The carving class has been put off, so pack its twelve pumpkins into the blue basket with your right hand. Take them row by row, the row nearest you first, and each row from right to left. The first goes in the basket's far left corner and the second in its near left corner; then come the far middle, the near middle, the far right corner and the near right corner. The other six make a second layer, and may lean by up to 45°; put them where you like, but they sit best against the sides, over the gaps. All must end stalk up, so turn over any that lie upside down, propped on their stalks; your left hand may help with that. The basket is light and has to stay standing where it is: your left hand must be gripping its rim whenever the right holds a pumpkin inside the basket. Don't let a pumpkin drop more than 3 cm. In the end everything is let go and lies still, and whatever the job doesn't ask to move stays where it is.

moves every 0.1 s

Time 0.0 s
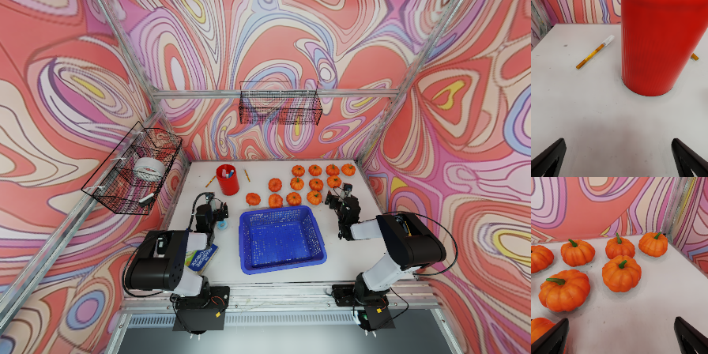C550 R597678372521528594598498479093 L437686360493545589600502507093

R498506497493500499460 L501501495495500499460
R497512494486499497460 L502502490489501498460
R493511493480498495463 L504490485487501496472
R490503495478497494484 L507476484488502494493
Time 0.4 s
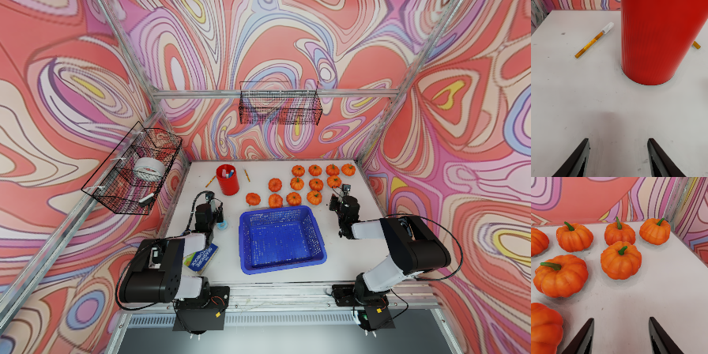C550 R596681370521539590598494480043 L438685357494552585600501507048

R486499495476495493492 L512471475487502492500
R486502492473494492500 L517476465484503490500
R488507488469493492500 L524489450479503488500
R487509486467492491500 L530496441477504486500
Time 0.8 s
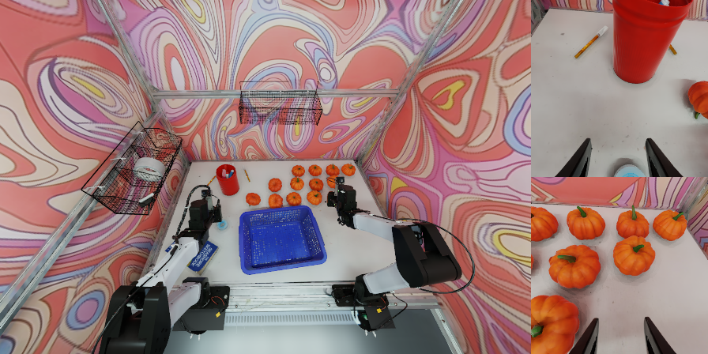C550 R591678372518556581598485489039 L442674348500560580600493505047

R486507484466490492500 L535502432474504483500
R484506483465488493500 L536504426472503482500
R484508481463486494500 L537502423471503480500
R483513479461484494500 L538501421471502480500
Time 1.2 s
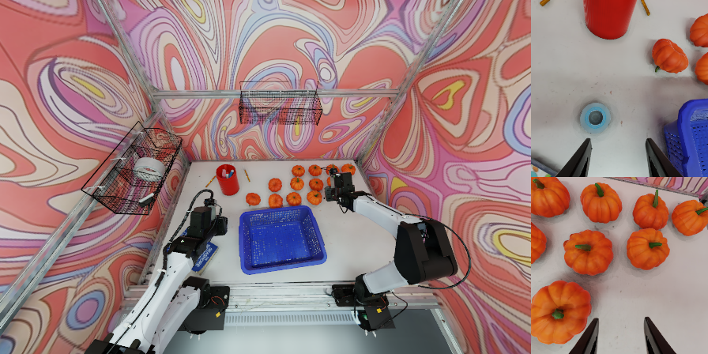C550 R586674373514575565598479503039 L454672329516574566597477502047

R482515477459483495500 L536499423472501480500
R481513475459482496500 L535498425474500481500
R480509476460481498500 L533498430477499483500
R480506474461480499500 L532497435480498484500
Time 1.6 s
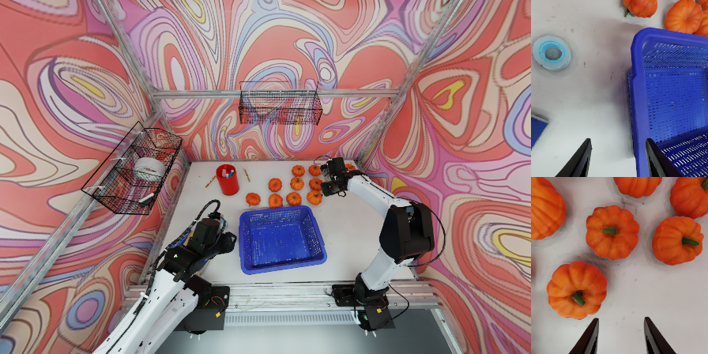C550 R581675374508591540595481525039 L467671308534581548592460501047

R479505476464480501500 L526502446483496487500
R479504477466480502500 L519505459487494489500
R480503483473483502500 L506504478492491493500
R481502490479485502500 L498504492495491497500
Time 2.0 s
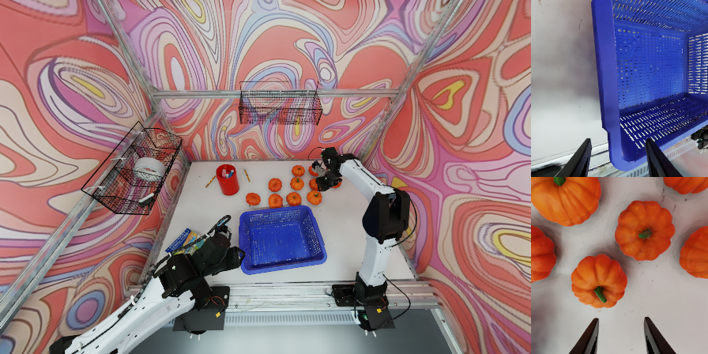C550 R575674376501598519589490544039 L476671294545581537587450504047

R487503487485490501500 L493504500497491500500
R492503485488493501500 L493503501498494501500
R497504482490496500500 L494503500499496501500
R498503486492497500500 L494503500499497502500
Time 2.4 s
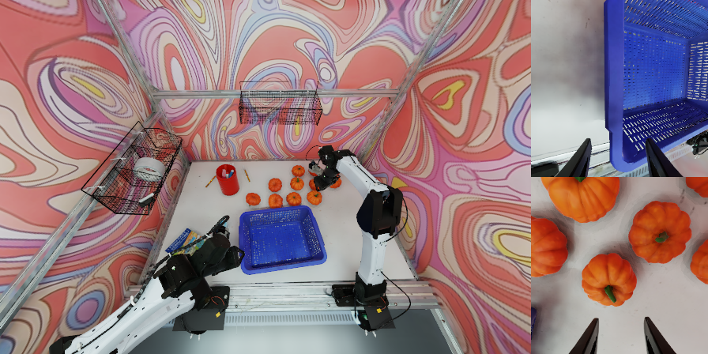C550 R572674375499599513587494549039 L475671295544582538586450509047

R498503489494498500500 L495503499
R498503490495498500500 L497502499
R498503492496498500500 L498501500
R498502495497499500500
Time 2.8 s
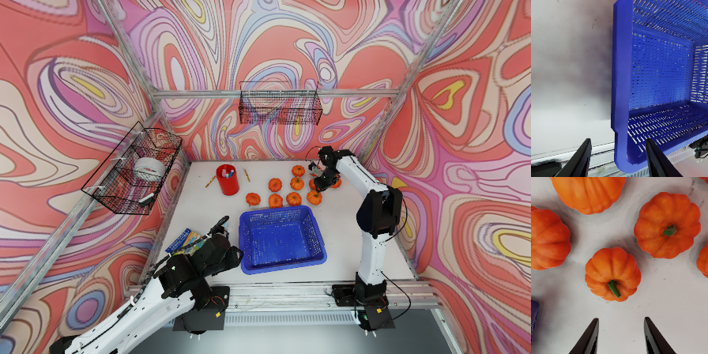C550 R572674373499600509586496550039 L474672295542583538586451512047

R498502497
hold
hold
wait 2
R497509504501492508492 L508505506502501498500
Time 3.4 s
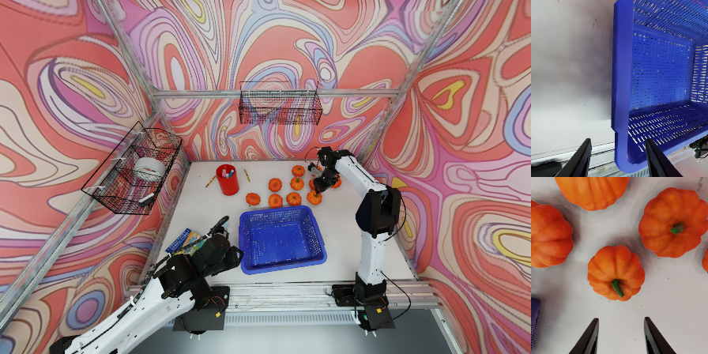C550 R571675372498600508586497552038 L474672295542583538586451512047

R494520507501484516492 L515510512503502497500
R495527505500483516494 L518516515503502497500
R499529504500485513500 L519516516503501497500
R499524503500490508500 L516514513502501498500
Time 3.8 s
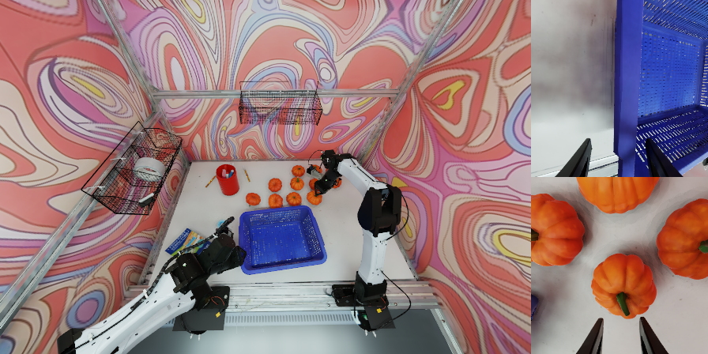C550 R571680373486599506578508562031 L476678297541583538587452512047

R497520500500493504500 L512511510501501498500
R498513500500496502500 L510504507
R499509500 L507500505
R499506501 L506497504
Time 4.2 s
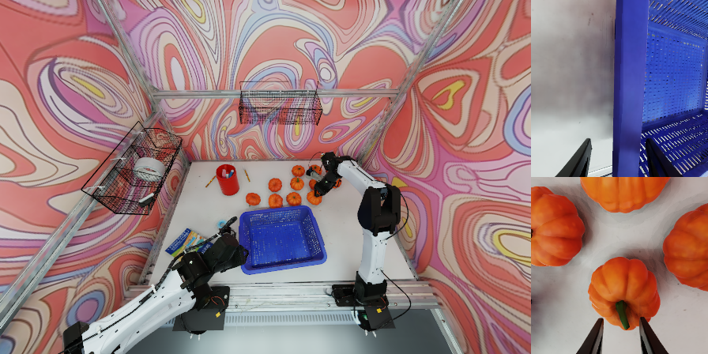C550 R571684373483598505575510566031 L478682299541583538587452512047

R499506500 L505498503
R499506500 L505498502
R500506500 L505499501
R500506499 L504499501
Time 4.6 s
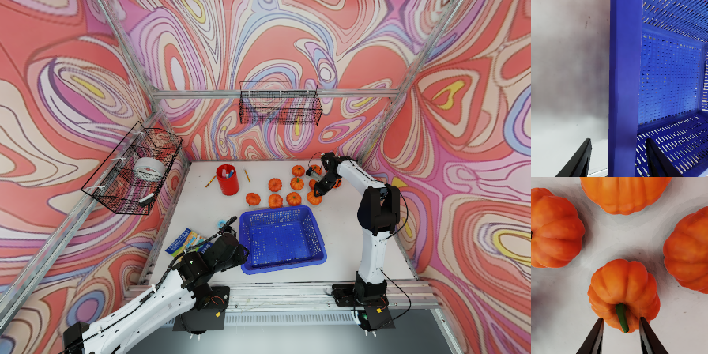C550 R570685373482598505574510566031 L478681299541582539587451511047

R500505498 L503499500
R501503499
hold
hold
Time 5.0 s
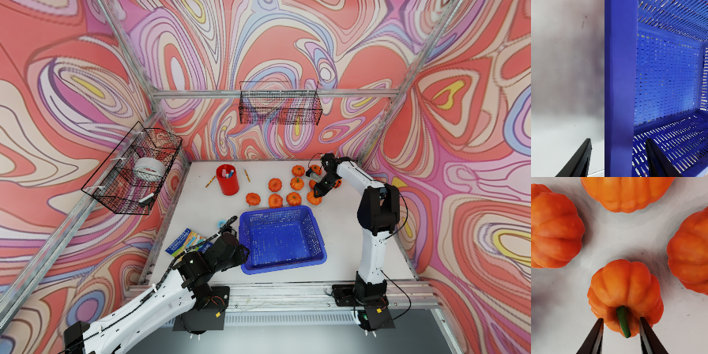C550 R570686373482598504574511566031 L479681299542582538586451511047

hold
hold
R500499500500500500469 L500500500500500500464
R500499500500500500469 L500500500500500500464
R500499500500500500487 L500500500500500500481
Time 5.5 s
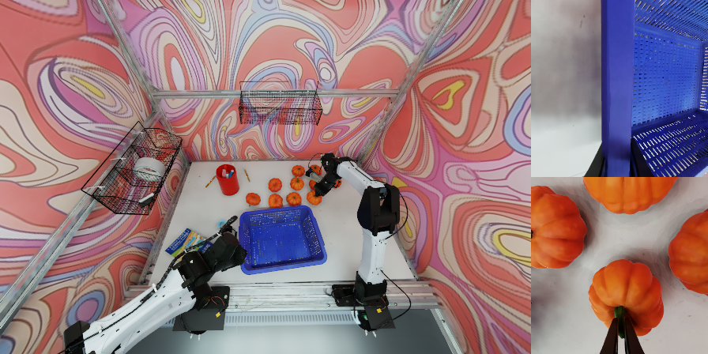C550 R570685373481598504574511566005 L479681299543582538586450510017

R501500500500501499495 L499500499500500501494
L499500499500500501494
L499500500500499501494
R501493495499501499496 L499500500500499501504
R500485490497501499496
R497467483496501499496 L499501500
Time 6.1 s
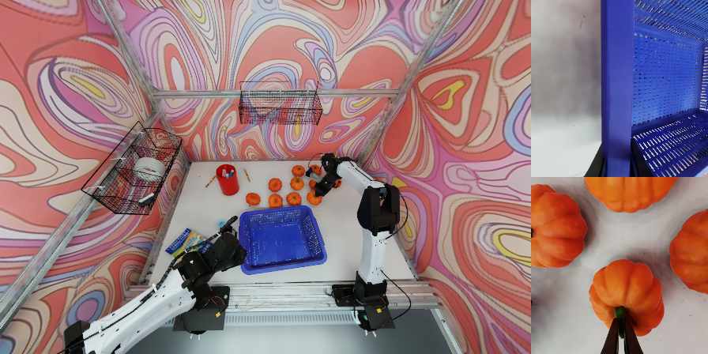C550 R570685372482598502574512566004 L479681299543582538586450510017

R494449478495501498496 L499502500
R484429478499503498496 L499502500
R477415475502504499496 L499502500
R467415468505505500496 L499502500
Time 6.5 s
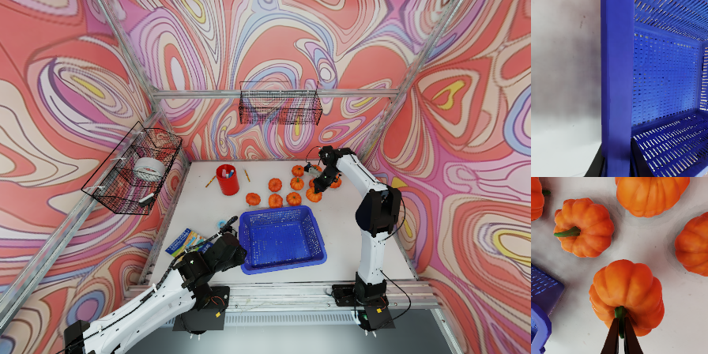C550 R566673369483598501574513566004 L479681299542582539586451510017

R462417463508507501496 L499502500
R453437454506508501496 L499502500
R446454451504509501496 L499502500
R440474450500510499496 L499502500
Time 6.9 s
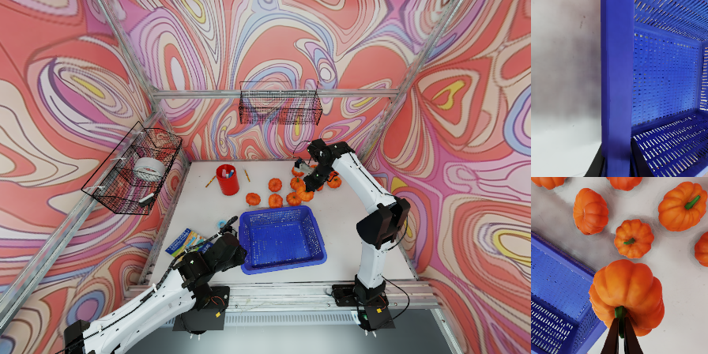C550 R546653356481598508575509565004 L479681299542582539586451510017

R438488451497511498496 L499502500
R440495453498513498496 L499502500
R442497454499514499496
R444499457501514499496 L499502500
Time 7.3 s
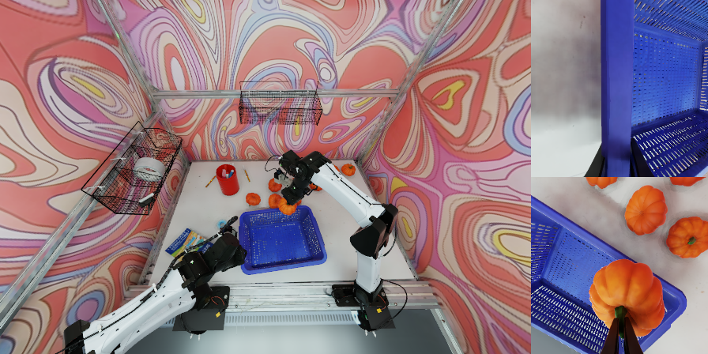C550 R524652339484599504578510562004 L479681299542582539586451510017

R445499460501514499496 L499502500
R449503469502513500496
R453506477503513501496 L499502500
R466508485503512501496 L499502500
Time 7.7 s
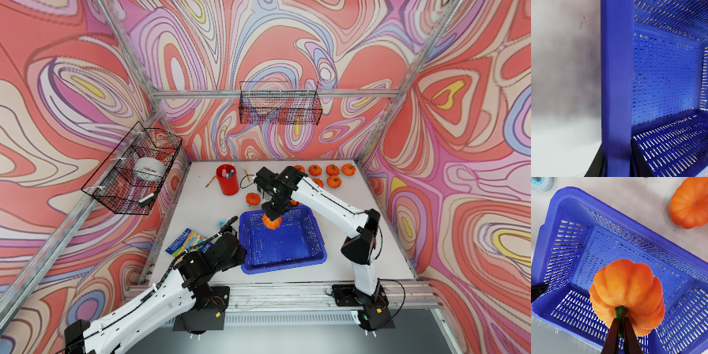C550 R508656326487599504582509557004 L479681299542582539586451510017

R474507491503510501496 L498502499
R484501499503508502496 L499502499
R491497504504506502496 L499501499
R495493506504504503496 L499501499
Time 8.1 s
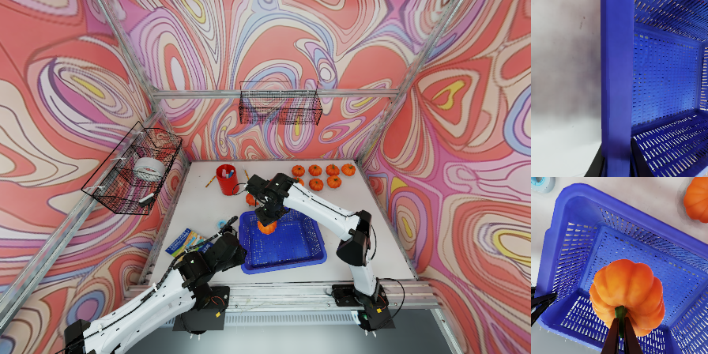C550 R503659323488599503585508552004 L479681299542582539586451510017

R496491506504503503496 L499501499
R496491505504502503496 L499501499
R497491505504502502496 L499501499
R497491504503502502496 L499501499
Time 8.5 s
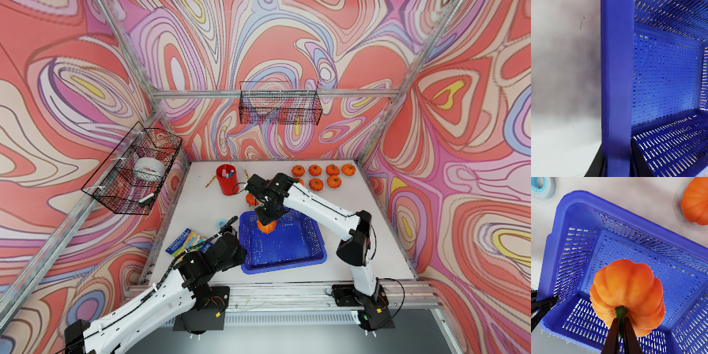C550 R503658324487599506586508551004 L479681299542582539586451510017

R498493503503501502496 L499501499
R499496501
hold
R501499498
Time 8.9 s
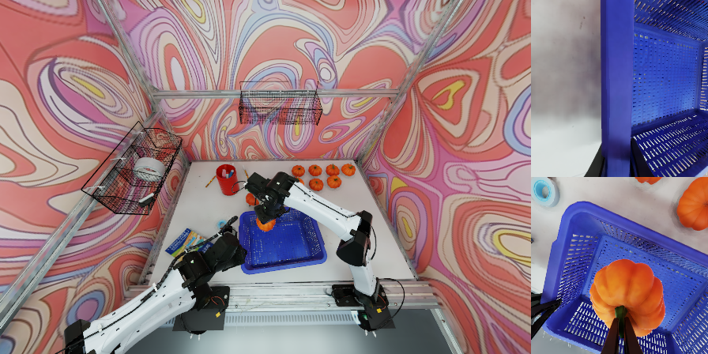C550 R502657325486599508586508550004 L479681299542582539586451510017

R501499498
R501499498
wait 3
R501498499
R500497499
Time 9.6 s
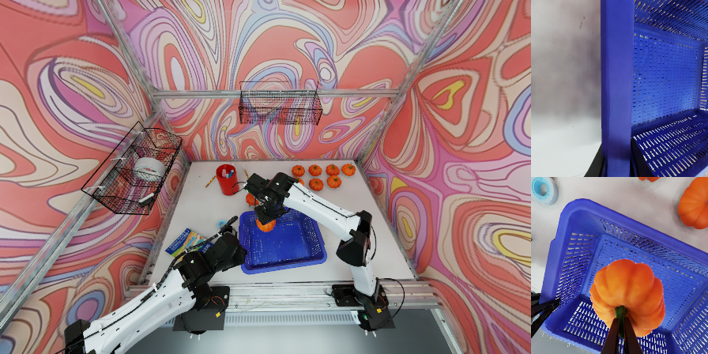C550 R502658325487599507586508550004 L479681299542582539586451510017

R500497500
R500497500
R500498500
hold
R488512502502501504496
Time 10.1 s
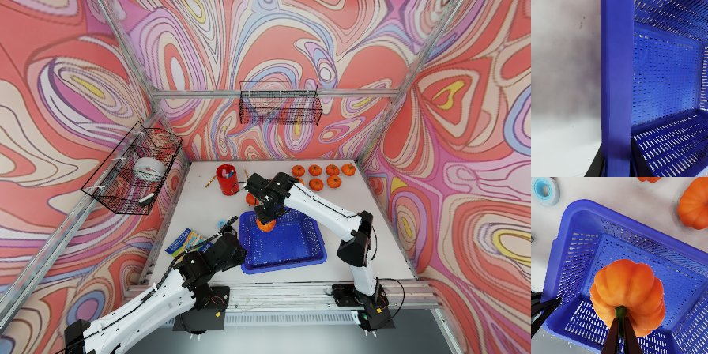C550 R502657325486599508586508550004 L479681299542582539586451510017

R476525504505501508496
R471538501505502509496
R468543501506503510496
R472542503505503509496
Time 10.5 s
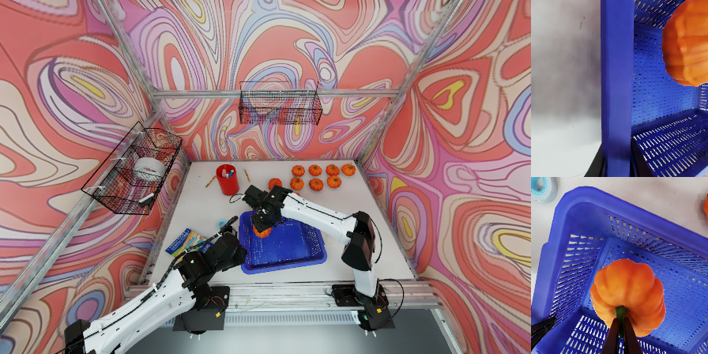C550 R498670322483598509586510550004 L479681299542582539586451510017

R476539505505504508496
R481530509504503507496
R486526510503503504496
R490520510502502502496
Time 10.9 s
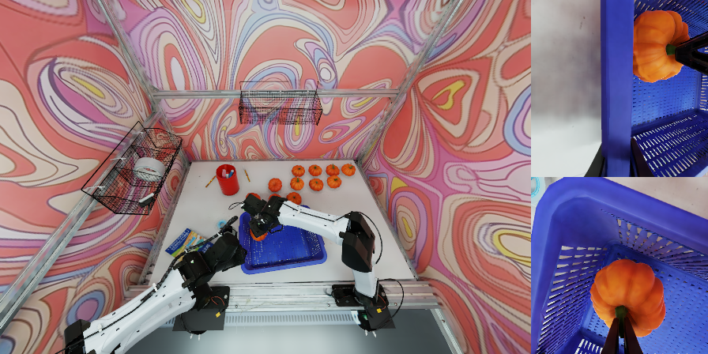C550 R494679323478597512586513549004 L479681299542582539586451510017

R494521508
R498521505
R500521504499501497496
R500518503498501497496
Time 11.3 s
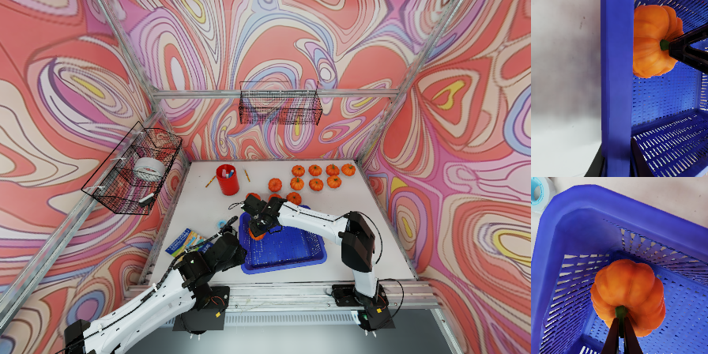C550 R493680323477596514586514549004 L479681299542582539586451510017

R500517504498501497496
R500517503498501497496
R500517503498501497496
R500514503
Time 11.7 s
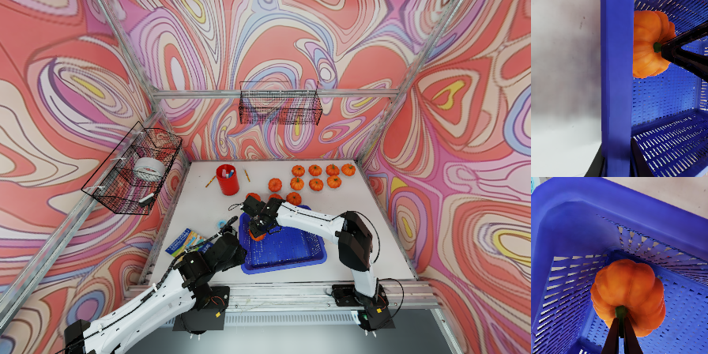C550 R493683323479597512587513549004 L479681299542582539586450510017

R499507502
R498500502
R498499502
R498499501
R499499501
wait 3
R500499500500500500527
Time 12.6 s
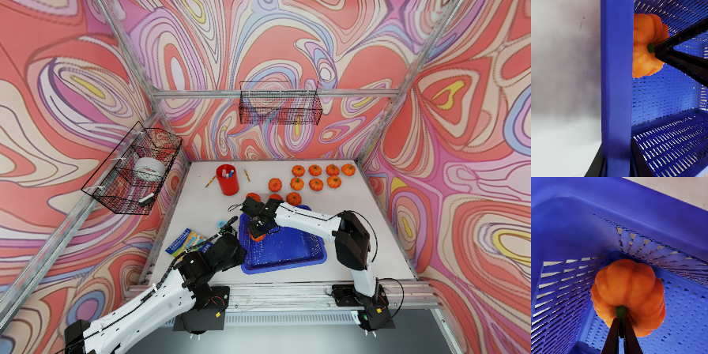C550 R493684323479597512587512548007 L479681299542582539586450510017

R500499500500500500527
R500499500500500500520
hold
hold
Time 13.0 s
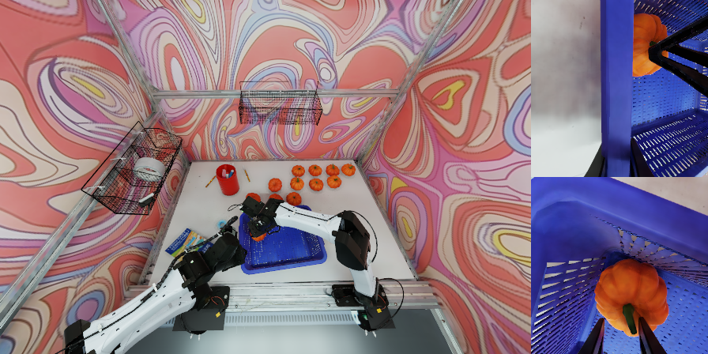C550 R492684324479597512587513548029 L479681299542582539586450510017

hold
R506493495499500498500
R511485490498500496500
R519467486495505496500
R524450484493510497500
R538441502491518499500
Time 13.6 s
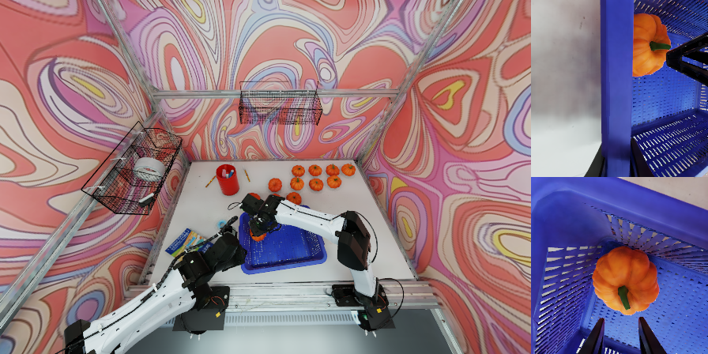C550 R495678322483598509589511543029 L479681299542582539586450510017

R549438518489524502500
R561455540487530502500
R566475549485533500500
R562491547483533498500
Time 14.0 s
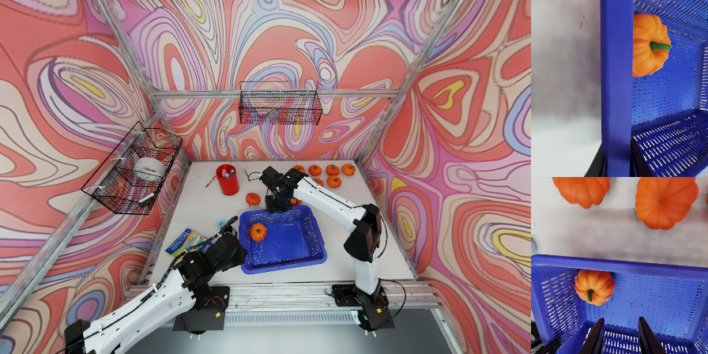C550 R513664340481598508598518510029 L479681299542582539586451510017

R554500542482531498500
R548508542483530498500
R547511541484529499500
R544519541486528500500
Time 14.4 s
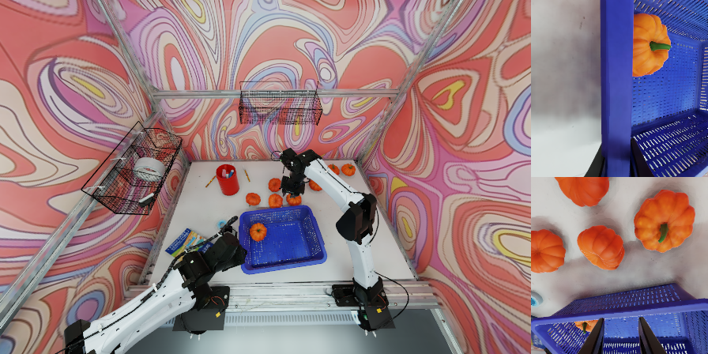C550 R529665360482598503595518475029 L479681299542582539586451510017

R541527542488528500500
R529541529488523499500
R515549516487519498500
R503545501489512498500
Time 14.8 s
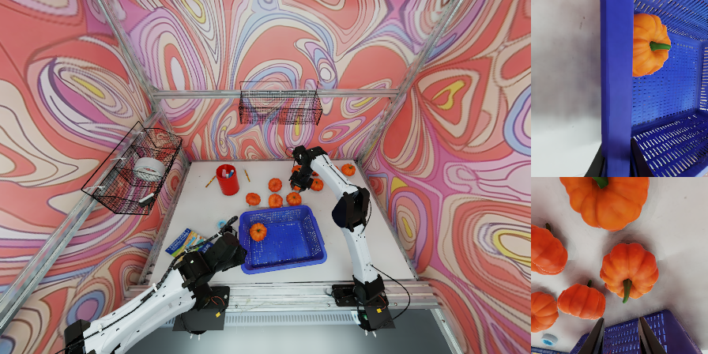C550 R541677373484599498585513450029 L479681299542582539586451510017

R493538495491507499500
R494527492493504499500
R495521490494502499500
R496516489495500499500
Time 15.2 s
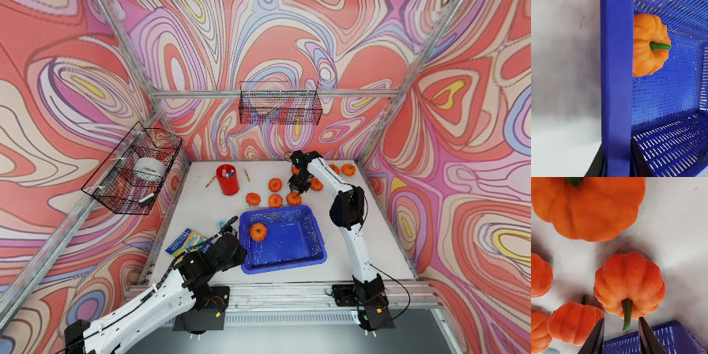C550 R540684373485599495583510445029 L479681299542582539586451510017

R496512489495500499500
R496507490496499500500
R496506491497499500500
R496506490497499500500
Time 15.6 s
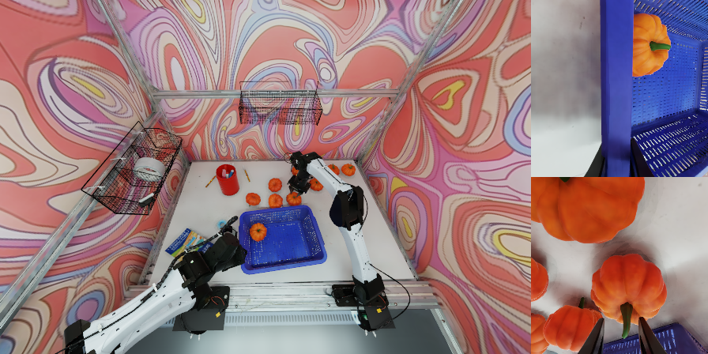C550 R540686372485599494582509444029 L479681299542582539586451510017

R497506490496499500500
R497502492
R498498495
R500498497
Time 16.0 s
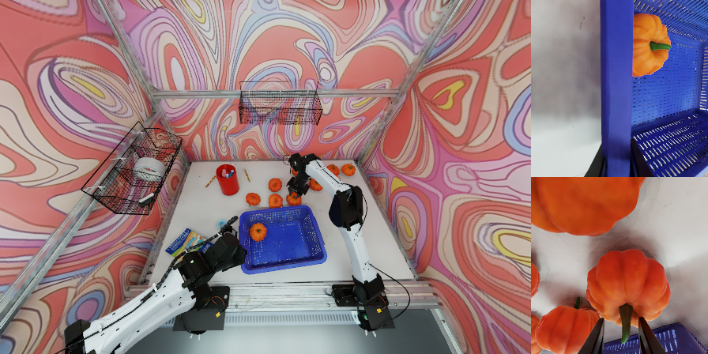C550 R539687371485598492583508445029 L479681299542582539586451510017

R501498497
R501498497
R501498498
R501498499
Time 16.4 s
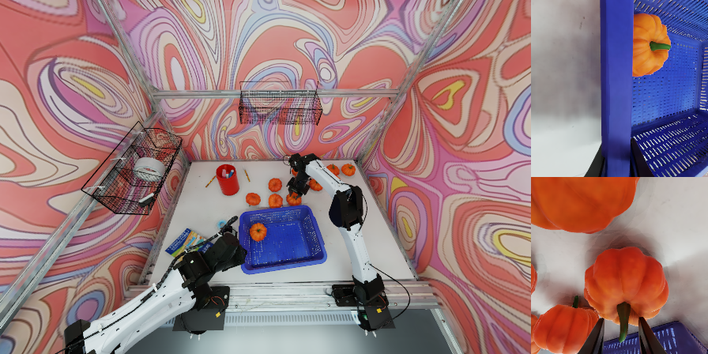C550 R539687370485598491583507445029 L479681299542582539586451510017

hold
hold
hold
hold
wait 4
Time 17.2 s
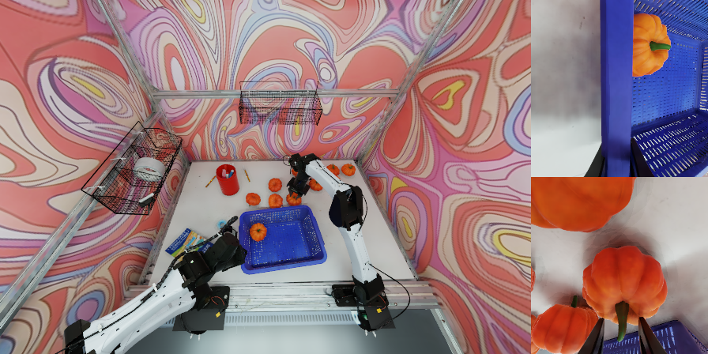C550 R539687370485598490583507444029 L479681299542582539586451510017

R500499501501500500470
R500499501501500500470
R500499501501500500487
R500499501501500500495
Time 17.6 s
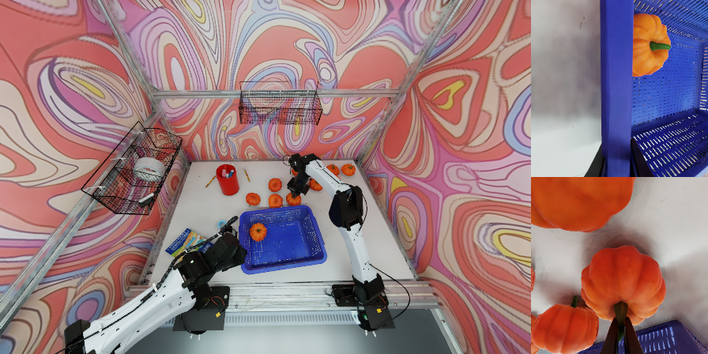C550 R539687370485598490583507444005 L479681299542582539586451510017

R500499501501500500495
R499499501501500500495
R499490501
R499482501502500501495
R499462501508501504495
R499447499512502506495
R500427491515503508495
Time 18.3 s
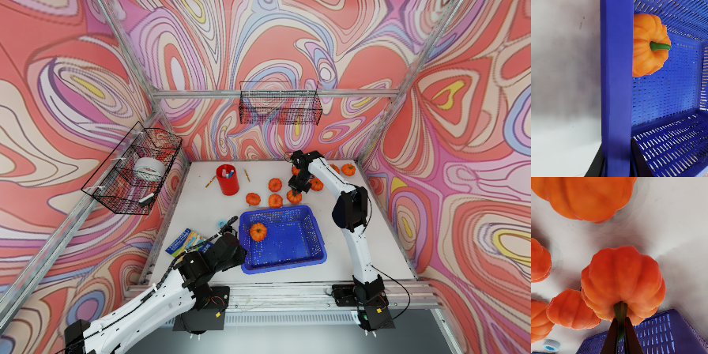C550 R540677369482598496582513444005 L479681299542582539586451510017

R498415489518503510495
R492416481515504510495
R486423476512504510495
R474452460503503508495
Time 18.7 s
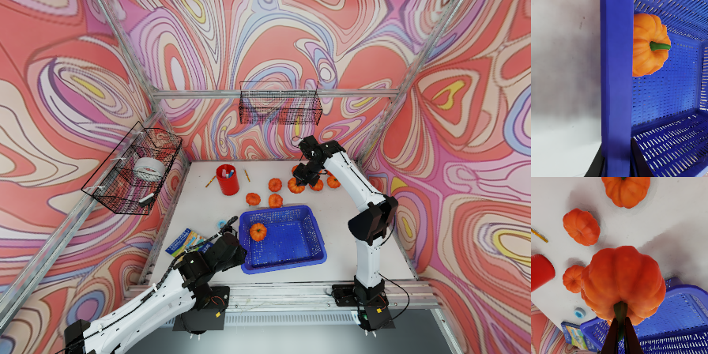C550 R537650363473595515578531446005 L479681299542582539586451510017

R464473447497503506495
R459500435488502501495
R458518432482503497495
R458529436480504494495
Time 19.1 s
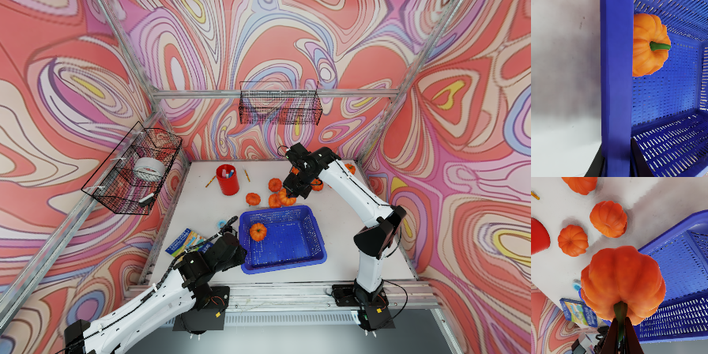C550 R523647342471596506579527445005 L479681299542582539586451510017

R459534439481506492495
R457533441485507493495
R454536442488507494495
R455539444492507497495
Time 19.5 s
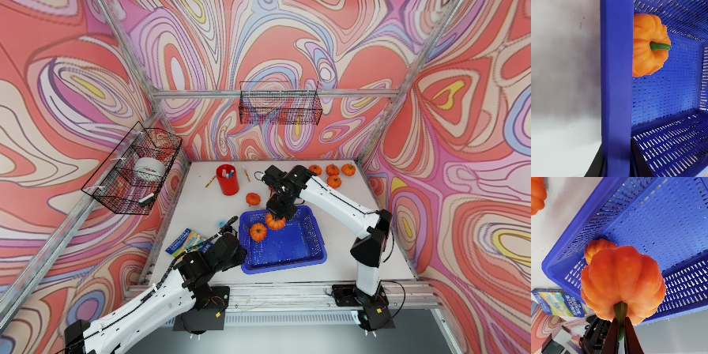C550 R509655321478597492580514442005 L479681299542582539586451510017

R455538447495508500495
R462537456498508502495
R467530465500508504495
R477523477500508504495
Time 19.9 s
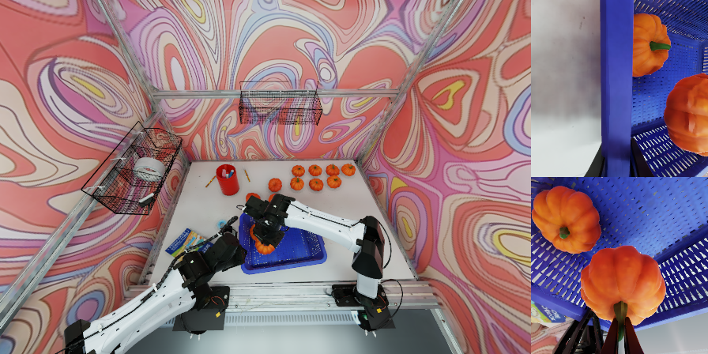C550 R499669303481597487579507440005 L479681299542582539586451510017

R484520485500507502495
R490512495500506502495
R494506500501504502495
R496502503501503501495
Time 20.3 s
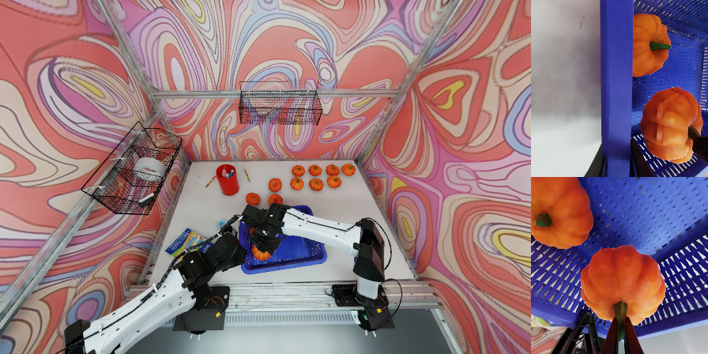C550 R497673300480597487577508436005 L479681299542582539586451510017

R498501503
R499500502
R499500502
R499500502
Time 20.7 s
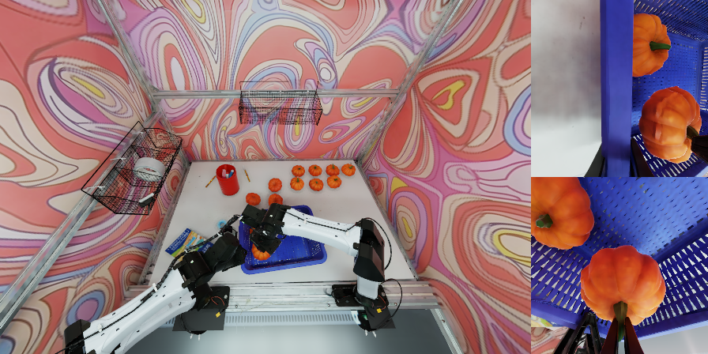C550 R496673300479597488576508435005 L479681299542582539586451510017

R499500502
hold
hold
hold
hold
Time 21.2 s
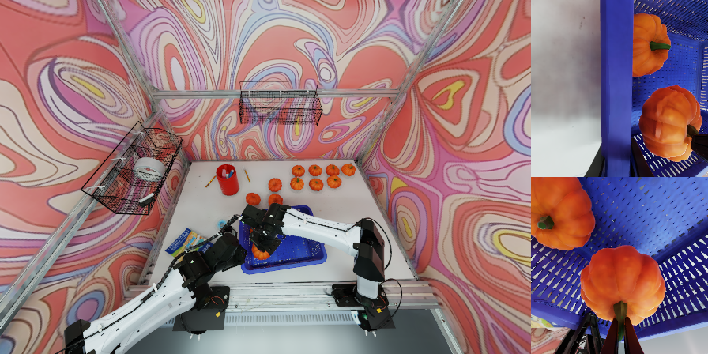C550 R497673300479597488576508435005 L479681299542582539586451510017

hold
R495509499501500502495
R491518497501500503495
R492525495
R494528493
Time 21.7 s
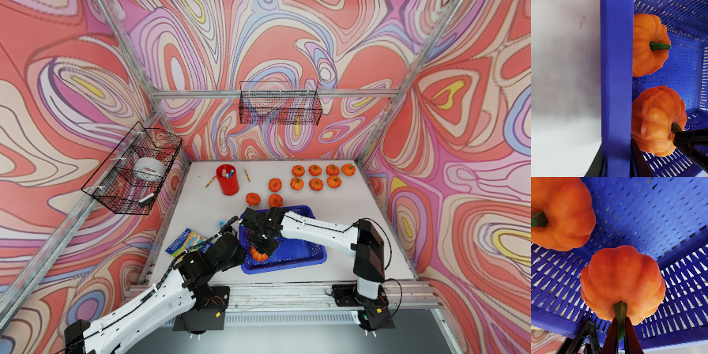C550 R495677299477597489575510435005 L479681299542582539586451510017

R495524494500500500495
R495523495
R498521496499500498495
R501521496498500497495
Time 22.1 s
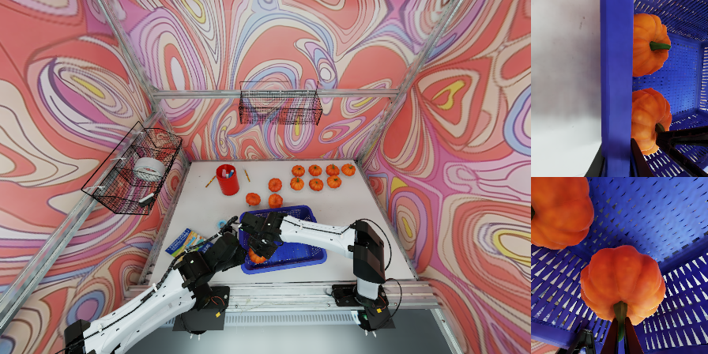C550 R493680298475596490575513435005 L479681299542582539586451510017

R503520497498500496495
R504519497498500495495
R504518496498500495495
R504517497498500496495
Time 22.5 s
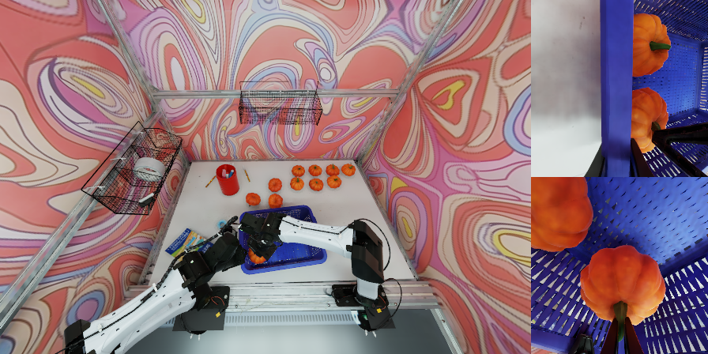C550 R493681298475596490575513435005 L479681299542582539586451510017

R504515497498500496495
R504515497498500496495
R505514497498500496495
R504509497
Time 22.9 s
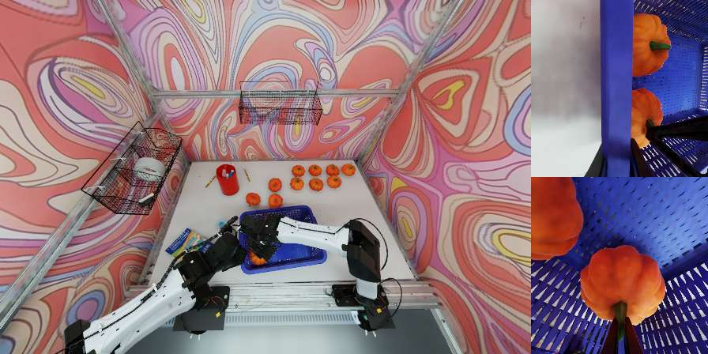C550 R494684298478597489575509435005 L479681299542582539586451510017

R502504498
hold
hold
hold
R500499500500500500529
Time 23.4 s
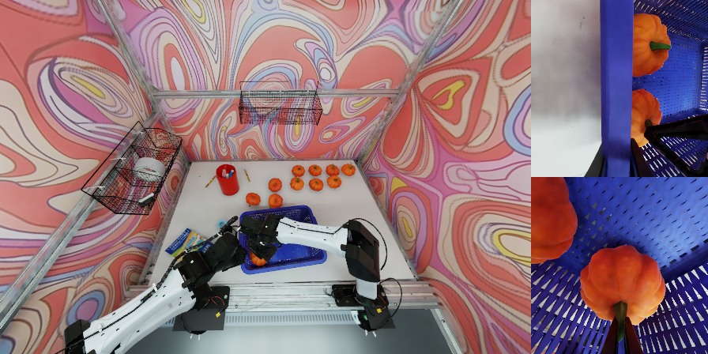C550 R494685297479597489576509435008 L479681299542582539586451510017

R500499500500500500529
R500499500500500500522
hold
hold
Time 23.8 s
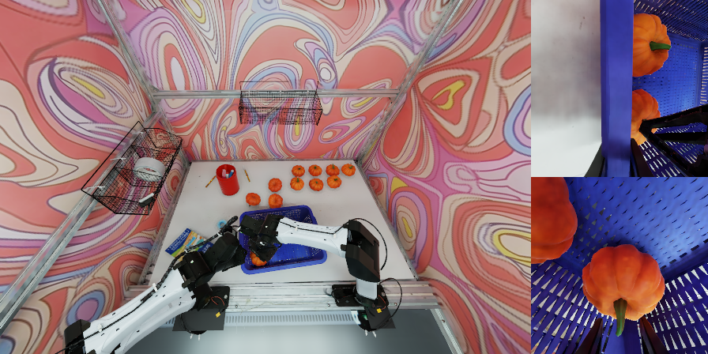C550 R494685297479597489576509435032 L479681299542582539586451510017

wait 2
R504492501
R508486501499500498500
R511473505500493500500
R512459509501486503500
R514445518504473510500
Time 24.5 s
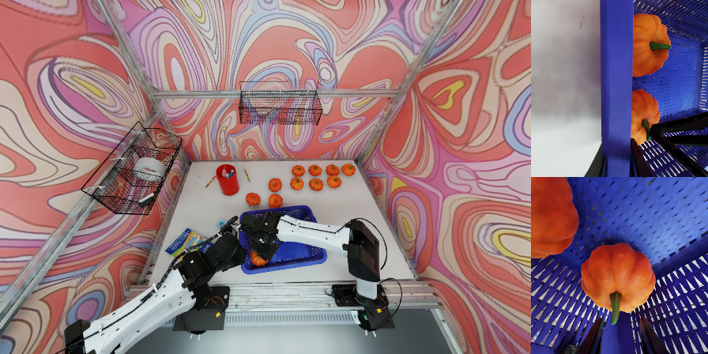C550 R496681298481597487580507440032 L479681299542582539586451510017

R518435527507462515500
R521436537511452519500
R521442543514445522500
R521460546518440522500
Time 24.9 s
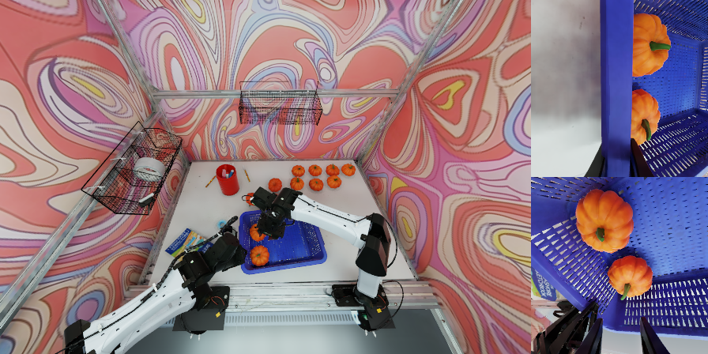C550 R502666313471595487594525476032 L479681299542582539586451510017

R521473547520438522500
R519484545522437523500
R515489545524437524500
R513496545525437523500
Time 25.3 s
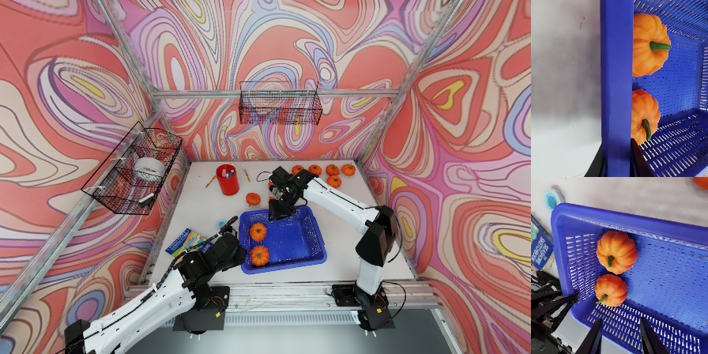C550 R510662329461591487585542531032 L479681299542582539586450510017

R512501545526438523500
R511501542526442523500
R511499539526445523500
R511496538527447523500
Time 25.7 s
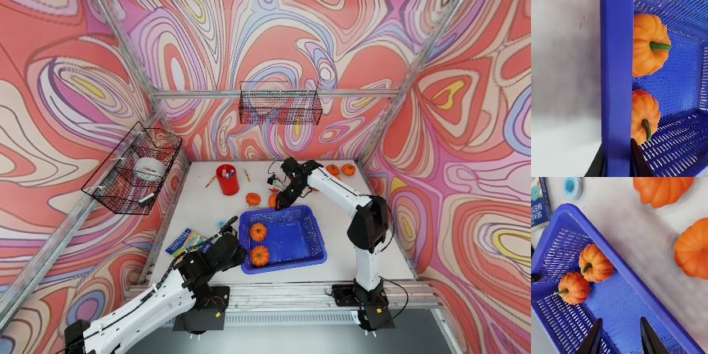C550 R516666345453587485550541576032 L479681299542582539586450510017

R510496539527448524500
R512500543529449524500
R514505546530449525500
R513515546531452524500
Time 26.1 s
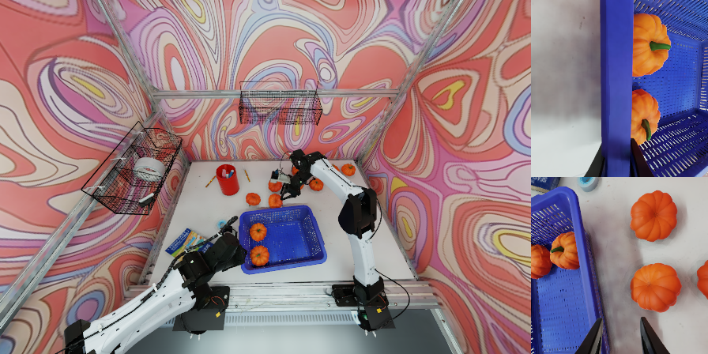C550 R521668361444582485504521598032 L479681299542582539586450510017

R511523544532454523500
R507530526527460520500
R503532512522466517500
R499518502515477514500
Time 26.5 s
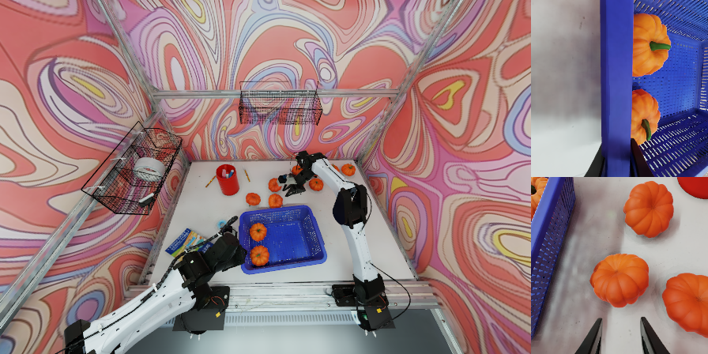C550 R526680371439577483469496595032 L479681299542582539586450510017

R495506500510485511500
R494499501505492509500
R495496501503496507500
R496497500501497506500
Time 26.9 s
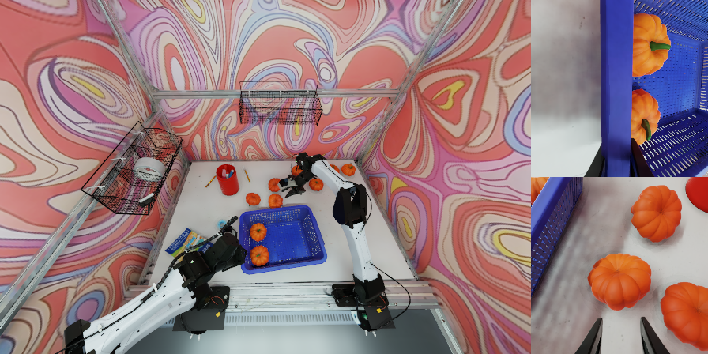C550 R526681371437576483461488591032 L479681299542582539586450510017

R497497499500498506500
R498498498499499504500
R498499498498500503500
hold
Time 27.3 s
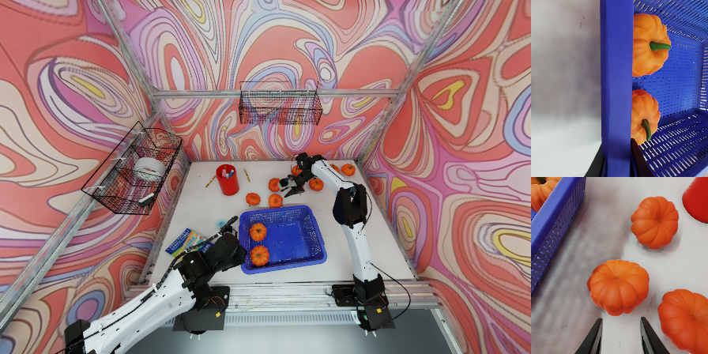C550 R524680371434573482460486591032 L479681299542582539586450510017

hold
hold
R501502500
R501502500
R501502500
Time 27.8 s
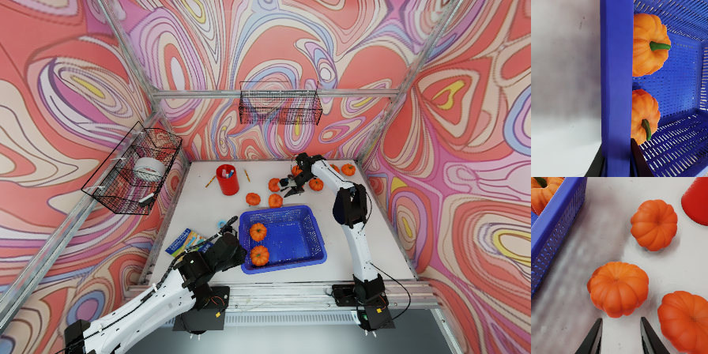C550 R524680371434573482460486591032 L479681299542582539586450510017

hold
hold
hold
hold
hold
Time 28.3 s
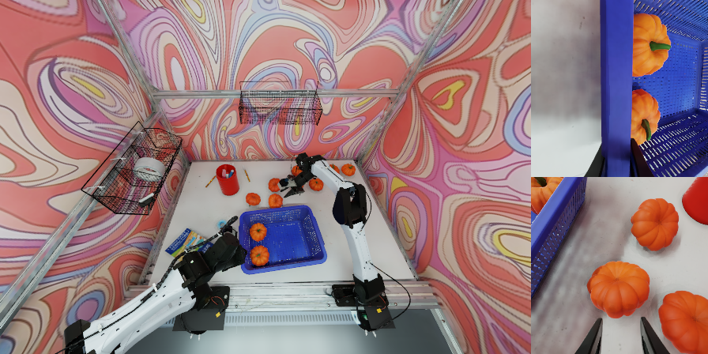C550 R524680371434573481460487591032 L479681299542582539586450510017

R497501501497502508540
R493502502494504516540
R490506501488507524540
R488506502485509529521
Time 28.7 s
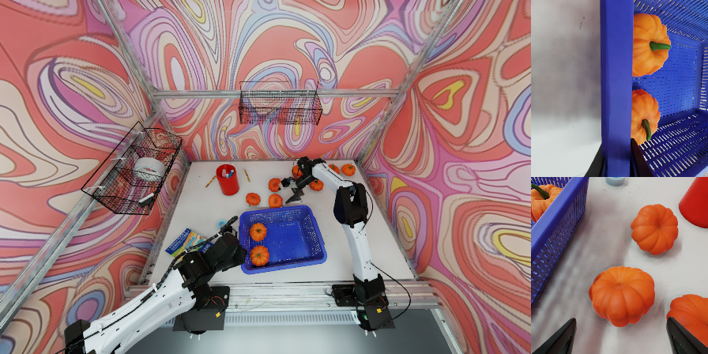C550 R523683370427565479464490593079 L479681299542582539586450510017

R484507502487508525512
R480509501490506521500
R478509501495503513500
R478508500498502508500
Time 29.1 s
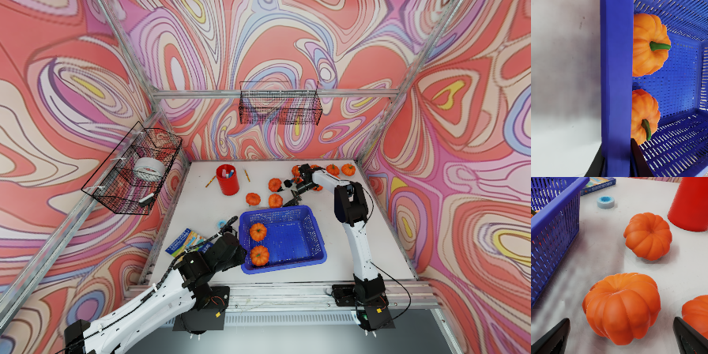C550 R521689369414546478473497596091 L479681299542582539586450510017

R478507498500501505500
R480508496500500503500
R484505497499500502500
R487502499
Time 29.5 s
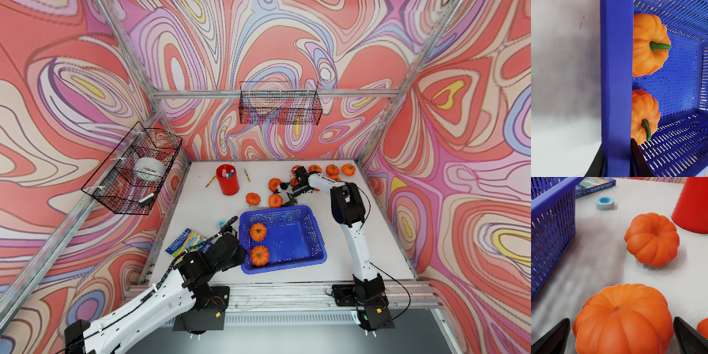C550 R516692368414545477473498596091 L479681299542582539586450510017

R492502499
R494502498
R495500499
R495499499
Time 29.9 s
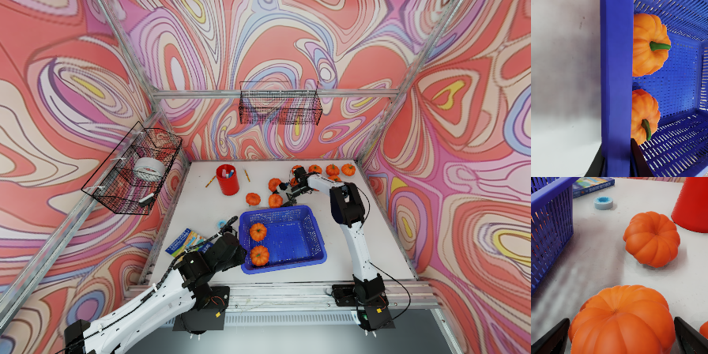C550 R515692368413545477474499597091 L479681299542582539586450510017

R495499499
R496499499
R496499498
R498499498
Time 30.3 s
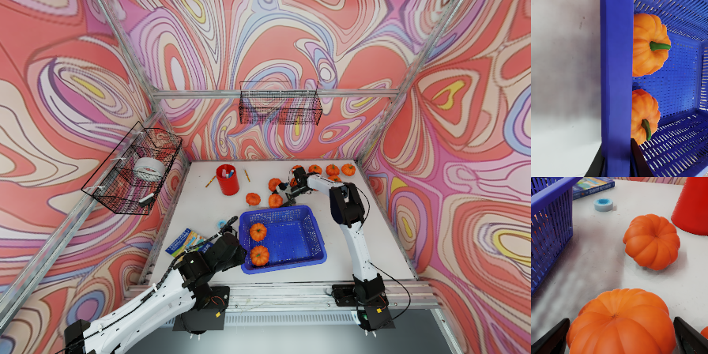C550 R514692367413544477474498596091 L479681299542582539586450510017

hold
hold
R500498501
hold
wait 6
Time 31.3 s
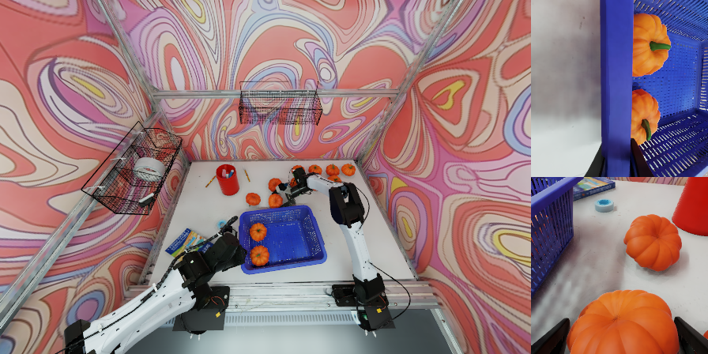C550 R514692367413543477473498596091 L479681299542582539586450510017

R500499501500500500468
R500499501500500500468
R500499501500500500481
R500499501500500500483
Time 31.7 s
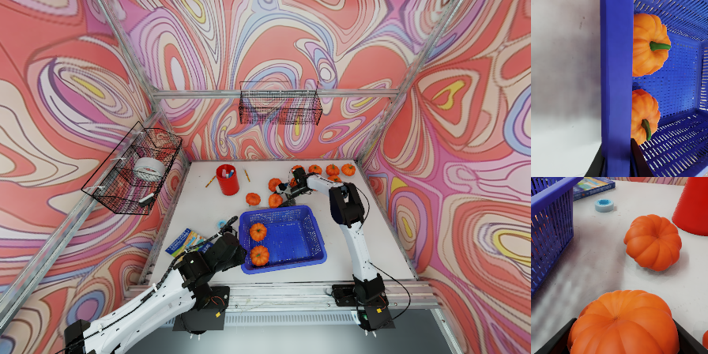C550 R514692367413543477473498596076 L479681299542582539586450510017

R500499500500500500484
R500499501500500500484
R501493499498500499490
R503487497497500497490
R505476495497501491490
R507467494498502485490
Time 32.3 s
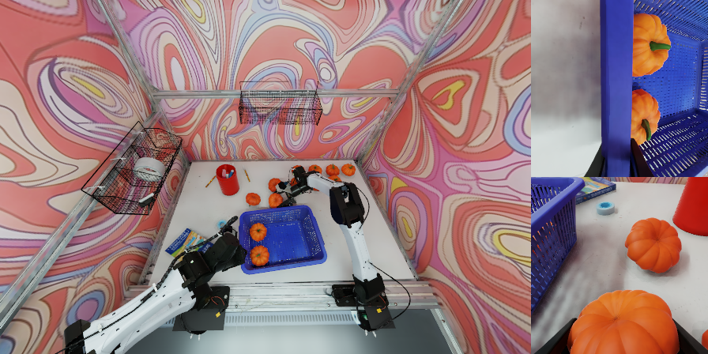C550 R514690367414545475474503596076 L479681299542582539586450510017

R511458494500502480490
R513448495503502477490
R521446495504503473490
R530451492503504470490
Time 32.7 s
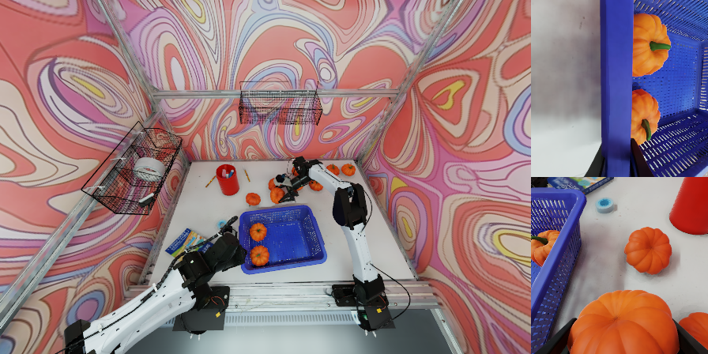C550 R516676367424561478476505597076 L479681299542582539586450510017

R550462493505506461490
R568469494507508455490
R580481497511510450490
R586489500513511449490
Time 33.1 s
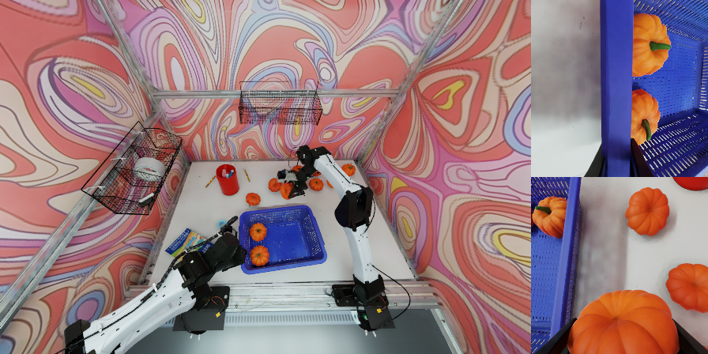C550 R530668367450586488484505599076 L479681299542582539586450510017

R587495503515512450490
R587499506516514451490
R590502508519515450490
R592500513523516449490
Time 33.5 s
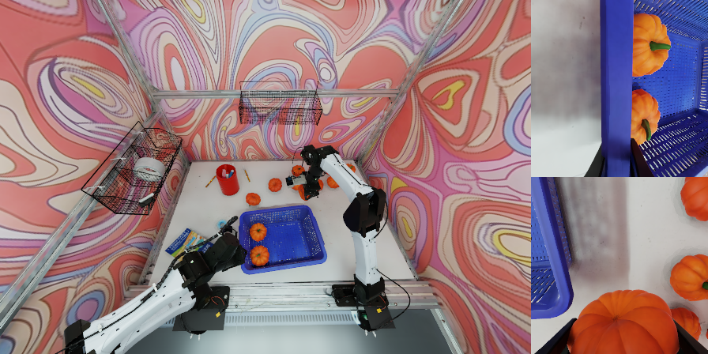C550 R552670366493600500495499600076 L479681299542582539586450510017

R589508516527516451490
R585515518529516452490
R568526516526513459490
R551530516524511465490
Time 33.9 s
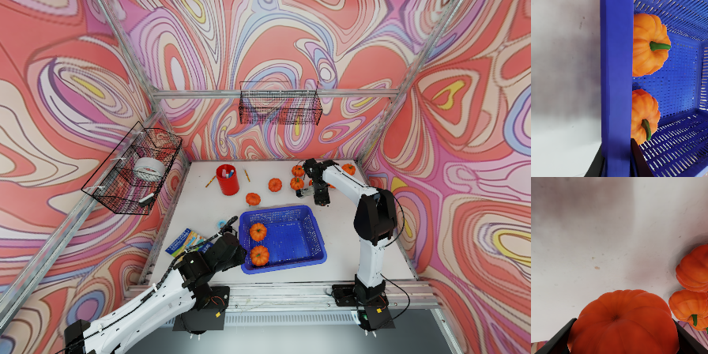C550 R574681364535593512503486599076 L479681299542582539586450510017

R533525516521508473490
R522519513518506479490
R512513512514503485490
R509514508510502488490
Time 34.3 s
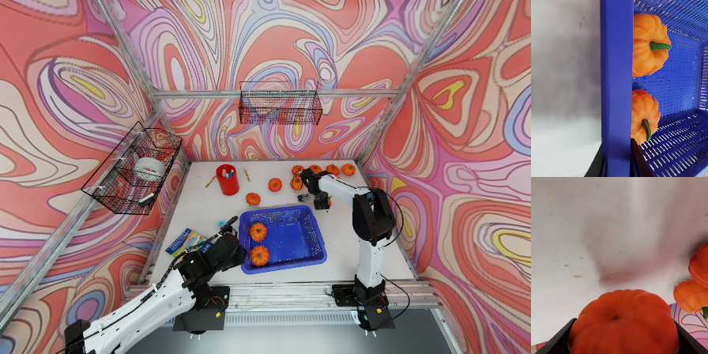C550 R579688365549585520505474596076 L479681299542582539586450510017

R510513505506502490490
R510511503504501492490
R509506502503501493490
R509503501503500493490
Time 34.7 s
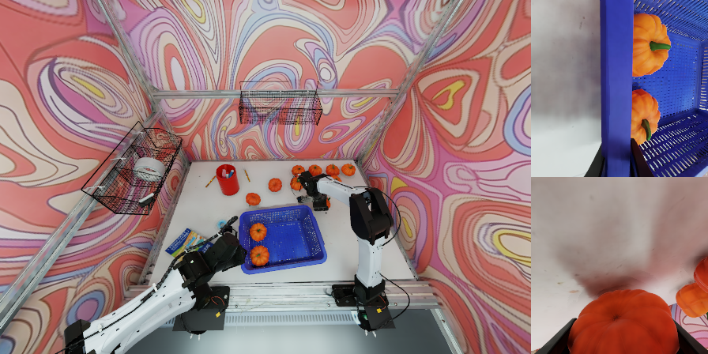C550 R579692366552583521506472596076 L479681299542582539586450510017

R509501502503500493490
R509501501502500493490
R508500501502500493490
R508500501502500493490
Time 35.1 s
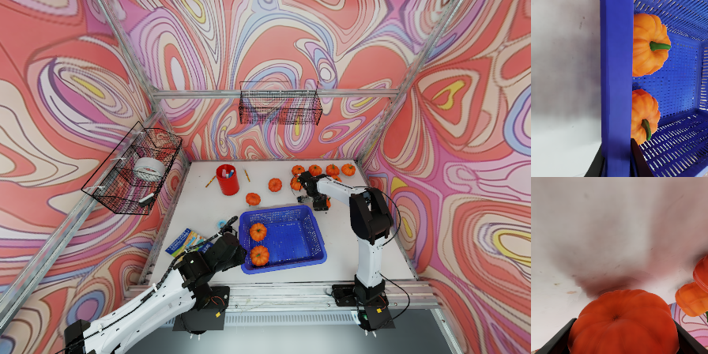C550 R580692366553582522506471595076 L479681299542582539586450510017

R508501500501500494490
R506501500501500495490
R503500501501500497490
hold
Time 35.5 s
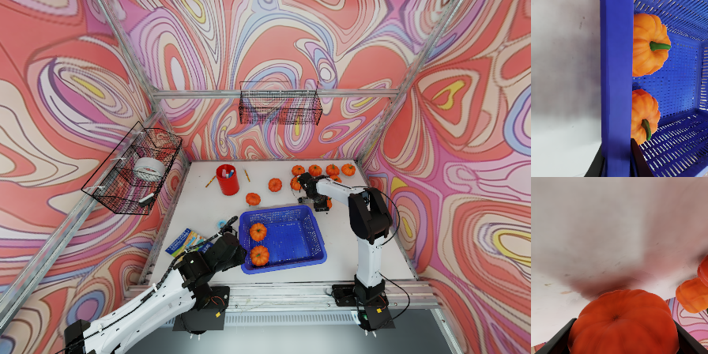C550 R582692366557579523504469595076 L479681299542582539586450510017

hold
hold
hold
R499500499500500500516
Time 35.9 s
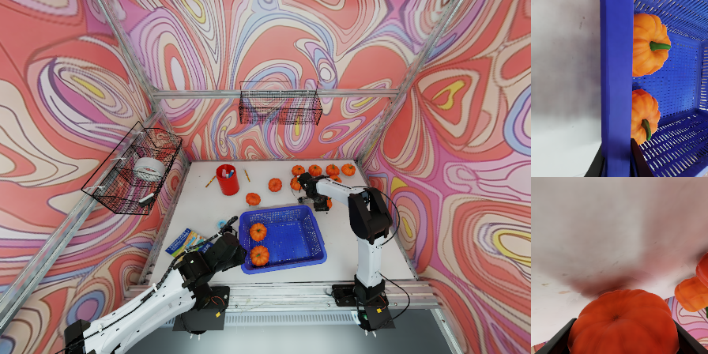C550 R582692366557579523504469595077 L479681299542582539586450510017

R499500499500500500516
R500500499500500500513
hold
hold
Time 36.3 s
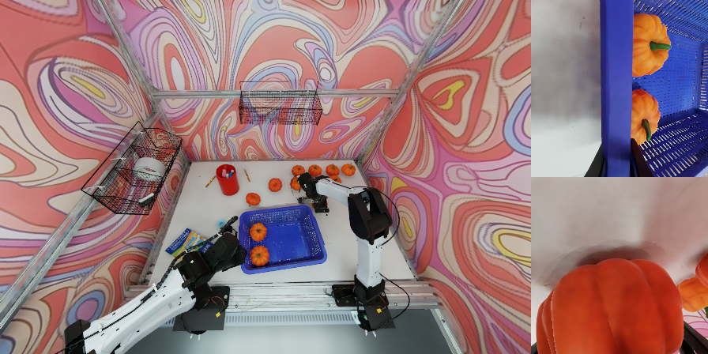C550 R581692366557579523504469595091 L479681299542582539586450510017

hold
R501491497498500500500
R502481494496500500500
R500470493494500504500
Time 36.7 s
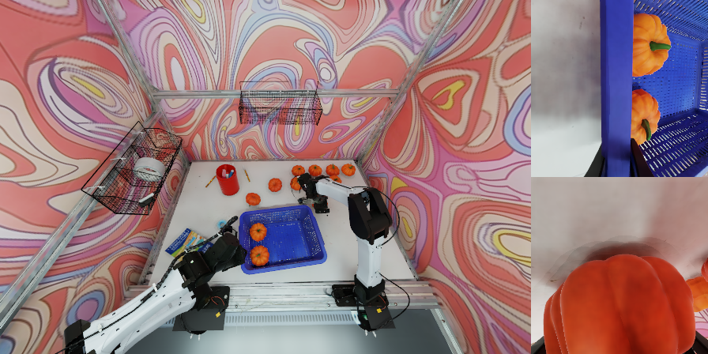C550 R582692365558579522504471596091 L479681299542582539586450510017

R497460494493499508500
R489457496488497523500
R484456495482494535500
R482459497480492542500
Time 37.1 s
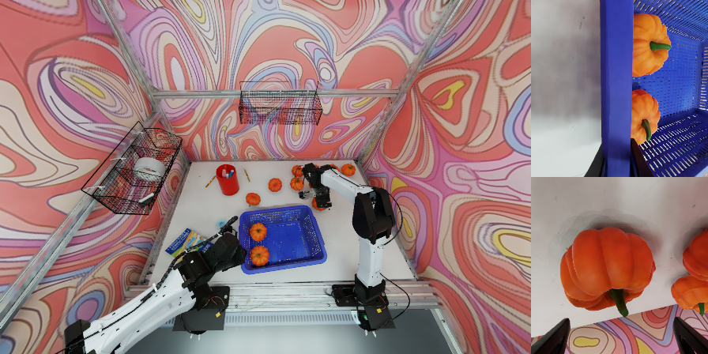C550 R580682367542590514507482598091 L479681299542582539586450510017

R479462497479490543500
R476471499483488538500
R474481502486487532500
R479494496488490522500
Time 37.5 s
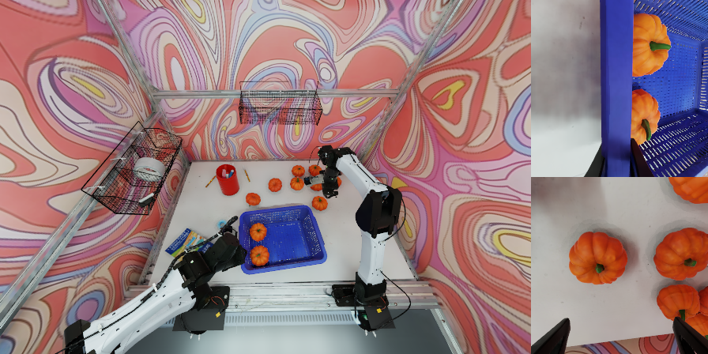C550 R577672372510599507506493600091 L479681299542582539586450510017

R483499492490492514500
R488498489493494509500
R492496493496496507500
R493495496498497506500
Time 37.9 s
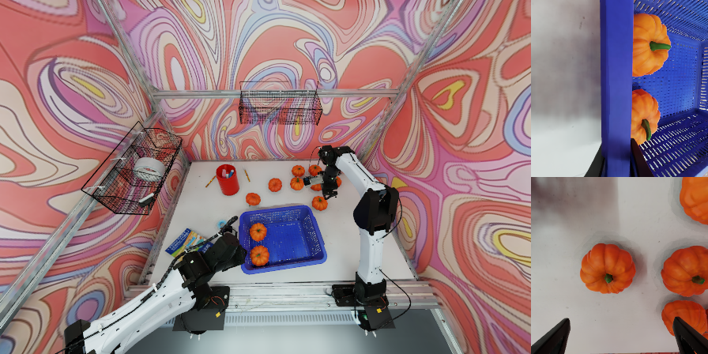C550 R575673370504600501502499600091 L479681299542582539586450510017

R494495497499498505500
R495495498499498504500
R497496499
R498497500
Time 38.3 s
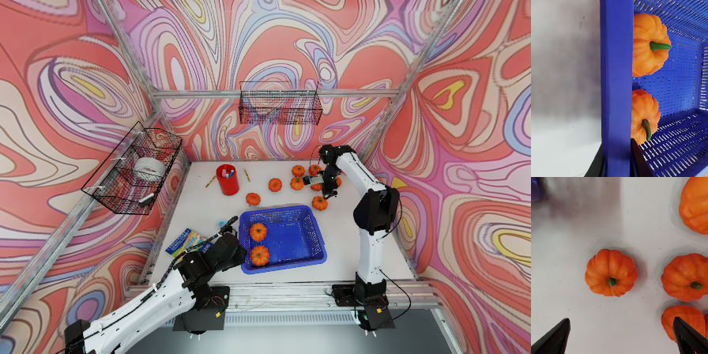C550 R573671370500600500500500600091 L479681299542582539586450510017

hold
hold
hold
hold
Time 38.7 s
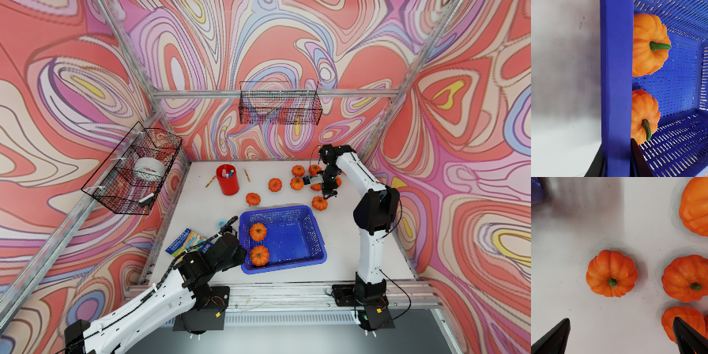C550 R573671369500600500499500600091 L479681299542582539586450510017

R499515500500507507460
R496528500501513515460
R496536497499515516460
R497528500501516515478
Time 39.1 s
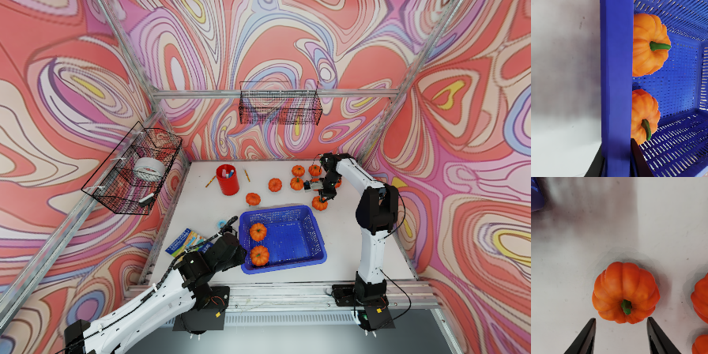C550 R574684365490599491508510599039 L479681299542582539586450510017

R494511506505511510486
R494504505505507506500
R495496504505504503500
R497496503504503502500
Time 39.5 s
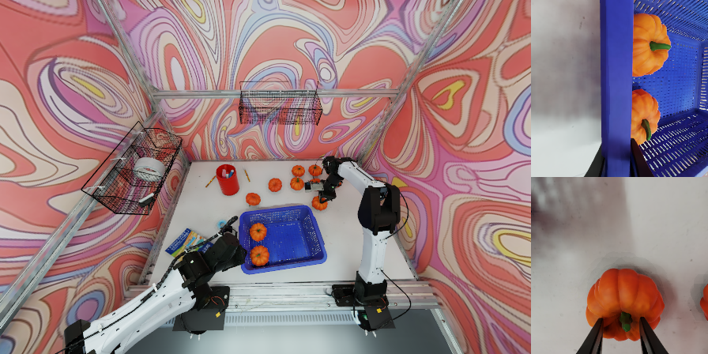C550 R574687366485599493514510599031 L479681299542582539586450510017

R497496503504503502500
R497496503504502502500
R497496503504502502500
R497496503504502502500
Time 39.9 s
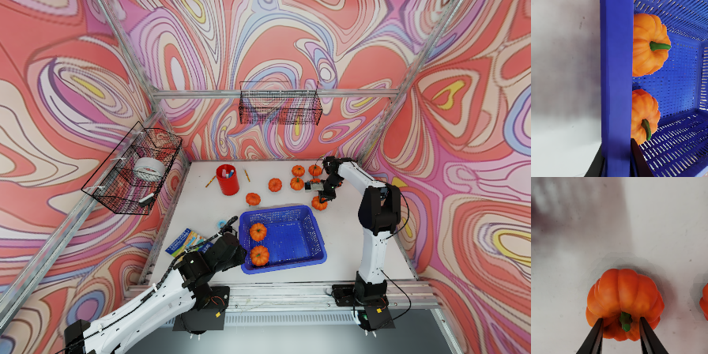C550 R573687366484599494515509599031 L479681299542582539586450510017

R497496503503502502500
R498496502503501501500
R499496501
R500496500
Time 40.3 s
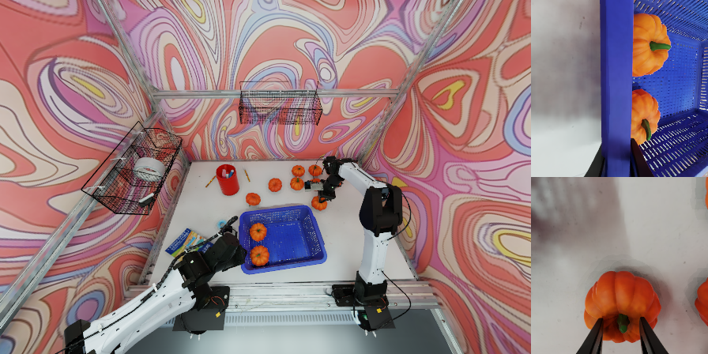C550 R573687367483598496516506599031 L479681299542582539586450510017

R500497500
R501497499
R501498499
R501498498
R501499498
R501499498
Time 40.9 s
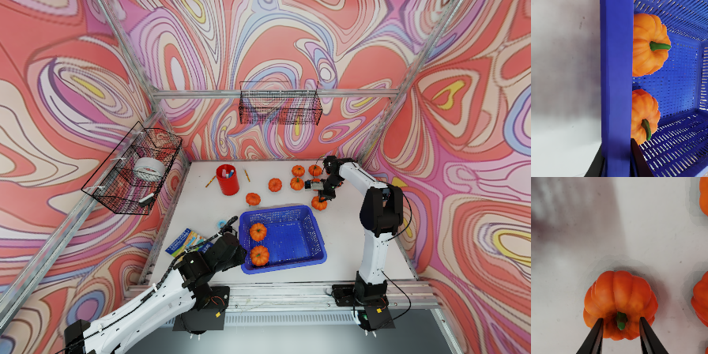C550 R573686367483598498516505599031 L479681299542582539586450510017

hold
hold
hold
hold
hold
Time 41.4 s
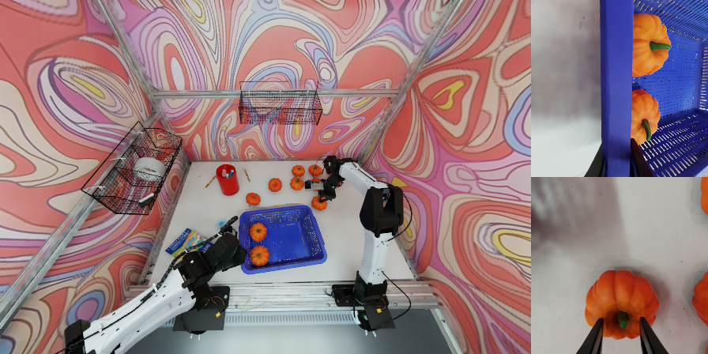C550 R573686366483598497516506599031 L479681299542582539586450510017

hold
hold
hold
R499501501500500500469
R497501502500500500469
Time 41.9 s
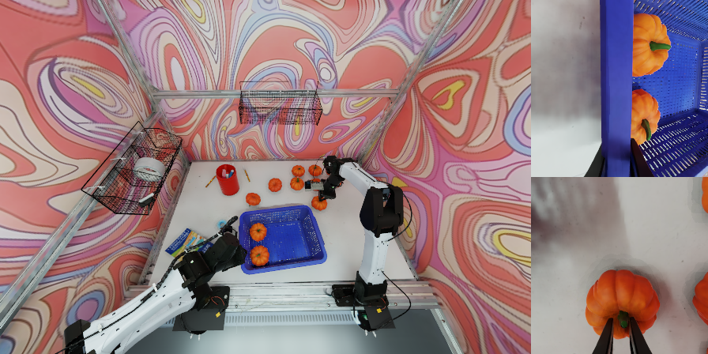C550 R573686366483598497516506599013 L479681299542582539586450510017

R497501502500500500486
R497501502500500500495
R497494498498500499500
R497487494496500499500
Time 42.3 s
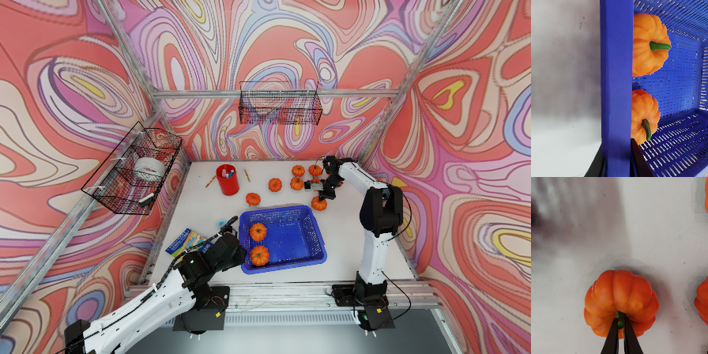C550 R572685366483598496515506599004 L479681299542582539586450510017

R494470494496501499496
R492458494496502500496
R485444493500503501496
R480436489503505502496
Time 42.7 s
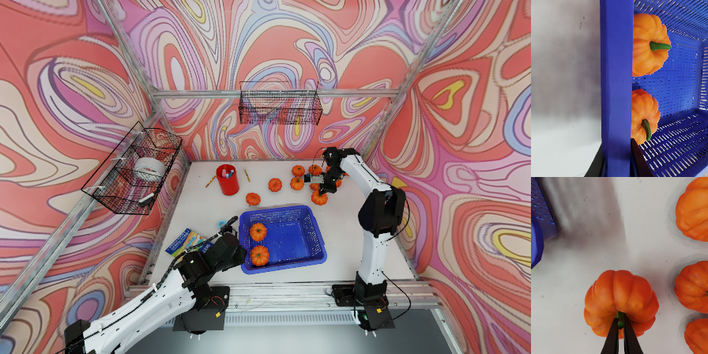C550 R569671366483599498516505599004 L479681299542582539586450510017

R469436480505506504496
R461433474508507506496
R450449463505508506496
R442466457501508507496
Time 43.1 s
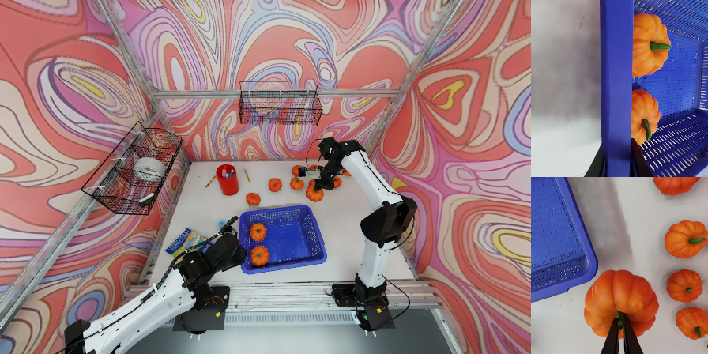C550 R556651358480598507518496598004 L479681299542582539586450510017

R438489453494509505496
R437506453489510503496
R436514458490511502496
R435515460492512503496
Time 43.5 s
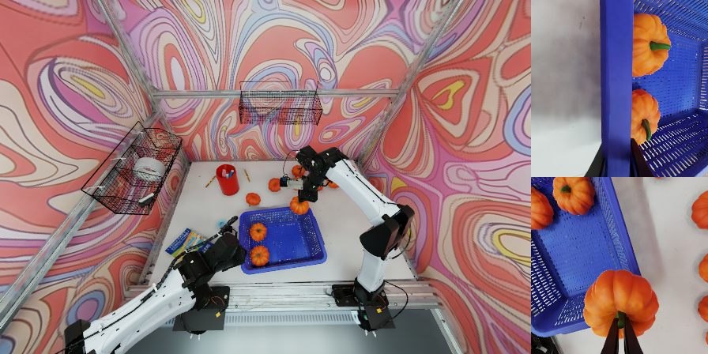C550 R535651341480598500521504598004 L479681299542582539586450510017

R437523468496512505496
R440530476500512507496
R453538488501511507496
R462541499502510507496
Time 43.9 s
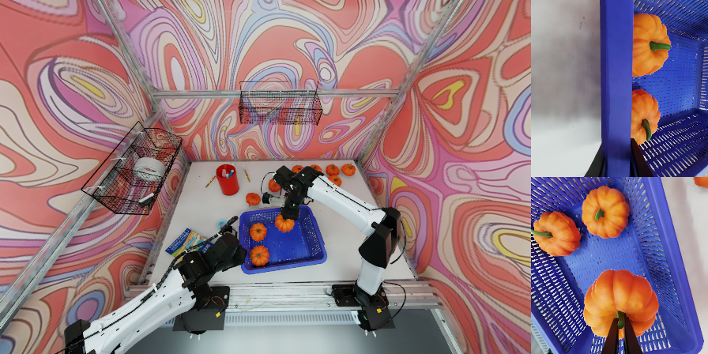C550 R520663328481598495526510596004 L479681299542582539586450510017

R474536506502509506496
R483531508501507505496
R487519509501505504496
R489511509502504504496
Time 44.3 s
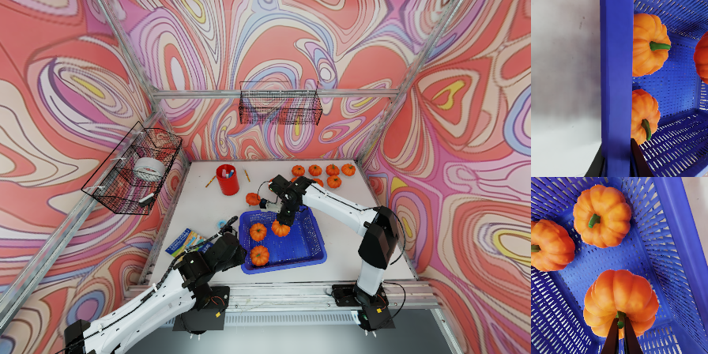C550 R518671328480598496531510594004 L479681299542582539586450510017

R490506508502503504496
R492506507501502503496
R493505506
R493505505
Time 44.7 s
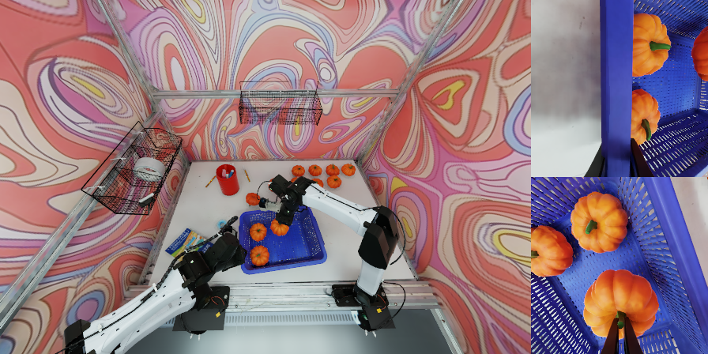C550 R517671328478598497532510594004 L479681299542582539586450510017

R494505505
R496505503
R498505501
R499505500
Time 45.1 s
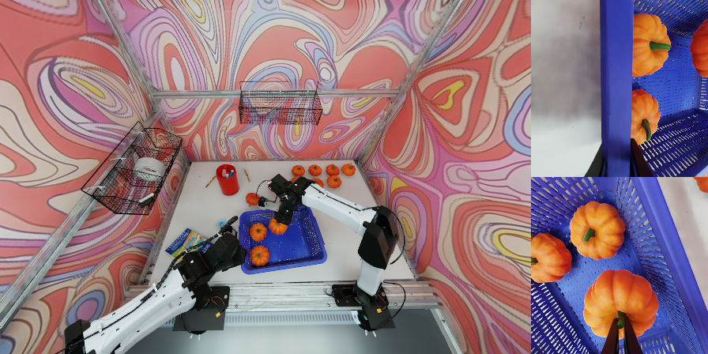C550 R515671330476597499533509594004 L479681299542582539586450510017

R500505499
R501503499
hold
hold
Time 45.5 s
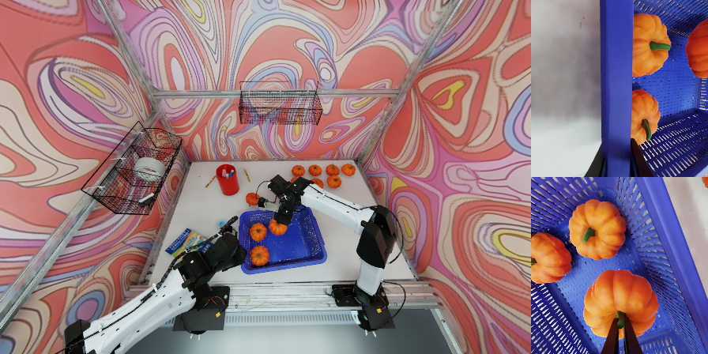C550 R515672329477597497533510594004 L479681299542582539586450510017

hold
R500512501497500496496
R499524502494500492496
R497529505494500493496
R495524508498500497496
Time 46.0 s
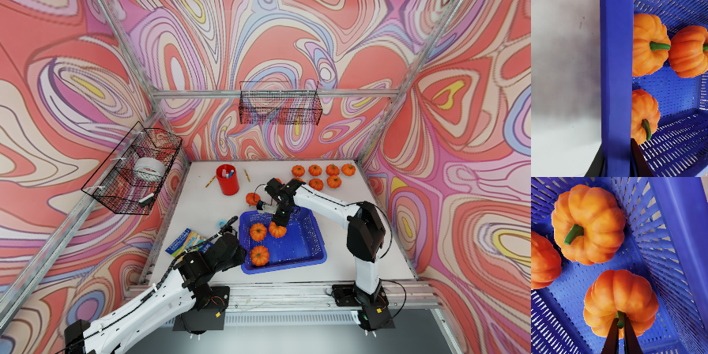C550 R515681330483598491533514593004 L479681299542582539586450510017

R496512507501500500496
R496505507502500501496
R498504504
R500504502
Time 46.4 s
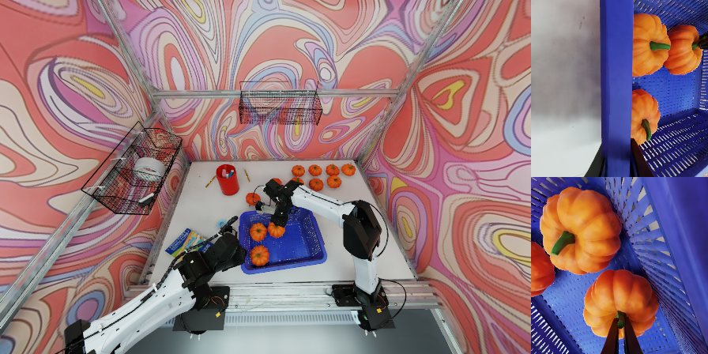C550 R513684331483598492533514593004 L479681299542582539586450510017

R501502501
hold
hold
R501501501500499500530
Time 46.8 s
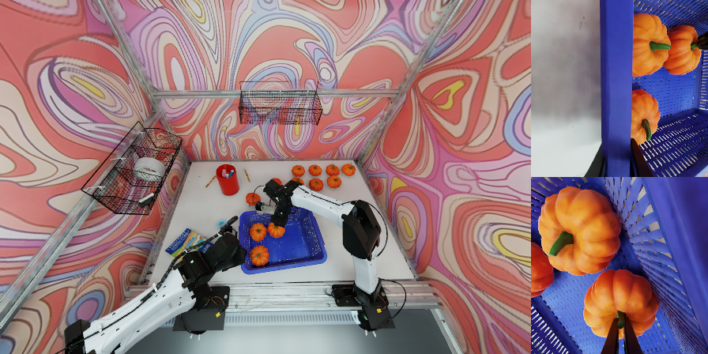C550 R513684331483598492533514593007 L479681299542582539586450510017

R501501501500499500530
R501501501500500500522
R501500501
R501501501
hold
R504491497499499499500
R508482493498499498500
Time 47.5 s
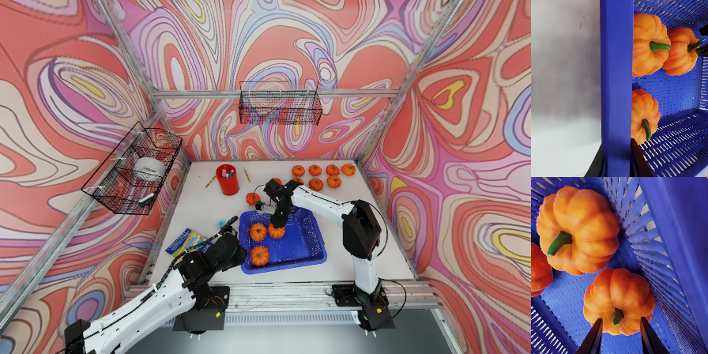C550 R514684331483598491533514593032 L479681299542582539586450510017

R510462495498496504500
R508443500499494511500
R495434523503491522500
R483431541506488529500
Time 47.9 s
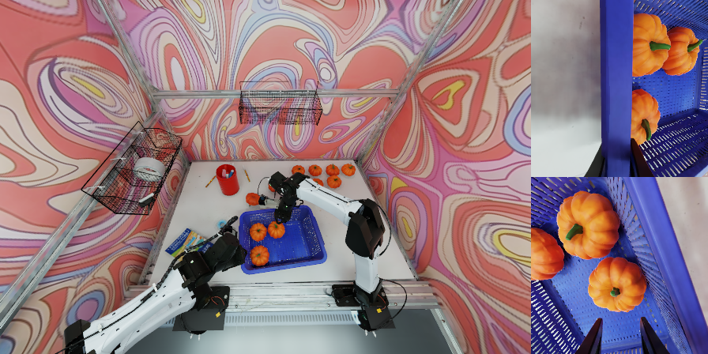C550 R516673336475596490529518594032 L479681299542582539586450510017

R468448557509484535500
R459472564509481536500
R454502566509478535500
R450512570512478536500
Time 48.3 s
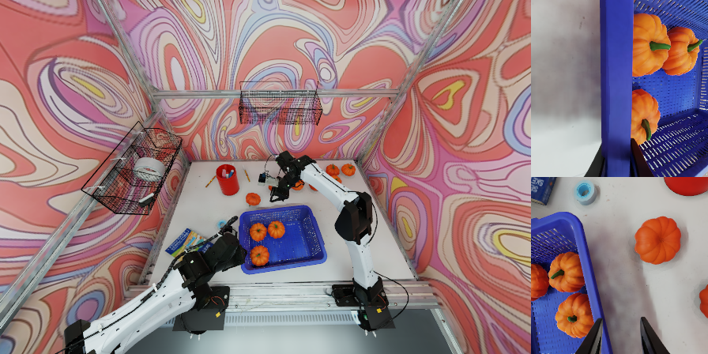C550 R507668358446584492511516598032 L479681299542582539586450510017

R455518561515480535500
R460519551517483533500
R474519526512487525500
R483520510507491518500
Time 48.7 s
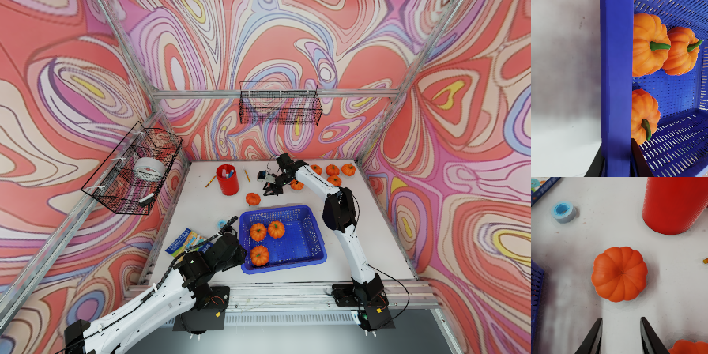C550 R499680373428569492496507600032 L479681299542582539586450510017

R489511500504494511500
R491500500503495508500
R490489503504497507500
R492488502503497506500
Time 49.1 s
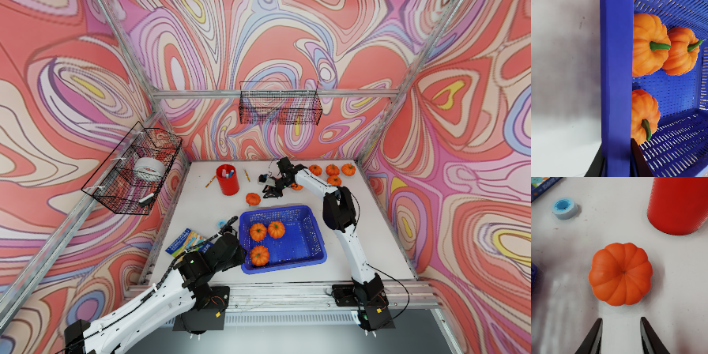C550 R499684373426566490493506600032 L479681299542582539586450510017

R492490501503498505500
R493490501502498504500
R494492501502498503500
R497493501
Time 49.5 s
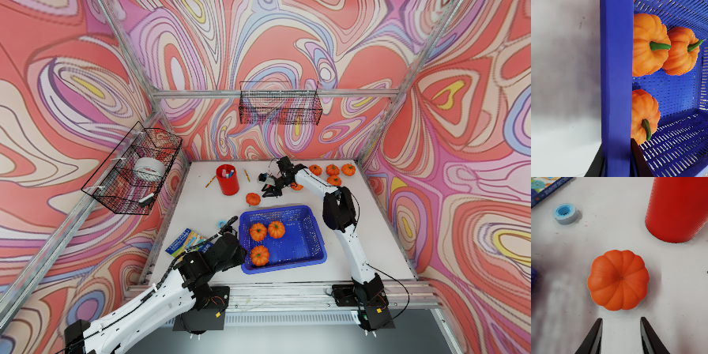C550 R497682374423564491491503600032 L479681299542582539586450510017

R498496500
hold
hold
hold
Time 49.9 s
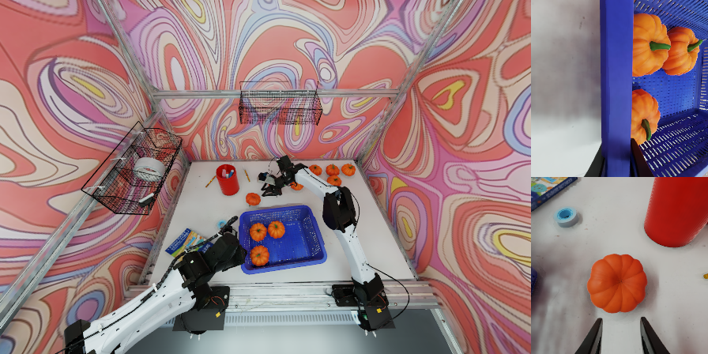C550 R497681374423563491491502600032 L479681299542582539586450510017

R501502499
R501502499
R501502499
hold
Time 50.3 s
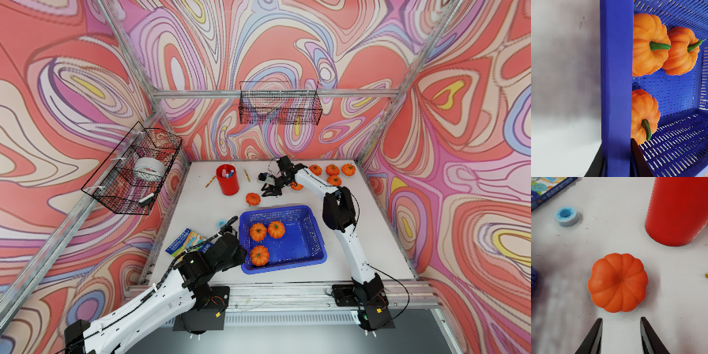C550 R497682374423563491491503599032 L479681299542582539586450510017

hold
hold
R491507499501501501540
R482513499502501501540
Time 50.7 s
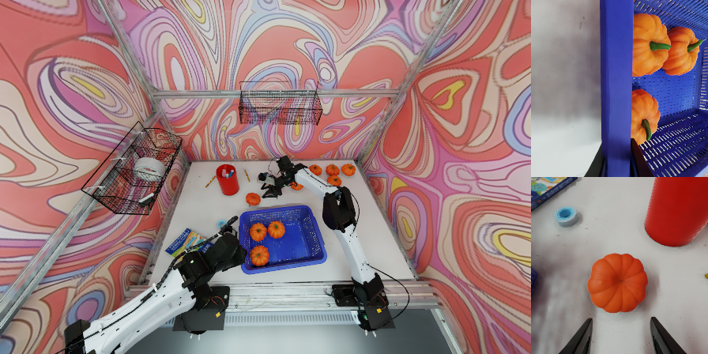C550 R496682374423563491490502600060 L479681299542582539586450510017

R474520497501501501540
R469527495500501500521
R473527495499502499512
R478524499499503498500
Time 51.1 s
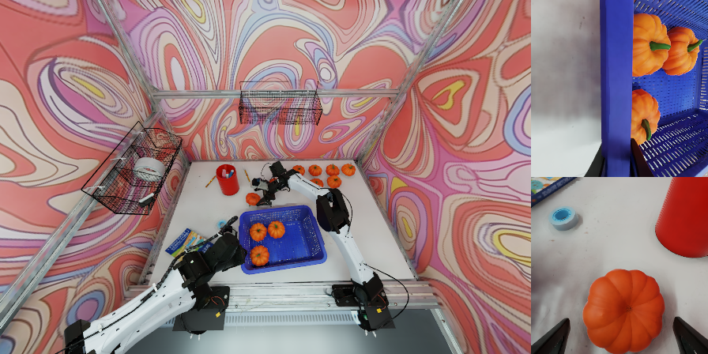C550 R488689370423562488488504599091 L479681299542582539586450510017

R485515503500503498500
R489509505501504499500
R493503506502503499500
R496500506502503499500
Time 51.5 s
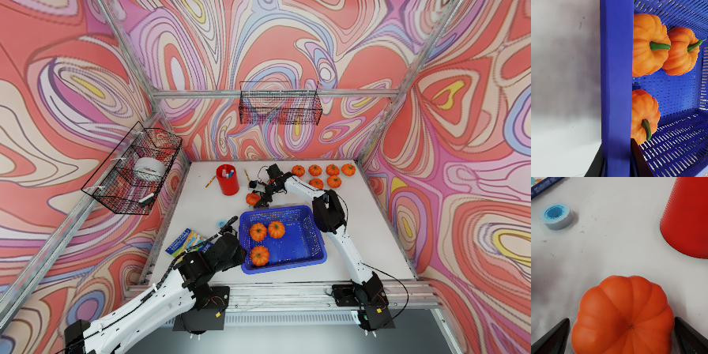C550 R485692370423563488489505599091 L479681299542582539586450510017

R497500505502503499500
R498500504501503499500
R498500504
R498501504
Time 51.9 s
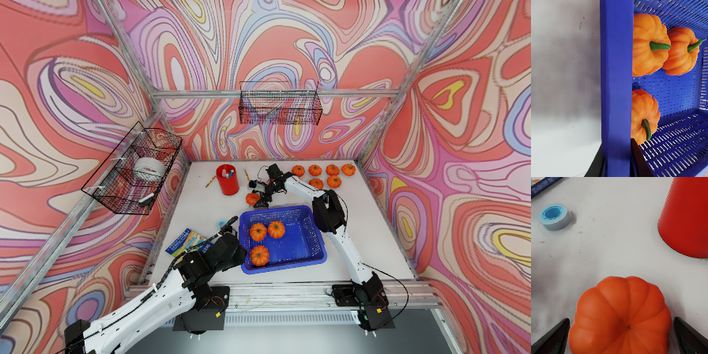C550 R485692371423563489490505599091 L479681299542582539586450510017

R498500503
R498500502
hold
hold
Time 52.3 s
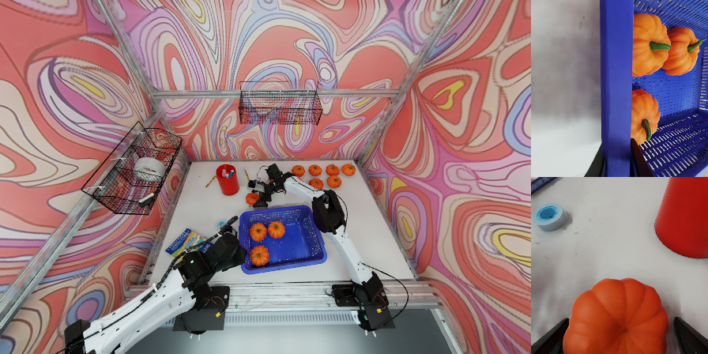C550 R484692371423563491491504600091 L479681299542582539586450510017

hold
hold
hold
R501500500500499500468
R501500500500499500468
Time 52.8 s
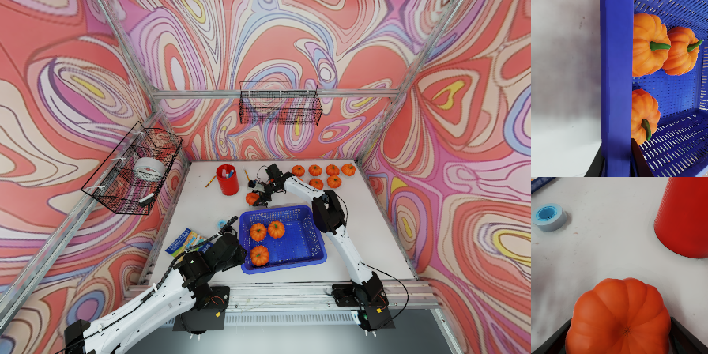C550 R484692371423563491492504600078 L479681299542582539586450510017

R500500500500499500481
R501500499500500500483
R501500499500500500483
R501501499500500500483
R502495497499500499490
R503489496
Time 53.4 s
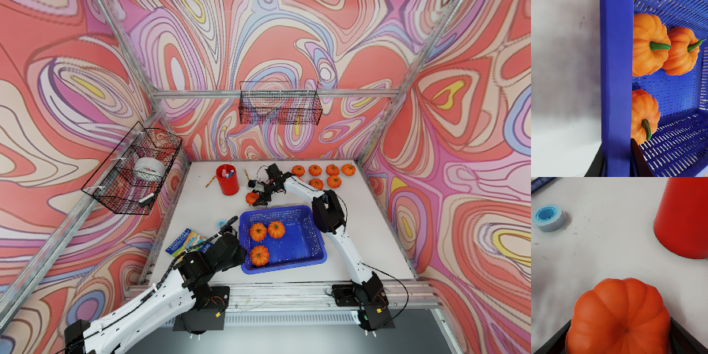C550 R484692371423564491492504600077 L479681299542582539586450510017

R506472496498501499490
R509454497499503499490
R525434495501505500490
R539417495505507501490
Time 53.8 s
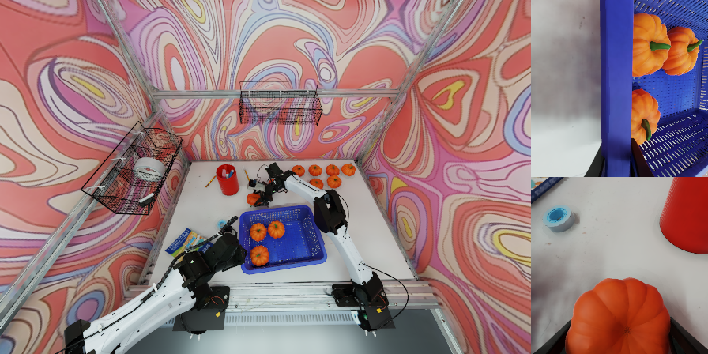C550 R487687368425566489493508599077 L479681299542582539586450510017

R559418490506509502490
R574432491506511502490
R579458489504511501490
R574475488503510500490
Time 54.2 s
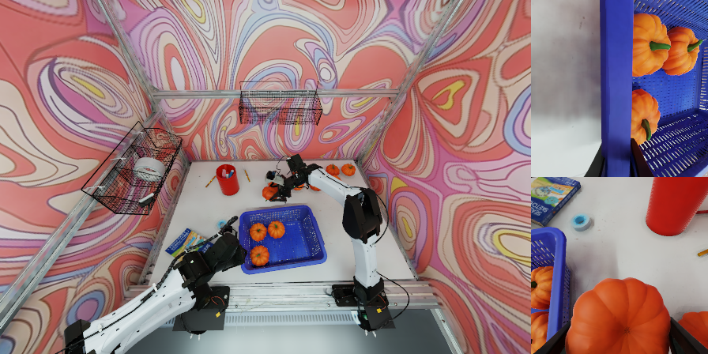C550 R510670365425566499505507600077 L479681299542582539586450510017

R565481486503508500490
R559480484504507501490
R555476484505506502490
R552475483505506502490
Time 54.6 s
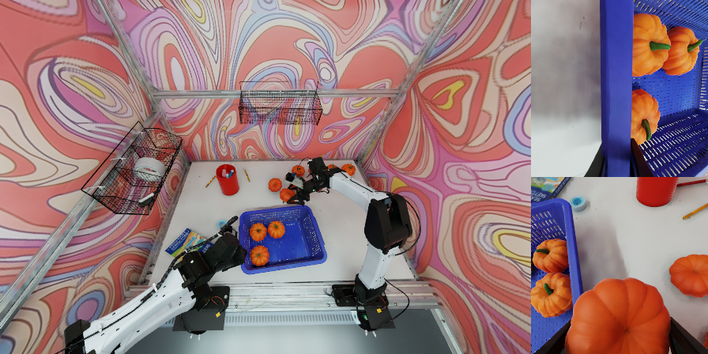C550 R531668361427568507516507599077 L479681299542582539586450510017

R554475483503506502490
R555478479501506502490
R558479476501506503490
R560480472500506504490
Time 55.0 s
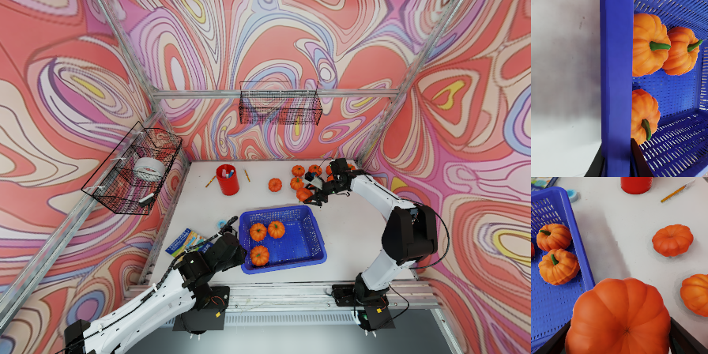C550 R550663357428568516526506596077 L479681299542582539586450510017

R566486475503506504490
R570493478506506504490
R560520483508505503490
R546543487509504502490
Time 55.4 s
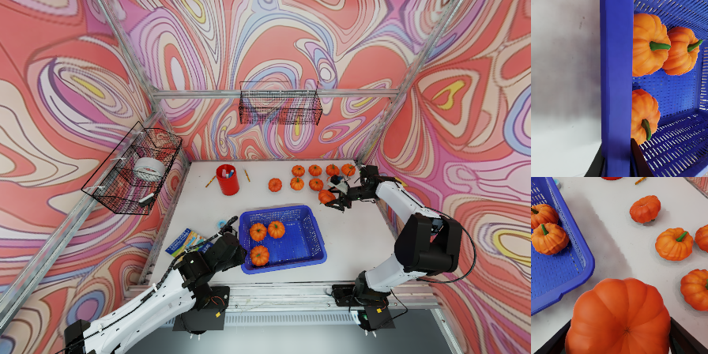C550 R573664355430566526538503593077 L479681299542582539586450510017

R524554489508502502490
R510552495508501503490
R503541501507501503490
R501533502505501503490
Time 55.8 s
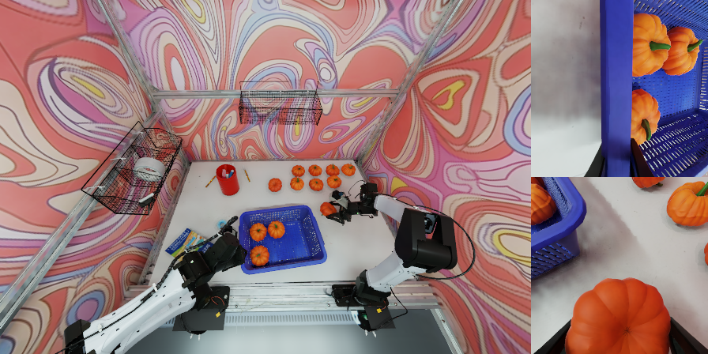C550 R579685349430566529541503591077 L479681299542582539586450510017

R500521503505501503490
R499515501503501503490
R498510499502501504490
R498508497500501504490
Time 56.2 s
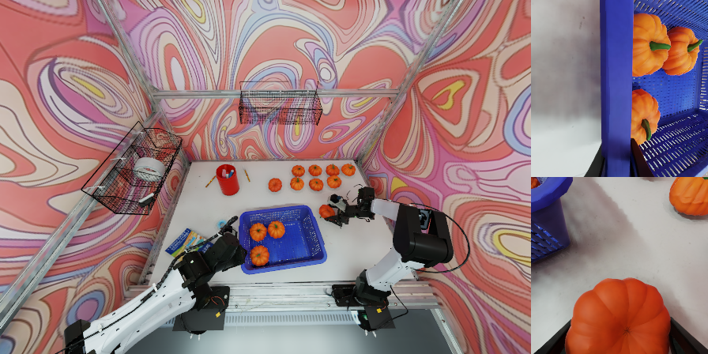C550 R579691350431565531541501591077 L479681299542582539586450510017

R498504496500501504490
R498501496499501504490
R497499496499501504490
R497498496499500504490
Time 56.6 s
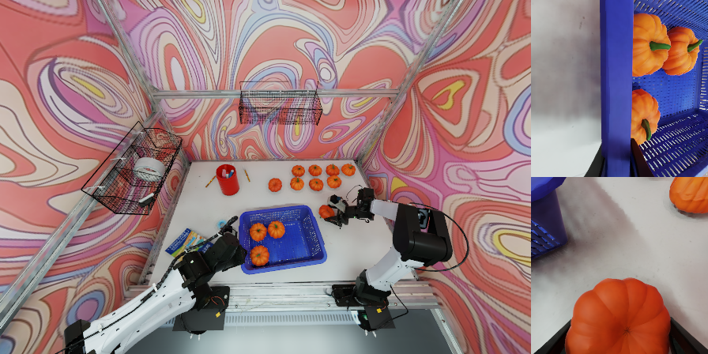C550 R579692350431565531541500591077 L479681299542582539586450510017

R497498495499500504490
R497499495499500504490
R497499495498500503490
R498499496
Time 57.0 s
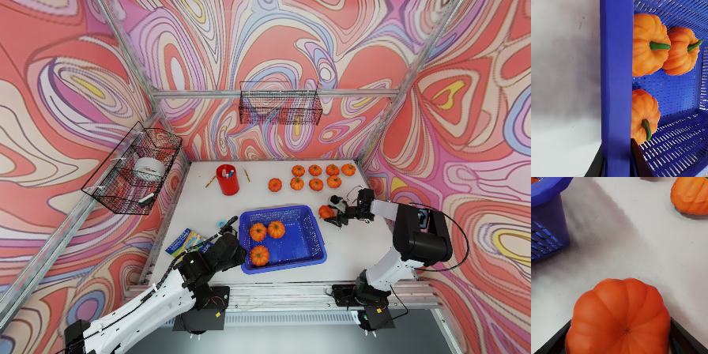C550 R579692349429563531541501591077 L479681299542582539586450510017

R499499498
R499499498
hold
hold
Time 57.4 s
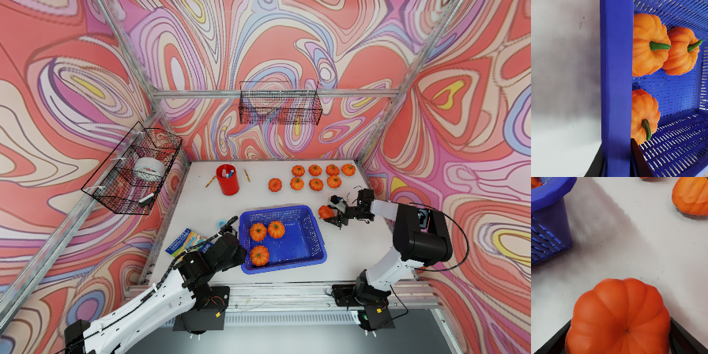C550 R579692349428563530541503591077 L479681299542582539586450510017

hold
hold
hold
hold
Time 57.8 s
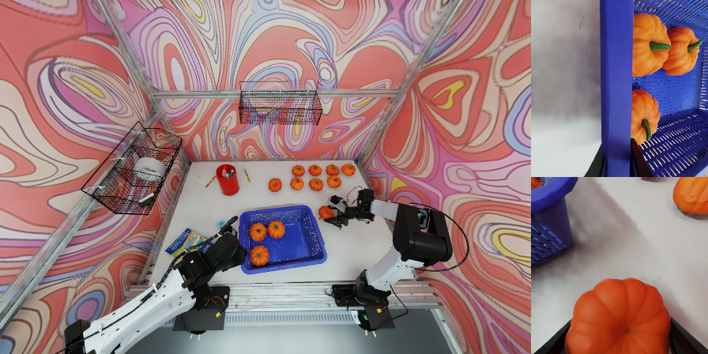C550 R578692349428563530541503591077 L479681299542582539586450510017

R501500501501501500516
R501500501501501500515
R501500501501500500513
hold
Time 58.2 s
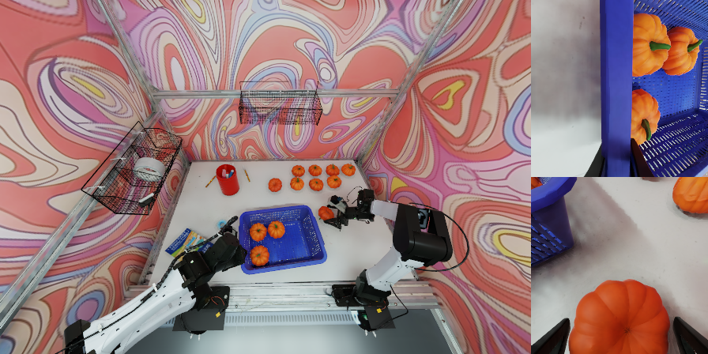C550 R579692349428563530541504591091 L479681299542582539586450510017

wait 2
R499492498500500500500
R499484496498500500500
R500475494497500499500
R501468494496500498500
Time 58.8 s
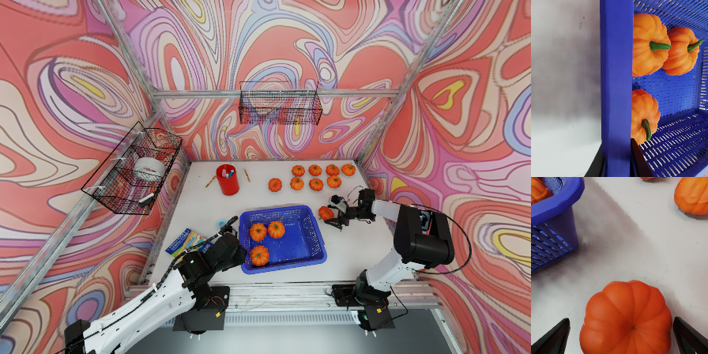C550 R578689347428563529542506591091 L479681299542582539586450510017

R504467495492500485500
R506471492487499471500
R507474490481498456500
R507475487476498447500
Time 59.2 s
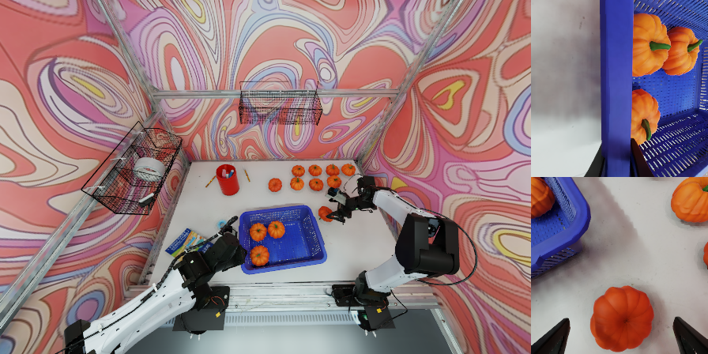C550 R578679349440576524540502592091 L479681299542582539586450510017

R509477488474500440500
R513479488473501436500
R513493493474503438500
R513502495476504440500
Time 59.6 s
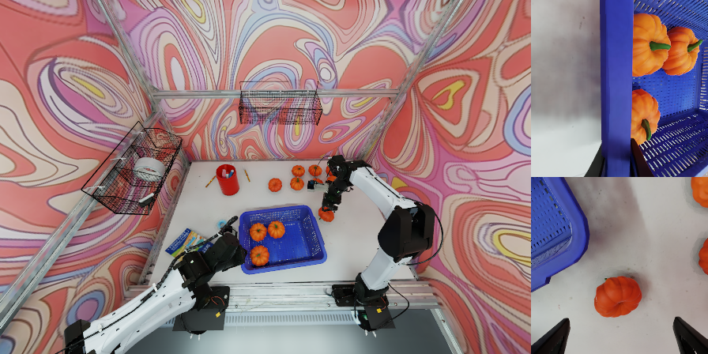C550 R571670353492600503534500594091 L479681299542582539586450510017

R515511497482505450500
R515515499488504458500
R518508496493503471500
R517499497497502481500
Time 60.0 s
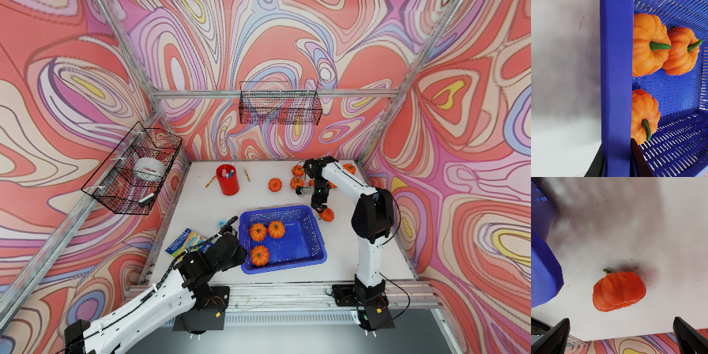C550 R569677353525596490536501593091 L479681299542582539586450510017

R516493498499501488500
R512491499500500491500
R510493499500500492500
R510494499500500493500
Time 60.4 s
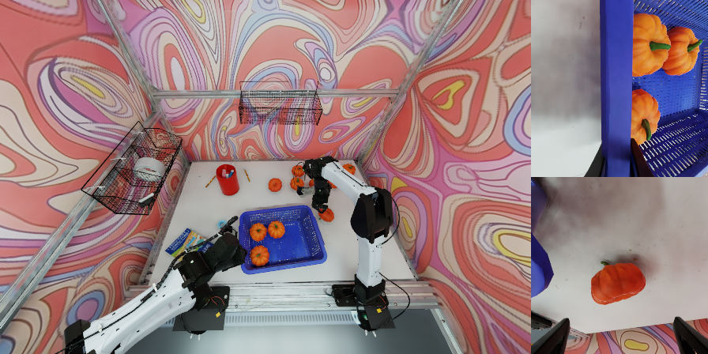C550 R571676353529595489537499593091 L479681299542582539586450510017

R508496500500499494500
R505498500499499496500
R502500500
hold
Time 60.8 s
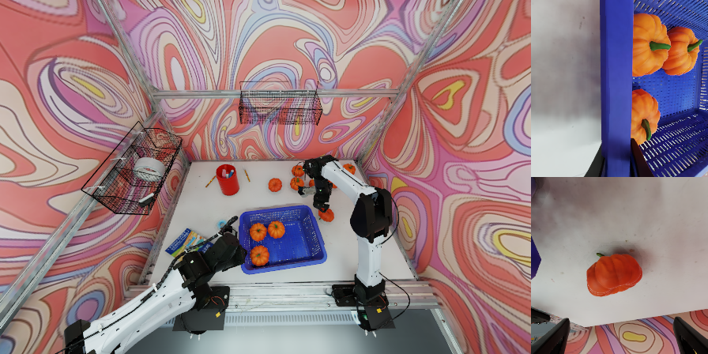C550 R573674353533594490537497593091 L479681299542582539586450510017

R500502499
hold
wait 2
R502499500497492512500
R505497501494483524500
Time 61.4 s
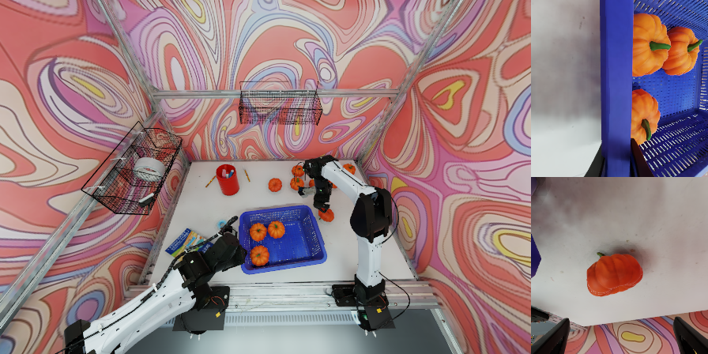C550 R574675353531594488534501594091 L479681299542582539586450510017

R510503501493474535500
R512504502496467542500
R507507502501461546500
R501510504505457548500
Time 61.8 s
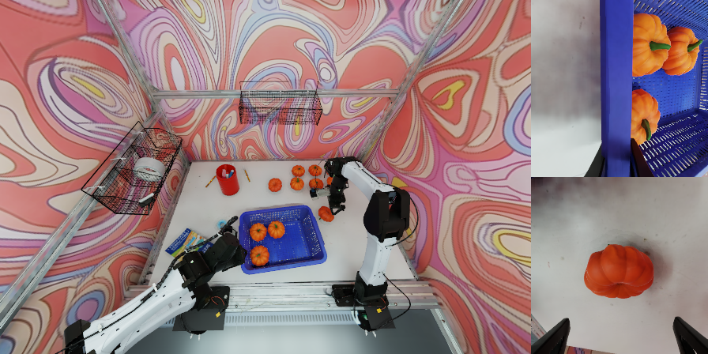C550 R583680351501598480509520598091 L479681299542582539586450510017

R493518504509459545500
R488524503512462541500
R482526501511472529500
R479525501510481518500
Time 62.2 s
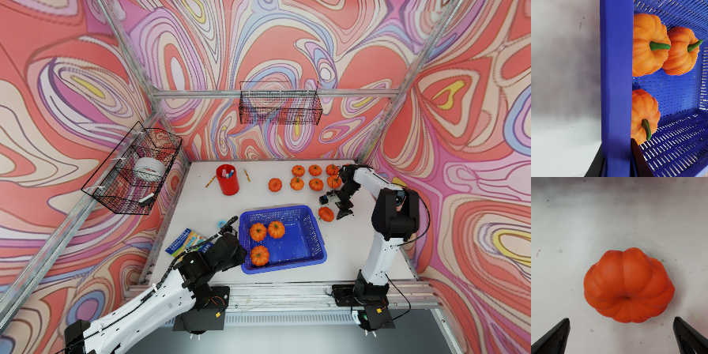C550 R584688349474594479475514596091 L479681299542582539586450510017

R479521502508488511500
R482518501505493507500
R485513501504496506500
R488511499502498505500
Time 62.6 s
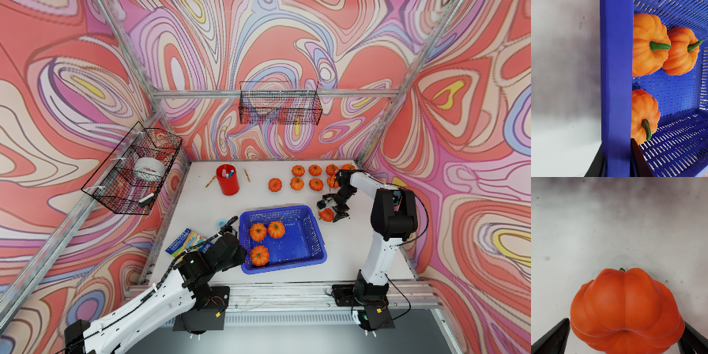C550 R581694349472594481469510594091 L479681299542582539586450510017

R490508498501498505500
R491504499501498504500
R491503500501498504500
R491502500501498504500
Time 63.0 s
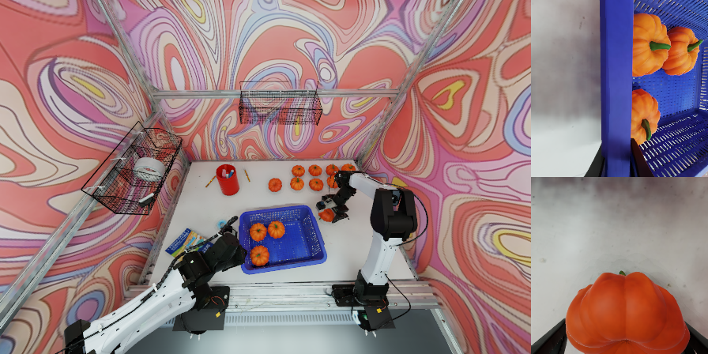C550 R581695348472594481468510594091 L479681299542582539586450510017

R492502499501499504500
R492502499501499504500
R493502499500499504500
R495500500501499503500
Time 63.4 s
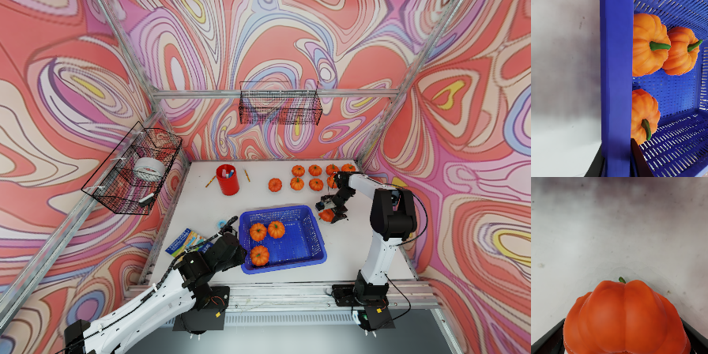C550 R579695348469593481467509594091 L479681299542582539586450510017

R497499501
hold
hold
hold
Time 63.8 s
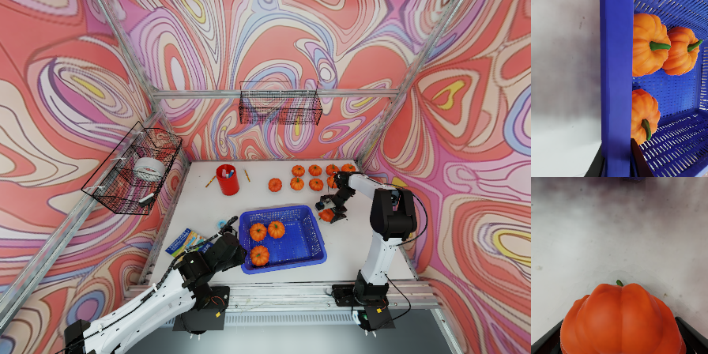C550 R578695348468593481467507594091 L479681299542582539586450510017

hold
R501500499500500499468
R501500499500500499468
R501500500500500499480
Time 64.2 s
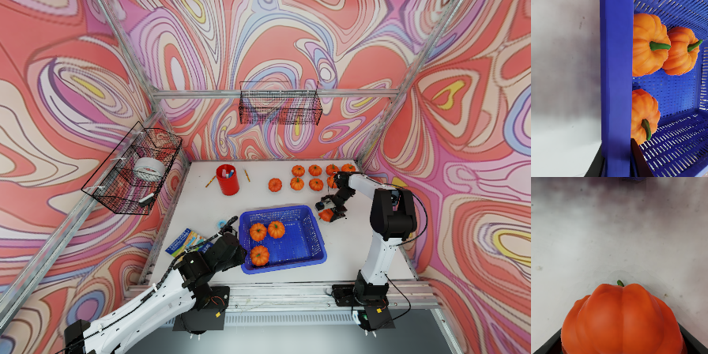C550 R578695348468593481467507594078 L479681299542582539586450510017

R501500500500500499482
R501499500500500499482
R501499500500500499483
R501493499
R501487498499500499490
R501482499500506498490
R502477501501512496490
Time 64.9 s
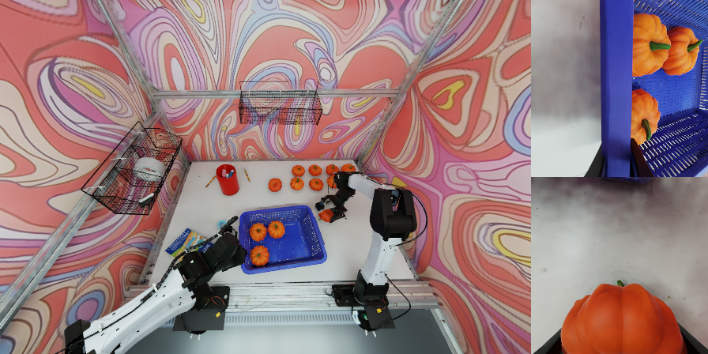C550 R578695348468593480468509594078 L479681299542582539586450510017

R503469503503523494490
R503464501505532492490
R504465493505544492490
R504469489505553492490
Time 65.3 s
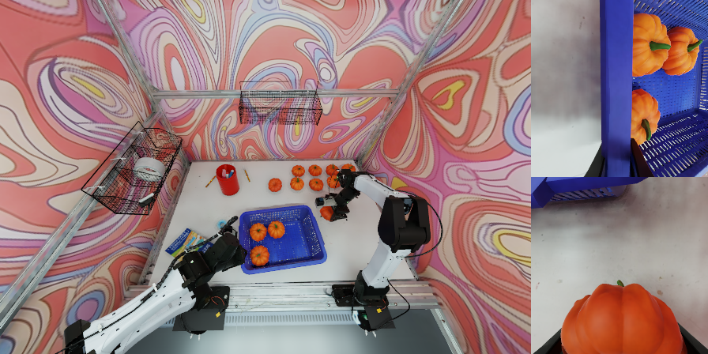C550 R578686345470595492497508600078 L479681299542582539586450510017

R505477486506560495490
R506483488507564497490
R506494490508566501490
R506501494510566503490
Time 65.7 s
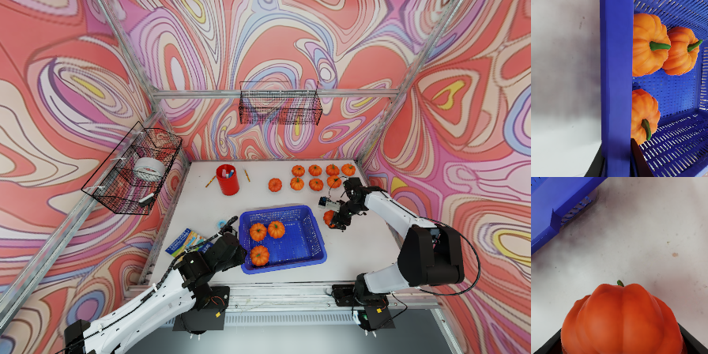C550 R579683336474596507545505589078 L479681299542582539586450510017

R505509501510560506490
R504512508510555507490
R504512515510545507490
R503510517509537506490
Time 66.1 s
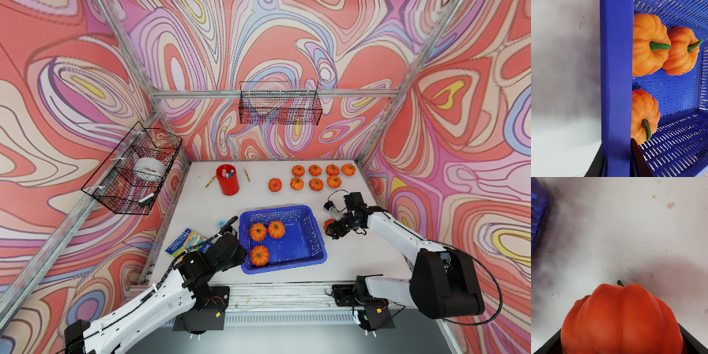C550 R580691328479596520585507551078 L479681299542582539586450510017

R502506519509527505490
R502503519509519503490
R502501517508512502490
R502500515507508501490
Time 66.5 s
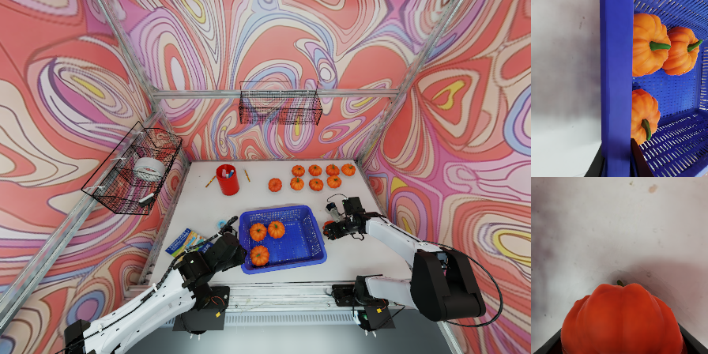C550 R580695328480595525593510537078 L479681299542582539586450510017

R502497514507505500490
R502497512506504500490
R502497511505503499490
R503497510505503499490
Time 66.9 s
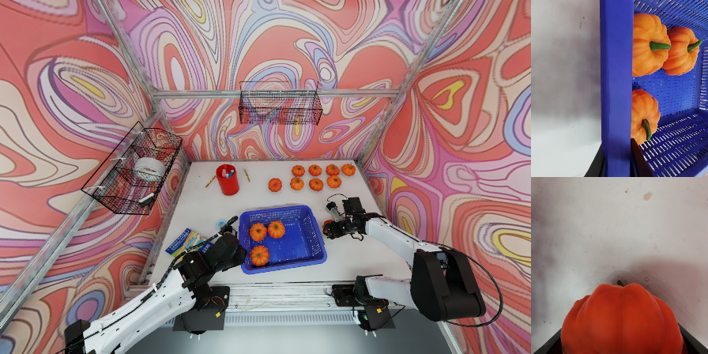C550 R580695329480594527593510535078 L479681299542582539586450510017

R503497509504502499490
R503497509504502499490
R503497508504502499490
R502497507503502500490
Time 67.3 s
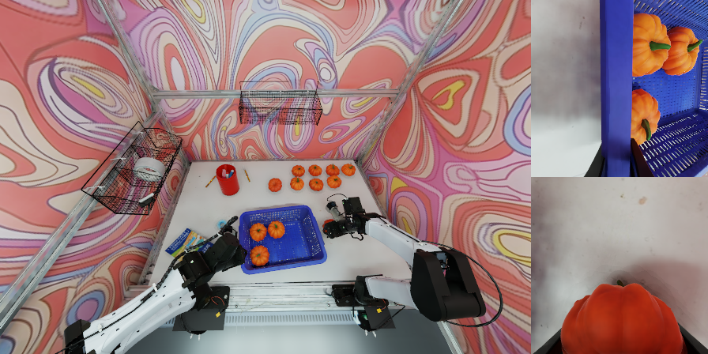C550 R581695330481594528594508534078 L479681299542582539586450510017

R501497505
R500497504
R500497503
R500498502
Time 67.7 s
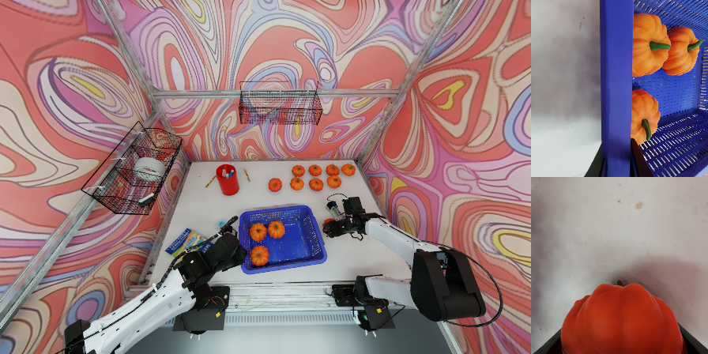C550 R581695331482594530594508533078 L479681299542582539586450510017

R500498502
R499498502
R499498501
R499498501
R500498502
R500498502
R499498501
R499498501
R499498501
R500498501501500500515
R499498501501500500515
R500499501501500500513
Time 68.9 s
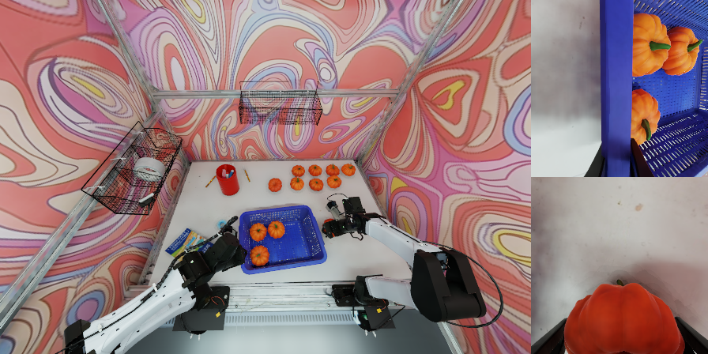C550 R581694331482594530594508533091 L479681299542582539586450510017

hold
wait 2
R500494497499500500500
R500488494497500500500
R501481493496500500500
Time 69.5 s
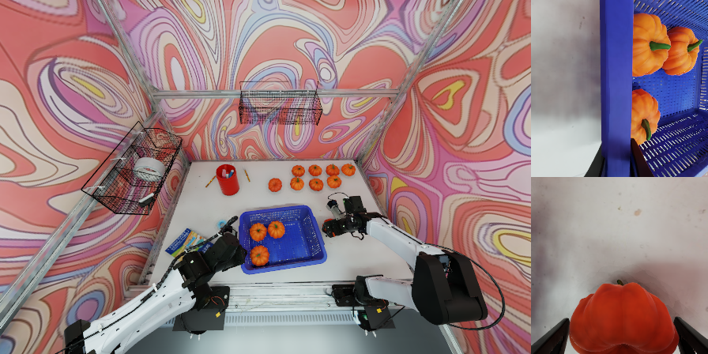C550 R581692332482593531594507534091 L479681299542582539586450510017

R501479490495500499500
R502481485490500498500
R503483481484499496500
R504484480477499492500
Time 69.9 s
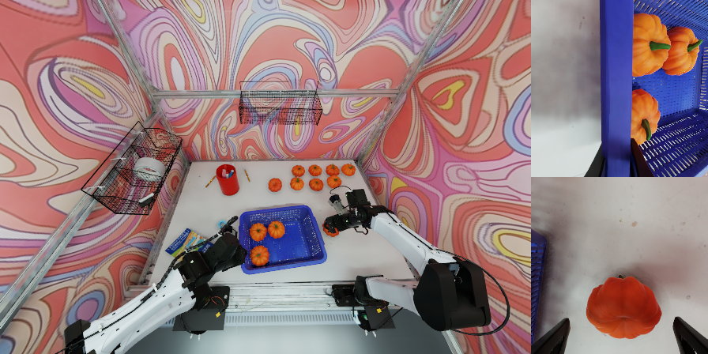C550 R581682333482594528594507533091 L479681299542582539586450510017

R505486477470499490500
R505489476463498487500
R507488475460498485500
R505493482458498484500
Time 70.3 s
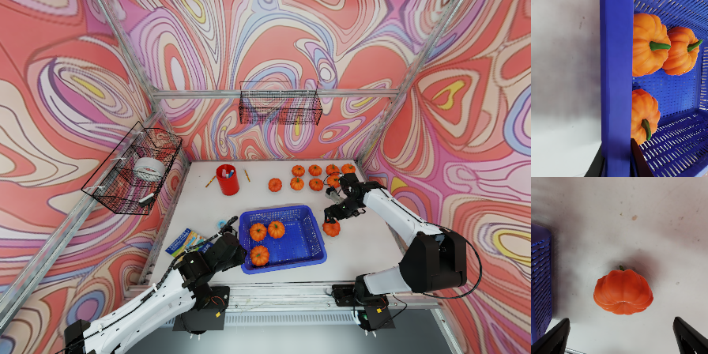C550 R580675335491600504594507534091 L479681299542582539586450510017

R505498487457498484500
R503510495461498485500
R503517500467498487500
R504512491476499490500
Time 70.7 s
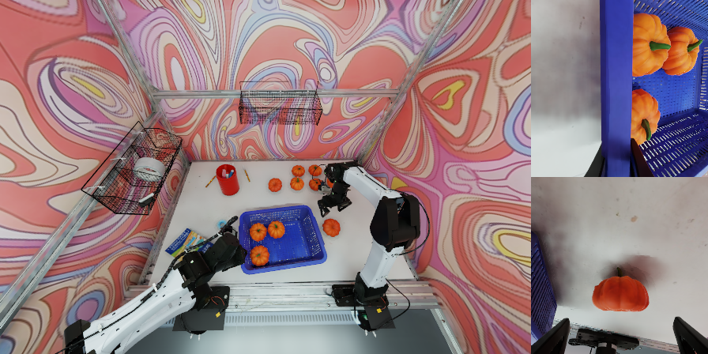C550 R579679343502597476594507533091 L479681299542582539586450510017

R505505484483499493500
R506499478487499495500
R505498481489499496500
R504499484490499496500
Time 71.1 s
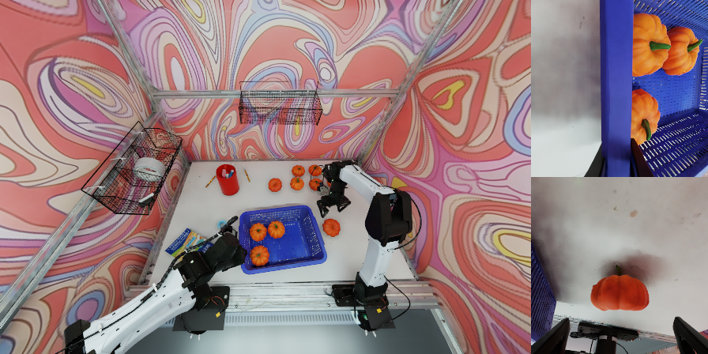C550 R579679341504595470594506533091 L479681299542582539586450510017

R504500485491499497500
R503502487492499497500
R502503490494499498500
R502503493496500499500
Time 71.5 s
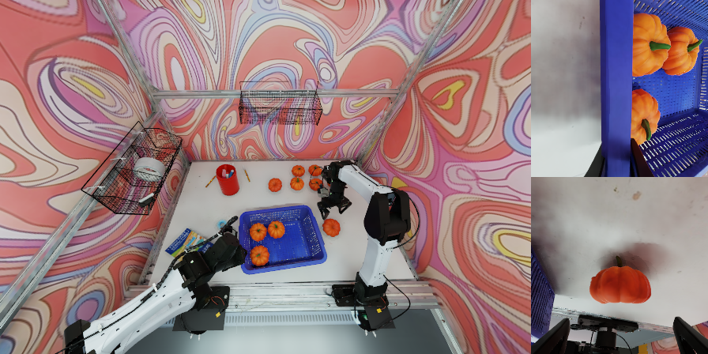C550 R580679339506593465594506533091 L479681299542582539586450510017

R501502496
R501501497
R501502498
R501502498
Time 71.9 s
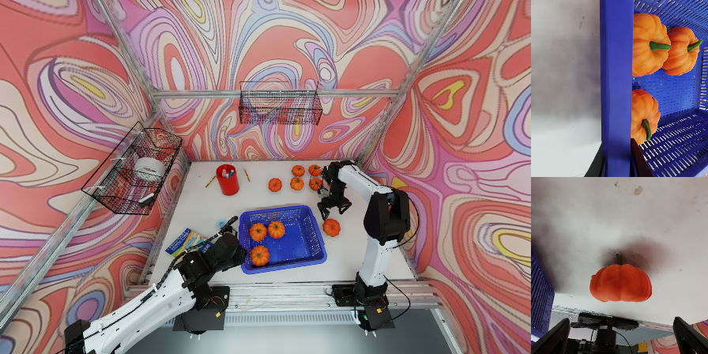C550 R580679338507593464594506533091 L479681299542582539586450510017

R501502499
hold
hold
hold
R501515498499500500500
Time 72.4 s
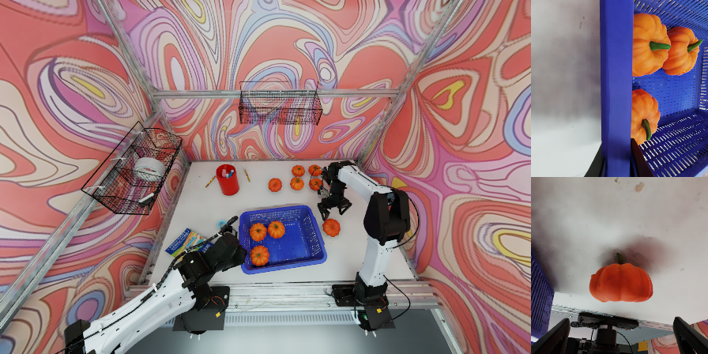C550 R580679337507593463594506533091 L479681299542582539586450510017

R502529495
R502536493
R501536495
R500529499504500501500
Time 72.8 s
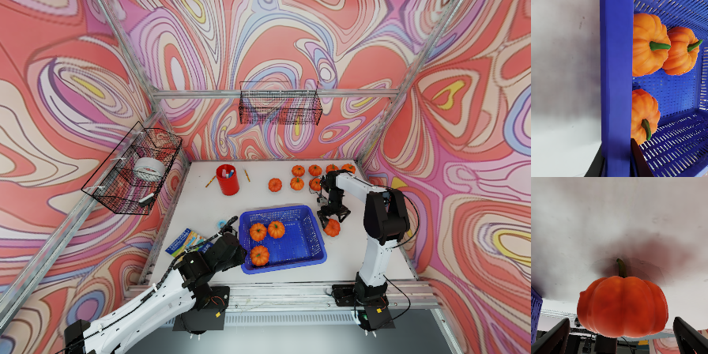C550 R581688332508590458594507533091 L479681299542582539586450510017

R500524500504500501500
R500516502504500501500
R500512501503500501500
R500506503503500501500
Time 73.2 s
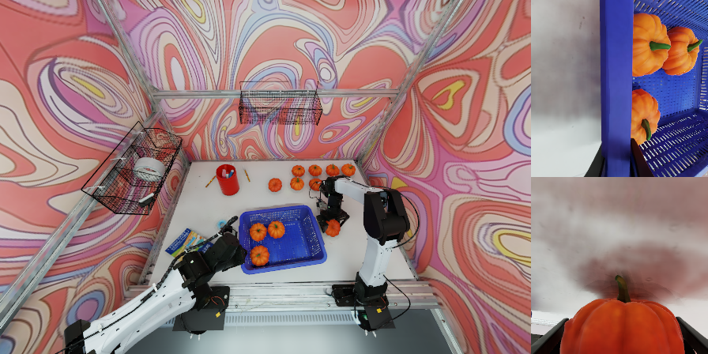C550 R581695329508590457594507533091 L479681299542582539586450510017

R500503504503500500500
R499501506503500501500
R500500505
R500500504
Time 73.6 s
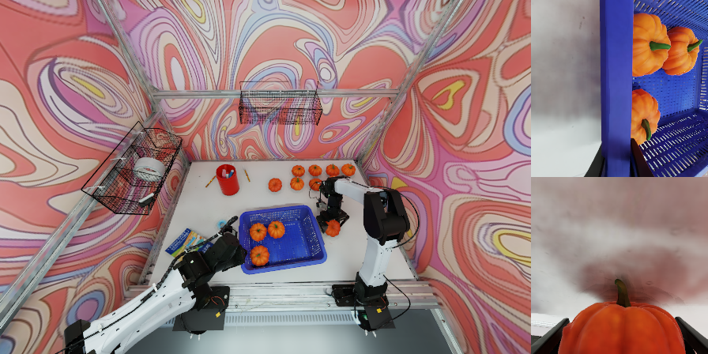C550 R581695329508590458594507533091 L479681299542582539586450510017

R500500504
R500500504
R500499503
R500499502
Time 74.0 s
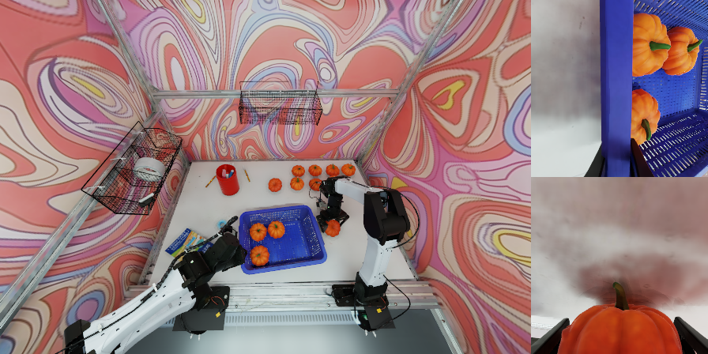C550 R581695330507591459594507532091 L479681299542582539586450510017

hold
hold
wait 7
R500499500501500500468
R500499501501500500468
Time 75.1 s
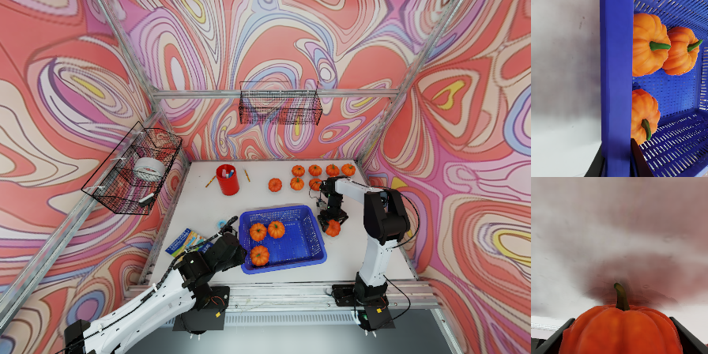C550 R581695330507591459594507532079 L479681299542582539586450510017

R500499501501500500480
R499499500501500500482
R499499500500500500483
R500499500500500500483
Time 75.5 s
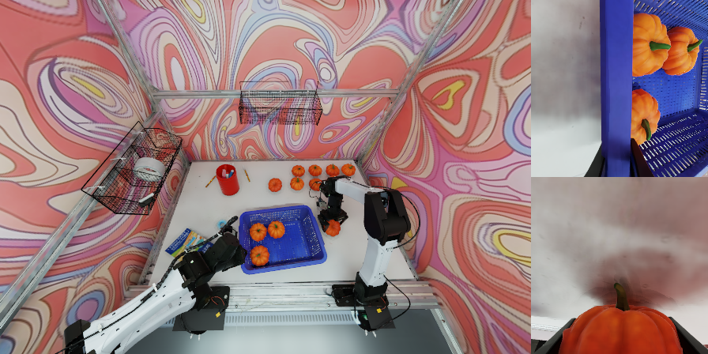C550 R581695331507591460594507532078 L479681299542582539586450510017

R499494499
R499488499
R497484502505499505490
R496482505509498510490
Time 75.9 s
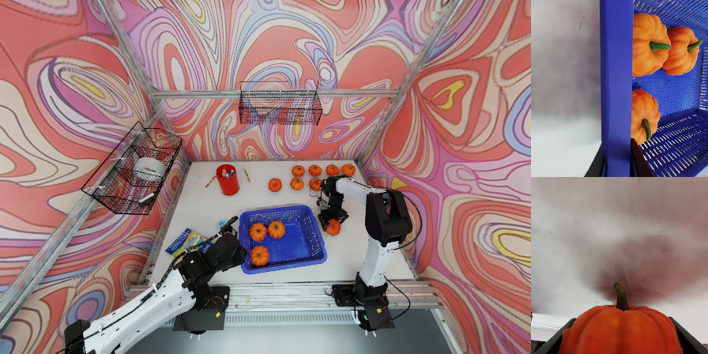C550 R581693331506593463594507533078 L479681299542582539586450510017

R495479509517496518490
R493480510521495524490
R491479516529491531490
R488478523536488536490
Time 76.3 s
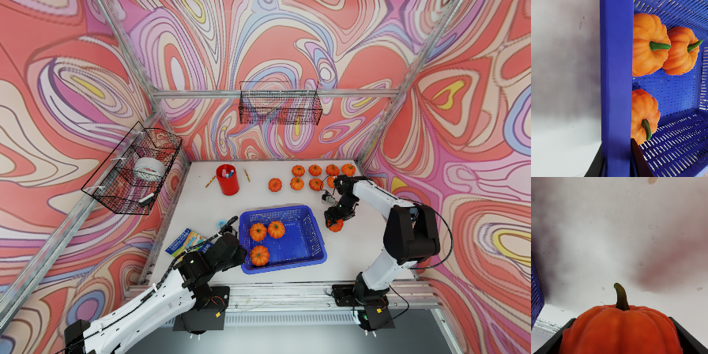C550 R582686332490598481591517537078 L479681299542582539586450510017

R487479532543485538490
R486480539548483538490
R485484543551482536490
R485485544553482535490
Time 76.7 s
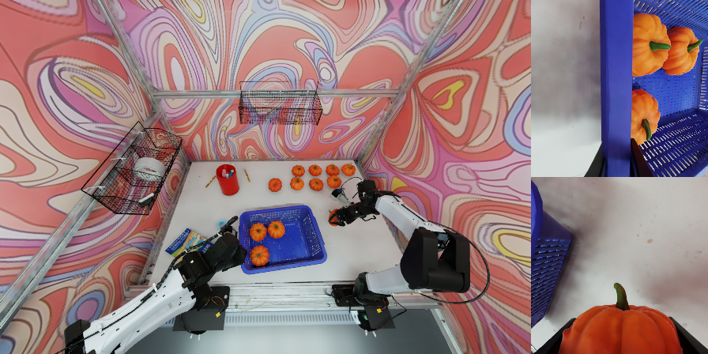C550 R582681338454586520578528556078 L479681299542582539586450510017

R486487541552483530490
R488486538550485527490
R489486533546488522490
R491487529542490519490
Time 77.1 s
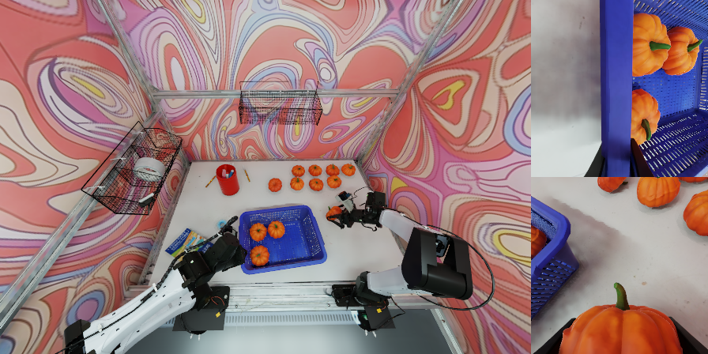C550 R581682345434560545566519572078 L479681299542582539586450510017

R492492524535492516490
R494494519530493514490
R495494515526494513490
R496494512522495512490
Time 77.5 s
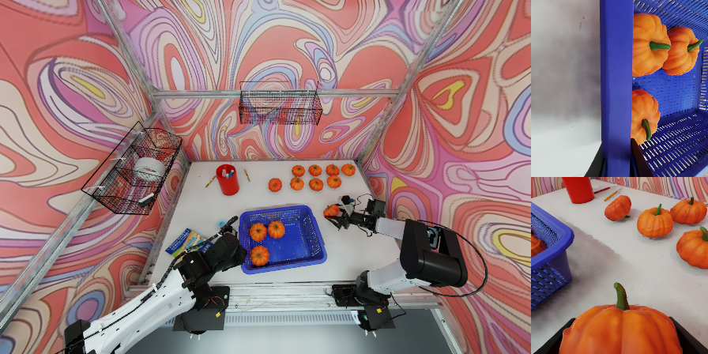C550 R580684348426540554562509578078 L479681299542582539586450510017

R497495509519496510490
R497495507516497509490
R497496505514497508490
R497496504512497508490
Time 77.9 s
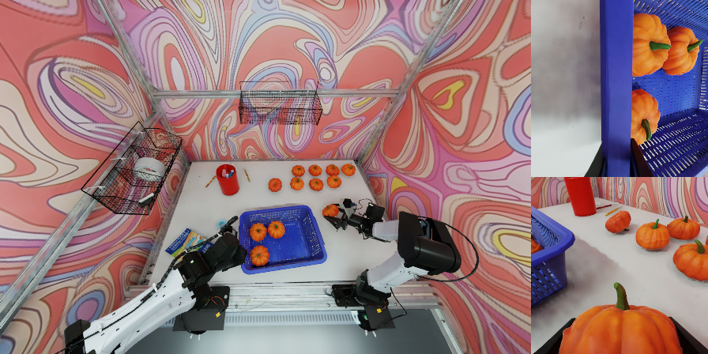C550 R579685349423528558561503579078 L479681299542582539586450510017

R498497503511497507490
R498497502510498507490
R498498501509498506490
R497498500508498505490
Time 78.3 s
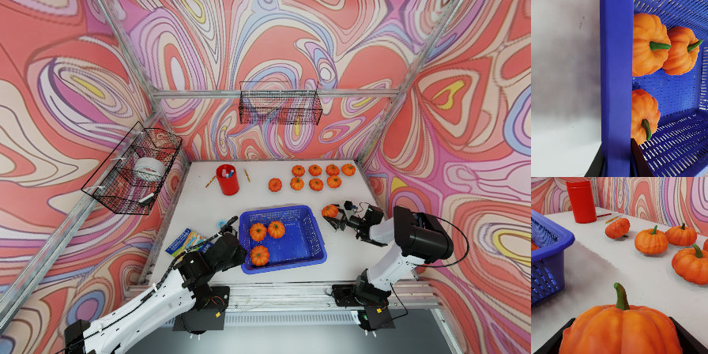C550 R579686350422521560561501579077 L479681299542582539586450510017

R498498500508498505490
R498498500507498505490
R498500498505497505490
R498500498504497504490
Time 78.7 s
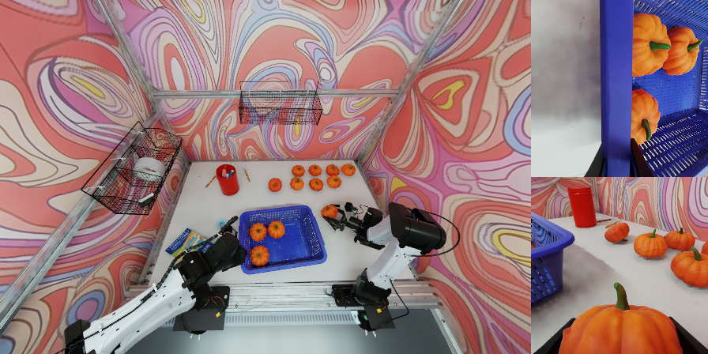C550 R579687350422516560561500579077 L479681299542582539586450510017

R498503497503498503490
R497507497501498503490
R497510496500498503490
R497509496499498503490
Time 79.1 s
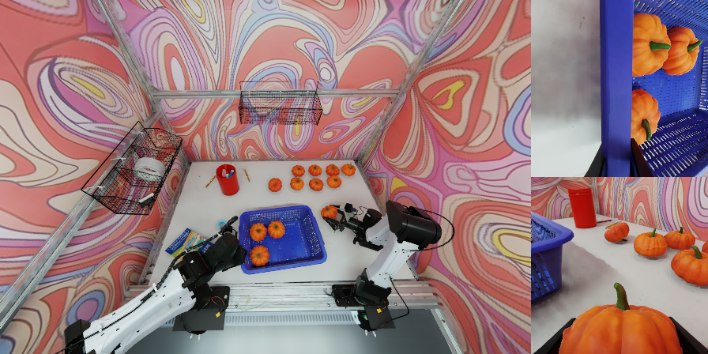C550 R579689350422514561561500579077 L479681299542582539586450510017

R497506496500498503490
R497503497500498502490
R497502497501498502490
R497502496500498502490
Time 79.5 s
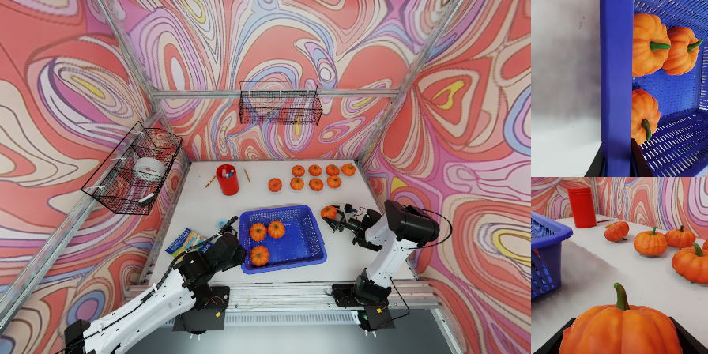C550 R579690350422514561561501579077 L479681299542582539586450510017

R497502496500498502490
R497502496500497502490
R497502496
R498501498
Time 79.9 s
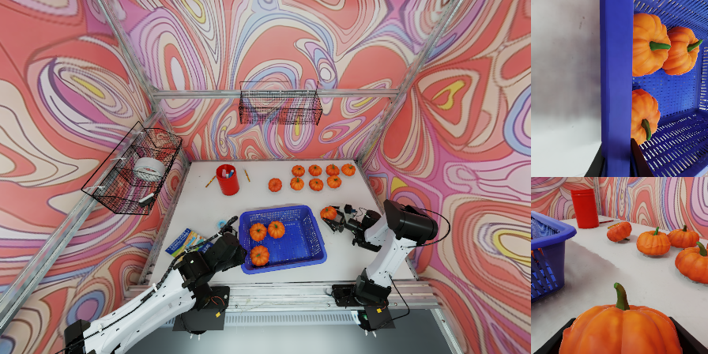C550 R579690349420513559560502580077 L479681299542582539586450510017

hold
hold
hold
hold
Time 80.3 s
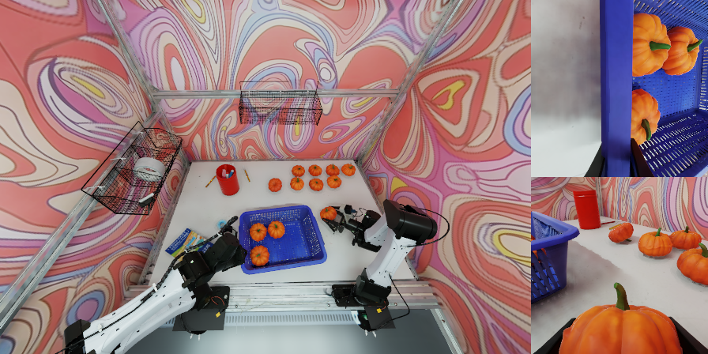C550 R578690349420512558559502581077 L479681299542582539586450510017

hold
R501500501500501500515
R501500501500501500515
R501500500500501500513
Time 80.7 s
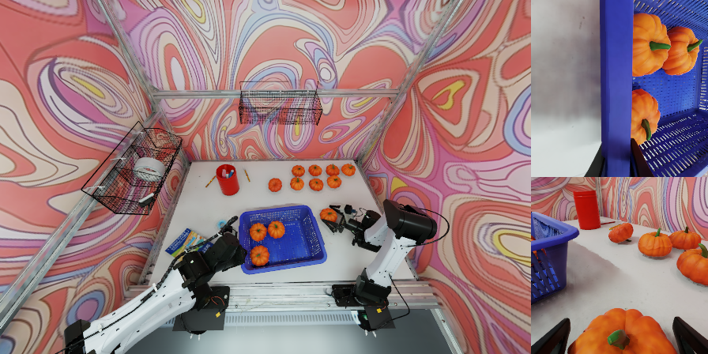C550 R578690349420512559559501581091 L479681299542582539586450510017

hold
hold
hold
R501499498498500500500
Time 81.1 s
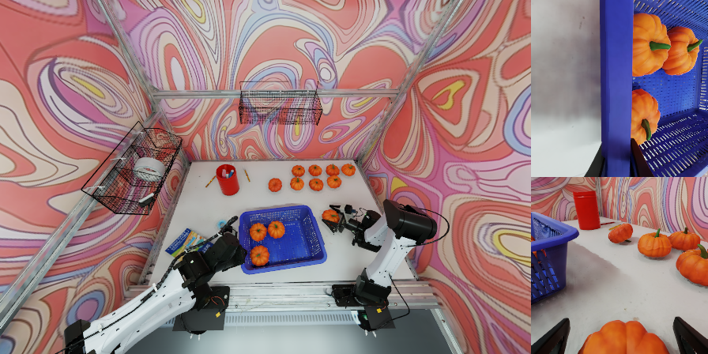C550 R578690349420512559559501580091 L479681299542582539586450510017

R501496497497500501500
R501492497
R501487497
R500484498
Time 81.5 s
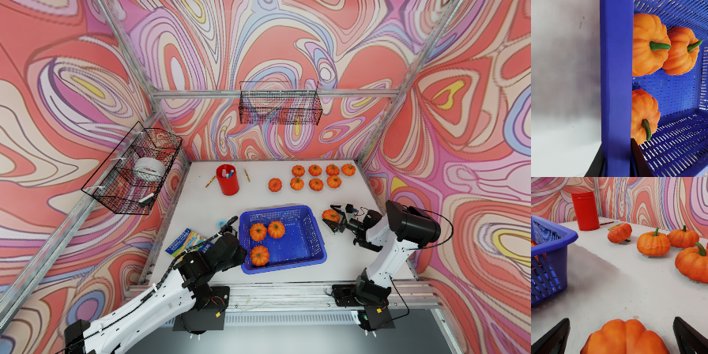C550 R579688349420513559560504580091 L479681299542582539586450510017

R499483498499499500500
R498481497
R498480497498499500500
R498486497497499499500
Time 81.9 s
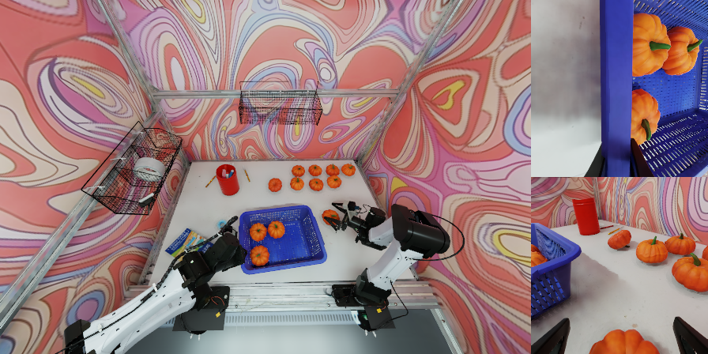C550 R579683349421513559560505580091 L479681299542582539586450510017

R497492497495499498500
R498496497494499497500
R499496499495499496500
R500495500495500495500
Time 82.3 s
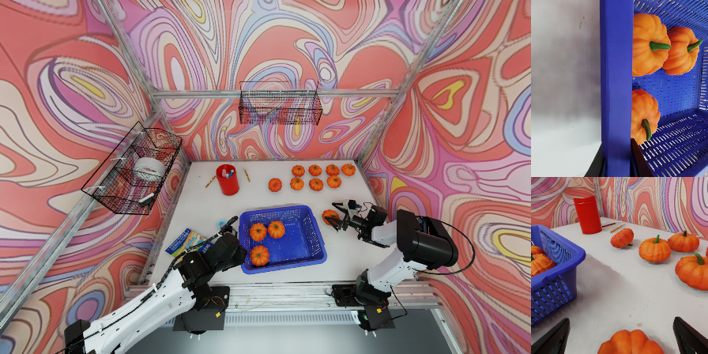C550 R579681348420517558560508580091 L479681299542582539586450510017

R499496499494500494500
R499495498493500492500
R499494498492499490500
R499493497490499488500
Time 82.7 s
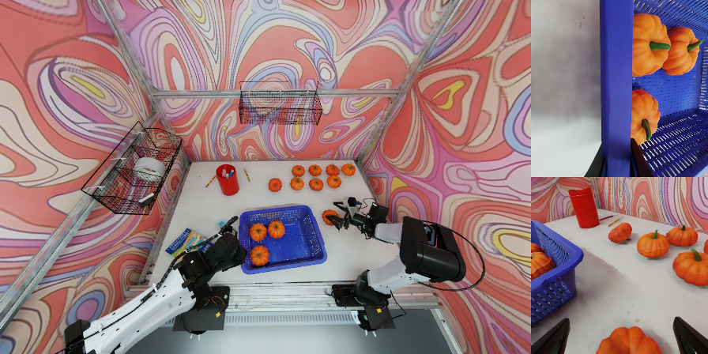C550 R580679348422526557561509579091 L479681299542582539586450510017

R497494495488498487500
R497494492486498485500
R498494490485497483500
R500491487483496479500
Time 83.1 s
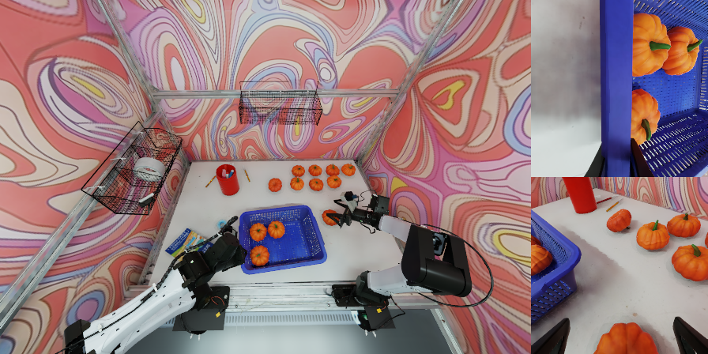C550 R580676349426542553561509578091 L479681299542582539586450510017

R501489485481496477500
R504487482478495473500
R506487478476495471500
R512486477474495467500
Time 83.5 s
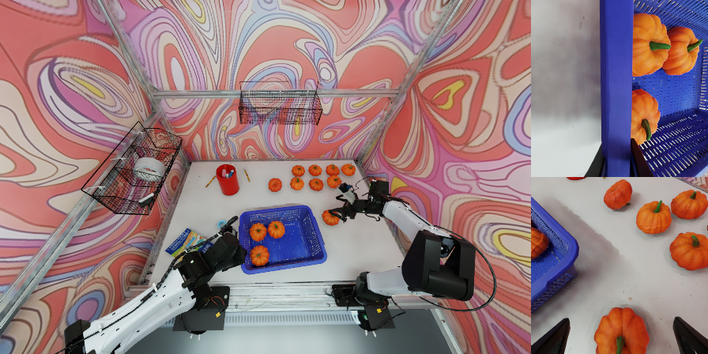C550 R581670350438567542561506579091 L479681299542582539586450510017

R517486474472495465500
R523497476471495463500
R528508477470496462500
R521520480473496467500
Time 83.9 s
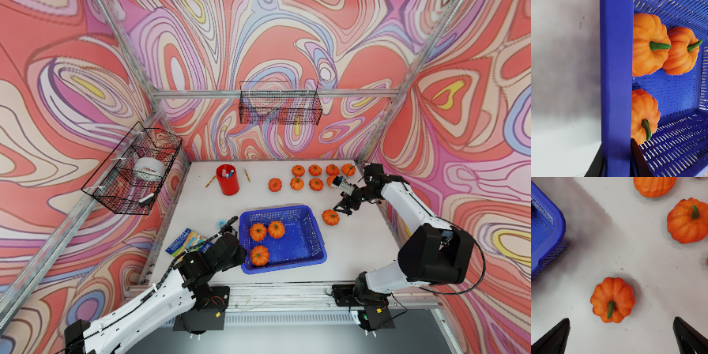C550 R586667350464590524560503580091 L479681299542582539586450510017

R514523484477496472500
R508514486485497482500
R507504489491499489500
R506495491496500494500
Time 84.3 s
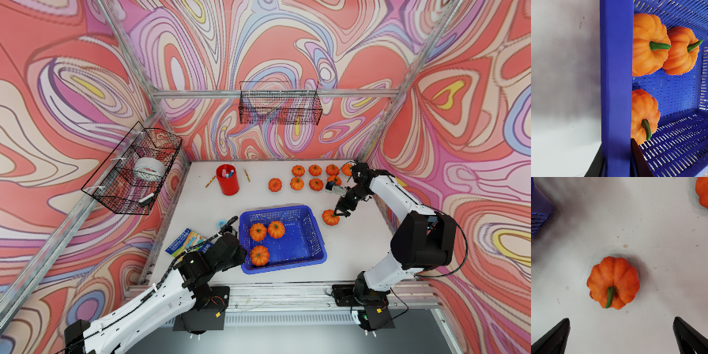C550 R588674348479597509558505581091 L479681299542582539586450510017

R504493493497500496500
R502493494498500497500
R501492494
R501494495
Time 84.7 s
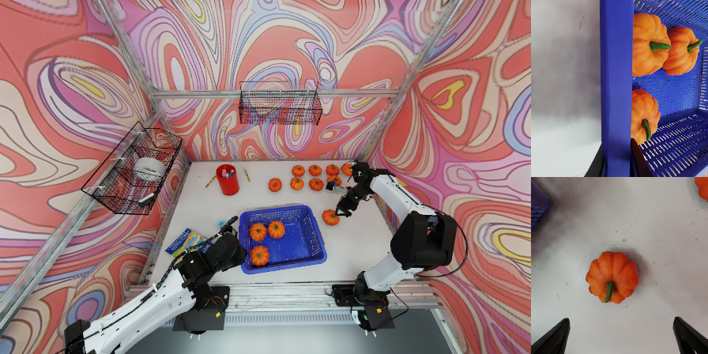C550 R589673347482598508559504581091 L479681299542582539586450510017

R499495496
R499496497
R498497498
R499497500
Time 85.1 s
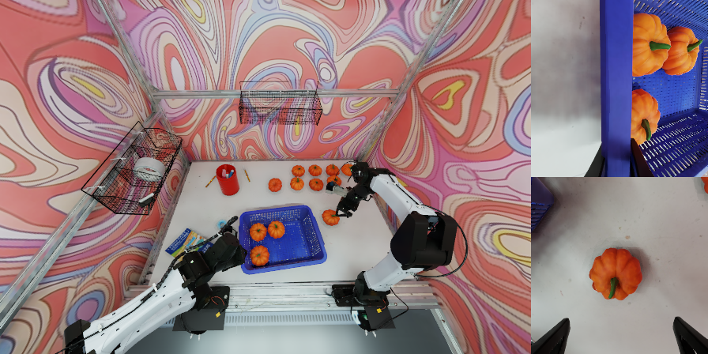C550 R589673346483598506559506581091 L479681299542582539586450510017

R499497501
R500497501
R500498501
R500498501
hold
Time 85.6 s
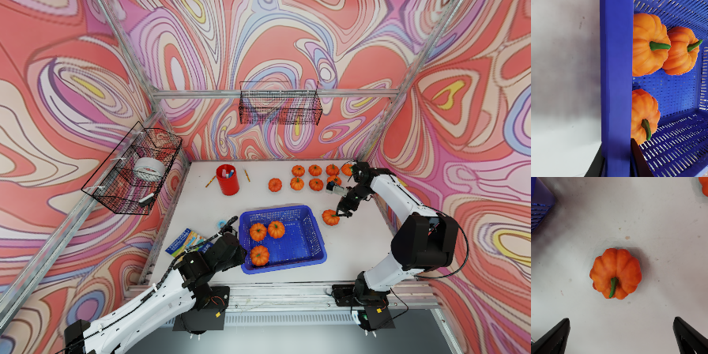C550 R589672346483598507558505581091 L479681299542582539586450510017

hold
hold
hold
R498515498498506493460
R495530495496513485460
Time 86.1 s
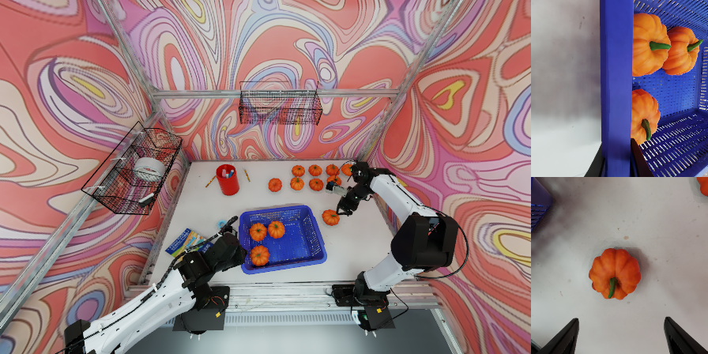C550 R588673346485599507560503580064 L479681299542582539586450510017

R494539493494515484460
R498542493493516485478
R505534497495514490486
R507531497495510494500
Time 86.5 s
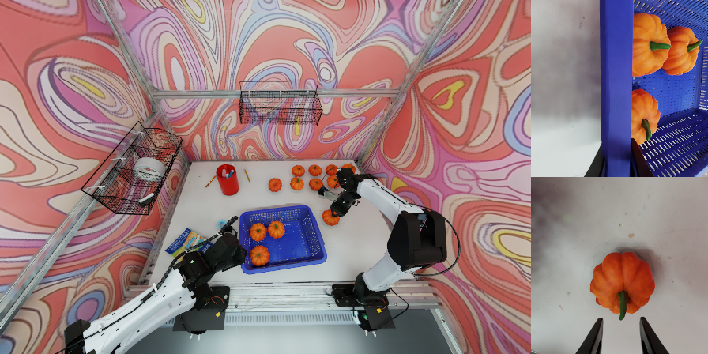C550 R585681344498600504568499573031 L479681299542582539586450510017

R506524495495506496500
R505518496496504498500
R504515496496502498500
R504515496496502498500
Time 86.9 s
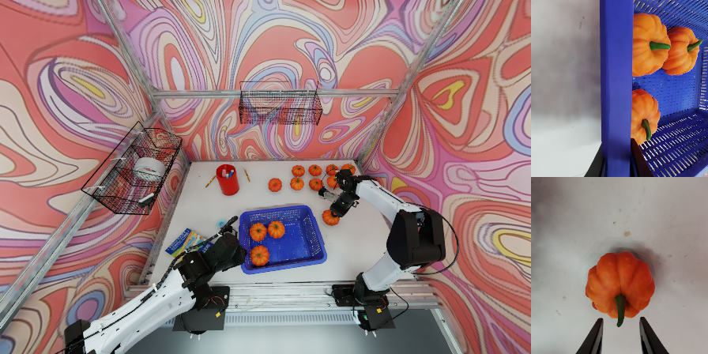C550 R586683344499600504570498571031 L479681299542582539586450510017

R504515495495501498500
R504515494495501498500
R503513494496501499500
R502507496
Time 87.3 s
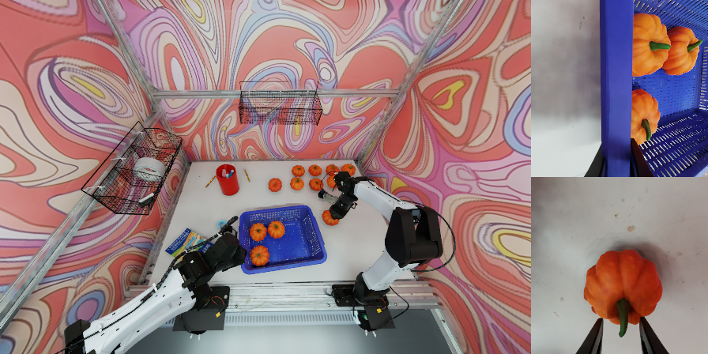C550 R586686343500600500571500571031 L479681299542582539586450510017

hold
hold
hold
hold
hold
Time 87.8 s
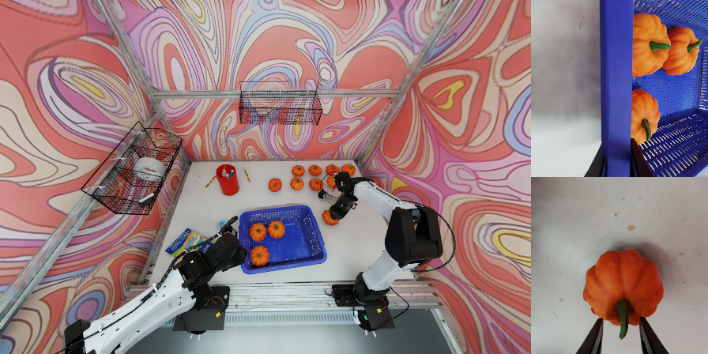C550 R586687343500600500571500570031 L479681299542582539586450510017

R500500500500500500468
R500500500500500500468
R500500500500500500487
R500500500500500500495
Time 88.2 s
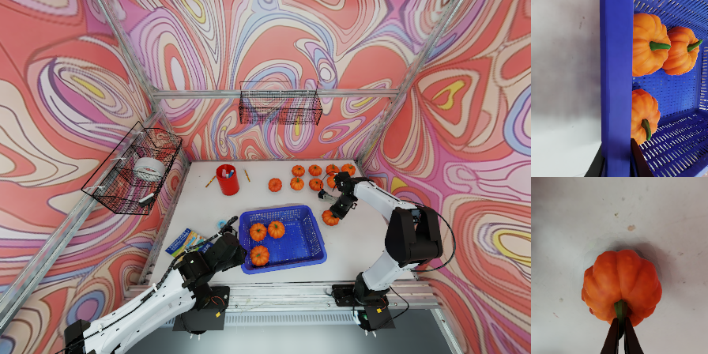C550 R586687343500600500571500570004 L479681299542582539586450510017

hold
R499500500
R498492496498500500496
R497484491496500500496
R494464488494502499496
R491446488494503499496
R482428488497506499496
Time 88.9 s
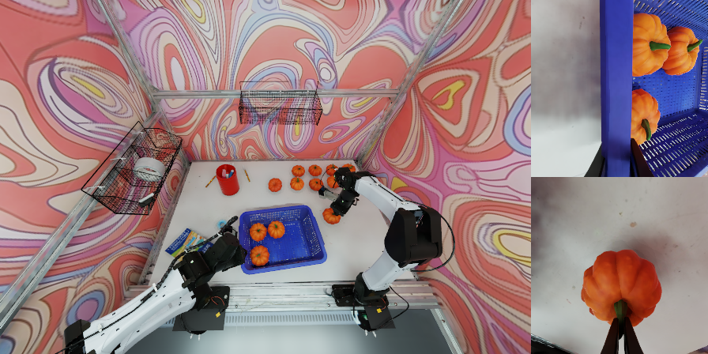C550 R584677343501600497572501569004 L479681299542582539586450510017

R475420483497509499496
R462424474501512500496
R452431467504514502496
R442456455502517502496
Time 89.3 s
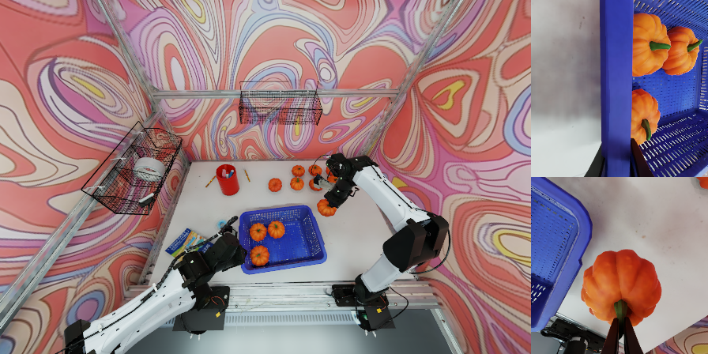C550 R570656339500600502577499564004 L479681299542582539586450510017

R436474451501520502496
R434491451499522501496
R435500453497524500496
R435505455498525500496
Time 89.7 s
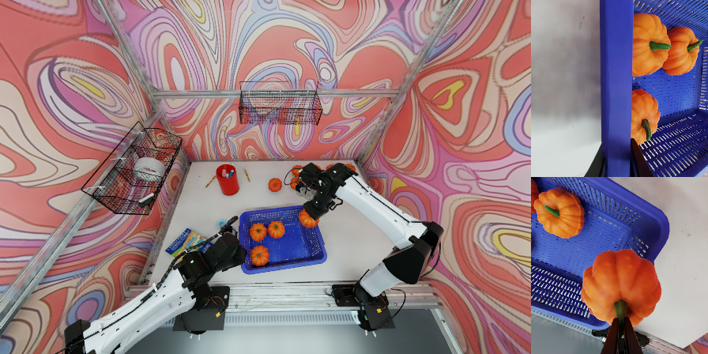C550 R547653324499600502584499554004 L479681299542582539586450510017

R433508456498526501496
R432519459499525502496
R432525464502524504496
R446532472502522505496
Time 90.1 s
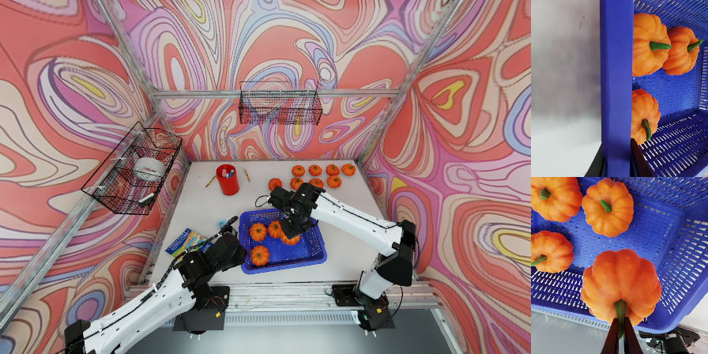C550 R526660309501600500592499540004 L479681299542582539586450510017

R461540477501519504496
R480540484500516501496
R491534489500513500496
R494519495501508501496
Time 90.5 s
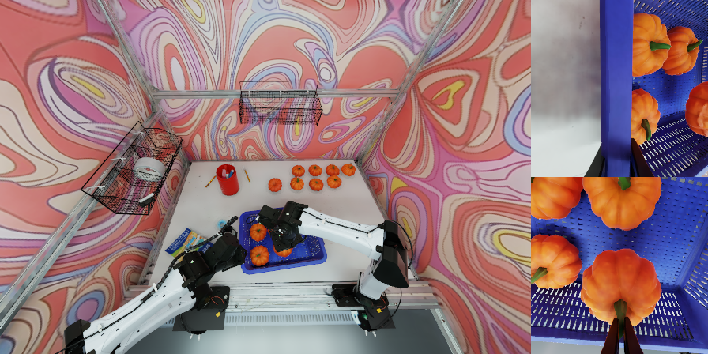C550 R521673302503600498596498526004 L479681299542582539586450510017

R494508498501504502496
R493501500501502503496
R495500500
R497500499
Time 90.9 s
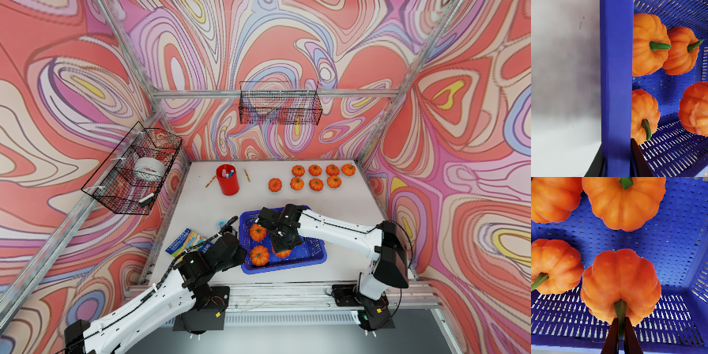C550 R520674303501600499597499524004 L479681299542582539586450510017

R498500499
hold
hold
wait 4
R498511501501501501496
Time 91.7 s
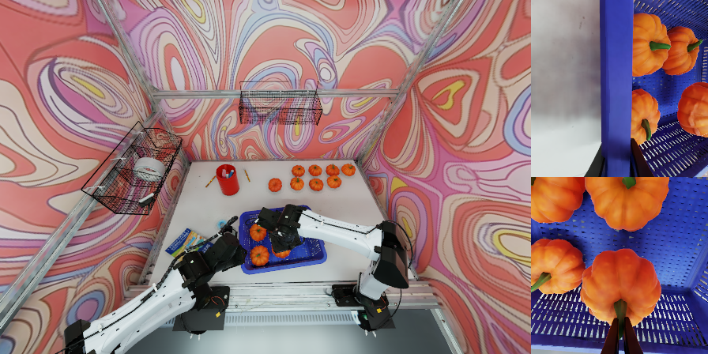C550 R519674302501600499597500523004 L479681299542582539586450510017

R495524501502502502496
R496528498501502502496
R496525497
R495516499501501502496
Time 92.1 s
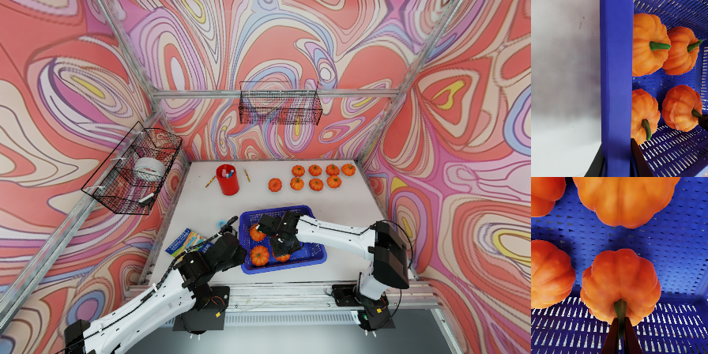C550 R520683300501600498597499522004 L479681299542582539586450510017

R497512499501501501496
R497505500
R498504500
R499502501
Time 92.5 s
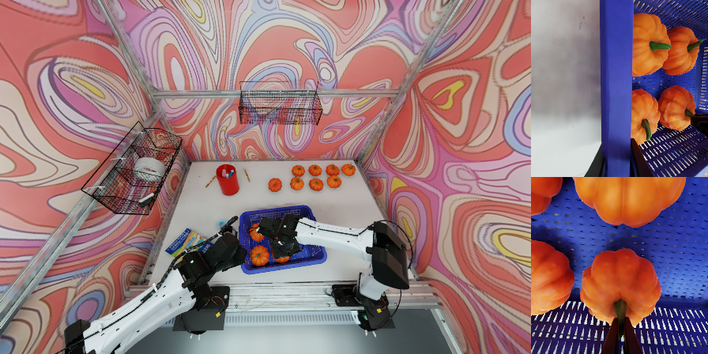C550 R520684300500600499598500522004 L479681299542582539586450510017

R499501501
hold
hold
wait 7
R500500501500500500527
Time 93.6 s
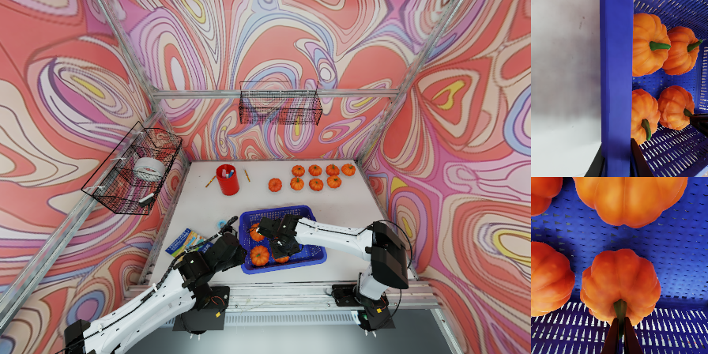C550 R519685300501600499598500522007 L479681299542582539586450510017

R500500501500500500527
R500500501500500500520
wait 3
R503491502500500498500
R507482502499500496500
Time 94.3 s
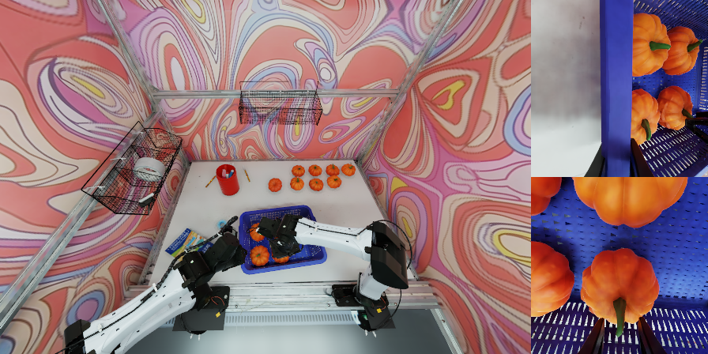C550 R520684300501600499598499522029 L479681299542582539586450510017

R508465508499500496500
R509452514500499496500
R518446532502499498500
R529447545503498498500
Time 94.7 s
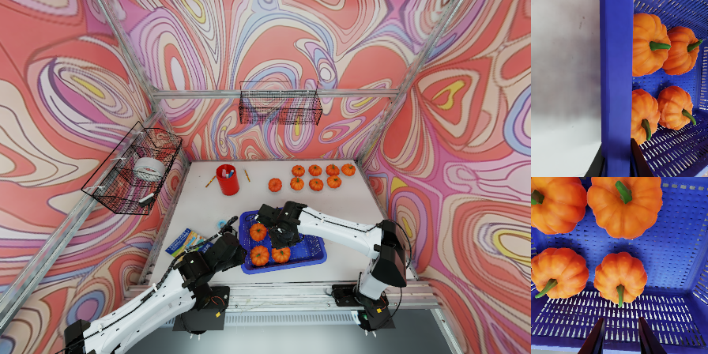C550 R519671307499600501598501520029 L479681299542582539586450510017

R546464557504497497500
R555479563505496498500
R562493562506494498500
R562496561507492499500
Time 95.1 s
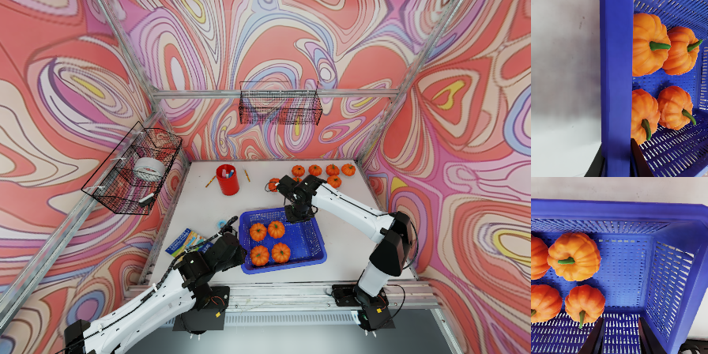C550 R536666329502600504599498515029 L479681299542582539586450510017

R559497557507491499500
R555495557508490500500
R551496555508490501500
R547497554508491500500
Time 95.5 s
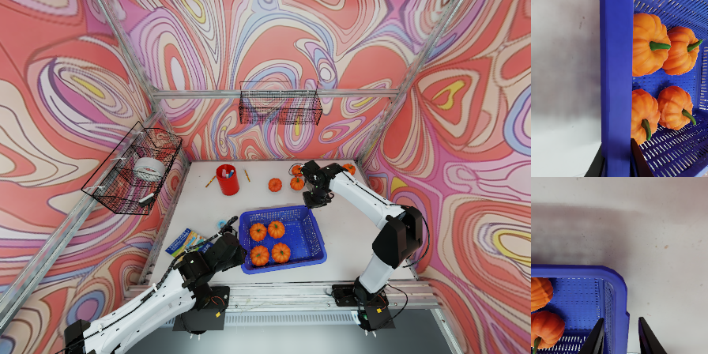C550 R557667346502600509599496516029 L479681299542582539586450510017

R546499558508491500500
R547500562508491500500
R551500565508492500500
R554500565508492500500
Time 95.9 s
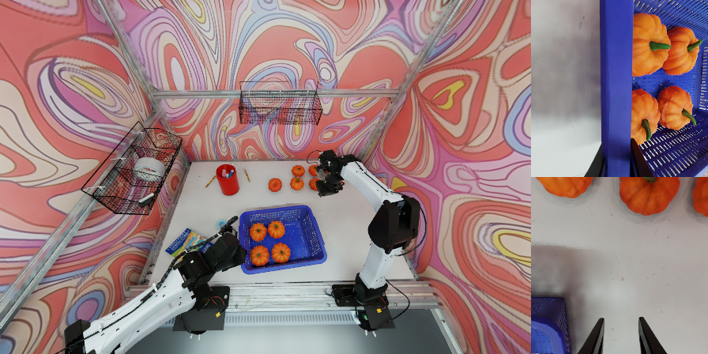C550 R575669364503599513598494518029 L479681299542582539586450510017

R554500564507492500500
R554501563506492501500
R551505563506492501500
R549509561506492501500
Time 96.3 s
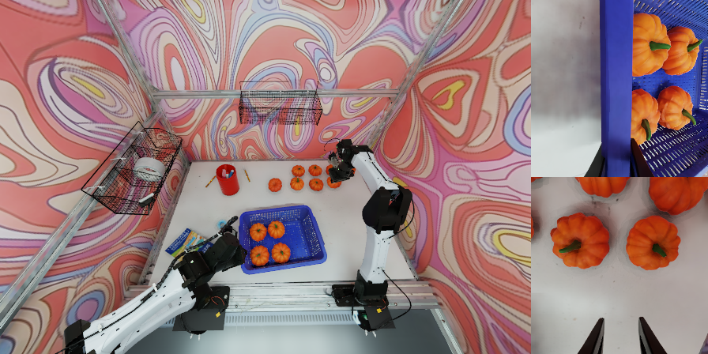C550 R595671387505598521598491518029 L479681299542582539586450510017

R537518550505492501500
R527525543505493501500
R513528526503494502500
R503526519503495502500
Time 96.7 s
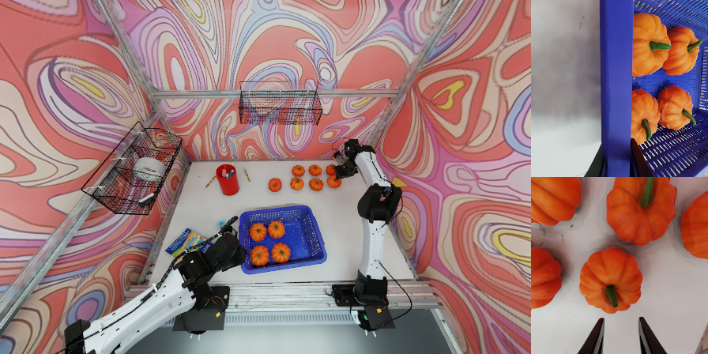C550 R606681398506597523597489520029 L479681299542582539586450510017

R497518511503495503500
R495514507502496503500
R496510505502497503500
R496504505502497502500
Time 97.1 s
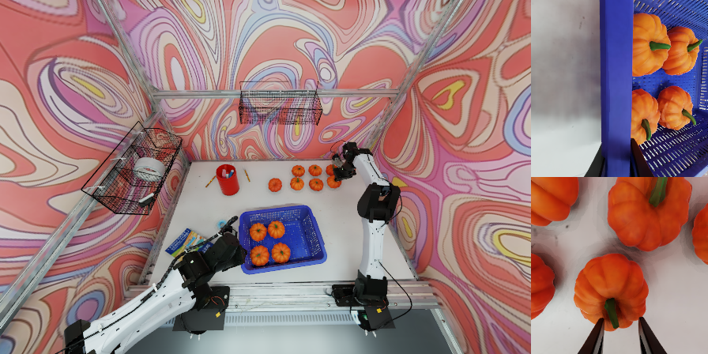C550 R606685399505597523597490522029 L479681299542582539586450510017

R496501505502498502500
R496499505502498502500
R496499505502498502500
R496499505502498502500
R497499504502498502500
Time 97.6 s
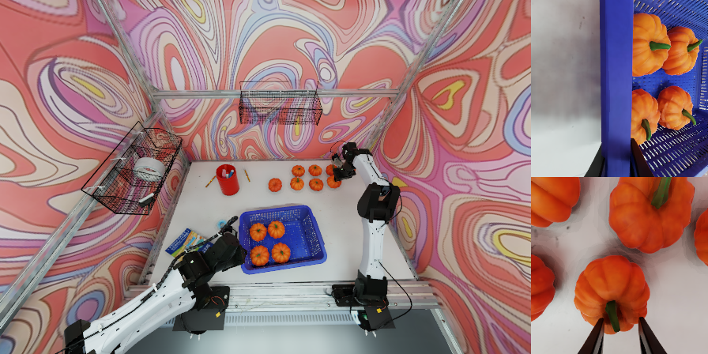C550 R606686399504597523597490523029 L479681299542582539586450510017

R497499503
R498499502
hold
hold
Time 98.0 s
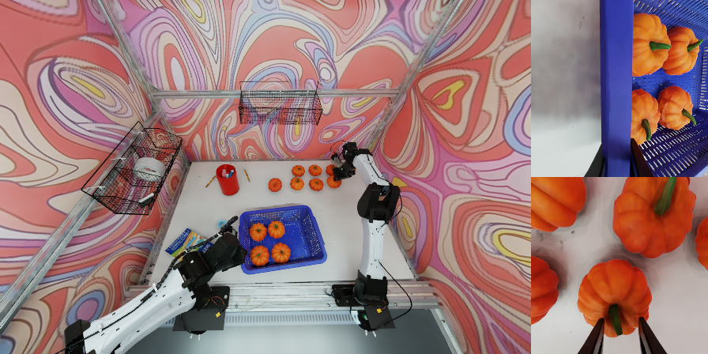C550 R605685400503597525597491524029 L479681299542582539586450510017

hold
hold
R499500500500500500470
R497500501500500500470
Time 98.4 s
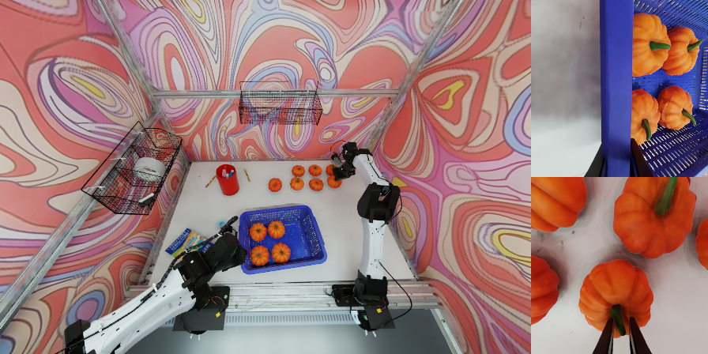C550 R605685400502597525597492524009 L479681299542582539586450510017

R497500501500500500487
R498502500499501499495
R497495495498501499500
R496489489497501499500
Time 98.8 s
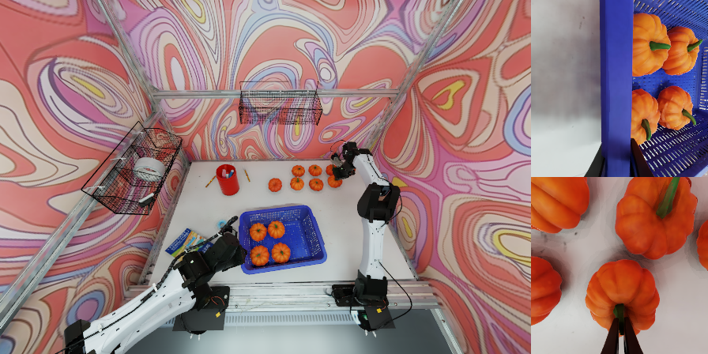C550 R604685400502597525597492524004 L479681299542582539586450510017

R492472481497500499496
R489455475
R478435463
R470417456503501498496
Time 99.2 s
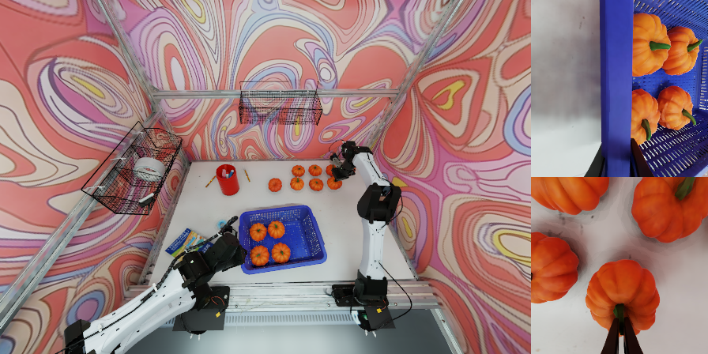C550 R600679394501598520596494527004 L479681299542582539586450510017

R459417446505501498496
R452431437504501498496
R448454430501502498496
R447471430500503497496
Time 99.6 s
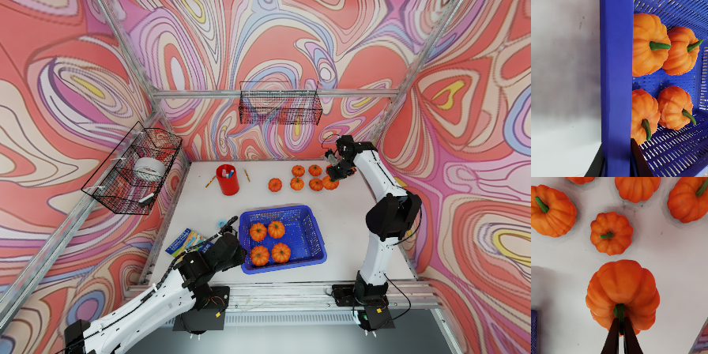C550 R585660378500597524595492530004 L479681299542582539586450510017

R448478429499504497496
R449477431501505497496
R452474433502506497496
R455474431502507497496
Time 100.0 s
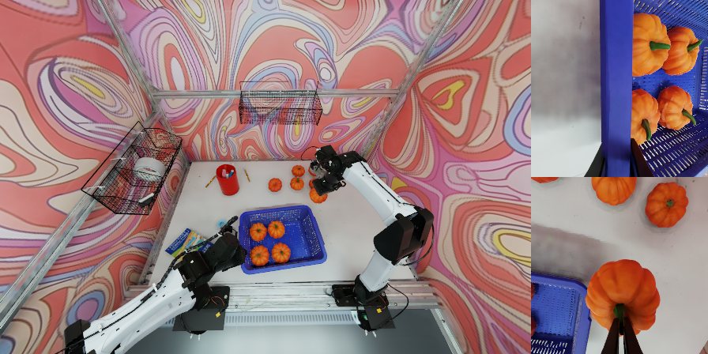C550 R561654354501598522593492535004 L479681299542582539586450510017

R454476434503507498496
R452479436503508499496
R455502448504508501496
R460524458505509502496
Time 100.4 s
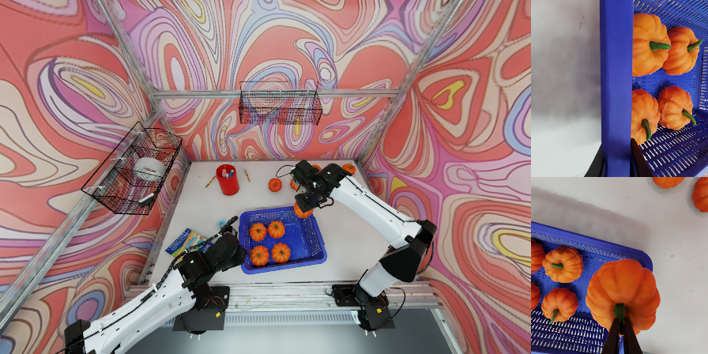C550 R541652334500598522592492538004 L479681299542582539586450510017

R479543477504509501496
R489548494506509502496
R500538506506508501497
R505529507506506500497
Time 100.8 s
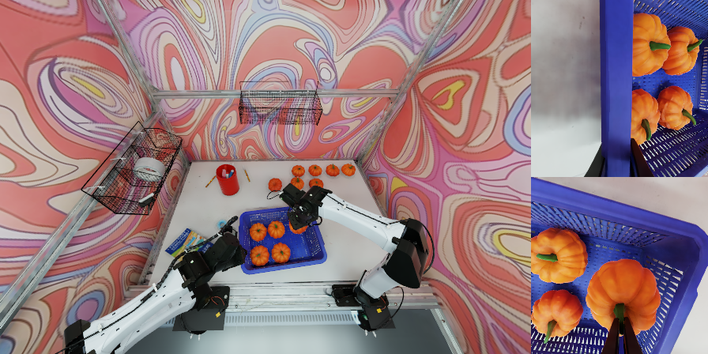C550 R538670327503598518593490535004 L479681299542582539586450510017

R504511508506505501497
R503502507506504501497
R503495506505503500497
R505494505505503500497
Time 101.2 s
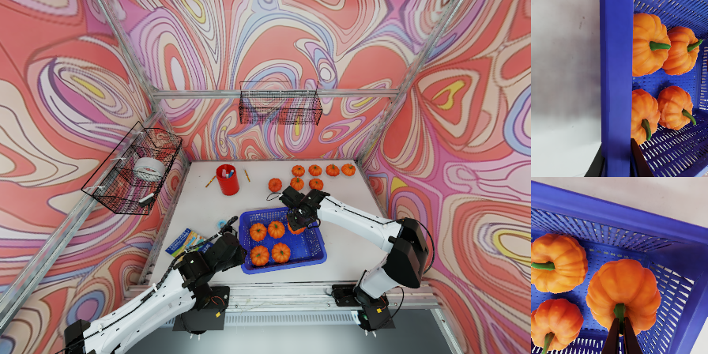C550 R537673328502598520594491534004 L479681299542582539586450510017

R506495503504503499497
R507495503504503499497
R506495502503503499497
R505495501502502499497
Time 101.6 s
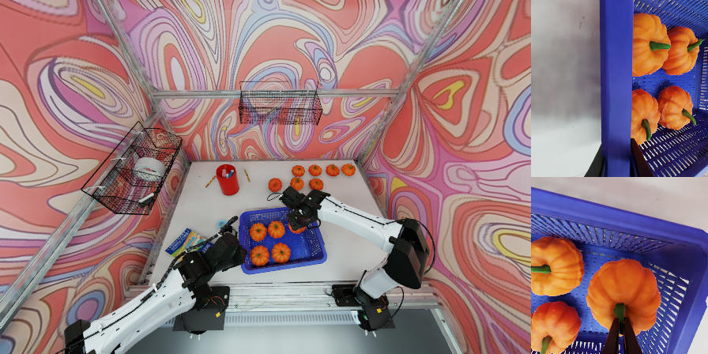C550 R538673328503597522594490532004 L479681299542582539586450510017

R503495501
R502497500
R501498500
hold
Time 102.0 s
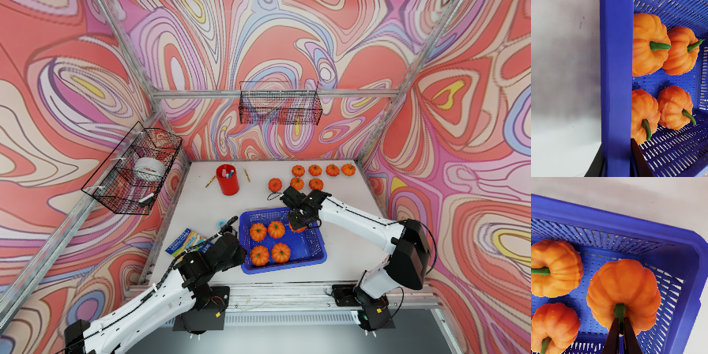C550 R538672329503597523595489531004 L479681299542582539586450510017

hold
R496506500501506503497
R492513500502512505497
R493521502502514506497
R495526504501514505497
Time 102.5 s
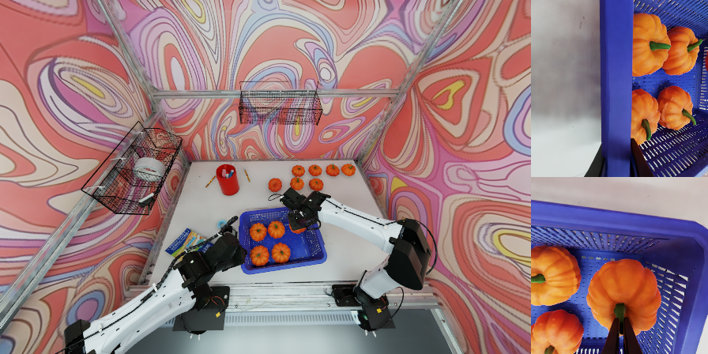C550 R538675329504597523597491522004 L479681299542582539586450510017

R496525506501510504497
R496524506500506502497
R498522504
R500522503
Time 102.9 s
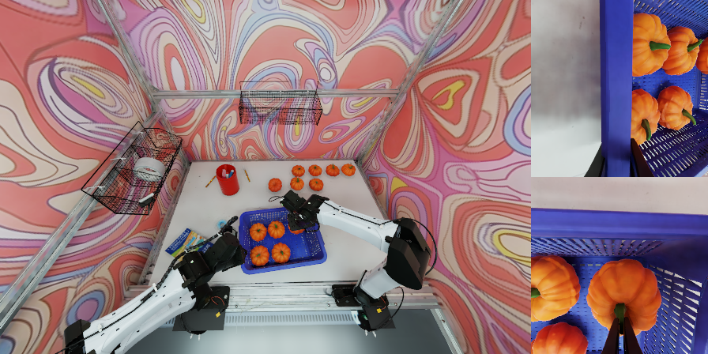C550 R538679329502597525599494515004 L479681299542582539586450510017

R500519502
R499516501
R498513501
R498513500498499498497
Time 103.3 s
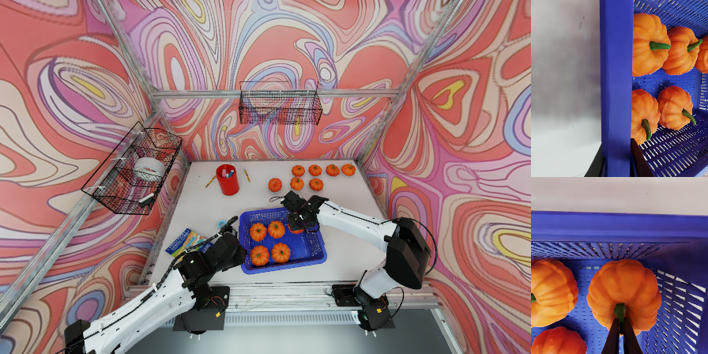C550 R538680330502597525599495514004 L479681299542582539586450510017

R499513499497499498497
R499513499497499498497
R499511499
R499506499
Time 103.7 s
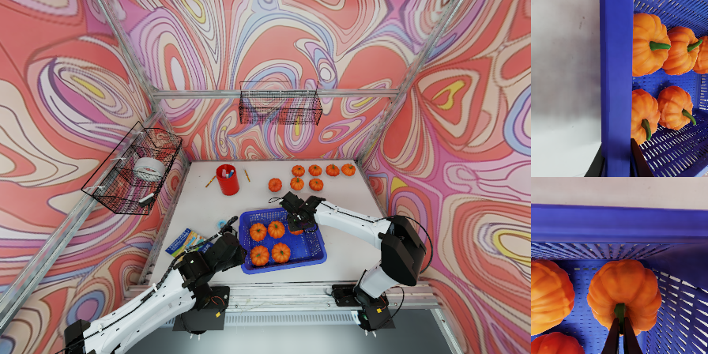C550 R538683330503597524599493514003 L479681299542582539586450510017

R499503499
hold
hold
hold
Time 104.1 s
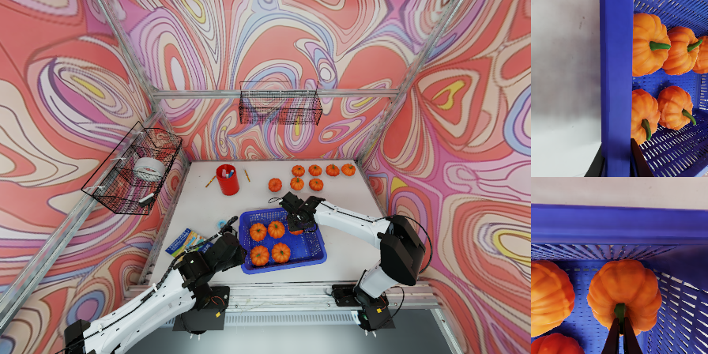C550 R538684330503597524599493514003 L479681299542582539586450510017

hold
hold
hold
hold
R501500499500500499528
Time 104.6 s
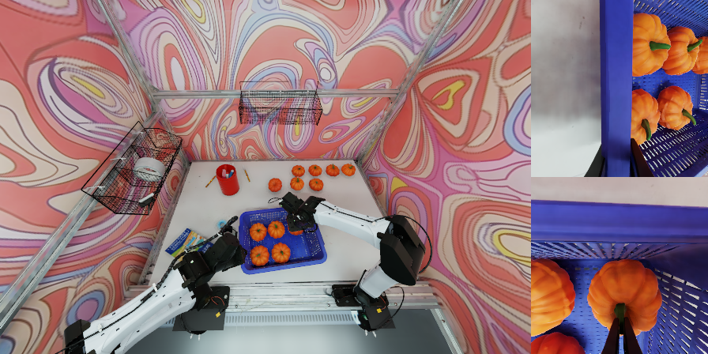C550 R538684330503597523599494514007 L479681299542582539586450510017

R501500500500500499528
R501500500500500499520
hold
hold
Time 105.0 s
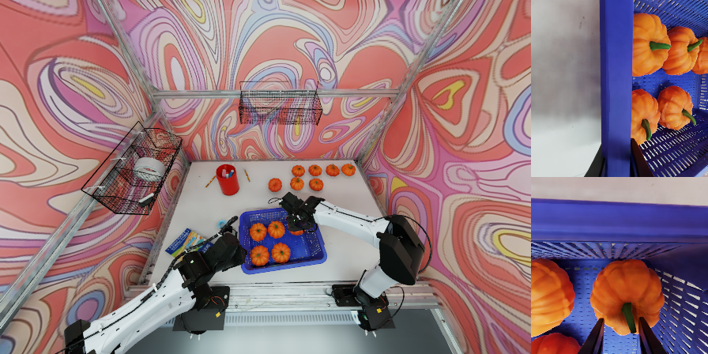C550 R538684330503597523599493515030 L479681299542582539586450510017

hold
R504488494499501498500
R509478488498501496500
R515459500499505497500
R519442516502509498500
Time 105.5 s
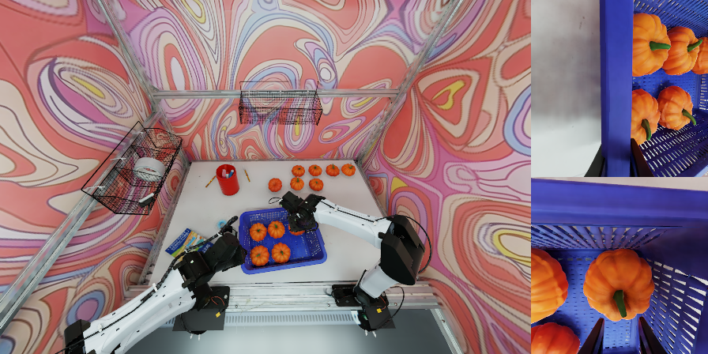C550 R540680329507598519599490514030 L479681299542582539586450510017

R524441540505514500500
R533451555506517499500
R540469561504519496500
R541483562501518493500
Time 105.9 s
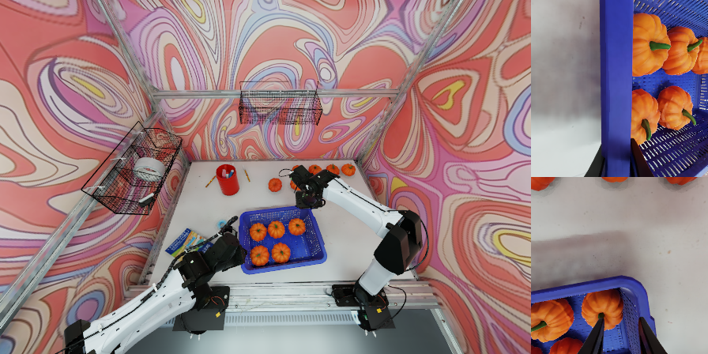C550 R548665348509596525599492494030 L479681299542582539586450510017

R541485564501519493500
R541481568502520493500
R541483575506521495500
R541488578509522496500
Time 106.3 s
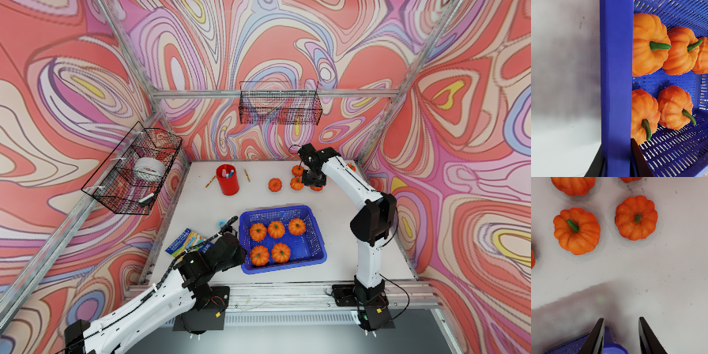C550 R560661374518595527596490472030 L479681299542582539586450510017

R538513571510522497500
R535533565511521498500
R528549543508518498500
R520551535509516499500
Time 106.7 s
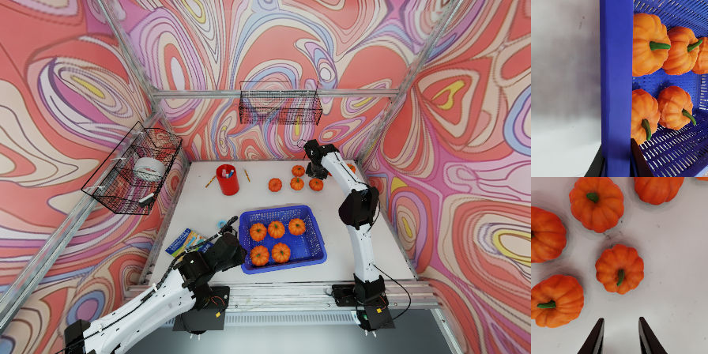C550 R572673391526593527588489454030 L479681299542582539586450510017

R512541523508512499500
R509533518508509499500
R506524513506506499500
R505518508504504499500
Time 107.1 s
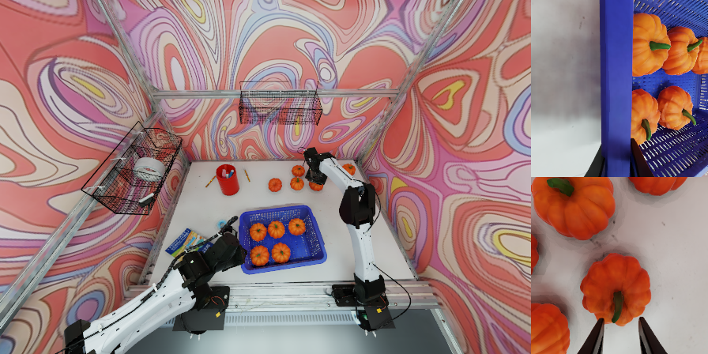C550 R574685394528592526585489448030 L479681299542582539586450510017

R503507508504503499500
R502503507503503499500
R503501505503503499500
R503501505502503499500
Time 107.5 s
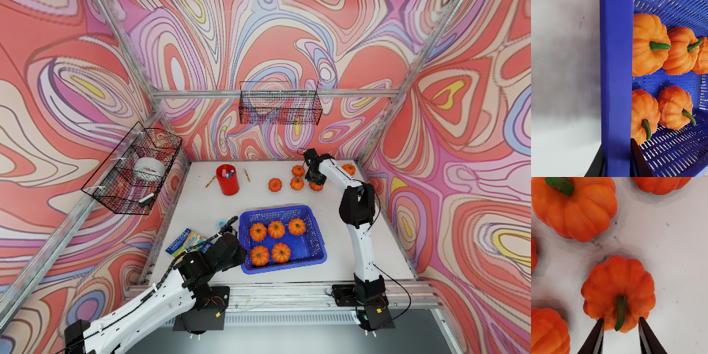C550 R574686394528592527585489448030 L479681299542582539586450510017

R502500505502503499500
R503500504502503499500
R502499504502502499500
R502497503
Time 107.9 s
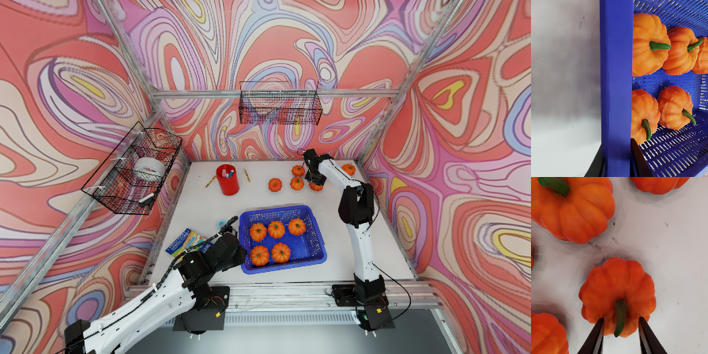C550 R575687395530592527584489446030 L479681299542582539586450510017

R501496503
R500497503
R500497502
R500498501
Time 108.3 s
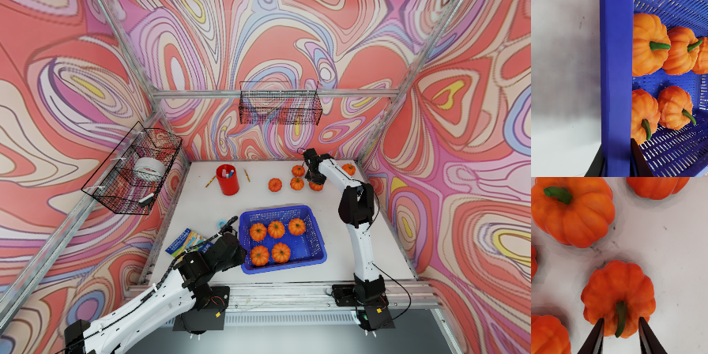C550 R575686395530591528583489446030 L479681299542582539586450510017

hold
hold
R501500502500500500470
R502500504500500500470
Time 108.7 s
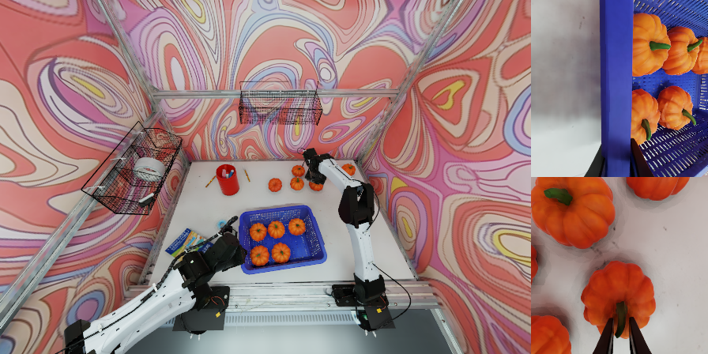C550 R575686396530591529583490445009 L479681299542582539586450510017

R502500504500500500487
R501504500499499500495
R501498492496499500500
R501490486494499499500
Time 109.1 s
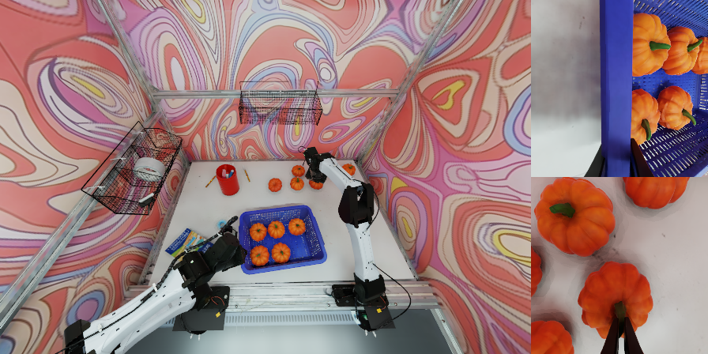C550 R576685397531591529583490445004 L479681299542582539586450510017

R501470480493498499496
R500451476494496500496
R493435466496493501496
R486425456497491501496
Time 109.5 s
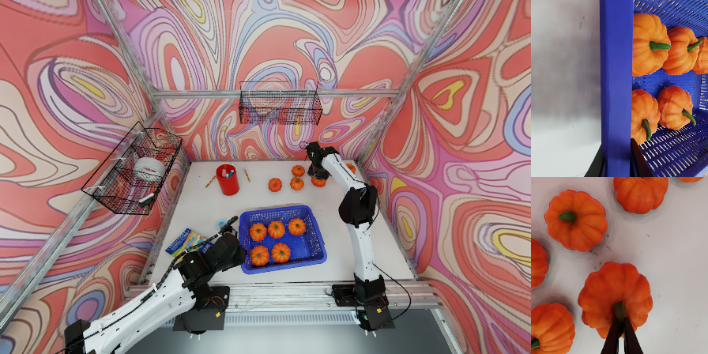C550 R576674393531591527583488446004 L479681299542582539586450510017

R476427439499488502496
R463433428502485504496
R458454414500483504496
R457472412498484504496
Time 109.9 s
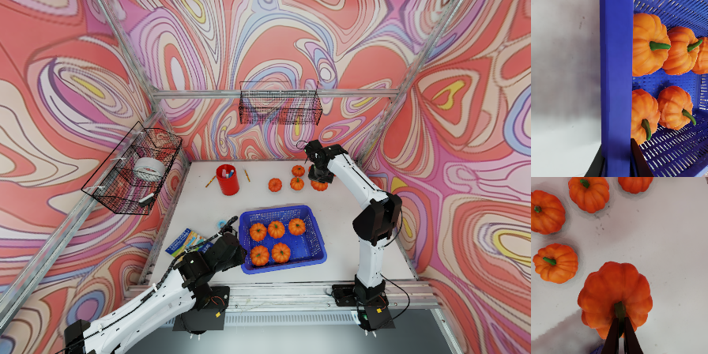C550 R567655371527591531590488458004 L479681299542582539586450510017

R460485416497485503496
R461491418497486503496
R463491418498487503496
R465489415498488503496
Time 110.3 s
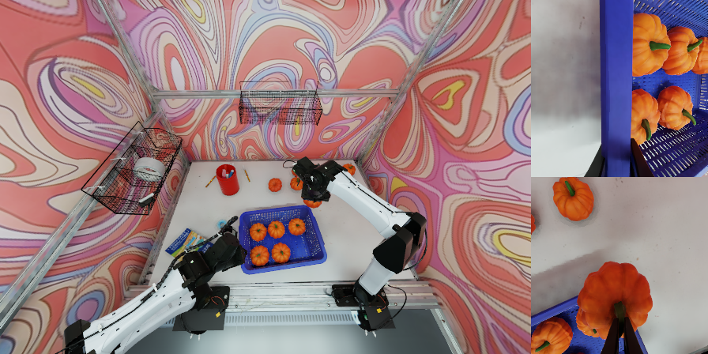C550 R553652346521592533596488475004 L479681299542582539586450510017

R465489416499489504496
R465492415500490504496
R471514422500491504496
R477533429500492504496
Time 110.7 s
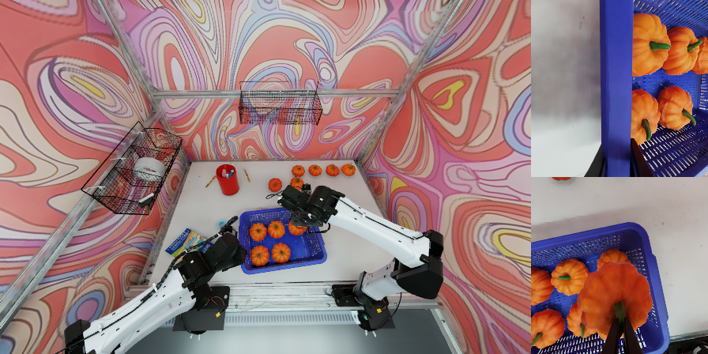C550 R539653320511593536599491492004 L479681299542582539586450510017

R491549449500495503496
R496551466501497504496
R503543480502498503496
R506534485501498502496
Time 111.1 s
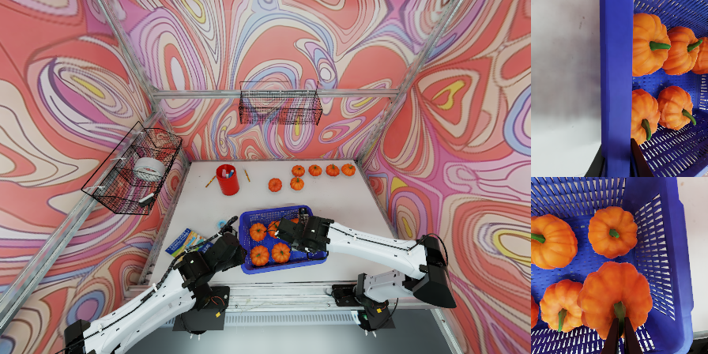C550 R539669308512593535599488496004 L479681299542582539586450510017

R503517491502498503496
R502506496502499503496
R501498498502499503496
R503497497
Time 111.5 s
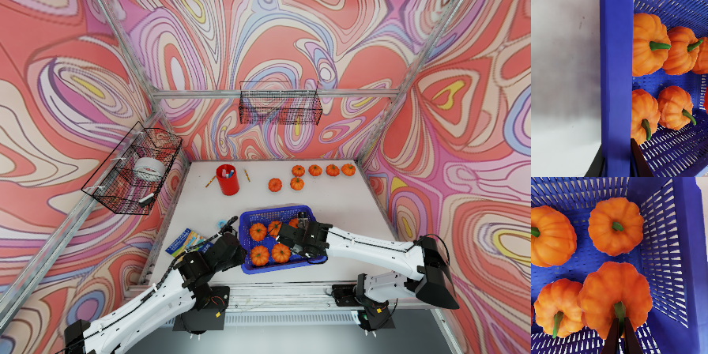C550 R539673307510593536599490497004 L479681299542582539586450510017

R505498496
R506498496
R505499496
R504500497
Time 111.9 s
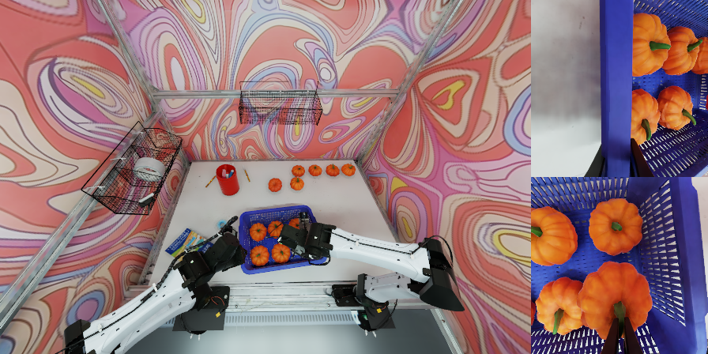C550 R539673306509593537600492498004 L479681299542582539586450510017

R503501498
R502501499
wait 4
R502513498497500496496
R503526497494500494496
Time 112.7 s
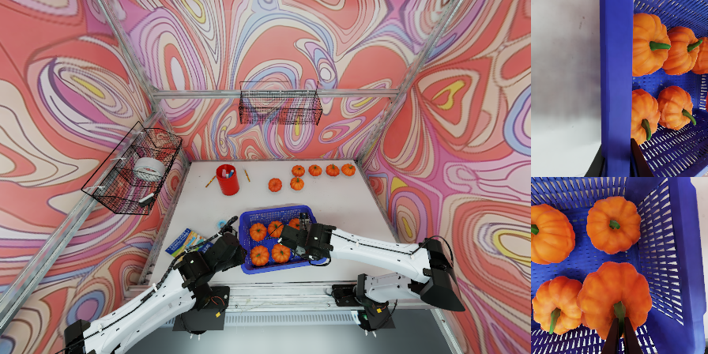C550 R540674306510593536599490498004 L479681299542582539586450510017

R504532496494500494496
R503533496495500496496
R500525496497500499496
R499518497
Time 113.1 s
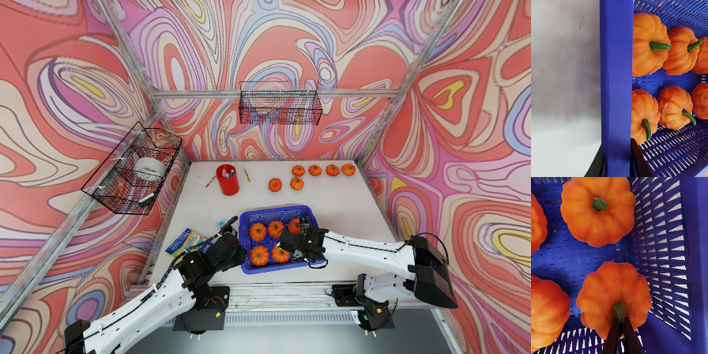C550 R543682304516593533599483498004 L479681299542582539586450510017

R497513498
R496509499
R495506499
R496505499
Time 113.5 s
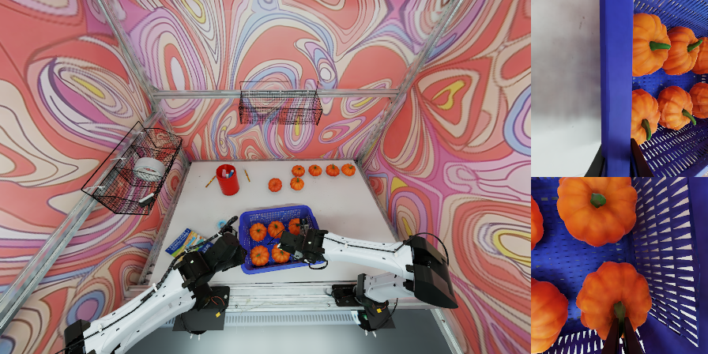C550 R544683304516593534599484498004 L479681299542582539586450510017

R496505499
R496505499497500501496
R497505499497500500496
R498504499
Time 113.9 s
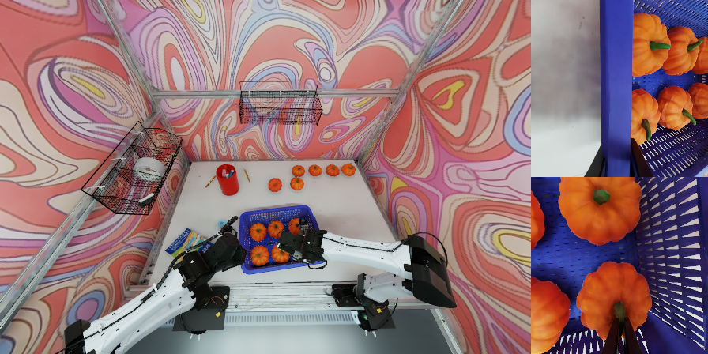C550 R543684304516593532599484499004 L479681299542582539586450510017

R498502499
hold
hold
hold
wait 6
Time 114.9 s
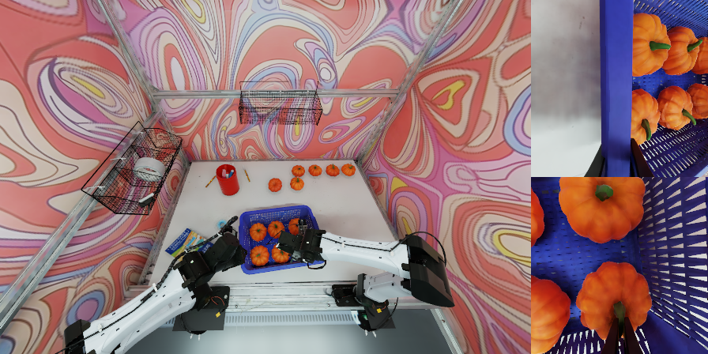C550 R542685304516594531599484499004 L479681299542582539586450510017

hold
hold
hold
R500500500500500500527
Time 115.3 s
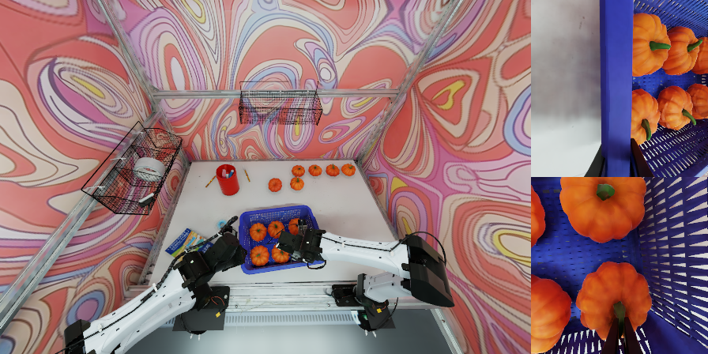C550 R542685304515594531599484499007 L479681299542582539586450510017

R500500500500500500527
R501500500501500500520
R501499501
R501499501
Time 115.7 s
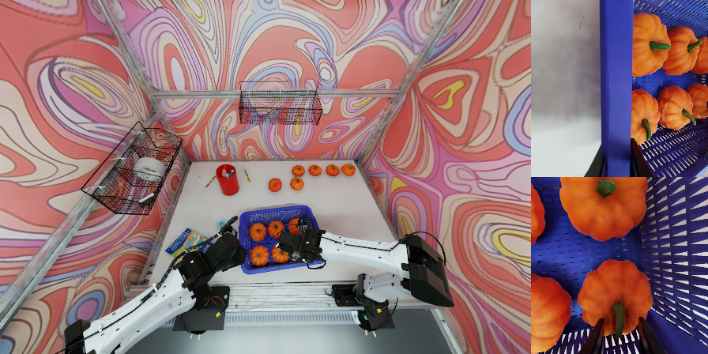C550 R542685303515594530599484499029 L479681299542582539586450510017

R501499502
R504491502500500498500
R508483502500501497500
R507468507500500498500
R507457511
R505447529501498502500
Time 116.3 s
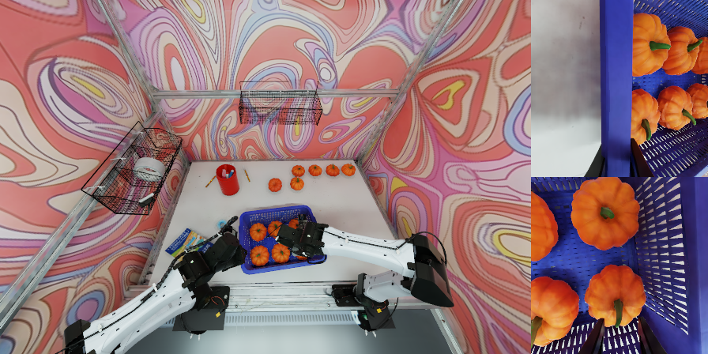C550 R541676307515594531599485498029 L479681299542582539586450510017

R504442544502496505500
R506456563503494506500
R505473572503492506500
R505493575501490504500
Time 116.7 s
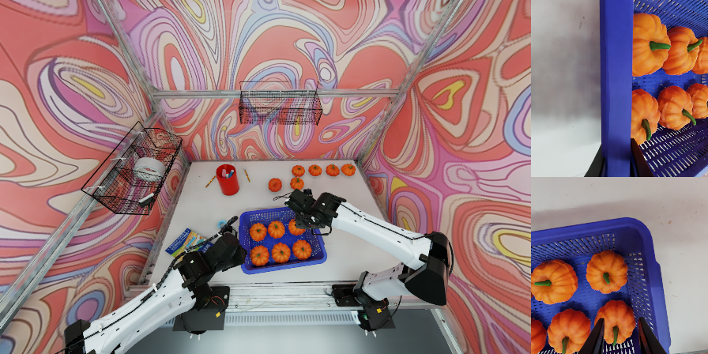C550 R545662328508593535600493496029 L479681299542582539586450510017

R500505578500488504500
R497508577501487505500
R496505575502487507500
R495503576503487508500
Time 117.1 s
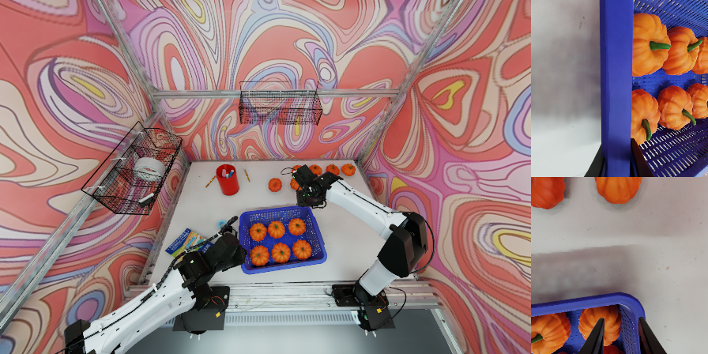C550 R548665353504594534600495501029 L479681299542582539586450510017

R495503578503488508500
R495505581503488508500
R496507581503489508500
R495514578504490508500
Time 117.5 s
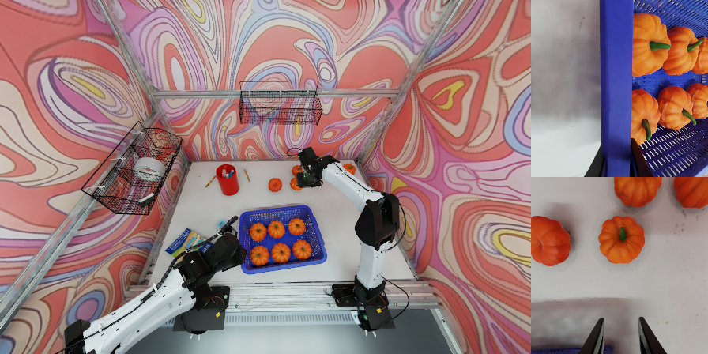C550 R550667376497593536600500506029 L479681299542582539586450510017

R494521574504491507500
R492530557503492506500
R489535545503492505500
R490534526502494504500
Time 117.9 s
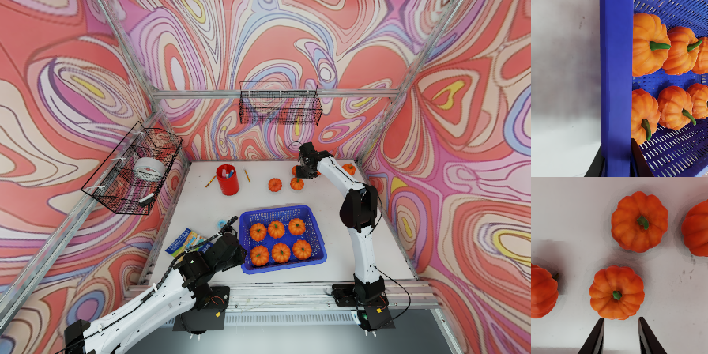C550 R551678397492592538599504511029 L479681299542582539586450510017

R490528520503495504500
R491519514503496504500
R492517509501497503500
R493517504500498502500
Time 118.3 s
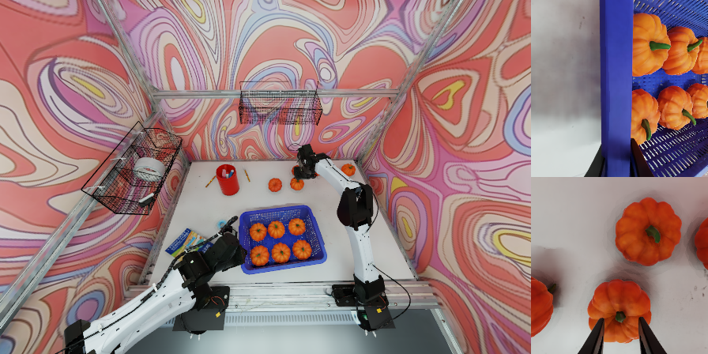C550 R549681401490591540599505514029 L479681299542582539586450510017

R495516502
R495512502
R495510502
R495509502
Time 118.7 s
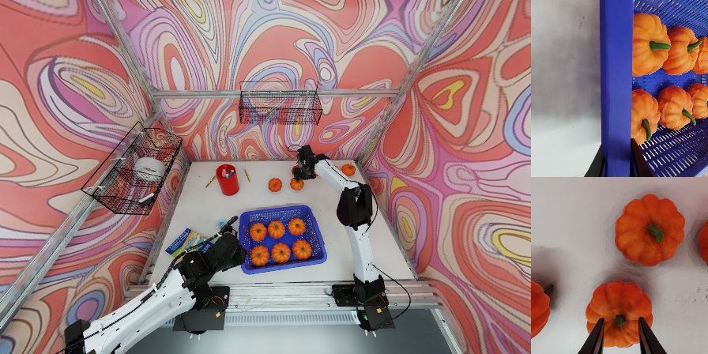C550 R549683401490591540599505514029 L479681299542582539586450510017

R496509502
R497509501
R497508500
R498505499
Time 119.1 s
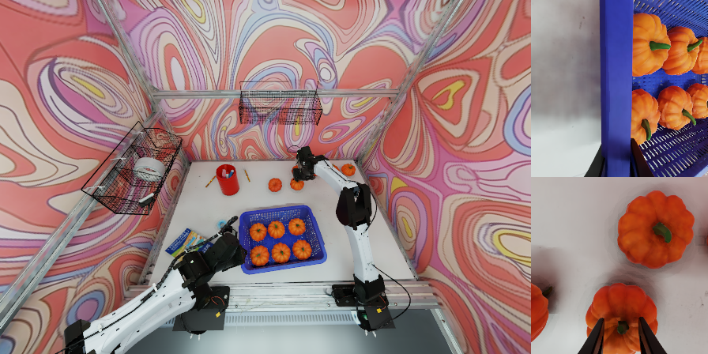C550 R548685401488591539599506514029 L479681299542582539586450510017

hold
hold
R500498500
R500498500
hold
hold
R501498500
R501498500
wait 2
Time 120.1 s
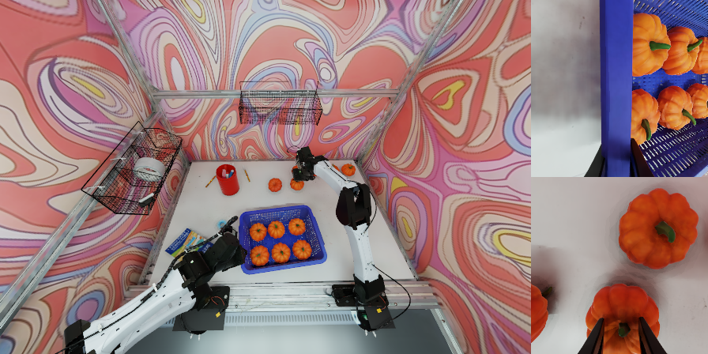C550 R548686401488591539599507515029 L479681299542582539586450510017

R500497499500500500470
R501496498500500500470
R501496498500500500487
R501496498500500500495
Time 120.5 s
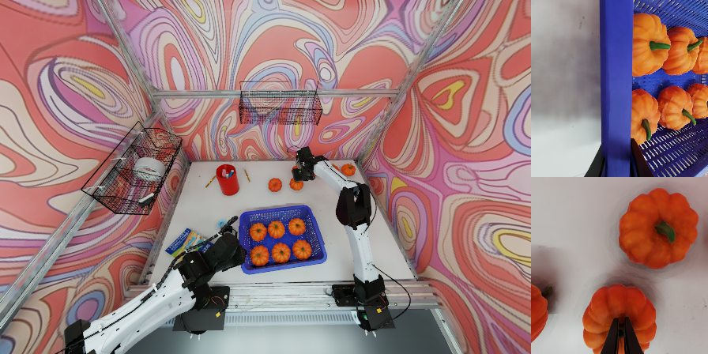C550 R548686401488591539599507515004 L479681299542582539586450510017

R503489492498500499500
R504481485495500499500
R504459479495500498496
R504437475495500498496
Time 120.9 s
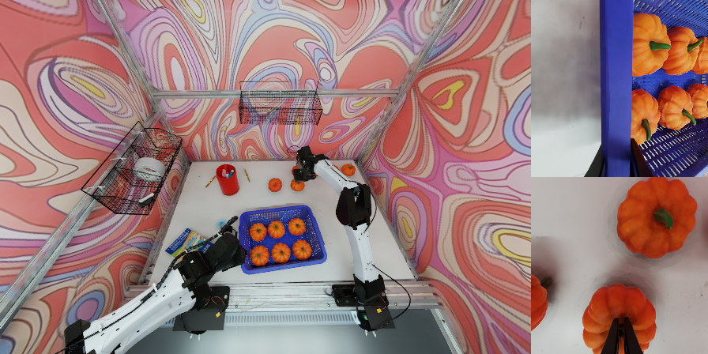C550 R549683398489593534599506515004 L479681299542582539586450510017

R499414471501500500496
R496401466505501501496
R484410449504501501496
R474417441505501501496
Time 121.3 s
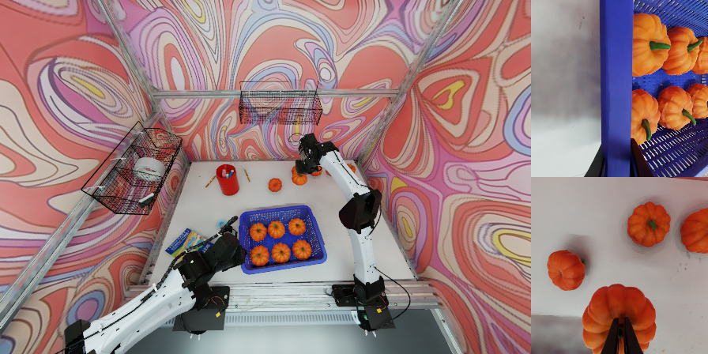C550 R546658390487592538598507517004 L479681299542582539586450510017

R466445430504502501496
R464471423503503500496
R467493418501505499496
R466498425503506500496
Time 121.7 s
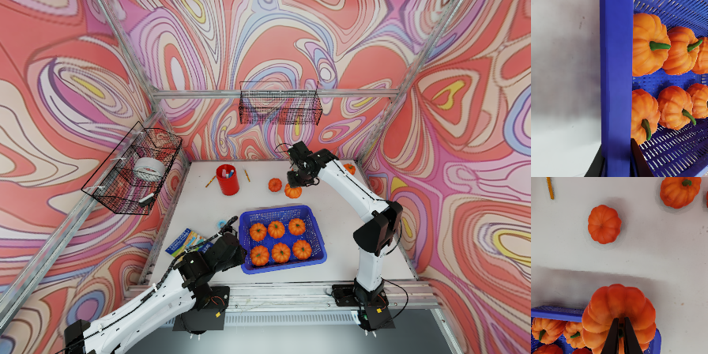C550 R534651365488593535598505521004 L479681299542582539586450510017

R466497429505508501496
R466495430506508502496
R467494430506509502496
R467494430506509502496
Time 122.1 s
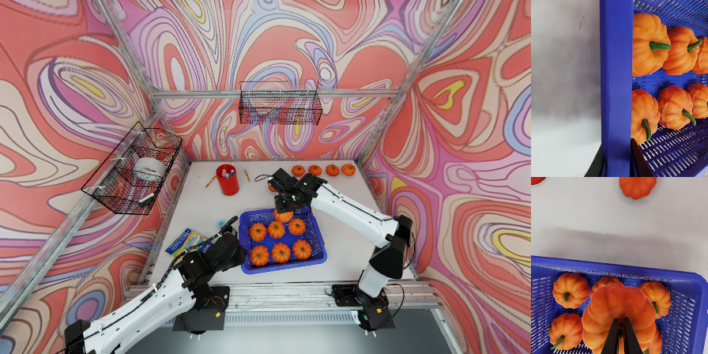C550 R519654335489593535597503523004 L479681299542582539586450510017

R468497432506510503496
R470501432505510503496
R478509442504510503496
R484515452504510504496
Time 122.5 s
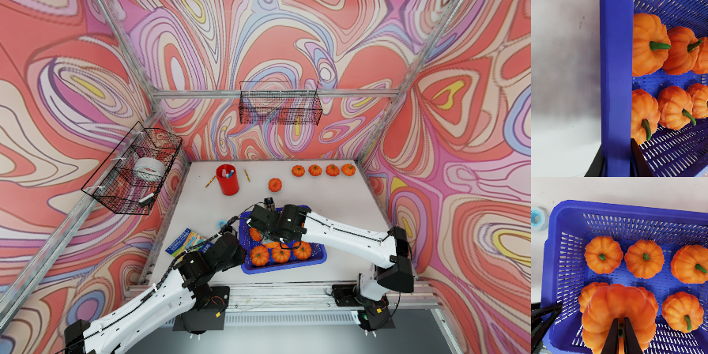C550 R506658310488593536597503524004 L479681299542582539586450510017

R496520469504510502496
R502521481504509502496
R503508495505508503496
R501498503505507504496
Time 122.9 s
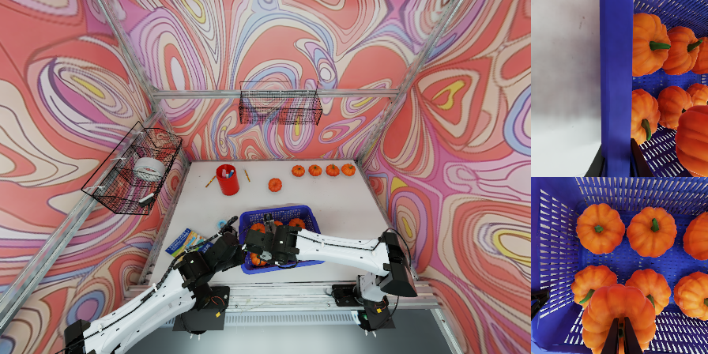C550 R506667302492593535598501519004 L479681299542582539586450510017

R499488506505505505496
R500488505505504504496
R501488505505503503496
R502488504505503503496
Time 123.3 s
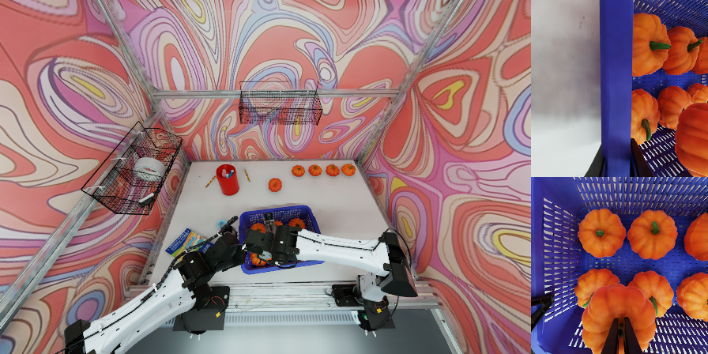C550 R506666303491592537599503517004 L479681299542582539586450510017

R502490503504502502496
R501493502502501501496
R501497501
hold
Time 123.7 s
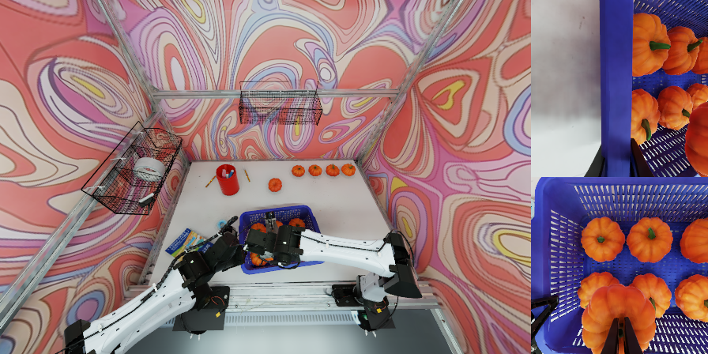C550 R506664304490591540599504515004 L479681299542582539586450510017

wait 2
R498509500500500501496
R497518499501500502496
R500525497
R503526495
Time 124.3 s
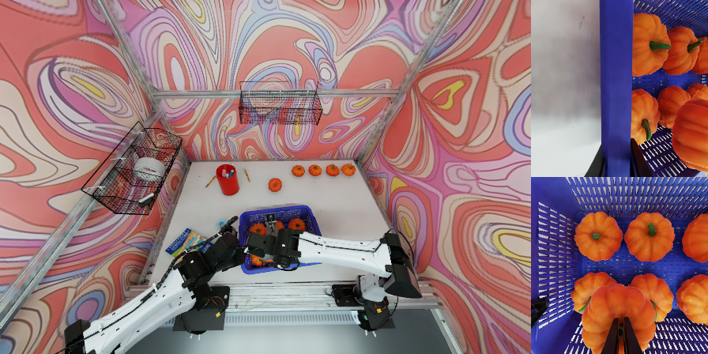C550 R507670303491591540599503515004 L479681299542582539586450510017

R502517495500500501496
R502511496
R500505498
R501504498
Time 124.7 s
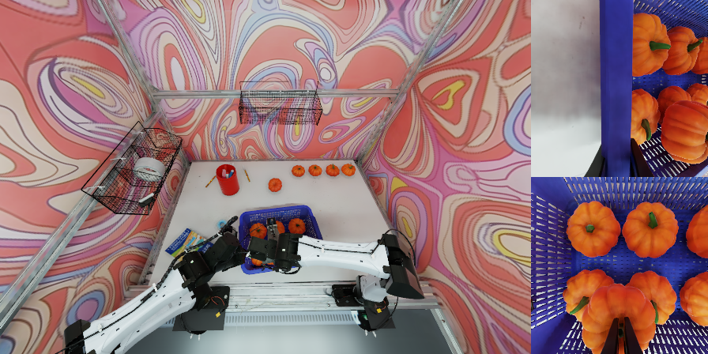C550 R508673302491591540599503515004 L479681299542582539586450510017

R500502499
R501502499
R502503499
R502503499
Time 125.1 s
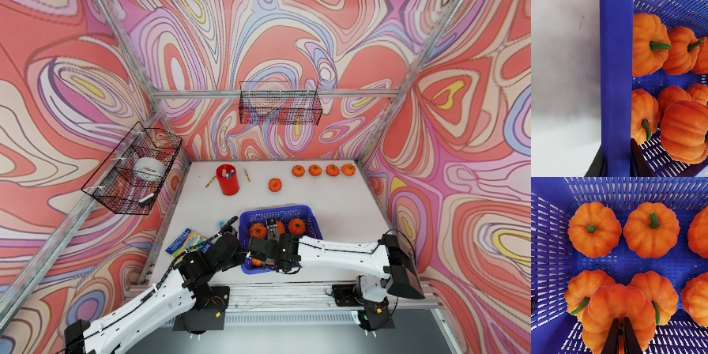C550 R508673302490591540599504515004 L479681299542582539586450510017

R501502499
hold
hold
hold
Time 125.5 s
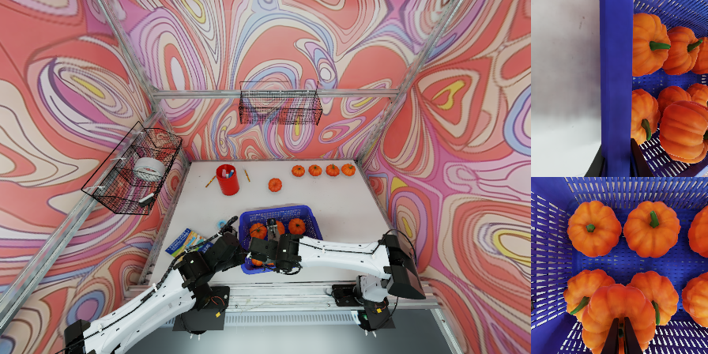C550 R508673302490591540599504515004 L479681299542582539586450510017

hold
hold
R501500500499500499540
R501500500500500499540
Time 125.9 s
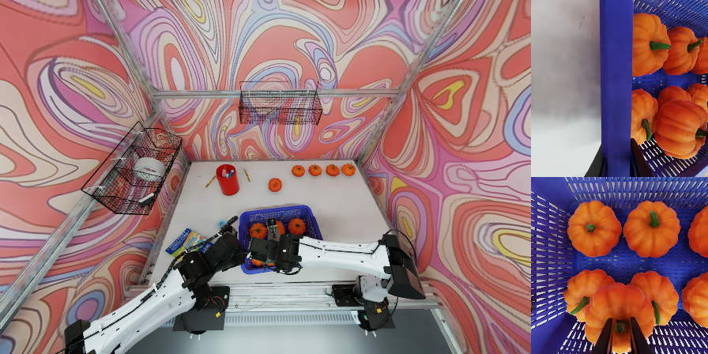C550 R508673302490591540599504515015 L479681299542582539586450510017

R501500500500500499540
R500500500500500499540
R500500500500500500540
R500500500500500500526
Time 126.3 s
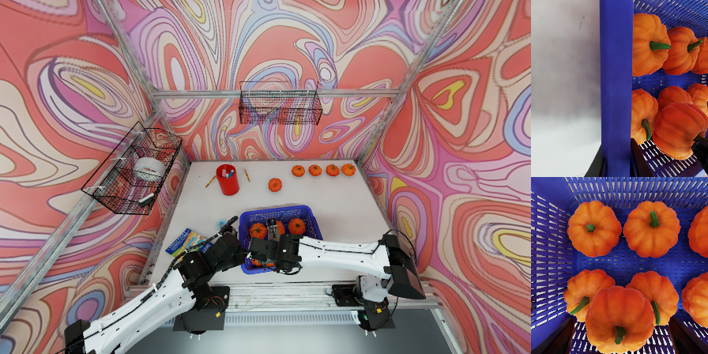C550 R508673302490591540599504515083 L479681299542582539586450510017

R500500500500500500509
hold
hold
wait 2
R502485507500501498500
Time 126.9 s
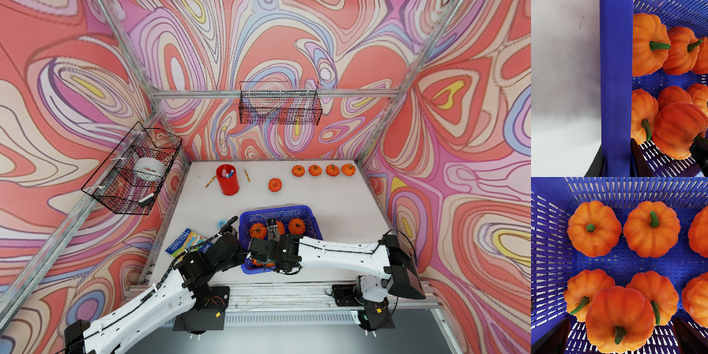C550 R508673302490591540599504515091 L479681299542582539586450510017

R505471514501502496500
R502464542504506496500
R502470566507509495500
R506491586510513492500
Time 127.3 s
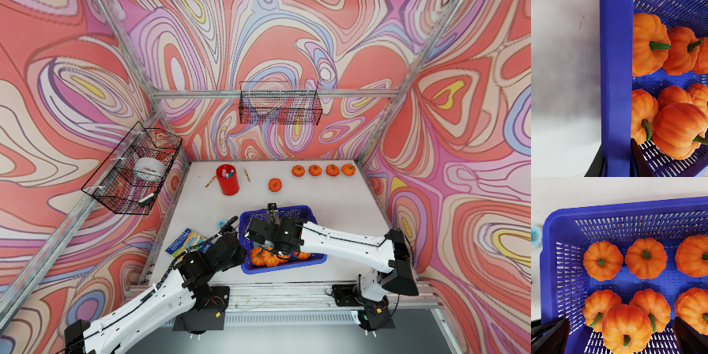C550 R506661311489589544599508509091 L479681299542582539586450510017

R509508590511514489500
R508515585512513488500
R505512583513512490500
R504508583515512492500
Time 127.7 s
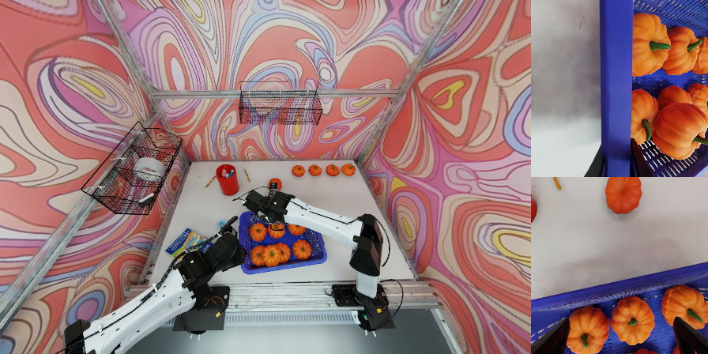C550 R509663339506584554600499491091 L479681299542582539586450510017

R503506584516513494500
R502509589517513495500
R501513592518513496500
R501527583517512497500
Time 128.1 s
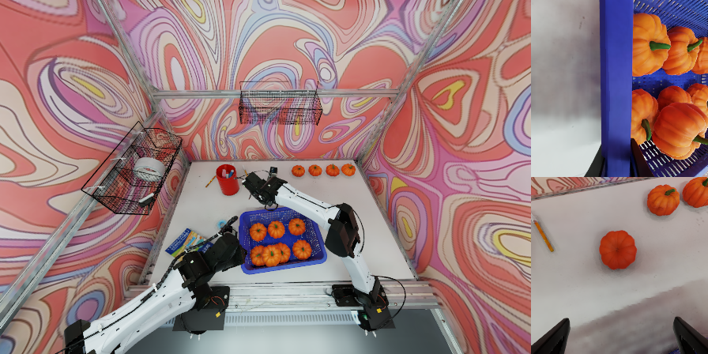C550 R510665369518572566597499474091 L479681299542582539586450510017

R501538572515510497500
R502548545510507496500
R502551527507505495500
R500535513504502496500
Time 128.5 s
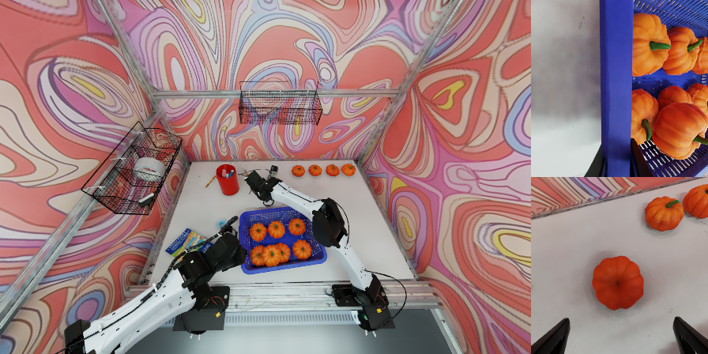C550 R512676382527566570594499466091 L479681299542582539586450510017

R499523508503501498500
R499515506
R500514504
R501515503
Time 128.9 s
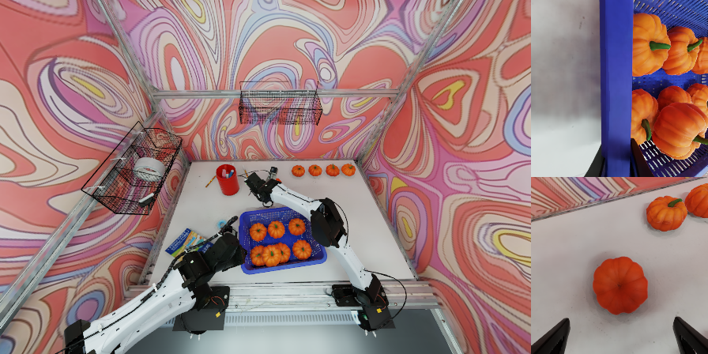C550 R512678383527564572594500465091 L479681299542582539586450510017

R501514502
R501514502499500497500
R501513501498500497500
R501509500
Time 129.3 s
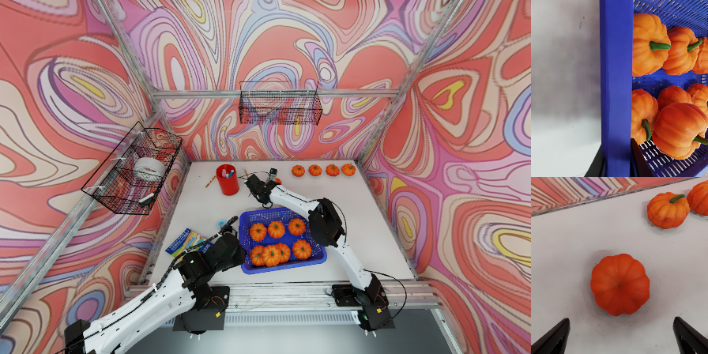C550 R512682384529564572594498465091 L479681299542582539586450510017

R501502501
R500495501
R500493501
R499493500
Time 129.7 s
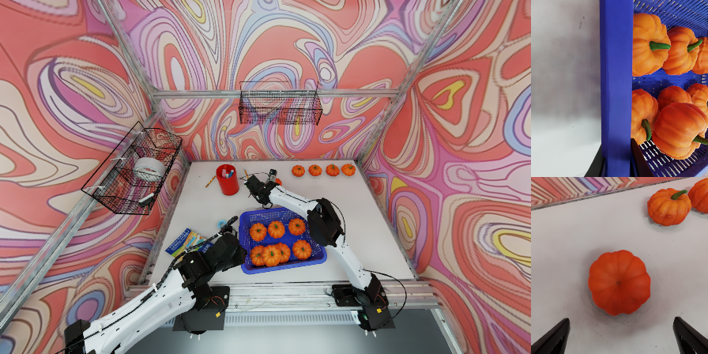C550 R512683384529564571594497465091 L479681299542582539586450510017

R500495501
R500496500
R500497500
R499497500
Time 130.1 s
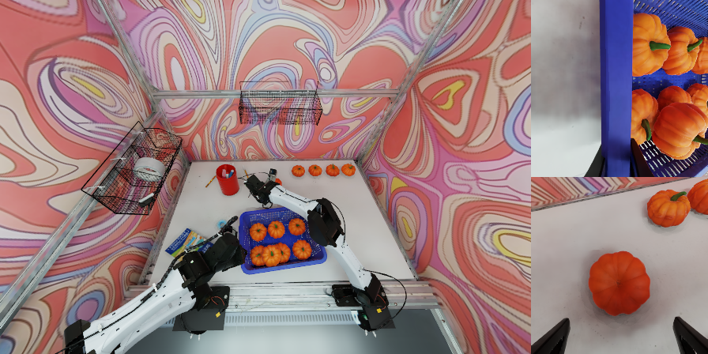C550 R512683384529564571594496465091 L479681299542582539586450510017

R499497500
R500498500
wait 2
R496488499493488503500
R493476498486476505500
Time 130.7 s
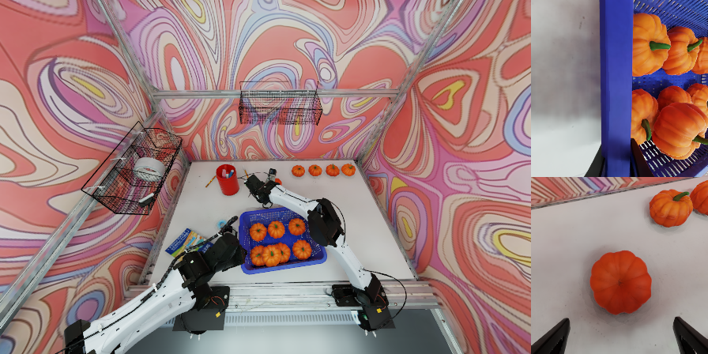C550 R512683384528565571594496467091 L479681299542582539586450510017

R491464497482463507500
R492450501483457510500
R493451503487453511500
R491460503491450511500
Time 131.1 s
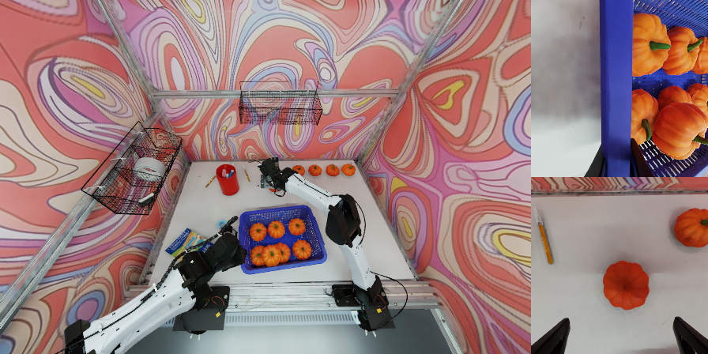C550 R514668386498577563600500504091 L479681299542582539586450510017

R493480502495448511500
R495492503498448511500
R496501502503448513500
R494501503508449516500
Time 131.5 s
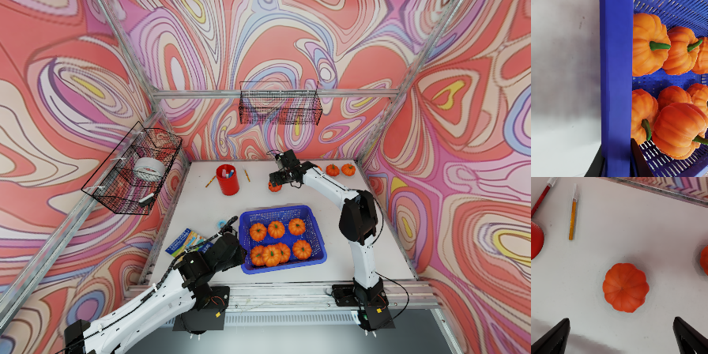C550 R520670388468581550590509544091 L479681299542582539586450510017

R491500501513449519500
R488496501518449521500
R488495501523450524500
R490497501526452525500
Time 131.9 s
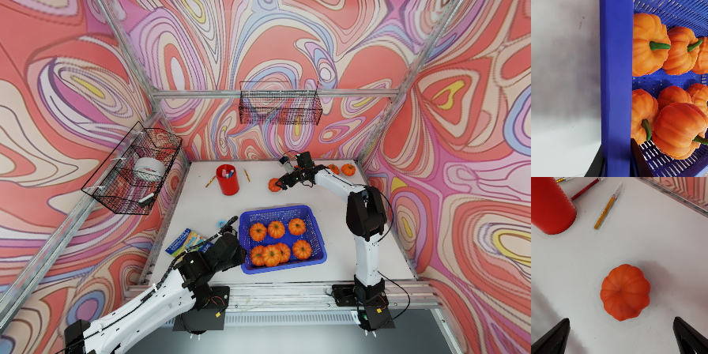C550 R523674390442571539567514573091 L479681299542582539586450510017

R492506501529454526500
R495516501531455527500
R496526498530460526500
R497528496530464526500
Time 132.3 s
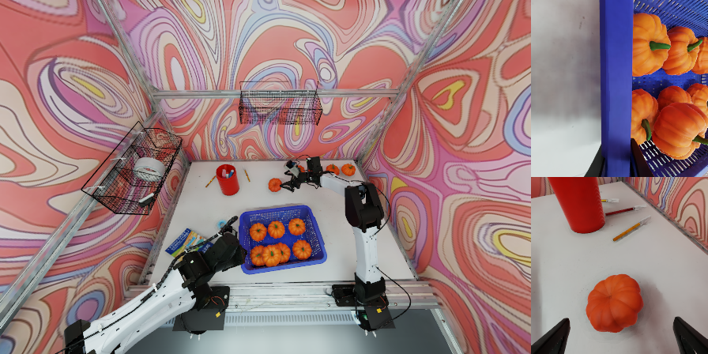C550 R525679395417548529535503594091 L479681299542582539586450510017

R491522494526471523500
R486516493522476520500
R476509493515483514500
R468505494509488510500
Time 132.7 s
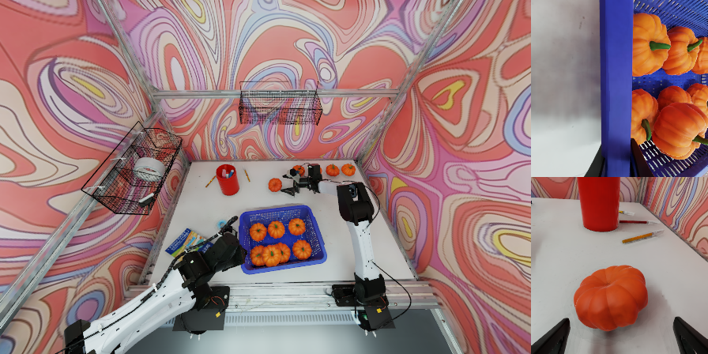C550 R525690396406529520517489598091 L479681299542582539586450510017

R465500495505491507500
R465499494502493506500
R474503494500494504500
R482507495498496503500
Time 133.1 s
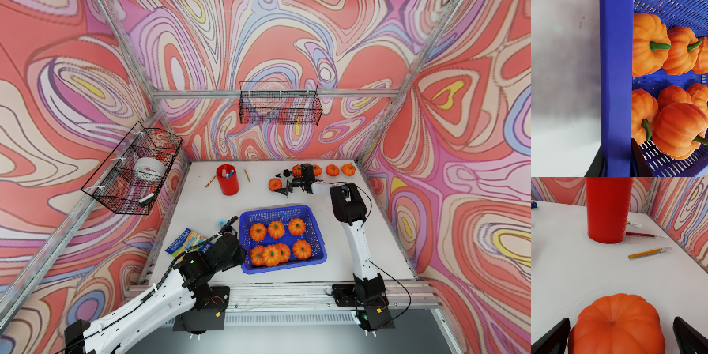C550 R515689396405525516512485598091 L479681299542582539586450510017

R490508496497497503500
R494508496497498502500
R495507495498497502500
R495506495498497502500
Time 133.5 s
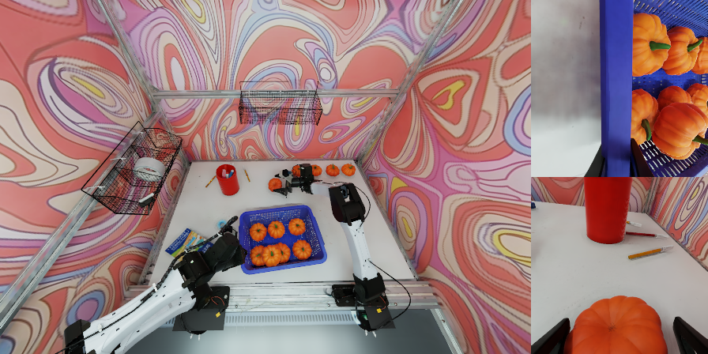C550 R514689396405525516513486598091 L479681299542582539586450510017

R495506495498497502500
R495506495498497502500
R496506494498497502500
R497503495499497502500
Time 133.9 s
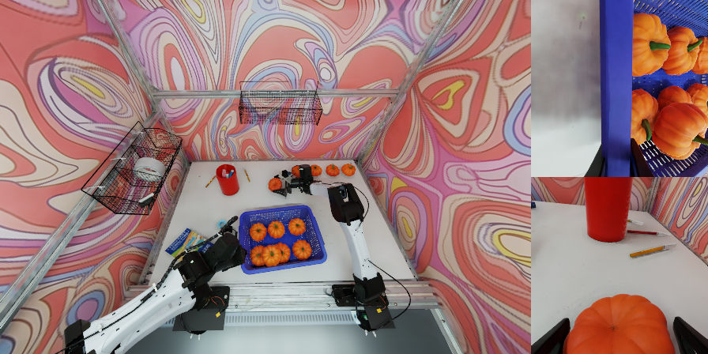C550 R514691396404525515512487598091 L479681299542582539586450510017

R498499496500497502500
R499498497
R499498498
hold
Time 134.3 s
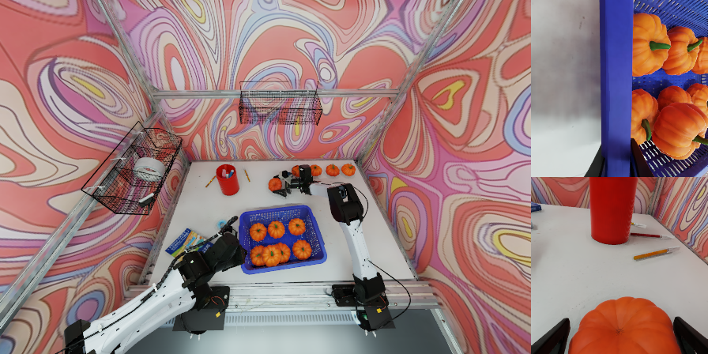C550 R513691395404523513510487599091 L479681299542582539586450510017

hold
hold
hold
R500501500500501500468
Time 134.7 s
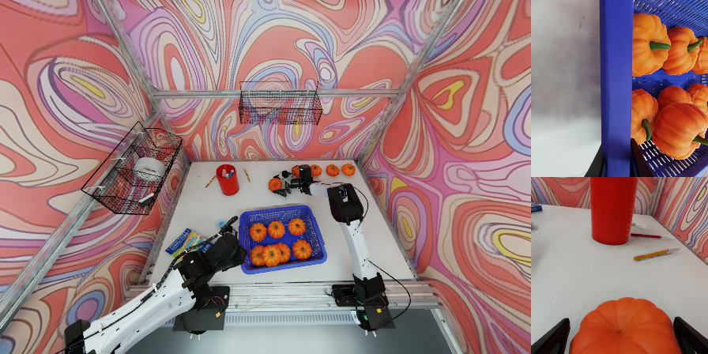C550 R513690395404523513510487599091 L479681299542582539586450510017

R500501500500501500468
R500501500500501500481
R501502500499500499484
R501502500499500499484
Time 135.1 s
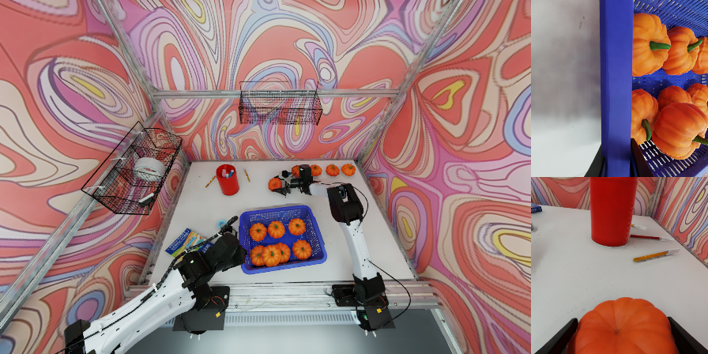C550 R513690395403523513510487599076 L479681299542582539586450510017

R501503500499500499484
R502498499498501497490
R503494498497502495490
R504492498499502490490
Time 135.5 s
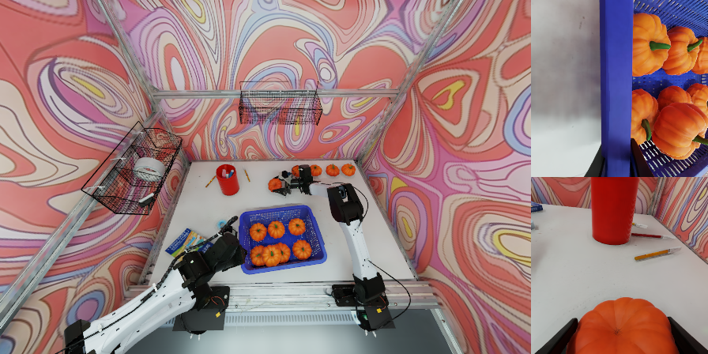C550 R513691395404523513510487599076 L479681299542582539586450510017

R505491497500503484490
R508488497505504477490
R511484497510504471490
R518480496518502461490
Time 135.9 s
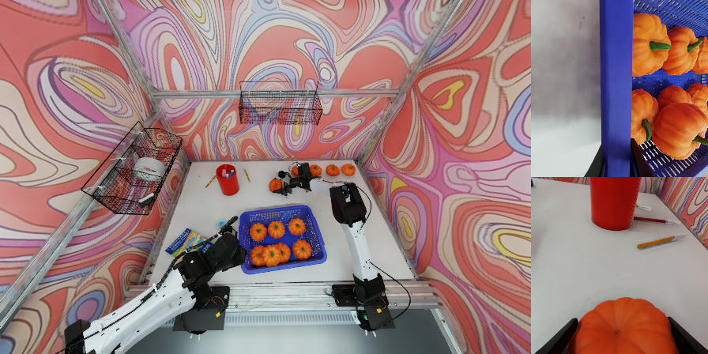C550 R514691393411543516509483598076 L479681299542582539586450510017

R524475497525500453490
R530473498530497447490
R535473498533495443490
R538479498532493440490
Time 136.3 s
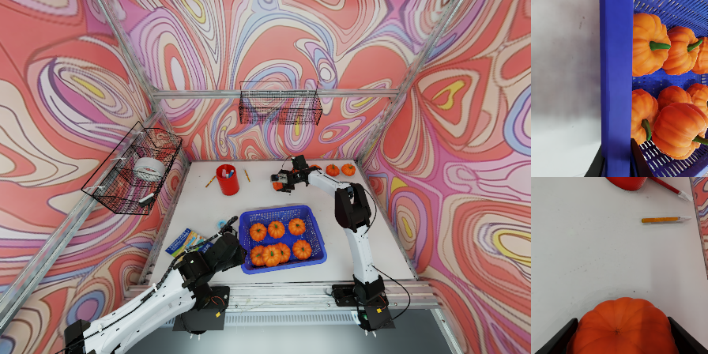C550 R518686392438573529491457590076 L479681299542582539586450510017

R541484499530493438490
R541488500527492438490
R540489501525492439490
R535489503522493445490
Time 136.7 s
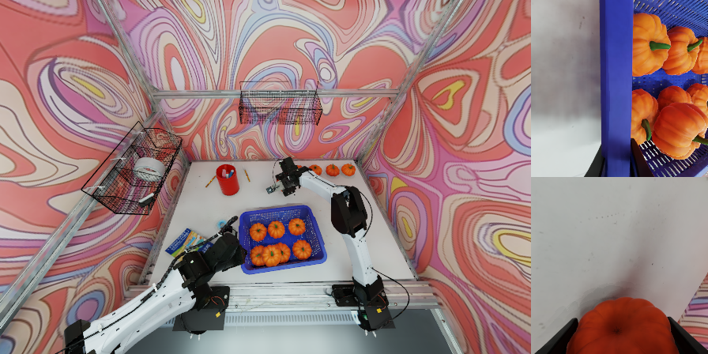C550 R524689390481588544455453576076 L479681299542582539586450510017

R530489505519494450490
R524492507515496460490
R520499507511497466490
R517506506507499475490
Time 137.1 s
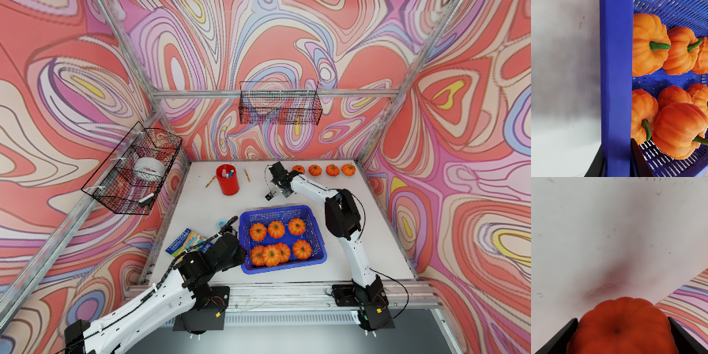C550 R526689390508583556435462566076 L479681299542582539586450510017

R514508504504499481490
R511505503503500488490
R509501503502500492490
R507498503502500494490
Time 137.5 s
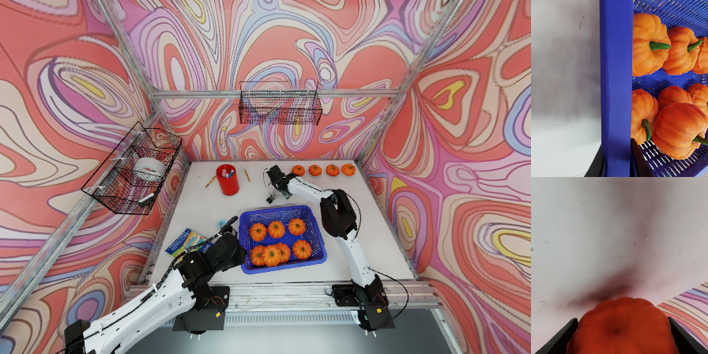C550 R528692390516581557431468565076 L479681299542582539586450510017

R506498503502500495490
R506498502502500496490
R505497502502500496490
R505498502501500496490
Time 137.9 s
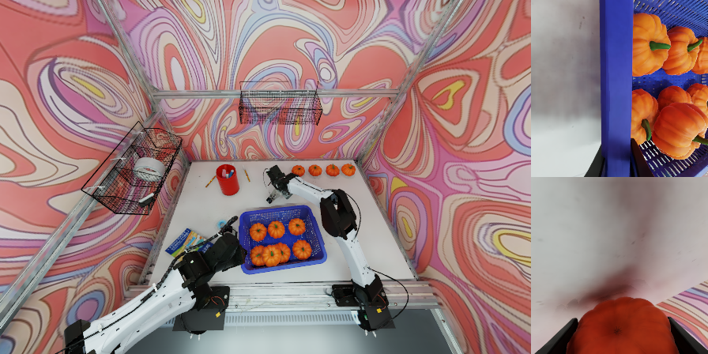C550 R528692391516580557431467565076 L479681299542582539586450510017

R506499501501500496490
R505499500500500496490
R504499500
R503500499
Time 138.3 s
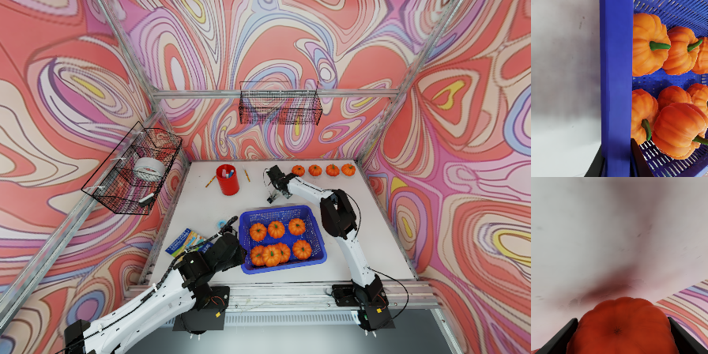C550 R529692391518579558430469565076 L479681299542582539586450510017

hold
hold
hold
hold
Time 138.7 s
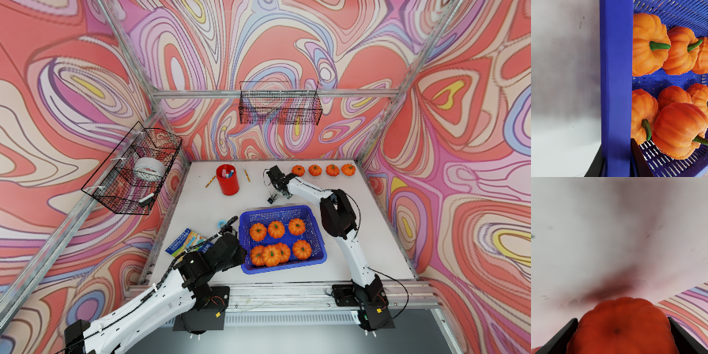C550 R530692391519580557430471565076 L479681299542582539586450510017

R499498501
R499498501
R499499501
hold
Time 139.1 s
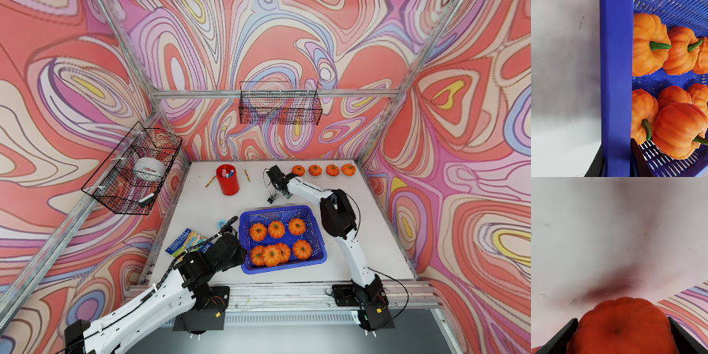C550 R530692391519580557430470565076 L479681299542582539586450510017

hold
R500500500501500501517
R500500500501500501517
R500500500500500501513
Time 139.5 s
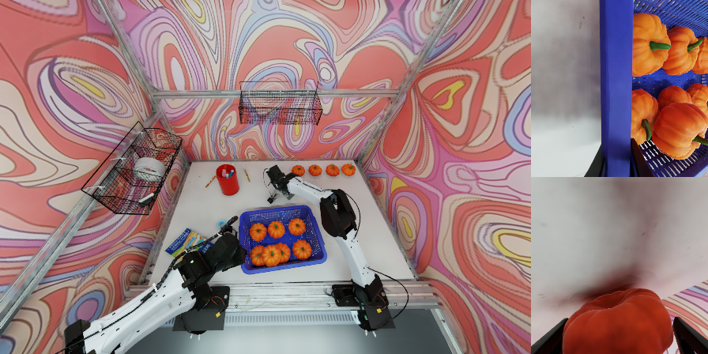C550 R529692391519579558430470565091 L479681299542582539586450510017

hold
hold
hold
R502493497499500499500
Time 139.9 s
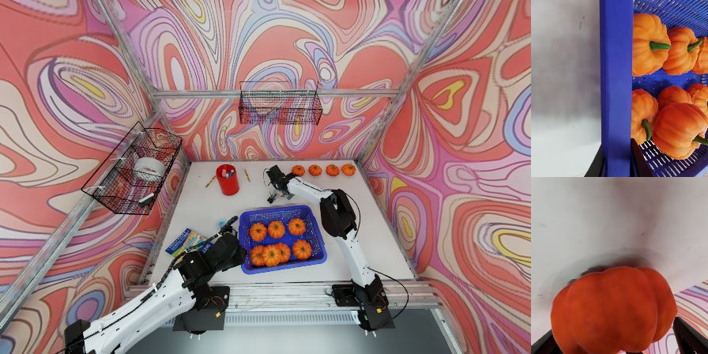C550 R529692391519579558430470565091 L479681299542582539586450510017

R504484495497500498500
R503473494496501501500
R501461495496502504500
R499458495495509514500
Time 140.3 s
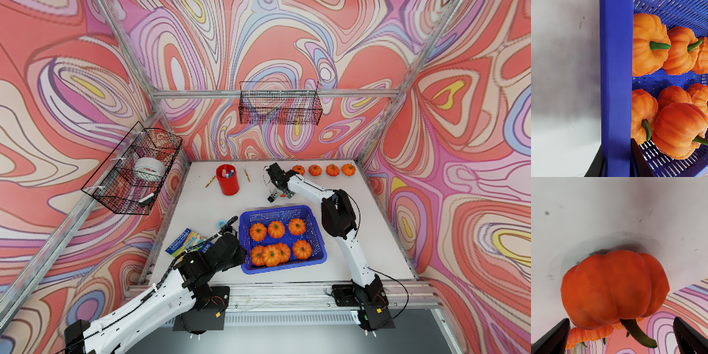C550 R530689390520581555429473565091 L479681299542582539586450510017

R498460491493516522500
R499461489490524531500
R500463488487529536500
R499463488485533541500
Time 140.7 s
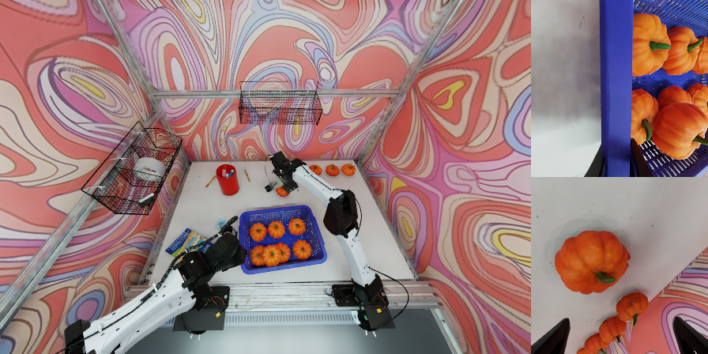C550 R528675390505588548455459580091 L479681299542582539586450510017

R496467487484535543500
R493476483480537542500
R491480481477537542500
R490492484476536537500
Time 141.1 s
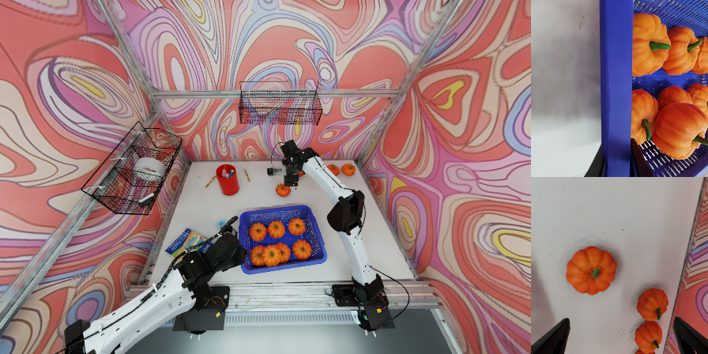C550 R529666389485591537502462593091 L479681299542582539586450510017

R492512487473533532500
R494520490476527524500
R494522494479521517500
R494513495486514511500
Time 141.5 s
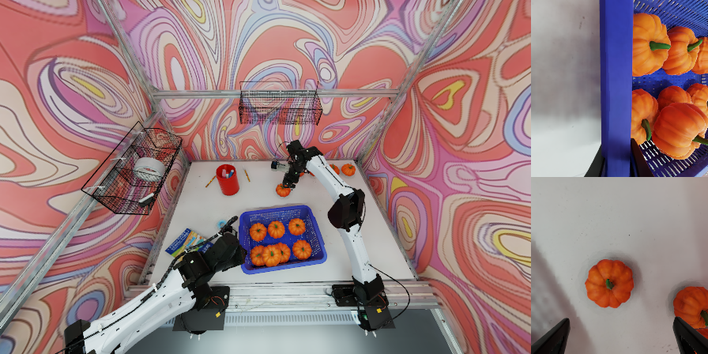C550 R529672388474593525532484593091 L479681299542582539586450510017

R494505496491508508500
R495499494495504506500
R495497496497502505500
R496497497497502504500
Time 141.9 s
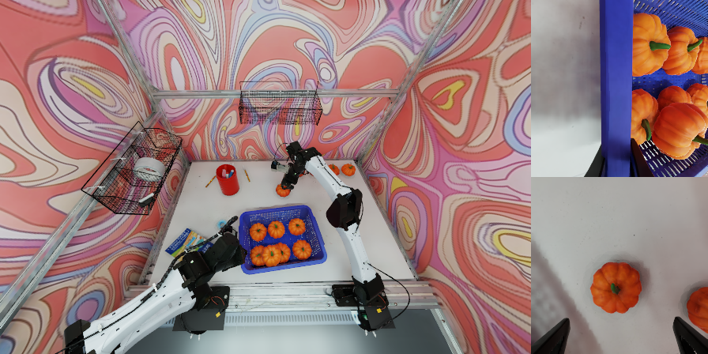C550 R528674387472594521536490593091 L479681299542582539586450510017

R496494498499501504500
R497494499499501503500
R499497499
R500497500
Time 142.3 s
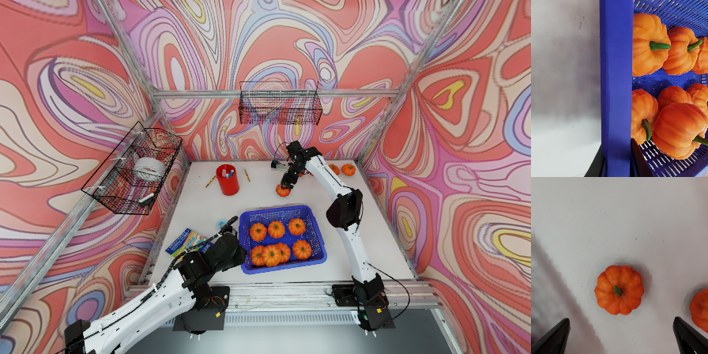C550 R527672387469593520537492592091 L479681299542582539586450510017

hold
hold
hold
hold
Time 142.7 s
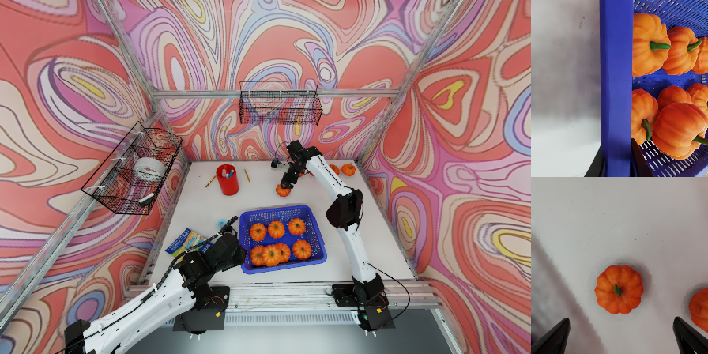C550 R527672387469593520538492592091 L479681299542582539586450510017

hold
hold
R495514506504494499460
R489527511508488498460
R488537510508485497460
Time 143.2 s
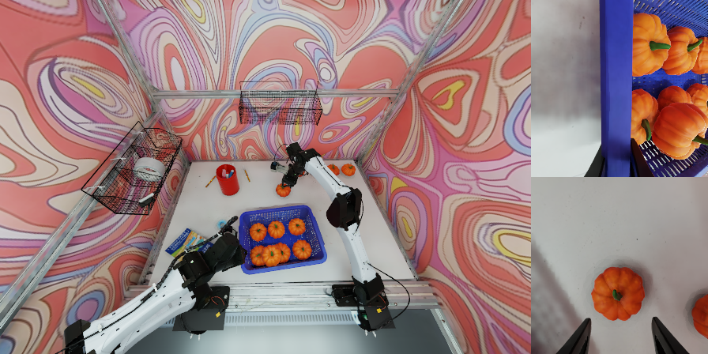C550 R527677387469593520534491594049 L479681299542582539586450510017

R490534508507485497478
R492522507507489498486
R493518504505493498500
R494515501502495498500
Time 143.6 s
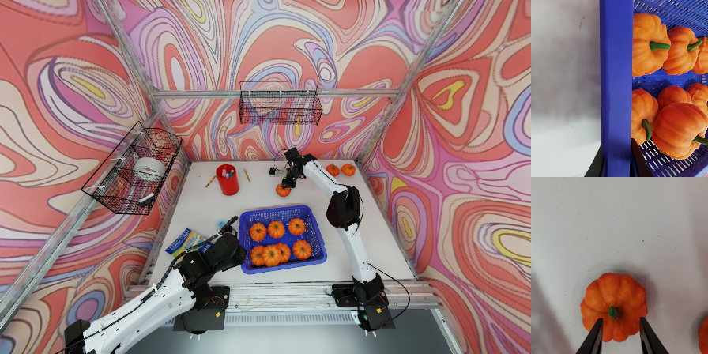C550 R526684389469593520526488596031 L479681299542582539586450510017

R495509500502496498500
R495506500502497499500
R495506500502497499500
R496506500501497499500
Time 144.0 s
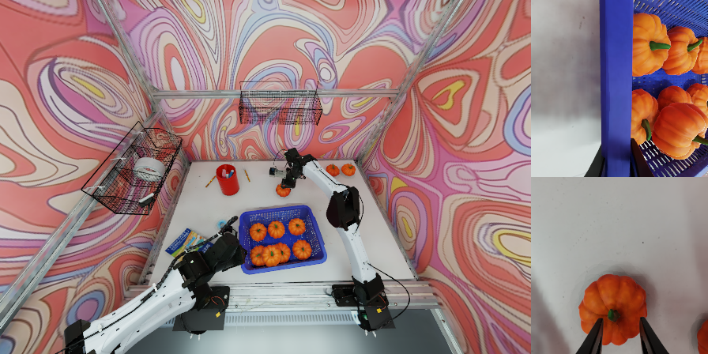C550 R526684389468593521525487596031 L479681299542582539586450510017

R496507498501497498500
R497507498
R498507498
R501506499
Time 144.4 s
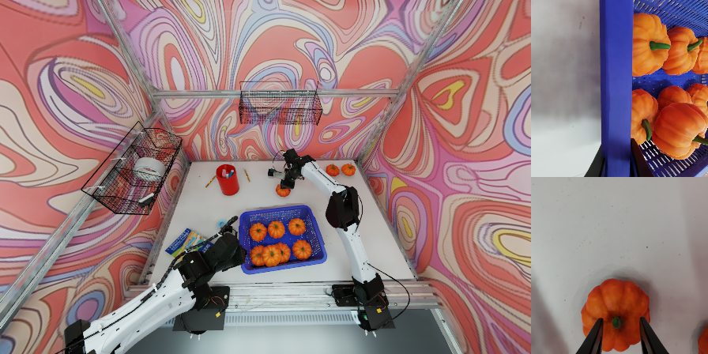C550 R524685389469593521522486596031 L479681299542582539586450510017

R502504501
R503502501
R502501501
hold
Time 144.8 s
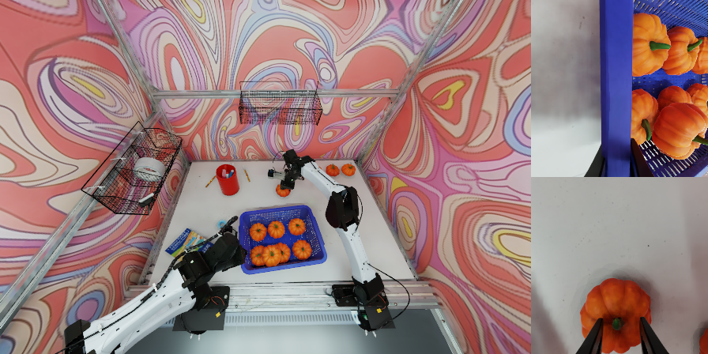C550 R524686389469593521522486596031 L479681299542582539586450510017

hold
R499501499500501500468
R497501497500501500468
R498501497500501500487
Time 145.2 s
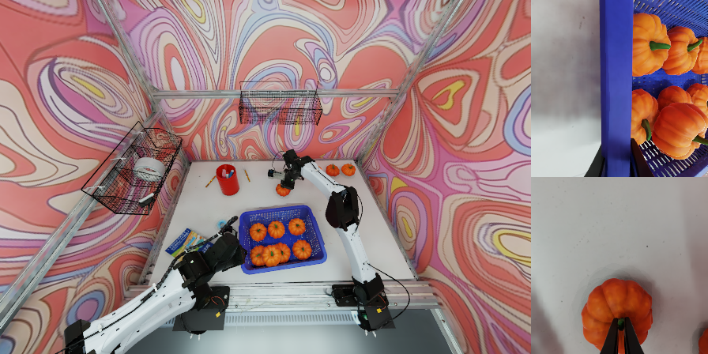C550 R524686389469593522522485596005 L479681299542582539586450510017

R498501496499500500495
R501495491497501499500
R502489486495501498500
R502472483496500499496
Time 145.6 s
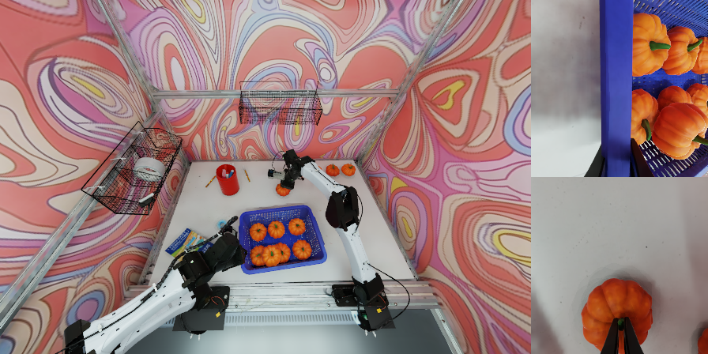C550 R524686389469593522522485596004 L479681299542582539586450510017

R502455481498500499496
R498432478503500501496
R496414472507500503496
R492403458508500503496
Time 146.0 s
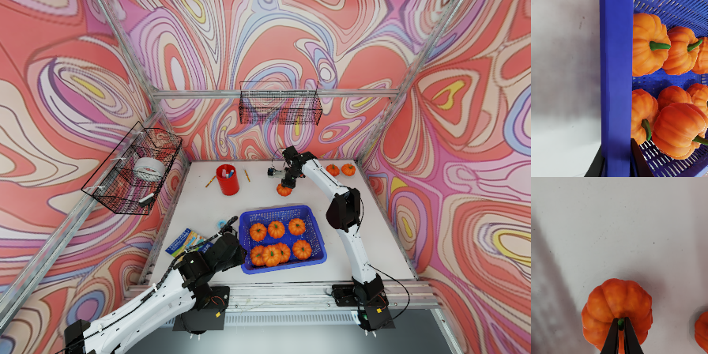C550 R524675383471594519520486597004 L479681299542582539586450510017

R489397449509500504496
R480419437504500501496
R475447429498500498496
R470479425496500496496
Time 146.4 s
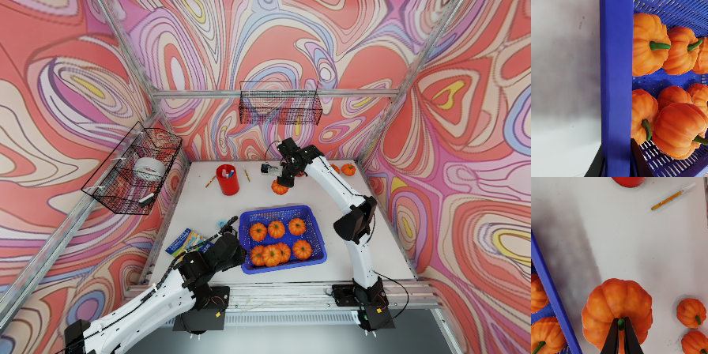C550 R515653366469592524516480597004 L479681299542582539586450510017

R469495424496501497496
R473497427
R472488438504504503496
R474488452506505506496
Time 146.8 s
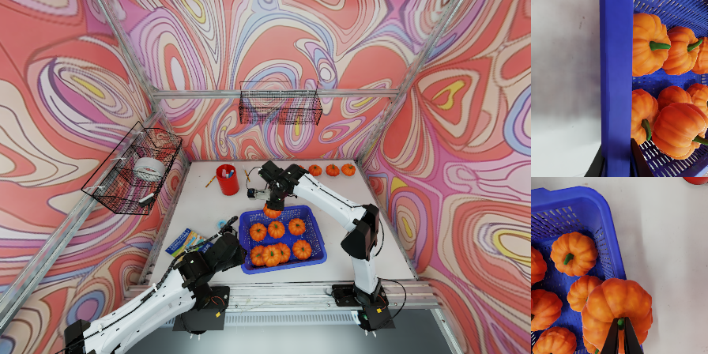C550 R505659340476596516510486599004 L479681299542582539586450510017

R476495461506505507496
R485503474504505505496
R491507483503505504496
R495497494504505505496
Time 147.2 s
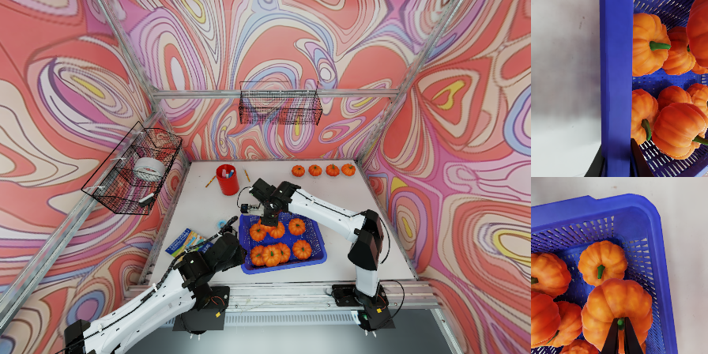C550 R501667329478596515510487599004 L479681299542582539586450510017

R497487500504504506496
R497477503505503507496
R497475502504503507496
R498476501504502506496
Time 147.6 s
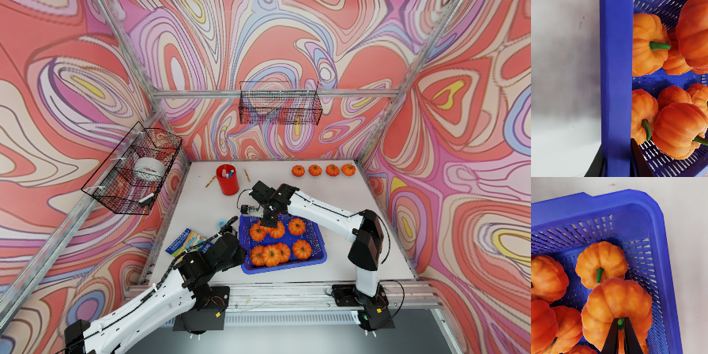C550 R500669329478596516512486598004 L479681299542582539586450510017

R499476500504502506496
R499478500503502505496
R499486500502501503496
R498496500
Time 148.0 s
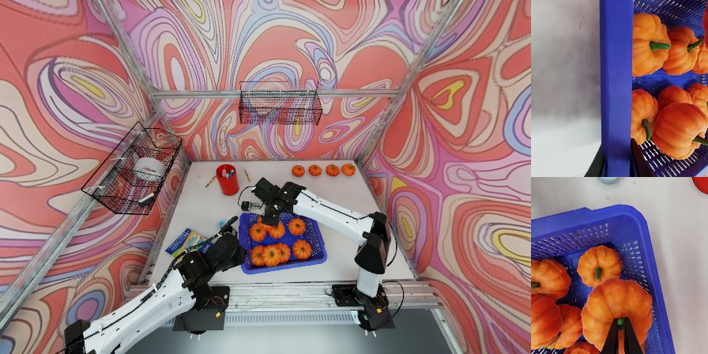C550 R500662329473594520515484598004 L479681299542582539586450510017

R498502500
R498502500
R499503500
R500503500
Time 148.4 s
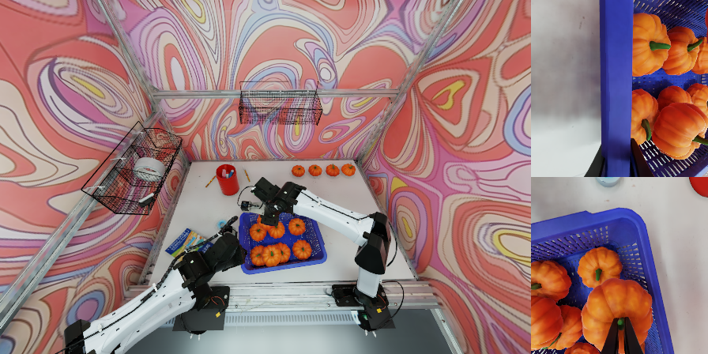C550 R500661329472594520515483597004 L479681299542582539586450510017

R500504500
R500505500
R500505500
R501506500
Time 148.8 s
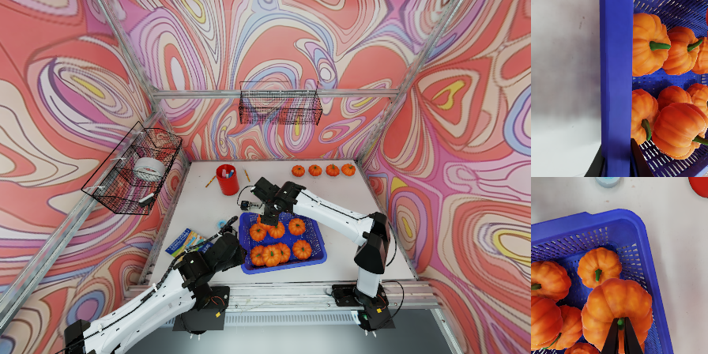C550 R500662330473594520515483597004 L479681299542582539586450510017

R501505499
R501502499
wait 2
R498510503501500501496
R495518507
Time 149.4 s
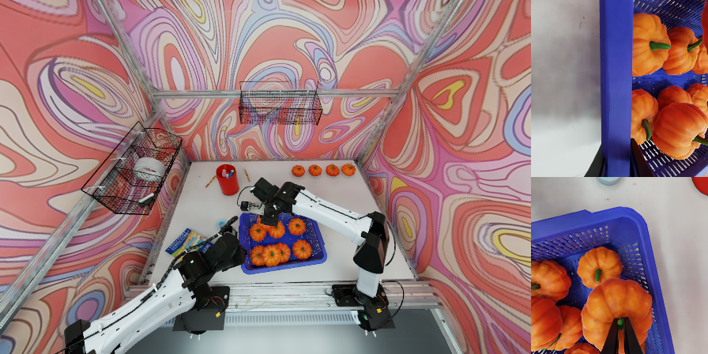C550 R500663330473594520515484598004 L479681299542582539586450510017

R496524507
R497524508
R499521507
R499516507500500500496
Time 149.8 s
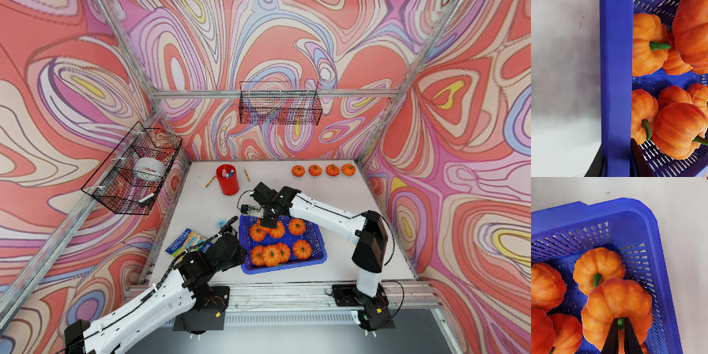C550 R499669330474595519514484598004 L479681299542582539586450510017

R499511505
R499507504
R500503504
R500502504
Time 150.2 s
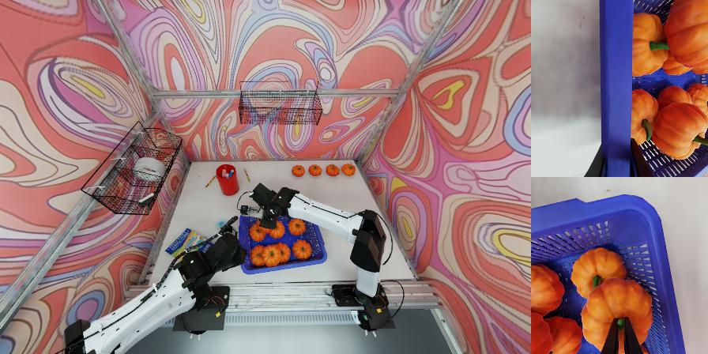C550 R499671330474595519514484598004 L479681299542582539586450510017

R500502504
R500502504
R501503502
R501503501
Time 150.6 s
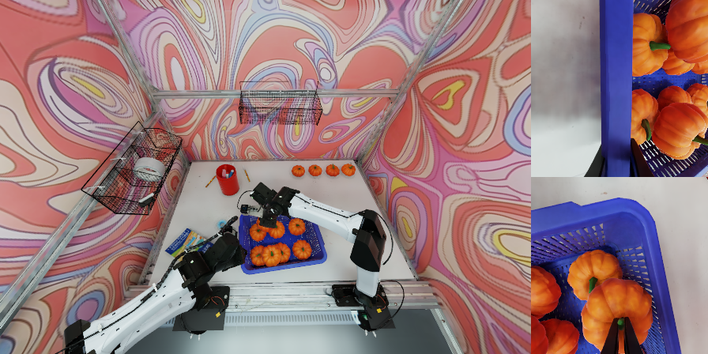C550 R499671331474594520514483598004 L479681299542582539586450510017

R501503500
hold
hold
hold
R500500499500500500535
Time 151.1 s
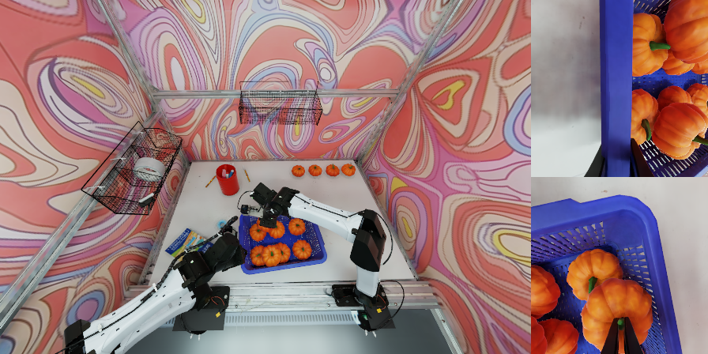C550 R499672331474594520514483598009 L479681299542582539586450510017

R500500499500500500535
R500500499500500500525
hold
hold
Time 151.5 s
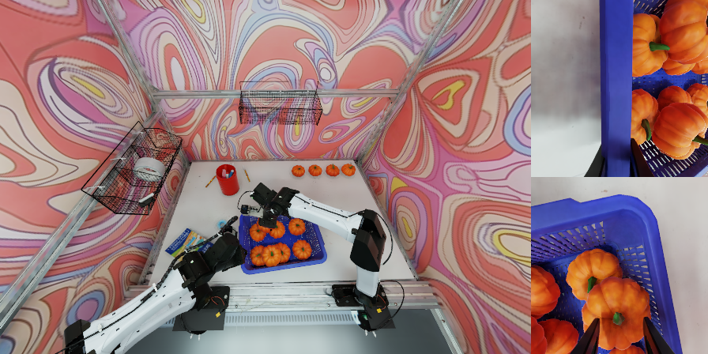C550 R499672331474594520514483598038 L479681299542582539586450510017

hold
R503493498
R506487497499500499500
R514476503499503499500
R522465509500506501500
R535464525502511503500
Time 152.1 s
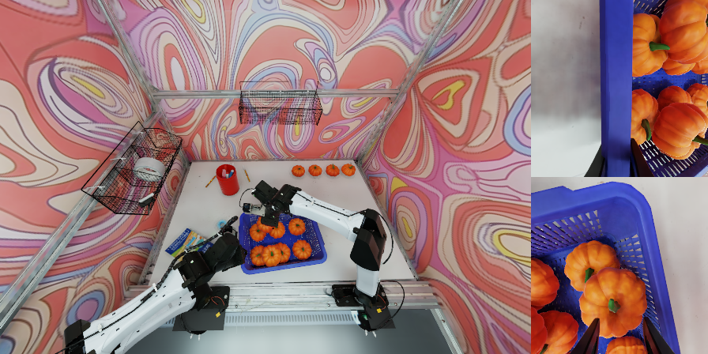C550 R503670333477595519517485597038 L479681299542582539586450510017

R548467534503515505500
R562473541504520506500
R569482543503523506500
R567489543503524506500
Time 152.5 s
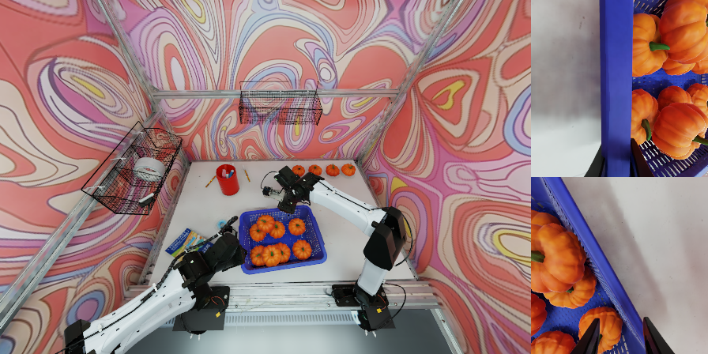C550 R521666345479595525535484592038 L479681299542582539586450510017

R562491543504525507500
R557491541505525509500
R555489541506525510500
R557487544507527511500
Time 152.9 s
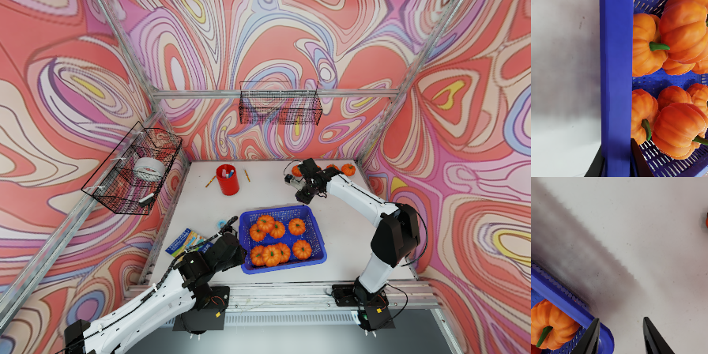C550 R543669359485594530560484579038 L479681299542582539586450510017

R559486547508529512500
R562488548509531513500
R563490549509532514500
R563494549508532515500
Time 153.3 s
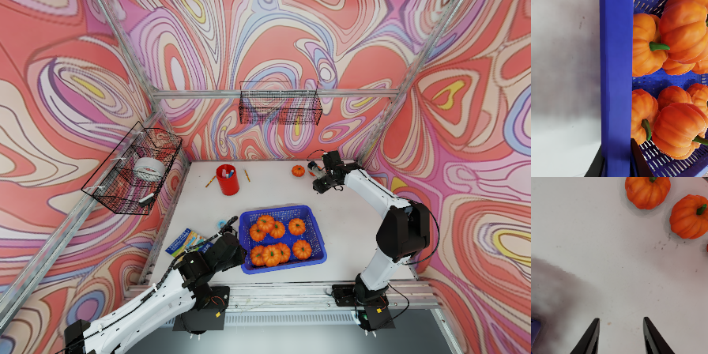C550 R570668375490590542586487550038 L479681299542582539586450510017

R563498551508532515500
R562499553508531516500
R562495556510530516500
R562490558512529517500
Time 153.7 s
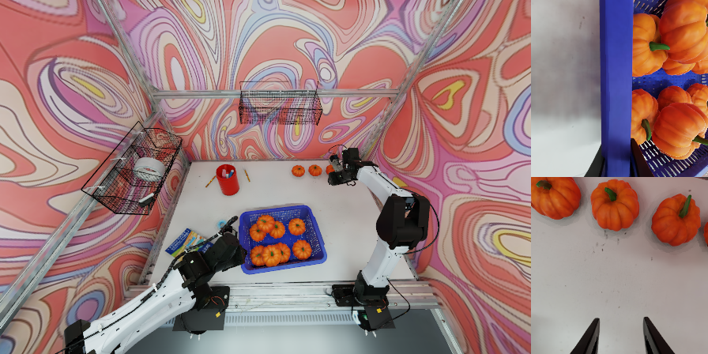C550 R593672389495588548598496518038 L479681299542582539586450510017

R563490557512529517500
R563492556511527517500
R563494554510526517500
R560497554510523516500
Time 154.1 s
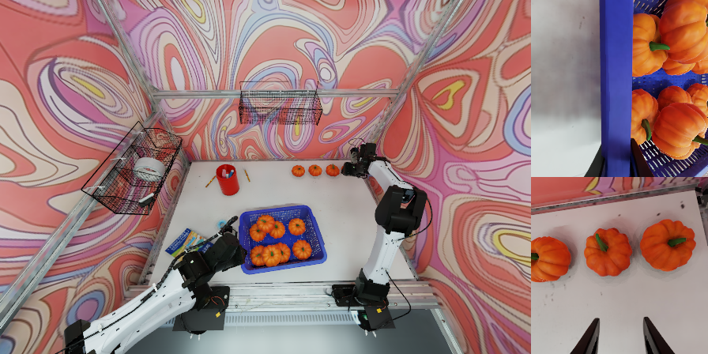C550 R617674406499583556599509488038 L479681299542582539586450510017

R558500552509521515500
R546507547508517513500
R534514541507514512500
R516519529505510510500
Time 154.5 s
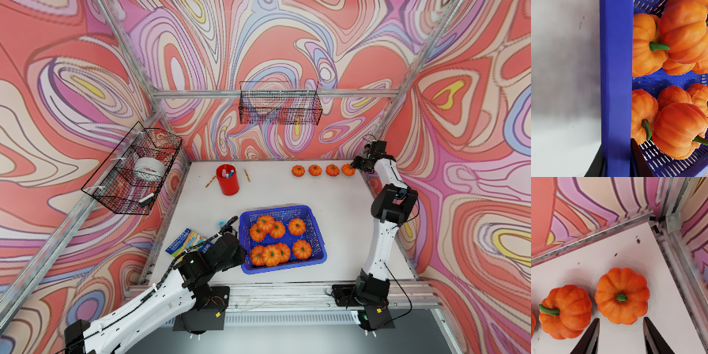C550 R634678419503578562594519472038 L479681299542582539586450510017

R506519523504507508500
R497513516503504506500
R496504516504502504500
R495495513505501502500
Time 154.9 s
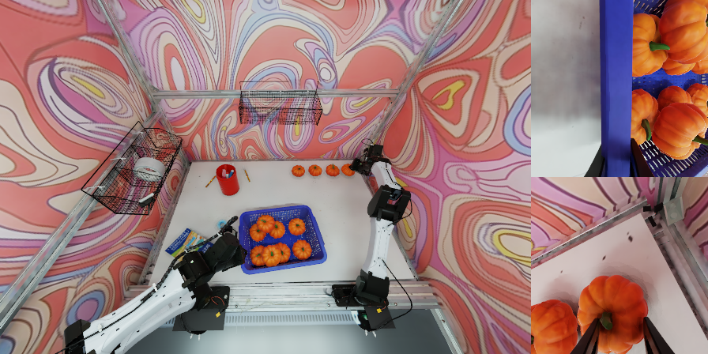C550 R637687423502579561591524465038 L479681299542582539586450510017

R495489512505500501500
R495489509504500501500
R495489509504499501500
R495491508504499501500
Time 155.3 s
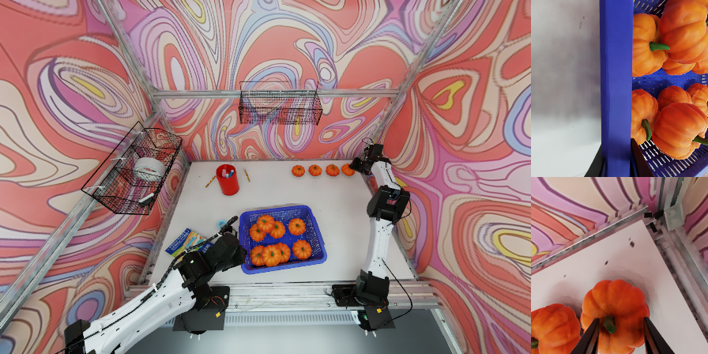C550 R637686424502578563591525466038 L479681299542582539586450510017

R495494507503499501500
R495496505
R496496505
R498497503
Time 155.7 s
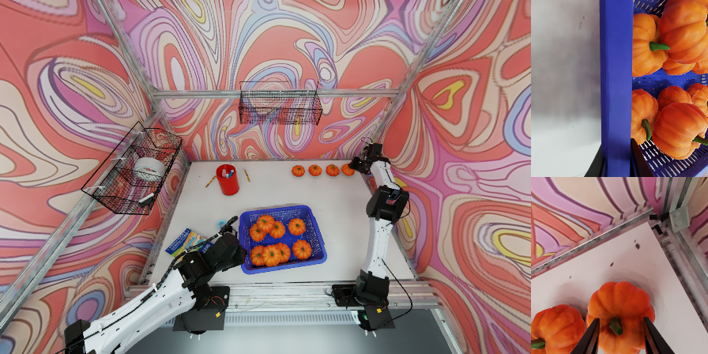C550 R635685425501577564591526467038 L479681299542582539586450510017

R500497502
R501498501
hold
hold
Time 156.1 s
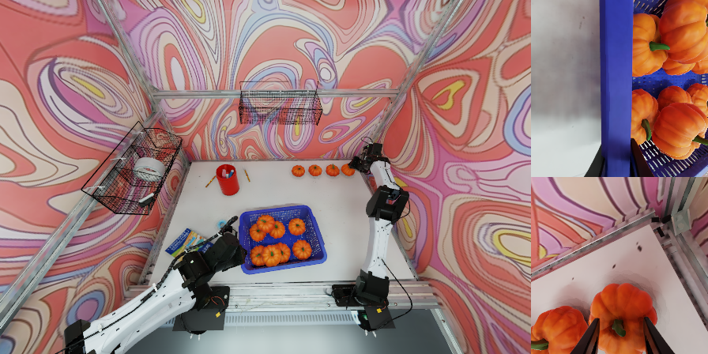C550 R635685426501576565591527467038 L479681299542582539586450510017

hold
hold
hold
R499501499499501500462
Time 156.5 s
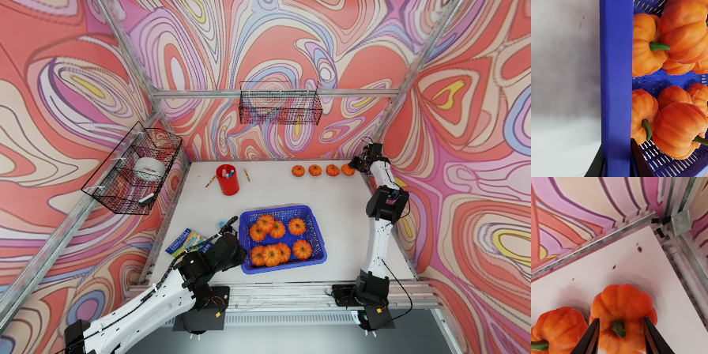C550 R635685426501576565591527467028 L479681299542582539586450510017

R497503499499501500462
R497502499499501500482
R499503498
R498497497
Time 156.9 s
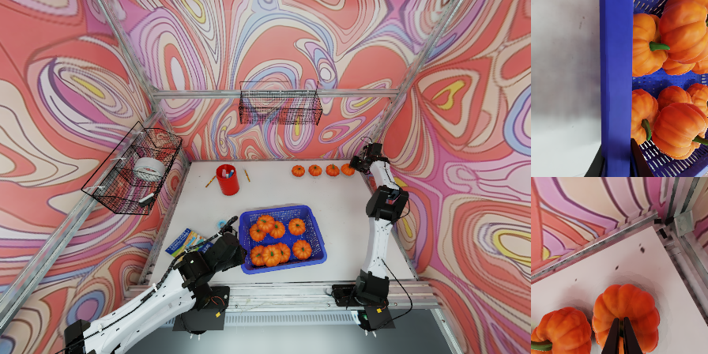C550 R635684426500576565590528467004 L479681299542582539586450510017

R498491497499501499500
R495477497502501499497
R492462497504501498497
R485443492506501498497
R480424488507500497497
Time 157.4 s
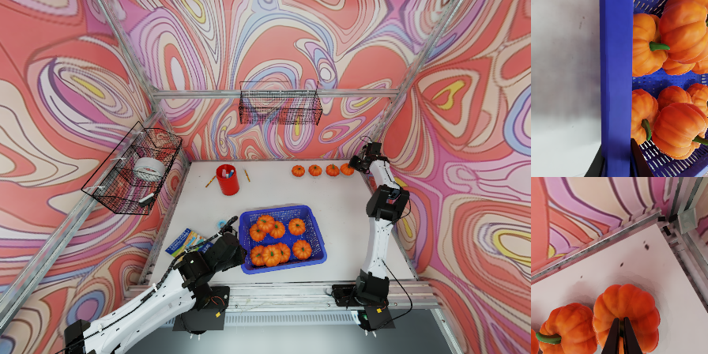C550 R632681425500576565590528467003 L479681299542582539586450510017

R474406481507500497497
R471397476506500498497
R463412460
R457429449498501500497
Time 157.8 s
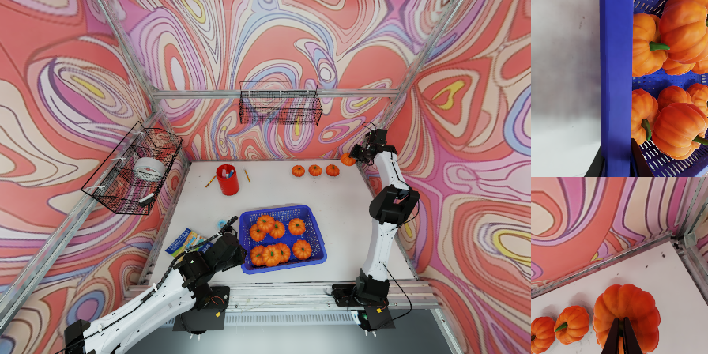C550 R621656419499571570591529471003 L479681299542582539586450510017

R451455436494501500497
R450471433492500501497
R451488429493501500497
R454493430497501500497
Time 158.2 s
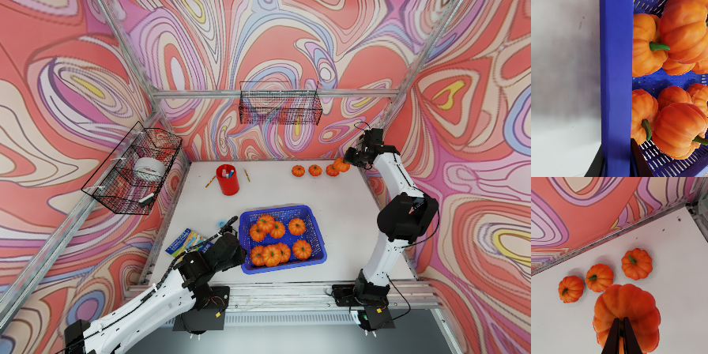C550 R602649399495577563591529472003 L479681299542582539586450510017

R456495429499502499497
R456490432503502499497
R457487434504503499497
R458489434504503499497
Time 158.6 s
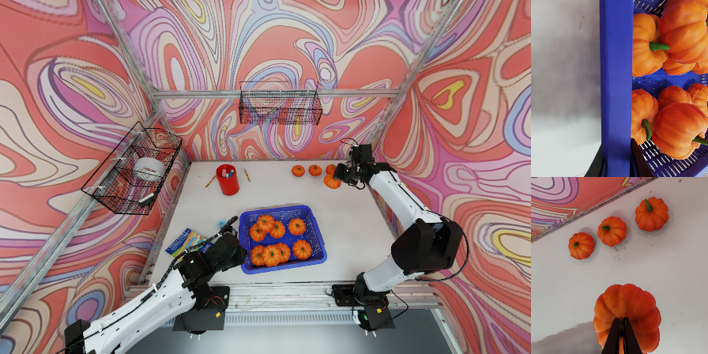C550 R585651375492580560592528474003 L479681299542582539586450510017

R460492434503504498497
R461496433502505498497
R462499432502505498497
R465501430501506498497
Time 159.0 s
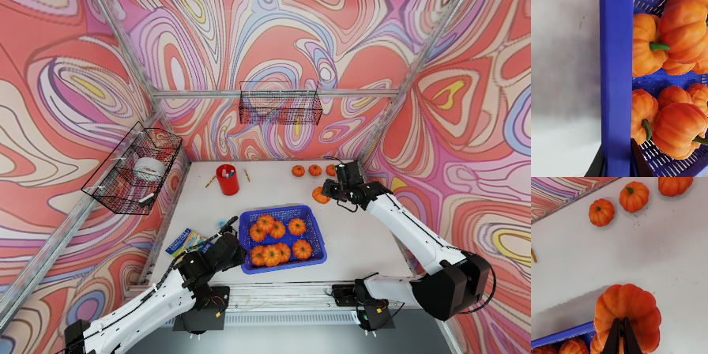C550 R568650357490579561593529478003 L479681299542582539586450510017

R468503430500507497497
R471504430499508497497
R472506432500509497497
R474507433500510496497
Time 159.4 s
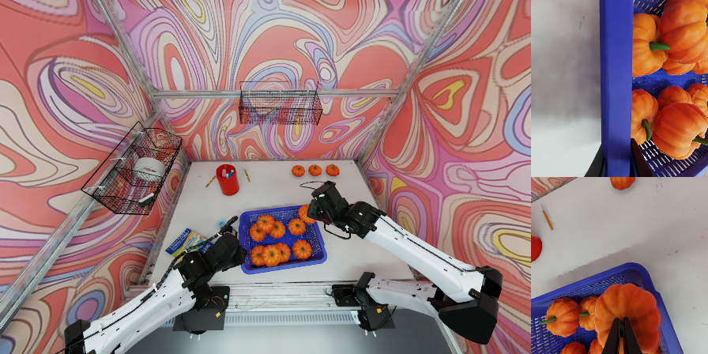C550 R547651331486579560594530483003 L479681299542582539586450510017

R475509437501511497497
R476510442502511499497
R482518454503512500497
R487522464504512501497
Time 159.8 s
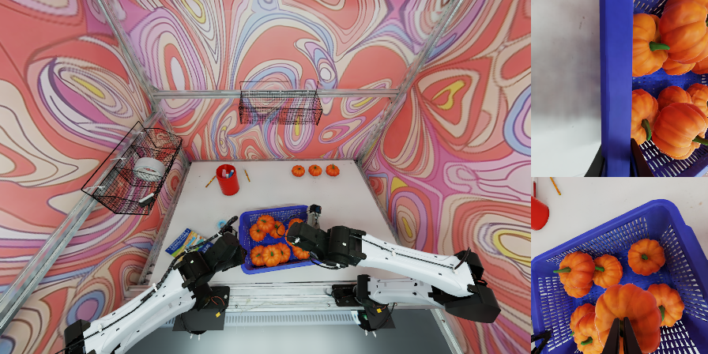C550 R532656309484580557594531483003 L479681299542582539586450510017

R499524478504511500497
R508527487504510498497
R512516497504508498497
R511506503505506498497
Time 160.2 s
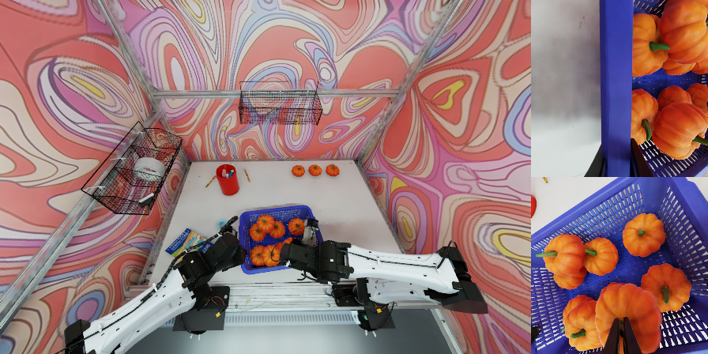C550 R530664303487581557592531477003 L479681299542582539586450510017

R510499506505504498497
R510498506505503497497
R511499505505503496497
R512499505505502496497
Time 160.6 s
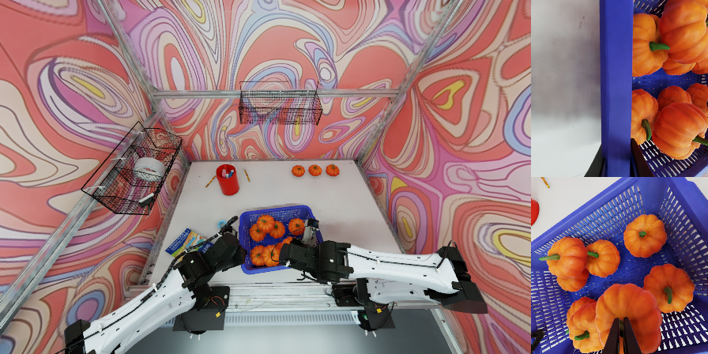C550 R530664304487580559591533475003 L479681299542582539586450510017

R511500504504502495497
R509500502503501496497
R506498501
R504499500
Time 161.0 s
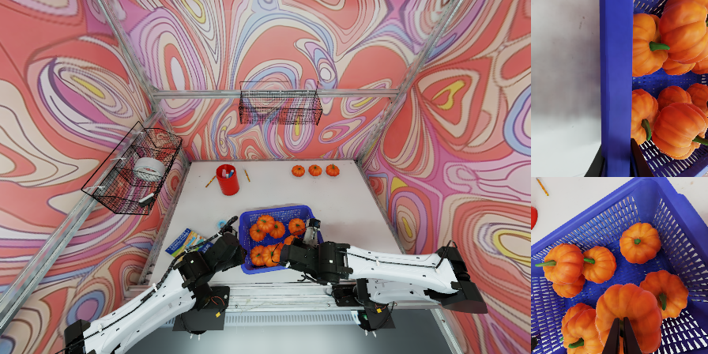C550 R532664305490578562592531475003 L479681299542582539586450510017

R502499500
hold
hold
hold
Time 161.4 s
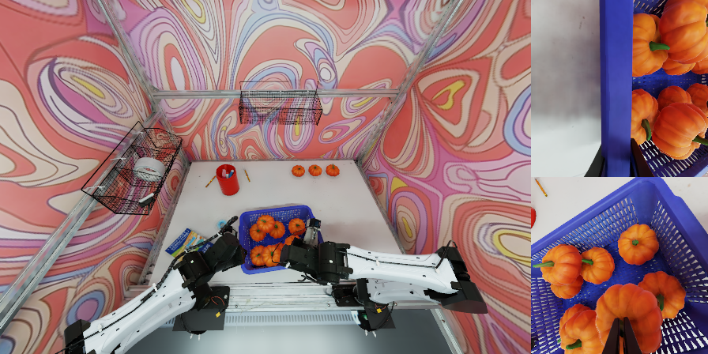C550 R533664305491578562592530475003 L479681299542582539586450510017

hold
R496502501502499505497
R492506502504498510497
R493512500504498510497
R492513499504497509497
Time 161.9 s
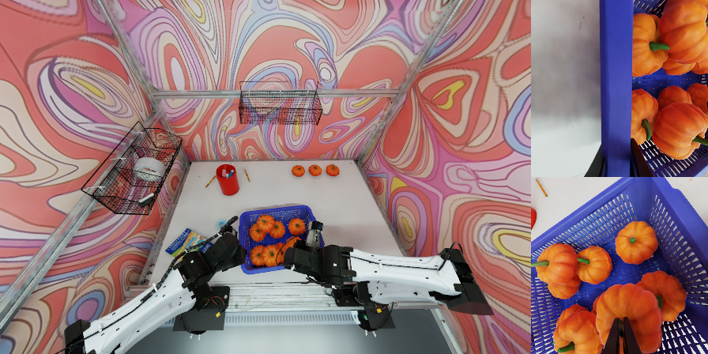C550 R534667304487577563591534476003 L479681299542582539586450510017

R491513497503498506497
R492513497503498504497
R493510497502499503497
R495510498
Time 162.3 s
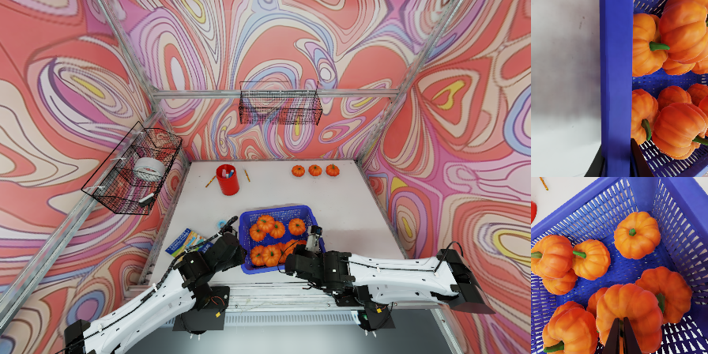C550 R534672302485575564591536479003 L479681299542582539586450510017

R495506500
R495503501
R495501501
R495501501
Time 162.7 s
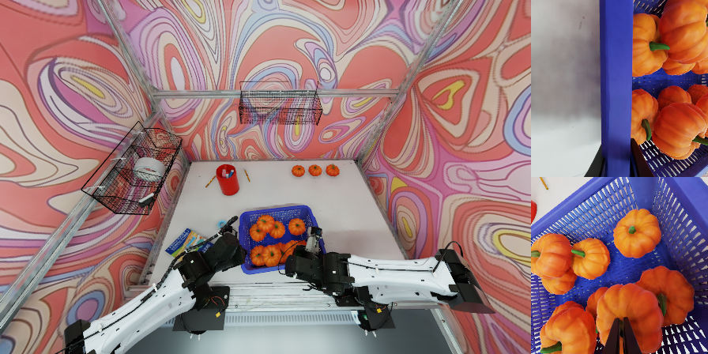C550 R534673302484575564591537479003 L479681299542582539586450510017

R496501501
R496501501
R497501501
R498502501
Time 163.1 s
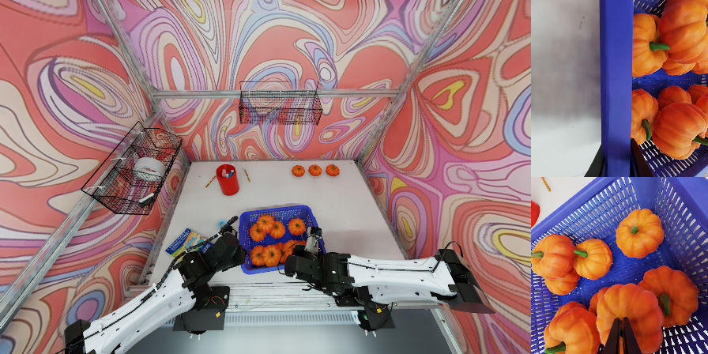C550 R533673302483575565590538479003 L479681299542582539586450510017

R499502500
hold
hold
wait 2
R500500500500500499529
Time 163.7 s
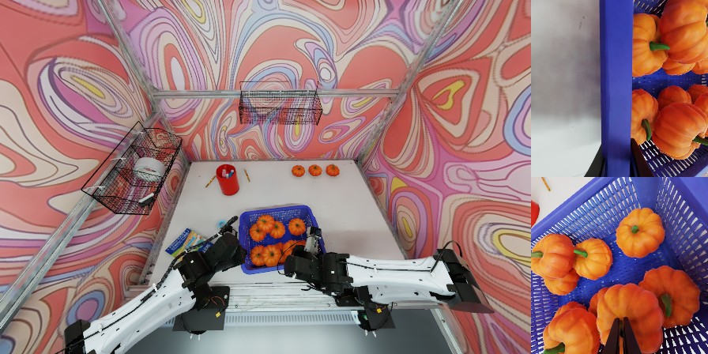C550 R533673303483574565590538479006 L479681299542582539586450510017

R500500500500500499529
R500500500500500499521
hold
hold
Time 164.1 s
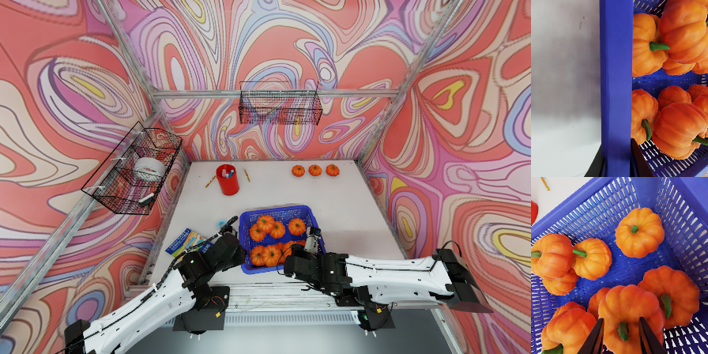C550 R533673303484575565590538479030 L479681299542582539586450510017

hold
R502492501
R503486503499500499500
R505473514499499500500
R506462525499498501500
R516465545499496501500
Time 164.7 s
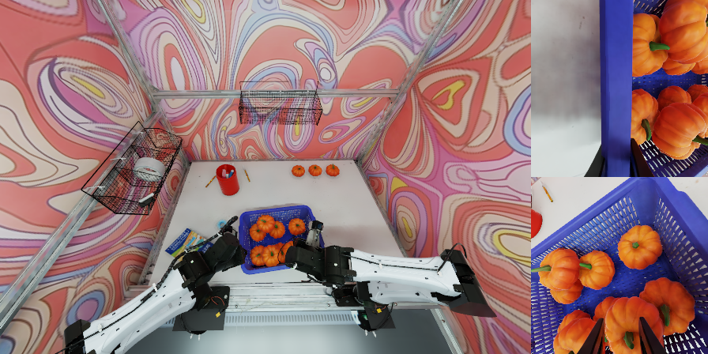C550 R535667308486574566590538477030 L479681299542582539586450510017

R524473557500492499500
R531488563500489495500
R530496564501485493500
R526503560501482492500
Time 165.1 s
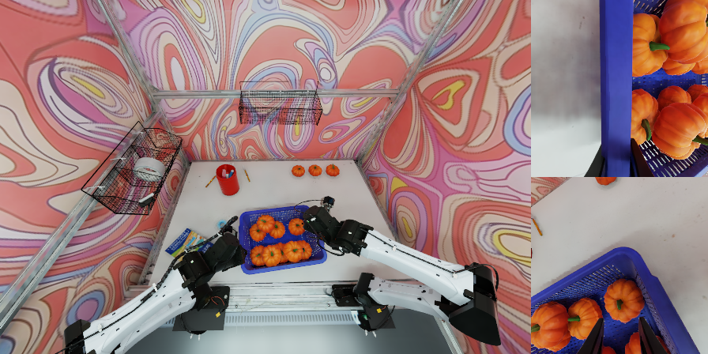C550 R551662330493575566591533473030 L479681299542582539586450510017

R523505558501482492500
R521507558501481492500
R521504561502482493500
R522497568504482493500
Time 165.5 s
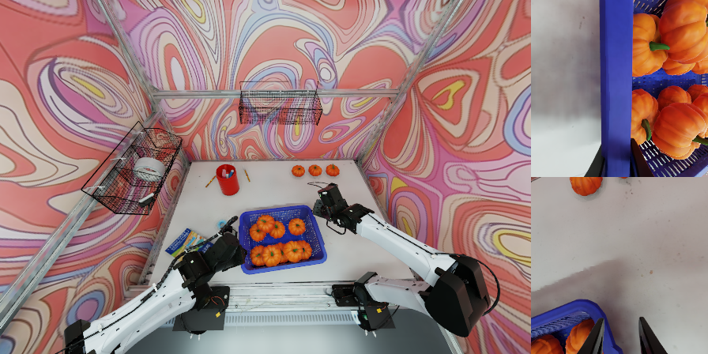C550 R565669347499580561595519477030 L479681299542582539586450510017

R523490575506482494500
R525489579506483494500
R529492578506483493500
R530494577505484492500
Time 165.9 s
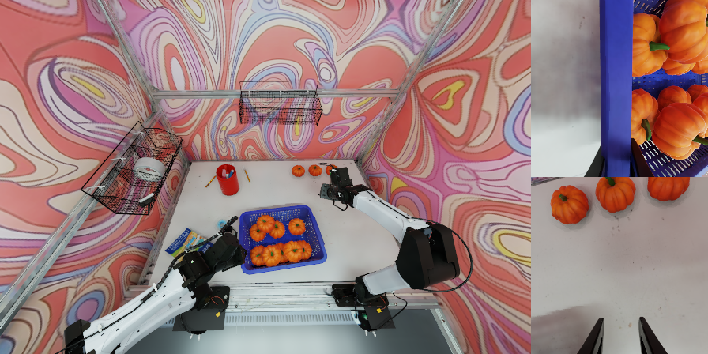C550 R578670370502580559598510484030 L479681299542582539586450510017

R531495576504484492500
R532496576504485492500
R534498574503485493500
R535501571501486493500
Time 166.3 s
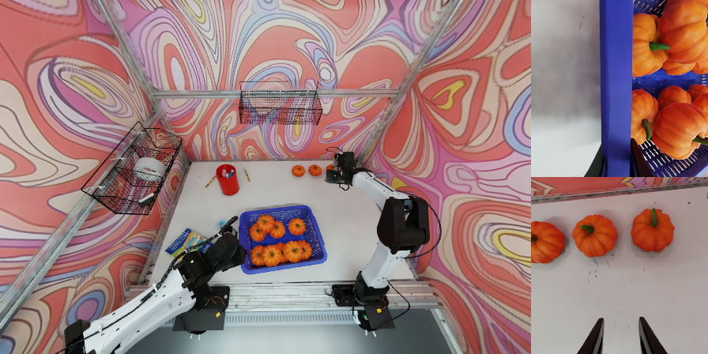C550 R592672395505579561600500491030 L479681299542582539586450510017

R536504570500487493500
R532509566500488494500
R528515562500489495500
R519522550501490496500
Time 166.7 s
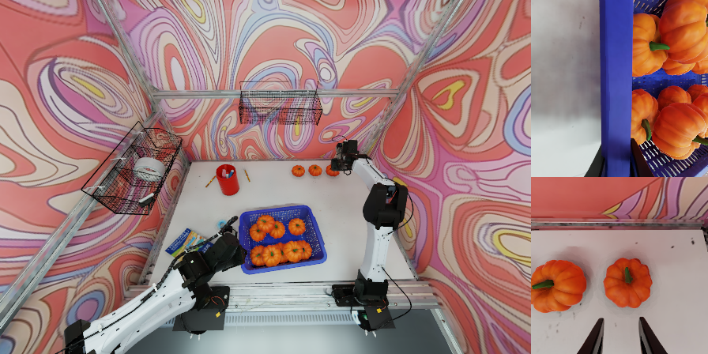C550 R603674415509578561600492496030 L479681299542582539586450510017

R512526541501491497500
R504526527501492499500
R501521523502493500500
R499515516502494501500
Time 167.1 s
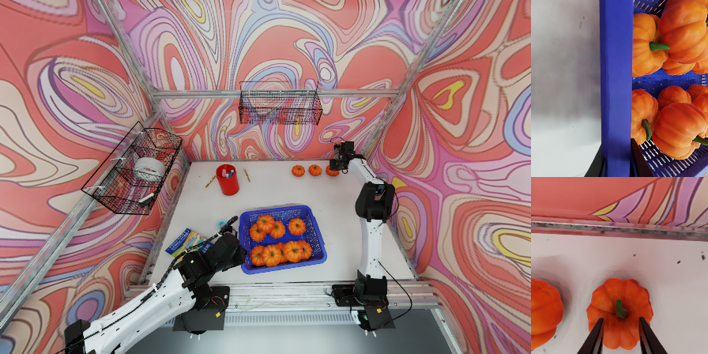C550 R607684425510579560599487501030 L479681299542582539586450510017

R499509514503495502500
R498504511503496503500
R498500509503496503500
R498498509503496503500
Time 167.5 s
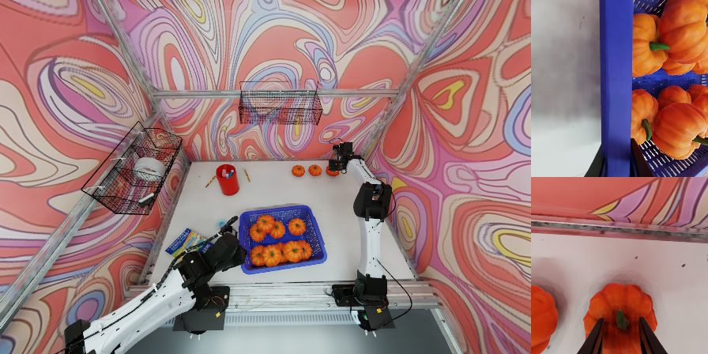C550 R607686427510579560599487502030 L479681299542582539586450510017

R498498507503496503500
R498499507503496503500
R498501506502496503500
R499501506502497503500
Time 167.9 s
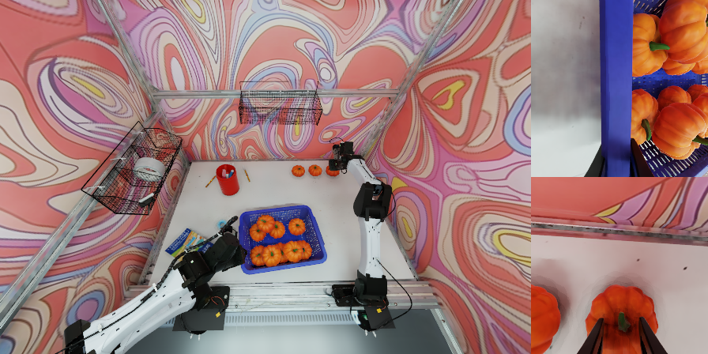C550 R607686427507579561599488503030 L479681299542582539586450510017

R500500505502498502500
R499498503
R499496503
R499497502
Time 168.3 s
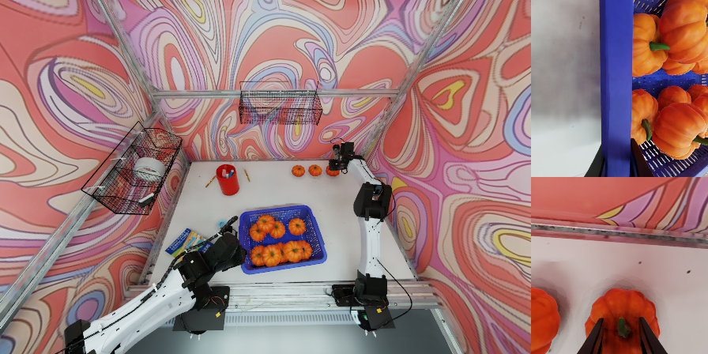C550 R607687428505578562599490505030 L479681299542582539586450510017

R500497501
R500498501
hold
hold
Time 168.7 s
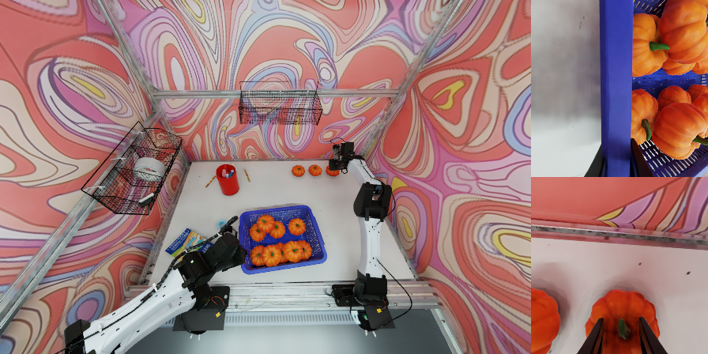C550 R607686428505578562599490505030 L479681299542582539586450510017

R500498501501500499469
R500498503501500500469
R501498503500500500487
R501500500499500500495
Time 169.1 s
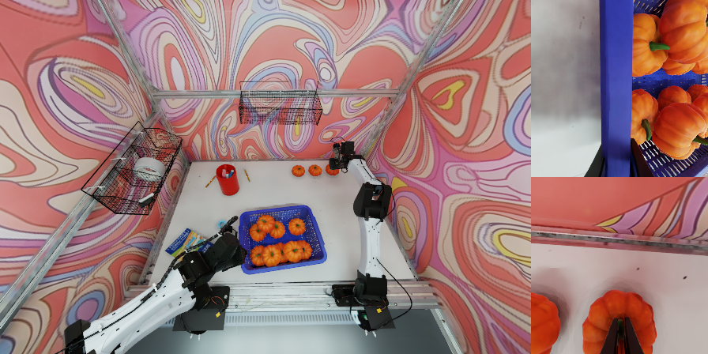C550 R607685430505576564599489505005 L479681299542582539586450510017

R498497494497500500495
R496495487494500500495
R492475482495501500495
R489452481497501500495
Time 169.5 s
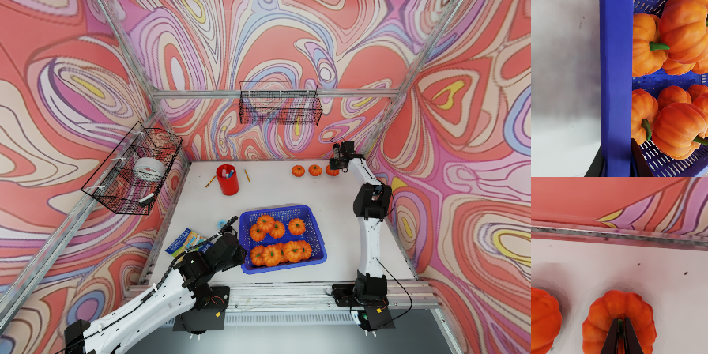C550 R607685428505578562599490505005 L479681299542582539586450510017

R477431470501502499495
R464411461506502499495
R451416444507502499496
R445432437507502500496
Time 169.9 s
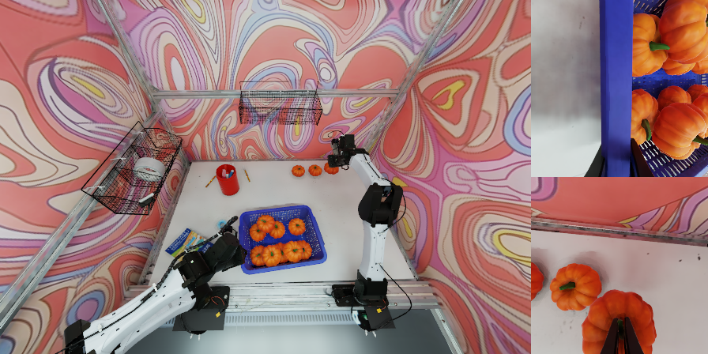C550 R597669418505579561599489506005 L479681299542582539586450510017

R447460431503504500496
R451480431501505500496
R454487429500507499496
R455485428500507499496
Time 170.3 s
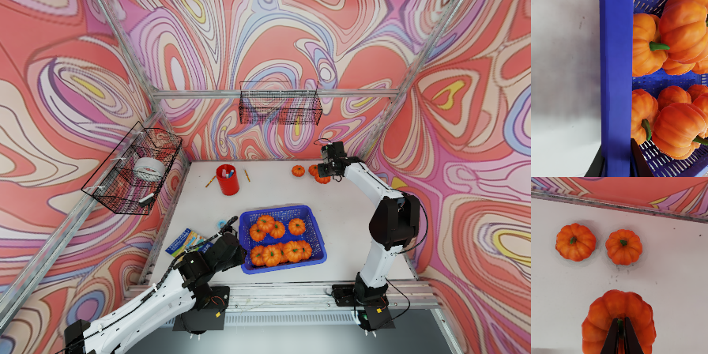C550 R577661395504580560599488509005 L479681299542582539586450510017

R456478428502508499496
R457477427502508499496
R461482424500509498496
R464487423499509497496
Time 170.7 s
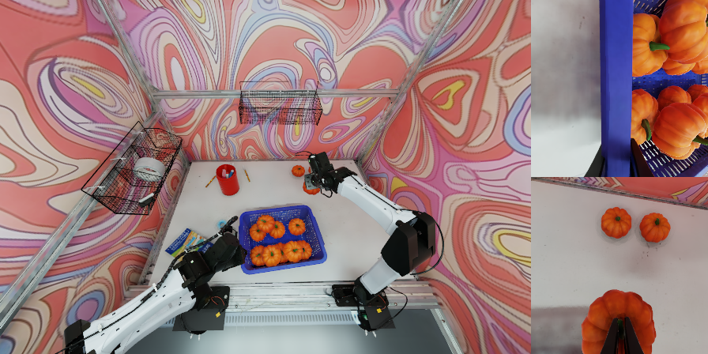C550 R557655374503579562599488510005 L479681299542582539586450510017

R467490424498509497496
R470491425499510496496
R468494429500510498496
R466497433502510499496
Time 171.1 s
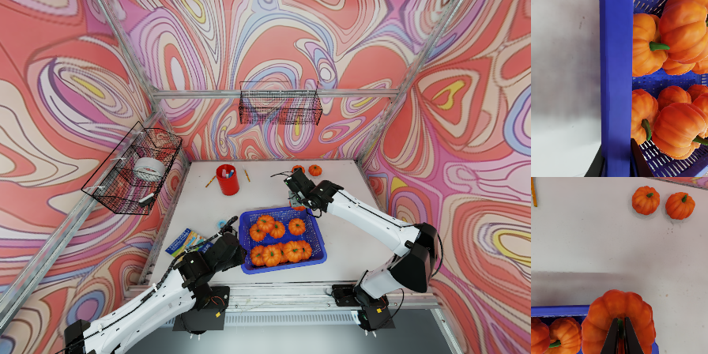C550 R536653348502580560599488512005 L479681299542582539586450510017

R471510450503511501496
R477522468504511502496
R492532486503511500496
R504540495501510496496
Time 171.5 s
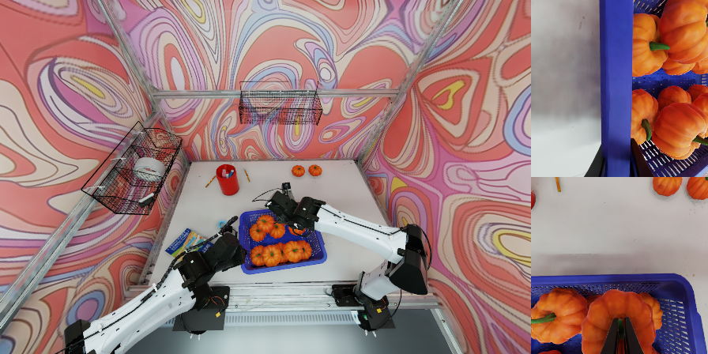C550 R525659336502580560599491508005 L479681299542582539586450510017

R509527499501508496496
R509512501503506498496
R509502502504505498496
R511500501503504497496
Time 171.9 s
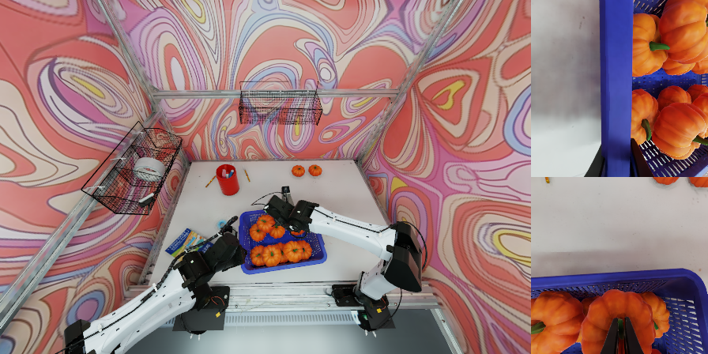C550 R524664337504580560600491505005 L479681299542582539586450510017

R512500500503503497496
R512501499502503496496
R510500499502503497496
R507497499502502498496
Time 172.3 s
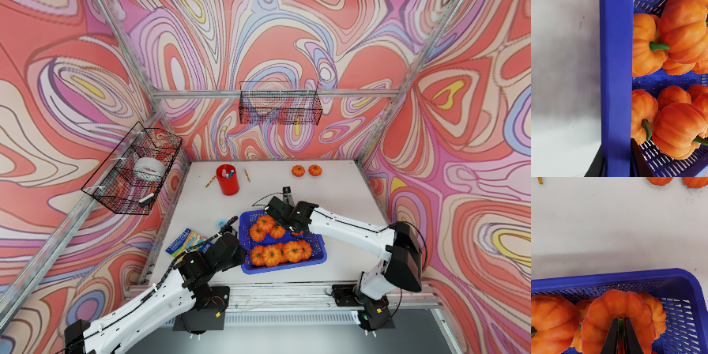C550 R526664337507579561599489502005 L479681299542582539586450510017

R505497499
R504498498
R502498497
R501498498
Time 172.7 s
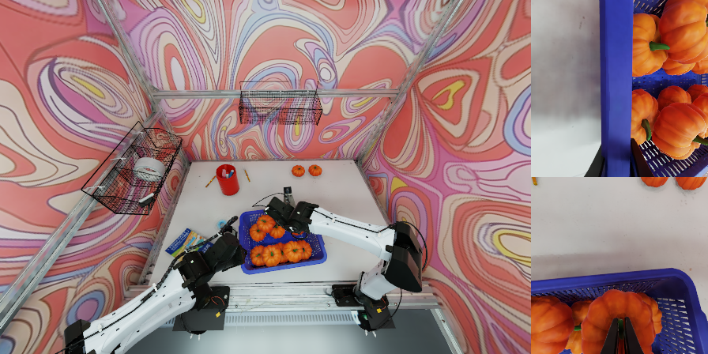C550 R527664337509578562599488501005 L479681299542582539586450510017

R500498498
hold
hold
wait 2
R498509502500500501496
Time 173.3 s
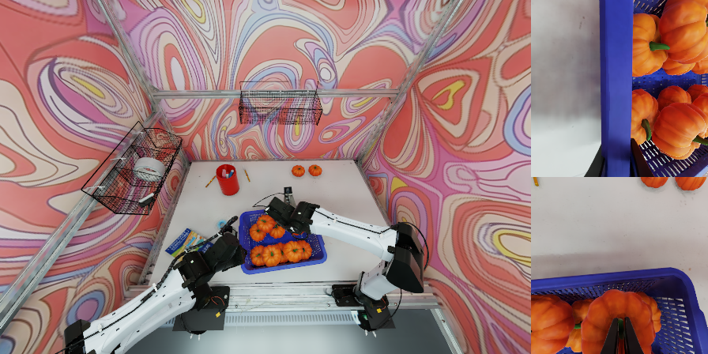C550 R527664337509578562599488501005 L479681299542582539586450510017

R497516504500500502496
R496520506
R494520508
R492517508500499502496
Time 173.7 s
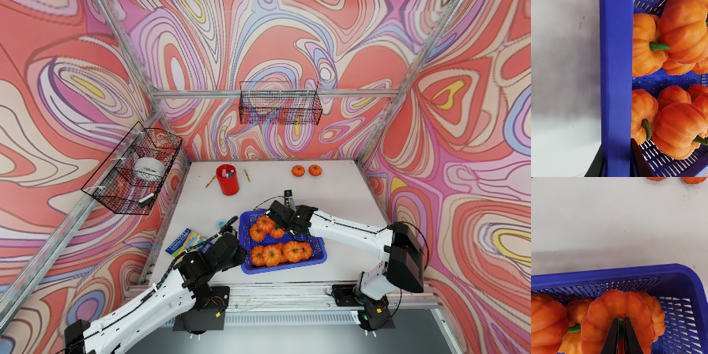C550 R528669336508578562599488501005 L479681299542582539586450510017

R493517507
R494514506
R495513505
R496512505
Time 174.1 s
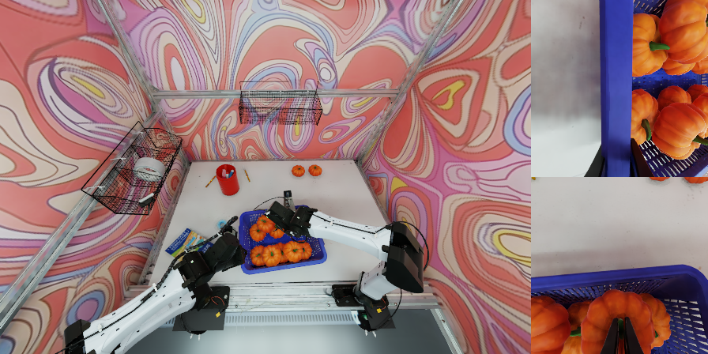C550 R527670337507577563599490502005 L479681299542582539586450510017

R496511505
R497511504
R497511504
R497510503
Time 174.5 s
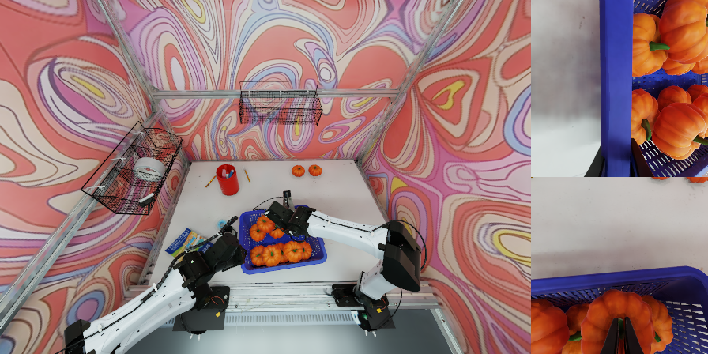C550 R527672338508578562599489502005 L479681299542582539586450510017

R497505501
R498501500
hold
hold
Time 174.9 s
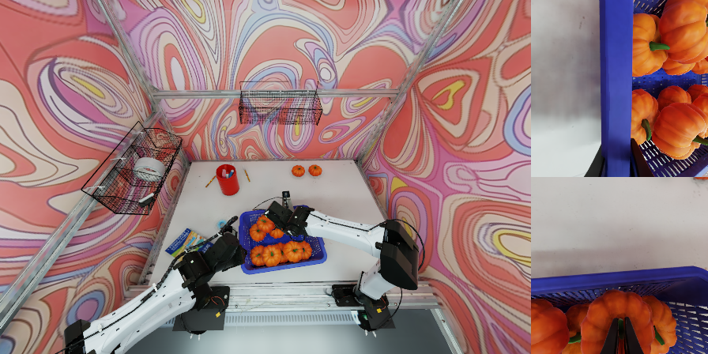C550 R526673338507578562599489503005 L479681299542582539586450510017

hold
hold
R500499501500500500531
R500499501500501499531
R500499500500500500522
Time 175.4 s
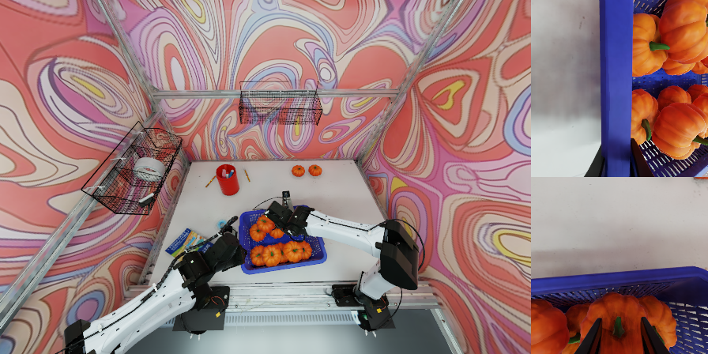C550 R526673338507578562599489503033 L479681299542582539586450510017

hold
hold
hold
R500490497
R501482493499500499500
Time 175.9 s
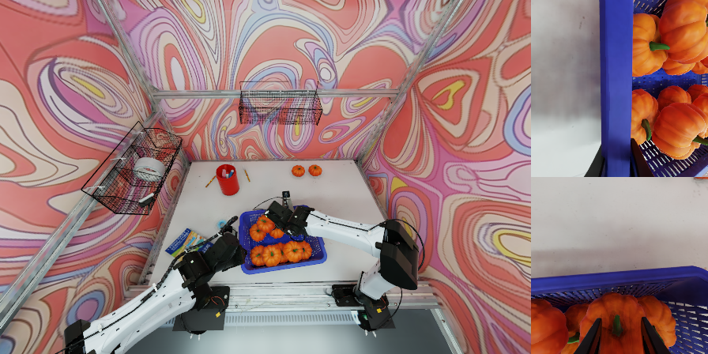C550 R526672338508579561599488503034 L479681299542582539586450510017

R507471508500496501500
R513464524501493504500
R524472544502487504500
R530478560504483504500
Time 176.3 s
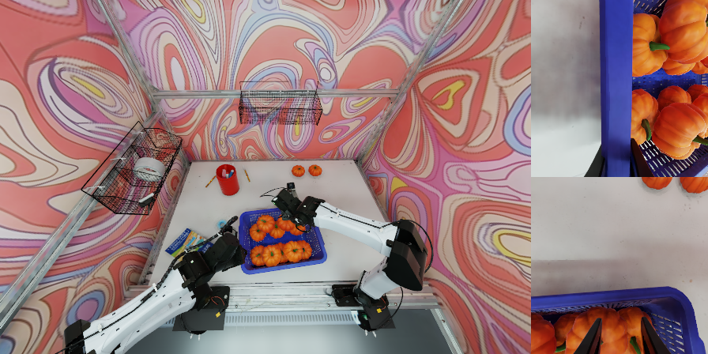C550 R533666347505579561599489506034 L479681299542582539586450510017

R530490566504477502500
R529502564504472499500
R528508564504468497500
R527512567504465497500
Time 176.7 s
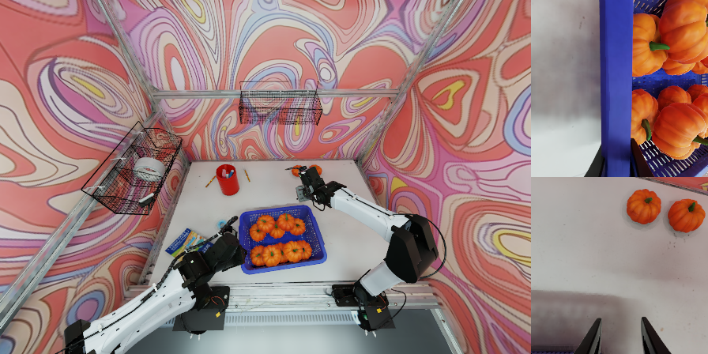C550 R550666368496579561597488522034 L479681299542582539586450510017

R528517570504463496500
R527512573506462497500
R525504575509462499500
R524502574510463499500
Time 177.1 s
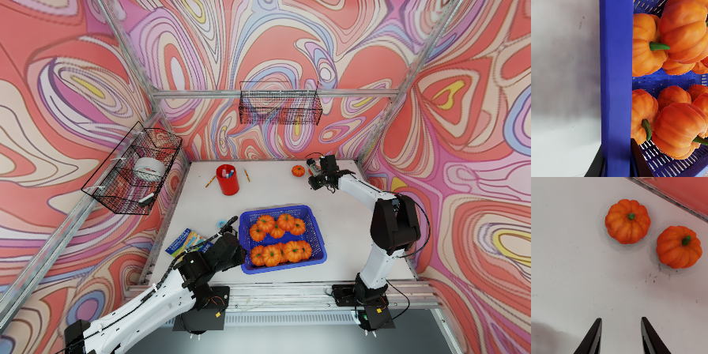C550 R564674388485580558589485544034 L479681299542582539586450510017

R524504572510466499500
R525509568509468499500
R520513559507472499500
R515516551506476499500
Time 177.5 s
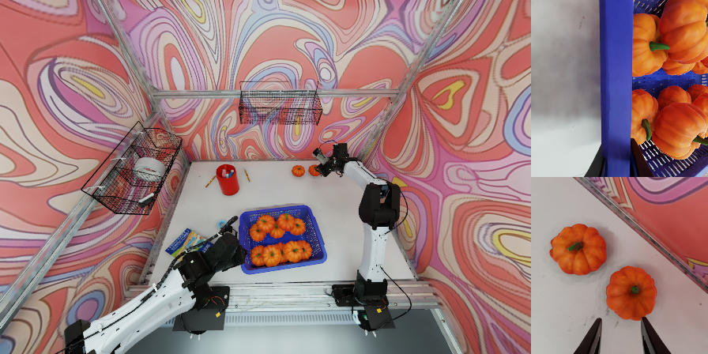C550 R579677417472574561574476563034 L479681299542582539586450510017

R502518536504482500500
R493520525503486500500
R484519512501489501500
R482515507501492502500
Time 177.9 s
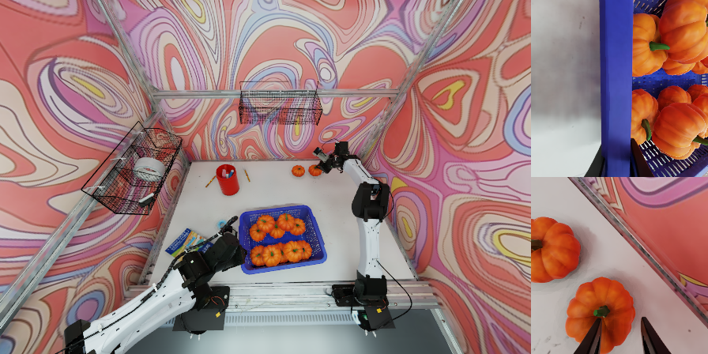C550 R583682426468573561567472569034 L479681299542582539586450510017

R484509502500494503500
R485504501501495503500
R487502501501496503500
R488503501500496503500
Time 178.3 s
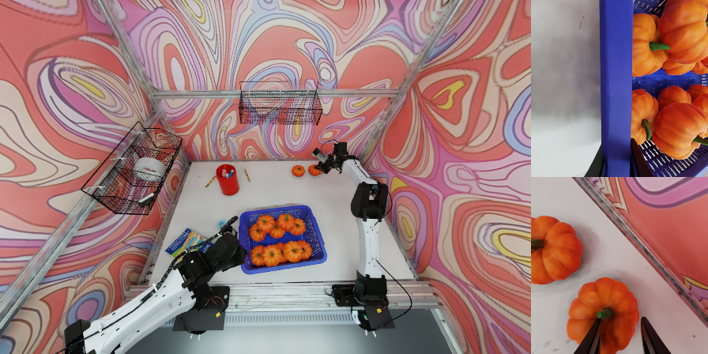C550 R582684426467573560566472570034 L479681299542582539586450510017

R488503501500496503500
R488503501500496503500
R490503499500497502500
R493502499
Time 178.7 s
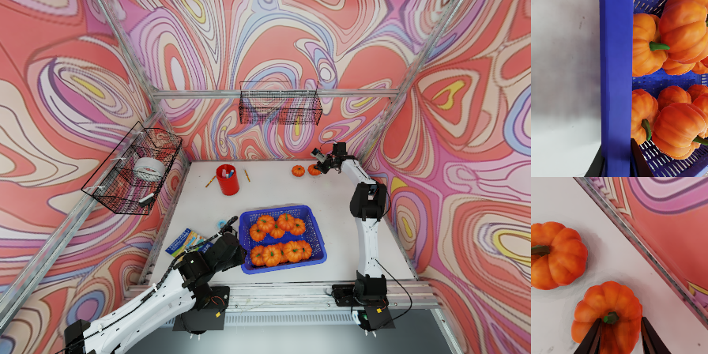C550 R579684427464572559565473571034 L479681299542582539586450510017

R496502500
hold
R502502500
R502501500
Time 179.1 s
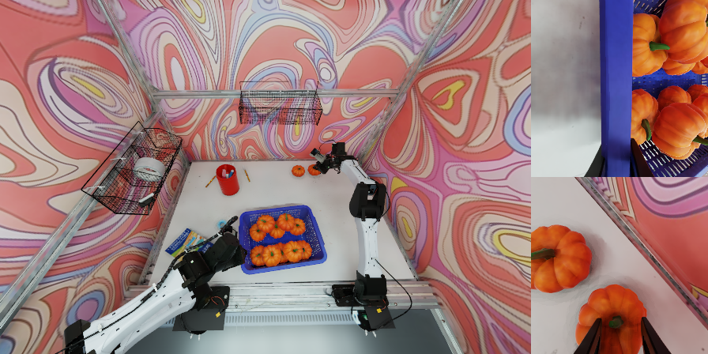C550 R578684427463572559564474572034 L479681299542582539586450510017

R502501500
R502501500
R502502500
R502502499
R502502499
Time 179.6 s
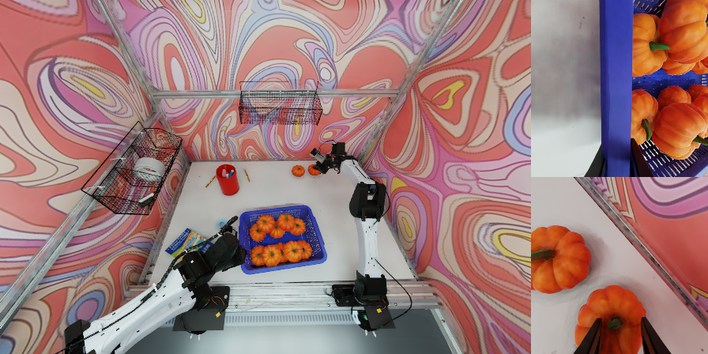C550 R578684427463572559564473572034 L479681299542582539586450510017

R502501499
R502501499
R501501498
R497502498499500500466
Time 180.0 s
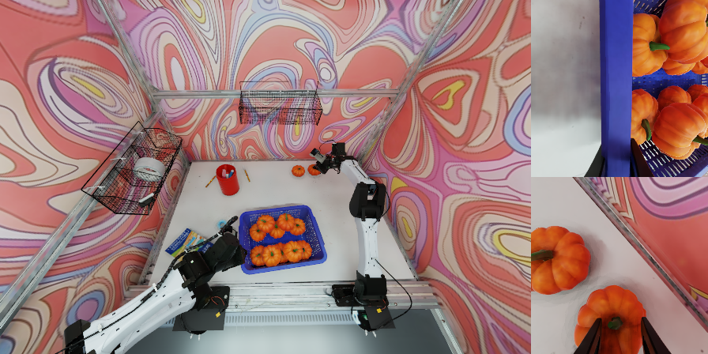C550 R578684427463571560564473572034 L479681299542582539586450510017

R494503499499500500466
R496502500499500500484
R496501499499500500495
R496497497
R496493495498500500500
R496485495
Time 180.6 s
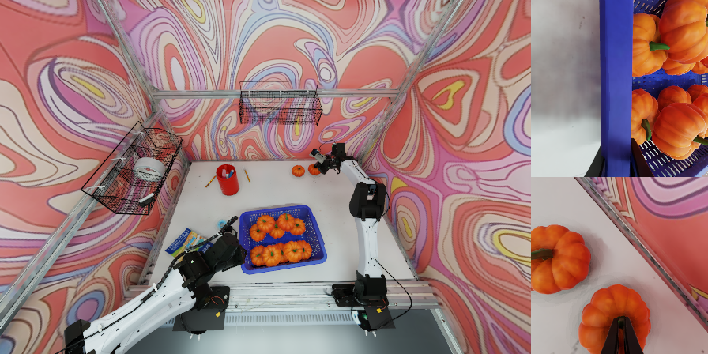C550 R578685427463571560564473572004 L479681299542582539586450510017

R496478495499500500496
R496478495
R496478497
R496478499
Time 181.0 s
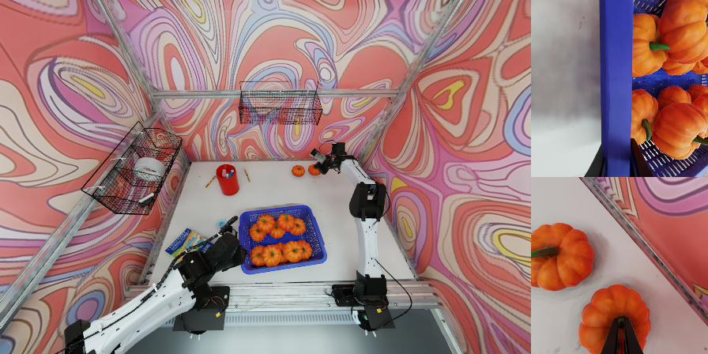C550 R578685426463573558564475573004 L479681299542582539586450510017

R496479499
R496478499
R496479499
R497479500
R498479502503501500496
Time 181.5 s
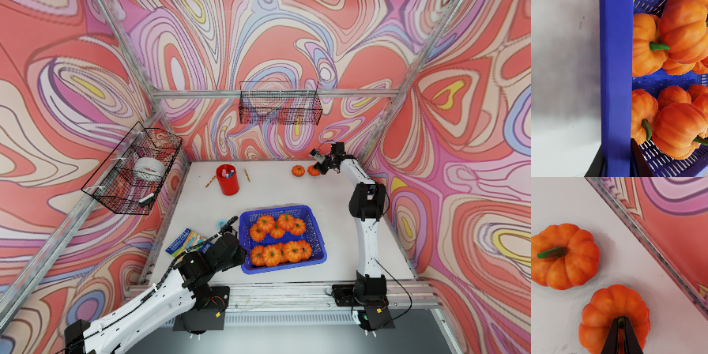C550 R577685425463574556563476574004 L479681299542582539586450510017

R500480504504501500496
R502483505504501500496
R502489504503501500496
R502497503
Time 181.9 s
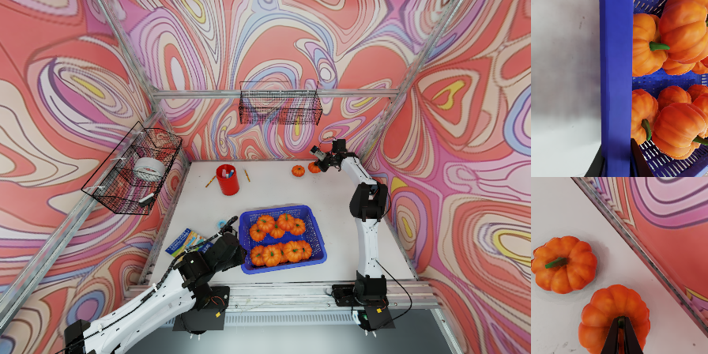C550 R577679425463572558563474573004 L479681299542582539586450510017

R502503501
R502504501
R501504501
R501504501
R501504501
R501504501
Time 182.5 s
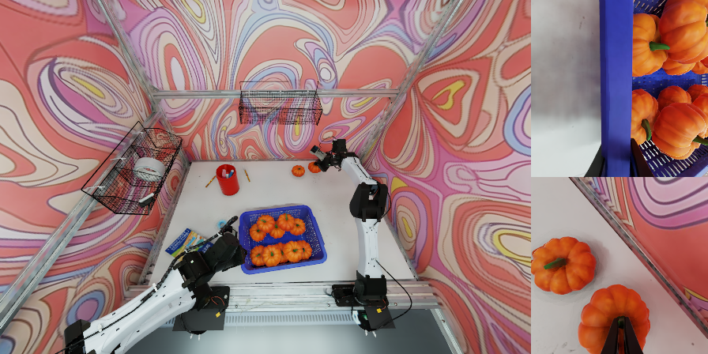C550 R577678426463572559564473572004 L479681299542582539586450510017

R501504500
R500505500
R500505499
R500505499
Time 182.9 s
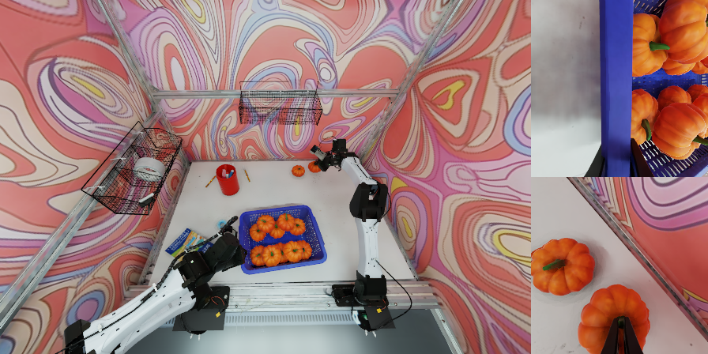C550 R577678426463571560564473572004 L479681299542582539586450510017

R500505499
R496492492
R492480485500499500496
R482471472
R470457463504498499496
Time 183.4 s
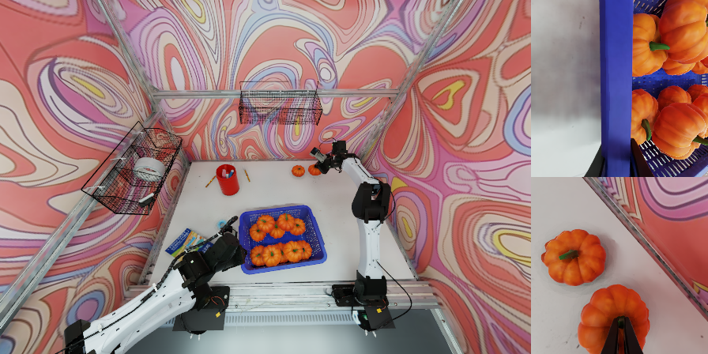C550 R576679421464574556564476573004 L479681299542582539586450510017

R456452453505496499496
R449455448506495499496
R448463442504496499496
R451472439501496499496
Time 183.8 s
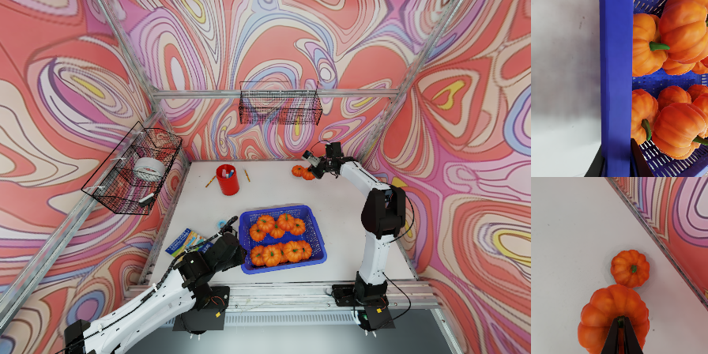C550 R559666400461574555558474577004 L479681299542582539586450510017

R452475438500497499496
R453475438500497499496
R453475436500497499496
R454475436500497499496
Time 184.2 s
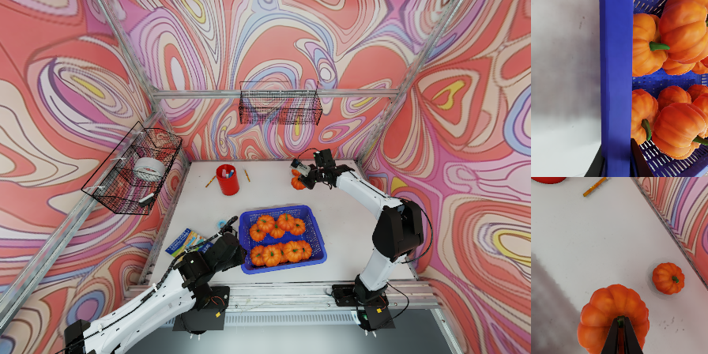C550 R541659379458574552552473581004 L479681299542582539586450510017

R455477435499497498496
R456480434498498497496
R458483433497498497496
R460486433496498497496
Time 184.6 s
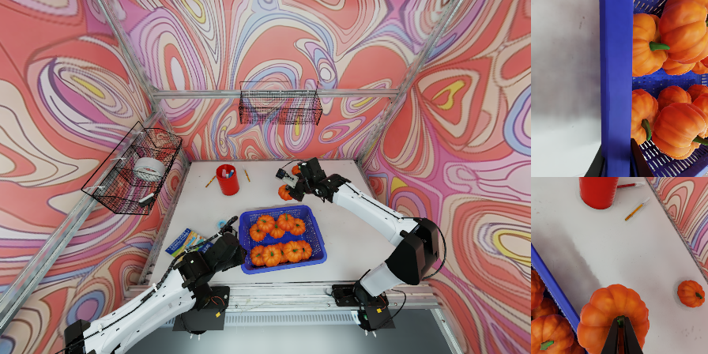C550 R523650357454574549545472585004 L479681299542582539586450510017

R462486434496499496496
R463486434497499496496
R460482436498500497496
R456473440501500500496
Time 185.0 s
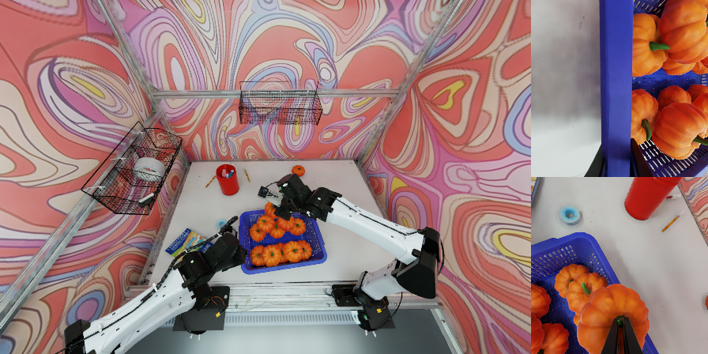C550 R507647334452577543537473589004 L479681299542582539586450510017

R453481445502501503496
R451497448502501505496
R462529461500502503496
R470550476500502502496
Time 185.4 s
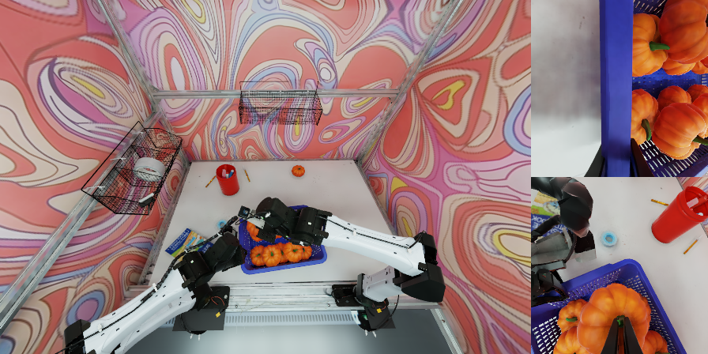C550 R492645314446574541533474591004 L479681299542582539586450510017

R483561490500503499496
R489556499501503499496
R490539502
R490528501502501502496
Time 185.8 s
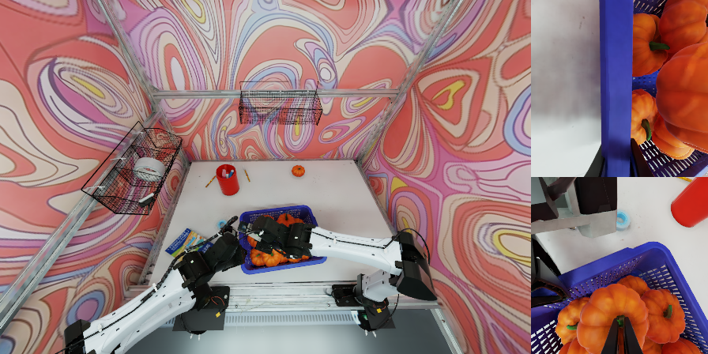C550 R491664312450576540533474591004 L479681299542582539586450510017

R490522501
R492521501
R495522500501500499496
R497521500
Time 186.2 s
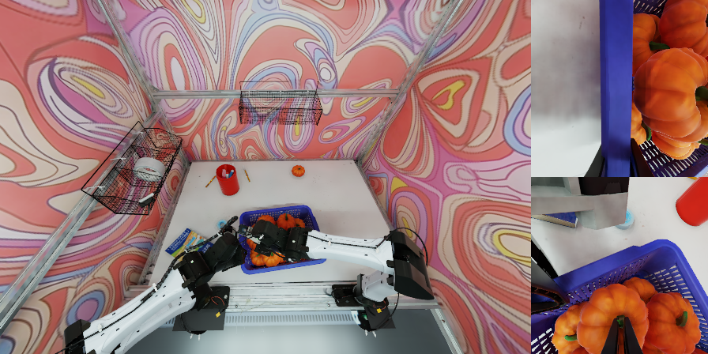C550 R490669312448576540534475591004 L479681299542582539586450510017

R497516500
R498511500
R497508500
R497508500
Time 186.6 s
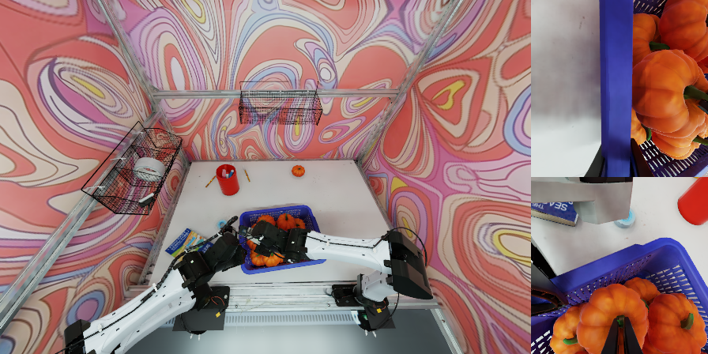C550 R490670312448575541534475591004 L479681299542582539586450510017

R498508500
R498508500
R499508500
R500505501
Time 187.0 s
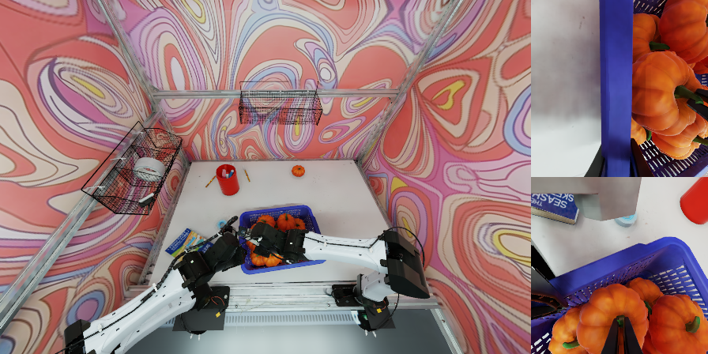C550 R489672311449576541533474591004 L479681299542582539586450510017

R500502501
hold
hold
hold
hold
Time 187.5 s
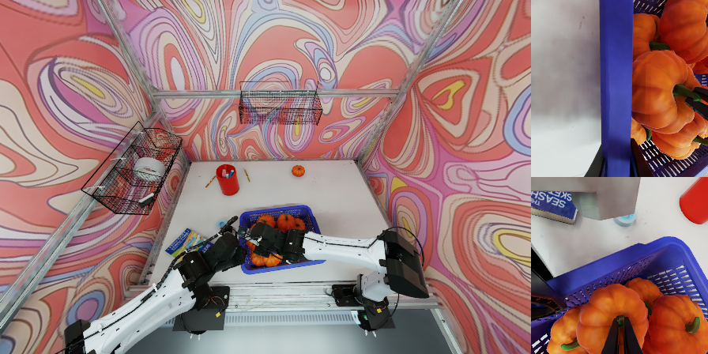C550 R489672312449576541534473590004 L479681299542582539586450510017

R501501500500500499527
R501500500500500499527
R501500500500500500520
hold
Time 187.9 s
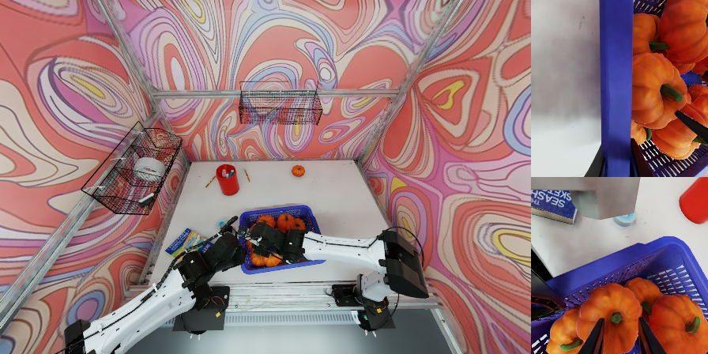C550 R489672312449576541534473590029 L479681299542582539586450510017

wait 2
R505493498499500498500
R509486496498500495500
R513465504497502497500
R513443514497504501500
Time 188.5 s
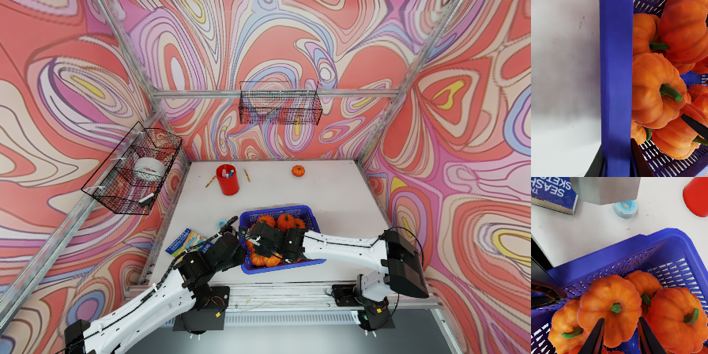C550 R491670311453579540533473591029 L479681299542582539586450510017

R521443539498507506500
R532455559498509508500
R543481570497510506500
R543498569497509505500
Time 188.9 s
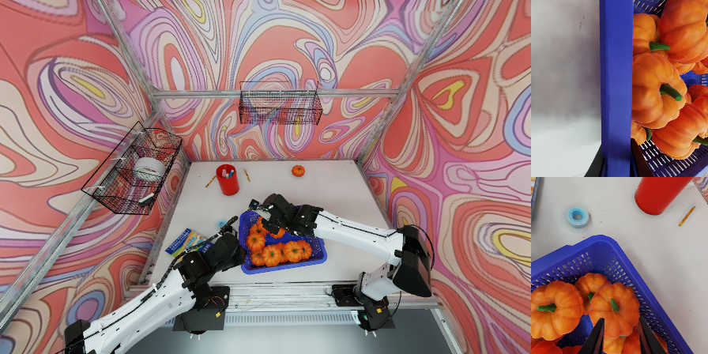C550 R502660332456577546548477585029 L479681299542582539586450510017

R539505564497507505500
R536511563497507505500
R533516562497507504500
R530518561496507504500
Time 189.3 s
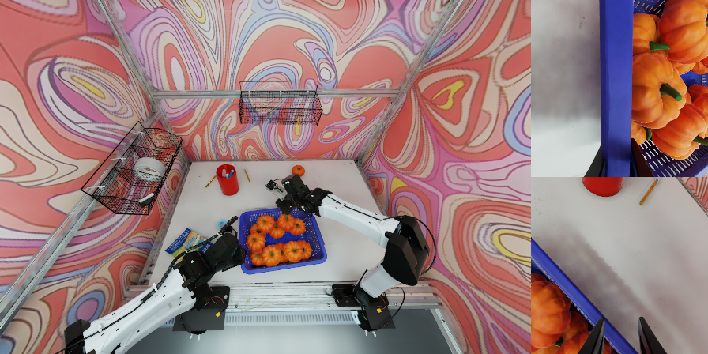C550 R518666354462578549560481577029 L479681299542582539586450510017

R530513564498507506500
R530505570500508508500
R532503575501509509500
R533504576501509508500
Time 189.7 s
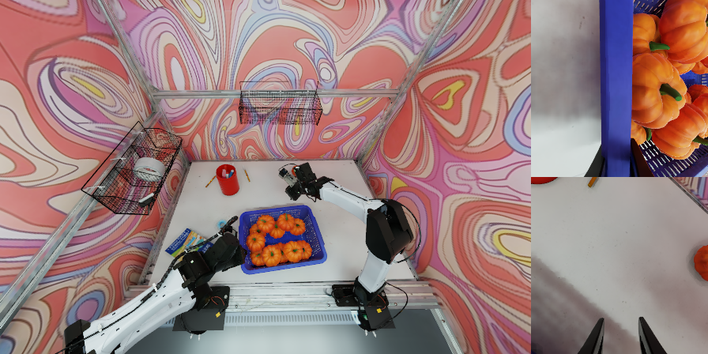C550 R532673376467579551572486568029 L479681299542582539586450510017

R533507575500509507500
R534510573499508507500
R534510570499507507500
R535513566498507506500
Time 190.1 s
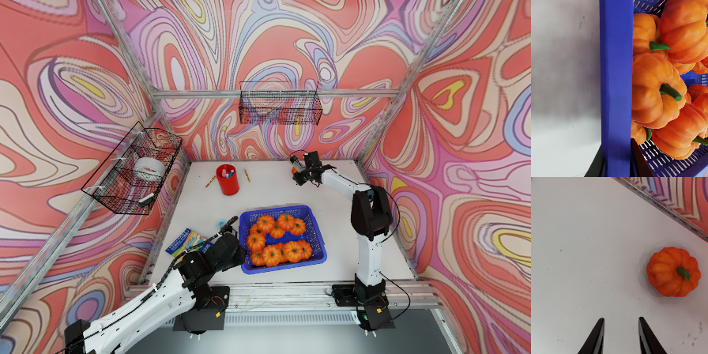C550 R545679402470577556581490558029 L479681299542582539586450510017

R531513557498505505500
R526512550498504504500
R515511536498501504500
R507510528498500503500
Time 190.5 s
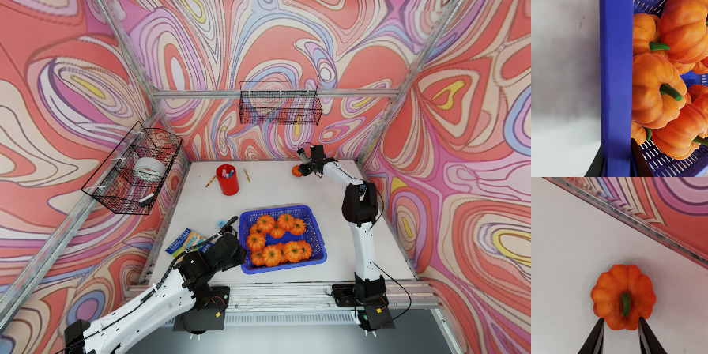C550 R555683418473576559586491551029 L479681299542582539586450510017

R499509516498498503500
R494509510498497502500
R494506502498497502500
R495502500499498502500
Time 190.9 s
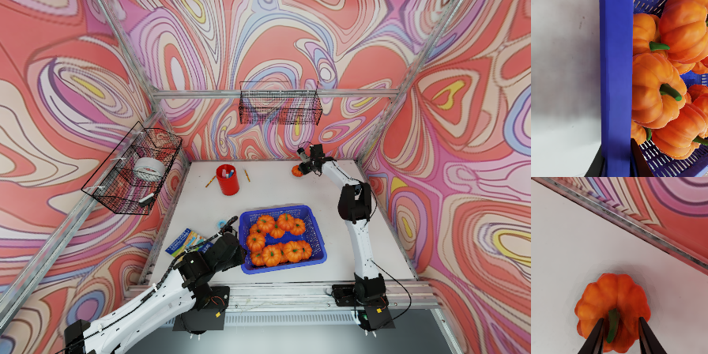C550 R556686423473576559586492550029 L479681299542582539586450510017

R496499499499498502500
R496498499499498502500
R496498499499498502500
R496498499499498502500
R496498500
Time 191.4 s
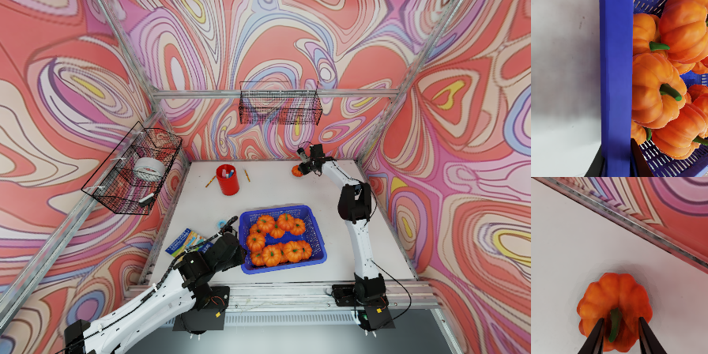C550 R555686423472576558586493551029 L479681299542582539586450510017

R497499500
R498501500
R499503499
R500502500
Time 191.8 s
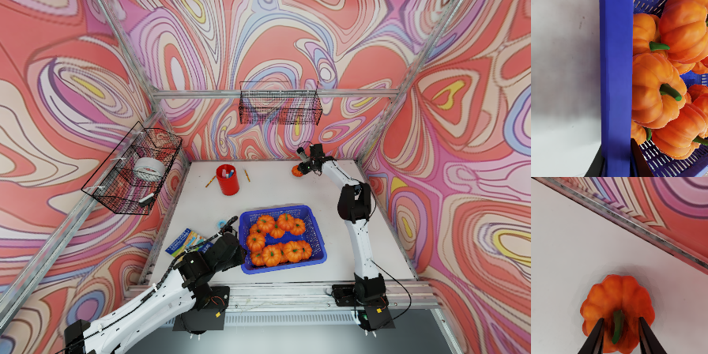C550 R555686423470576557585494552029 L479681299542582539586450510017

hold
hold
hold
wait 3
R499498500501500500470
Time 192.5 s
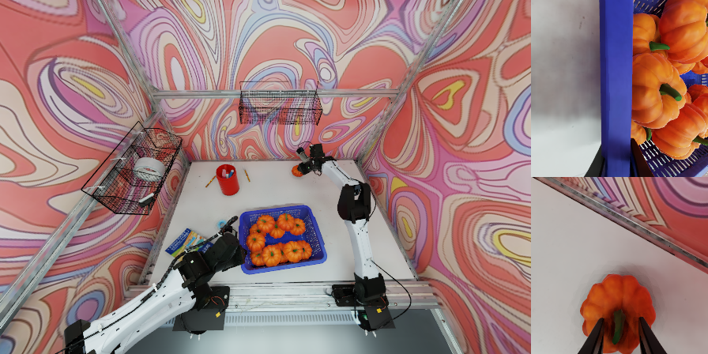C550 R555686423470577557585494552021 L479681299542582539586450510017

R497498500501500500470
R497498500501500500487
R497500498499500500495
R498493493498500500495
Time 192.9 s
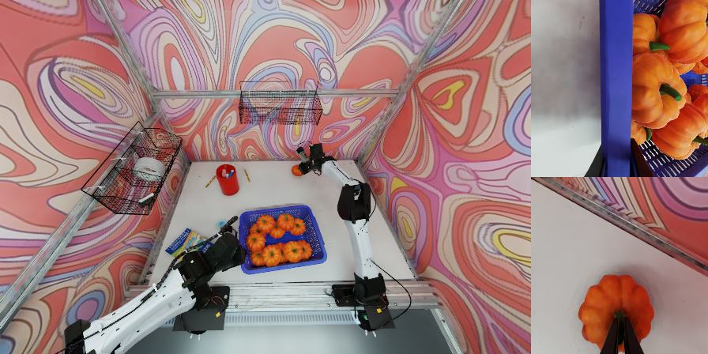C550 R554686423470576558585494552005 L479681299542582539586450510017

R499485489498500499495
R499465480
R499444472
R497426456502500500496
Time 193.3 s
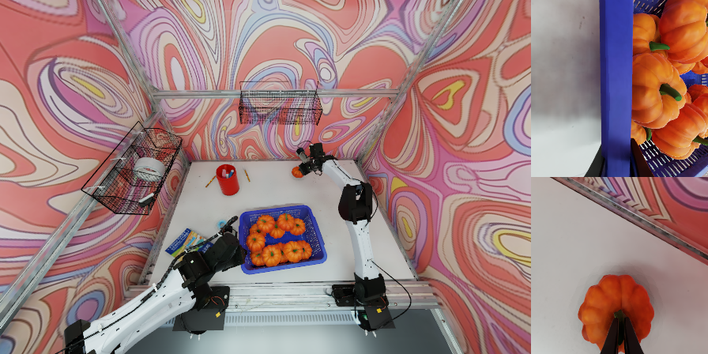C550 R554682418470579554585496553005 L479681299542582539586450510017

R496412449506501501496
R495421433506502501496
R494436426506503502496
R494459417504503501496
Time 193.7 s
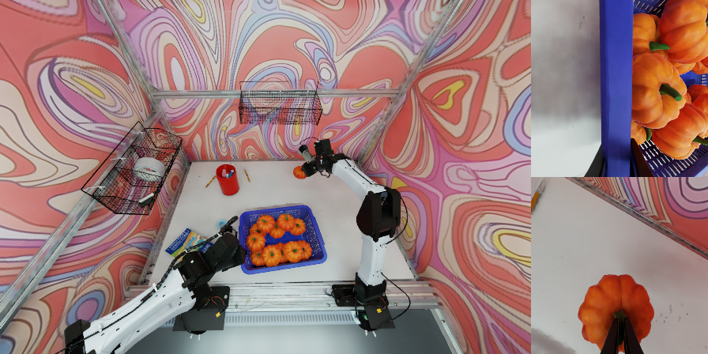C550 R552663400469578555584495555005 L479681299542582539586450510017

R494472415503504501496
R495477415503505501496
R496476416503505501496
R498476418504506501496
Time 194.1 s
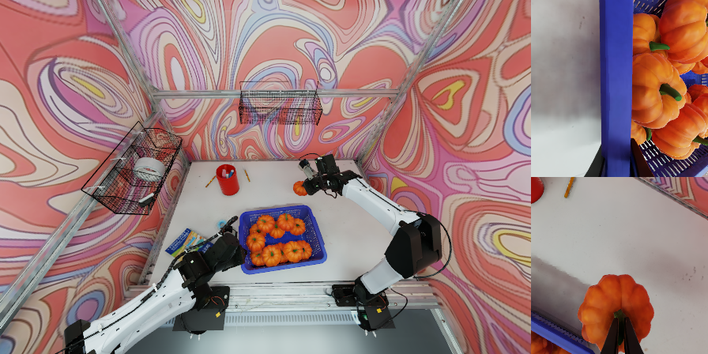C550 R547657367468579553582495556005 L479681299542582539586450510017

R500478419503506500496
R502483417502507500496
R504487415501508499496
R504496417501508500496
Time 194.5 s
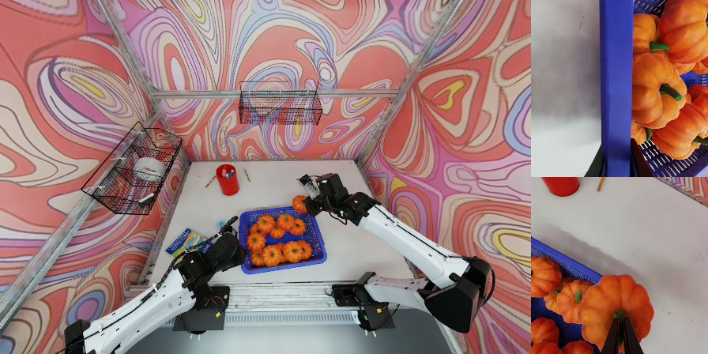C550 R542650339466576555581494558005 L479681299542582539586450510017

R503503421502509501496
R506523441501510502496
R508538460501511503496
R514545481500511501496
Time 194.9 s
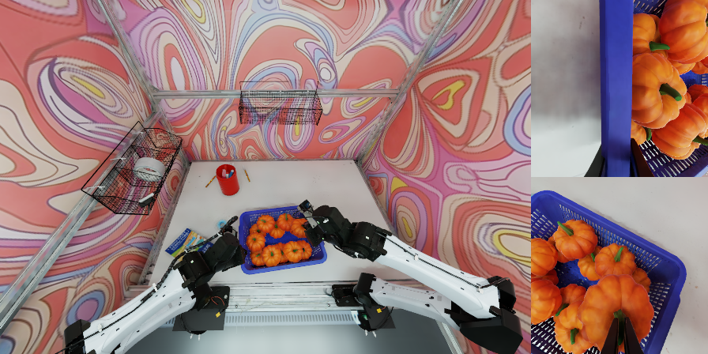C550 R540658317466578553581495559005 L479681299542582539586450510017

R514540494501510501496
R508518502504508503496
R504502505505506505496
R502493506506505505496
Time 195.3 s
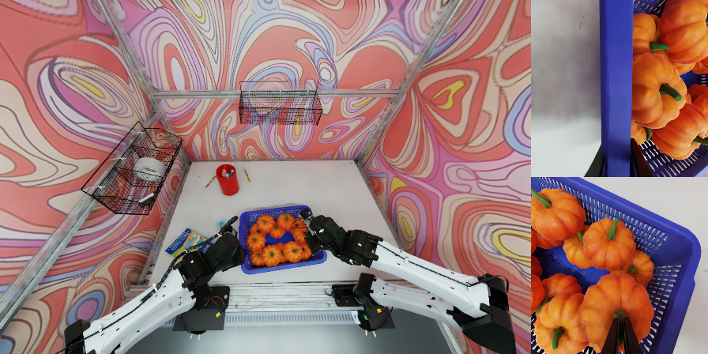C550 R543667315470579553583495556005 L479681299542582539586450510017

R503493506505505505496
R504495505505505503496
R505496504504504503496
R504497503503503502496
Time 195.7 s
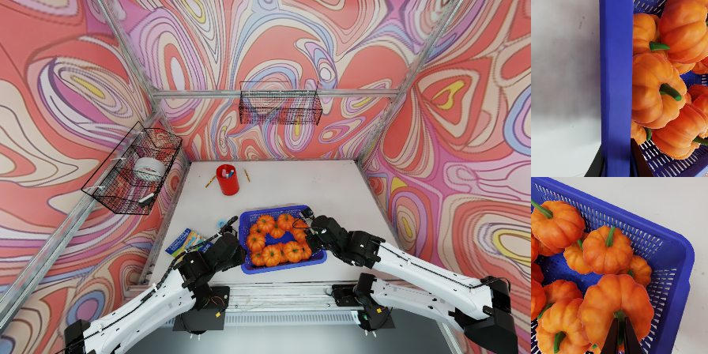C550 R543665316469577556584496553005 L479681299542582539586450510017

R503499502502502501496
R502501501
hold
hold
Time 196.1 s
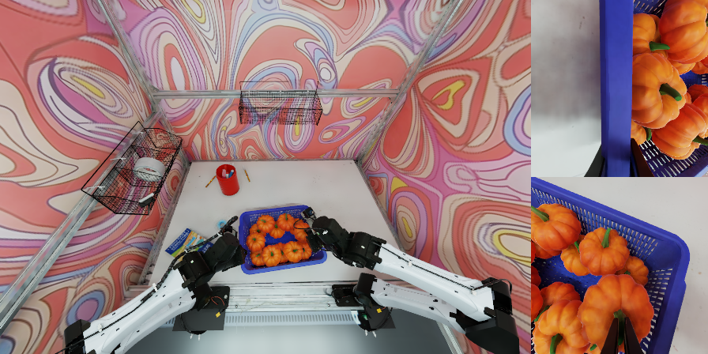C550 R544665317469576557585495552005 L479681299542582539586450510017

hold
hold
R499503502502495497496
R498506504505490494496
R499511504506488492496
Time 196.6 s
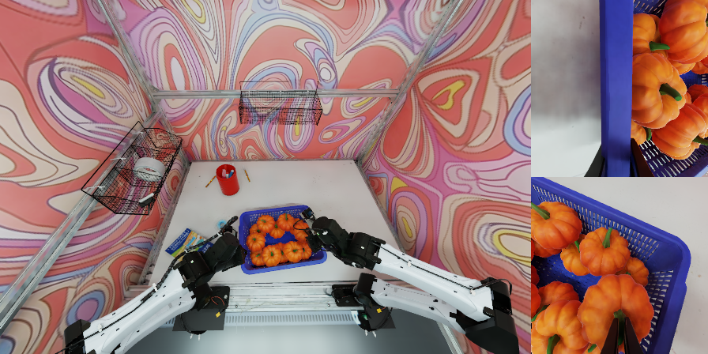C550 R543666317469575558583492555005 L479681299542582539586450510017

R499514503506487492496
R500515504504490494496
R499515504502493497496
R499514502501495498496
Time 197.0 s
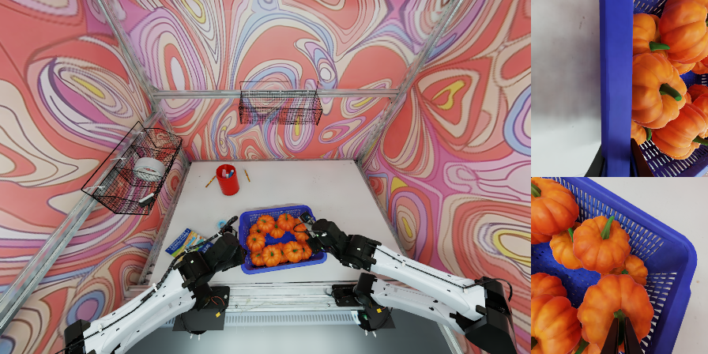C550 R545671318470575559579485560005 L479681299542582539586450510017

R499514500500496498496
R498510499499497499496
R498505500499497499496
R497503500
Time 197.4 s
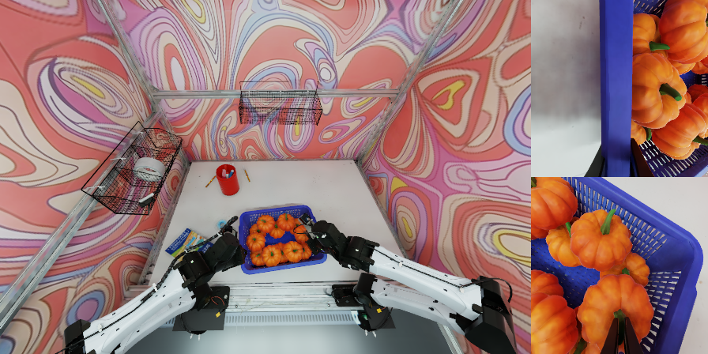C550 R545674318470575559578484561005 L479681299542582539586450510017

R498503500499497499496
R498503499498498499496
R498503499
R498503499
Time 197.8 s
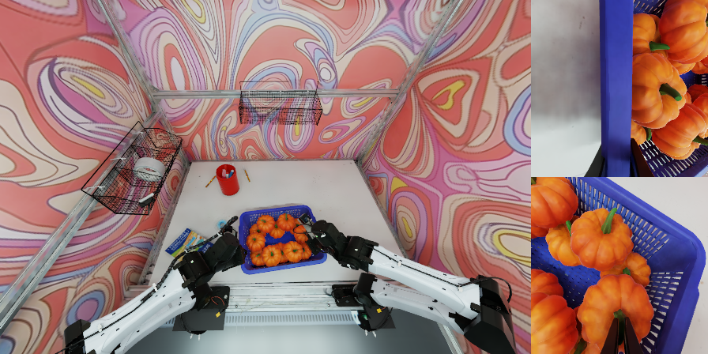C550 R545674318470576558577484561005 L479681299542582539586450510017

R498501499
hold
hold
R499499500500499500530
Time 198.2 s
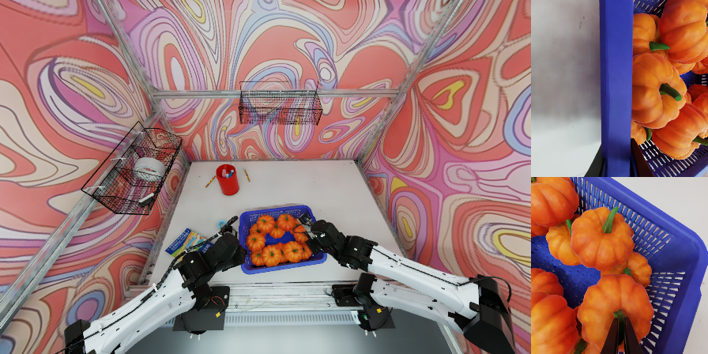C550 R544675318469576557577484562008 L479681299542582539586450510017

R500499500500499500530
R500499500500500500522
hold
hold
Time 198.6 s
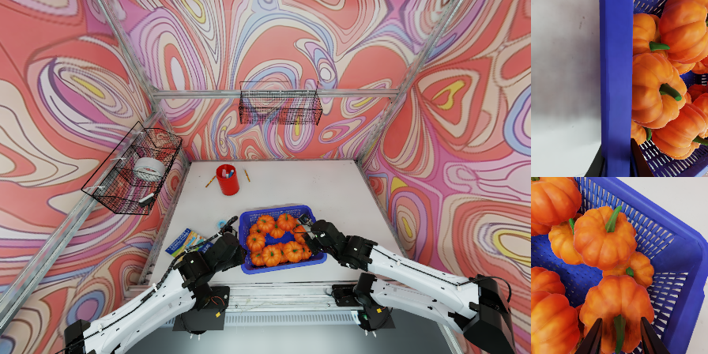C550 R544675317469576557576485563033 L479681299542582539586450510017

hold
R502494499500501499500
R504490498499500498500
R507483495499501497500
R510478492499501497500
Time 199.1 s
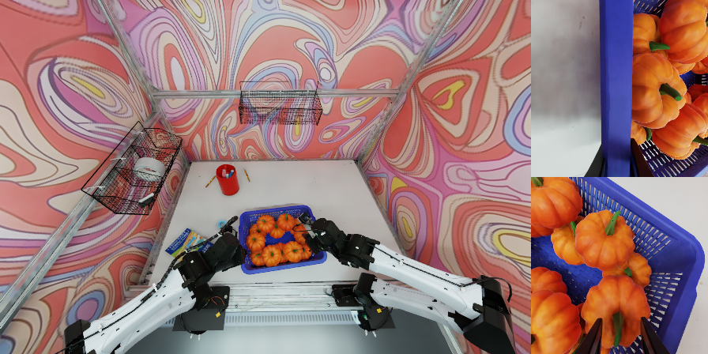C550 R545671317470577556576484563033 L479681299542582539586450510017

R513471486
R516467482
R513468483500501499500
R510472486501502501500
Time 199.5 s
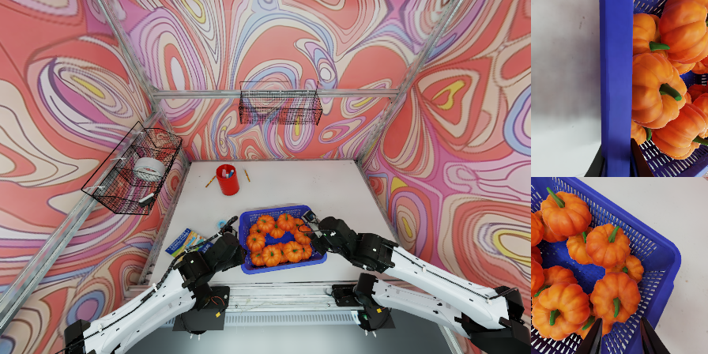C550 R546661314468576557575484564033 L479681299542582539586450510017

R509486491
R508495494499503499500
R507500497499503498500
R505500499
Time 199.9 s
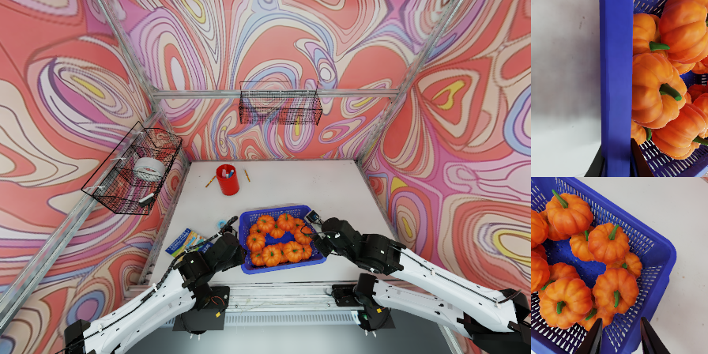C550 R547658311468576556576485563033 L479681299542582539586450510017

R503498500
R502498500
R501498500
hold
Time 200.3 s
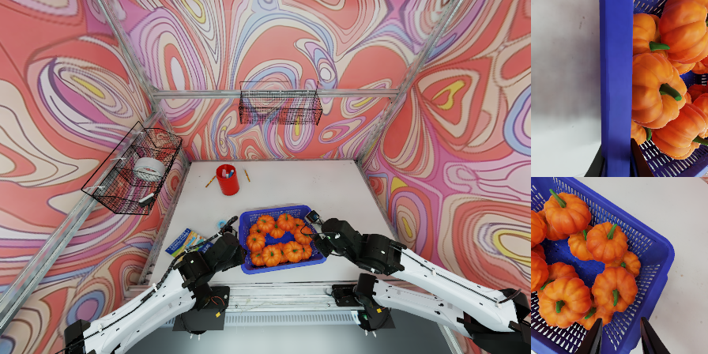C550 R548657311469576557577484562033 L479681299542582539586450510017

hold
hold
hold
hold
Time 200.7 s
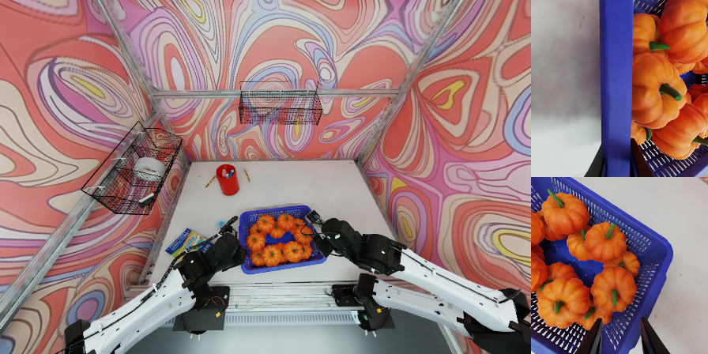C550 R548657311470576557577484562033 L479681299542582539586450510017

L500500500500500500530
L500500500500500500530
L502499501500500499518
L505494505502500497500
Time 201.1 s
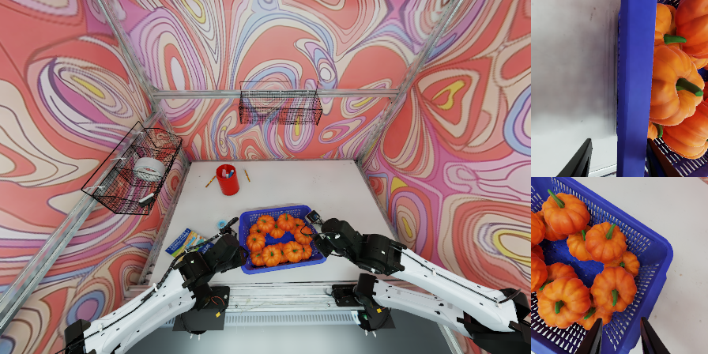C550 R548657311470576557577484562033 L477683298539585536588454512046

L506494505503500496500
L506493505503500496500
L500491499501501498500
L493489492499501500500
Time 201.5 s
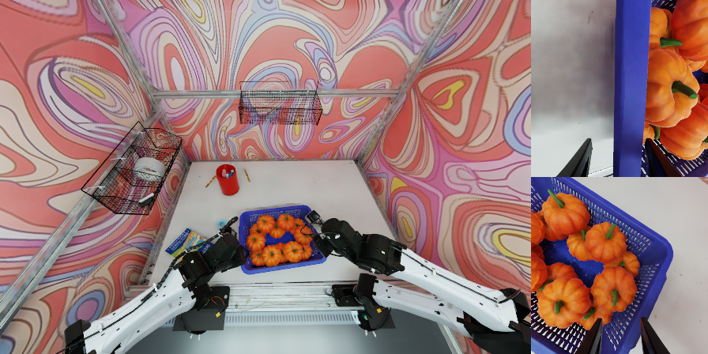C550 R548657311470576557577484562033 L478682298540584537587453512046

L486479486
L483470482
L487464485500501499500
L489466487501502499500
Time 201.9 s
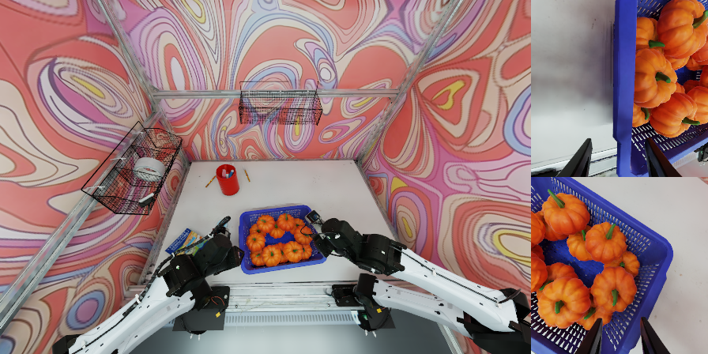C550 R548657311470576557577484562033 L475675296542582539586451511046

L492479490
L494489493
L497495494
L499496496
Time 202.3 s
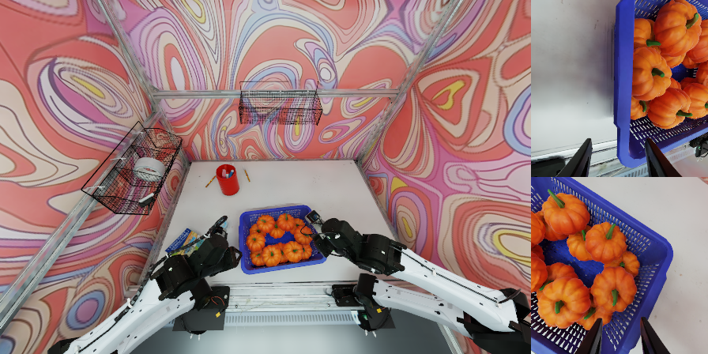C550 R548657311470576557577484562033 L473671294541583538587452512046

L500494497
L500494498
L500494498
L501496499
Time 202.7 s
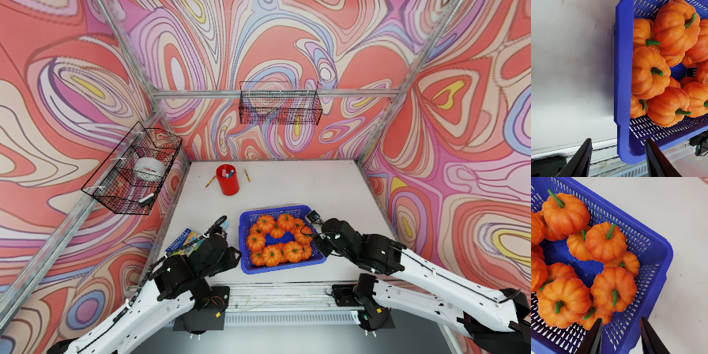C550 R548657311470576557577484562033 L472670294541583538587452511046

L501498499
hold
hold
hold
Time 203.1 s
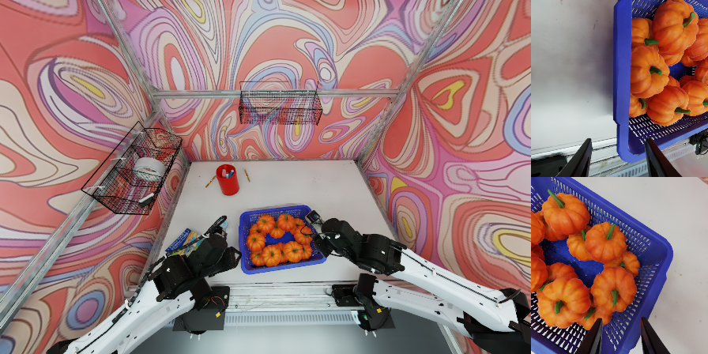C550 R548657311470576557577484562033 L472670293542583538587452510046

hold
hold
hold
hold
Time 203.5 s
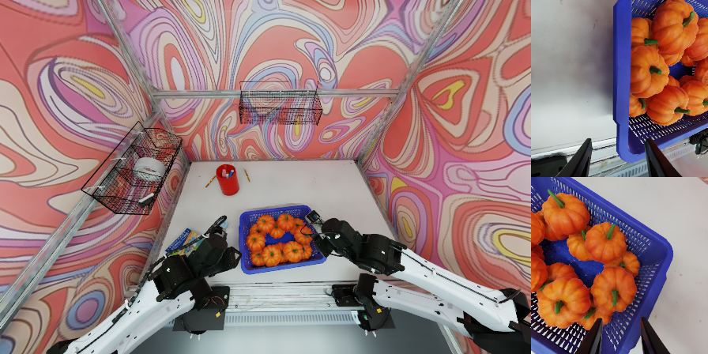C550 R548657311470576557577484562033 L472670293542583538587452510046

hold
hold
hold
hold
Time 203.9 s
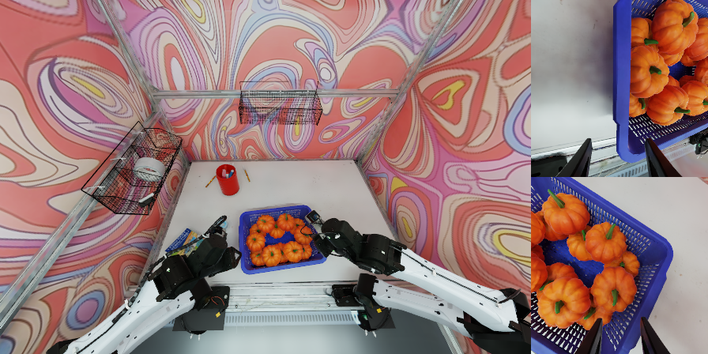C550 R548657311470576557577484562033 L472670293542583538587452510046

hold
hold
hold
hold
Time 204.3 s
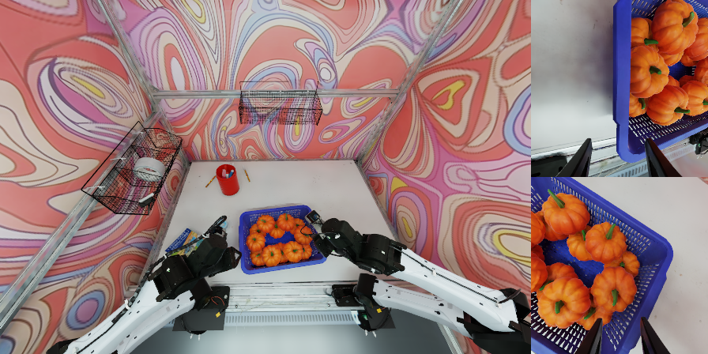C550 R548657311470576557577484562033 L472670293542583538587452510046

done
